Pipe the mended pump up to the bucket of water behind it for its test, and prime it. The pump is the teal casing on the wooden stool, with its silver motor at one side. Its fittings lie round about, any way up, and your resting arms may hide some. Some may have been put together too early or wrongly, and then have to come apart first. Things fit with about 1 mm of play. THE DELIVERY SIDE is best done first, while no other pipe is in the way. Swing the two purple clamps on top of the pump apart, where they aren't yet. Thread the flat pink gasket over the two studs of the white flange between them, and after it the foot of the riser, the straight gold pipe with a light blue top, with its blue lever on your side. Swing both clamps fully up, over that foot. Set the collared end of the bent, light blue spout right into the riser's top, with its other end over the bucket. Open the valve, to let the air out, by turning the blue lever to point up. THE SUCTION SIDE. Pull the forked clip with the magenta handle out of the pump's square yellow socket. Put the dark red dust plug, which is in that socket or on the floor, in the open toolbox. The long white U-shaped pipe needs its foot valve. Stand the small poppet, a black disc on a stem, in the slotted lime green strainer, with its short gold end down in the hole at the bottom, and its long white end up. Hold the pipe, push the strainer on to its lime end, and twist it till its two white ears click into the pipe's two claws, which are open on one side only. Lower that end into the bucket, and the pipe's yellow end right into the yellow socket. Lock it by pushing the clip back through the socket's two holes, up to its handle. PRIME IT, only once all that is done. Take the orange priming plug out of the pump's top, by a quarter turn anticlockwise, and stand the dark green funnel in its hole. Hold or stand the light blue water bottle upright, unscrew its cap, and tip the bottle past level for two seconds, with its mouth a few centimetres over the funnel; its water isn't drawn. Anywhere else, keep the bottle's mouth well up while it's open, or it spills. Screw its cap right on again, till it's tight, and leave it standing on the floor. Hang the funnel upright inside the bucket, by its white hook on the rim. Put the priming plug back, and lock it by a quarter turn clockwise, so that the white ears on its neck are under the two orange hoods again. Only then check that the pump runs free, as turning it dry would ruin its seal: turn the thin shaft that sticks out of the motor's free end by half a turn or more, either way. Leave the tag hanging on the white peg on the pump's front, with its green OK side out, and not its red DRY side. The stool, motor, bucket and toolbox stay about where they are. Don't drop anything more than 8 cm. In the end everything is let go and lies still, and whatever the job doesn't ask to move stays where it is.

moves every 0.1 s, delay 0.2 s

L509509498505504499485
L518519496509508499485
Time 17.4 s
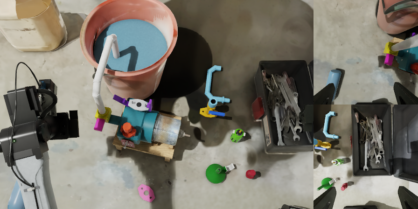C567 R617703326499590543600502499092 L439700324501589547600498503092

L533532489516514498464
L545537485521519497471
L548540484521521496485
L546541488519520495500
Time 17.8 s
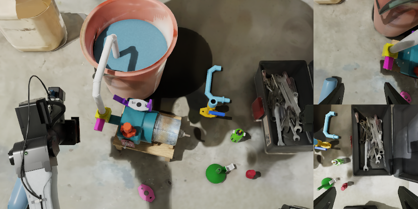C567 R617703326499590543600502499092 L446711323505579560600499493050

L535537500511514496500
L525532509504509498500
L514518509501505498500
L507509503
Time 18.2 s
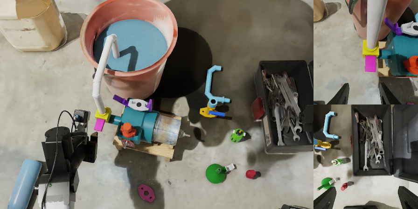C567 R617703326499590543600502499092 L457723324517567572597500477048

L503504500
L503500500
L503499500
L503500500
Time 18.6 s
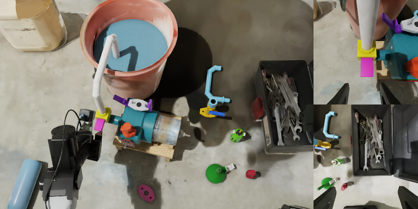C567 R617703326499590543600502499092 L458726325518568571597499476048

L503500500
L503500500
L502499500
L502499500
hold
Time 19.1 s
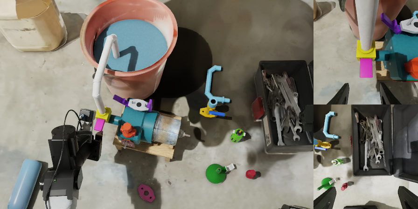C567 R617703326499590543600502499092 L458726325519568571597499475048

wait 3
L503506507
L505513514
L505519516
L503522515497498501500
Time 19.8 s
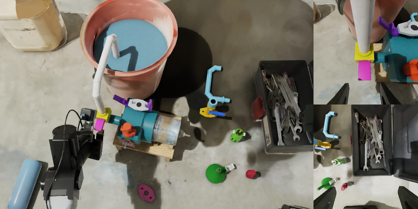C567 R617703326499590543600502499092 L460726327521565573596499473048

L500519511497498501500
L498513508498497502500
L496508505498497502500
L496506503498497502500
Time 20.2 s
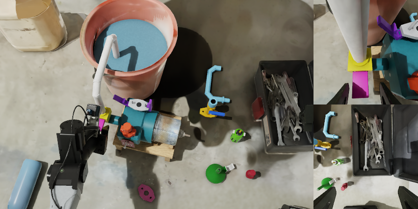C567 R617703326499590543600502499092 L462731331523566572596497472048

L495505502498498502500
L495504502498498502500
L495504502498498502500
L495503502499498502500
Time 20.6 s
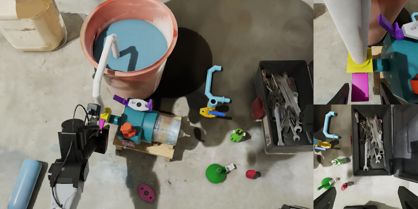C567 R617703326499590543600502499092 L462732331522566571596497473048

L496502501
L496501501
L497501501
hold
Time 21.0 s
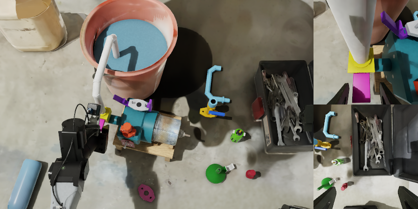C567 R617703326499590543600502499092 L462733332521567571596498474048

hold
hold
hold
L500499500500500500460
L500499500500500500460
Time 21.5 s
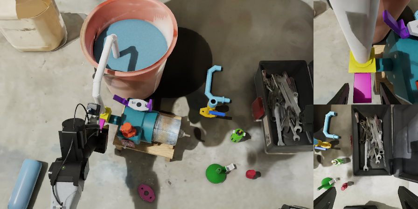C567 R617703326499590543600502499092 L462733332521567571597498474048

L502499500500501500474
L502499500500501499477
L502499500500501499477
L502499500500501499477
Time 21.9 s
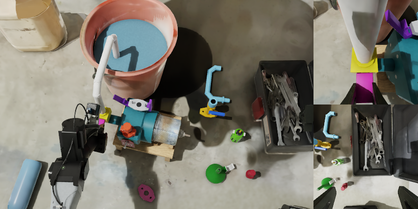C567 R617703326499590543600502499092 L461733332519568571597499475024

L501499497
L499499494
L499499493
L498499491
L497500490
L497500490501500500490
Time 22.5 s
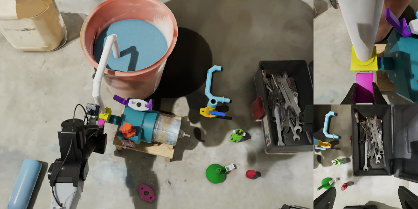C567 R617703326499590543600502499092 L461733331520568571597498475024

L498500493
L499500495
L499500496
L499500496
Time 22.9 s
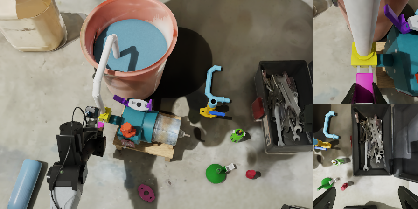C567 R617703326499590543600502499092 L460733329520568571597498475024

L499500497
L499500497
L499500497
hold
hold
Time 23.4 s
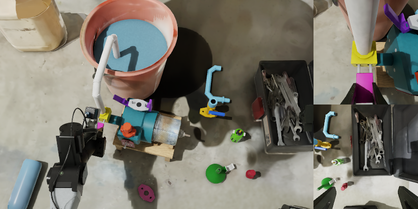C567 R617703326499590543600502499092 L460733329520568571597498475024

hold
hold
L497500490
L494500479
L492500473
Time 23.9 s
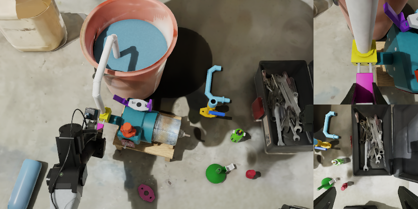C567 R617703326499590543600502499092 L460733327520568571597498475024

L492500473
L496500484
L499501493
L491510497498501501490
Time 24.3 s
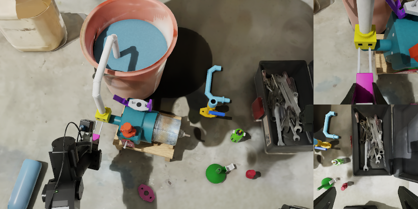C567 R617703326499590543600502499092 L457732318519567572597499476024

L481519496496500502490
L473526500496501502490
L471527505496503502490
L479528523498504501490
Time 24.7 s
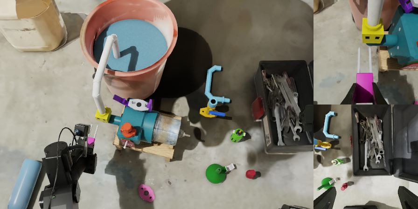C567 R617703326499590543600502499092 L451736317516568572598499479024

L488526539499506501490
L493531544498505500490
L494537544497502499490
L496541541
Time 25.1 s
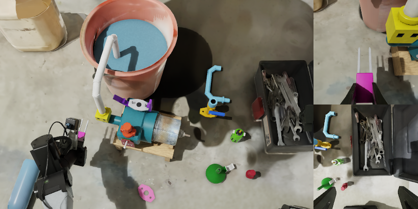C567 R617703326499590543600502499092 L443745328516569571597501477024

L499547538496501499490
L501551528495500499490
L502552522495499499490
L503547512495498499490
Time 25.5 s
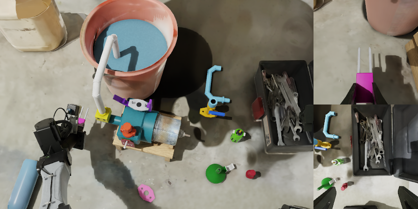C567 R617703326499590543600502499092 L440758343518568571597502474024

L503545503494497499490
L502530499495497499490
L502518498496498499490
L502509500498498500490
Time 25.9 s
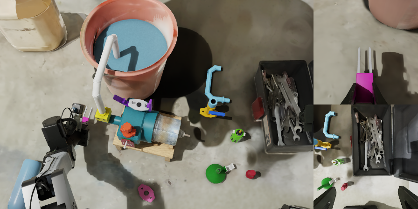C567 R617703326499590543600502499092 L440770346518569570597500474024

L502507500
L502508499497498500490
L502508499497499500490
L501506500
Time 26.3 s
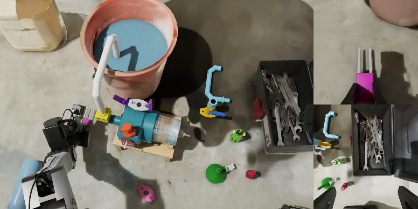C567 R617703326499590543600502499092 L440770346518569570597500475024

L500504500
hold
hold
hold
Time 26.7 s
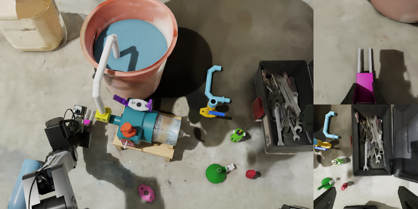C567 R617703326499590543600502499092 L441772346517571569597500476024

hold
L501501501
L501503502
L501505501
L501506500
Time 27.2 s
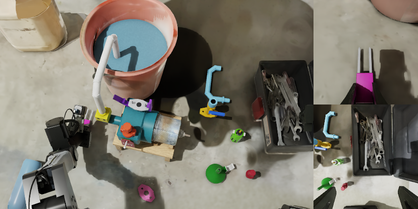C567 R617703326499590543600502499092 L441773346517570569597500475024

L501504500
L501503498
L501502498500500499514
L501502498500500499514
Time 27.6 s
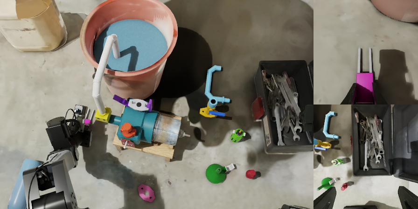C567 R617703326499590543600502499092 L441774347517570569597500475024

L501502498499500499512
L501503497
L501502497
L501502498
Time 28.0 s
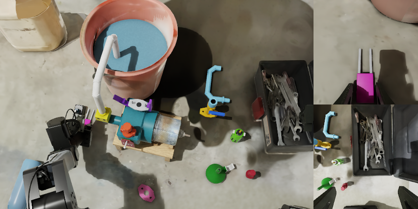C567 R617703326499590543600502499092 L441774347517570570597500476037

L499498494
L496494491
L495486486
L494480483
L493477486504501501500
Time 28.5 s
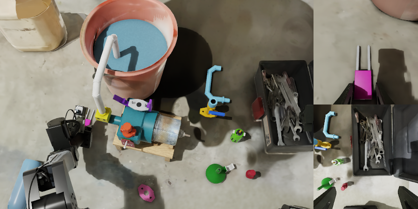C567 R617703326499590543600502499092 L441774344518572567597498476037

L492475491506501502500
L494480494505502502500
L495483496504502502500
L499478507506499495500
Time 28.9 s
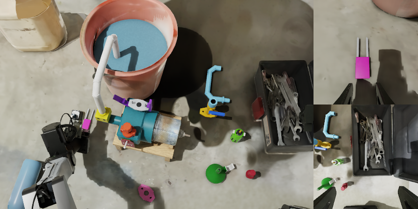C567 R617703326499590543600502499092 L440769339518572567597497477037

L501469516508495488500
L504453528511490476500
L505436539513487468500
L507423543513487462500
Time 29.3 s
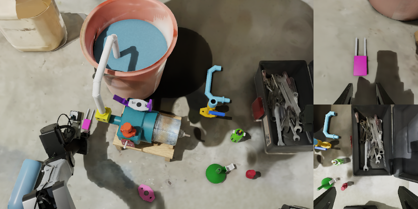C567 R617703326499590543600502499092 L442767340523570568597488480037

L510420540511488458500
L512419533508491455505
L513418528506494454505
L514417522502497454500
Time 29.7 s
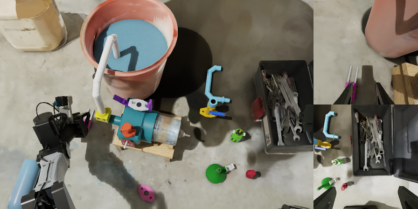C567 R617703326499590543600502499092 L444748352535551579588454490039

L515416517500500454500
L515415511497504455500
L516415506494507455500
L517416499491510457500
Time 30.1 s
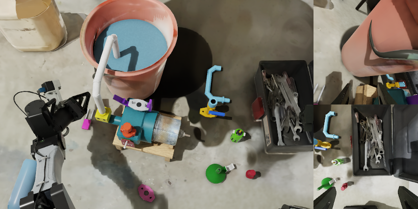C567 R617703326499590543600502499092 L449727359551530580559419492041

L517417494488513458500
L520425491486515463500
L522432490486516468500
L524453498489512479500
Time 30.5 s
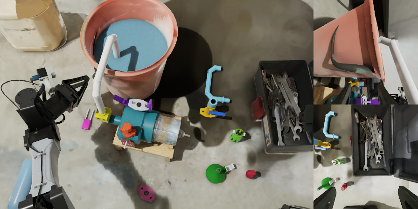C567 R617703326499590543600502499092 L455705360568511573520402497041

L525470507492508487500
L519482508496504494500
L508487506500501497500
L500485504503499499500
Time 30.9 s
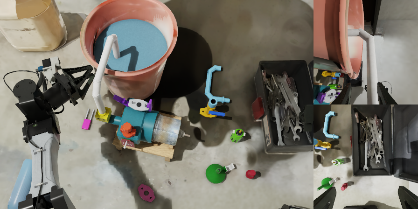C567 R617703326499590543600502499092 L462697361576505564501400508041

L499485504504499500500
L499488503503499501500
L499488503504499501500
L499489503504499501500
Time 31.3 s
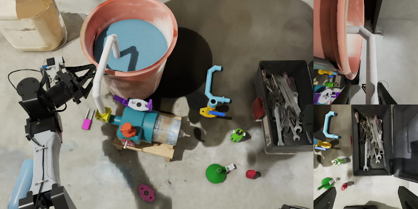C567 R617703326499590543600502499092 L463696361577504564499400508041

L499492502
L499495501
L500498501
hold
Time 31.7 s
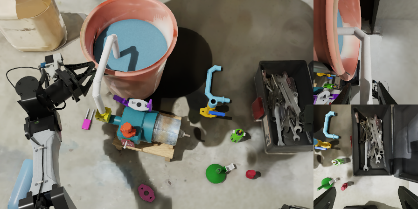C567 R617703326499590543600502499092 L462693362576503565500400505041

hold
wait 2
L507499507
L515499514
L518501517
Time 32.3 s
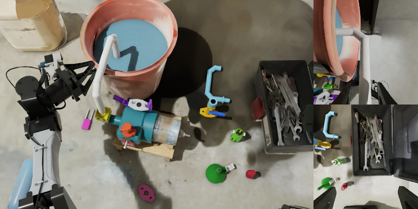C567 R617703326499590543600502499092 L463693362576503565500400505041

L516502516
L510502513
L507501510
L503501506
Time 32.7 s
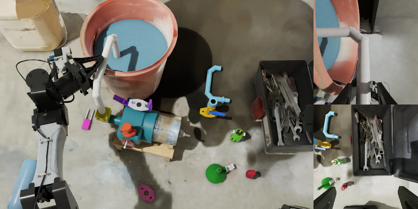C567 R617703326499590543600502499092 L469693367577503564500400505041

L501501504
L499501502
L499501501
hold
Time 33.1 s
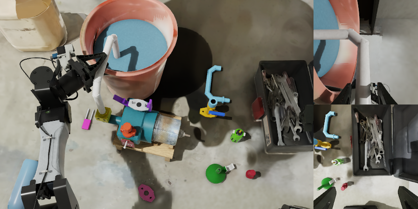C567 R617703326499590543600502499092 L470693369576503565500400505041

hold
L500501501500499500460
L500501501500500500460
L499501500500500500481
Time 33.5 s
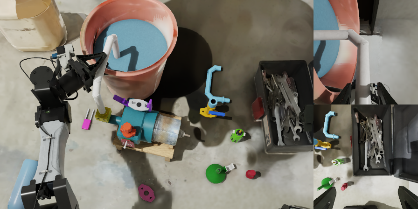C567 R617703326499590543600502499092 L470693369576503565500400505020

L500500500500500501481
L500500500500500500481
L500495500
L500491500
L500487500
L501484499
L501488499
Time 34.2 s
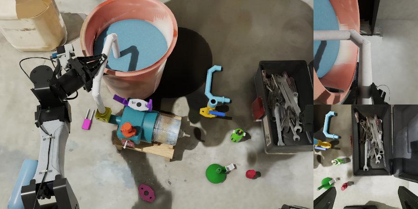C567 R617703326499590543600502499092 L470692369576504565500400506020

L501491498
L501493498
L501493498
L501493498
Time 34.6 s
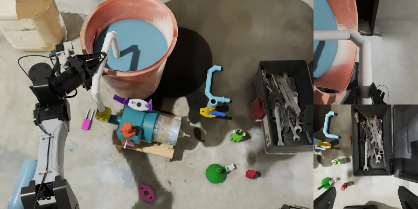C567 R617703326499590543600502499092 L470691370576504565500400506020

L501493498
L501494498
L501495498
L501495498
L501495498
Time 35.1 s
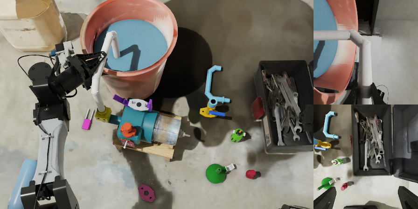C567 R617703326499590543600502499092 L470690370576504565500400506020

L501496498
L501496498
L501496498
L501496498
L501496498
L500497498
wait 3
L499502500
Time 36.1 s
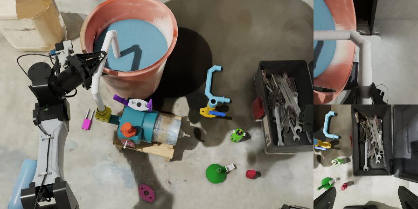C567 R617703326499590543600502499092 L470689369576503565500400505020

L499503500
L499503500
L499503500
L499502500
L499503500
L499492501
L500481502
L497471499505498500490
L494466495510497499490
L493468492511496498490
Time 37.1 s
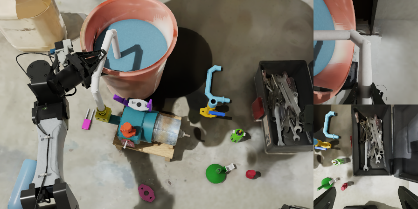C567 R617703326499590543600502499092 L470685369576503565500400504020

L492470490511496496490
L491475489510495495490
L489482490507495494490
L488488492505494494490
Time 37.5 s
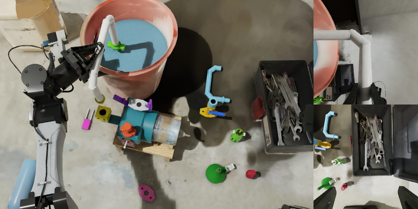C567 R617703326499590543600502499092 L471670365575488565501402481020

L487488493506494494490
L487487492507494494490
L487486492508493494490
L487486491508493493490
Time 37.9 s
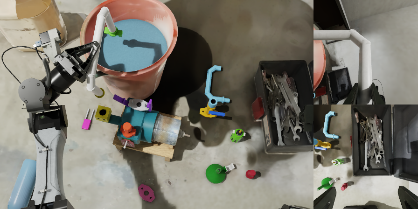C567 R617703326499590543600502499092 L470661359573476564499406465020

L487485492508493493490
L487494498503494494490
L488503505498496495490
L481517515497489502490
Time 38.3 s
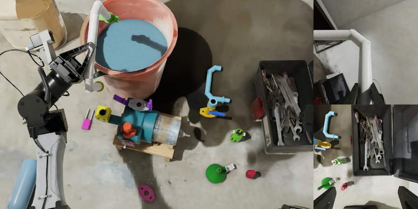C567 R617703326499590543600502499092 L469652354570464561498413451020

L473526521498483508490
L461539526501473521490
L453547526504468532490
L452552520507469541490
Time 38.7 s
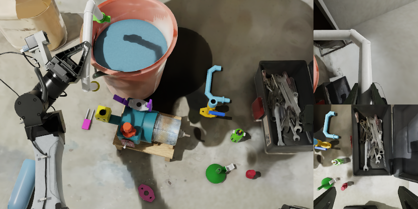C567 R617703326499590543600502499092 L463658358565472571508410457020

L453554515508472546490
L457559513506478546490
L459564513504482544490
L464568513502487540490
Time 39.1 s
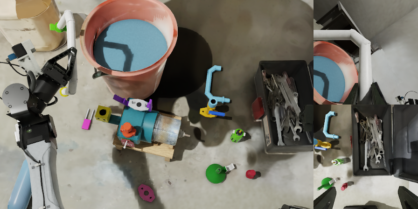C567 R617703326499590543600502499092 L450674362550495587552422466020

L467572515499490536490
L470579517496493531490
L471586517493494528490
L473590513491496526490
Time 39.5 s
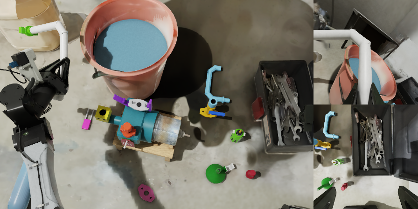C567 R617703326499590543600502499092 L442690365540510591580447471020

L475588509491497525490
L477587505491499525490
L478587501491500525490
L480587496490502525490
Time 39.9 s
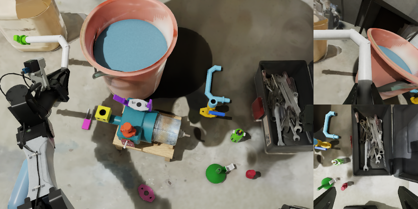C567 R617703326499590543600502499092 L436714368533526591591466476020

L482587491490503524490
L484586486489505524490
L485586482488506524490
L488582479489507522490
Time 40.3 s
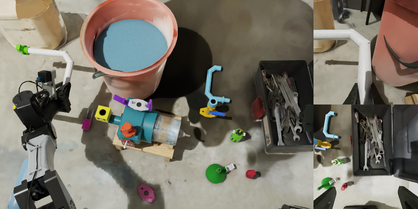C567 R617703326499590543600502499092 L431736367528540587596486475020

L491579478489507520490
L493570482491506513490
L495563486493504508490
L496546488494502504490
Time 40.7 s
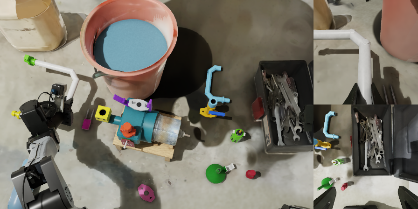C567 R617703326499590543600502499092 L429756363525552581595504469020

L499533487494500501490
L498522489495499499490
L498520490495499499490
L499521489495499498490
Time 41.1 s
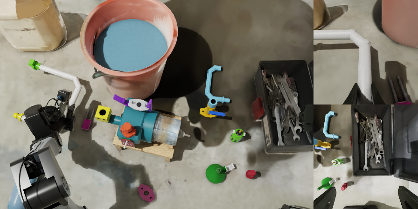C567 R617703326499590543600502499092 L429763362524554581594508467020

L499521489495499498490
L500517491495499498490
L500510495497500499490
L500504498
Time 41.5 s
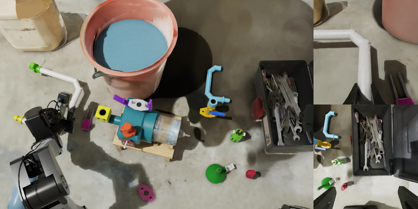C567 R617703326499590543600502499092 L429767360524556579594506467020

L500503498
L501502499
hold
hold
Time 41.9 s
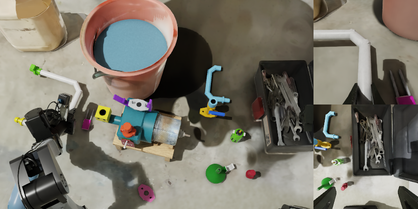C567 R617703326499590543600502499092 L428767360524557579594506467020

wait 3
L501508499
L501515499
L501516499
L501512500
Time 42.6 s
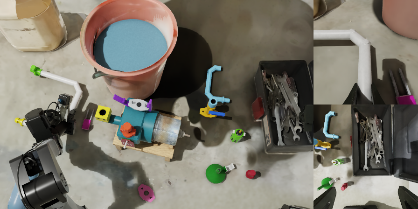C567 R617703326499590543600502499092 L428770360524557579594505467020

L500503501
hold
L500499501501500499514
L501499501501500499514
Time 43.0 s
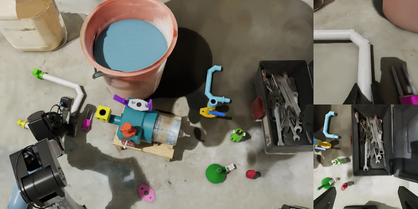C567 R617703326499590543600502499092 L429773359524557578594505467020

L500499501501500499512
hold
hold
hold
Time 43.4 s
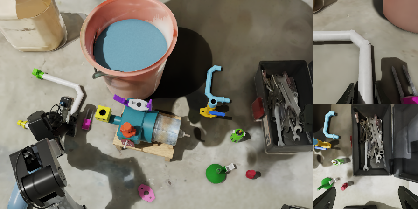C567 R617703326499590543600502499092 L428773360524557579594506467033

L500497496
L498495492
L496489486
L494482482
L494479483
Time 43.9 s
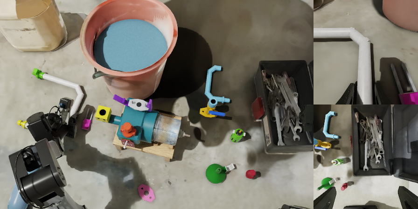C567 R617703326499590543600502499092 L428774357525557578595503468033

L495476487503502503500
L497479492504502503500
L498481495504502503500
L502473500502502503500
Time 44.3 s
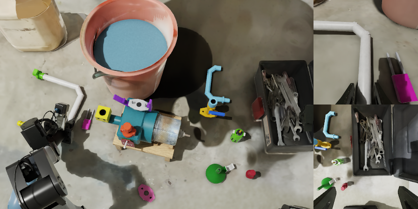C567 R617703326499590543600502499092 L426770351525558577595501469033

L506463504501503502500
L509440508502503503500
L509422512504502504500
L514413508506502506500
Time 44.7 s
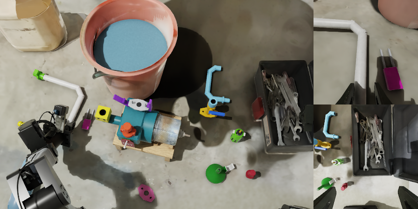C567 R617703326499590543600502499092 L428766347528563572595495468033

L516414502505502506500
L520423494502501505500
L521426492502500505500
L525433492501500505500
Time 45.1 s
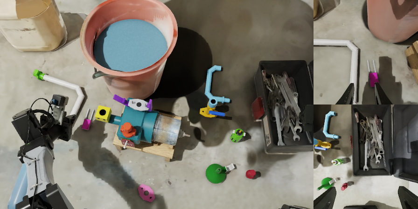C567 R617703326499590543600502499092 L435743345530565570593494465033

L528437493500500504500
L533445497498499504500
L537449500497499505500
L541455504496498505500
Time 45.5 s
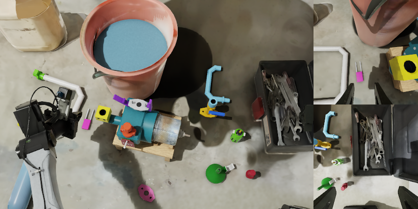C567 R617703326499590543600502499092 L446727342533569564592492461033

L543459507497497506500
L548467511496496506500
L551474513495494506500
L553477512496493507500
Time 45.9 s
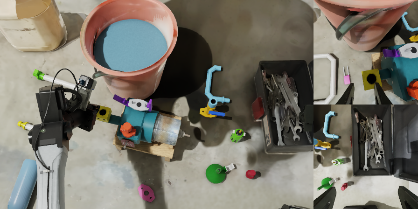C567 R617703326499590543600502499092 L464716343533575557590493457033

L553476510498492507500
L546477506500492506500
L539478504502492505500
L525481502503492504500
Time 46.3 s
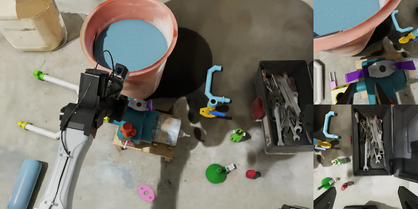C567 R617703326499590543600502499092 L485712346530581550589494455033

L517483502504493503500
L506485502504494503500
L502486502504495502500
L499487502504496502500
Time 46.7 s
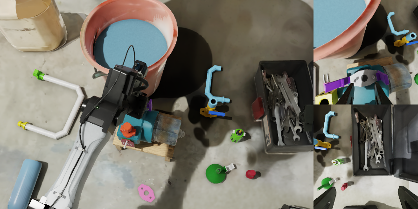C567 R617703326499590543600502499092 L493711346526582551591496459033

L500487502504498501500
L500487501504498501500
L501487501504499501500
L500490501503499501500
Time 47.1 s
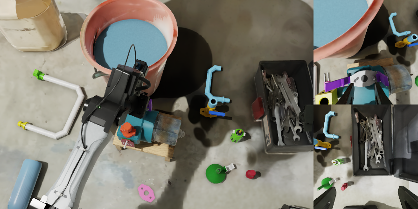C567 R617703326499590543600502499092 L493710346525582552592497461033

L499493500
L499497500
hold
hold
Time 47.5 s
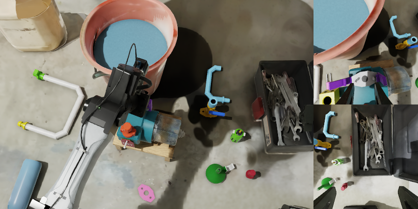C567 R617703326499590543600502499092 L493708346523581554592499462033

hold
L501509499501500500509
L501519499500500500509
L499530497499500501508
L497534495
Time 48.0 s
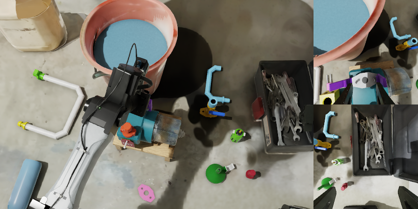C567 R617703326499590543600502499092 L493709348524580555592500462041

L496522494499500500540
L496510493500500500540
L498503494500501499528
L499502494500501499509
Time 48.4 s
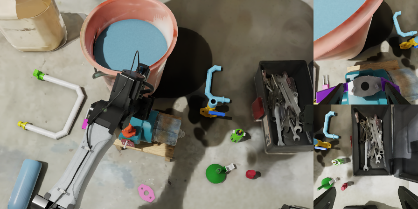C567 R617703326499590543600502499092 L493717348521581555593501463083

L500503494
L501503494
L501502495
L501502497
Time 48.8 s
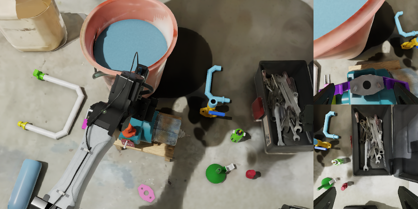C567 R617703326499590543600502499092 L492717347521581555593501463091

L508504496
L515507495
L521509493
L523510493
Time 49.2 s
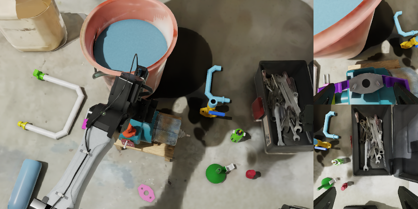C567 R617703326499590543600502499092 L493718346522580555592501462091

L514509496
L505508500
L494501505499497502500
L488494507499497502500
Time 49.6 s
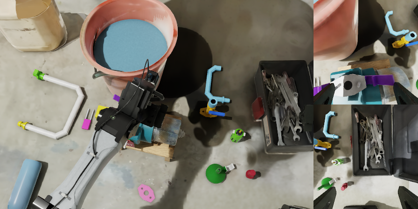C567 R617703326499590543600502499092 L500719343526580554591498459091

L483482509500498502500
L480469513
L481466515503498501500
L483471514503499501500
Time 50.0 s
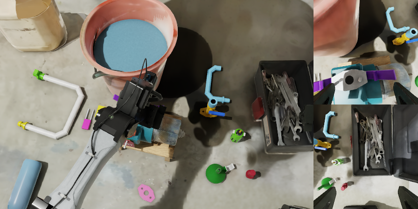C567 R617703326499590543600502499092 L497716343524582552592498461091

L488481512
L491488511
L494495510
L496498510
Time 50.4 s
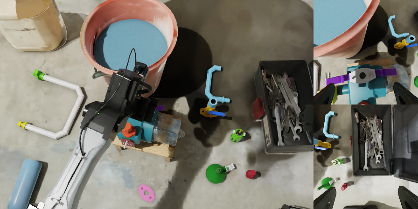C567 R617703326499590543600502499092 L493708344525580554592498461091

L496499509
L496499509
L496499509
L496499509
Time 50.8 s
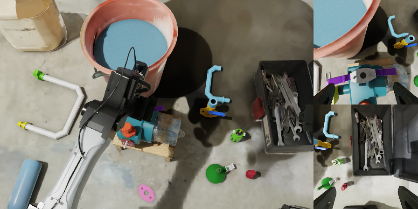C567 R617703326499590543600502499092 L493707344525580554592498460091

L496499507
L497499505
L498499503
hold
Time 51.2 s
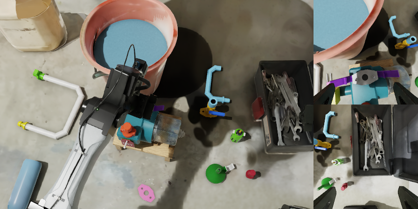C567 R617703326499590543600502499092 L492707346524581554592499461091

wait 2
R489505497500498499491 L491497493503502499500
R477511495500496498491 L482495486505505497500
R462521487501492497481 L469491472509510494500
R454526481502492496485 L463486460513515491500
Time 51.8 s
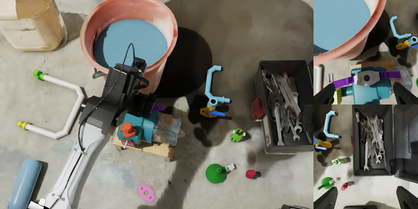C567 R613705326498590543600501503084 L489707346524580556592500461091

R453529481503492496490 L463484454515519490500
R456530486503494496500 L467486453515522490500
R458531496503495496500 L472489454515524490500
R458530503504496496500 L475491454515526489500
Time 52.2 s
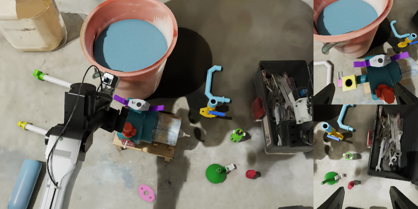C567 R595714321493589546598498520067 L471701334534568565589499455091

R455528510504496497500 L484491457515527489500
R453526514504497497500 L492488464517527490500
R449528513504497498500 L501488474517524492500
R448530510504497498500 L504486484517520494500
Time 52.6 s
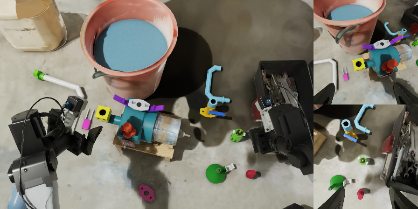C567 R577722323488586550595495531067 L457700321548559565583495444091

R447529502504497498500 L507487493514515496500
R447528498504497499500 L508487497512511498500
R448529491504497499500 L509488498509507498500
R449529488504497500500 L507491498506505498500
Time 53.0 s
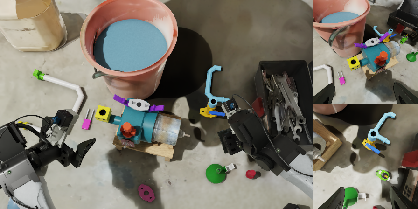C567 R556731325482583553591494541067 L456699317558552563574497433091

R450530482505497500500 L506493498504503497500
R452530478505497501500 L506494499504503497500
R455530472505496501500 L505495499503502497500
R457530469505497502500 L503497499
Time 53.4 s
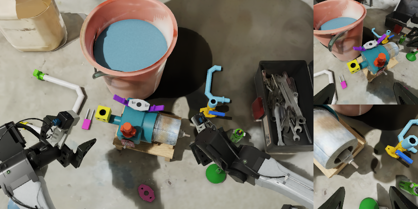C567 R535739318473579555586494550067 L457697317561549563572500431091

R460530464504497502500 L502499499
R463531461504497502500
R467530458504497503500
R470530456505497504500
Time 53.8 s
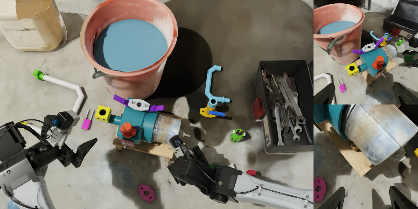C567 R518748305464575555581496558067 L458696317562547563571500430091

R475529453504496504500 L500503500
R478530451504496504500 L500503500
R482529455504497504500 L500503500
R486529460503498504500 L500503499
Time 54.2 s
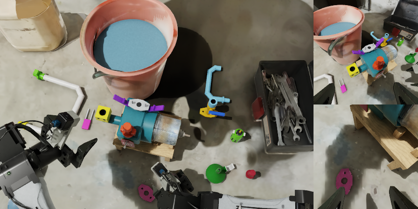C567 R506756287453571553575500567067 L458696317562546563571501430091

R490529485503501501500 L500502500
R491528506503503500500
R497520512503504499500
R501510510502503498500
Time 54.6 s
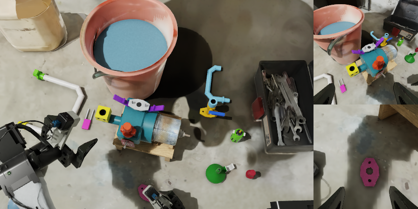C567 R500765277447568551571503570067 L458696317562546563571501430091

R502502506502502499500
R501501505502502500500
R501501505
R501501505
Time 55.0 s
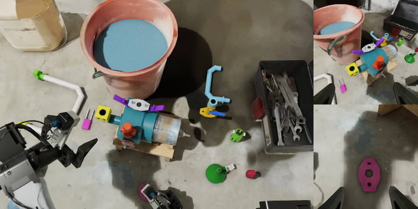C567 R500767278448568552572502569067 L458696317562546563571500430091

R502502504
R502502503
R501501502
hold
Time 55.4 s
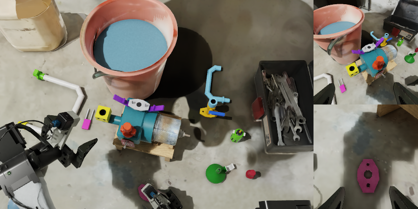C567 R500767279449567553573501569067 L458696317562546563571500430091

hold
hold
hold
R496509506
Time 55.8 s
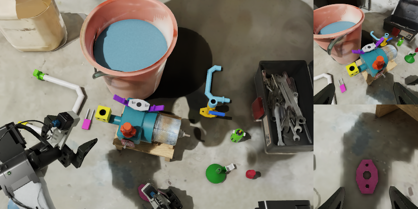C567 R500767280449567554573501568067 L458696317562547563571500430091

R492516511
R491521513
R489518511
R487509506
R485503503
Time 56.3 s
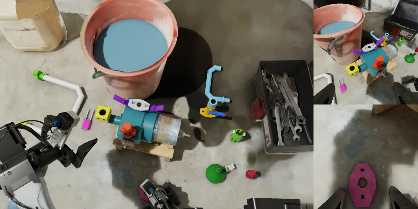C567 R499774285451567556575499566067 L458696317562547563571500430091

R489502499499497500500
R492502498499497500500
R493502497499497499500
R494502496498497499500
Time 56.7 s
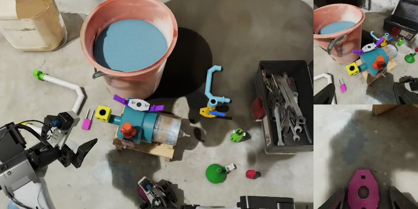C567 R497774286450566556575500567067 L458696317562547563571500430091

R494502496498498499500
R495502496498498499500
R496502496
R497502497
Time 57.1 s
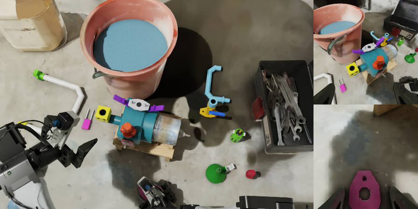C567 R496774286450566556574500567067 L458696317562547563571500430091

R498502497
R499501498
R500502498
hold
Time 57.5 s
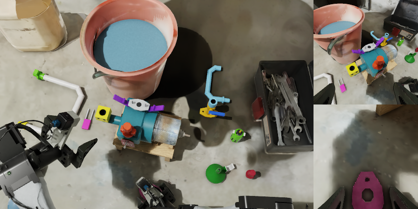C567 R495774286450566555574500567067 L458696317562547563571500430091

hold
R501501499500499500460
R501501499500499500460
R503501501501500499460
R503501501500501500460
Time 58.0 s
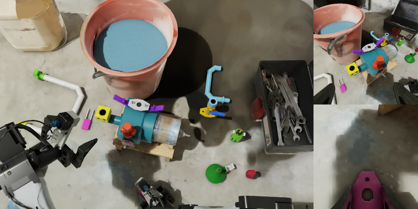C567 R494774285449567554573501569042 L458696317562547563571500430091

R503501501500501500460
R503501501500501500460
R503492501
R503484501
R502474502501502501490
R498466503501502502490
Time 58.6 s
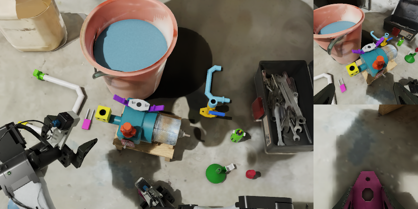C567 R495774285450568554573500569043 L458696317562547563571500430091

R496459511500499503490
R494453520499496504490
R497438532497492504490
R499428538496487504490
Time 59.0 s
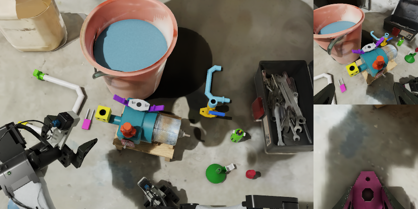C567 R500772287456573552572494569043 L458696317562547563571500430091

R503421537497483506490
R506420532498480507490
R510422525499478508490
R510422522501477509490
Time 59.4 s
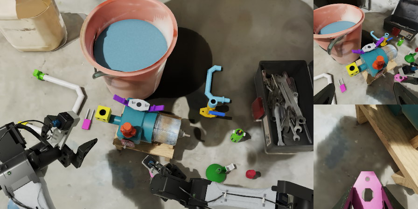C567 R507757301456579542566496575043 L458696317562547563571500430091

R505422520502478511490
R501423519504479512490
R494425520505481512490
R491427521506483512490
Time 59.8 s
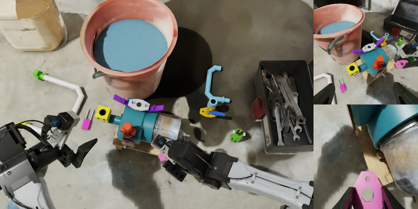C567 R513741310449580531552501585043 L458696317562547563571500430091

R482429526507485512490
R476437529507486510490
R468449535506488508490
R464456540505489508490
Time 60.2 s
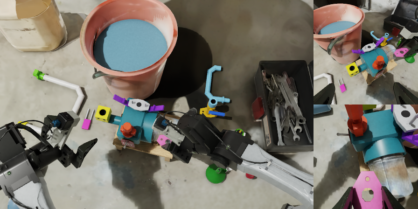C567 R510724319439575525541503591043 L458696317562547563571500430091

R462460546506490508490
R463463549506490508490
R467471547506491509490
R472480543507491509490
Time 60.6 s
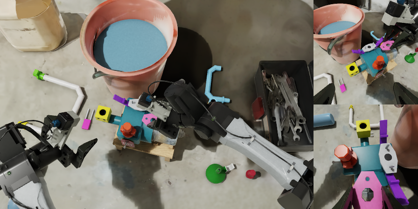C567 R498716334435573521533503594043 L458696317562547563571500430091

R483494526506493507490
R490504513505495506490
R495498503504496505490
R500496497501497502490
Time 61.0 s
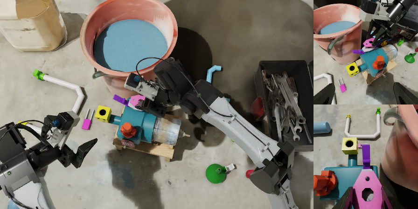C567 R490718347430568520527500596043 L458696317562547563571500430091

R502492497
R502492497
R502492497
R502492497
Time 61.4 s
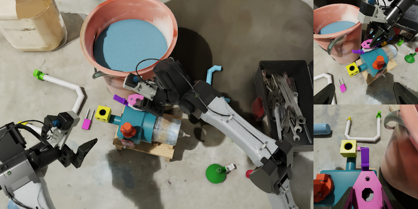C567 R490719347429568519526500597043 L458696317562547563571500430091

R502492498
R502492498
R501491500
R501491500
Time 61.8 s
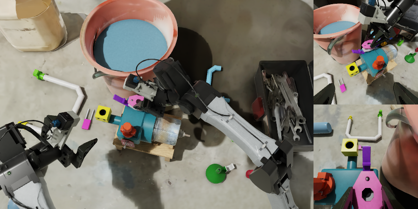C567 R490720346429568518525501597043 L458696317562547563571500430091

R501490500
R501490500
R500491500
R500493500
R500495500
R500497501
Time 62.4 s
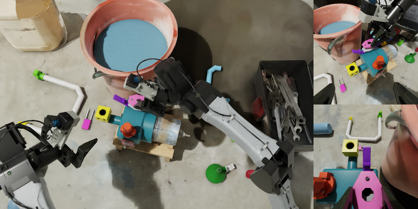C567 R490718346429568518525500597043 L458696317562547563571500430092

R499499501
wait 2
R498501499
R497503498
R498504498
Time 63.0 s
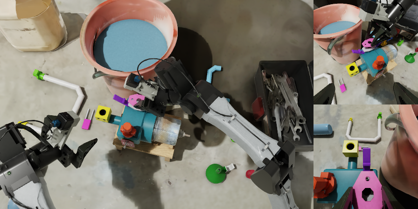C567 R490717346428567519525500597043 L458696317562547563571500430092

R499505497
R500504498
R500504498
R500504498
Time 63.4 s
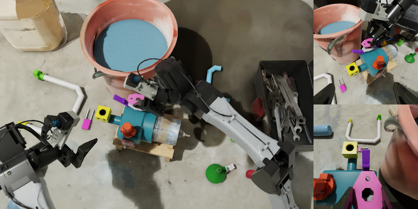C567 R490717346428566519525499597043 L458696317562547563571500430092

R500504498
R500502499
hold
hold
R500502499
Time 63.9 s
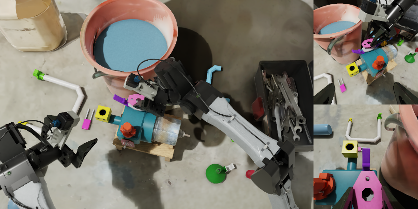C567 R490718346428567519525500597043 L458696317562547563571500430092

R500503499
R499503499
R499502499
R498502499
R499503498
R499504498
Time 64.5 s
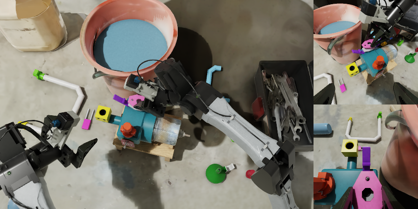C567 R490719346428567518525500597043 L458696317562547563571500430092

R499505498
R498505499
R499504499
R499503499
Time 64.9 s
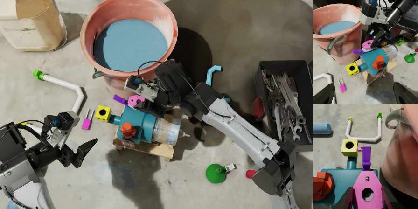C567 R490720346428567519525500597043 L458696317562547563571500430092

R499503499
R499503499
R499503499
R499503499
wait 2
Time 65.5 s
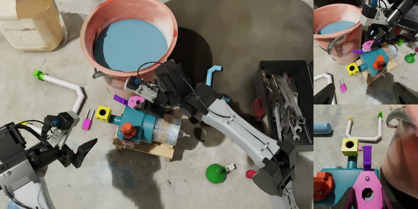C567 R490721346428567519525500597043 L458696317562547563571500430092

hold
hold
R499503500
R500506501
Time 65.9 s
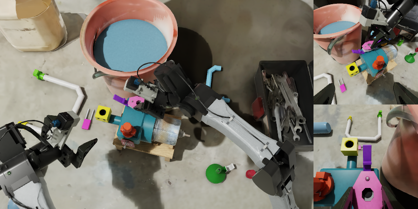C567 R490721346428567519525500597043 L458696317562547563571500430092

R500509501
R501509501
R501504501
hold
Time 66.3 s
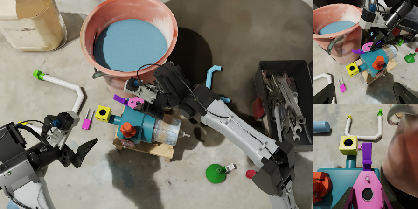C567 R490724346428567519525500597043 L458696317562547563571500430092

hold
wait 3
R501501500500500500514
R501500500500500500510
R501500500500500500508
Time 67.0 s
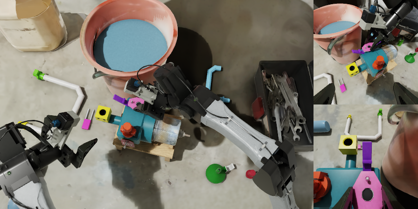C567 R490724346428567519525500597043 L458696317562547563571500430092

R500499501
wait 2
R504496500
R509492500
R514486497
R519482495
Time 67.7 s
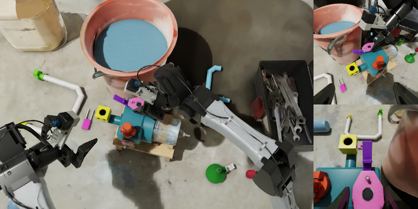C567 R490724346428567519525500597053 L458696317562547563571500430092

R519481495
R516484494
R511491495
R508496496
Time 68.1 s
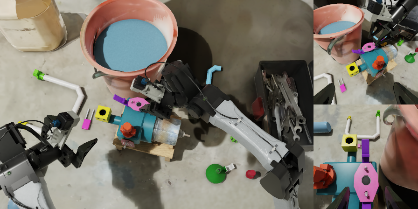C567 R496717345428566520527499596053 L458696317562547563571500430092

R516494498497498497500
R525490501495497495500
R538473503495496496500
R543461505496495498500
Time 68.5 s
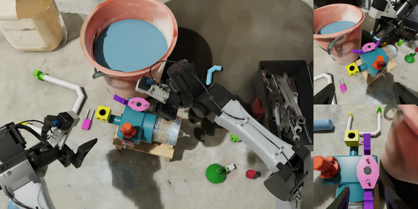C567 R503718342433572515527504596053 L458696317562547563571500430092

R544471506495494499500
R540483509496493501500
R535505516496493503500
R533520522497492504500
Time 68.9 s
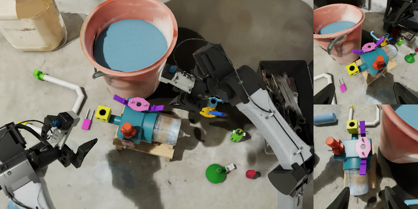C567 R521704343435575510527510596053 L458696317562547563571500430092

R534535526499492506500
R535546527500492507500
R538548521502493509500
R540539514505493511500
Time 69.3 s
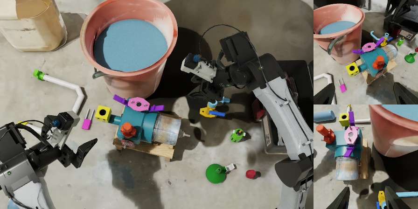C567 R534714354432573508524512596053 L458696317562547563571500430092

R542533505507493512500
R543531500509494513500
R543533493510495513500
R543534488510495513500
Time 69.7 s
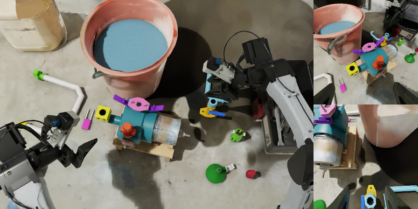C567 R550729360425565511523509597053 L458696317562547563571500430092

R536532484509496512500
R528529482510496511500
R504521487507496509500
R484515493505495507500
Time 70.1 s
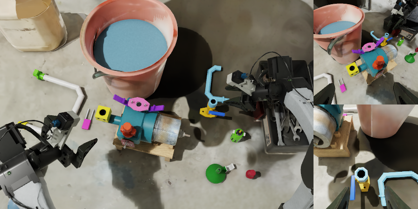C567 R566743357419556518523502597053 L458696317562547563571500430092

R481507496502496505500
R485504493497497503500
R493503494496499503500
R495502496497499502500
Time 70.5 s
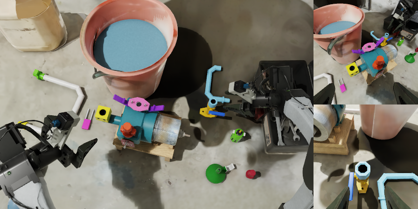C567 R563746357416551519520496598053 L458696317562547563571500430092

R495502496497499502500
R495501497497499502500
R496501497497499502500
R497501498
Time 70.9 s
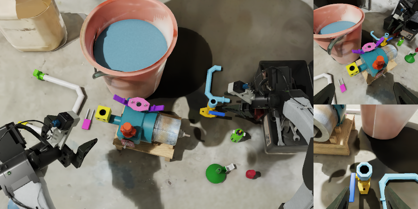C567 R563746356416551519520497598053 L458696317562547563571500430092

R498502499
R499502500
R500502500
R500502500
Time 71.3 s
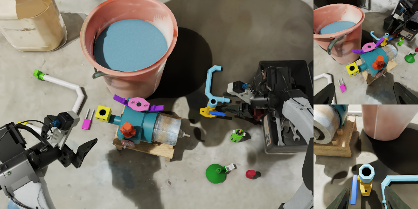C567 R562746356415550518520499598053 L458696317562547563571500430092

R500502501
R500502501
R500502501
R500502501
R500502501
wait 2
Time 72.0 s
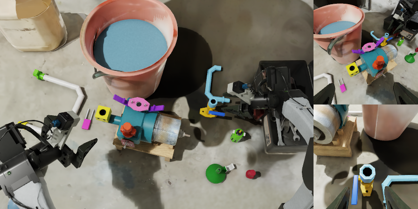C567 R562746355415550517520500598053 L458696317562547563571500430092

hold
hold
R491504503
R483509505501500501500
R479513504
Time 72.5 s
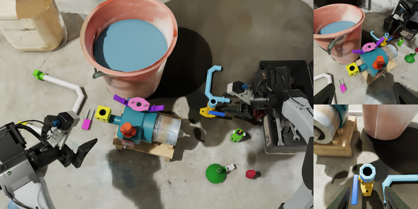C567 R561746356415550517519499598053 L458696317562547563571500430092

R482517500496501500500
R488517498495502499500
R493515499496502498500
R498511498496502498500
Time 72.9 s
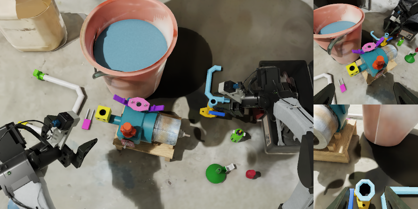C567 R554748358414547517517496598053 L458696317562547563571500430092

R501509498497502498500
R503507499498502498500
R503507499
R503507499
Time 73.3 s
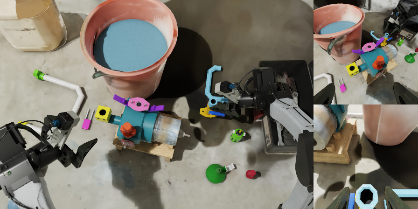C567 R552750358414548516518499598053 L458696317562547563571500430092

R502507499
R502506498
R502505499
R501502499
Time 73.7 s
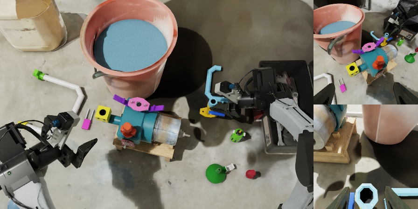C567 R553751358415549517519499598053 L458696317562547563571500430092

hold
hold
hold
hold
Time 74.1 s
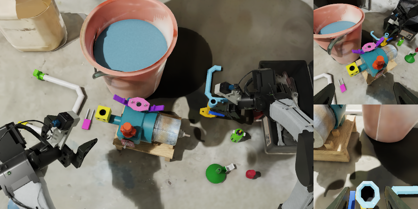C567 R553751357415550517519500598053 L458696317562547563571500430092

R500499500501500500460
R500499500501500500460
R500499500500500500470
R500499500500500500473
R500499500500500500473
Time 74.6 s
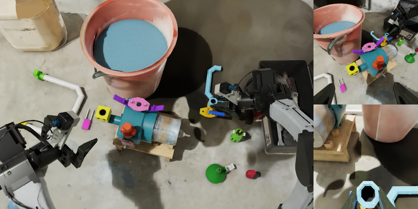C567 R553752357415550517519499598028 L458696317562547563571500430092

R500499500500500500473
R500490500
R500482500
R500473501
R500465504503500500490
R493456510505500500490
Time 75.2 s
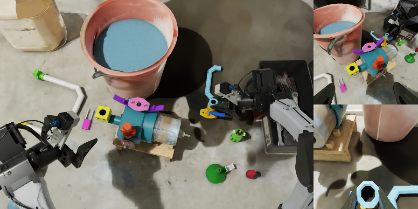C567 R553751356415551514519504598028 L458696317562547563571500430092

R485448516506500500490
R474435516506500499490
R467428514504500498490
R465423509503500498490
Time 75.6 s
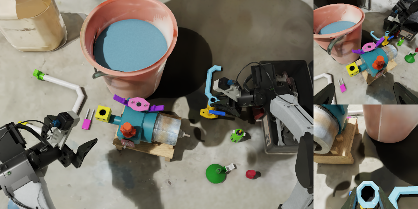C567 R550743357417554512519507598028 L458696317562547563571500430092

R465423506503501498490
R468427499502502498490
R469430494501503498490
R472435487500504497490
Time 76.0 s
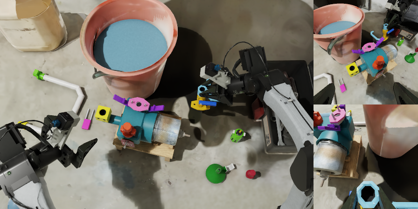C567 R538722357419558510517508598028 L458696317562547563571500430092

R473437484500504497490
R476442479499504498490
R478446477499504498490
R478456480500504499490
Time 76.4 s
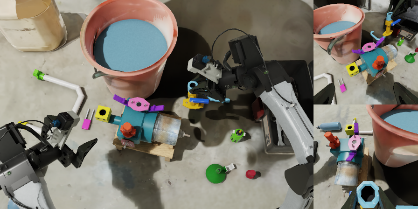C567 R528702349422561509518510598028 L458696317562547563571500430092

R475462484502504500490
R470474492503505501490
R465482499504505502490
R457491509506505504490
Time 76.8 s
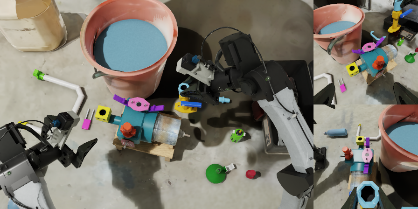C567 R520690341422562510519509598028 L458696317562547563571500430092

R450496516507506506490
R445500516507506507490
R443501515507506508490
R458508511505505506490
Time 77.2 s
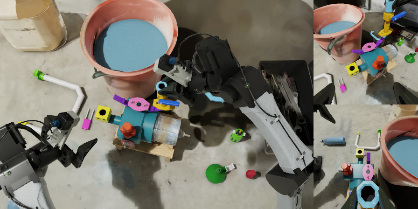C567 R502689343419556516521503598028 L458696317562547563571500430092

R473514508503505505490
R491513506500504502490
R501504501499503500490
R504491499
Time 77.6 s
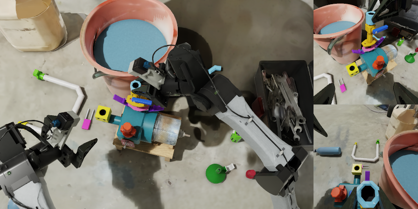C567 R489696346416551520524500597028 L458696317562547563571500430092

R503491498
R503491498
R503491498
R503491498
R503490498
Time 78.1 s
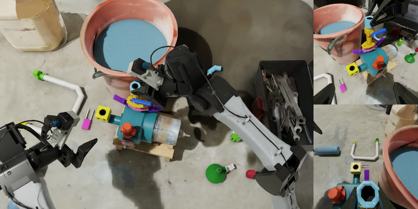C567 R489696346417551521525501597028 L458696317562547563571500430092

R502489497
R502490497
R501493498
R500497499
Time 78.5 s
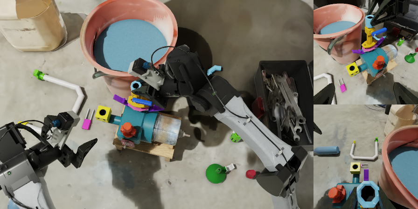C567 R490695346416550522525500597028 L458696317562547563571500430092

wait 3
R500503501
R500505501501500501490
R500507501
R501506500
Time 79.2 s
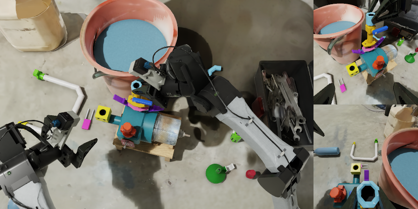C567 R490694346416549522525499597028 L458696317562547563571500430092

R501502500
R501500500
R501500500
R501501500
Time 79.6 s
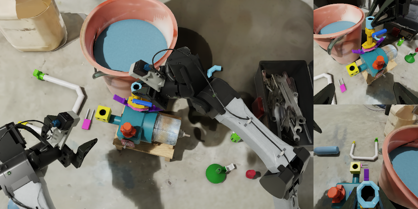C567 R490697346416550522525500597028 L458696317562547563571500430092

R500503500
R500504500
R500503500
hold
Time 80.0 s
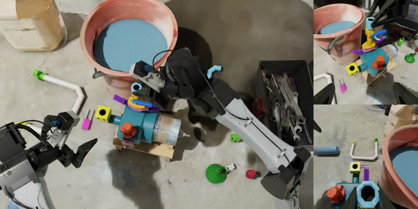C567 R490698346416549522525499597028 L458696317562547563571500430092

hold
R501498500
hold
hold
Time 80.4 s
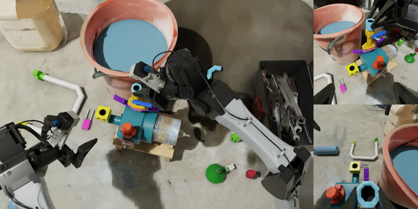C567 R490698346416549522525499597028 L458696317562547563571500430092

hold
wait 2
R500502500
R500505500
R500507500
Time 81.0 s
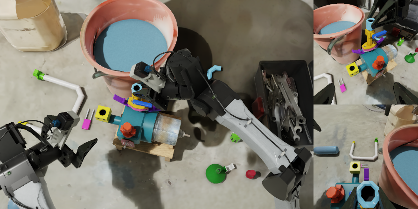C567 R490698346416549522525499597028 L458696317562547563571500430092

R500508500
R500505500
R500502500
hold
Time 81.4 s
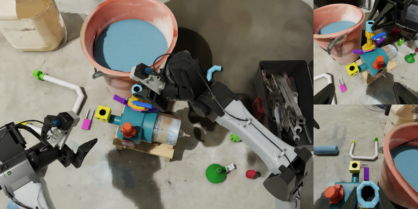C567 R490700346416549523525499597028 L458696317562547563571500430092

R500500500
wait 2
R500500500500500500514
R500500500500500500514
R500500500499500500512
hold
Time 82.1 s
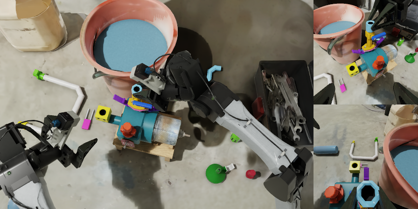C567 R490700346416549523525499597040 L458696317562547563571500430092

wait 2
R504497500
R510495500
R517490498501500500500
R522486495
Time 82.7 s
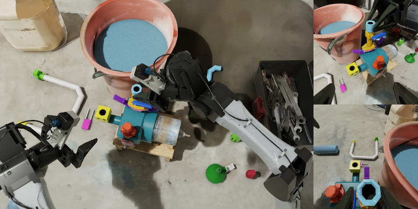C567 R491700345416549522525500597040 L458696317562547563571500430092

R523488495
R520494496
R514502498
R510507499
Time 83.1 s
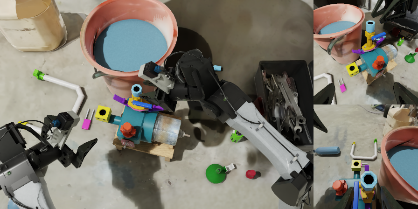C567 R497693343415547524526499596040 L458696317562547563571500430092

R516513497496498497485 L500506508494497496484
R523518494493499496485 L500512516489495492484
R534521488490499495467 L502524529479490484460
R540523483487499495474 L503534536471486478468
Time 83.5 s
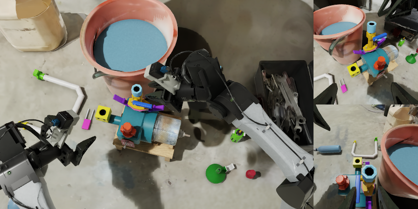C567 R502694342416550522526502596026 L457696319562546564572499431076

R537528484485499495494 L507540538465482474460
R531533488484499496500 L510541537462480472468
R519544496482499496500 L516542535461478472469
R512552503481499497500 L518542534461478472484
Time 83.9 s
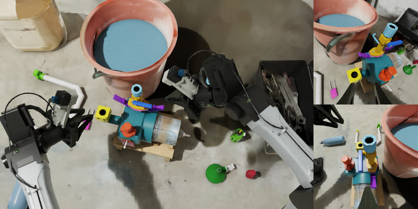C567 R514701337420558515529515595000 L459706333565547560576469443017

R505552507482500497500 L519539528463479474500
R502557510481500497500 L517536522466480477500
R500552509483500497500 L513528514473484483500
R501543507486500497500 L509522509479487487500
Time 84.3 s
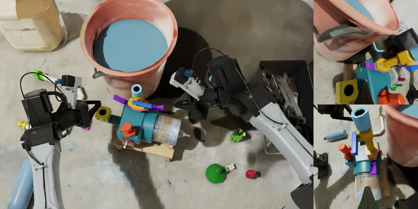C567 R518711338421562507530528591000 L465717345567547557571436470000

R501530504490500498500 L505515505486491492500
R500524502493500499500 L502511502491494496500
R501522501494500499500 L501508501494497499500
R501522502494500498500 L501508501496498500500
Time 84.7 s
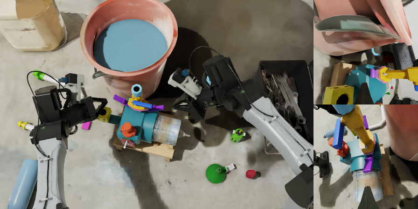C567 R518717339422563503530534589000 L467720347567548557565425487000

R501519502495500498500 L501507501497499501500
R501518503495500499500 L501506500
R501517503495500499500 L500505500
R500513502497500499500 L500504500
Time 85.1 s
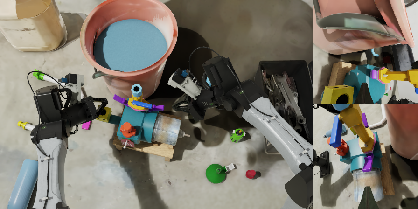C567 R518719339423563501530536588000 L468721347567549556565424489000

R499507500 L500503500
R499501500 L500502499
hold
hold
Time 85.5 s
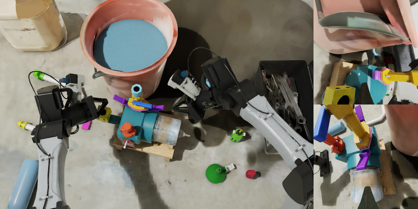C567 R518722340423564500531538587000 L467722347566550556565425491000

hold
R489506499 L508505505
R479514499500499500500 L516509511
R477514499 L519508511
R479512498497500497500 L516504508
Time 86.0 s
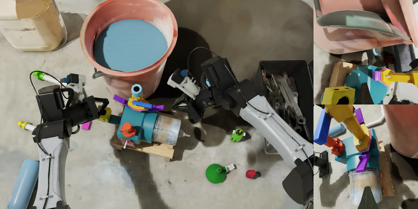C567 R516722341422562501530537588000 L470723349567549556565425488000

R484497502 L511494504499497499500
R486480506 L508487502
R486472506504501500500 L509482500
R485473507504501501500 L511476499
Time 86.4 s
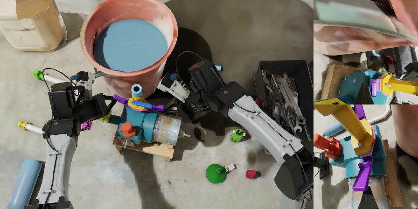C567 R510726340424565496530541586000 L475725350566551555566425492000

R482476507504501501500 L514471498504500499500
R481478507503501501500 L516465498506500499500
R480480507503501500500 L517463498508501499500
R479482507503501500500 L518464498508501498500
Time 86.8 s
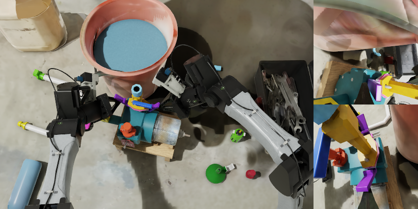C567 R506721341424565497531540586000 L478725349565554554566425496000

R481485506504501501500 L520465497508502497500
R483487506504501501500 L521465496507503496500
R486488505504500501500 L517468497507504496500
R486488504505500502500 L514471498507504496500
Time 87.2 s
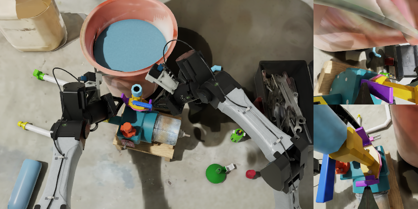C567 R503719342425566496532542585000 L481723349562556556568427498000

R486488504507500503500 L513471497507505496500
R486489504507500503500 L513471497507505496500
R492486505507500503500 L508468496507506495500
R497483506507500503500 L503466494507506495500
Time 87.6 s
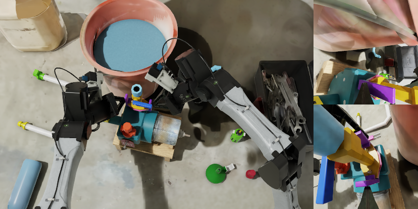C567 R503719342425566495533543584000 L481723349561556556568427499000

R503479505507499503500 L498466491507506495500
R507476504508499503500 L494467490507506496500
R510473503508499503500 L492469492507505497500
R510473502507499503500 L493474496508504498500
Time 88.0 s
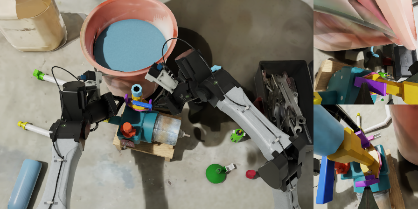C567 R503719342425566496533542584000 L480719347563555555567426497000

R510471500507499503500 L489479499507501499500
R509468498507499504500 L488482499506500500500
R510466498508499504500 L486482499506499500500
R511464497508499504500 L486481500506499501500
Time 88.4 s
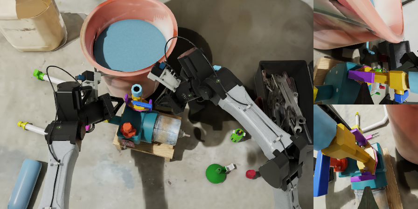C567 R505719343426567495533542584000 L480715345567552553564424494000

R509466497508499504500 L488483501506499501500
R508467497507499504500 L489483501506499501500
R509469497507499504500 L488484500506499501500
R508470497507499504500 L489484501506499501500
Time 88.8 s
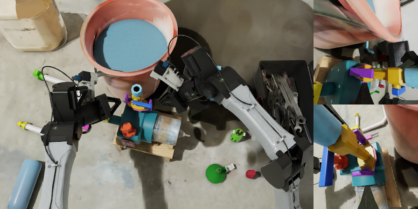C567 R507717343426567496533542584000 L478714344567552553564424493000

R506470497508499504500 L491485502506499501500
R505472496507498503500 L492486502506499501500
R504474496506498503500 L492487502505499501500
R504475497507499503500 L492487502505499501500
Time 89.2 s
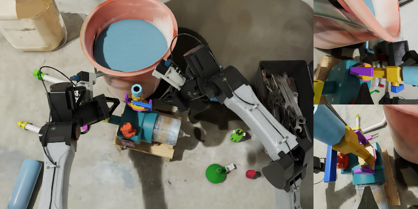C567 R508716343425566496533542584000 L478713344567552553564424493000

R502474499507499504500 L492487503505499501500
R503477499506499503500 L494489502504499501500
R502483500505499502500 L496494500
R502492499 L498498500
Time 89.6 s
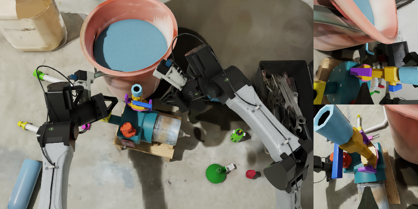C567 R508712343424565498532540586000 L476711344566550556565425491000

hold
R500502500
R500502500
hold
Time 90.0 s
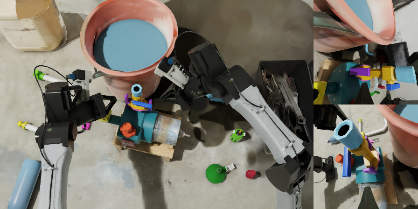C567 R509709342423564499530538587000 L476710344566550556565425490000

R500502501
R499502501
R499502501
R499503501
R500504501
R500504501
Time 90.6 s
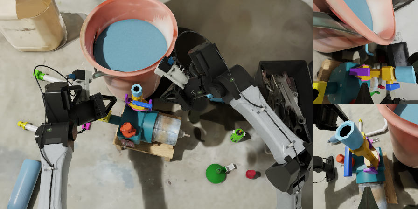C567 R509708342423564499530537588000 L476710344566550556565425490000

R507513507497507496514 L491498494506504505500
R515522514496514491511 L482495487511508510500
R531538523493526485527 L472486474523515519500
R544547529492536480520 L468477465533521526500
R554548532493541478518 L471470458542527531500
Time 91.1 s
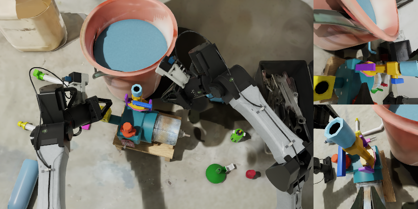C567 R512714346427569504540537584022 L469711340564554555570430487000

R558545533495544478509 L476469457547530533500
R558544534497544479505 L485472461545529532500
R557545535498544480500 L491475466542527530500
R554546538500543481500 L497480476534522524500
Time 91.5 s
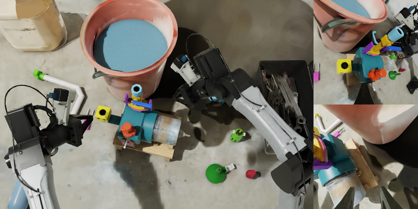C567 R526729356450583524576529559039 L459702324561552560579462452000

R551550541501542482500 L499485484528517519500
R550560542501542482500 L501492493518512511500
R551570541500542481500 L502496497511508506500
R552569536501540481500 L503498500506505502500
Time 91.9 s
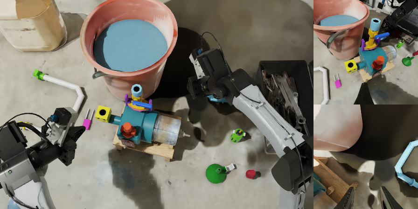C567 R539738369475587542596515526040 L457697317560549563574495433000

R551562534504538482500 L502499500503503500500
R540550530505528487500 L502499500
R530541527505519491500 L502499500
R519524518504512494500
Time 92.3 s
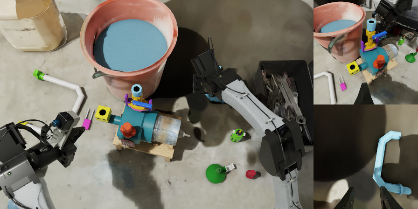C567 R551759380505589546600498492040 L458696317561548563572501430000

R512513510503507496500
R506506506503505497500
R505505505502504497500
R505506503501504497500
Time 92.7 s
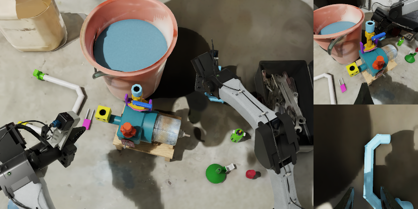C567 R555763384511587547599496485040 L458696317562547563571501430000

R504506503501503498500
R504508501500503498500
R502507500
R502505500
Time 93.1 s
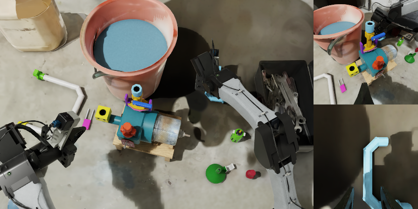C567 R556764384513587548598495483040 L458696317562547563571500430000

hold
hold
hold
R500509505
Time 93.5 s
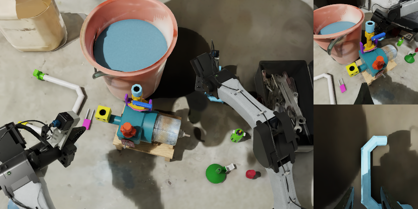C567 R556765384514587548598494482040 L458696317562547563571500430000

R500518509
R502524511
R505524510
R504516509
R503508507
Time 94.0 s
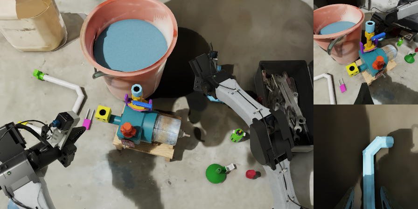C567 R556772387515587548598494481040 L458696317562547563571500430000

R500502505
R499500503500497501500
R499500502500497500500
R500501501499497500500
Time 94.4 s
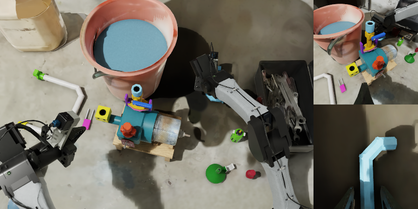C567 R557774389515586548598494480040 L458696317562547563571500430000

R500501500499497500500
R500501500499497500500
hold
hold
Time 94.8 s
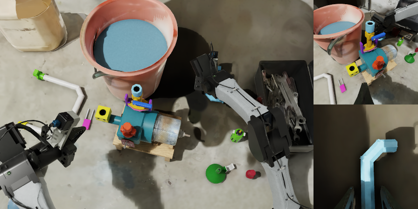C567 R557774389515586549598494481040 L458696317562547563571500430000

hold
hold
hold
hold
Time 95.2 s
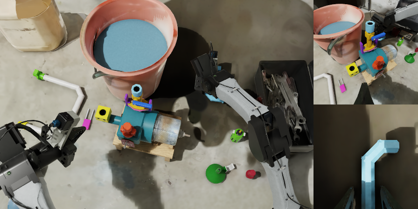C567 R557774389513586548598494483040 L458696317562547563571500430000

hold
R501500499500501500460
R501501499499501500460
R501501499499501500484
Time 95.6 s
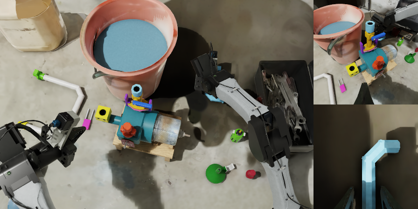C567 R557774389513586548598494483017 L458696317562547563571500430000

R501500499500500500483
R500500499500500500483
R500491499
R500482500
R499473502
R497465505503500501490
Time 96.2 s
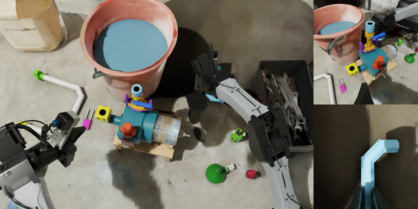C567 R557774388514587546598493483017 L458696317562547563571500430000

R487457507508501506490
R479452506511502510490
R469436504515503517490
R460419502518504523490
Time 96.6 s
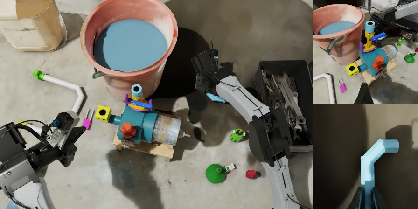C567 R557771388514588545598493482017 L458696317562547563571500430000

R455412495518504526490
R456416489516504527490
R460424483513503528490
R463429480511503528490
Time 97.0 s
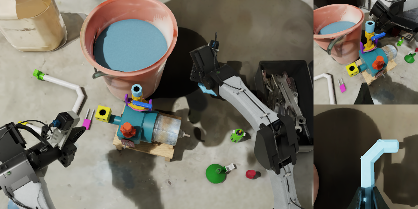C567 R545748390497579561596520480017 L458696317562547563571500430000

R465428476510502528490
R466426474510501528490
R468425470509500529490
R470425468508499529490
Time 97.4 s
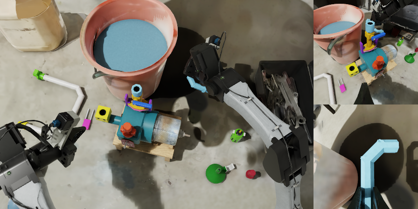C567 R535729385478569569587546481017 L458696317562547563571500430000

R473426465507498529490
R475428462506497529490
R478429459505496528490
R480430457505495528490
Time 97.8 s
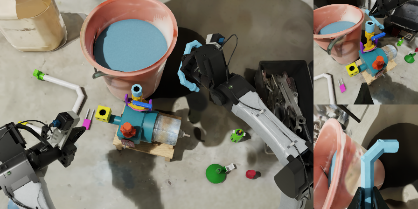C567 R526708377460554575570570487017 L458696317562547563571500430000

R479432459504494528490
R477436460503492528490
R470442469502491527490
R464448476501490527490
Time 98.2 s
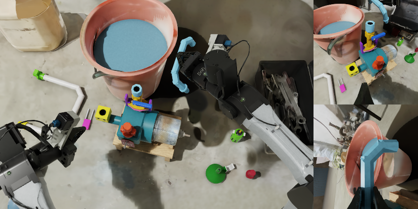C567 R520687367445536575548587494018 L458696317562547563571500430000

R454452486501489528490
R445450494502488529490
R442467497500487526490
R444480497498486523490
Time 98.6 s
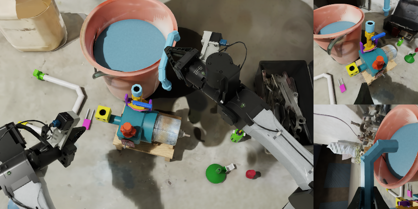C567 R508671364431514571522598501018 L458696317562547563571500430000

R461498494497489516490
R477509492498492511490
R489507491499495506490
R493509491497497502490
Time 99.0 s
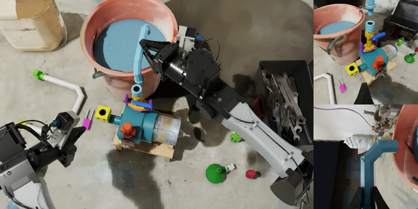C567 R495669365423499564502600503018 L458696317562547563571500430000

R495500491499497501490
R495497491500497502490
R495497491500497501490
R495498491
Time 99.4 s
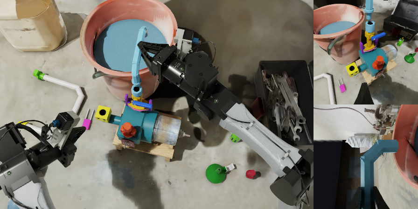C567 R494672366423500563501600501018 L458696317562547563571500430000

R496498492
R498497494
R501496496
R502495498
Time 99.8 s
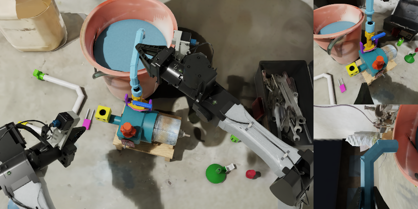C567 R492673364421501562501600500017 L458696317562547563571500430000

R502495498
R502493498
R502494498
R502494498
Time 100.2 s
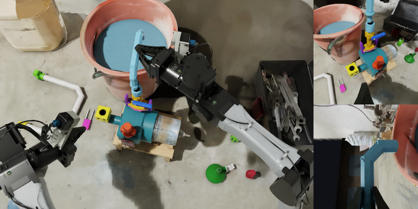C567 R492673364421501561501600500017 L458696317562547563571500430000

R502494498
R501496499
hold
hold
hold
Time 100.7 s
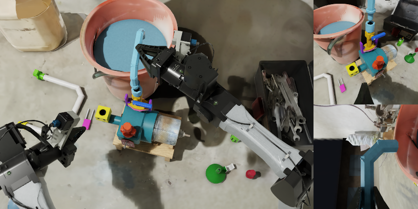C567 R493672363421500561500600500017 L458696317562547563571500430000

R501502502
R503505503
R504507504
R504507504
R504504504
R504501503
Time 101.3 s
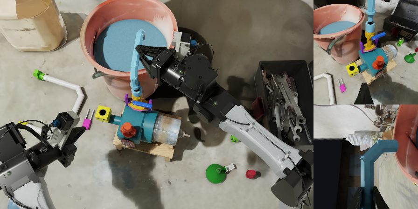C567 R493673363421501561501600500017 L458696317562547563571500430000

R503500503
R503500503
R503500503
R503500503
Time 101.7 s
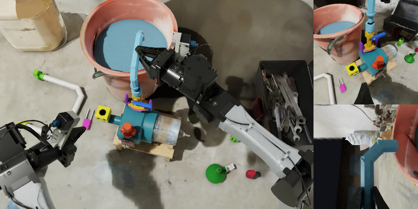C567 R492673363421500561501600500017 L458696317562547563571500430000

R502501503
R501500501
hold
hold
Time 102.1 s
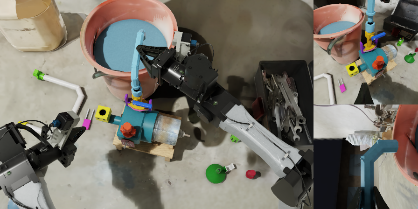C567 R493673364421500561500600500017 L458696317562547563571500430000

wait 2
R500501500
R500502500
R500503500
R500503500
R500502500
R500502500
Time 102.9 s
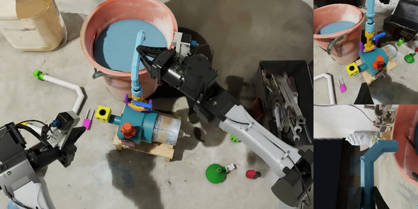C567 R493674364421500561501600500017 L458696317562547563571500430000

R500503500
R500505500
R500503500
hold
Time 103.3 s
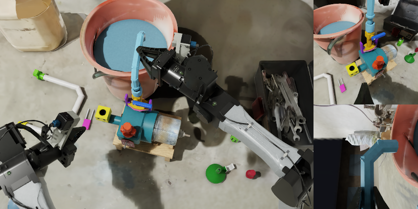C567 R493676364421500561500600500017 L458696317562547563571500430000

hold
hold
R500504500
R500507500
R500510500
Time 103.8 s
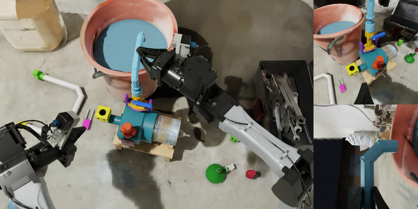C567 R493676364421500561500600500017 L458696317562547563571500430000

R500511501
R500508500
R500507500
R500507500
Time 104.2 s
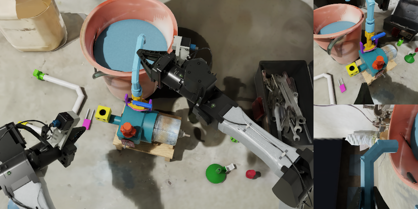C567 R493679364421500561500600500017 L458696317562547563571500430000

R500505500
R500505501
R499505501
R499503501
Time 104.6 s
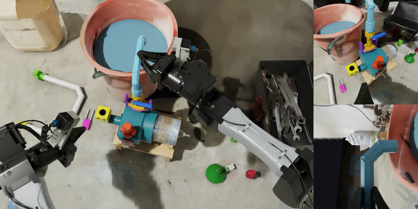C567 R493680364421499561500600501017 L458696317562547563571500430000

R499502501
R499502501
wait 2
R499502501
hold
R500501501499500500514
R500501501499500500514
R499500501500500500512
R500498501
R499498501
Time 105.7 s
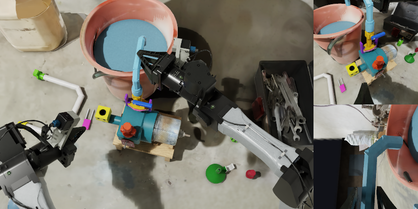C567 R493681364421501561500600499030 L458696317562547563571500430000

R500498501
R503498498
R507498494
R514500488
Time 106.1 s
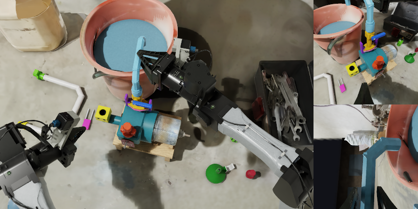C567 R493680364421500561500600500030 L458696317562547563571500430000

R520501483
R520500482501500500500
R518500484
R513504488
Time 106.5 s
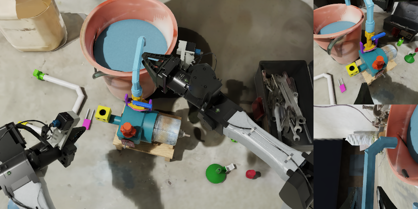C567 R498679360421499561499600501030 L458696317562547563571500430000

R509507491
R506515490507497492494
R505521488514494487494
R506533481526490478485
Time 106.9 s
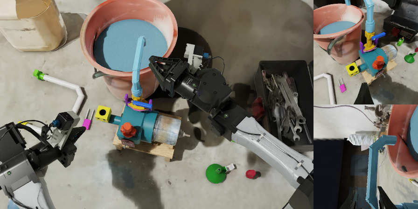C567 R502679357421498561499600503028 L458696317562547563571500430000

R507541475535487472488
R509546468542485469487
R510545464547484469492
R512545459550483470493
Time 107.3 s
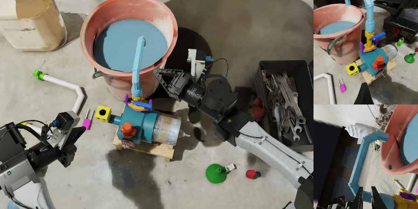C567 R505689352415498552517593533007 L458696317562547563571500430000

R513545456552482472500
R507544460553482474500
R501543466554482476500
R491539477549484480500
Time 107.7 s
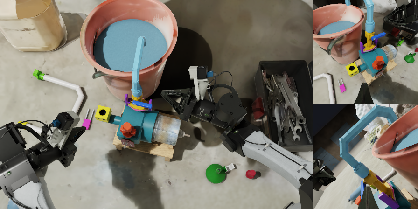C567 R510702341407498536528558576000 L458696317562547563571500430000

R485541487543485483500
R485542493530489486500
R487535496522491490500
R492518496515494495500
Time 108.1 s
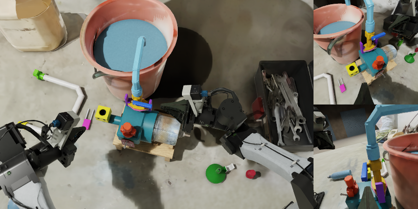C567 R507710336402499521520514597000 L458696317562547563571500430000

R495512498509496497500
R496508499504498498500
R496508500
R497509501
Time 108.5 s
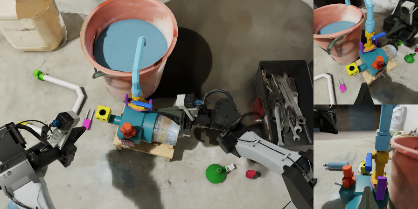C567 R506713335401499516516500599000 L458696317562547563571500430000

R497509501
R497507501
R498504501
hold
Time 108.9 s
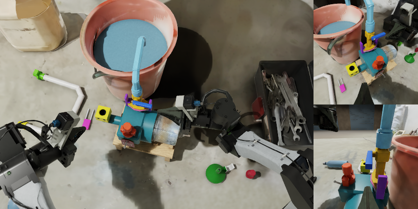C567 R506715335401501516516500599000 L458696317562547563571500430000

hold
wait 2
R488498502
R477496505499501501500
R476492504
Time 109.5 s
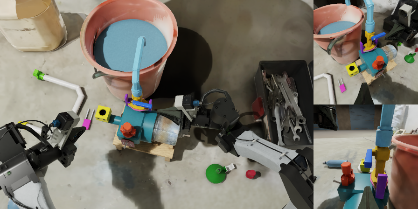C567 R505714336401500516516500599000 L458696317562547563571500430000

R482491502
R494486503
R500482503
R501479501
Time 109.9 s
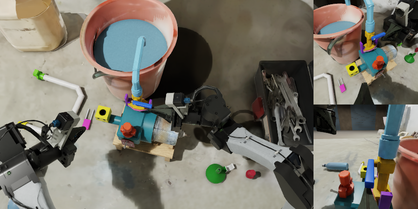C567 R498712337401500514514499599000 L458696317562547563571500430000

R501471499
R499465498502502502500
R497460498503502503500
R493458498504502504500
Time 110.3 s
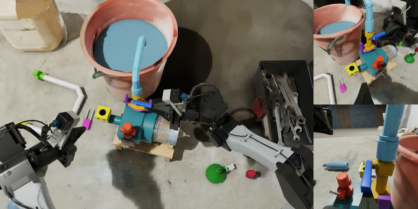C567 R498711338401504515515503599000 L458696317562547563571500430000

R491460498503501504500
R488465498503501503500
R486469499502501503500
R486478500501502502500
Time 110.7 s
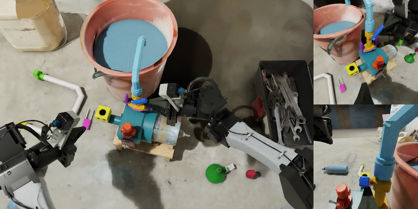C567 R495702339401502515515501599000 L458696317562547563571500430000

R486489501
R490499502
R493504502
R496504501
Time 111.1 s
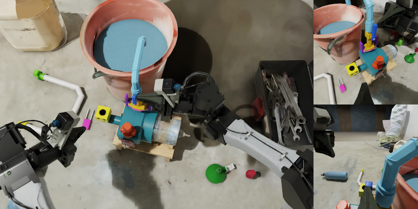C567 R491695339401499515515499599000 L458696317562547563571500430000

R496504501
R502504501
R508504501
R515504499
R521504497
R523503494
R521497493
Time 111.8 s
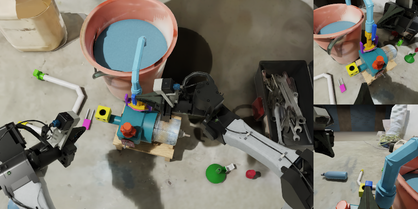C567 R492697339401501515515500599000 L458696317562547563571500430000

R519493492
R517493491
R517495491
R518496491
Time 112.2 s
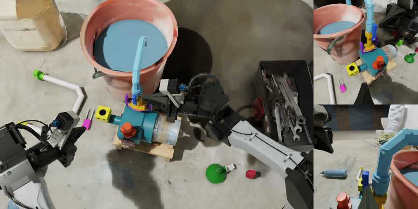C567 R496698339401501517517500599000 L458696317562547563571500430000

R515496491
R515495492
R514496491
R513496492
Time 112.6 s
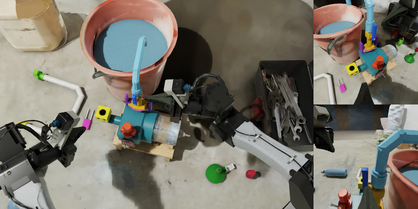C567 R498697339401501517517500599000 L458696317562547563571500430000

R511496492
R510496492
R509497493
R509496493
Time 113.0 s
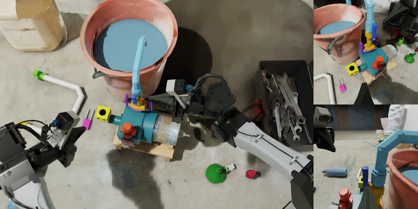C567 R499697338401501517517500599000 L458696317562547563571500430000

R509496493
R507496494
R504498496
R502501499
R501502500
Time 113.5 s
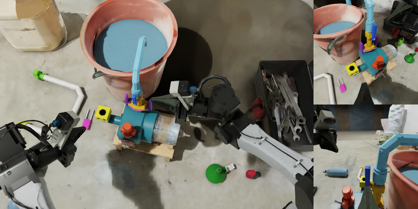C567 R502696337401500516516500599000 L458696317562547563571500430000

hold
hold
hold
hold
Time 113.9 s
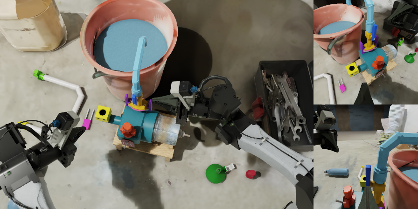C567 R502696337401500516516501599000 L458696317562547563571500430000

R511507504498505496514
R521515508494509491507
R539525509491516485506
R550529511491520482500
R556532507492521480510
R557534504493520479508
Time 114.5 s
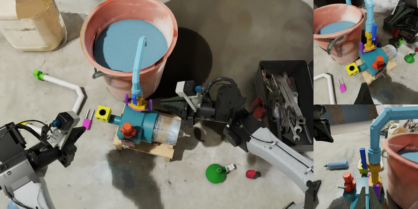C567 R513705337405519526528513595009 L458696317562547563571500430000

R556537497494518478510
R556537493494516478507
R556537488494514477510
R555536485494513477508
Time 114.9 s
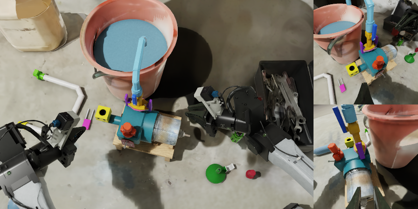C567 R532718334419546538549517585023 L458696317562547563571500430000

R554535481494511478510
R554534478493510478507
R553533474492508478509
R552532470492507478506
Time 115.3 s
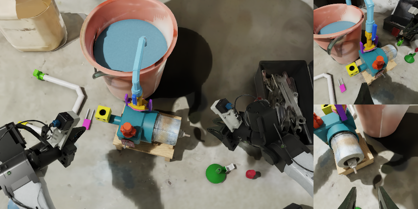C567 R551730326438568540564514576036 L458696317562547563571500430000

R551530467492506478500
R551529465491505478500
R550527463490503479500
R549526460489502479500
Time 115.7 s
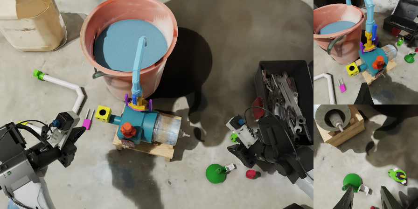C567 R569739312458584533572509569041 L458696317562547563571500430000

R543525462490501481500
R538524465491500482500
R524529480493499486500
R512533493496498490500
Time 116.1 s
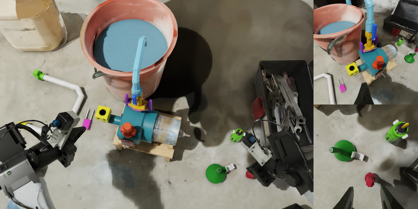C567 R583747298476594522576504565041 L458696317562547563571500430000

R506524499497498494500
R504513498497498495500
R502505500498498497500
R502504501499498497500
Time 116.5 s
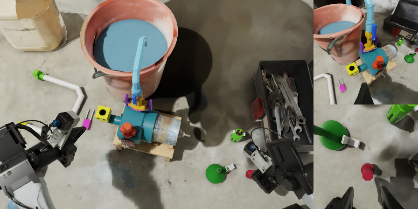C567 R586755296482596520577501564041 L458696317562547563571500430000

R501504500499498497500
R501504500498498497500
R501503500498498498500
hold
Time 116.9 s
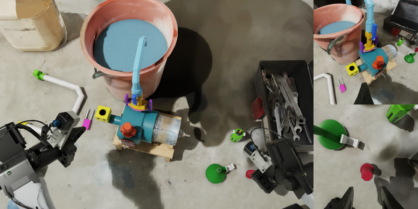C567 R587755296483597519577501564041 L458696317562547563571500430000

hold
hold
hold
R498509503501500500500
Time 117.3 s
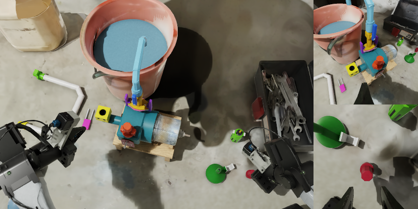C567 R587756296484597518576500565041 L458696317562547563571500430000

R496518506
R496524503
R497525500
R498519499
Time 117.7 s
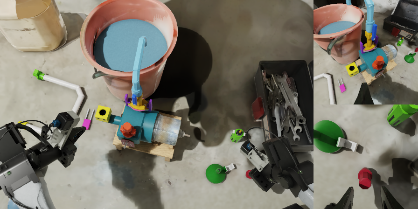C567 R585760298483596521575499566041 L458696317562547563571500430000

R499514498
R500508498
R500504498
R500503497
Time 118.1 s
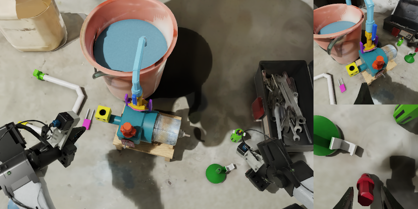C567 R585765299483597520574499567041 L458696317562547563571500430000

R500502498
R500502498
R500502498
R500502498
R500501499
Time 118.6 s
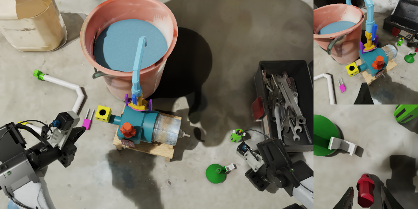C567 R585765299484597519575499566041 L458696317562547563571500430000

hold
hold
R499500500501500500460
R499500500501500500460
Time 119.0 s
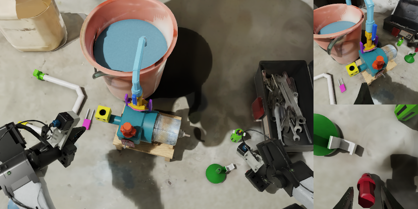C567 R585765298484597519576500565041 L458696317562547563571500430000

R500500500500500500482
R501500499500500500481
R500500500500500500481
R501491500
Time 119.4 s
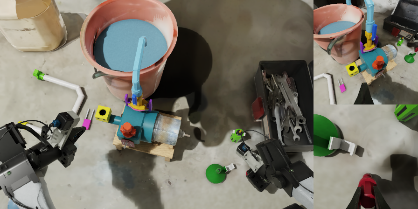C567 R585765298484597519576499565019 L458696317562547563571500430000

R502483500
R501474502
R498466509504499502490
R502460519506505502490
R508460522505512502490
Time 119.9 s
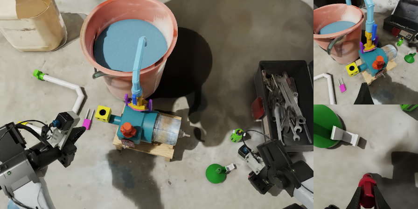C567 R586762296486598515576501565019 L458696317562547563571500430000

R519453527504521501490
R527446529503528501490
R532443530504531501490
R534444528505532501490
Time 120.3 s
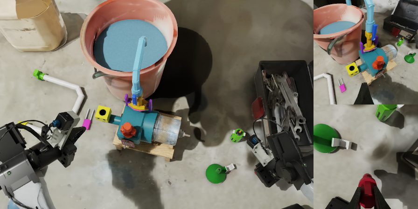C567 R591749301488598518587501550020 L458696317562547563571500430000

R534453529504530500490
R534459532503528500490
R532470537502525500490
R530478541503522500490
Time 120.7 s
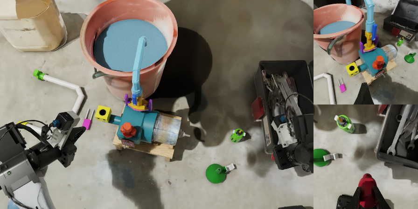C567 R602735310495597523598501519020 L458696317562547563571500430000

R528490548503518499490
R527498555503516499490
R527507558502514499490
R528512557502513499490
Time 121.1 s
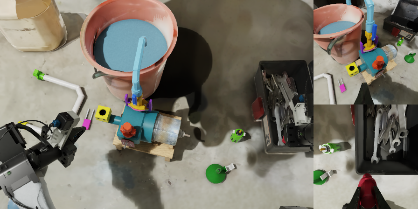C567 R610733325500597524600501499020 L458696317562547563571500430000

R527516551503511499490
R525519546503510499490
R518521530502507499490
R512522519502504499490
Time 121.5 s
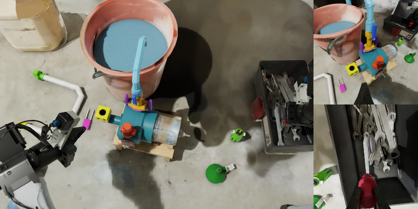C567 R617741342503597524599501487020 L458696317562547563571500430000

R508513509502503499490
R506510500
R505506499
R505504501
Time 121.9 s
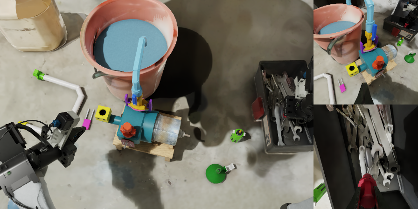C567 R618746346504596526599501485020 L458696317562547563571500430000

R505503501
R505503501
R504502501
R503501501
hold
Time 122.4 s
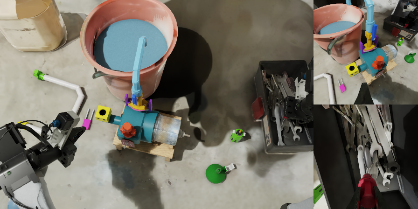C567 R619747346504597526599500483020 L458696317562547563571500430000

hold
hold
hold
R500498501
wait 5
R499506501
R498514501
R498520498
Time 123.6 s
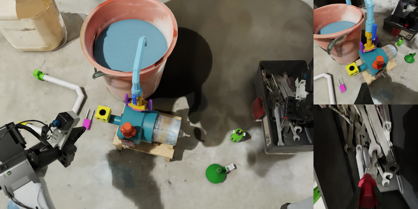C567 R620747347505596526599500483020 L458696317562547563571500430000

R497525492497499501490
R497522492497499501490
R496518492497499501490
R496514492497499501490
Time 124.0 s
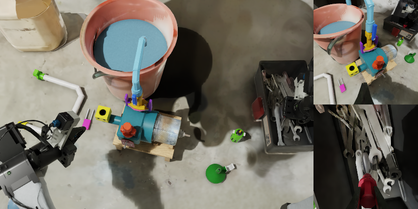C567 R620751348505596529598500483020 L458696317562547563571500430000

R496511493496499501490
R497509493497499501514
R497508494497499501514
R497507494497499501512
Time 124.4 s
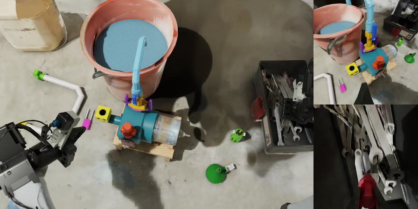C567 R620753348505596528598500483021 L458696317562547563571500430000

R497507494
R497507494
R497506495
R498498495
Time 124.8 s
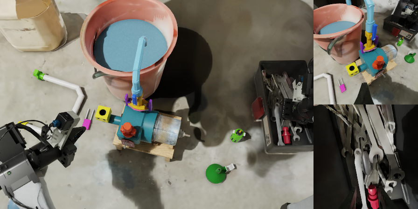C567 R620754347505596527598500483032 L458696317562547563571500430000

R498491495
R498480495
R498469497
R499458502506499499500
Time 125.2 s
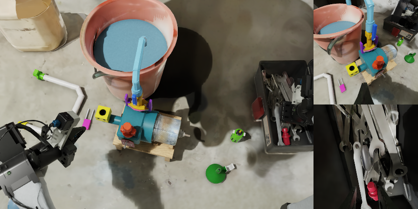C567 R619755343504598521598500483032 L458696317562547563571500430000

R500449506509499498500
R500451506510499498500
R500457506509499498500
R500465505508499499500
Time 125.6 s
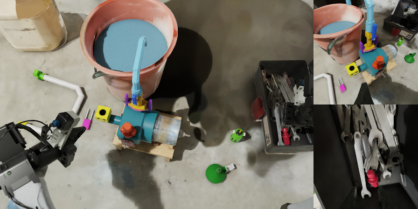C567 R619747340504598519598500483032 L458696317562547563571500430000

R500469506507499499500
R486474505507491499500
R473477506507482500500
R451480501506468500493
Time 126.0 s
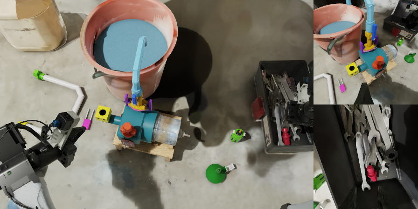C567 R618743340504598520599500484032 L458696317562547563571500430000

R437483495505458501493
R430486487505452501493
R430490479503449502500
R437495475503451502500
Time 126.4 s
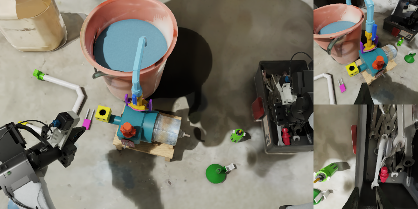C567 R601741338495597522598500521025 L458696317562547563571500430000

R442498475503454502500
R459507484504467502500
R472515495504479503500
R487510499503489502500
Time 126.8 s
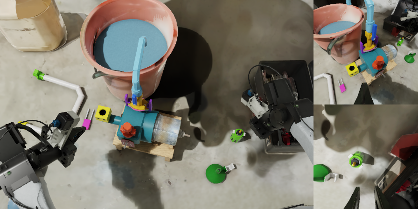C567 R582743331485598516578501563023 L458696317562547563571500430000

R492502498502494502500
R493498499502496502500
R494497500502497502500
R494496500502497502500
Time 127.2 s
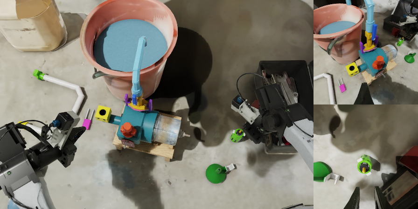C567 R581747330484597516574501568023 L458696317562547563571500430000

R494495500502497502500
R495496500502498502500
R497496500
R499496500
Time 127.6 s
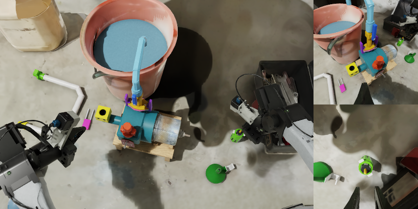C567 R579747330482597517572501569023 L458696317562547563571500430000

R499496500
R500497500
hold
hold
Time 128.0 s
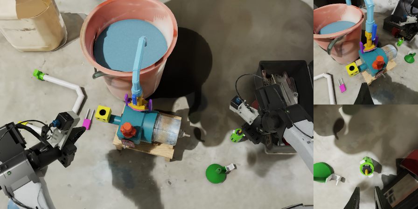C567 R579746330481597517572501570023 L458696317562547563571500430000

hold
hold
R499510502
R498520504501500499500
R497526502
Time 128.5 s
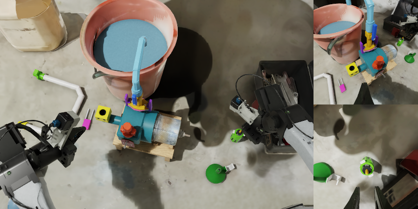C567 R579746331481596519572501570023 L458696317562547563571500430000

R497528501
R499524501497501498500
R500522500496501498500
R501516499496501498500
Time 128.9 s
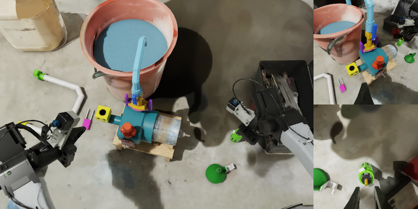C567 R577752332480596521571499571023 L458696317562547563571500430000

R502512499497502498500
R502510499497502498500
R502510499497502498500
R502509499497502498500
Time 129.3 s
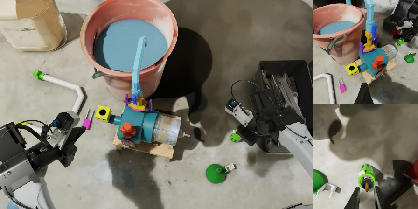C567 R577754332480596521571499571023 L458696317562547563571500430000

R502509499497502498500
R502508500498502498500
R502505500
R502502500
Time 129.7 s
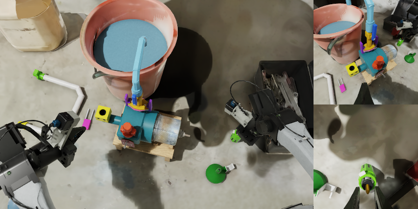C567 R577755332481596519571500570023 L458696317562547563571500430000

hold
hold
hold
hold
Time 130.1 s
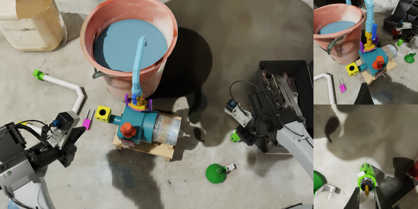C567 R577756332482596519572500570023 L458696317562547563571500430000

R500500500499499500477
R500500500499499500477
R500500500500499500495
hold
hold
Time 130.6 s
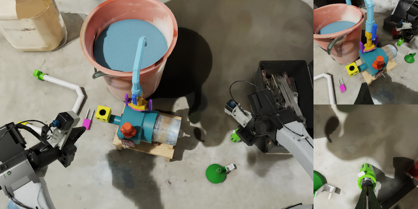C567 R577756332482596519572500570005 L458696317562547563571500430000

hold
R500491501
R500482501500500499496
R499473503
R498467509504500501496
R497464510505500501496
R497463509505500501496
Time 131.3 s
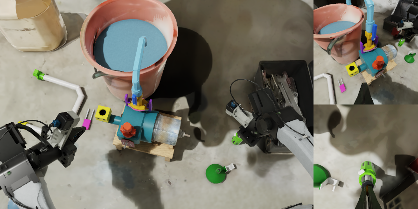C567 R578752330484598514572502570005 L458696317562547563571500430000

R497462508506500501496
R497461508506500502496
R486466511512498505496 L511498502492499494514
R476470515519496508496 L521496503483497487507
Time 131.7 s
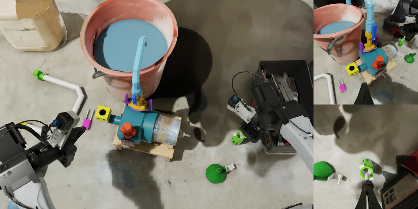C567 R578744330484598513572502569005 L458696317562547563571500430000

R461466514528493513496 L536492505468493478507
R454464507532491517496 L546487506456489471500
R450461497532490520496 L554484504447484469510
R451459489529489522496 L556484501441480470507
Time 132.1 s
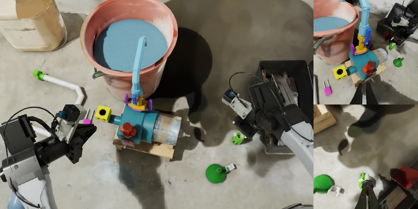C567 R567735338471587540566488574005 L469695318571548551568472432011

R454456481527488523496 L557483496438477473510
R456454475526487524496 L558482493436475476507
R462452467524487525496 L557482487436475479506
R466453462522486525496 L556482484437475482500
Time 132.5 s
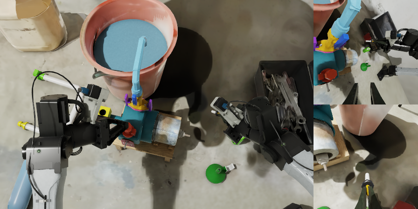C567 R550721336446557562560475576005 L491689317581550531558424470024

R474453457521486525496 L554482480439476486500
R478454454520485525496 L553482478441476489500
R486457449518485524496 L545491486454480493500
R490459447517485524496 L537500494467483496500
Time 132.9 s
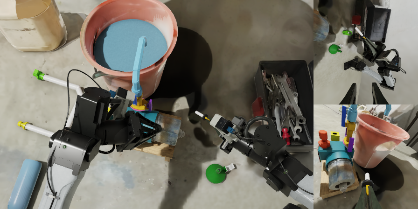C567 R540705324425519563556469577005 L511684309586550514545415528026

R497465451514486521496 L521504502480487499500
R501472456511488518496 L509506504488490501500
R503481467507491513496 L502507505493493502500
R503486475505492510496 L501507504497496502500
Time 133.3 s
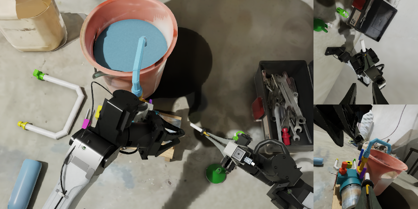C567 R537692309415487552553466578005 L521682306587548511535423553026

R502492485502495507496 L501506503498497502500
R501496490500496504496 L502506503
R502496492500497503496 L501505502
R502495493500498503496 L501504502
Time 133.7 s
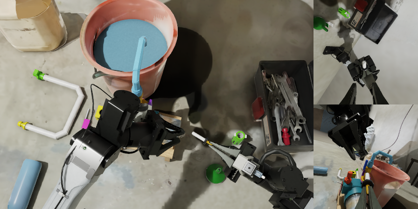C567 R538690304414479547551467579005 L521683307586549513534425556026

R502496494500498503496 L501503501
R502496494500498503496 L501501501
R502496495
R501497497
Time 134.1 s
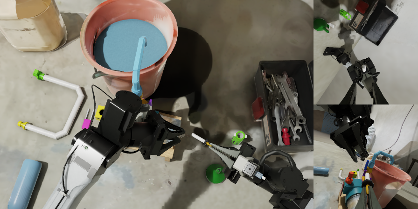C567 R538689303414478546551468580005 L521684308586550514534425557026

R500498498
hold
hold
hold
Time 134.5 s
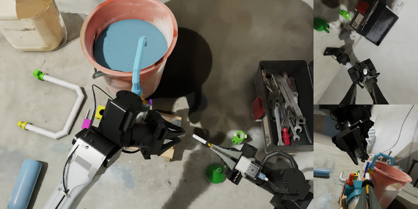C567 R538688303414477545551468580005 L521684308586550514535426557026

hold
L508503500
L517507500
L520513500
L518516502
L512513504498498502500
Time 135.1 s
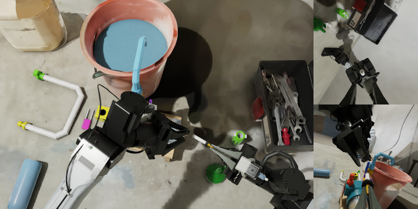C567 R538688303414477545551468580005 L526685307587548513535424554026

L508509504
L504506502
L502504501
L501503501
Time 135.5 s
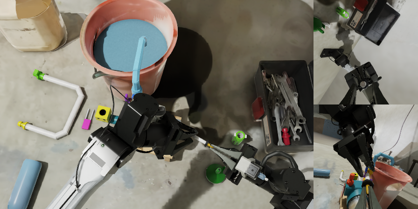C567 R538688303414477545551468580005 L529688308586549513535424555026

L500502501
L500502501
L500502501
hold
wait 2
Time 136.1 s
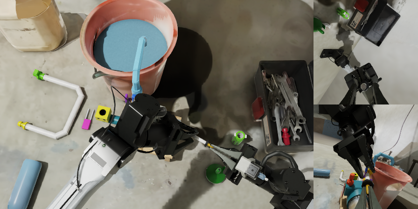C567 R538688303414477545551468580005 L529688308586550513535425556026

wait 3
L500500499500500500474
L500500499500500499474
R500500500500500499518 L500500500500500499493
R500500499500500499518 L500499499500500500494
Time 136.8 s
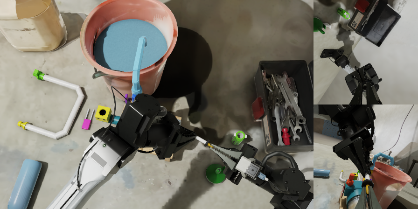C567 R538688303414477546551469580005 L530689308586550513535425556007

R500499499501500500513 L500498499500500500494
R500498500 L499498499500500500494
L499498499
L499498499
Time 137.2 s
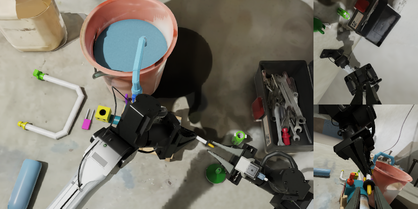C567 R538689302414477546551469580022 L530689308586550513535425556007

R510502496 L499497500
R518504492 L500497500
R524508489499500499500 L500497500
R524511490 L500496500
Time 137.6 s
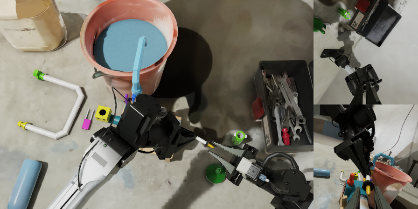C567 R540689301414476545551468580022 L530689308585550513535426557007

R523512489 L500496500
R523511488 L500496500
R514515502496503494500 L500496500
R504520517494505488500 L500498500
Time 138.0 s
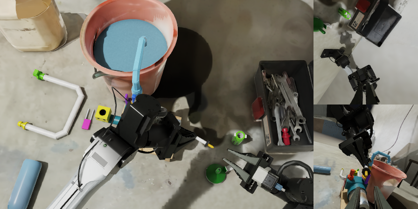C567 R550690297414476546551466579022 L530689308585550513535426557007

R500529536492510480511
R503527546493513474511
R508527548494512471512
R513526547495511470507
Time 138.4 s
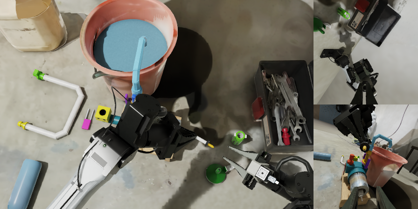C567 R550704305416503554550466580032 L530689308586550513535425557007

R519527544494508470510
R523529542493506470508
R528531538491504471511
R531532534489502471507
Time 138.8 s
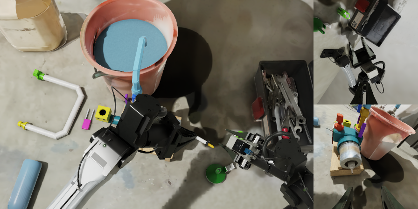C567 R555720320430542558545463581046 L530689308586550513535425557007

R536532529487499472506
R539534525484496473500
R543534519480493476500
R545534514478491479500
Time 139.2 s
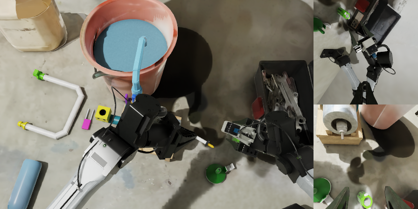C567 R566736327450575543535472590055 L530689308586550513535425557007

R540531509479490484500
R535529505481489488500
R518526506489491493500
R505525509497493497500
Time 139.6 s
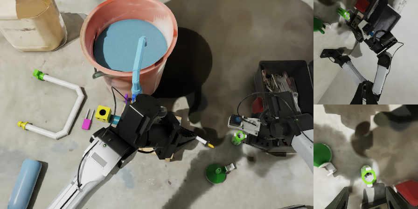C567 R580750327465593512524497597055 L530689308586550513535425557007

R500514509501496499500
R500509503
R501506498
R501506498
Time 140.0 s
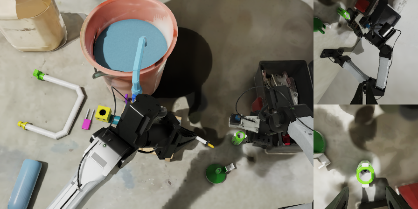C567 R581755330467594509519498598055 L530689308586550513535425557007

R501506498
R501506498
R501506498
R501504498
R500502499
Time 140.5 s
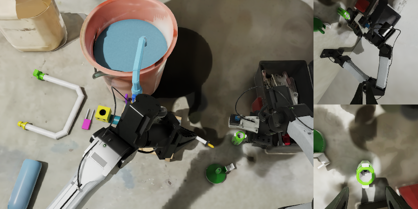C567 R581756329467594508519499598055 L530689308586550513535425557007

hold
hold
R497510501
R493520502499499500500
R491525499
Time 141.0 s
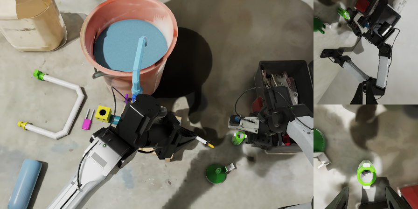C567 R581757330467594508518498598055 L530689308586550513535425557007

R491524498
R494516499
R496511499
R498506499
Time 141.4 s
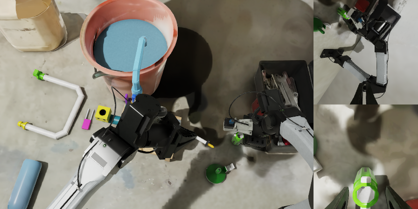C567 R578765330467594506515499599055 L530689308586550513535425557007

R498502499
hold
hold
hold
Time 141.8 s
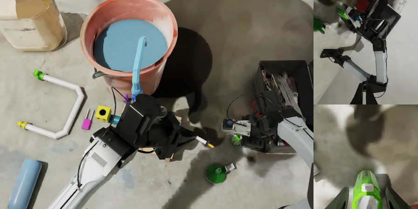C567 R578766330467594506516499599055 L530689308586550513535425557007

hold
R499500500499502500460
R500500500500501500460
R500500500500501500467
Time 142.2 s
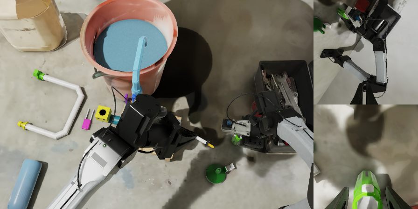C567 R578766330467594506517500599034 L530689308586550513535425557007

R500500500500500500468
R500500500500500500468
R500500500500500500468
R500491500
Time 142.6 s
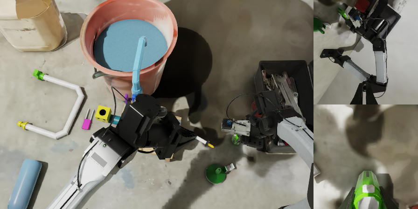C567 R578766330467594506518500598033 L530689308586550513535425557007

R501482500500499500490
R501474502
R500465509505498501490
R499467525508504500490
R498472536508511500490
R499478549506521499490
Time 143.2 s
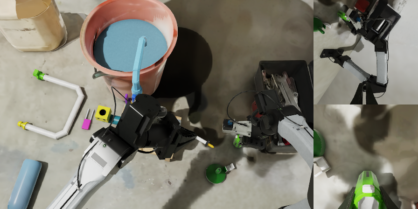C567 R578762328468595502518504598033 L530689308586550513535425557007

R499484558502530498490
R499489564501536499490
R500489566502539500490
R501490566503542501490
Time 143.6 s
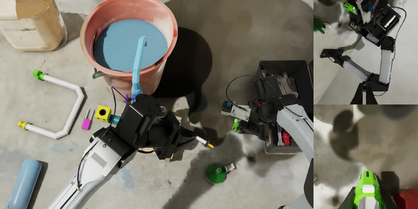C567 R577759344472595511541501591033 L530689308586550513535425557007

R501490566503543502490
R501495558503539503490
R501499551504535503490
R502508533503524502490
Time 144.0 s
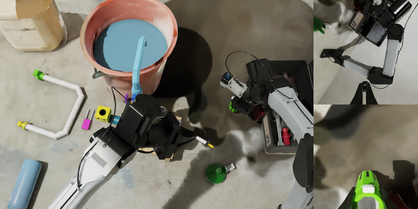C567 R576759364479595523573500568033 L530689308586550513535425557007

R501514521503515502490
R501508512502508501490
R502504504500504500490
R502502501
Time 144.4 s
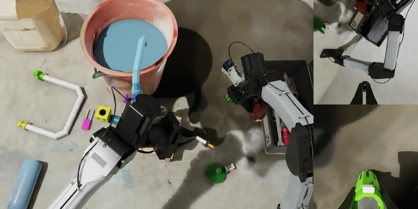C567 R576763372481594529585500553033 L530689308586550513535425557007

R502501501
hold
hold
hold
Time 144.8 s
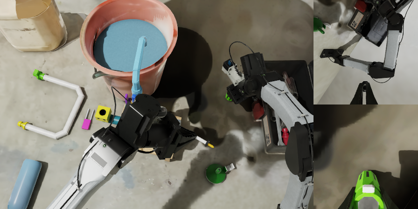C567 R576764372482594529586501551033 L530689308586550513535425557007

hold
R501498501
R500498501
R500498502
R500498502
R500498502
R498499502501513500490
R496499502501525501490
R494500501500535501490
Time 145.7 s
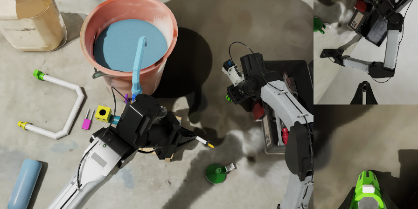C567 R576764372483594529587500549033 L530689308586550513535425557007

R494501499500540501490
R497501500500543501490
R499501501500545501490
R502504503501534501490
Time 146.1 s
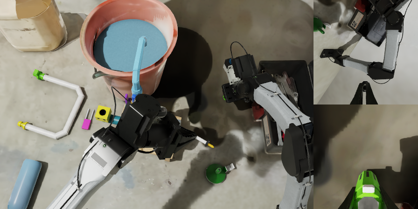C567 R573765371494595532598501517033 L530689308586550513535425557007

R502504505503521501490
R503501505503511500490
R502500504502506499490
R501500502501503499490
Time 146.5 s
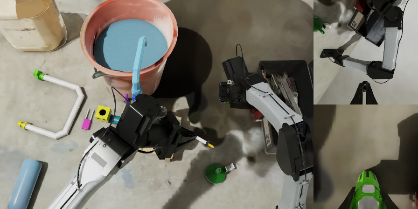C567 R573766371502595532600501491033 L530689308586550513535425557007

R501500502
R500499502502501499514
R500499502502500499514
R500499502501500499512
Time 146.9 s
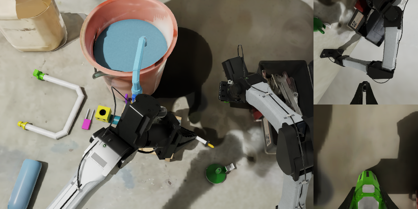C567 R573767371503595532599501488033 L530689308586550513535425557007

hold
hold
hold
R499495498
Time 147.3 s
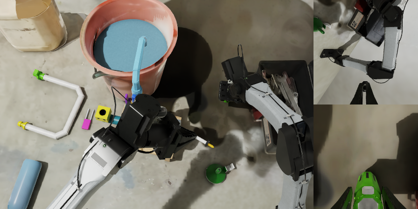C567 R573766372504594533599500488045 L530689308586550513535425557007

R499491497
R499482494
R499473494
R498467496503500502500
R497461499506500502500
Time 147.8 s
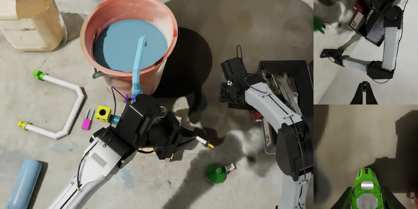C567 R574767369505596528599498489045 L530689308586550513535425557007

R497462501507501503500
R497466501506501502500
R497472490512498500500
R497476480518496497500
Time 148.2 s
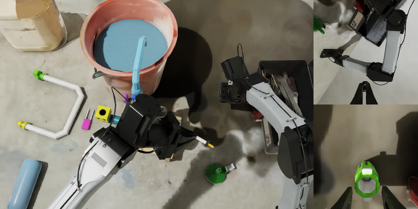C567 R573762368505596529599499488045 L530689308586550513535425557007

R501481457524495494508
R508488442526495492508
R517497437525497491506
R523502441523498491500
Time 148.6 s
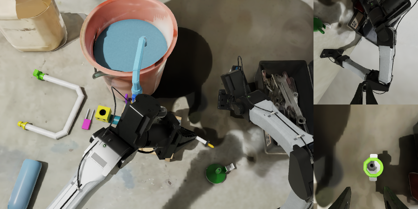C567 R570757359503584554600501494052 L530689308586550513535425557007

R522506459521500492500
R519509473520501493500
R510510497520502493500
R504512512520502493500
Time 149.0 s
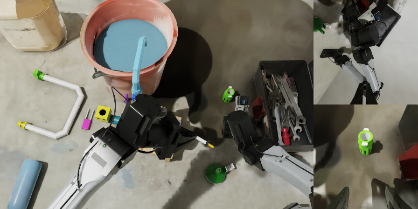C567 R573758346503564577600501496054 L530689308586550513535425557007

R500521528522504492500
R500534533523506491500
R508540527517507490500
R515539522512508489500
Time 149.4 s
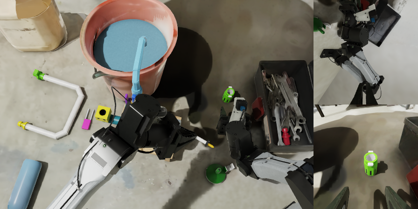C567 R569758358504532595599508493054 L530689308586550513535425557007

R513517516508505492500
R510505509503504493500
R508497503500502495500
R505495503501501497500
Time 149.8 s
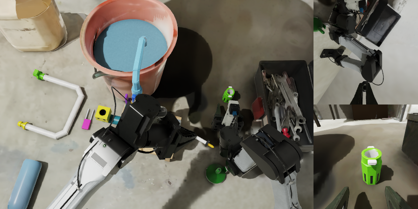C567 R571769362511522597599502489054 L530689308586550513535425557007

R505496503
R505496503
R504496502
R501496502
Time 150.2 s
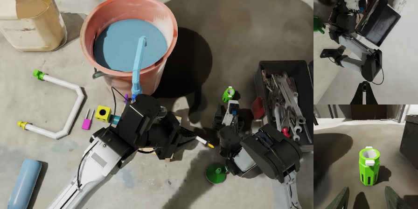C567 R572769363512522597599500488054 L530689308586550513535425557007

R500496501
R500496501
R499497501
R499497501
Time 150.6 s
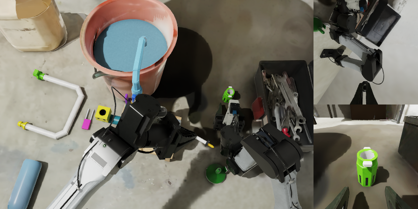C567 R573769363512522597599499488054 L530689308586550513535425557007

R499497500
R499498500
R499498500
R499498500
R499498500
R499498500
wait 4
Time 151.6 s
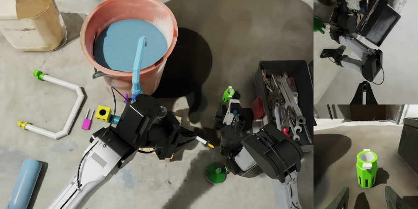C567 R572768363512521597599499488054 L530689308586550513535425557007

R501502510
R501504520501499501500
R502507525
R503515523498498499500
R502521515495498497500
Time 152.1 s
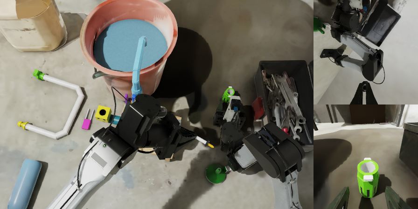C567 R573764369512517598599504487054 L530689308586550513535425557007

R501521510495498497500
R500520504495498497500
R501520501495499497500
R501520499495499497500
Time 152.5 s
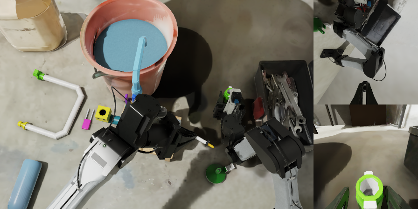C567 R573765374511517598599504488054 L530689308586550513535425557007

R501519499495500497500
R501519499495500497500
R502519499496500497500
R502515498497500498500
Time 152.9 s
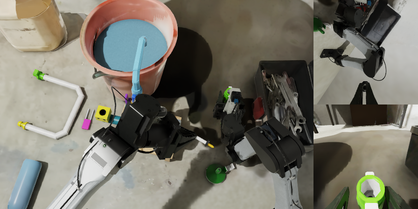C567 R573766374511518598599503488054 L530689308586550513535425557007

R501508499
hold
hold
hold
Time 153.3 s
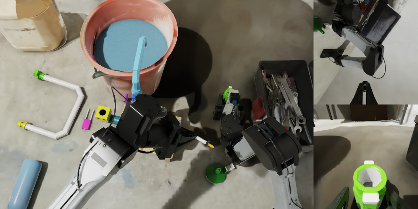C567 R573770373511521597599500488054 L530689308586550513535425557007

R500500500500500500460
R500500500500500500460
R500500500500500500467
R500499500500500500468
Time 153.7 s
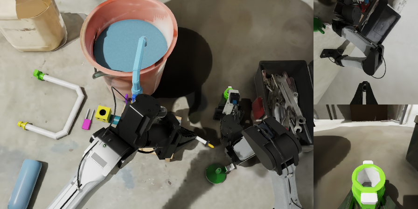C567 R573770373511521597599500488033 L530689308586550513535425557007

R500499500500500500468
R500499500500500500468
R500491500
R500482500
R500473501
R500465501
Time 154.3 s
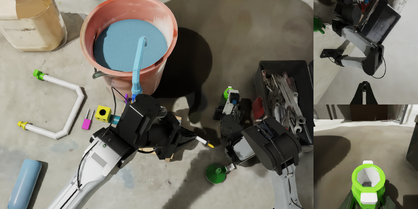C567 R573770373511522597599499488033 L530689308586550513535425557007

R492459494504495502490
R483458486504490502490
R475457470503482502490
R466455459503476501490
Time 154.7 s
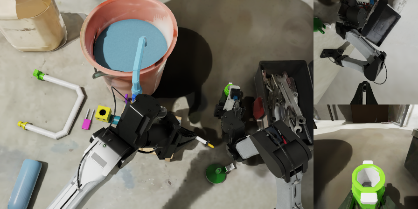C567 R572760373509521597600501491033 L530689308586550513535425557007

R462454449504472501490
R461456444504470501490
R465465438504469500490
R467470434504468500490
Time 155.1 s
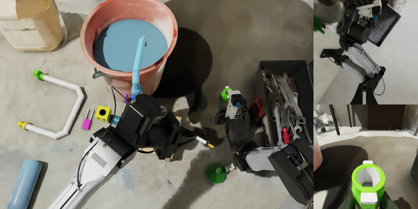C567 R563746359485517597599502515033 L530689308586550513535425557007

R467479432504467499490 L498504497510504502494
R466484432504466499490 L495508494520508505494
R462493436503465498490 L490515489535515510494
R459498439503465497490 L486518488547520513494
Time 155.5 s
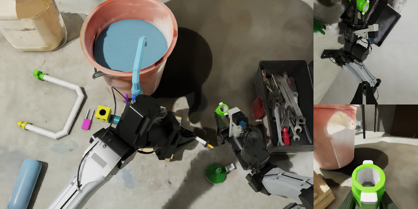C567 R555736340455512588589501545033 L529690307585551514538423551007

R454504443501463496490 L484522489554523516494
R450508445500462495490 L482524491557525519494
R445511447499461495490 L481526493558527521494
R440512449499460495490 L480526495559528522494
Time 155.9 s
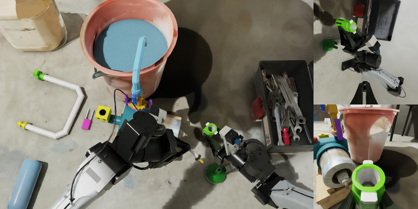C567 R541735324427512567568498574033 L524697301581556519556417503007

R436512452498459495490 L480526496558529524494
R436509451499458497490 L479526496558529525494
R445508452499462498490 L479527498556529526494
R455509454498466498490 L478528499554529527494
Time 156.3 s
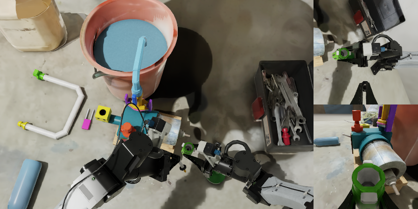C567 R522741310408519533533498594033 L518706297575560528564446445007

R469505463499474500490 L484529502541522522494
R479502470499480500490 L490530504529515516494
R489500480500487501490 L495521504516508510494
R493497487501491501490 L497512503509504507494
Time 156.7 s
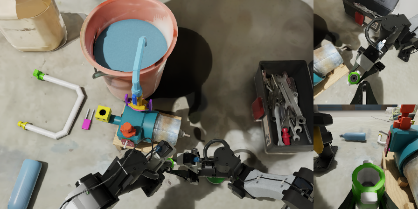C567 R511745299403522506506500600033 L513715295570562537553490416007

R496497491500495501490 L500502502505502503494
R496496493500496501490 L500500502503501502494
R497497494
R497497494
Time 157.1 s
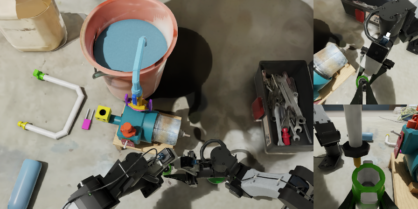C567 R510745297402522501501500600033 L512718295568563538550498414007

R498498495
R499498497
R499499498
hold
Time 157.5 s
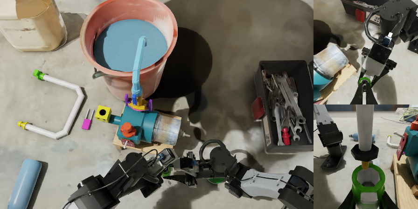C567 R510744296402521498498500600033 L512718296567563539550500414007

hold
hold
hold
hold
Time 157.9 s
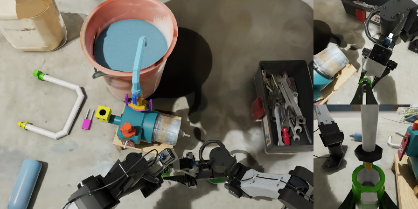C567 R509744296402521498498501600033 L512718296567563539550500414007

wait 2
L500502500
L500505501500500498494
L499508501
L498513499
L497511499
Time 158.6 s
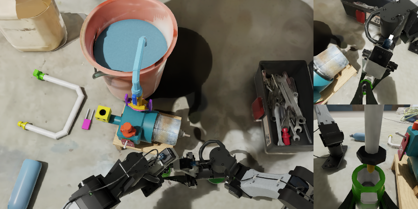C567 R509744296402521498498501600033 L513719296568562539550500414007

L497509499500500498494
L497508499
L497508498
L498507499
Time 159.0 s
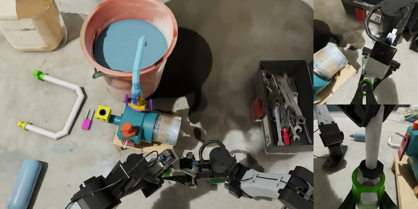C567 R509744296402521498498501600033 L512722296568562539550500414007

L498506499
L498506499
L498506499
L498507499
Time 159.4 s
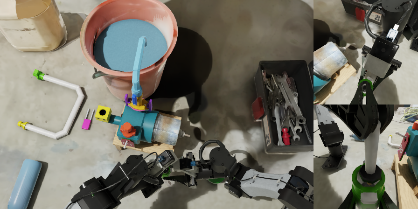C567 R509744296402521498498501600033 L512723296568562539550500414007

L499507499
L498506499
L498505499
R500498501 L498505499
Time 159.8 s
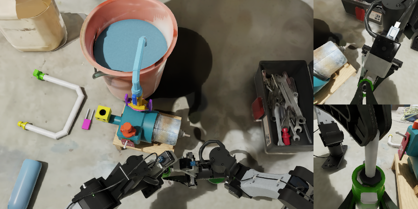C567 R509745296402522498498501600033 L512724296568561540550500414007

L498505499
L498505498
L499505499
L499504499
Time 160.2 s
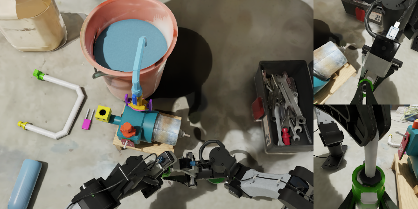C567 R509745296402522498498501600033 L512724296569561540550500414007

L499504499
L499504499
L499504499
L500503499
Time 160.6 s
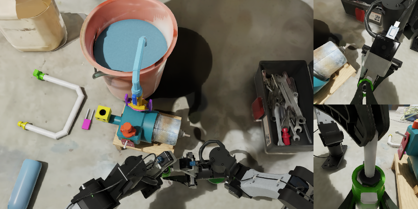C567 R509745296402522498498501600033 L512725296569560540550499413007

L500503499
L500503499
L499503499
L500502500
L500502500
hold
L499504500
L499507500
L499510501
L499512501500500500494
R500498500 L499511500
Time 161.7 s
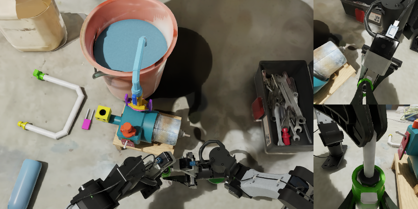C567 R510745296402522498498501600033 L512725296570559540550499413007

R499498498 L499511499
R499497498 L499510499498500503494
R499498498 L499510499498500503494
R499498498 L499510499498500503494
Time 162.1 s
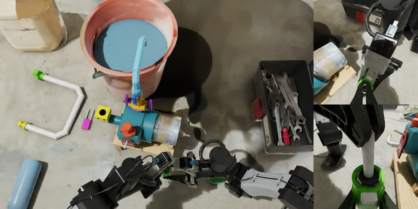C567 R510745296403522499499501600033 L512725296571557541550500414007

R499498498 L499510499498500503494
R499498498 L499510499498500503514
R499498498 L499510499498500503512
R499499498 L499509499498500503508
R502510499498501497490 L502494501
R502509499498501497490 L501494501
R502509499498501497490 L501494502
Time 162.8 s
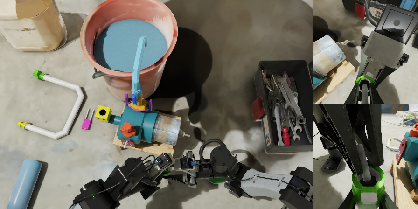C567 R509742296402519498498499600033 L512730296569561539550499414018

R502508499498501497490 L497488500
R502508500 L493481497
R502505502 L490473495502500498500
R502504503 L489465495503500496500
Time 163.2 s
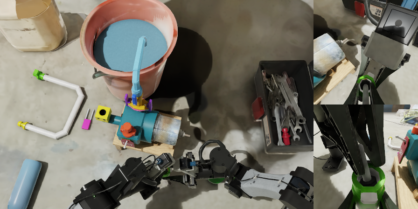C567 R509743295402520497497500600033 L510731295567564538550498414018

R502504503 L493462498505500494500
R502504502 L497462500506500493500
R502503502 L489476506505499496505
R502503502 L480487512505498499505
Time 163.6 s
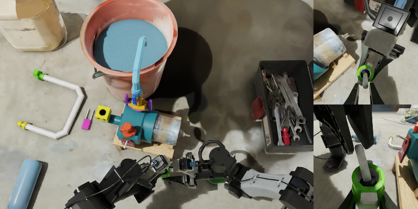C567 R509743295402520497497500600033 L507727293566566537551498414018

R502503501 L465498516504497502512
R501503500 L456507515504497504509
R501503499 L451514509503498504514
R501503499 L450520503502499504510
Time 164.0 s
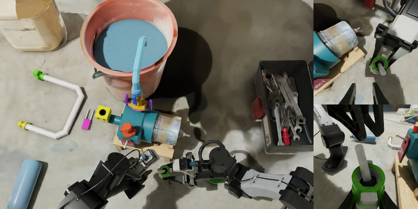C567 R509743295402521498498500600033 L494729298558569543560500420031

R501503499 L453517501503499501507
R501503499 L457512501505499498500
L461507505509498495500
L463504510513497494500
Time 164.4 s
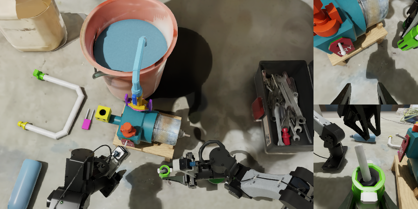C567 R509744295402521498498500600033 L473738299547575546572498430043

L467500520515496494500
L470499528515495495500
L471499538514495496500
L470501542510494497500
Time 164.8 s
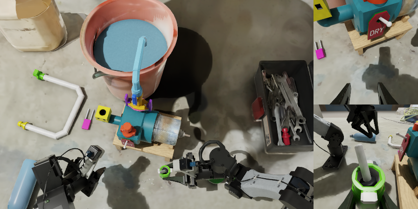C567 R509744295402521498498500600033 L458742305543568559581500441043

L469507545506493497500
L467512546504492496500
L466517544502490495500
L465520543502489495500
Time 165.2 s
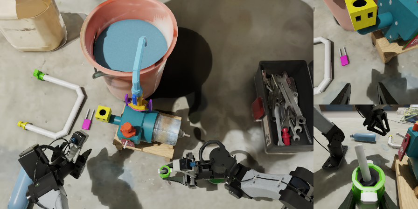C567 R509744295402521498498500600033 L445746321538562568585506447043

L465523542502488496500
L463527541501488496500
L467530538501488496500
L470529537502489497500
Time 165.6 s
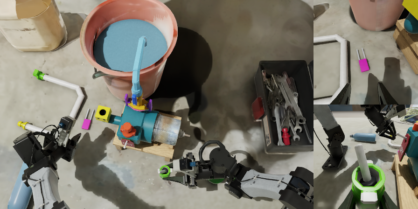C567 R509744295402521498498500600033 L434756336533559574589506456043

L482520535502491498500
L492515533501494498500
L496503526501496499500
L496495518502497500500
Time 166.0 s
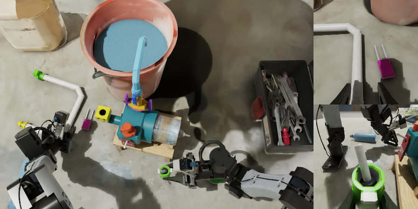C567 R509744295402521498498500600033 L428768345528558576593503464043

L494489514503498501500
L495488513504499502500
L495489512504499502500
L496489512503499502500
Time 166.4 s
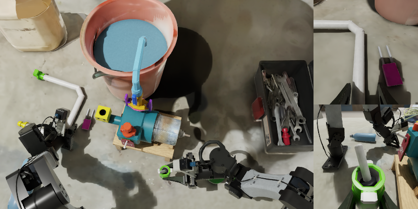C567 R509744295402521498498500600033 L428770346527559576594501465043

L497491509
L498494506
L499497502
L500498501
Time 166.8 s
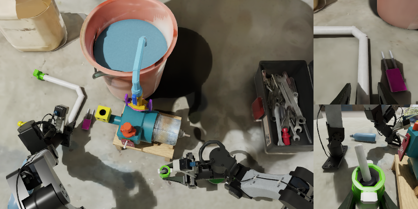C567 R509744295402521498498500600033 L427768349526558577594503466043

L500498501
L500498501
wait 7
L503504509501500500500
L506510517
L507516520500499499500
L506522516497498498500
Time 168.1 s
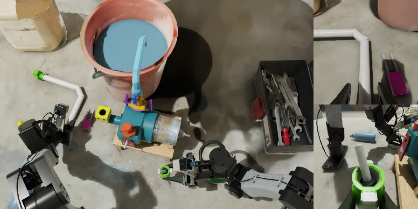C567 R509744295402521498498500600033 L427766353525555579594507465043

L504519511497498498500
L501515508498498499500
L500511503498498499500
L500509500498498499500
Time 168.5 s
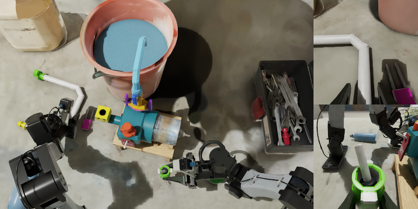C567 R509744295402521498498500600033 L429770358526555579594506465043

L500508499
L500508499
L500509498
L500509498
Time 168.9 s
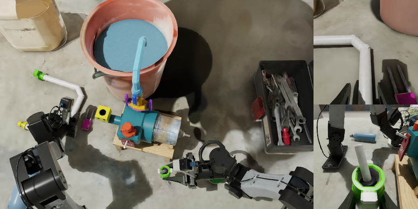C567 R509744295402521498498500600033 L429771359525555580594506467043

L500507498
L500504498
L500502499
L500502499
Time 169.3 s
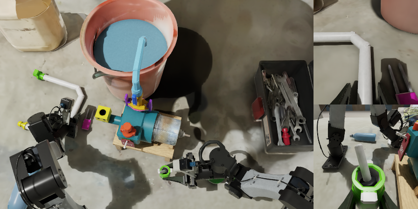C567 R509744295402521498498500600033 L429772358525556579594505467043

L500502499
hold
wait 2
L500500499499500500460
L500500499499500500460
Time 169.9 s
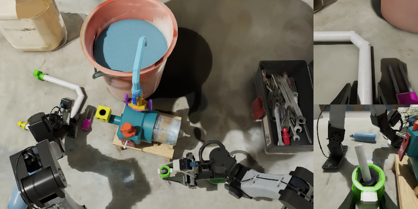C567 R509744295402521498498500600033 L429773358525556579594505467043

L500500499500500500481
L500500499500500500481
L500500499500500500481
L500491499
L500482500
L500473501
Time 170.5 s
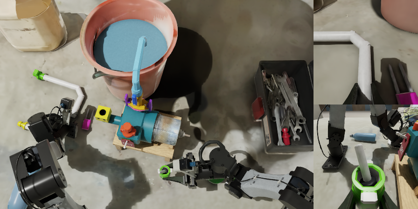C567 R509744295402521498498500600033 L429773358525556579594505467020

L500467503
R495488502500499503490 L493459501505497498490
R490477503500498505490 L487451499507495495490
R478463506501495511490 L483436492509493490490
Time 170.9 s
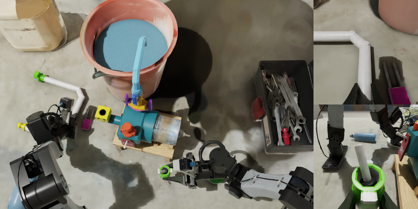C567 R509744295402521498498500600033 L430769356526560576594500467020

R466448509502492517490 L480425484510491486490
R458456507502488522490 L483418479511492484490
R456471501500484523490 L488417476512493484490
R470491495497486512490 L493418476512495487490
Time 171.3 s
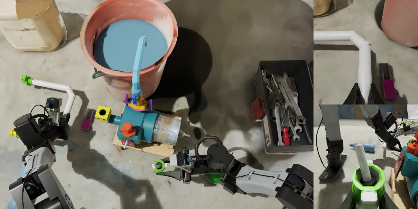C567 R501731299400503494494493600033 L425753349524555580597488479020

R484498493494490503490 L496418476512496491490
R493490494497494502490 L498416478512498499490
R494487496499496503490 L498416479513499505490
R494489497500497503490 L499415481513501513490
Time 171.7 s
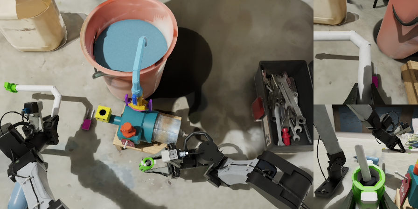C567 R495732299401494485486496599033 L423732339524548584596476487020

R494489497501497503490 L500417482512503519490
R496493498 L504417481511505527490
R498497499 L506419479511506532490
L511424475510506532490
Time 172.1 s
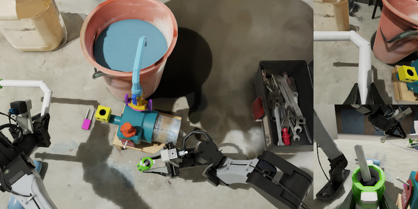C567 R494729298402492483483495598033 L424709333520546586598486485020

L516430474509506530490
L525440474508506522490
L532446475507507516490
L542454477505509505490
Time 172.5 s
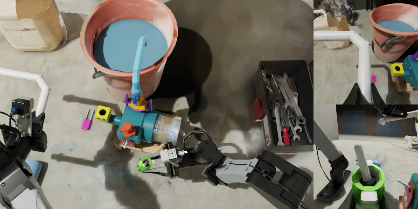C567 R493729298402492482483495598033 L430688324513547587598509480020

L548458480505509497490
L554464481502510486490
L559467480498510477490
L563471480492511467490
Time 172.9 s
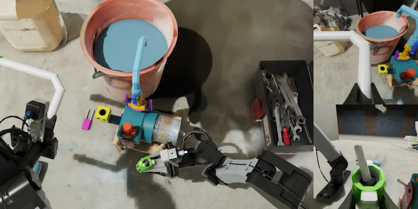C567 R493729298402492482483495598033 L445677319524546586595508469020

L566473479487512460490
L567475473480513456490
L566475466474514455490
L563473458468515457490
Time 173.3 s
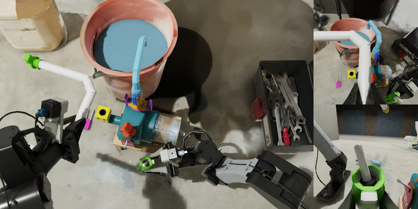C567 R493729298402492482483495598033 L466671313551542575586471458020

L560473453464516459490
L554474447459516463490
L549475442455517466490
L538476444457516473490
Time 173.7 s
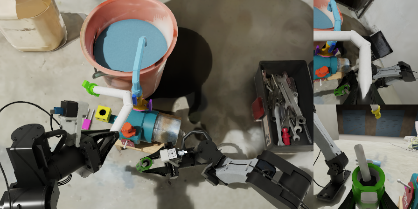C567 R493729298402492482483495598033 L487665300579537549557427463020

L529479448460514479490
L518481459470511485490
L512485468477508490490
L506487479487505493490
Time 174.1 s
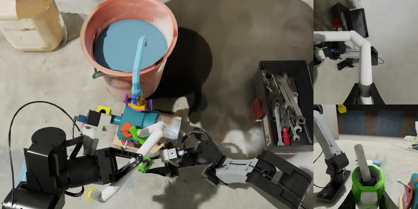C567 R493729298402492482483495598033 L498661286593531522533406491020

L502489486493504495490
L500491490498502496490
L500492491501503497490
L500492493502502497490
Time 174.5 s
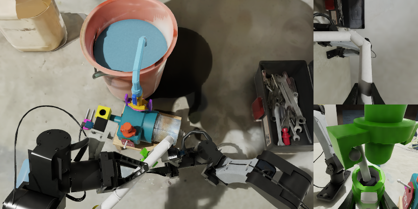C567 R493729298402492482483495598033 L500659282594529516529404502020

L500492493502502498490
L500493494502502498490
L500495495
L500498497
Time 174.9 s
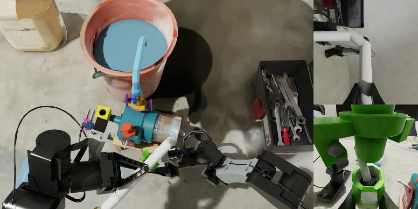C567 R493729298402492482483495598033 L500658282595528515528404501020

hold
hold
hold
hold
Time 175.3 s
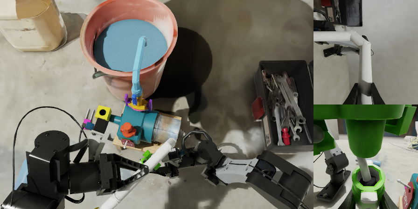C567 R493729298402492482483495598033 L500658281595527514527404501020

R504504502500500497490
R508509504501501494490
R513508506502501492490
R518501507503501492490
R522492508505501493490
R524489507506500493490
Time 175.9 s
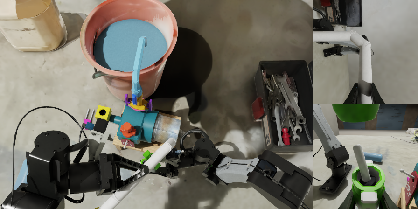C567 R494735299402502482482500598033 L500658281595527514527404501020

R525491506506499492490
R524491506506499492490
R523488507507499493490
R521484508508499495490
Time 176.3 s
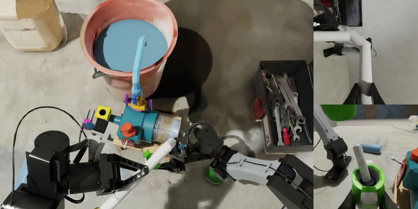C567 R501736302403517482483504598033 L500658281595527514527404501020

R517479509509499497490
R515478508509498498490
R510480505508498501490
R505478501507498504490
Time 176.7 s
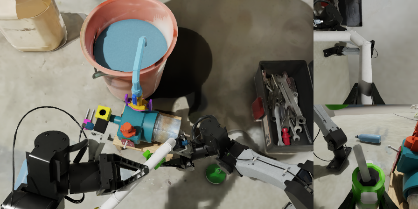C567 R507736304406528482483505598033 L500658281595527514527404501020

R501478497505498504490
R500475497503499505490
R500473498503500505490
R501477498502500504490
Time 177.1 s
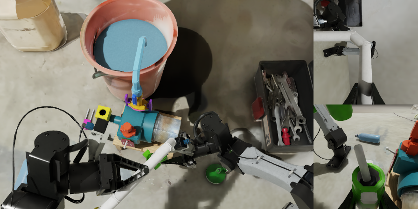C567 R507733305405527482482500598033 L500658281595527514527404501020

R501481498501500504490
R501485498501500503490
R502487497
R502487497
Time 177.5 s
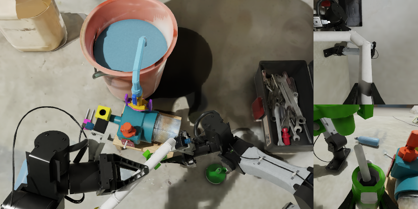C567 R507730305405525483482498598033 L500658281595527514527404501020

R502488497
R502490497
R501495498
R501499499
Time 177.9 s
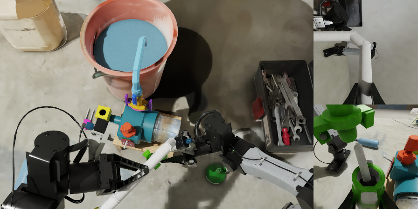C567 R507728305404524483482497598033 L500658281595527514527404501020

hold
hold
R499499499
R498498498
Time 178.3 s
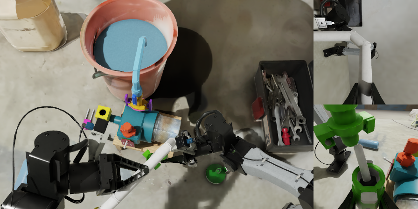C567 R507727305404523483482497598033 L500658281595527514527404501020

R497498497
R497497498
R497498499
R497500500
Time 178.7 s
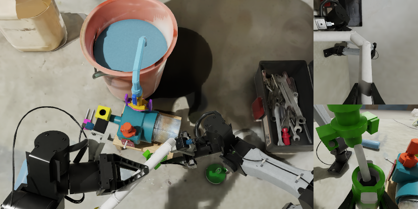C567 R507727303405523482481498598033 L500658281595527514527404501020

R496501501
R496503502
R496504502
R496506502
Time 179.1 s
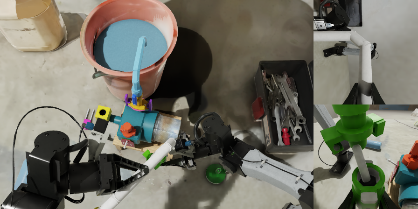C567 R506727302405523481480498598033 L500658281595527514527404501020

R496508502
R496509502500503498490
R496511502499503498490
R496511502499503498490
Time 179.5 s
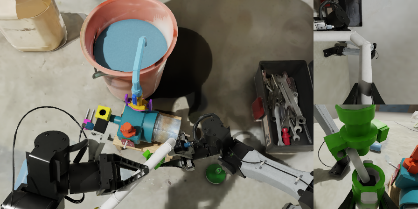C567 R505726301404522481480497598033 L500658281595527514527404501020

R496512502499502498490
R496514501499502498490
R495514500499502498490
R495515499498502497490
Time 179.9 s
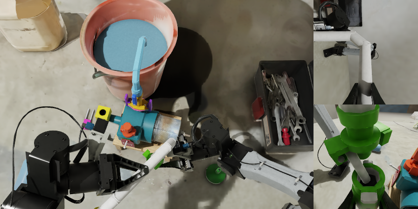C567 R504725301404521482481496598033 L500657281595527514527404500020

R497517499498501497490
R498516501498501497490
R499516501498501497490
R499516501498501497490
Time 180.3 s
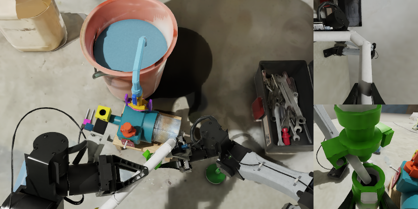C567 R503725300404521482481496598033 L500657280595526514527404500020

R499516501498501497490
R500515501498501497490
R501512501499502497490
R501508501
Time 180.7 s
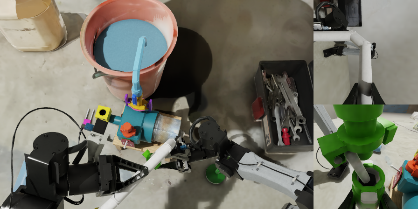C567 R502727300404522482481497598033 L500657280595527514527404500020

R501505501
R501503501
R501502500
hold
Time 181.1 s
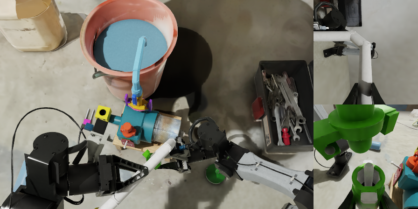C567 R502729301404523483482497598033 L500657280595527514527404500020

hold
hold
hold
hold
hold
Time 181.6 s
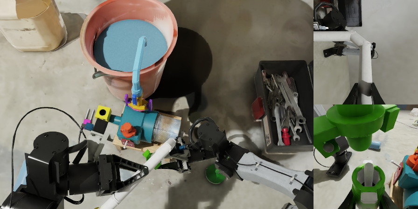C567 R502729301404524483482498598033 L500657281595527514527404500020

R496499499500499505490
R492498497499499510490
R489500495497499512490
R489504492493499510490
R490504493491499509490
R491503495491500508490
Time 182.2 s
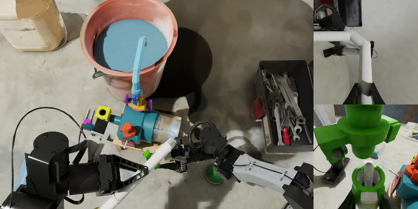C567 R499727300402509483483490598033 L500657281595527514527404500020

R492503497492500506490
R492502498492500506490
R492500499493501507490
R492501499494501507490
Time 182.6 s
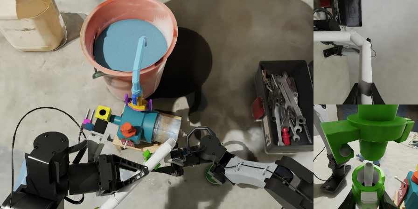C567 R496727298402498482482491598033 L500657281595527514527404500020

R494502500494501503490
R497502502494501501490
R499498502496501501490
R499498502
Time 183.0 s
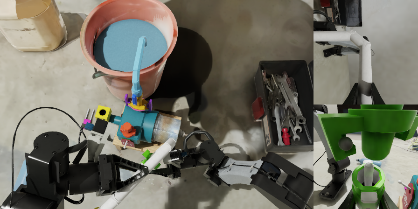C567 R495728297402492481482494598033 L500657281595527514527404500020

R499499502
R499499502
R499499502
hold
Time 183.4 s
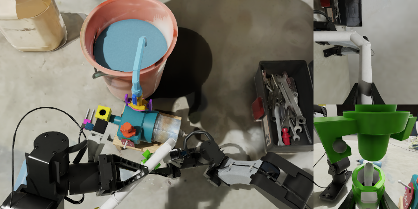C567 R495728297402492482482496598033 L500657281595527514527404500020

hold
hold
hold
hold
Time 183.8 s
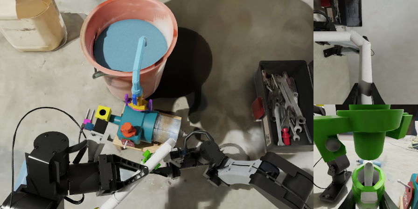C567 R494728298402492483483497598033 L500657281595527514527404500020

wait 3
R500496501
R501494502501501499490
R502493502
R502488502
R504482501503500503490
R504479501503500503490
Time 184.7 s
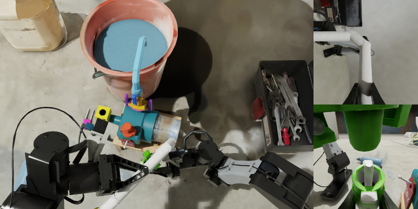C567 R494730298402495483483500599033 L500657281595527514527404500020

R505476501503500503490
R506475501504500503490
R506475501504500504490
R505477501504500503490
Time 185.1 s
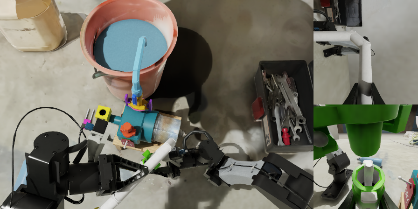C567 R495728297402495483483500599033 L500657281595527514527404500020

R505478500503500503490
R506476500504500503490
R506474501504500503490
R507474501504500503490
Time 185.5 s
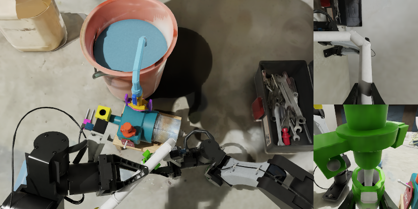C567 R495725297402494483483500599033 L500657281595527514527404500020

R507473502504500504490
R507473502504500504490
R506478501504500503490
R504481501504499503490
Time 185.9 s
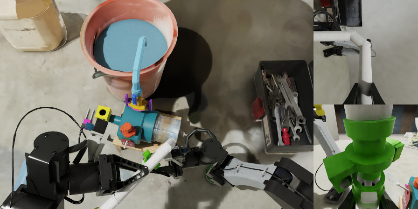C567 R496722297402494483483500599033 L500657281595527514527404500020

R503483501504499503490
R503484501503499503490
R503484502503499503490
R503484502503500503490
R503484502503500503490
R503485501503500503490
R502488501503499503490
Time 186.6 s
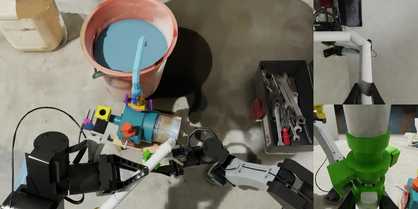C567 R496721297402494484484499599033 L500657281595527514527404500020

R501495500
hold
hold
hold
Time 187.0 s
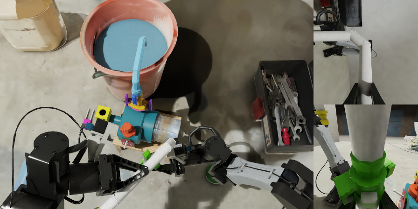C567 R497718298402492483483497598033 L500657281595527514527404500020

R500500500499504500490
R500500500498508500490
R501499501496514500490
R501499500494519500490
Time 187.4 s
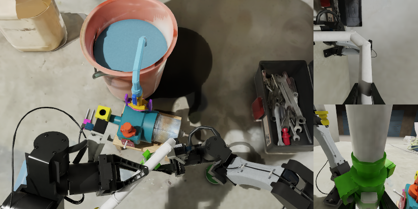C567 R497717298402492484484497599033 L500657281595527514527404500020

R501499501493522500490
R502499502493523500490
R502499502493523501490
R502499502493524501490
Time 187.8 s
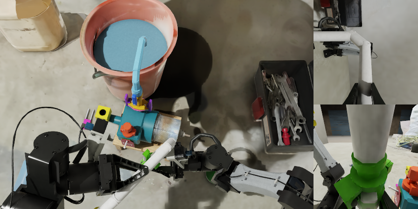C567 R497717298400493503503502600033 L500657281595527514527404500020

R502499501492524501490
R503498501492524502490
R504498501493523502490 L500499498
R505498501493523502490 L501499498
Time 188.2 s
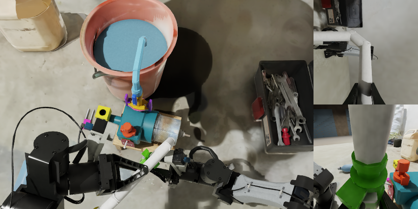C567 R496718299404495528527508596033 L500658281595527515528404500020

R506497501493523502490 L501499497
R505497501493523502490 L501499498
R505497503493523502490
R504497504493523502490
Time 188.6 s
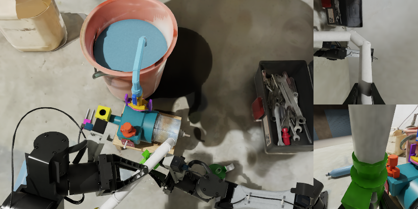C567 R497718299412497548547513587033 L500658281595527514527404501020

R504497504493522503490
R503497504494522503490
R502499504494520502490
R501500503495517502490
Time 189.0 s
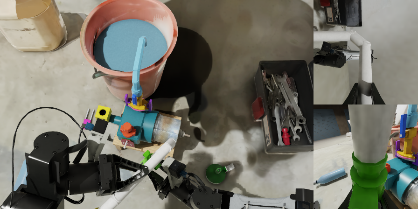C567 R498717299424500565564518574033 L500657280596526514526404500020

R500500502496513502490
R499500502497510502490 L499502501
R499500503499506502490 L499502501
R500499505500502502490 L499501502
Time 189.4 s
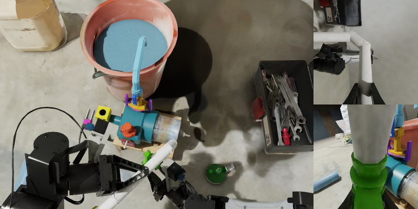C567 R498718299432502573572520567033 L500657280596526513527404500020

R500499505501499502490 L499501502
R499500503502496501490 L500501502
R499501502502495501490 L500501502
R499503499502495500490 L499502502
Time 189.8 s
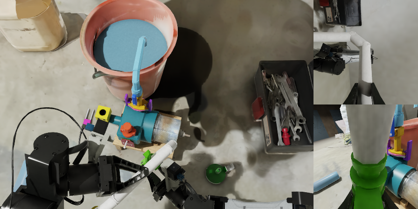C567 R498717300431501573571521567033 L500657280596526514526404498020

R499505497501495499490 L499503502497499501490
R499505497501497499490 L500502501
R500504498
R500503498
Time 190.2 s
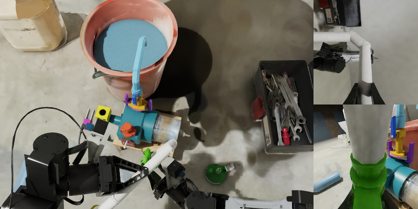C567 R497717300429500570569521569033 L500657280596526514527404497020

R500503498
R500503499
R500503499
R500502500
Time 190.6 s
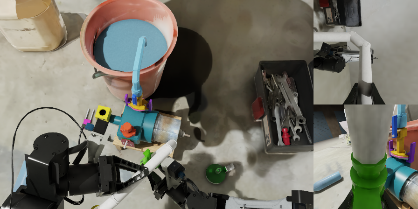C567 R497717300428500570568520570033 L500657280596526514527404498020

hold
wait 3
R500501500500500500514
R500501500500500500514
R501501500500500500512
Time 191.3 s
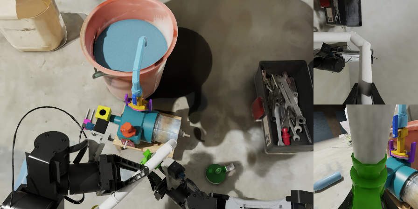C567 R497717300428500569568520571033 L500657281595527514527404499020

R501506501 L500496500505500499490
R501506501 L499495497506501498490
R501505501 L499496497505501499490
R504505496 L500498497503501499490
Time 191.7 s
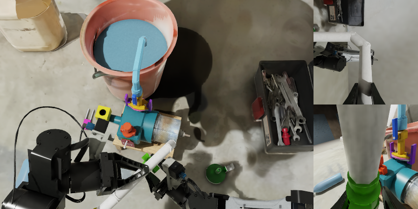C567 R497716300428498569567521571045 L500658282595528514528404504020

R507504491 L500499498503501499490
R514503486
R518499481 L500500498
R519496481
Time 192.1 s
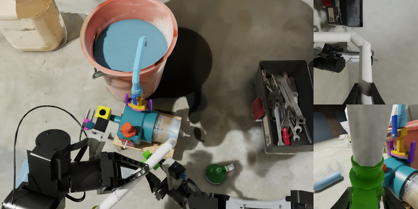C567 R499718298427500569567520571045 L500658282595527514527404502020

R518497484
R514498489
R512499492
R510496508501502496500 L500493510503497496490
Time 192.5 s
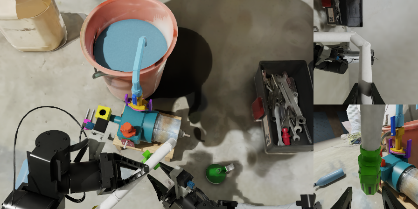C567 R503717293427499568567520572045 L500658281595527514527404502020

R510495523502502492500 L500488522505494492490
R515486542504502489500 L496481538505489485490
R517477552505500488500 L493477549503487480490
R521467553504498489500 L484475547504488476490
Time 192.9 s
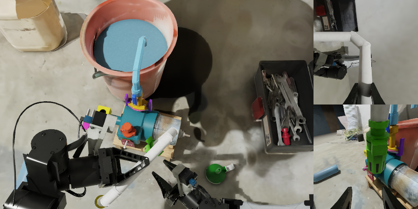C567 R508721301431508572572511568045 L500653289596515523518403487020

R523463548504495490500 L477476542503489473490
R530465541502494490500 L473479531503491473490
R534466536501493490500 L473482526502493474490
R540466528500492491500 L478473531501492473490
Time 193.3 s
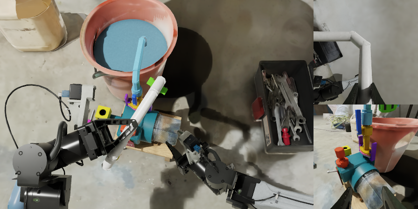C567 R520717321437522574576496565045 L493640303592479533496411454020

R544464523500492493500 L482460540503490470490
R548464513499492495500 L480447549507486465490
R549464506499491496500 L478438552512483461490
R550463495498491498500 L475436548513481461490
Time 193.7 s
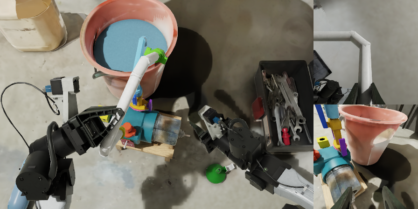C567 R540713333442537572575490565045 L489632309583455532480422441020

R549462487498491499500 L472437541514480462490
R546461476498491501500 L472449539510480469490
R543461469499491503500 L474462541506481475490
R532463466500491505500 L476480546499483485490
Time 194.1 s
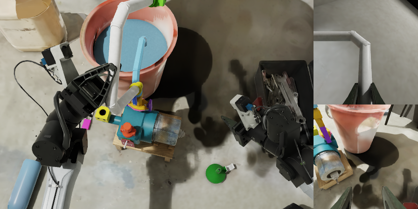C567 R562708331445549567574493566045 L486618325561428534468439428020

R522465466502492506500 L479490546496485492490
R510471472503492506500 L481503547489488501490
R504476479504493505500 L480513549485490508490
R498481488504494504500 L478524545481495514490
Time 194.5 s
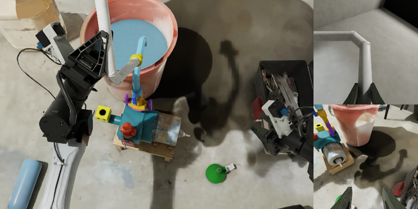C567 R575701322442551564574499568045 L482618342551428547474435429020

R496485493503495502500 L479531539478499518490
R496487496503496502500 L477537528475504518490
R497488498503498501500 L476539519475508517490
R497490499503498501500 L482534509480509512490
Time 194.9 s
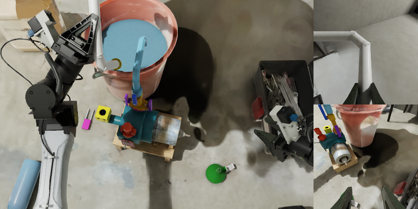C567 R575699319438549562571501571045 L473634359558458570489411456020

R498490499503499501500 L489531503486509509490
R498492499 L499527501491508506490
R499494499 L502527504494506504490
R499496500 L503533508494504502490
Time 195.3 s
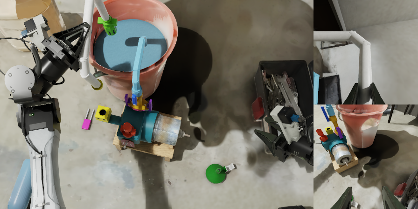C567 R575698319438548562570500571045 L468647361568480571495403477020

R499497500 L502540512492503501490
L501539513493502501490
L501538512493502501490
L501537512493501501490
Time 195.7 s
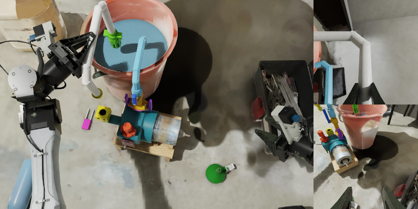C567 R575697319437547562570499571045 L469658362572487568496401485020

L502538512493501502490
L502538512494501502490
L502539511494502502490
L503539511493502502490
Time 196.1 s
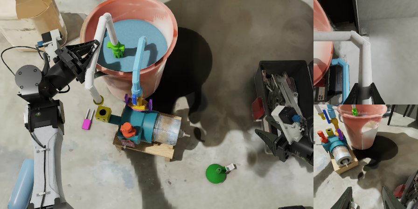C567 R575697319437546562570499571045 L469669364574493567497400492020

L504539510493502502490
L503527508495501501490
L503516506497501500490
L503507505
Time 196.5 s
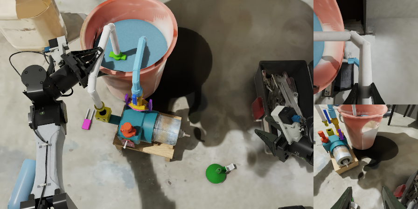C567 R574697318437546562570499571045 L470680366576498565499400499020

L503504504
L502505504
L502505505
L501504504
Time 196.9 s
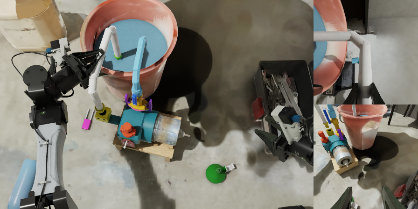C567 R575697319437546562570499571045 L470681366576498565499400499020

L500503503
L500500502
hold
hold
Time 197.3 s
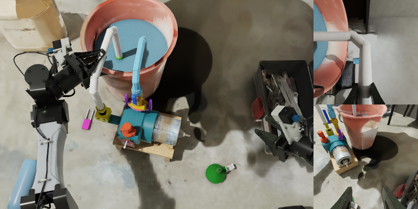C567 R575697319437547563570499571045 L471682367577499564499400500020

hold
hold
L498503501
L498505501
L497508501
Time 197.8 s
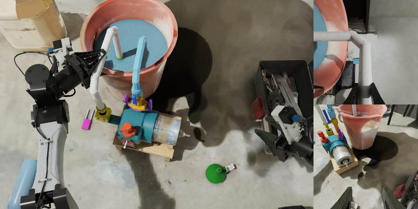C567 R575697319437547563570499571045 L471682367577499564499400500020

L497510501
L497508501
L497505500
L497502500
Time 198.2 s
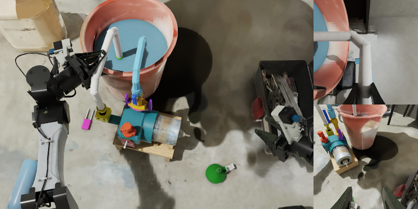C567 R575697319437547563570499571045 L471684367577499564499400499020

L497501500
L497501500
L497501500
L497501500
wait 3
L499501500
L499502500
L499503500
L498503500
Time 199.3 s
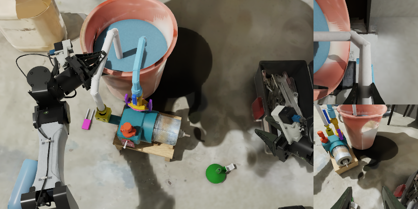C567 R575697319437547563570499571045 L471685367577499564498400500020

L498503501
L498504501
L498506501
L498507501
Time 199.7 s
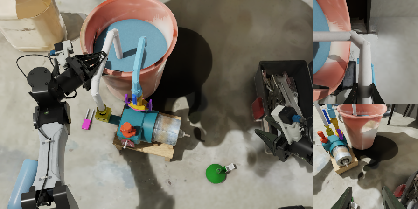C567 R575697319437547563570499571045 L471686367577498564498400499020

L498505501
L498504501
L499503501
L499503501
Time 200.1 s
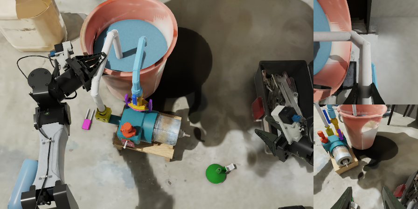C567 R575697319437547563570499571045 L471687367576498564498400499020

L499503501
L499503501
L499503501
hold
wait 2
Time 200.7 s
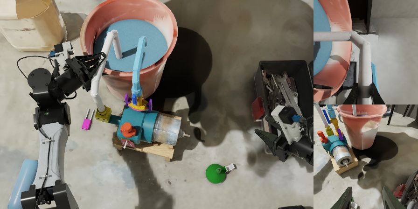C567 R575697319437547563570499571045 L470687367576499565498400500020

hold
L500504500
L500508500
L500511500
L501510500
L501505499
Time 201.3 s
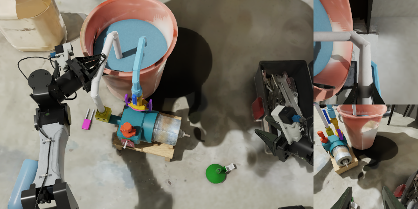C567 R575697319437547563570499571045 L470690367577499564498400501020

L501503499
L501505499
L501505499
L501503500
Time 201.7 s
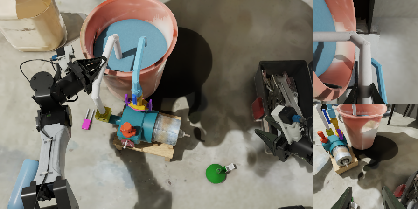C567 R575697319437547563570499571045 L470693367577499564498400500020

L501503500
L501502500
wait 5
L501496500
L501491499
L501493499500500500514
L500494499501501500514
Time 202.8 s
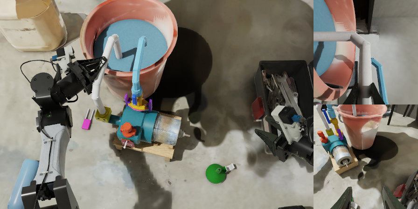C567 R575697319437547563570499571045 L470693367576499565498400501020

L501495498502501500512
L501495498
L497496495
L493497492
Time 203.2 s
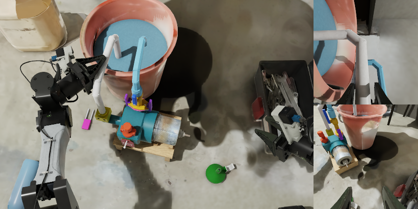C567 R575697319437547563570499571045 L470693367576499565498400500033

L488496486
L482493481
L483490479
L486490478501503500500
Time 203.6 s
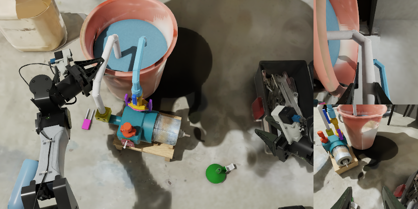C567 R575697319437547563570499571045 L466695366575499567498400501033

L492488482502504500500
L495485483503503500500
L493492488508498507509
L488498491512492514509
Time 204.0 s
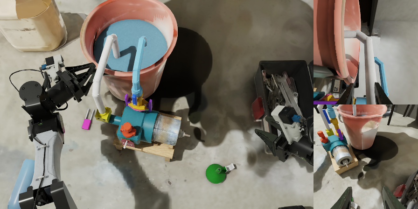C567 R575697319437547563570499571045 L462696362575500566498400502033

L479512493518486527510
L471522495523482537506
L469533495525483543500
L469540494523485546500
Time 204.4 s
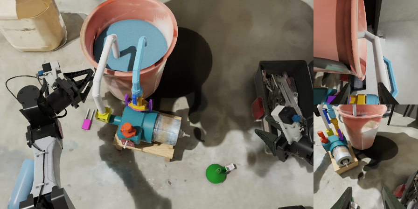C567 R575697319437547563570499571045 L457704359568509573516401498047

L471546491519488546500
L472547488516490546500
L473547484513493546500
L474547481510495546500
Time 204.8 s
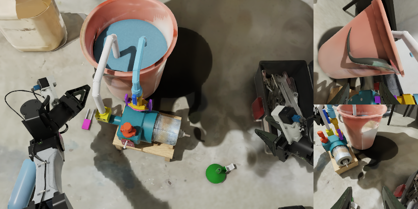C567 R575697319437547563570499571045 L450724356551525582556418490047

L475545478508499546500
L476545476505501546500
L477544473503504545500
L478544470501506545500
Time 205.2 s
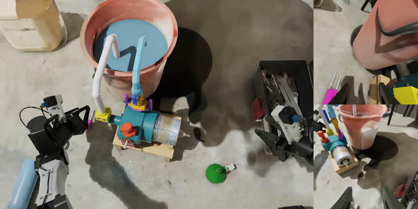C567 R575697319437547563570499571045 L444745347536543583585449490047

L482540473500508541500
L486536477499509537500
L491526496501507527500
L495520513502504517500
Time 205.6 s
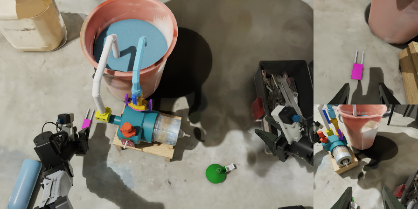C567 R575697319437547563570499571045 L441762335523559578597484484047

L497511515501502509500
L500505508499501503500
L498494508
L499491508503500501500
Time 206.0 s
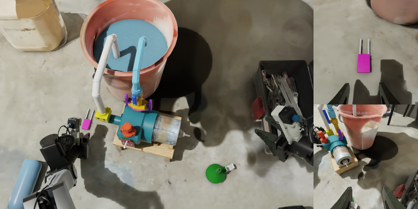C567 R575696319437547563570499571045 L439769336517563576598498480047

L500491508503500500500
L500491508
L500491508
L499491508
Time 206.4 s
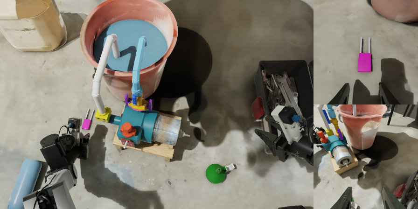C567 R575696319437547563570499571045 L439770336516563576598499480047

L499492507
L500494504
L500497502
L500498501
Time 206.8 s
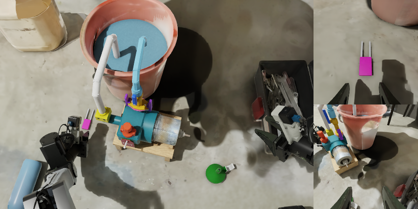C567 R575696319437547563570499571045 L439768338516561577598500480047

L500498501
hold
hold
L503505509501501500500
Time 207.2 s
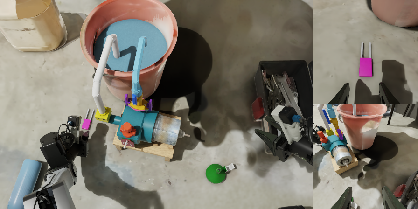C567 R575696319437547563570499571045 L439768338516561577598499480047

L506511517501502500500
L507519518
L506523513496500499500
L502518509496499500500
L500515506497499500500
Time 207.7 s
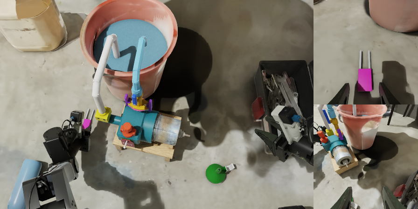C567 R575696319437546563570499571045 L441770345519558579597500477047

L499510503
L499509500497499500500
L499508498497499500500
L499508497497499500500
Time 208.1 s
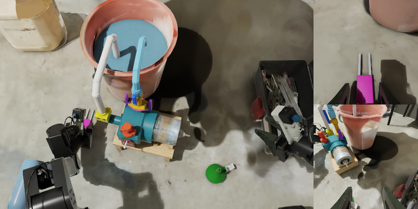C567 R575696319437546563570499571045 L441772348519559579597500477047

L500509496497499500500
L500509496497499500500
L500507497
L500505497
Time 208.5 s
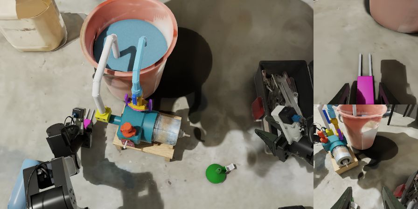C567 R575696319437546563570499571045 L441772348519559578597500477047

L500504498
L500503498
L500502498
L500501498
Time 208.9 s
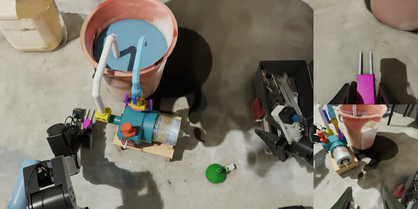C567 R575696319437546563570499571045 L441773347518560578598500478047

L500501498
hold
hold
hold
L501501498
hold
L500501498
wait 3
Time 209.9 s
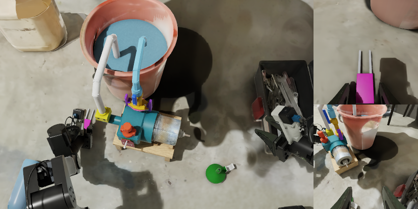C567 R575696319437546563570499571045 L441774347518561578598499478047

L500500500500500500460
L500499500500500500460
L500499500500500500476
L500499500500500500477
L500499500500500500477
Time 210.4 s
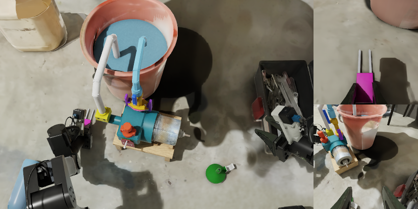C567 R575696319437546563570499571045 L441774347518561577598499478024

L500499500500500500477
L500490501
L500482501
L500473503
L499465508504500501490
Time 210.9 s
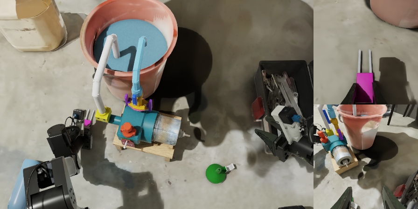C567 R575696319437546563570499571045 L442774345519563575597497478024

L495458507507500502490
L493455503507500502490
L494450490506500502490
L494442482507501502490
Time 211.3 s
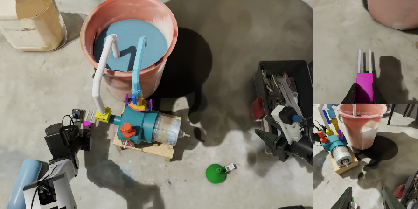C567 R575696319437546563570499571045 L443766342519565574597496478024

L497438476509502503490
L501439472510503503490
L505446467509503503490
L508450465509503503490
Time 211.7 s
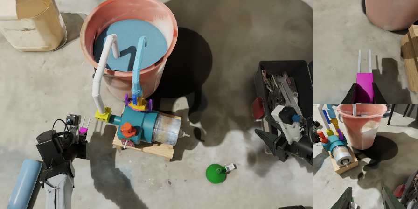C567 R575696319437546563570499571045 L443753329518566573598495480024

L516454468508504503490
L523456472507505502490
L528458485507505502490
L530459495507504502490
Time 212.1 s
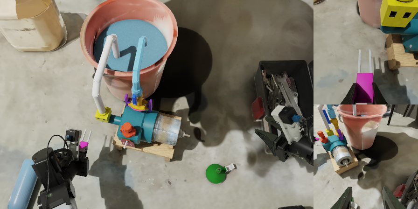C567 R575696319437546563570499571045 L448743314519565573597496478024

L520469511505500501490
L509480523503495500490
L500487521502493500490
L497490512500494500490
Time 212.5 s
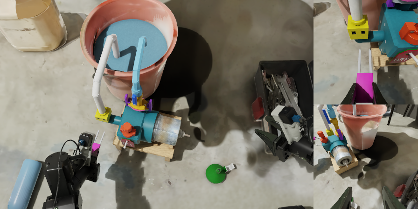C567 R575696319437546563570499571045 L458734315525561576595499469024

L495487507502495501490
L497485507503497501490
L498486506503498500490
L499486506503499500490
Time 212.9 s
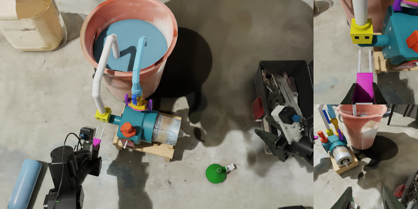C567 R575696319437546563570499571045 L458735317521563575596499474024

L499489504503500500490
L500494503
L500497502
L500498501
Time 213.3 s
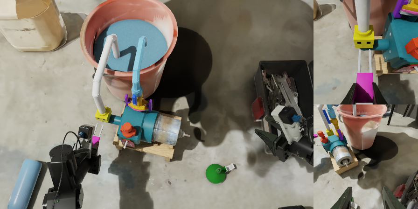C567 R575696319437546563570499571045 L457733318521561576597499474024

hold
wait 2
L501499503
L501500506
L502501506
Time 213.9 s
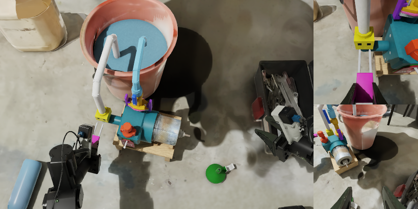C567 R575696319437546563570499571045 L457732319521560577597499474024

L502502505498500500490
L502501504
L501500504
L501500502
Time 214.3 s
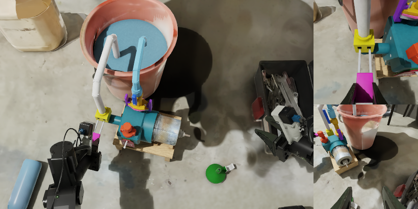C567 R575696319437546563570499571045 L458732321522561576596499474024

L501500502
L501500503
L501501503
L501501503
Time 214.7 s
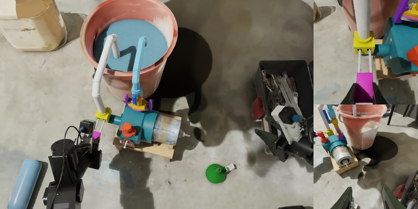C567 R575696319437546563570499571045 L458732322521561576596499474024

L502500504
L501500503
hold
hold
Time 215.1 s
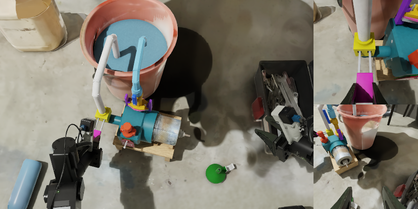C567 R575696319437546563570499571045 L458732323521561576597499474024

hold
L502500504
L503499507
L503499510501499500490
L503498510
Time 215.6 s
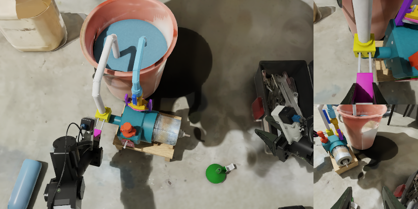C567 R575696319437546563570499571045 L459732324521561576597499474024

L503498510
L503500509
L503500509
L502500509
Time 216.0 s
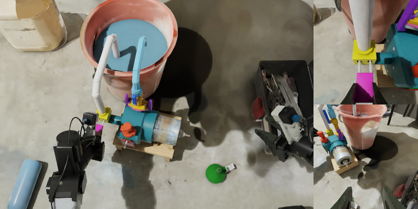C567 R575696319437546563570499571045 L460732328521561576597499474024

L502500507
L502500506
L503500507
L502500507
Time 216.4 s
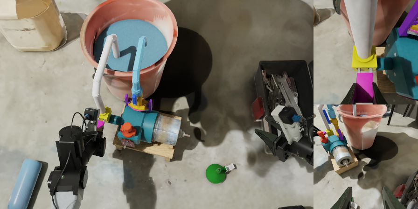C567 R575696319437546563570499571045 L461732331521561576597499475024

L501500503
L500500500
hold
hold
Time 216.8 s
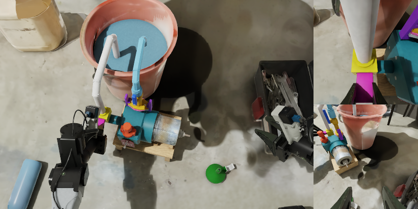C567 R575696319437546563570499571045 L461732332521561576597499475024

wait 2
L500500500500500500514
L500500500500500500512
L499497496500500500510
L498494492
L496489485
L493484481
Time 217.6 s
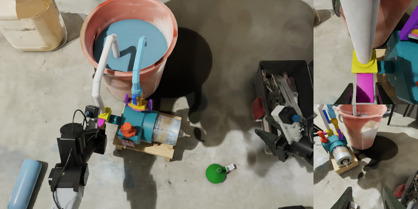C567 R575696319437546563570499571045 L461732332521562576597499475036

L494482482
L494484484
L497490488
L498494491
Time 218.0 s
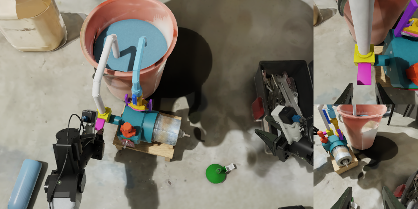C567 R575696319437546563570499571045 L459727326520562576597499476036

L504492492500510501500
L509489492499517501500
L518479492501530502508
L527474490501541502508
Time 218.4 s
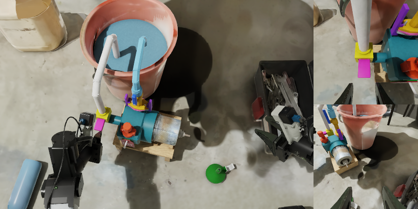C567 R575696319437546563570499571045 L459723323523562575596499472036

L533471489502548502507
L536467488505551501500
L535472491507547500500
L534476494509542498500
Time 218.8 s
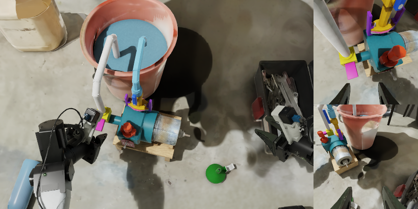C567 R575696319437546563570499571045 L466716321548569554578495437046

L531492499508530498500
L530504503507519497500
L521506500504510497500
L512510494498505497500
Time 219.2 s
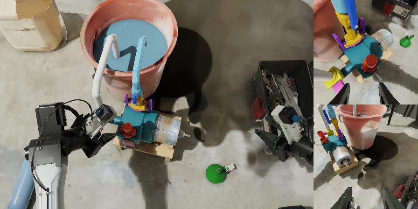C567 R575696319437546563570499571045 L475711323563565542554503416046

L506511492495503497500
L505510492496502497500
L504510493496502497500
L504510492496502497500
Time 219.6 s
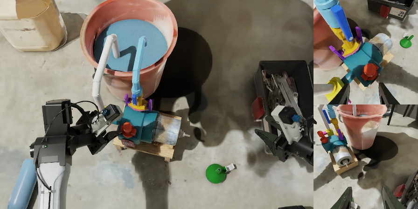C567 R575696319437546563570499571045 L477711323564564542551505414046

L504506494497502498500
L503503496
L502501497
L501502497
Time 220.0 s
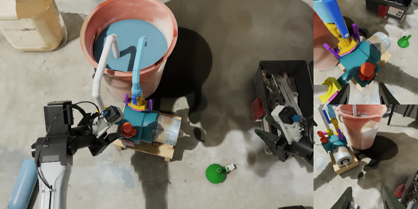C567 R575696319437546563570499571045 L478713322566564539550501413046

L500501498
hold
hold
hold
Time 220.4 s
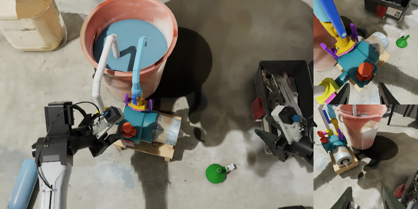C567 R575696319437546563570499571045 L478714321567564538550500413046

hold
L506506504
L513513507
L516517509
L513518508498497500500
L507514508497496501500
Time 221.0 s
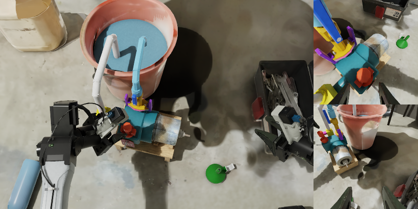C567 R575696319437546563570499571045 L483716323568563537546502411046

L504512506496495501500
L500507506498496502500
L498507505498496502500
L497505505498497502500
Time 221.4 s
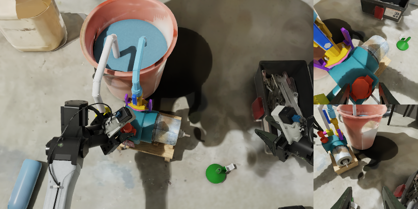C567 R575696319437546563570499571045 L486719324569563537547501412046

L497505505499497502500
L497504505499497502500
L497505505499497502500
L498504504
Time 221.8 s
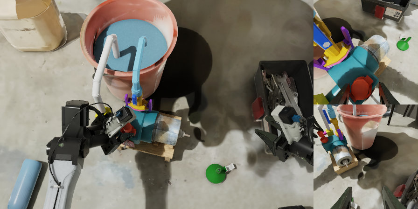C567 R575696319437546563570499571045 L485719324568563537548501412046

L499503503
L499503502
hold
hold
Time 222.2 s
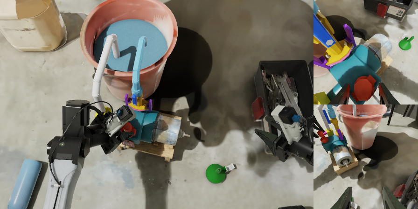C567 R575696319437546563570499571045 L485720325566564538550500413046

hold
hold
L500499500500500499460
L500499500500500499460
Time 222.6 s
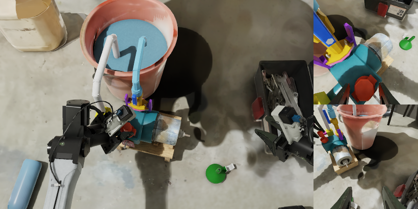C567 R575696319437546563570499571045 L485720325566564538550500413046

L500500500500500499477
L500499500500500499478
L500499499500500500477
L500500500500493499490
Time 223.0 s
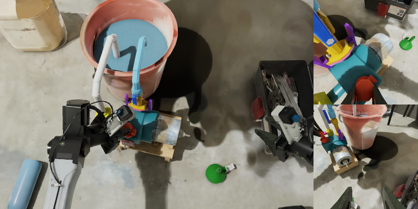C567 R575696319437546563570499571045 L485720325566564538550501413024

L500500500500485499490
L499500500499479500490
L499500501498475500490
L498500502497474499490
L498501502497472498490
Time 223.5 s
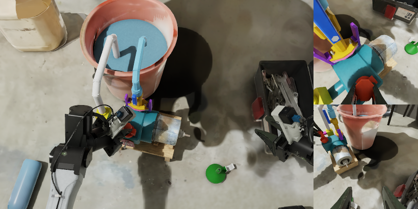C567 R575696319437546563570499571045 L485720325559564550563503423024

L498500502497472498490
L497501502497472498490
L497500502497472497490
L497500501498472497490
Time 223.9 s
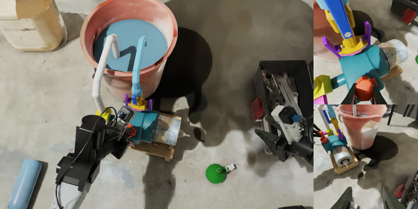C567 R575696319437546563570499571045 L485720326543564563581503442024

L497501501499472497490
L497500501499472497490
L496500501499471496490
L497500501499471496490
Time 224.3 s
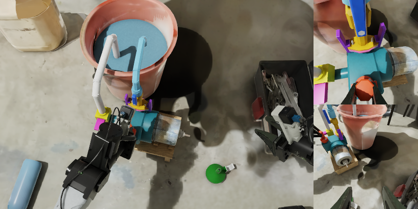C567 R575696319437546563570499571045 L485720326525564572594503465024

L497498501500471496490
L497497501500472497490
L497497501500472497490
L497497501500472497490
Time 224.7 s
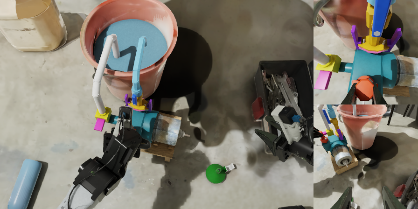C567 R575696319437546563570499571045 L484720326505564577600502492024

L497498501501472497490
L497500500502472497490
L497500500502472497490
L498499501502472496490
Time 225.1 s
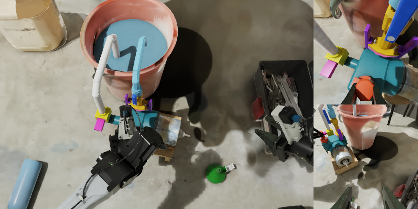C567 R575696319437546563570499571045 L484720326484565575598502518024

L499496501503478496490
L500493500503484496490
L500489500503491497490
L501485501502495498490
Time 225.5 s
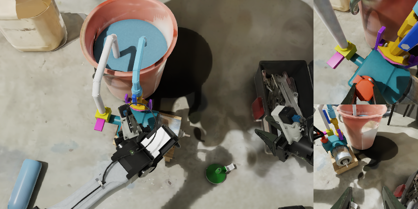C567 R575696319437546563570499571045 L484720326469565569591501541024

L501485501503498499490
L501486500
L501487500
L501487500
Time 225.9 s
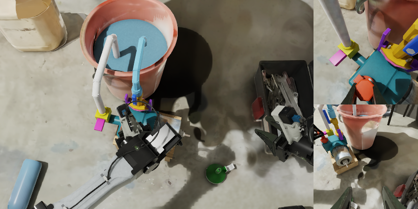C567 R575696319437546563570499571045 L483720326466566567590500545024

L501487500
L501487500
L501488501
L501491501
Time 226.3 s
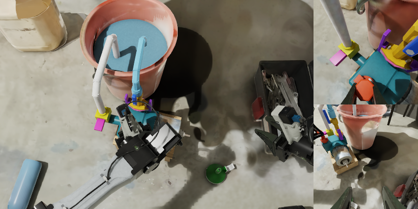C567 R575696319437546563570499571045 L483719326466565568589500545024

L501494501
L500497500
L499498501
L499498501
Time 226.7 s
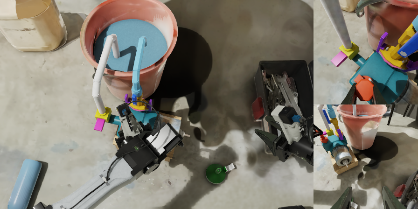C567 R575696319437546563570499571045 L484717326466565569590500544024

L499498501
L499498501
L499498501
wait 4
L499492501
L498484501
L498487501
L498495501
L486498495492501508490
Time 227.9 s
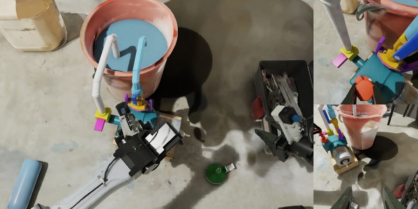C567 R575696319437546563570499571045 L484712326468564570590496544024

L475495489486502515490
L465497484482503513490
L459503481479503508490
L457522481485506494490
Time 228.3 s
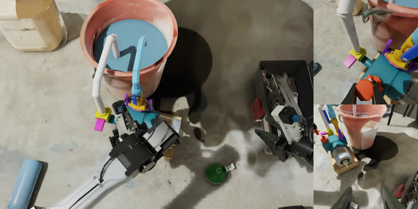C567 R575696319437546563570499571045 L477709323461566564590511543024

L458536481492508482490
L463552480501515479490
L472562480507521481490
L483563485514526491490
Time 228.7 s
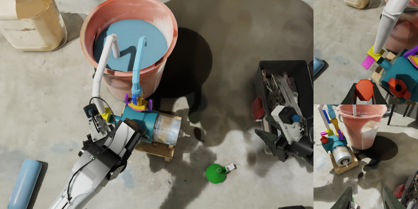C567 R575696319437546563570499571045 L460713319474570567590492543024

L492560491518528499490
L497554500516526508490
L498551507512522513490
L496549516501515515490
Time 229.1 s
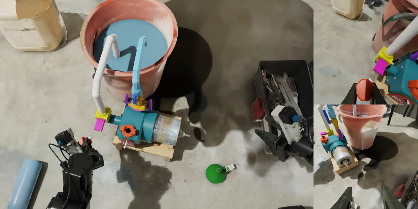C567 R575696319437546563570499571045 L450726317490545589593473524024

L492550522492509515490
L487555529481503512490
L482564531473498509490
L482567527473496506490
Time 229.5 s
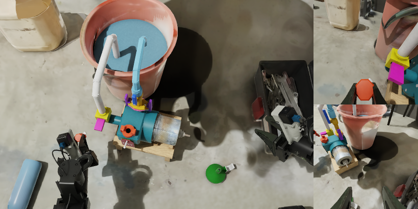C567 R575696319437546563570499571045 L445735325488540591597487519024

L482555524479495505490
L487544515488496504490
L491540507493497503490
L495529499495499501490
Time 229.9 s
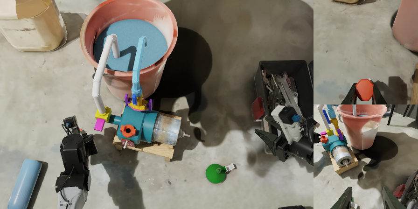C567 R575696319437546563570499571045 L440755334481561577597497526024

L498528490493500500490
L499522488493500500490
L499520489494500500490
L499520489494500499490
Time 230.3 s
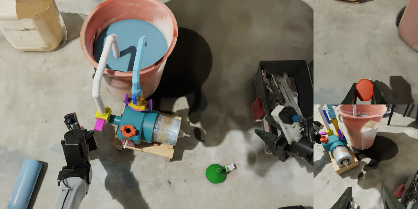C567 R575696319437546563570499571045 L439757337479560577596499527024

L500520489494501499490
L500516491495501499490
L501509496497501499490
L502504498
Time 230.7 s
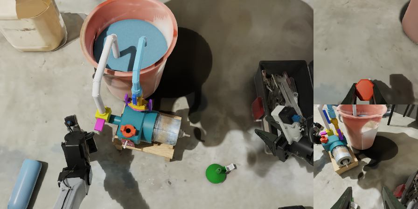C567 R575696319437546563570499571045 L438761334478563575596500528024

L502502499
L502501499
hold
hold
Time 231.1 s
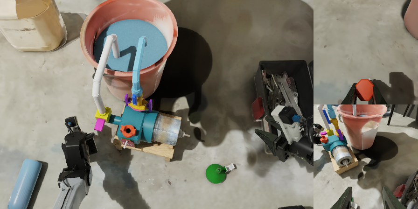C567 R575696319437546563570499571045 L438762334479564574596500527024

hold
hold
hold
hold
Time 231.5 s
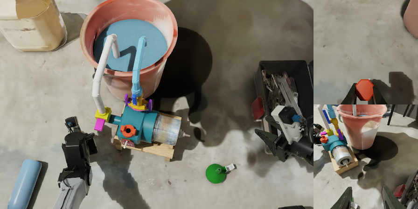C567 R575696319437546563570499571045 L438762334479564574596500527024

L500501500
L501504500500501499490
L501505500
L501506501
L501505501
L500503501
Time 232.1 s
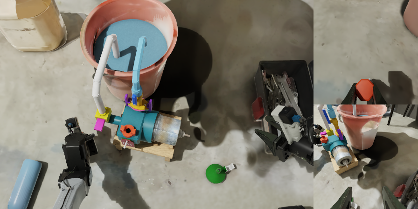C567 R575696319437546563570499571045 L439764334480565574596499526024

hold
hold
L500500502501500500514
L500500502501500500514
L500501500500500500512
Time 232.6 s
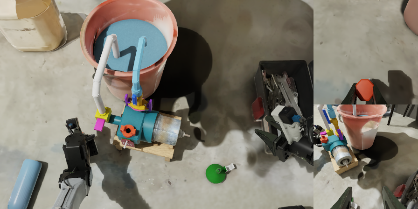C567 R575696319437546563570499571045 L439764334481565574596499526025

hold
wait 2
L501497496
L502493493
L504486487
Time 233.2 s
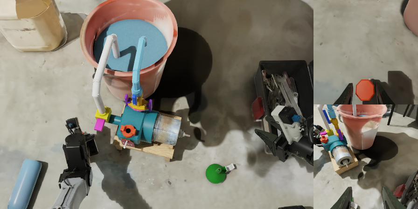C567 R575696319437546563570499571045 L439765334481565574596499526036

L505479485
L505479486503500500500
L506481489503500500500
L504486492
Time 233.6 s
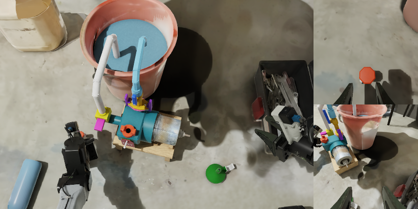C567 R575696319437546563570499571045 L439761328481566573597499526036

L503488495503499500500
L513485496503503500500
L524481494503507501500
L538471488505513501500
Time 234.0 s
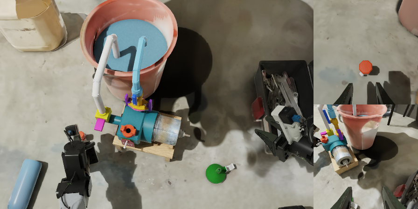C567 R575696319437546563570499571045 L442759325483566573597499524036

L546461484507517500500
L547454478509519499500
L546451475510520498500
L541454470510521498500
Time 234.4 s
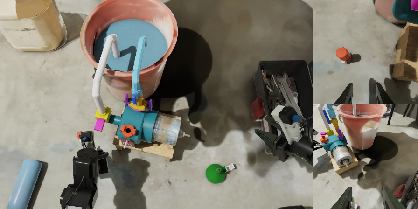C567 R575696319437546563570499571045 L457754316499568573600500501036

L537455467510521497500
L534459468509521496500
L532461471508521495500
L533465478507520495500
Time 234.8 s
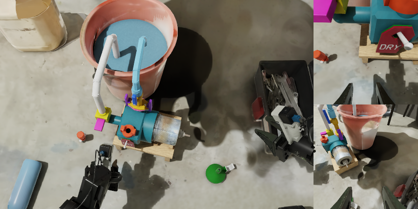C567 R575696319437546563570499571045 L472745304523564573596499471036

L535468482507520494500
L540473489506520495500
L546476495505520495500
L556482501504520497500
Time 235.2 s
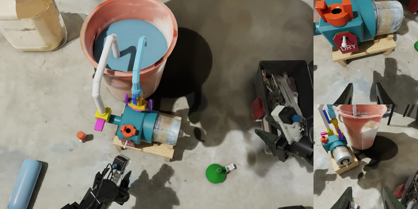C567 R575696319437546563570499571045 L484738297543559568585498448036

L563487502503521498500
L567493500503522498500
L568496498503522497500
L568500494504522497500
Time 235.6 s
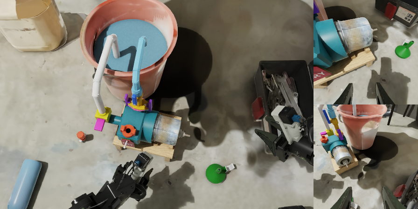C567 R575696319437546563570499571045 L504737300557556560573497432036

L567505491504522497500
L566512486504523497500
L565515483504523497500
L560519480503522498500
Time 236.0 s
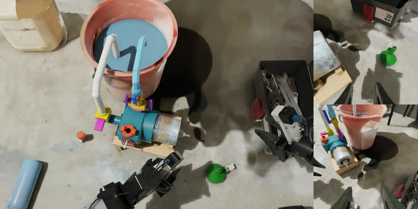C567 R575696319437546563570499571045 L526744301570553548557498418036

L556520479503520498500
L549514487503515497500
L543510495502510497500
L530500498502506497500
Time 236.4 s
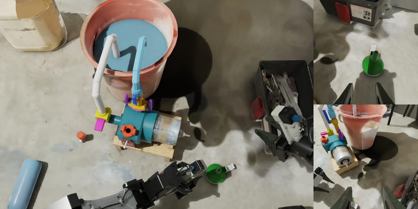C567 R575696319437546563570499571045 L542755297578552534541499409036

L520492497502504497500
L514487496502503497500
L514486497502503496500
L513487497502503497500
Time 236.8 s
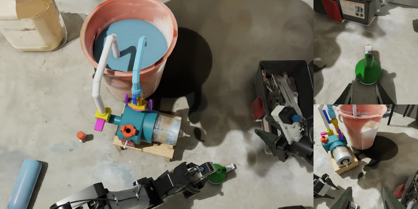C567 R575696319437546563570499571045 L547758297579552532538499408036

L512488497502503497500
L509490497501502498500
L504495498
L502498499
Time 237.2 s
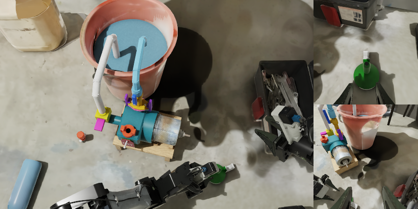C567 R575696319437546563570499571045 L549755297581550531536500407036

hold
hold
L509505503
L517509507500499500500
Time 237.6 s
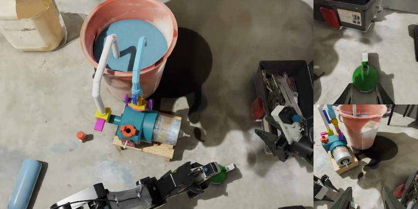C567 R575696319437546563570499571045 L550755296581550531536500407036

L520513508
L519512508
L514508507
L510505506
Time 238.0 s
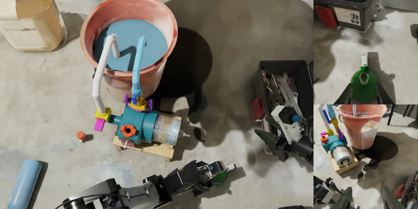C567 R575696319437546563570499571045 L556759298581550530535500406036

L504502504
L502501503
L500500503
L500500503
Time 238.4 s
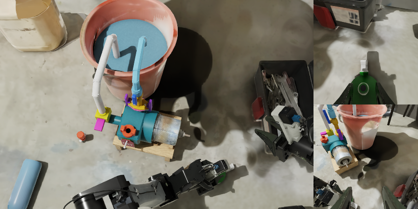C567 R575696319437546563570499571045 L558760299581550530535500406036

L500501503
L500501503
L500501502
L500501502
hold
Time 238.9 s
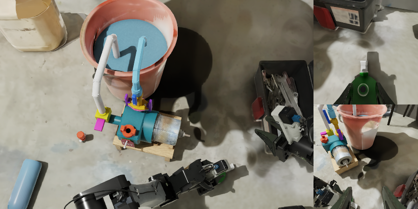C567 R575696319437546563570499571045 L558760299581550530535500406036

hold
hold
hold
hold
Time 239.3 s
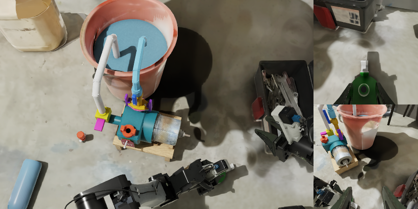C567 R575696319437546563570499571045 L558760300581550531536500407036

hold
hold
L500500500500500499464
L500500500500500500464
L499501499500500500487
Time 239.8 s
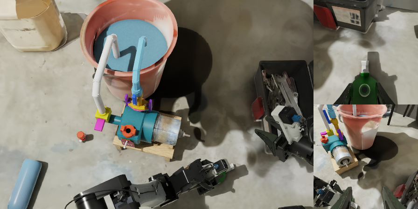C567 R575696319437546563570499571045 L559760300581549532536500407013

L498501499500500501488
L498501499500500501488
L499493499
L499483498500501501490
L499475498
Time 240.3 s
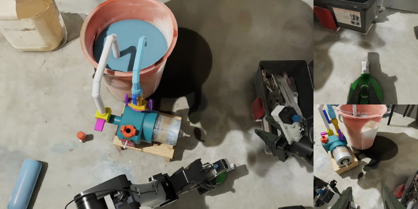C567 R575696319437546563570499571045 L559760300581549532536500407013

L500467498
L499458502507503495490
L497450505512505492490
L489441507520507492490
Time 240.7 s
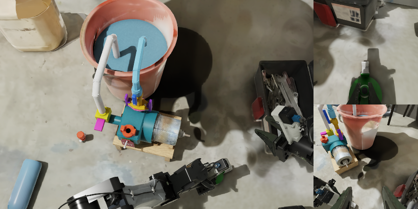C567 R575696319437546563570499571045 L557756299579553531536500407013

L480437507526508493490
R492498499493498506500 L471437507531508495490
R483497498486496512500 L465443505533507497490
R470491495475494521500 L462450502534506499490
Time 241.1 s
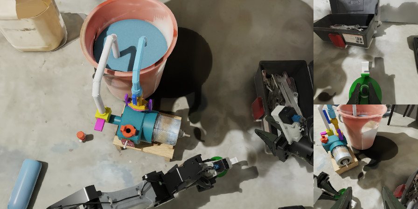C567 R574697318437547562570500571045 L554735301586537536531518407013

R462487494467493527500 L461452501535505500490
R458482491460493530494 L458455499537504501490
R457481489456493530494 L457456497539503501490
R458477487454494528494 L454460494540501502490
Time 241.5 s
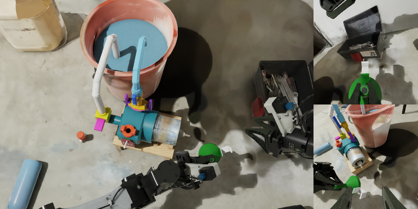C567 R564697318424550542562537569043 L543716301588520542529547417013

R459477486451494526500 L453463492541500503490
R461476486449494523500 L452467490542497504490
R463476487447493521500 L451469488543495505490
R465476487447493518500 L457478488540494506490
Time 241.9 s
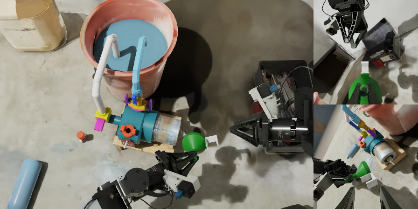C567 R552692315411544513545578543038 L528699299588500548531576443013

R466476487447492515500 L462484490536493506490
R467482488460494511500 L474495493527494507490
R468488489473496508500 L482502496520495507490
R480492490482498504500 L490505498513497505490
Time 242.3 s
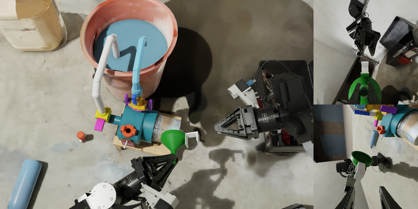C567 R540688312406531487531595501038 L515689294584482551533592477013

R492501491484499500500 L496511500507499505490
R499501495490500500500 L498511500504500504490
R500502496494499500500 L498509500502500503490
R500502496496499501500 L499509499
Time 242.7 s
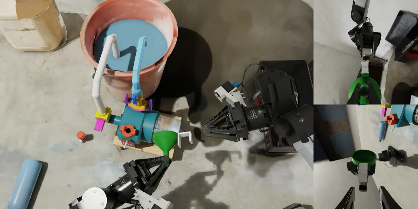C567 R535685311405527483529595491038 L513688294584480551531594487013

R500502497497499501500 L499508500
R500502497 L499507500
R500499498 L499505500
R500499498 L500502499
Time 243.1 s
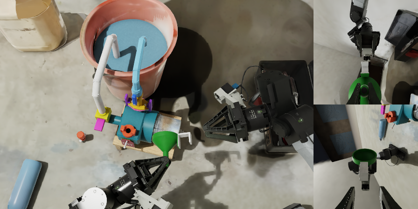C567 R535686310405526481529595487038 L513689294584481551529595488013

hold
hold
hold
hold
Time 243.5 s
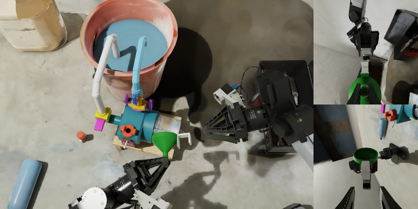C567 R535686310405525481528595486038 L513690294584481551529595488013

hold
hold
hold
hold
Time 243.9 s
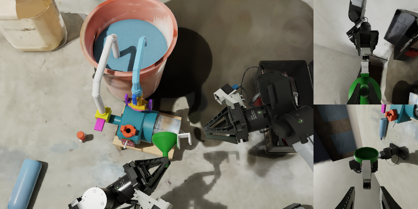C567 R535686310405525481528595487038 L513690294584481551528595488013

R490502500
R479504500500499500500
R476507498
R478510500496501497500
R484511502495503496500
R488511504496504496500
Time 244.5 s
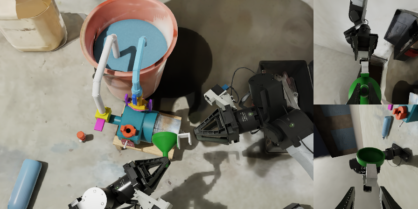C567 R528686307405523478525596492038 L513690294584481551528595488014

R493510506496504496500
R496508507497504497500
R498506507498503497500
R499506506499503497500
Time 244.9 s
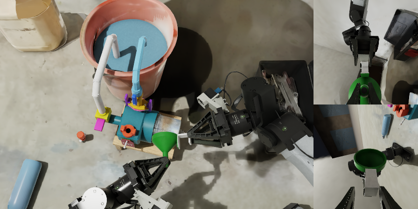C567 R525687307405524478526596490038 L513690294584481551528595488014

R499506506499502498500
R499505506499502498500
R499505505
R499505505
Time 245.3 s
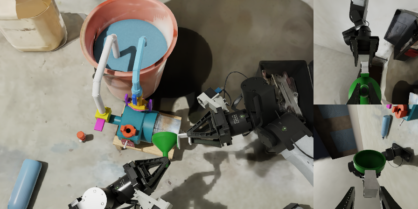C567 R525687307405524479527596489038 L513690294584481551528595488014

R499504504
R499502503
hold
hold
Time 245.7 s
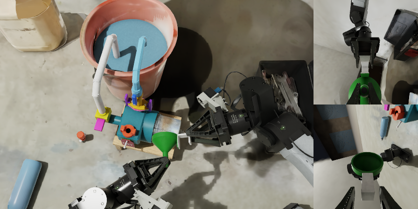C567 R525689308406526480528595488038 L513690294584481551528595488014

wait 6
R500498500
hold
R500498500501500500462
R500498500501500500462
R500498500501500500483
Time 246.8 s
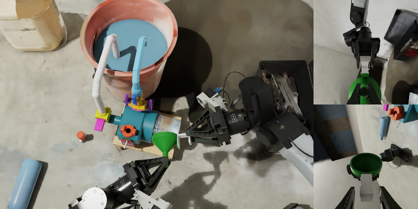C567 R525689308406526479529595487017 L513690294584482551528595488013

R500498500501500501483
R500498500501500501483
L500499500501500500517
L500499500501500500517
L500499500501500500514
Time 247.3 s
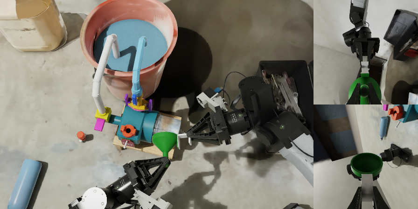C567 R524689308406526479529595487017 L513690294584482551528595487016

hold
hold
hold
L491502495
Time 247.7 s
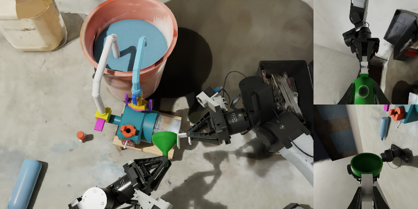C567 R524688308405525480528595488017 L513690294584481551528595488030

L483505491
L477507487
L475509486
L477515488
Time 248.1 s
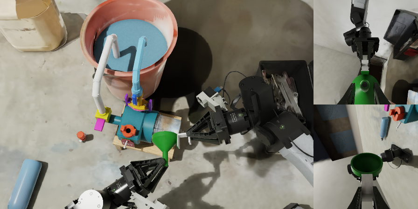C567 R524688308405525480528595488017 L508689291584479551530595489030

L478516488
R495499504511499501490 L486518502493499506500
R490497508521498502490 L493520516487496511500
R484499512538496504490 L490522532476492515500
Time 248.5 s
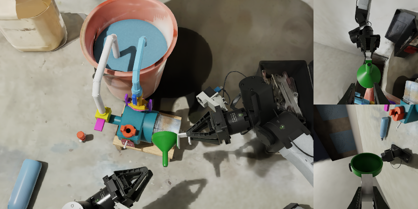C567 R524688309405525480528595489017 L499692287583482553528596489030

R480500515551495505490 L484517538469490515500
R484510513559495505490 L475514538461488509500
R489519510562495504490 L471511533457488502500
R493529506561496502490 L465503527455487491500
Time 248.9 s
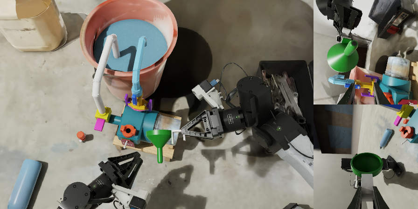C567 R519685311404523487518592534017 L491702302571521567512590459030

R495527503562497501490 L461497523454484483500
R490521507559498501490 L458487518456482472500
R484518512555499500490 L457477516460479464500
R471519521546500498490 L463470512471480463500
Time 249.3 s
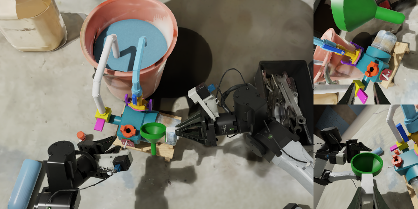C567 R516691313402521497509556582017 L474707312556553563537552423030

R460524528539501497490 L470467510480482464500
R456532531530502496490 L481472506489488472500
R458527530526503497490 L488475504495492478500
R472524521519503499490 L497482501499497486500
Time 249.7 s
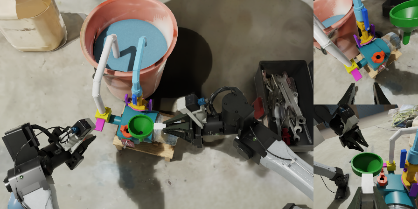C567 R505697319402518502506517598017 L459701316558554561568509428030

R484526513512503499490 L501488500500499491500
R493522508506502498490 L504491499501500494500
R496524504501502496490 L503493499500500495500
R496522503499501496490 L503494499500500495500
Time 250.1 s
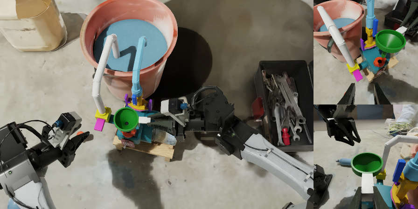C567 R499700323401514507507500600017 L458698317560549563571502430030

R497520502499501496490 L502494499500500496500
R497520502499501496490 L502495499500500497500
R497519502499501496490 L501497500
R497517501498501497490
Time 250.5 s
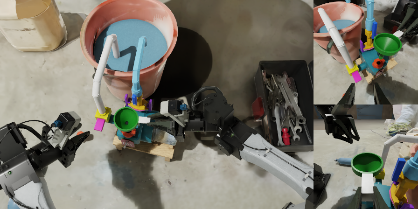C567 R499701323401515507507499600017 L458697317562548563571500430030

R498510500
R499504500
hold
hold
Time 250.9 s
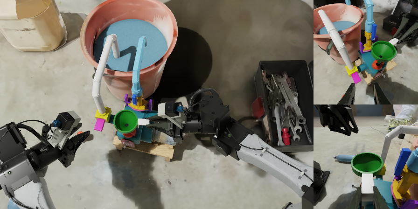C567 R498706324402518508508500600017 L458696317562547563571500430030

hold
R500503500
R500506500
R500507500
R500508500
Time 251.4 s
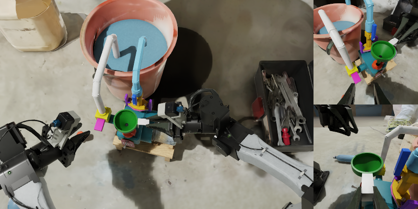C567 R498706324402517508508500600017 L458696317562547563571500430030

R500506501
R500505500
R500505500
R501505500
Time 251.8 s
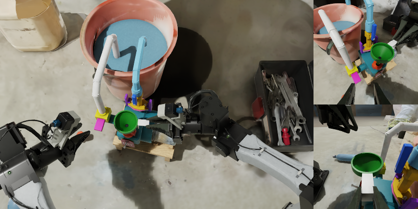C567 R498708324402518508508500600017 L458696317562547563571500430030

R500505500
R500506500
R500507500
R501505500
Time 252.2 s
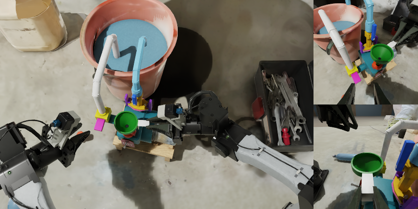C567 R498709324402517508508500600017 L458696317562547563571500430030

R501503500
hold
hold
hold
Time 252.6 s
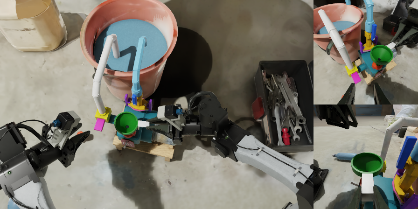C567 R498711324402518508508500600018 L458696317562547563571500430030

R500505500
R500509500
R500514501
R500517501
R500512501
R500507501
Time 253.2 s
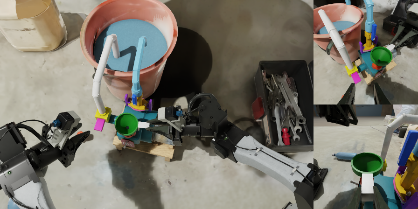C567 R498714324402517508508499600018 L458696317562547563571500430030

hold
hold
hold
hold
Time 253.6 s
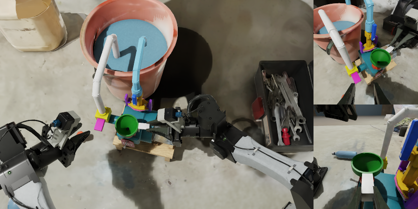C567 R498715324402518508508500600018 L458697317562547563571500430030

R500500500499500500514
R500500500499500500514
R500500500499500500511
hold
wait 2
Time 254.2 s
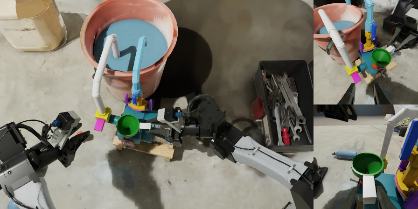C567 R498715324402518508508500600030 L458697317562547563571500430030

R506499501
R512498501
R519497498
R526492496
R526484493502499502500
R523479492504498503500
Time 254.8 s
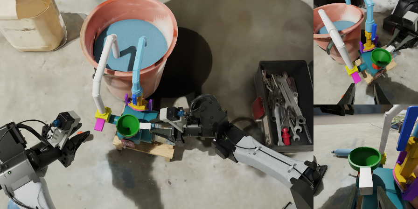C567 R502719325403521509510503599030 L458697317562547563571500430030

R517482492504497502500
R513487493503497502500
R518484500503501500500 L492506503492493496505
R526480506503505499500 L484513506484486492505
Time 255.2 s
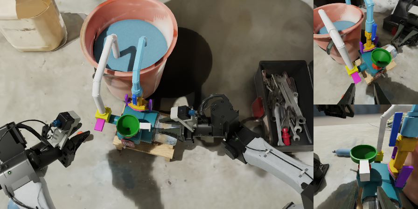C567 R507716325402519509510504599030 L458697317562547563571500430030

R542469513504510498500 L471524508472474486509
R552463516505514497500 L463533509464464481507
R559459515506516496500 L457538507460457478511
R561458513507517495500 L455543504457453475508
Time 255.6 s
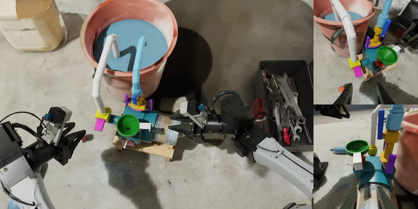C567 R519714329405526517520508598030 L451701319554554564583478448041

R562457508508517495500 L454547499457450473511
R562455504509518494500 L454548496458448473508
R562456495509517494500 L455548491461445474511
R562458490509517493500 L455547488462444475508
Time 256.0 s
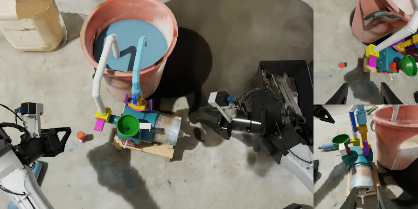C567 R541709332414537534540510591030 L436712320538568562584447506055

R560462482508517493500 L456546483464442476511
R558466477507517492500 L456546480465440477508
R549470475507515493500 L458545475467439479511
R541474475507513493500 L459545472468437480508
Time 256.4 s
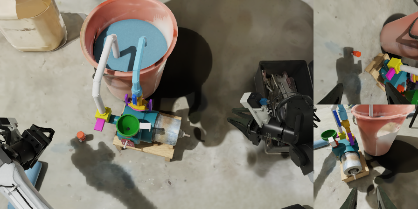C567 R562704326426546550559509580030 L421724316523581554548442566070

R528478480507509494500 L461544468470436481507
R520481485507506495500 L463543466471435483500
R511482492507503497500 L465542462472434485500
R506484495507501498500 L467540460473433487500
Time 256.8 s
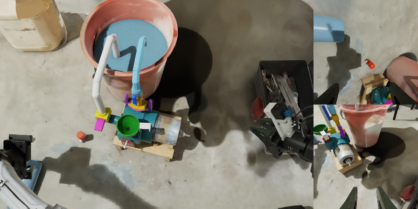C567 R573701320436550558569506572030 L408735309511591539487462592080

R503484497507500498500 L469539456474432490500
R502484496506499498500 L471537454474432492500
R502484496506499499500 L476536454476436494500
R502484497506499499500 L479536455478439496500
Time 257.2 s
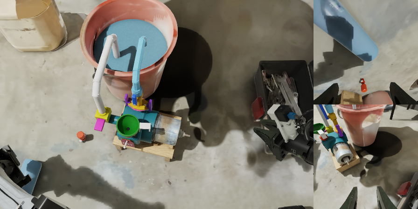C567 R574701319437550559570504571030 L398745298503598521428487568080

R501487497505499499500 L488539466483456498500
R499492497503499500500 L495542476488472499500
R499496498 L502531484491485499500
L506519487493492498500
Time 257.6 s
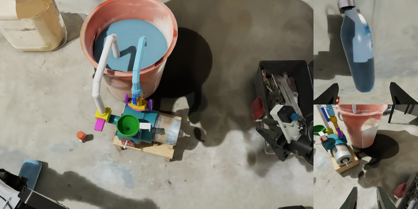C567 R575697319437548562570500571030 L391755289499600507404497528080

L504510490495495499500
L504509491496497499500
L504509492496498499500
L504509492496499499500
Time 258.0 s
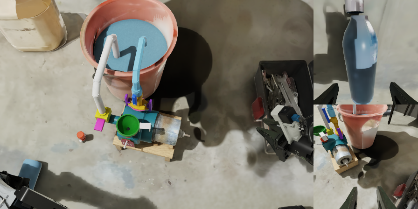C567 R575697319437547562570500571030 L391758288499600505403498522080

L504507493496499499500
L502505496
L501503498
hold
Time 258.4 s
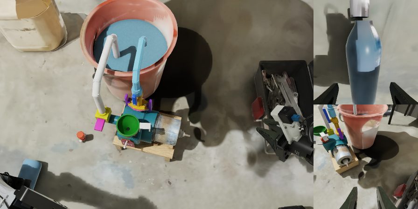C567 R575697319437547562570500572030 L392760286500600502402500521080

hold
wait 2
L501510501
L501521502501502500500
L502525501
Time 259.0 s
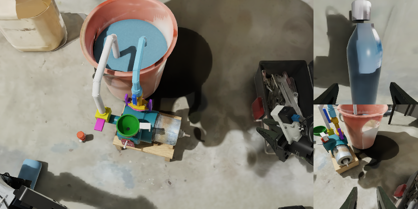C567 R575697319437547562570500572030 L392761286499600501402499521080

L503524501
L503516501
L503511501
L502505501
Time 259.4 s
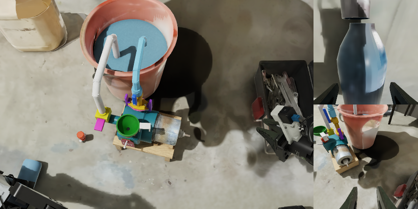C567 R575697319437547562570500572030 L392769286500600501402499521080

L501502502
L501500502
L501500502
hold
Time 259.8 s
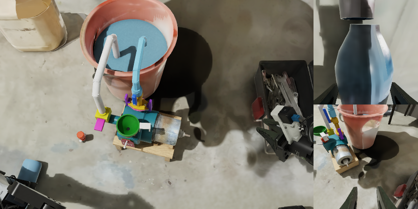C567 R575697319437547562570500572030 L392770285500600501402500521080

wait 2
L501500501501501500460
L500500501501501500460
L500500501501501500460
L500499502501500500460
L500499502501500500460
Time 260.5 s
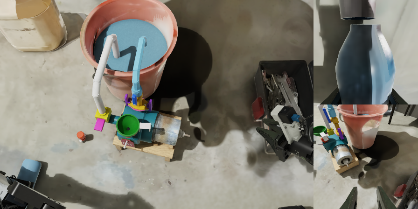C567 R575697319437547562570500572030 L392771285500600501402500522060

L501490500500499499490
L501482499
L498473500
L490466505502499505490
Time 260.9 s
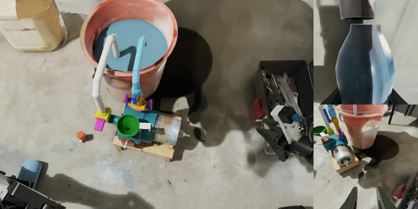C567 R575697319437547562570500572030 L395770284504600499402504522060

R488504494493499501500 L493466515504507508490
R476509488485497501500 L498468524506515509490
R462514477476498499510 L508466535507527511490
R456517470470500497510 L514462542509536513490
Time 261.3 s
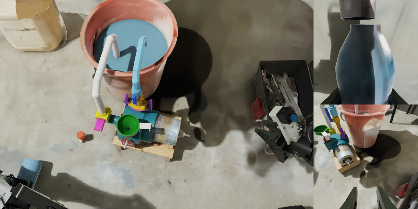C567 R571698316434551555567505574030 L395764287502600500404502527060

R458520464469504492512 L520458545510541514490
R464520461471508487508 L523457544511543514490
R472516456478511483506 L528457540511544514490
R476514454483512480500 L532457537511544514490
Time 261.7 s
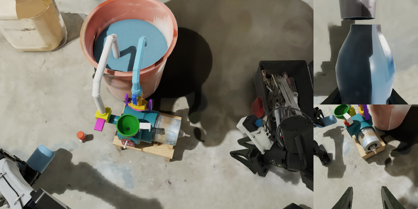C567 R554705299437573526560526575047 L403755300493599509423489563060

R485510460491513480500 L536457533511544514490
R491507468497514482500 L538457530511544514490
R496503481502513488500 L540457526512544515490
R498500491505512492500 L542456522512544515490
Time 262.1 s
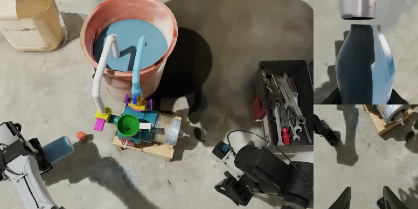C567 R547709279457590511566523572049 L415745310489597523462475589060

R501500500505510496500 L545456517513544515490
R501500505505507498500 L546456514514544514490
R502500507504505499500 L548456508515544514490
R501500505503503499500 L549456504515544515490
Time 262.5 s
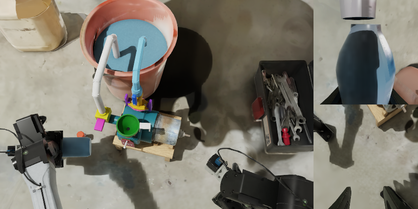C567 R546709275463592516572517567049 L431735316492592538510463592060

R501500504503502499500 L549456499516544515490
R501500504503502499500 L548457495517543515490
R501500503 L547457489519543514490
R500500502 L547457484519544514490
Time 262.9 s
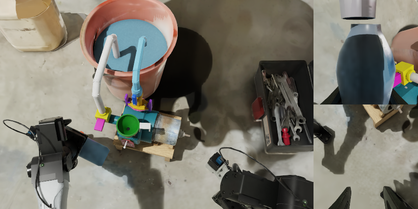C567 R546709276464592518574516566049 L448725317501586551556457571060

L545458480520543514490
L544460478521543513490
L541465478522540512490
L539467479522539512490
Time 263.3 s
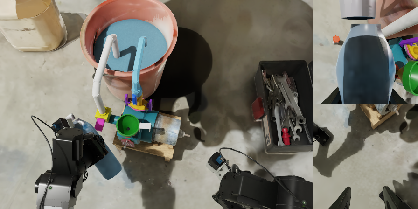C567 R546709277465592520574515565049 L464716311517577561586458529060

L537471483522536510490
L535474485522534509490
L534480488522532508490
L534487489521530508490
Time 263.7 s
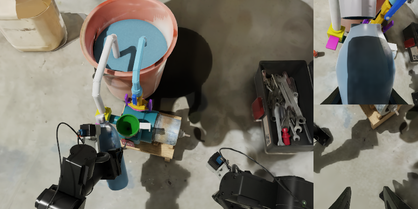C567 R546709277465592520574515565049 L478708305538565565592465481060

L536495492519528508490
L537499495518526507490
L538505498517524506490
L540510501516522506490
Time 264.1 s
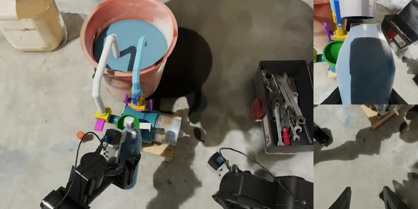C567 R546709277465592520574515565049 L491705303556554563582478447060

L543518502514520506490
L545521501513519505490
L545526498513518504490
L544528495513517503490
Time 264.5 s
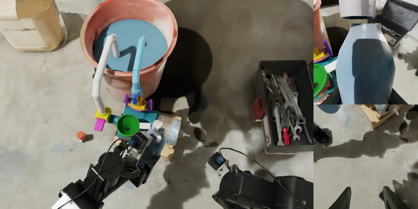C567 R546709277465592520574515565049 L506709306567546558568492427060

L542532488513517503490
L540535484513517503490
L536535479514517502490
L533537475514517503490
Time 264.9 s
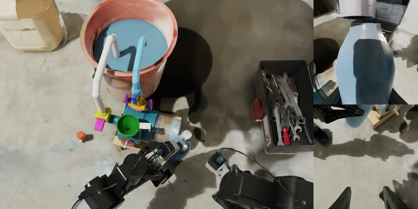C567 R546709277465592520574515565049 L522720304578539549552504415060

L527538468514517502490
L523538464514517501490
L515533465513514501490
L510529468511512502490
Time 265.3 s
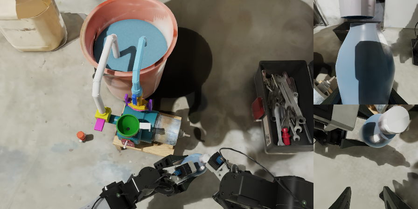C567 R546709277465592520574515565049 L534732294587531538534517408060

L505518478509508501490
L502511485507505500490
L500504493505502500490
L500501497503501500490
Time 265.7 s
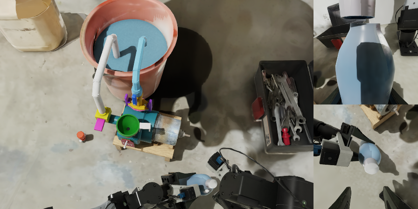C567 R546709277465592520574515565049 L537740285591529529522526406060

L501498500
L501497500
L501497500
L501497500
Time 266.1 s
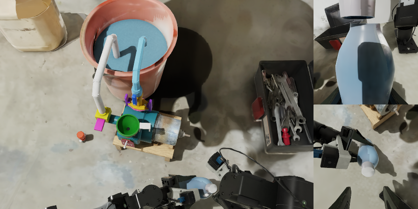C567 R546709277465592520574515565049 L536742284591529529521528406060

L501497500
L500498500
hold
hold
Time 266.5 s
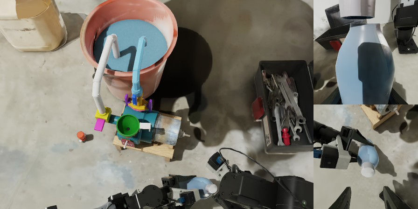C567 R546709277465592519574515565049 L537741284591528529521528406060

R497509504499501501495
R494515507498503502495
R496518506498503500500
R499521505498502498500
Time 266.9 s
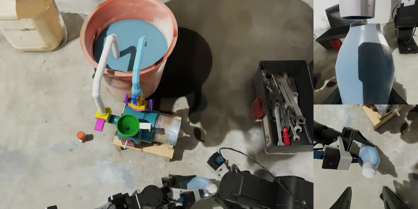C567 R544709277462590519574517565045 L537741284591528529521529406060

R498520505498502499500
R499520506498502499500
R501517504
R502515503
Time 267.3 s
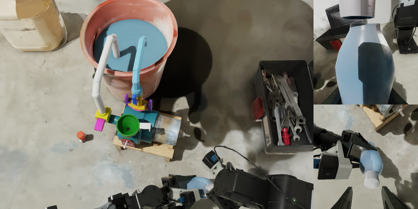C567 R542714279462591518575518564045 L537741284591528529521529406060

R501515503
R501516504
R501516504
R502516504
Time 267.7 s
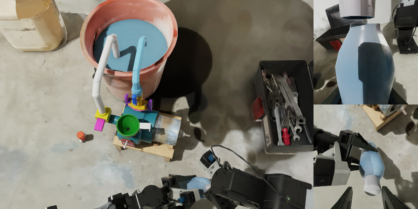C567 R541716279462591518575519563045 L537741284591528529521529407060

R503513503
R504511503
R504509503
R504509503
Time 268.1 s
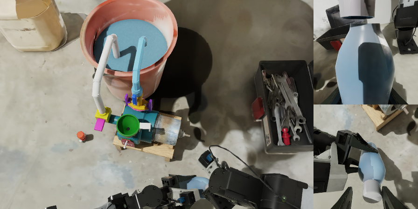C567 R541718279462591518575519563045 L537741284591528529521529407060

R503509502
R503509502
R503506502
R502503501
hold
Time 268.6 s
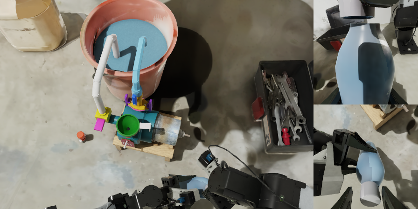C567 R541720280463591518576518562045 L537741284591528529521529407060

hold
hold
hold
R501499500501500500460
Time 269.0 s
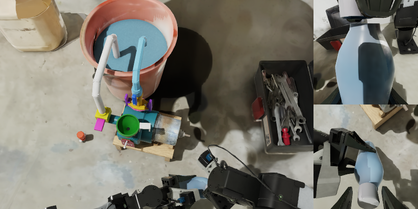C567 R541720280464592518576518563045 L537741284591528529521529407060

R501499500501500500460
R500500500500500500475
R500500501500500500475
R500500500500500500475
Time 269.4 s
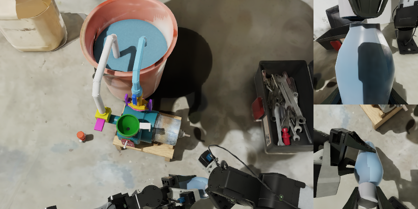C567 R542720280464591518576518563025 L537741284591528529521529407060

R500499500504491498490
R500499500508483496490
R500499500514468493490
R501499501518457490490
R501499501521450488490
R500498501523446487490
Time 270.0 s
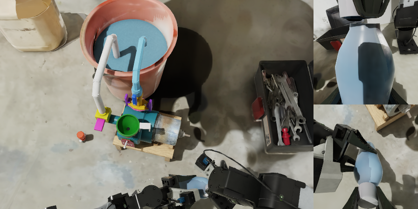C567 R542720280464591518560508580025 L537741284591528529521529407060

R500498501523446487490
R500498501522446487490
R500497501522449487490
R500496500521450488490
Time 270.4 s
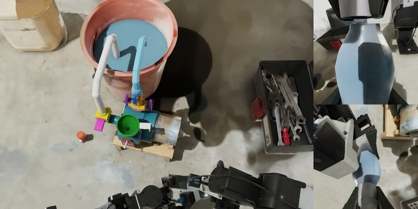C567 R542720280464591519511484598025 L537741284591528529521529407060

R500496500520452488490
R501495499519453488490
R500494499517459490490
R500494499515464491490
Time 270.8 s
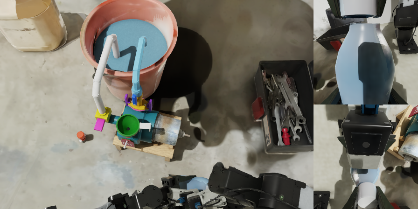C567 R542720281464591519463467587025 L536741284591529529521529407060

R500494499511472493490
R500495499509479495490 L501498500
R501491498505487497490 L501498500
R503488497503493498490
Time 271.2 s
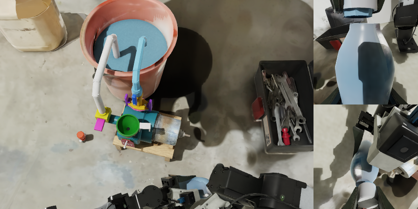C567 R542719281464591520437461567026 L536741284591529529521529407060

R504482496502496499490 L501498500
R504480496 L501498500
R506475495
R507471494
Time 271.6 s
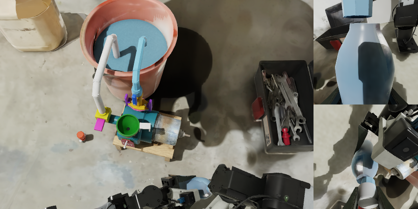C567 R544716280465592519432461563026 L536741284591529529521529407060

R501475496
R497484499
R497492500
R497494499
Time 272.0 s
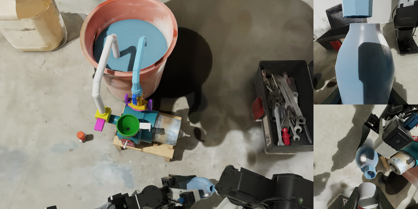C567 R546711279465592520432461562026 L536741284591528529521529407060

R497493499
R497494499
R497496500
R498499500
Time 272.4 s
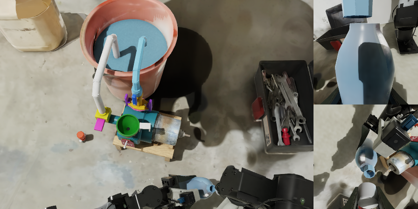C567 R546709278464591520432460561026 L536741284591528529521529407060

hold
hold
hold
hold
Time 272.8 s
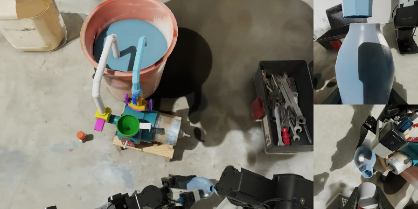C567 R546709278465591520432460561026 L536741284591528529521529407060

L497494510494492499490
L493488520488484498490
L484474532481471493490
L476463542477461488490
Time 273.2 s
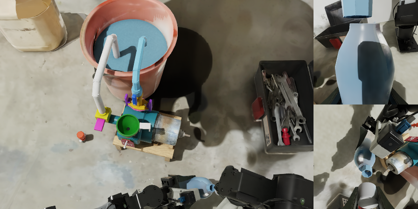C567 R546709278465591520432460562026 L535742285589533532524525406060

L467458545477456484490
L461457544478454481490
L454459539481455480490
L450460536483457479490
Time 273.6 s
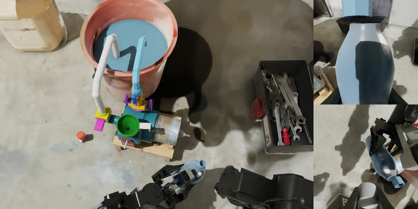C567 R546709278465591520432460562026 L527732295575536555559502419060

L447461531486459477490
L446462527489460477490
L449467522488464478490
L452471519488468478490
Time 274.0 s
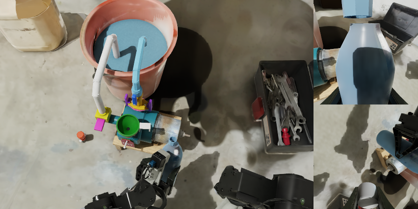C567 R546709278465591520432460562026 L512721302556536575583479448060

L467479516482476478490
L480487513477484479490
L493492506472491478490
L504495499470497478490
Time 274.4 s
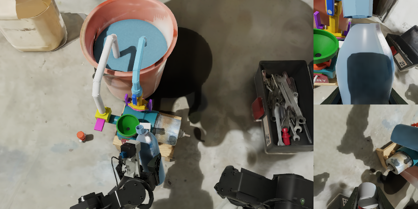C567 R546709278465591520432460562026 L499714306541540582588457478060

L511495493468500478490
L514493489467501478490
L514489488467502477490
L513486489467502477490
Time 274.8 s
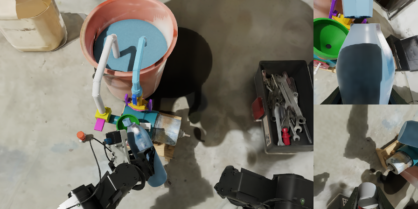C567 R546709278465591520432460562026 L498712306546555569578437499060

L511483490467503477490
L511480491468504477490
L511480492469504478490
L511479493470505479490
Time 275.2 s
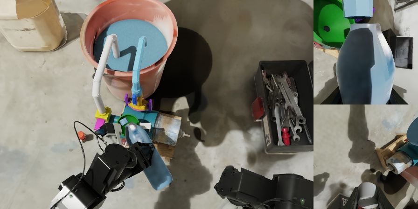C567 R546709278465591520432460562026 L498706305557564552562426524060

L509479495472505480490
L508478497473505480490
L508485496482505485490
L508488496491505489490
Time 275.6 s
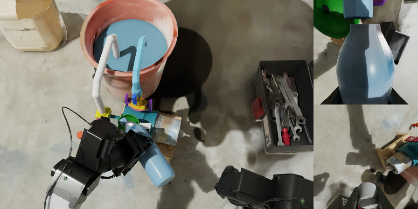C567 R546709278465591520432460562026 L498702305568566532549427548060

L506494496495504493490
L503496499497502496490
L501499500497501498490
hold
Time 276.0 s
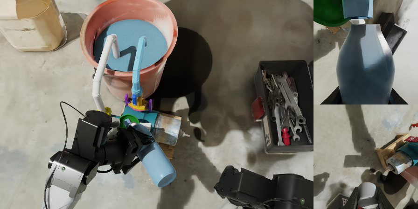C567 R546709278465591520432460562026 L500699304574562525545426550060

hold
hold
hold
hold
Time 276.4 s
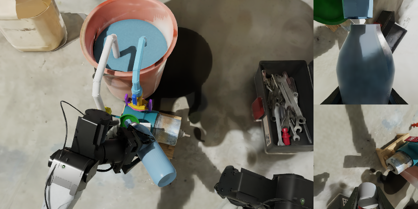C567 R546709278465591520432460562026 L500699304575562523544427552060

hold
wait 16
L501504500506500503490
L502508498511500506490
L501516497520499511490
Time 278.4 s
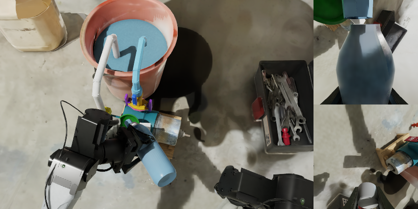C567 R546709278465591520432460562026 L500699305575562524544426551060

L500525494524498515490
L496530498527497518490
L492532504528494520490
L489531509529493521490
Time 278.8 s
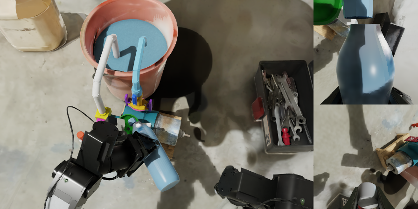C567 R546709278465591520432460562026 L503701302571560537553420530060

L488529512530493521490
L485525515532492521490
L484523516532492522490
L483519516532492522490
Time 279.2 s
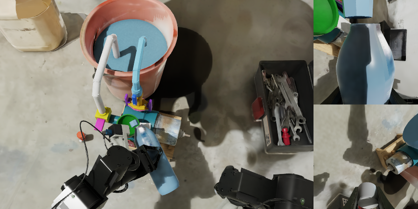C567 R546709278465591520432460562026 L503708303560557556566425506060

L483516514533493522490
L486513510533494522490
L488511506532494522490
L498515504528499523490
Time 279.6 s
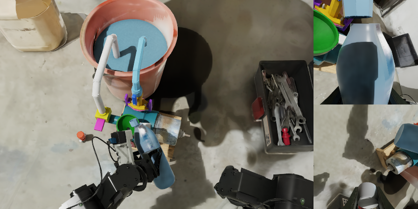C567 R546709278465591520432460562026 L502711305550544574577439484060

L506520502525503523490
L520527497520512523490
L530532491516519523490
L539540486514526524490
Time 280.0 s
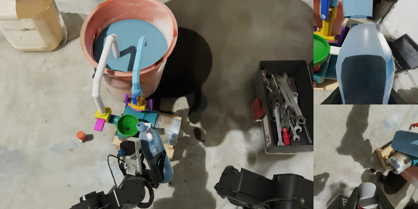C567 R546709278465591520432460562026 L506712306549529582584457466060

L545543479514532523490
L546546472516536523490
L545548466518539523490
L540547459522542521490
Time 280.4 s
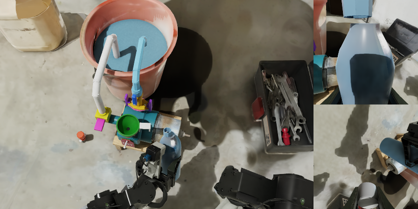C567 R546709278465591520432460562026 L520721304562528573578481441060

L537547453524544520490
L528545452524542518490
L521540453524539515490
R497506502496509502490 L512531459519531510490
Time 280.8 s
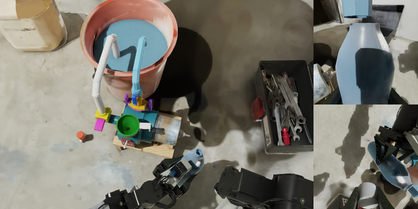C567 R546709278465591520432460562026 L533732295582527551550508414060

R494512504493517504490 L506526466515524508490
R495513504493516503490 L502519475509516506490
R500514502494511500490 L499515482504510504490
R501510501496507499490 L498511486501506503490
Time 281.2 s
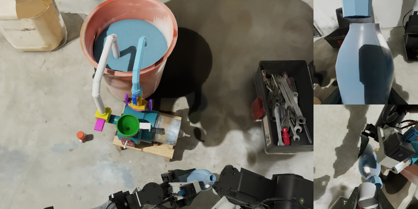C567 R544710279463591520439460568026 L537738288590526534527527408060

R501509501497504499490 L497511488500504502490
R501509501498503499490 L497511490500503502490
R501509501498503499490 L496511490499503502490
R502507501498502499490 L497509493
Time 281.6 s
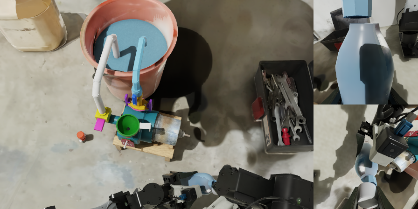C567 R544711279463591520442461571026 L537738286591526531524529407060

R501503500 L498504496
L499501498
hold
hold
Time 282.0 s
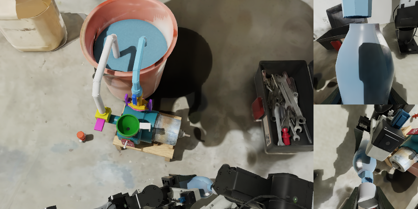C567 R544712279465592520443462573026 L537741285591528530521529407060

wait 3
R499503502
R499507503499501501490
R499508503
R500507502
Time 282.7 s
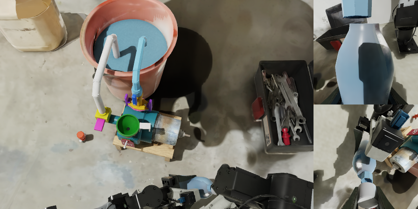C567 R544713280464591519444463574026 L537741284591528529521529407060

R499504501
R500504501
R499504501
R498505501 L501498500
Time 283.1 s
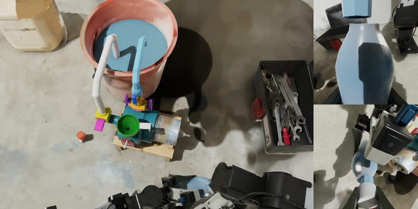C567 R543716280465592519444464575026 L536741284591529529521529407060

R497505501501500502490
R498505501
R499503501
hold
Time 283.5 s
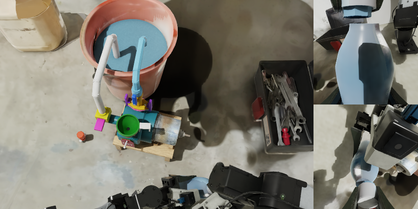C567 R542719281465592519444463575026 L536741284591528529521529407060

hold
hold
hold
R498502500
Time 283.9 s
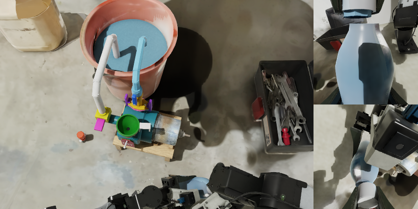C567 R542719281464591519445463575026 L536741284591528529521529407060

R496505499500499499490
R496505499499503500490
R497504500497507501490 L501498500
R497504500494512502490 L501498500
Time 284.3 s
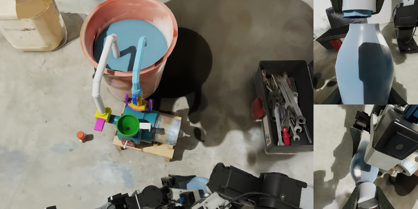C567 R542720281464591520446462575026 L536741284591529530522529407060

R497504499492516503490 L501497499
R497503499491520504490 L501497499
R497503499490522505490 L501497500
R497503499490523505490 L501498500
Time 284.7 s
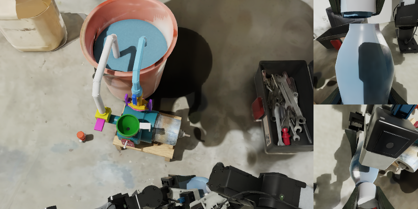C567 R542720281464591520458465584026 L536741284591529530522529407060

R497502499490523505490 L501498499
R497502499490523505490 L501498499
R497502499490524505490 L501498500
R498501499487531506490
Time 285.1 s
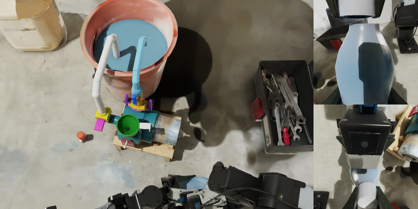C567 R542720281464591520480472594026 L536741285591529530522529407060

R498501499484537508490
R498500499482544510490
R498500499480549511490
R498500500479552511490
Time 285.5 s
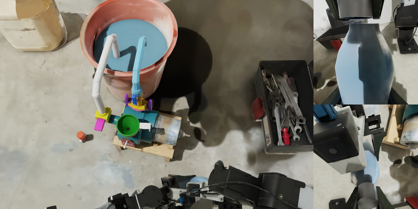C567 R542721281464591519513485598026 L536741284591529530522529407060

R498500500478553511490
R498500500478553512490
R498500500479554512490
R498500501479554511490
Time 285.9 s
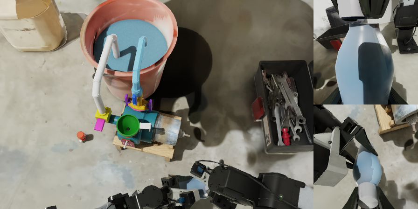C567 R542721280464591518560508580026 L536741284591529529521528406060

R499500501478555511490
R499497502478556512490 L501498501
R499494506477564514490 L499496508504496499490
R501489506483552511490 L499496510504495499490
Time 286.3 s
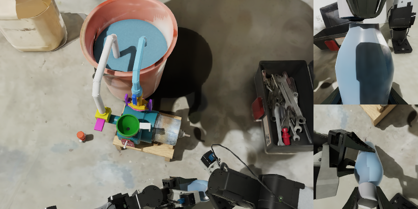C567 R542721278464592515585525546026 L537742282593530523516525404060

R503484506489538508490 L499497509504495500490
R502485506495524505490 L499497508503495500490
R501487507497519504490 L498500508502495500490
R501490507498516503490 L496502508501495501490
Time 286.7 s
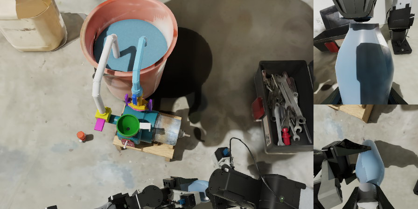C567 R542720278464592515593534514026 L538740282593528524516527405060

R501490507498516503490 L496503507500495501490
R500491507498515503490 L497503505500496501490
R500491507498515503490 L497503505500496501490
R500492507498515503490 L497504505500497501490
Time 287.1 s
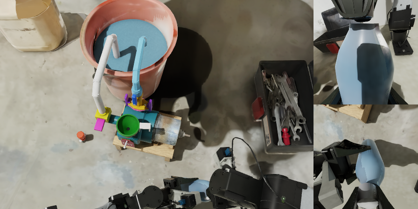C567 R542719278464592515593534513025 L538740282593527525517528406060

R500493507498514504490 L497504504499497502490
R500494506499512504490 L497505503499498502490
R501495504499510503490 L497506502
R501496503499507502490 L497507501
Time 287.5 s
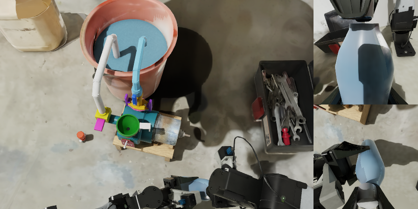C567 R542718278465592517594535506026 L538739283593526527519529406060

R501497503500504502490 L497507500
R501498502 L497508499
L498508498
L498508497498502502490
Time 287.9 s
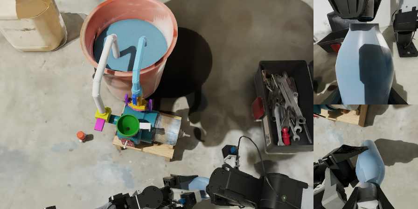C567 R542718279464592518593537498026 L538738284592525530522530407060

L498508497498502502490
L498508497498502502490
L498508497
L498508496
R501499499501497499490 L498508496
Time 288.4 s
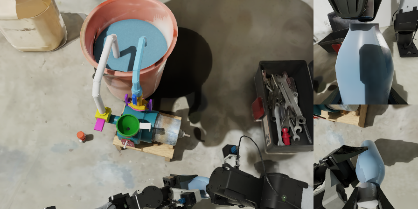C567 R542718280464592518593537497026 L538738284592525529522530407060

L498508496
L499508496
L499507496
R501499499501498500516 L499507496
R501499499501498500516 L499507496
R501499499501498500514 L499507496
R497504497499497498500 L507489493500504496490
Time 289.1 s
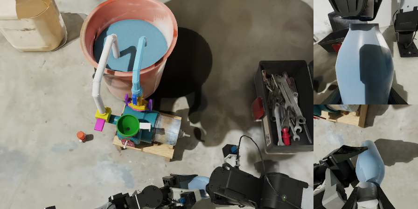C567 R543716280463591520592538497040 L535743285590531532523529407060

R495509496498497497500 L509483493501505494490
R495509496498497497500 L509484493501505495490
R498502496498498498500 L508487494501504496490
R501495495 L507488495501503496490
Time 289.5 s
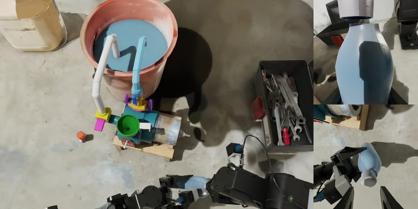C567 R543716281463591521592538498040 L535744285590531532523529407060

R503488494498499500500 L506489497501502497490
R503483494498500501500 L504493497
R502486494 L502496497
R500490494 L501499498
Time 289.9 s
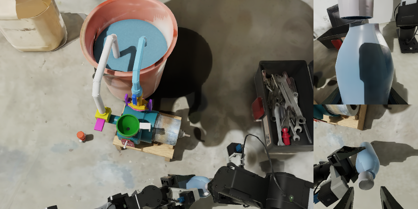C567 R545713280465592520593536498040 L536741285591528530522529407060

R501495506499496504500
R502497517501491506500
R509494532508484510500
R517495537514477510500
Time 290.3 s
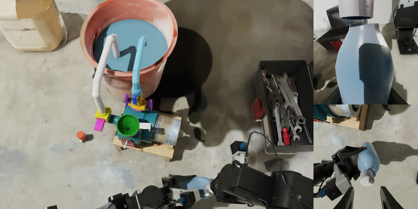C567 R545710284461590521592540498040 L537741284591528530522529407060

R524494537522472508500 L500489509495499495490
R524494534527469506500 L500478518490497490490
R527493530532469502500 L497461529482496483490
R528492527535470499500 L495450536477496477490
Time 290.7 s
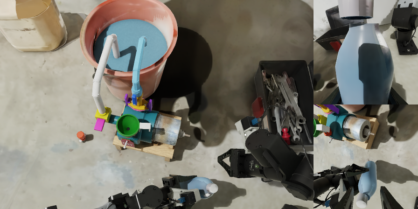C567 R553705302447578534585549519040 L537739286592526529523525406060

R531490523539471494500 L490443536475498475490
R532489520542473491500 L486444533474501475490
R527490513539476488500 L480444528475504476490
R522493506535479487500 L477445525477506477490
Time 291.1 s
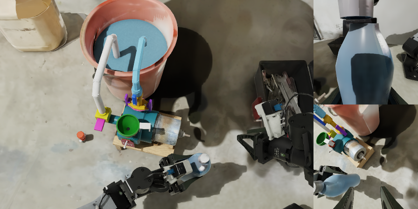C567 R567700316441561553580533551041 L534721300594508533533499406060

R512497501525483489500 L471446521478508479490
R506501498518486492500 L468448518480509481490
R499503497510489495500 L463449513481511484490
R496506496504492498500 L460451509482512486490
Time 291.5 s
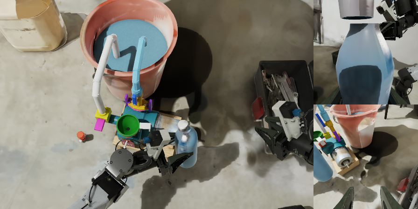C567 R575696319441549564575504566041 L524702311594490532529473408060

R494506496501494500500 L456455506482511489490
R495506496500496501500 L455459503482511492490
R496506496499496502500 L455464504481508495490
R496507496499497502500 L455468505481506498490
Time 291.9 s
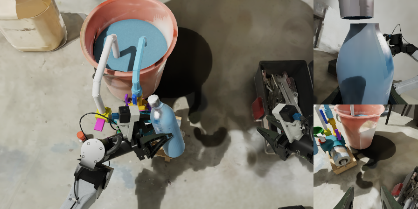C567 R575695319439548564572498570041 L509685316593480529519458411060

R496505497499497502500 L456474509481501500490
R497503498 L457477513480497501490
R498501499 L457481519481492501490
L456481525483488501490
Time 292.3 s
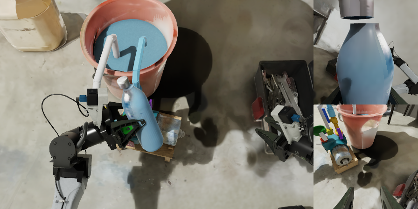C567 R574697319437547562570500572041 L493673320593483533518442420060

L454485532485483501490
L451488539488479501490
L446496545489474503490
L441501548490470506490
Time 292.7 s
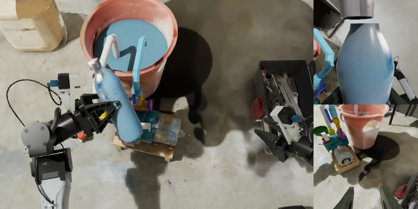C567 R574697318436547561569500572041 L479667328586492550529425440060

L435506543491467511490
L430510538491466515490
L428516530491469518490
L428521524490472521490
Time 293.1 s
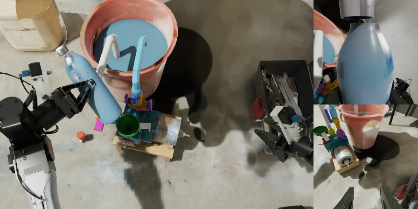C567 R574697318436547561569500572041 L461669339568510573544416470060

L432527519490477521490
L436528516490481522490
L441530517492486521490
L445530518494489520490
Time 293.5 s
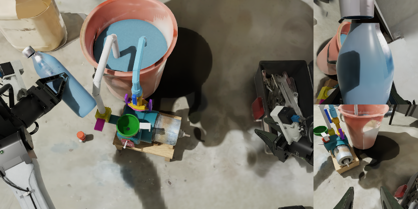C567 R574697318436547561569500572041 L442676343545532583561421498060

L450532523497493518490
L453533527499495516490
L457535536504498516490
L461538542507500515490
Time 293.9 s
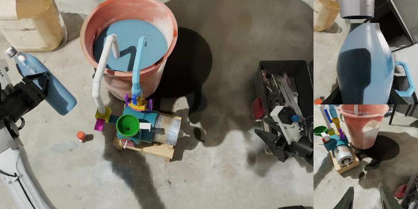C567 R574697318436547561569500572041 L428683349533542585573432506060

L466549545508501513490
L469560547507502511490
L474569546508503511490
L477572543509504512490
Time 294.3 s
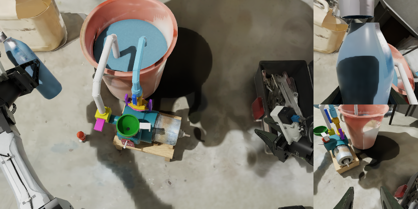C567 R574697318436547561569500572041 L417689365527531591585448493060

L487579537510505513490
L494583532512507514490
L505589520514508515490
L511593511515508516490
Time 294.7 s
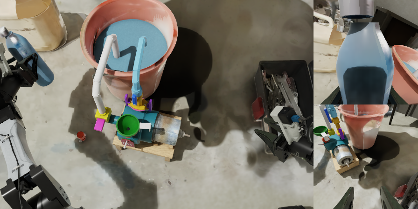C567 R574697318436547561569500572041 L410705380526515595593469480060

L519592497512507515490
L523589488510506514490
L518577487505504509490
L511569491499502503490
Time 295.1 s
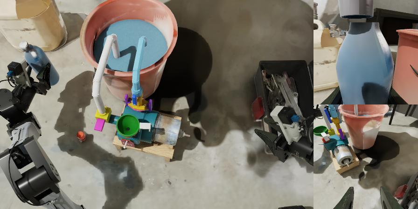C567 R574697318436547561569500572041 L414726382531496595595498468060

L505549493495501500490
L503532494495500499490
L502520494496500499490
L502519495496500499490
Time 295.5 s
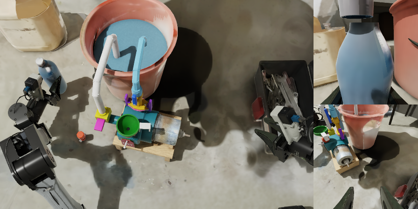C567 R574697318436547561569500572041 L416739381534496594594503466060

L502519495496500499490
L502519495496500499490
L501517495497500499490
L501512497
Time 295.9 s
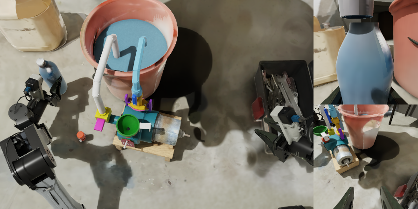C567 R574697318436547561569500572041 L417740381534497594594502466060

L500506498
hold
hold
hold
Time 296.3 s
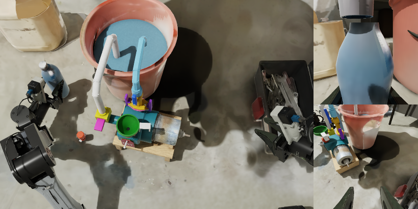C567 R574697318436547561569500572041 L417743380534498594594501466060

L497508499
L495515498500499499490
L496517499
L498513500
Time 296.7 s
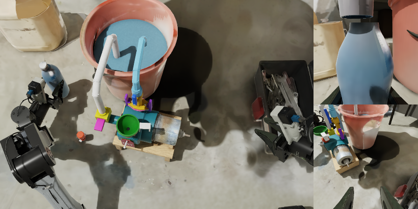C567 R574697318436547561569500572041 L417745380534497594594502466060

L498505500
L497501500
L497500500
L497499500
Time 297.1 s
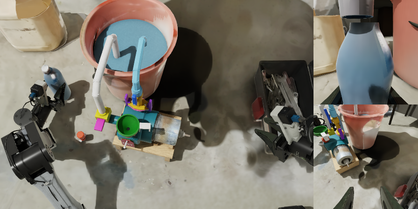C567 R574697318436547561569500572041 L417749380534498594594501466060

L497499500499499499522
L497499500499499499522
L497499500500499499518
L498499500
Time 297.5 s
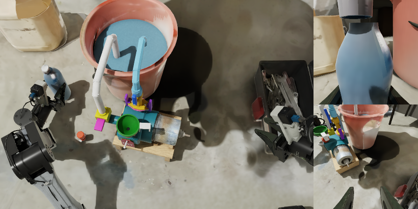C567 R574697318436547561569500572041 L417749380534498594594501466080

L498499500
L498499500
L495500493
L493500487
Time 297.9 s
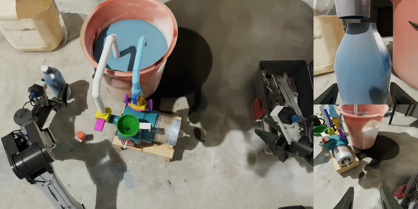C567 R574697318436547561569500572041 L417749380534498594594501466081

L490500477
L490498470
L492495470
L494490474501503501500
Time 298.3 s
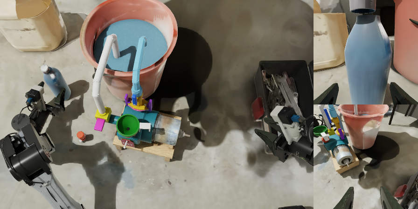C567 R574697318436547561569500572041 L413752373531499595595499469081

L498486481502503502500
L500483487504503503500
R491500507501497502500 L506473487500504506500
R482500515502493503500 L509463486495505508500
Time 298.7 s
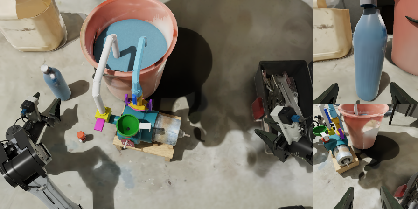C567 R574697318436547561569500572041 L411753366531500595595497469081

R466504522502488506500 L519442481495508514500
R453510527500483508500 L527430478497511520500
R445515522498480510500 L535426478498515522500
R442517517498479510500 L537424482501517524500
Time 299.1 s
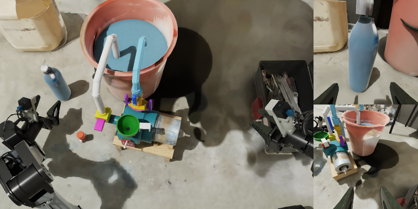C567 R566695327429538559562495578041 L415744359537519591593485466081

R439517507498478510500 L537421483506517524500
R437519501498477510500 L541423479508518523500
R438524493497477509500 L542432471507517519500
R439526488496477509500 L541437467507516517500
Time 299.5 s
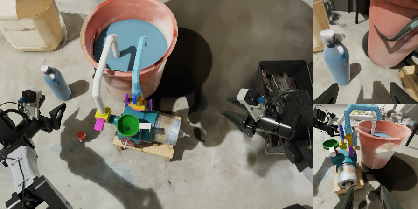C567 R546700334414527543544495590041 L428726350547535581588487454081

R441528481495477508500 L541443463508515516500
R442530476495477507500 L541446460508515515500
R447529472495479506500 L541451457508514513500
R452527472495481504500 L540454455508514512500
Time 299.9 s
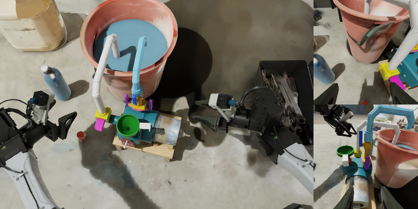C567 R527706331404517523522495597041 L442712336556543571582488443081

R459522481494487502500 L535461459508513510500
R463516489494492500500 L530466464508511510500
R475509495495496500500 L523475474508509508500
R485498499 L518479481508508507500
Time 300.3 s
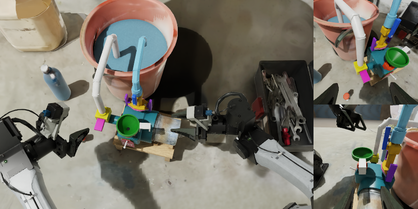C567 R513715324401514507507498600041 L453702321561547564576490435081

R492490502 L512484489507506506500
R493489502 L508487495507505505500
R493489502 L506489497506504504500
R493489502 L506489497506503503500
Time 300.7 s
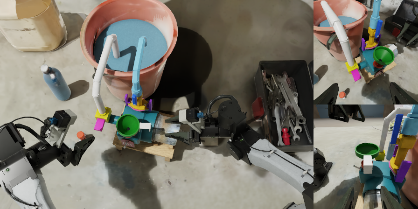C567 R511717323401515505505501600041 L456699317562548562573494432081

R494493501 L506489497506503503500
R497498501 L506489497505503503500
L505490497505503503500
L504494498503502501500
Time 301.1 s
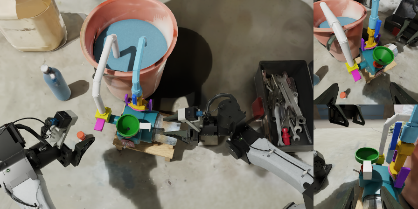C567 R510714324401514505505500600041 L457698317562548563572497431081

L502497499
L502498500
L501499500
hold
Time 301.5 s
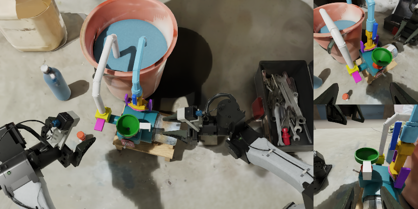C567 R509714324401514505505500600041 L458697317562547563571500430081

hold
R490501501
R479502501
R475503501
R477504502
R484502504
R488501504
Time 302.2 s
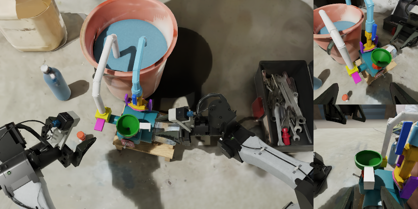C567 R502715323401514503503500600041 L458696317562547563571500430081

R494500503
R497500501
hold
hold
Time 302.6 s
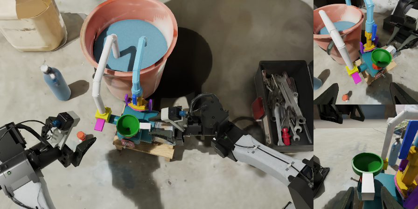C567 R499715324401514505505500600041 L458696317562546563571500430081

hold
R500500500500500501460
R500500500500500501460
R500502500500500500483
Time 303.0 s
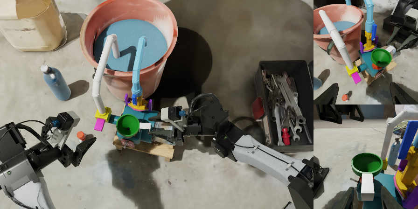C567 R499715324401513505505500600018 L458696317562546563571500430081

R500502499500500500483
R500502499500500500483
R499499500500500497490
R498497500500500494490
R498492500501500495490
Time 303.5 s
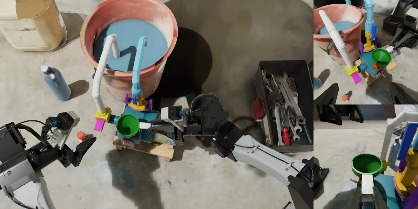C567 R499715324401513505505500600017 L458696317562546563571500430081

R499490498502500497490
R500488498503500499490
R501485498503500500490
R501486498503500500490
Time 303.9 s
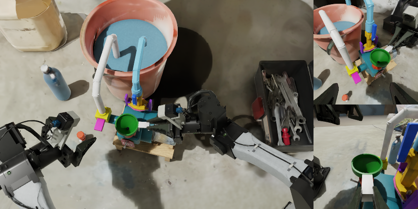C567 R498714325402518504505503600017 L458696317562546563571500430081

R501486498504500501490
R502486497504500501490
R502486497504500501490
R502486497504500501490
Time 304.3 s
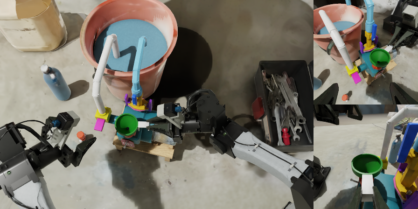C567 R498714325402519504505503600017 L458696317562547563571500430081

R502486497504500501490
R502487498504500502490
R502488498503500502490
R501491499
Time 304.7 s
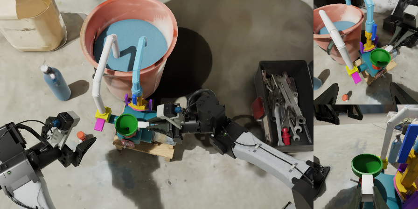C567 R498713325402520505505502600017 L458696317562547563571500430081

R501494499
R500497500
hold
hold
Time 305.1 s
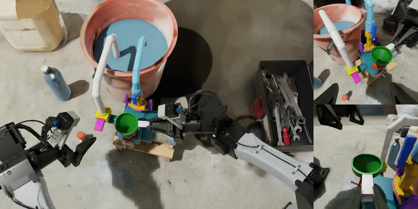C567 R498711324402518505505500600017 L458696317562547563571500430081

hold
R500493500
R500485500
R501478499500499500490
R501473499
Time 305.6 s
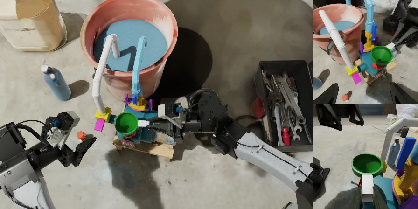C567 R498709324402519505505501600017 L458696317562547563571500430081

R501480499
R501490499
R511492496499499499490
R521488493498499497490
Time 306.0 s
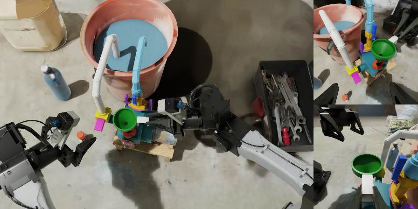C567 R498702325402517505505499600017 L458696317562547563571500430081

R533473487500499498490
R542463485503500499490
R541464497509506499490
R537471511515511498490
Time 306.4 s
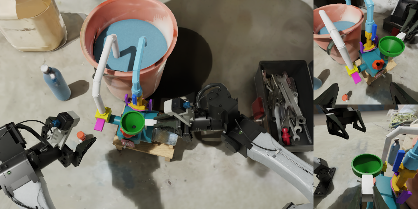C567 R507698321403524505506504600017 L458696317562547563571500430081

R533485535522520495490
R533494554526527492490
R534496564527531491490
R536494566526533491490
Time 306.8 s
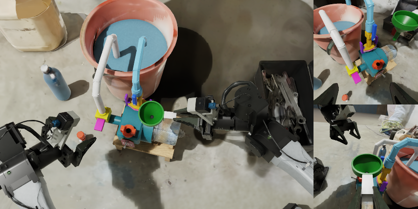C567 R518688326405522523520484597017 L458696317562547563571500430081

R533490564521530495490
R528488563515526499490
R517488563507518506490
R507491564501511512490
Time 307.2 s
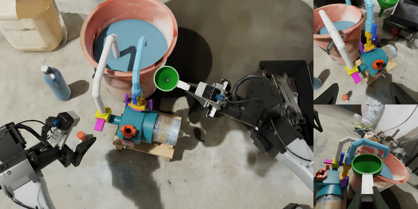C567 R527680345417512554546459579017 L458696317562547563571500430081

R497497565494499520490
R491500565488489526490
R491513564482477528490
R493526561479468528490
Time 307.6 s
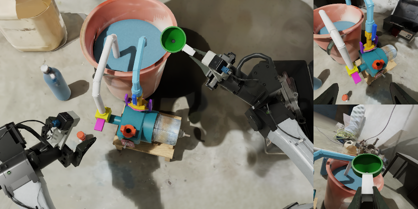C567 R528670366420490560559463572017 L458696317562547563571500430081

R499545551476464521490
R503561541473463513490
R492558526475470503490
R481547514478478496490
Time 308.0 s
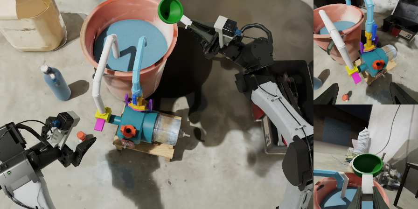C567 R528675386411472536542483589017 L458696317562547563571500430081

R478533505484487490490
R479524502490493486490
R486525502495497482490
R492524502499498480490
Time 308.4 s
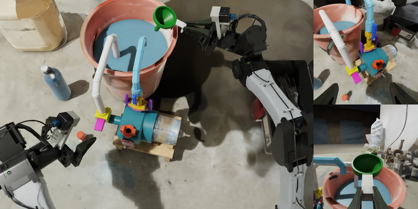C567 R524686390404488526526504597017 L458696317562547563571500430081

R497522502502499479490
R497518503505499479490
R496518506507499485490
R495522510508499492490
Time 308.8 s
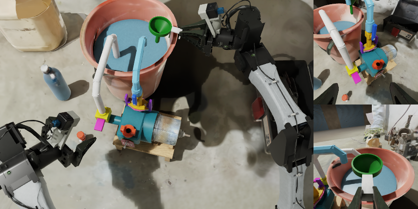C567 R523689388404513524525508596017 L458696317562547563571500430081

R496526511504500496490
R497528511499500497490
R497527510497500497490
R496527510496500498490
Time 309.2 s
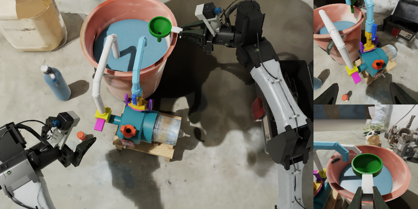C567 R523688388404515525524497597017 L458696317562547563571500430081

R497522508496501498490
R498511504
R499503500
hold
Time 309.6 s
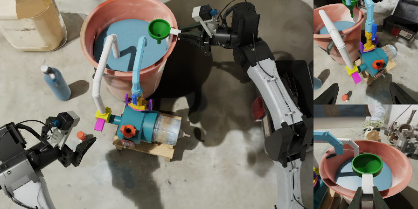C567 R522694391405518525525499597017 L458696317562547563571500430081

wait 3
R500506499
R501512499
R501515499499499501490
R501509497
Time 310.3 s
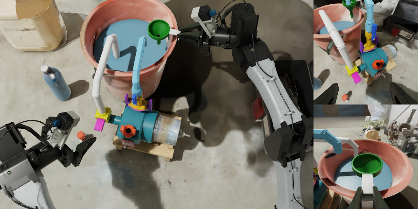C567 R522697391405519525525500597017 L458696317562547563571500430081

R502502496
R503496494
R503493494
R503492494
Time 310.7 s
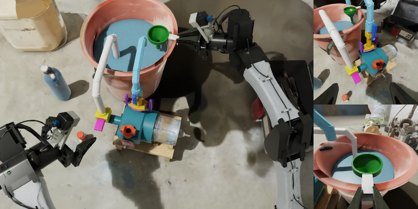C567 R522704392405519525525501597017 L458696317562547563571500430081

R503495494
R503497494
R503497494
R503497494
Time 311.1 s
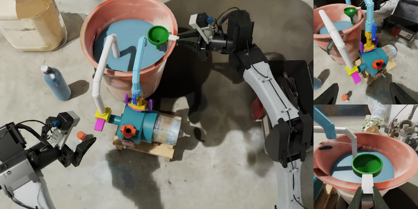C567 R522704392405518525525499597017 L458696317562547563571500430081

R503497495
R503497495
R503497495
R503496495
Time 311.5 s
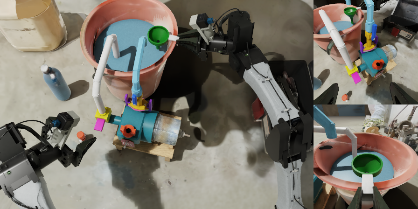C567 R522704392405518525525499597017 L458696317562547563571500430081

R502496495
R502496496
R502497496
R502497497
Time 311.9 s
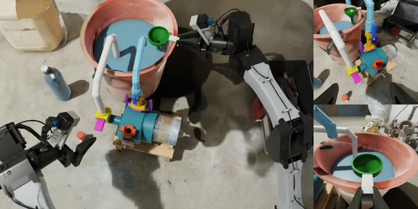C567 R522704391405518525525499597017 L458696317562547563571500430081

R501497497
R500496498
R500497498
R500497498
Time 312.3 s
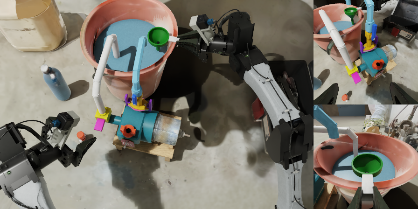C567 R522704390405518524525500597017 L458696317562547563571500430081

R501497500
R501497501
R501497501
R501497501
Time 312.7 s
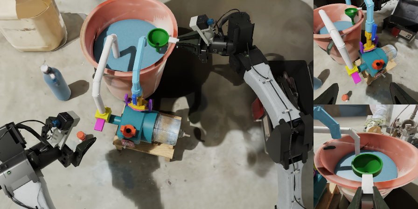C567 R521704390404518523524501597017 L458696317562547563571500430081

R501497501
R501497501
R501497501
R501497501
R498503498
R496510495500500500490
R498507497499500500514
R501505500498500499514
R501503502498500499512
R502499504
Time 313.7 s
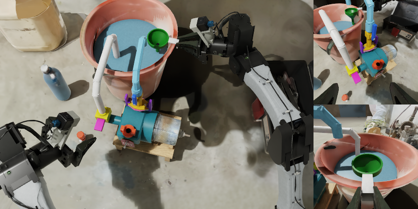C567 R521705389404518523524501597030 L458696317562547563571500430081

R506496504
R510493503
R517491500503500501500
R522489497503500500500
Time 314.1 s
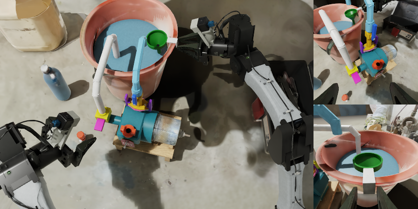C567 R523706389405519523524504597030 L458696317562547563571500430081

R521492495
R518497495
R511503496
R507507498
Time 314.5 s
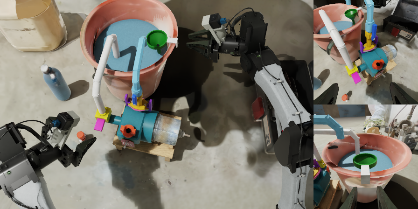C567 R531700388405517524525502597030 L458696317562547563571500430081

R509499493500502498500 L498512502496497502495
R514491487499504497500 L497525503493494504495
R523477474500508496500 L493544505488488507488
R531467466501512495500 L490555505484483508490
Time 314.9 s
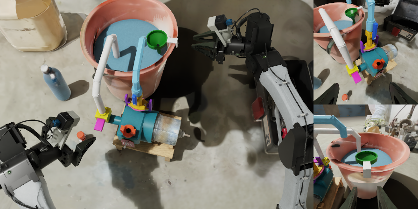C567 R534700385405519524525505597030 L457700318561548563572499431076

R535469460501514493500 L485563505482476508485
R535475458501515492500 L481567506481471508489
R534488458499516491500 L477567506484466508485
R534499458498516491500 L473566506487461507490
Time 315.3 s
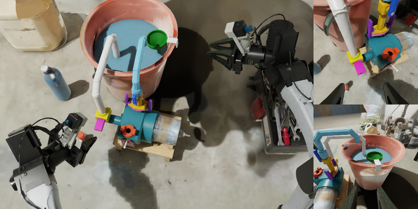C567 R546686368409524534536505593030 L455719320546561564582498443057

R534507458497516491500 L468565503492455505495
R534511457497516490500 L465563501496450503500
R533517456497515490500 L464556500501450500500
R533521456498515490500 L463549499505451497500
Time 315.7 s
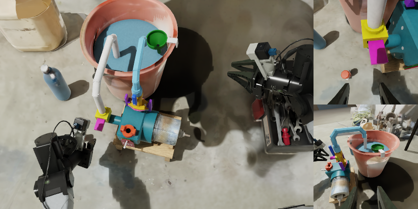C567 R557683348417532545549506587030 L450742322518568572597501475047

R531529457497515490500 L467537506505462497500
R530533458496514490500 L473528513503473498500
R526534466496513490500 L481514511501484500500
R523532475496511491500 L489510503498490500500
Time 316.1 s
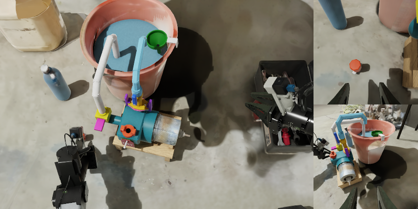C567 R567687327426539555561504579030 L443755326493562579599498511047

R517528487496509492500 L493500501500494501500
R514525495497507493500 L494496502502496502500
R509519503497505495500 L495495503502497502500
R506515507497503496500 L496495503502497502500
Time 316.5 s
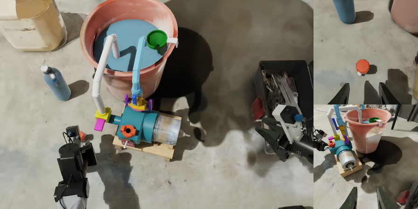C567 R573693317433543561568501573030 L441759325489565575599498517047

R504512510497502496500 L497496502501498501500
R504512510497502496500 L498497502
R503512510497502497500 L498497502
R503511510497501497500 L499497502
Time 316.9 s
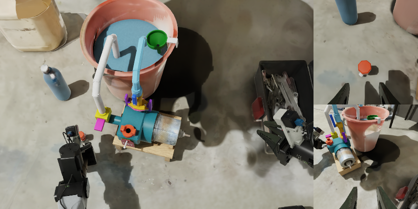C567 R574694316435544562569500572030 L440759325487564575598499518047

R502509508497501498500 L499497502
R501506506 L499497502
R501503503 L500497502
L500497502
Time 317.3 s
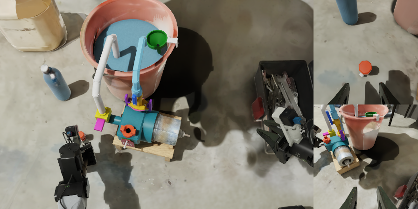C567 R574697318437547562570500572030 L440759326486564575598499519047

L499497502
L500497502
L500497502
L500497502
hold
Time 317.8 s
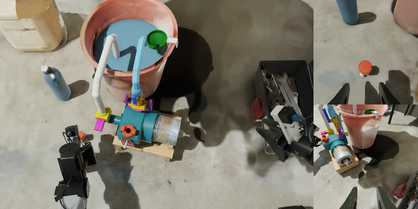C567 R575697319437547562570500571030 L440758326486564575598499519047

hold
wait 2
L500506508500497500500
L500512517500494500500
L497517517499493500500
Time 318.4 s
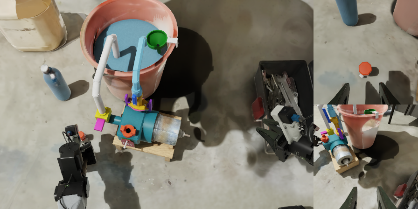C567 R575697319437547562570500571030 L440757327486562577598499519047

L493520513497494500500
L493514508499495500500
L495510506499497500500
L496506501
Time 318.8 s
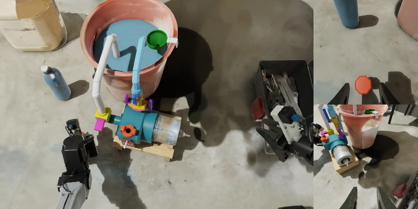C567 R575697319437547562570500571030 L439763334483563576597498523047

L497504499
L498502499
L498502499
L498502498
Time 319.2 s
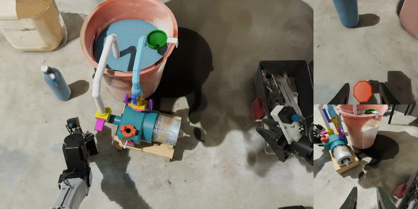C567 R575697319437547562570500571030 L439764335483563576597498523047

L498502498
L498501498
L498502499
L499502499
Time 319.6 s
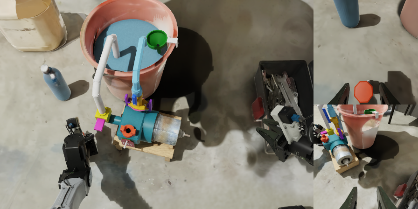C567 R574697319437547562570500571030 L439764334482563575597498524047

L500502499
hold
hold
L500501499499500500460
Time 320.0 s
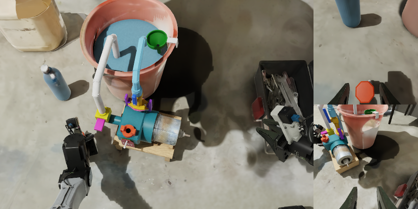C567 R574697318437547561570501571030 L439764334482563575597499525047

L500501499499501500460
L500501499499500500476
L501501499499501500478
L501500499500501500478
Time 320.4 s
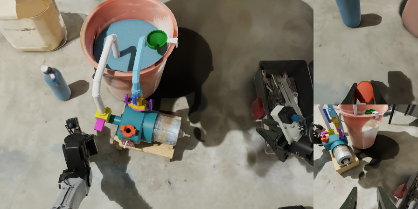C567 R574697318437547561570501571030 L439764334482563575597499525023

L500501499500501500478
L501492500
L501483500
L501474501
L501465506504502499490
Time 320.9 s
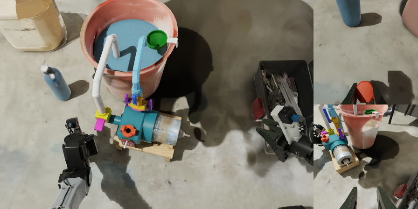C567 R574697318437547561570501571030 L439764333482566573597499525023

L502460501501503497490
L502461491496503495490
L509457480494501492490
L516451474493499490490
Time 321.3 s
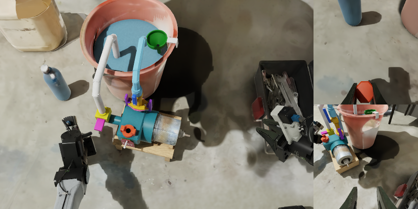C567 R574697318437547561570501571030 L439757329484573567597499525023

L529447479499488488490
L539446487505478488490
L538445489512468489490
L528443489519460490490
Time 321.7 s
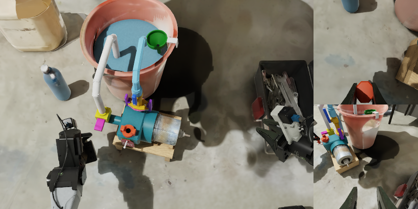C567 R574697318437547561570501571030 L450743319490582557596493527023

L520437491527460489490
L515433493533461487490
L516436501530470491490
L519438509526479494490
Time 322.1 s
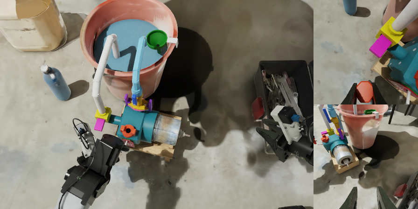C567 R574697318437547561570501571030 L463727313481574564586481548023

L528449522515492505490
L535459529504502514490
L536476533496508520490
L536490532492512523490
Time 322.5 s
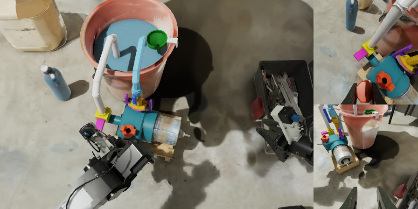C567 R574697318437547561570501571030 L473711318472564571581477553023

L523508521493510518490
L512519512496507512490
L503513505499504507490
L498510501499503506490
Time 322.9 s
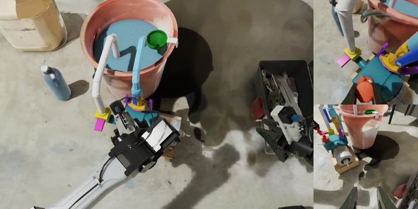C567 R574697318437547561570501571030 L483711326468565569588494547023

L498506500500502505490
L498506500500501504490
L498504500500501504490
L498504500500501504490
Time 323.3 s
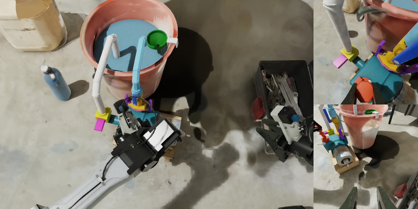C567 R574697318437547561570501571030 L483713326468565569589496545023

L498502500501500503490
hold
hold
hold
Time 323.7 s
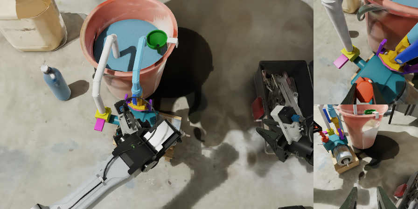C567 R574697318437547561570501571030 L483714326466565568589499545024

hold
hold
L501504500
L502507500500500499490
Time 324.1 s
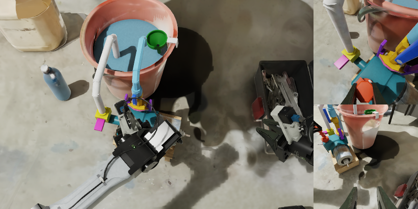C567 R574697318437547561570501571030 L483714326466564569589499545024

L502507499
L501503499
hold
hold
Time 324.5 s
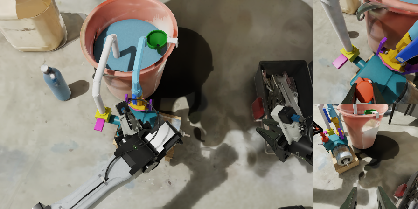C567 R574697318437547561570501571030 L483715326466564569590500544024

hold
L500501500
L500502500
L499503500
L499503500
L499503499
L498503499
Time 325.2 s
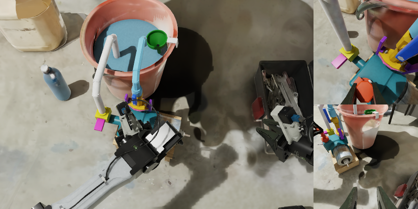C567 R574697318437547561570501571030 L483716327466564569590499544024

L498504500
L498504500
L499502500
hold
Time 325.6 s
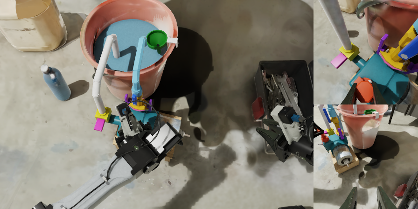C567 R574697318437547561570501571030 L483718326466564569590500544024

L499498500
L499498500
hold
L499498500
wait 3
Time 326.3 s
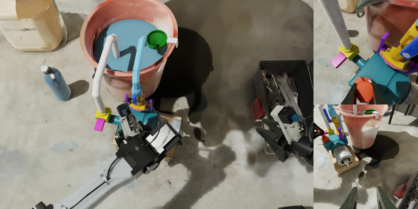C567 R574697318437547561570501571030 L483718326466564569590500544024

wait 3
L500502500
L500504500
L500506500
L500508500
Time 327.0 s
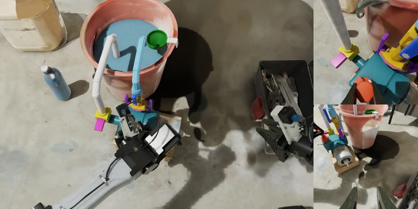C567 R574697318437547561570501571030 L483718326467563570590498544024

L500507500500500500514
L500505500500500500506
L500503500
L498502499
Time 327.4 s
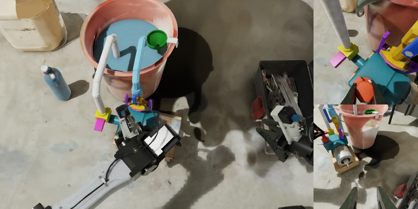C567 R574697318437547561570501571030 L484719327468563570590497544032

L498502499
L498502499
L498501499
L499500500500500501471
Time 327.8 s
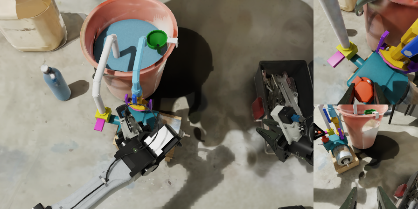C567 R574697318437547561570501571030 L484720326468564570590497544030

L499500500500500501471
L499500500500500501477
L499500500500500501477
L499500500500500501477
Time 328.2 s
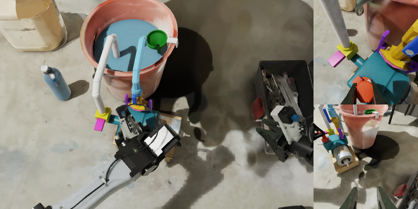C567 R574697318437547561570501571030 L483720326467564570590497544024

L499501500500504501490
L500502500500508501490
L500502500500516502490
L501503501498522503490
L502503501497526504490
L503503501497529505490
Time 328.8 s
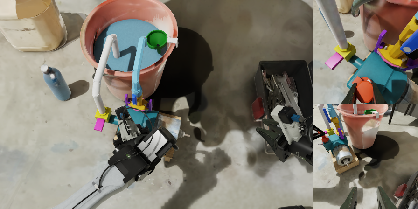C567 R574697318437547561570501571030 L483720326477562575594494534024

L503503501498531506490
L504504501498532507490
L505503500498533507490
L505503500499533507490
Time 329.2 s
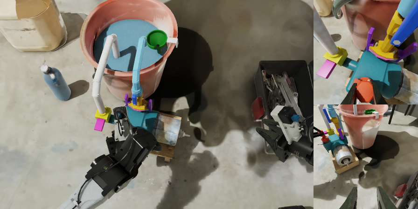C567 R574697318437547561570501571030 L483720326500562579600492506024

L505503500500533507490
L505503500501533506490
L505503500501533506490
L505503499502533506490
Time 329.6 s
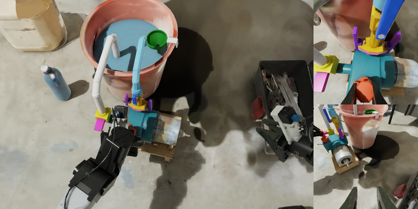C567 R574697318437547561570501571030 L484720326522563575597494476024

L505503499502533505490
L504503499503533505490
L504502499503533504490
L504502500502532504490
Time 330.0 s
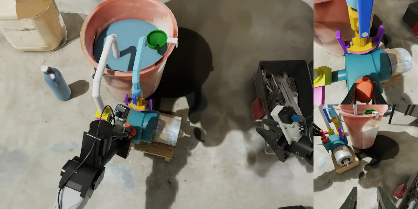C567 R574697318437547561570501571030 L484720326543562565585495448024

L504500500502530504490
L503500500503528503490
L503499500503524502490
L503498501503521501490
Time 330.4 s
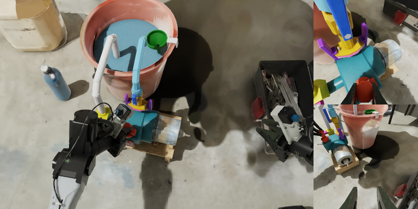C567 R574697318437547561570501571030 L485720326559563550567497426024

L502498502503516501490
L501498502503513501490
L501499502502508500490
L501499503502505500490
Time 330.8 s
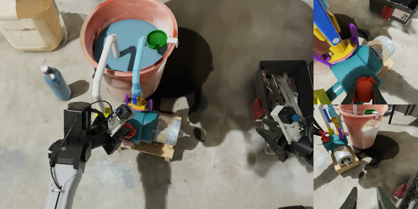C567 R574697318437547561570501571030 L485720325565563541554499416024

L501499503500503500490
L500500503
L500499503
L500499502
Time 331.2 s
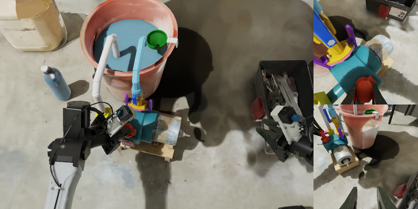C567 R574697318437547561570501571030 L485720325566564539551500414024

L500499502
L500499502
hold
hold
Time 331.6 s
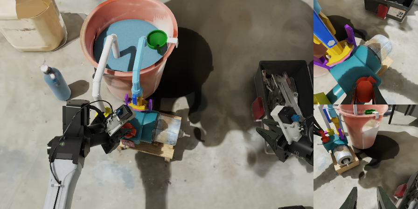C567 R574697318437547561570501571030 L485720325567564538550499413024

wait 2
L500500501501500500514
L500500501501500500514
L500500501501500500512
L501498500
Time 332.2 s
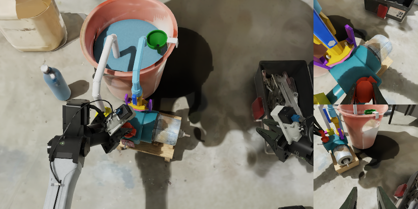C567 R574697318437547561570501571030 L485720326567564538550499414036

L501497500
L501498499
L497495497
L494492495
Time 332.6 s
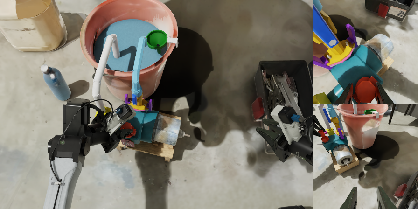C567 R574697318437547561570501571030 L485720326567564538550499414036

L489486491
L487478489
L489473490504502498500
L492473491505503498500
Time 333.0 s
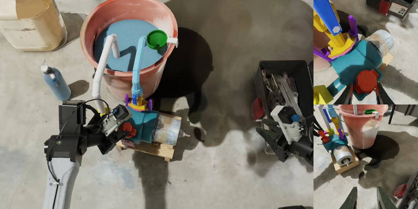C567 R574697318437547561570501571030 L480720324565567537553496415036

L496478493505504498500
L498482495505504498500
R494503510496501506500 L492479494506500496500
R488507521493502513500 L485474493507496494500
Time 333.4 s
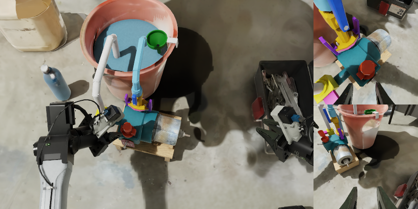C567 R574697318437547561570501571030 L477716322565566538552498415036

R479519535483505525500 L474463490510491491500
R470534542473505533500 L467454488512488488500
R464545539463505540500 L469454489513489488500
R461551533457505544500 L476457491513492489500
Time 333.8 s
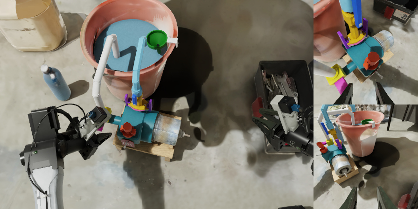C567 R570698331431537562571515569030 L466709320562561550564498423036

R459553520452503546500 L487466493511496492500
R458558511446501546500 L493473494510499494500
R459563497440498545495 L500481495507501496500
R461564486437496544495 L503486497506502497500
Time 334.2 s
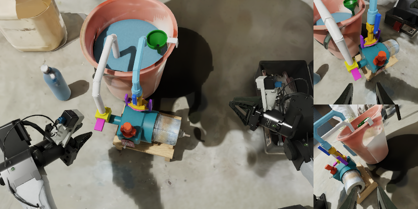C567 R557713342419524553554565553030 L457700317560552562573498431036

R464562470434493540500 L505489498504502497500
R468561459431490537500 L505490498503502498500
R472553453434489531500 L505491498503502498500
R476549451437488525500 L505491498503502498500
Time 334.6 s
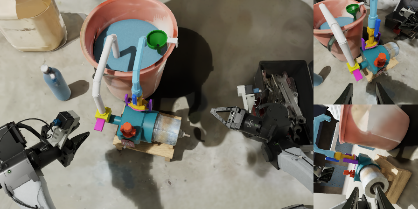C567 R546731337408511537516598511026 L457699317560549563572499431036

R475540467452491516500 L504494498502501498500
R474534483466494509500 L503495498
R482521494480498504500 L502497498
R490511499488500502500 L501498499
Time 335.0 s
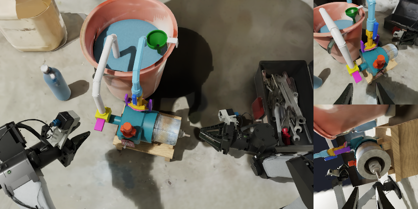C567 R538743325402506521498593465026 L458697317562547563571500430036

R496502503495502501500
R497501503498502500500
R497501503
R497501503
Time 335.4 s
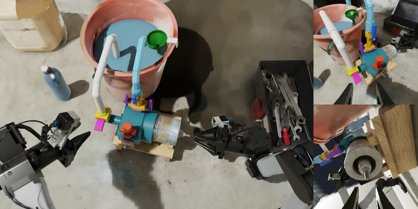C567 R536746324402507520498590456026 L458696317562547563571500430036

R497501503
R498501503
R499500502
R499500502
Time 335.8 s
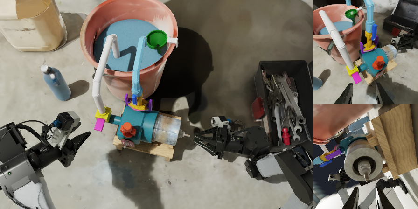C567 R536746324402508521497590456026 L458696317562547563571500430036

hold
hold
hold
hold
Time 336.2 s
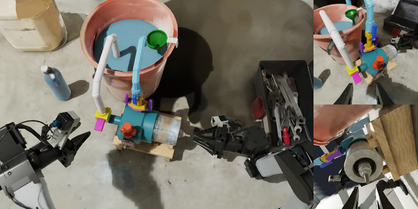C567 R535746325403508521497590456026 L458696317562547563571500430036

R495500501
R490500502
R486501504
R486501505
R492501504
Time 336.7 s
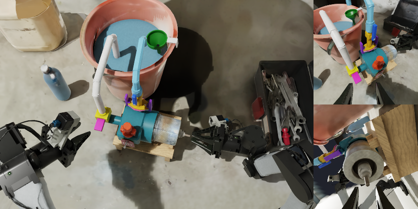C567 R532746325402507520498590456026 L458696317562547563571500430036

R497500503
R500500502
hold
R500500501499500501495
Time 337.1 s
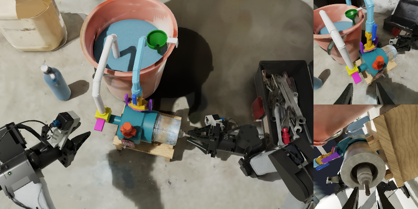C567 R530746326402508521498590456026 L458696317562547563571500430036

R500500501499500501495
R500500500500500501493
R501498500501500500493
R501499500500500500493
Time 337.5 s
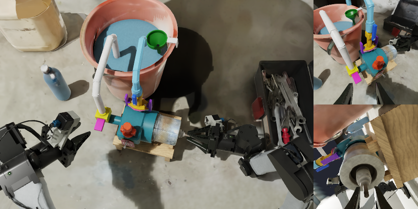C567 R530747326402508521497589455020 L458696317562547563571500430036

R501499500500500500493
R501498500501500500494
R501498500501500500495
R501499499500500500495
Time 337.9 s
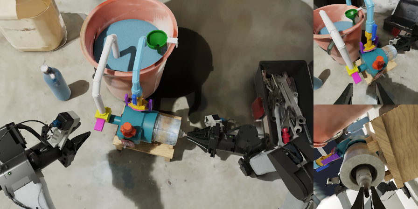C567 R530747326402507521497589455009 L458696317562547563571500430036

R501500499500500500495
R501500499500500500495
R501500499511499497506
R501500499521499495500
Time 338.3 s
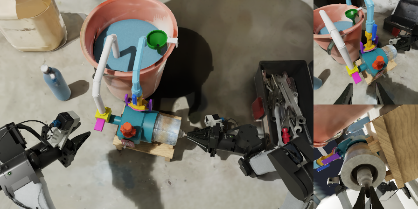C567 R530747326402507521497589455008 L458696317562547563571500430036

R501499499539497491500
R501500499552497487500
R500500499561496485500
R501500499565496484500
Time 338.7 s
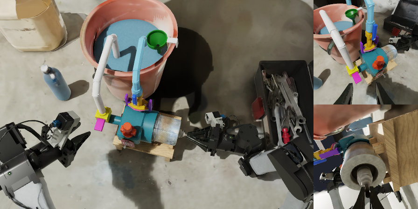C567 R530747326402507521503598481009 L458696317562547563571500430036

R501500499567496483500
R501500499568495483500
R501500499569495483500
R500500499569495483500
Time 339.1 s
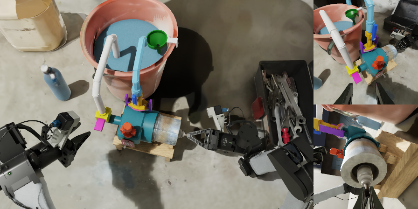C567 R530747326402508521516589542008 L458696317562547563571500430036

R500500499568496483500
R501500500568496483500
R501501500568496483500
R501500499568496483500
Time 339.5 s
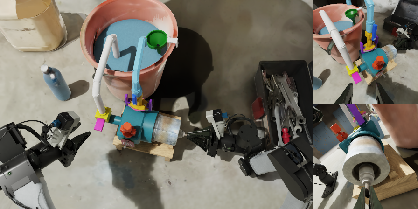C567 R530747326402508521522541588007 L458696317562547563571500430036

R501501500568496483500
R501501500569496483500
R501500500569496483500
R501501500569496483500
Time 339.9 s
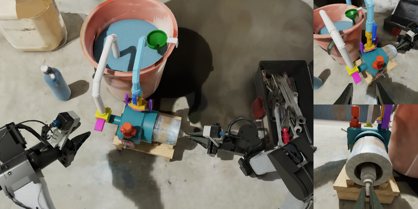C567 R530747326402508521518476595008 L458696317562547563571500430036

R501501500569496483500
R501501500568496483500
R501501500568496483500
R501500500568496483500
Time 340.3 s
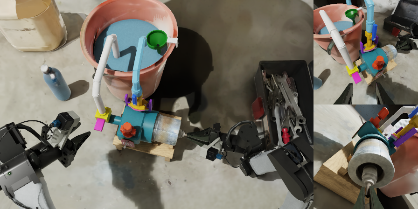C567 R530747326402508521507420560008 L458696317562547563571500430036

R501500500562496485500
R501500500555497486500
R501500500542498490500
R501500500532498492500
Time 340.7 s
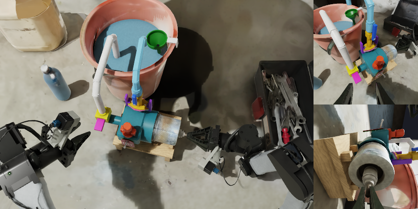C567 R530747326402508521493400502008 L458696317562547563571500430036

R501500500520499495500
R501500500512500497500
R501500500506500499500
R501500500503500499500
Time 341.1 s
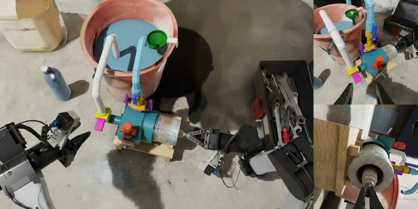C567 R530747326402507521488403477008 L458696317562547563571500430036

hold
hold
hold
hold
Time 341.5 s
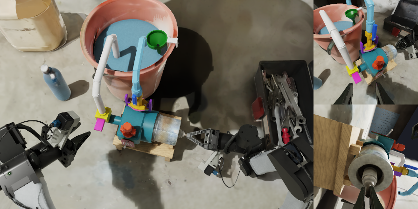C567 R530747326402507521487404474008 L458696317562547563571500430036

R501500500500501500518
R501499501500501500518
R508499500499501500510
R514498498
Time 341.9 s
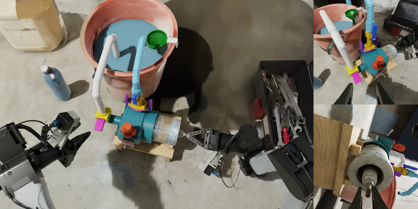C567 R530747326403508521487404474025 L458696317562547563571500430036

R518499495
R518501492
R517494501490502501500 L507511497496501503505
R516485510481505503500 L515522493492502506505
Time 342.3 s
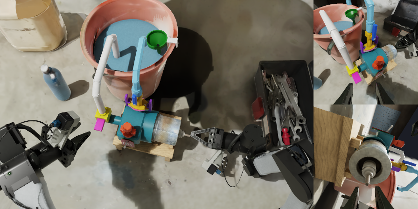C567 R535746327403508524486404475025 L458696317562547563571500430036

R523468519467512507500 L522542487487500511510
R529454525457517510500 L524560483482497514508
R535440523454523514500 L519572482482489517511
R538435518454526517500 L512576483484483519508
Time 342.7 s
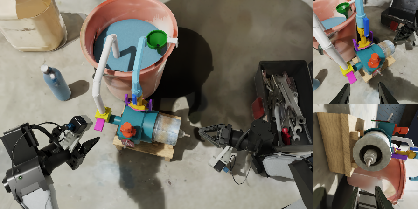C567 R543742331406518530484402510025 L466704313560556557567504426048

R538439509452528519500 L506579486492473516512
R537441505452530521500 L500580491500465513508
R535441499452531522500 L496571495508458499500
R534440496453533523500 L492557501515453487500
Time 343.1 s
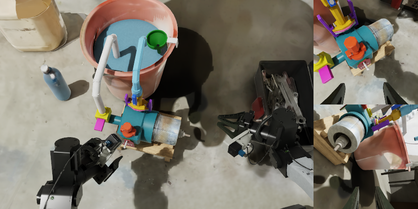C567 R556725333415529545505421560025 L478725306546565560569516430063

R533441488455535524500 L488543507515454476500
R533443482457537525500 L485533511514458470500
R529452479464534523500 L483524523509466477500
R524460479470531520500 L485521530504475487500
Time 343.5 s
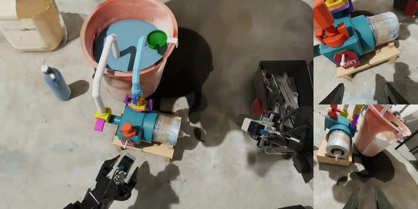C567 R567708326427542554541464584025 L484740304539543582588508454063

R517473485478524516500 L487519522500484497500
R513480492485518512500 L489523509497492503500
R508488499491512508500 L492517502498496503500
R504492502495507505500 L493512502499496502500
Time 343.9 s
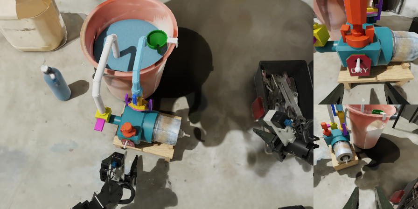C567 R574699318435547560565494575025 L482742311529534590595497470063

R502493504498504504500 L494512502499497502500
R501493503499503503500 L494512501498497502500
R501493503500502502500 L494510501498497502500
R500493503 L496506501499498502500
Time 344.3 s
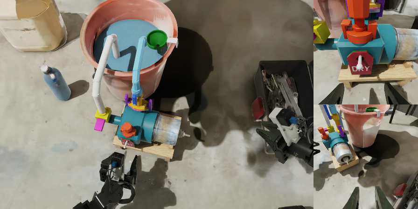C567 R574699318437548561569499572025 L481743311527534590596498472063

R500494503 L497505501
R500496503 L499503500
R500499502
hold
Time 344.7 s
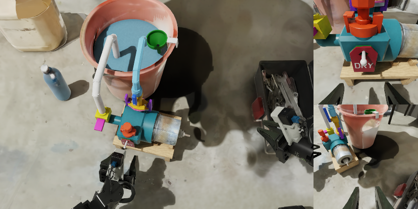C567 R575697318437547562570500571025 L481745311525535590596499473063

hold
hold
L504503509
L506507519
L507513521
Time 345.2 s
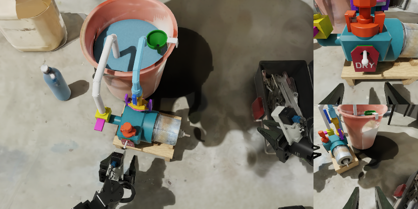C567 R575696318437547562570499571025 L481744312524534591597498475063

L509517517498504504500
L509512511498505503500
L507509507498505503500
L506503503499504502500
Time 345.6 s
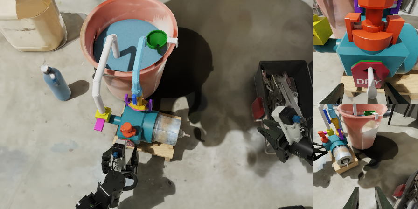C567 R575696318437547562570499571025 L481748320521534591598498478063

L505500501500504501500
L505497501501504500500
L505496501501504500500
L504497500501503500500
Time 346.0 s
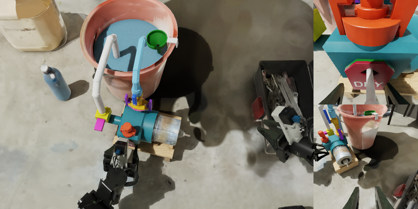C567 R575696318437547562570499571025 L482749321522536591597499477063

L504497500501503500500
L503497500
L502498500
L501498500
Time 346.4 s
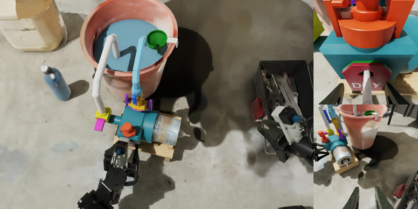C567 R575696318437547562570499571025 L482749321523536590597500475063

L501499500
hold
hold
hold
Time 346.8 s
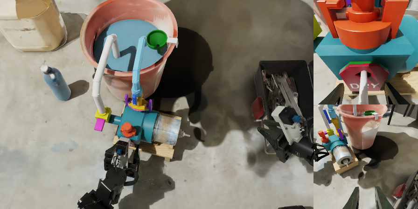C567 R575696318437547562570499571025 L483749321524536590597500474063

hold
L500500500500500500460
L500500500500500500460
L500500500500500500460
L500500500500500500460
L500500500500500500460
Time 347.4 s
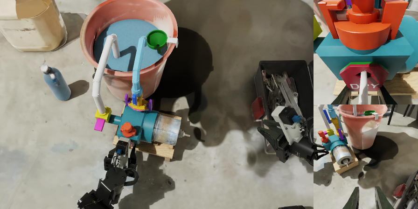C567 R575696318437547562570499571025 L483749321524536590597500474041

L500500500500500500460
L500496497501500499490
L500492494502500499490
L499492492
L498491491
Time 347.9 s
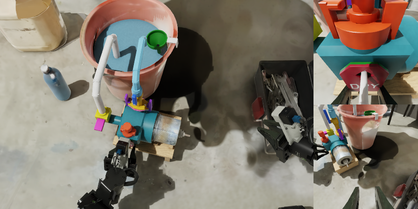C567 R575696318437547562570499571025 L483749320525536590596500474041

L496493491
L496494491
L497493491
L496493490
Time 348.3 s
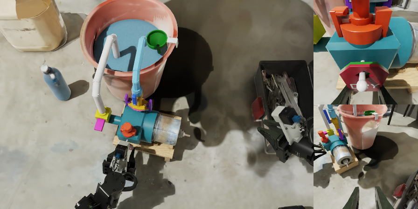C567 R575696318437547562570499571025 L482747317525535590596501473041

L497493491
L498492492
L499492494
L498489495501498498490
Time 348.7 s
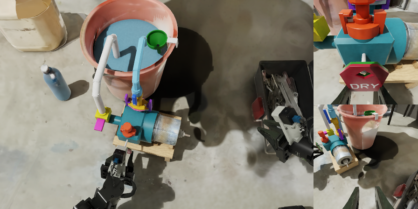C567 R575696318437547562570499571025 L481747313525535590596501473041

L497488494501498498490
L497485496502497497490
L499481499504497495490
L499482501503497495490
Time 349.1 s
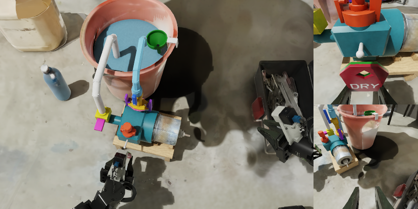C567 R575696318437547562570499571025 L481748310525538589596503472041

L498485502503497496490
L499486502502498497490
L499486502502498497490
L499486502502498497490
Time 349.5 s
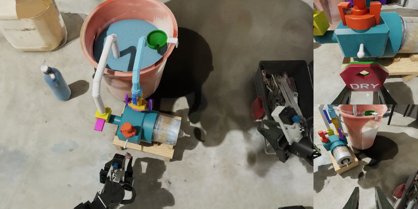C567 R575696318437547562570499571025 L481747310525536590596502472041

L499488502502498497490
L499493501
L499497500
hold
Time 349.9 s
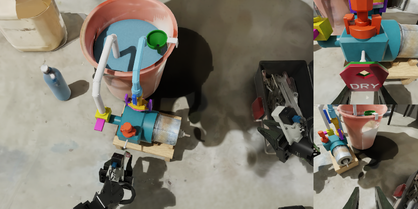C567 R575696318437547562570499571025 L480744311525534591596500474041

hold
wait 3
R489503501505493494500 L500497498493501498490
R478507502510486487500 L498493496485502495490
R461514501518477476500 L497485486474502487490
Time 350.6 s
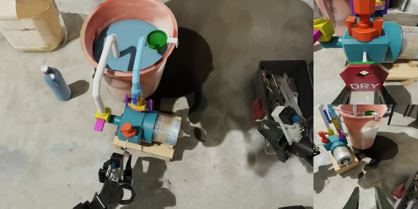C567 R574696318437546562569498572025 L480744310524537590597501474041

R452520501525471468500 L497482477466502481490
R448521497531469465500 L502478465461501473490
R449522495535470465500 L507475456460499469490
R451519489537471468500 L515474454460497466490
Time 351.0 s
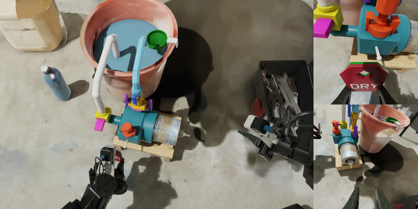C567 R557701317429550550538467586025 L473738304524561575597483482041

R452519485538472469500 L522473457461495465490
R454518480537473471500 L529475464460492465490
R455516476538473473500 L533476470460491466490
R458515472538474476500 L538477480458488468490
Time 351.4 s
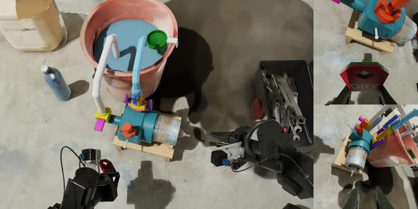C567 R537706309425551542493431572025 L474729290540577550588452504041

R460515468538475478500 L541478486456487469490
R464515465537477480500 L545482496452484472490
R467513464536478482500 L547485502449482475490
R472515480528486486500 L548488506447481479490
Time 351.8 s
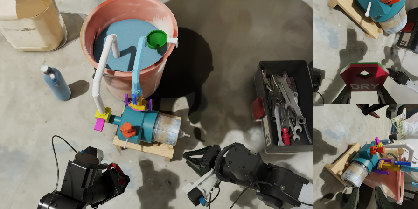C567 R521709296421550535461415534025 L485722286557578524568438539041

R475516496520492490500 L549488508446481481490
R487514505512498493500 L544489507451483484490
R496509503507500495500 L539491506455484487490
R500502501504501498500 L529492502465488490490
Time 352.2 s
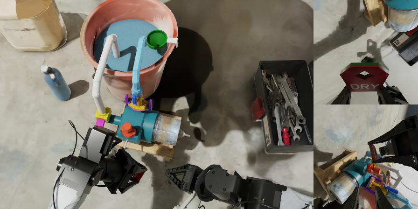C567 R512714290421550535449414508025 L498720292568573497547460578041

L522493501473491492490
L515495499482495494490
L510495498489498495490
L507496498493500496490
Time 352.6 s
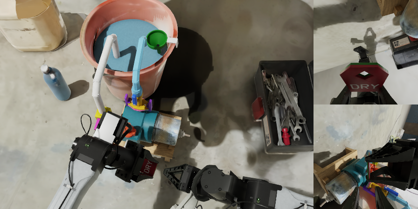C567 R512714291421550536448414506025 L505720294573567486535481592041

L506497498495500496490
L505499498495501496490
L504500497495501496490
L503500498497501497490
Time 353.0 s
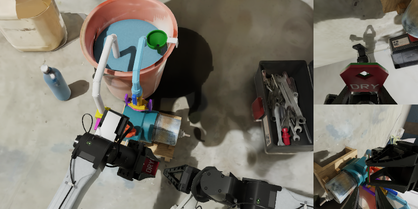C567 R512714291422550537448415505025 L506718293574565485534483592041

L502501498
L501502499
L500503499
L499504499
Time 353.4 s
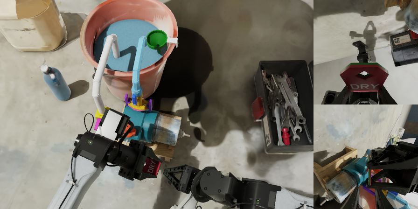C567 R512714291422550537448415505025 L507718293576562483534483592041

L499504499
L499504499
L499502500
hold
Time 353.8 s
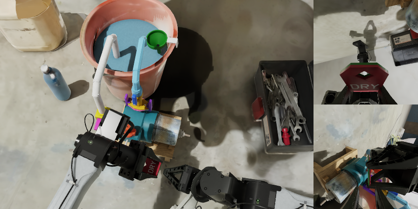C567 R512714291422550537448415505025 L507718293576562482534484593041

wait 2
R492504504
R485507509500501500500
R482510511
R483507512
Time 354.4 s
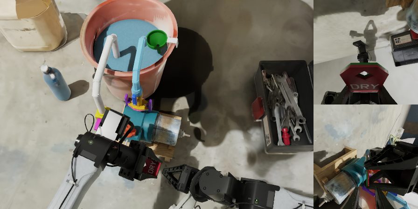C567 R509716291422550537448415505025 L507718293576562482534484593041

R487499510
R490494508
R494491507
R496490507
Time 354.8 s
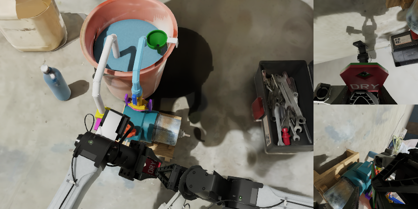C567 R505721293423552537446416506025 L507719293576563482534484593041

R496489506
R496489506
R497488506
R497489506
R497488504
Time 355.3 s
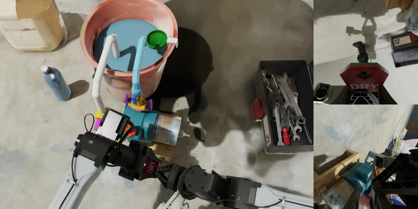C567 R504722293423552538446416506025 L507719293576563483534484593041

R498490502
R499494501
hold
hold
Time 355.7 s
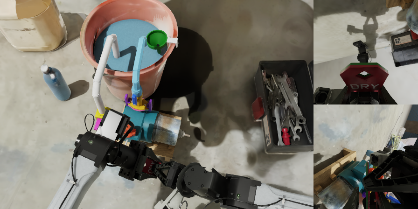C567 R504719295422550538448415505025 L507719293576562482534484593041

hold
hold
R500500500500500500475
R500500500500500500475
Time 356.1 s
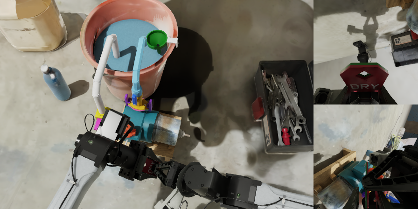C567 R504719295422550538448415505025 L507719293576562482534484593041

R500500500500500500493
hold
hold
hold
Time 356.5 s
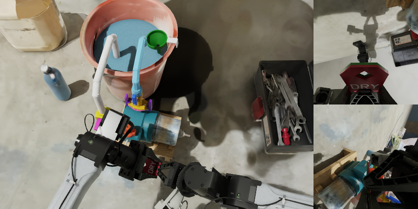C567 R504719295422550538447415506004 L507718293576562482534484593041

L500500500500500500518
L500500500500500500518
L500500500500500500516
hold
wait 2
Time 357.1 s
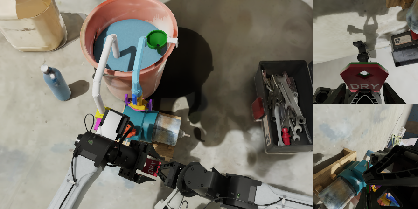C567 R504719295422550538448415505004 L507718293576562482534484593058

L492494504
L485488508502499500500
L482481514506500498500
L482477516509501497500
L482478516509503497500
L482478517509503497500
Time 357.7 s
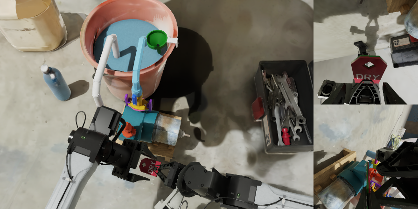C567 R504719294422550538448415505004 L500715294575563483532488594058

R512501494500502503496 L492486514519506496500
R524501489499504506496 L502494511528508496500
R545502489493509513497 L508495508539510497500
R556500491487514519496 L509496502544509499500
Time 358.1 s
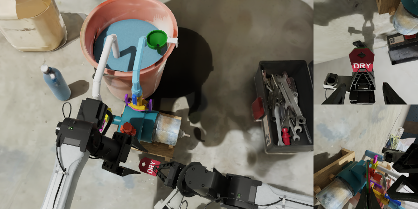C567 R505717294421547539451413505004 L497710299577563490534473590058

R558487503474519527496 L510491500547507498500
R555476514463523534497 L509488500546505498500
R554469516454522540497 L508481500544502495500
R552473509450519543496 L507477500542500493500
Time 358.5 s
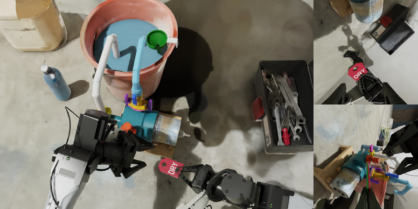C567 R523709295417531547480406526004 L502704301581556517538427558058

R550477501449514546496 L512475503540498490500
R547480497449511547496 L518476507538497488500
R525487501454505546496 L525482509531495484500
R502492506459501544496 L529488510526493481500
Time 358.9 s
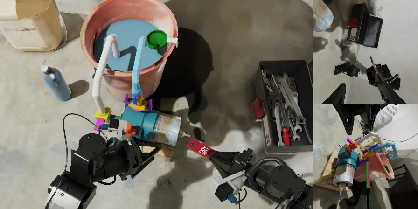C567 R542693300417512555532429563004 L508691300590526536525404509058

R479504511466496537496 L528497512514493486500
R467514516471495531496 L525504516504492493500
R469522514476495522496 L515505516500492498500
R475527510479495515496 L507509513498493500500
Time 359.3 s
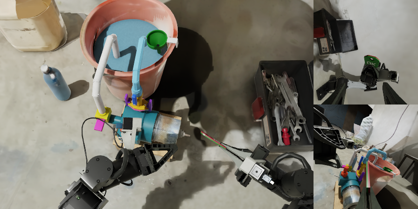C567 R540681303417485554556470577004 L519684301592498539505402482058

R488525506485498508496 L500505509499494500500
R496519502490500504496 L498501505501496499500
R499519500492500500496 L499501504501497499500
R500518500494500499496 L499501503
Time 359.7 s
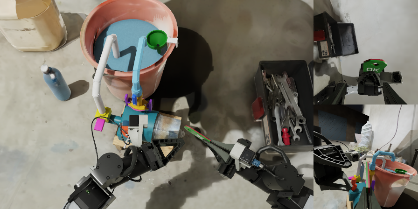C567 R534685306417482552555488583004 L521687304591500542507401485058

R500517500495501499496 L500502502
R500517500495501498496
R500513500497501499496
R501507500
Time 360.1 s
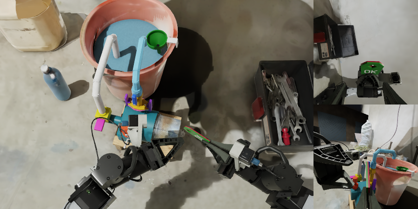C567 R533687306417484553555490583004 L521687305590499544507402484058

R501503500
hold
R501498499
hold
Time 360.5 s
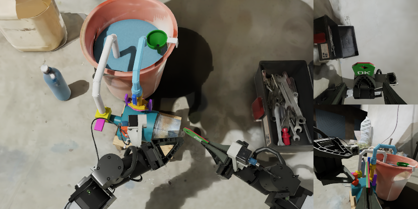C567 R533689306417485554555492583004 L521687305589499545507402484058

hold
hold
hold
L509499504
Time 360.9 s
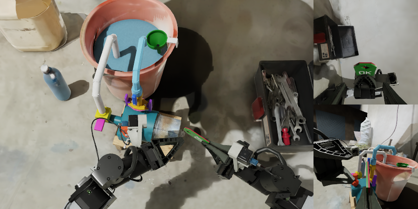C567 R534689306417485554555492583004 L521687305589499545507402484058

L518498508501501501500
L522498511
L522494512
L515485509503499499500
L510479507505498498500
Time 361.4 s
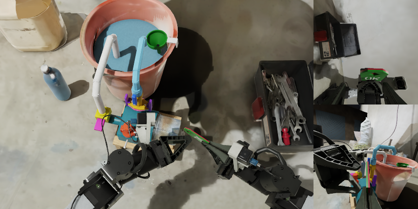C567 R534689306417485554555492583004 L528692307590503543510401487058

R498501499 L505481506504498498500
R497501498 L502483505504498498500
R496502497500497499496 L500483505504498498500
R496502497500497499496 L500484505504498498500
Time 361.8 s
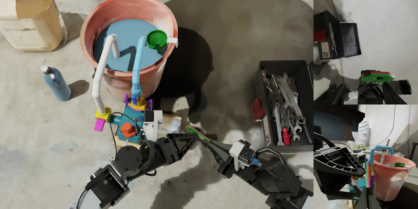C567 R535688307419484556558492581004 L530691308590503542510401486058

R496502497500497499497 L500483505504498498500
R497502497500497499497 L500484504503498498500
R496502497499497499497 L500485504503498497500
R496503496499497498497 L499488504502498498500
R496502497500497499497 L499494504
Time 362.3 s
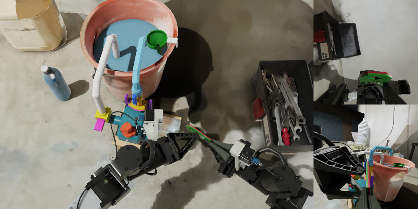C567 R535688307419484556558492581004 L530689308590501543509402484058

R503496503
R505496506500504501497 L500503499
R506497507500505501496 L500503498
R505496506500505501496 L500503499
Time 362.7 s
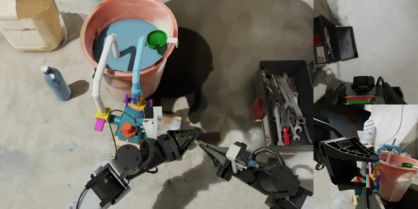C567 R532690304415486550552491585004 L530686309589499545507402483058

R505496506500504501496 L500503499
R505497505500503501496 L500502498
R503496503 L501502498
R502497501 L500502498
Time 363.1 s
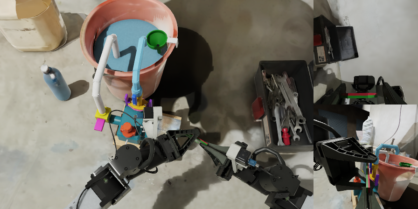C567 R533690305416486552553491584004 L530686310589499545508402483058

R501497500
R501497500
R501497500
R501497499
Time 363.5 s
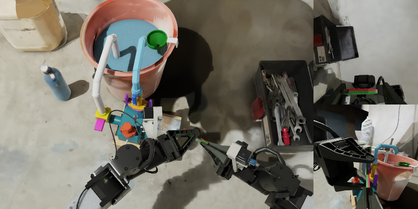C567 R533690306416486553554491584004 L530687310589499545508402483058

R500497499
R500498499
hold
hold
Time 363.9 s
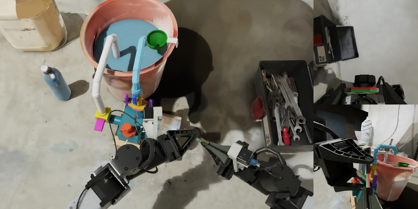C567 R533689306416485553554492583004 L530686309590499544508402483058

hold
R499498500
R499498500
hold
L500502500
L500502500
L500502501
L500502501
hold
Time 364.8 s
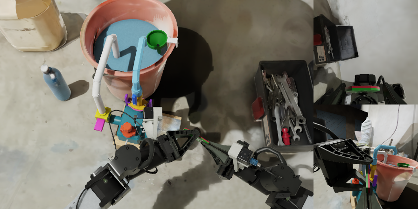C567 R534689306417485553554492583004 L530687309590499544508402483058

hold
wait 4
L501500500500500500460
L501500500500500500460
L500499500500500499460
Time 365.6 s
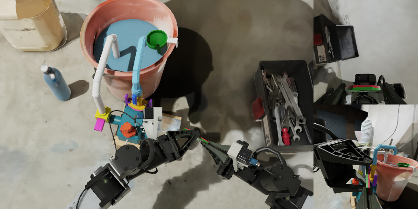C567 R533689306417485553554492583004 L530687309590500544508402483041

L500499500500500500460
L500500500500500500460
R500501500500500500517
R500501500500500500517
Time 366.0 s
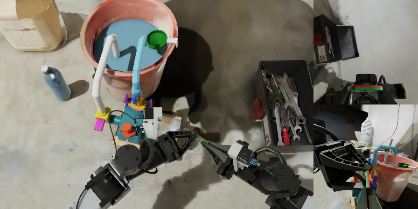C567 R533689306417485553554492583004 L530687309590500544508402483041

R500501500500500500512
hold
hold
hold
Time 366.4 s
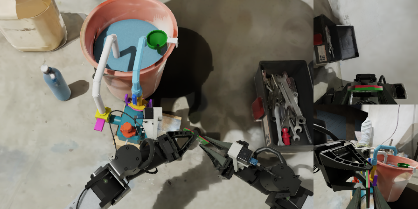C567 R533689306416485553554492583020 L530687309590500544508402483041

R509503494
R517504489
R524506484
R525513483
R522519485498500498500
R520520486498500497500
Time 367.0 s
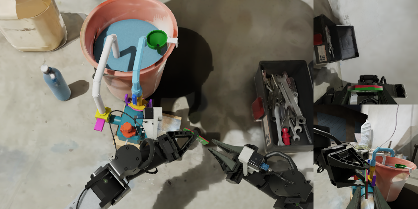C567 R540687302417482553555491583020 L530687309590500544508402483041

R521519498494502493500 L490505497502497503490
R523518509490504490500 L479510493504494507490
R532513520484506486500 L463519489507490513490
R539499523483506485500 L453521489511486516490
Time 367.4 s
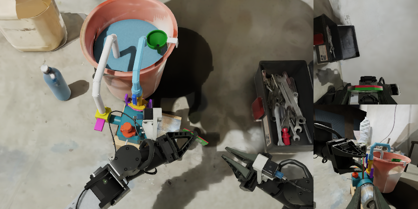C567 R549694302419494558558493581020 L528690307589504545512402484041

R542492523482504485500 L451529494515484521490
R538497522482501483500 L453536501517483525490
R529499518485498484500 L457545508518483532490
R523497515490496486500 L459549513519483537490
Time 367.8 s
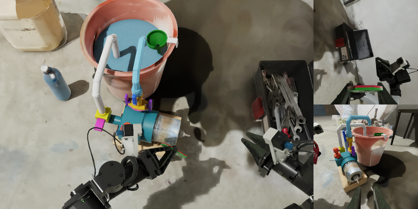C567 R567697313432529568571502570020 L513700302581518556535409478042

R515495509496495489500 L457548515520484541490
R510494506499495491500 L453548515521485544490
R503496501501495494500 L448545513521487548490
R500495499504496497500 L445542512521489551490
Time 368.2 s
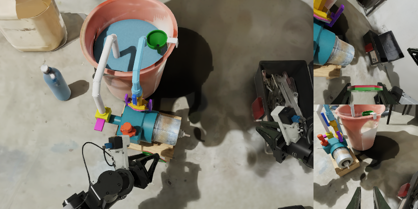C567 R575699319438548562572505569020 L500717303562538569571434473041

R498496497503496498500 L447534513519491548490
R499498497502497499500 L450529515517493545490
R499497497502498499500 L467521521512495532490
R498498497502498499500 L482517527508496521490
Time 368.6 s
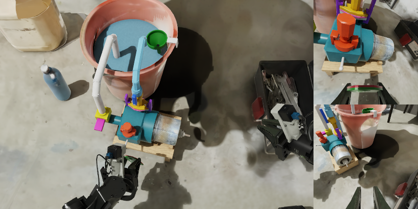C567 R575698319438548562571502570020 L485732305535551579594480471041

R498498498 L491510520504497512490
R499498498 L494510508501499509490
R500498498 L497505502500500505490
R500498498 L497502502
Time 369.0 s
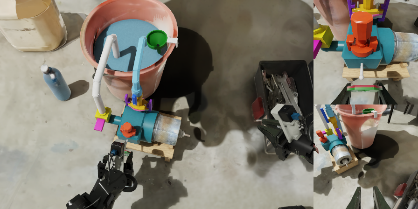C567 R575698319437548562571501571020 L481735311525550583596497473041

L497502502
L497502502
L498501502
L498501501
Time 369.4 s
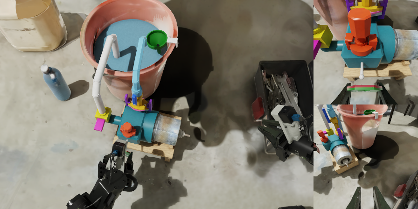C567 R575697319437547562570500571020 L481736311524551583596499473041

hold
L498499501
hold
hold
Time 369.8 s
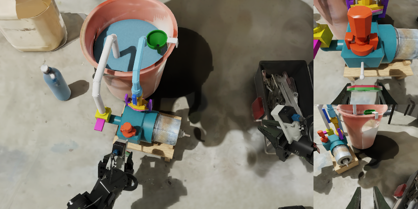C567 R575697319437547562570500571020 L481736311524551583596499473041

hold
hold
L500501504
L500503507501499499490
L501506507
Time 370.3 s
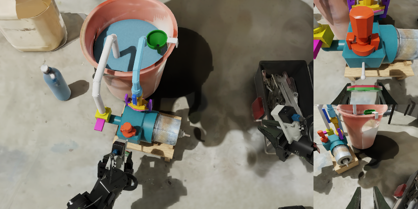C567 R575697319437547562570500571020 L481736312523550583597499474041

L503509504
L505507503498503501490
L505507504498503501490
L506508507
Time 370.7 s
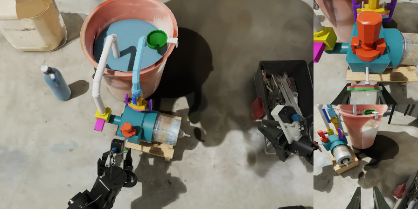C567 R575697319437547562570500571020 L480736314521549585597499476042

L506510509
L506512507498502501490
L505513506497502501490
L503503507
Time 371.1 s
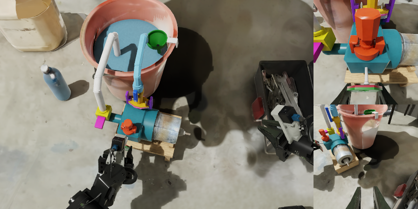C567 R575697319437547562570500571020 L481739316522551583597500475042

L504504506
L504505504
L503503501
L503502499
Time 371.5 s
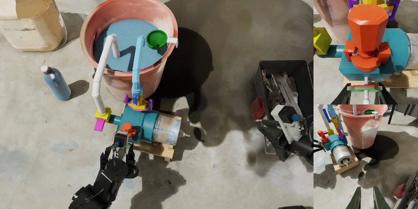C567 R575697319437547562570500571020 L482739319521550584597499476042

L503502499
L503502499
L503502499
L503502498
L502501499
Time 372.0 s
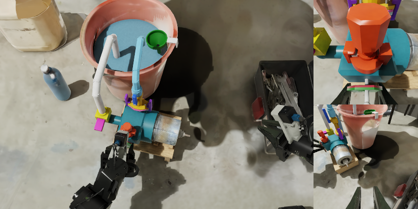C567 R575697319437547562570500571020 L482739319522550584597499475042

L501501499
hold
hold
hold
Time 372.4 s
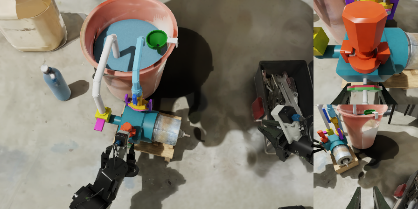C567 R575697319437547562570500571020 L482740319523550583597499474042

hold
L500500500501499500516
L500500500500499500516
L500500500500499500514
hold
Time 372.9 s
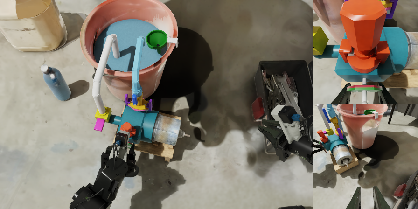C567 R575697319437547562570500571020 L482740319523550583597499474056

hold
hold
L498494494
L496490487501500499500
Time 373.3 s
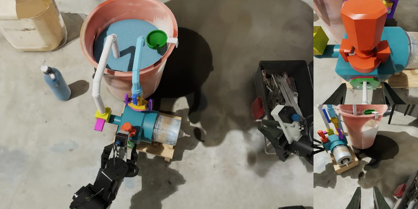C567 R575697319437547562570500571020 L482740319523550583597499474056

L497486486
L499480490503500497500
L500483492502499498500
L501482494502499497500
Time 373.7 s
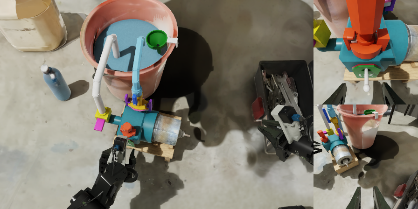C567 R575697319437547562570500571020 L480740314522552582597501474056

L501480496504499496500
L500479495504499496500
L500479494503500496500
L501480497503500496500
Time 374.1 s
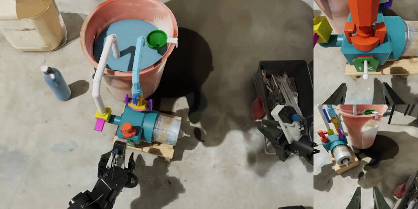C567 R575697319437547562570500571020 L480740311521554582597502474056

L502483500503500496500
L502485500503500496500
L502486500503500497500
L503486500502500497500
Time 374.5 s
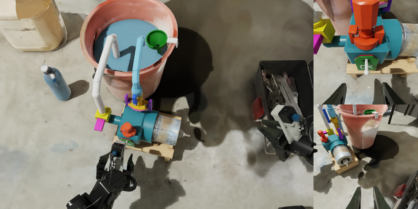C567 R575697319437547562570500571020 L479738310521552582597501474056

L503487500502500497500
L502489501502500497500
L501494501
L501496500
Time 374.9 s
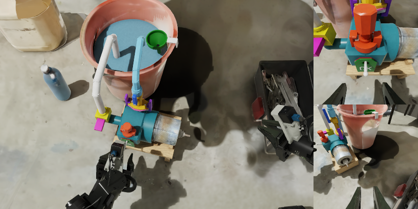C567 R575697319437547562570500571020 L480736310522551583597499475056

L501497500
L500498500
hold
hold
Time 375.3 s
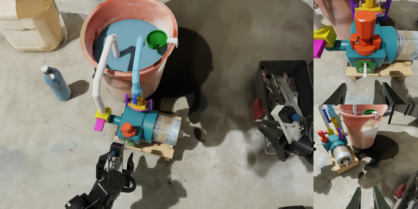C567 R575697319437547562570500571020 L480735310523550584597499475056

hold
hold
hold
hold
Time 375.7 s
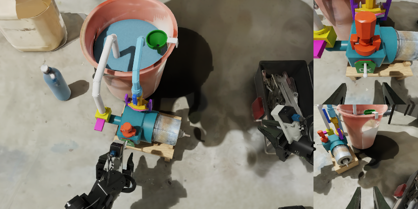C567 R575697319437547562570500571020 L480734310523550584597498475056

hold
hold
hold
hold
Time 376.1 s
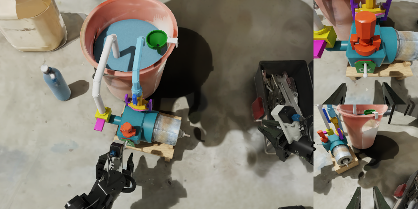C567 R575697319437547562570500571020 L480734310523550584597498475056

hold
hold
hold
hold
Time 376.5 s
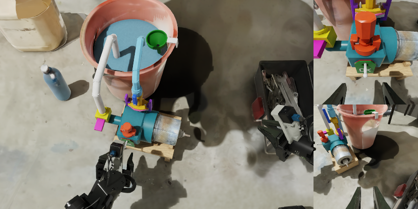C567 R575697319437547562570500571020 L480734310523550584597498475056

done
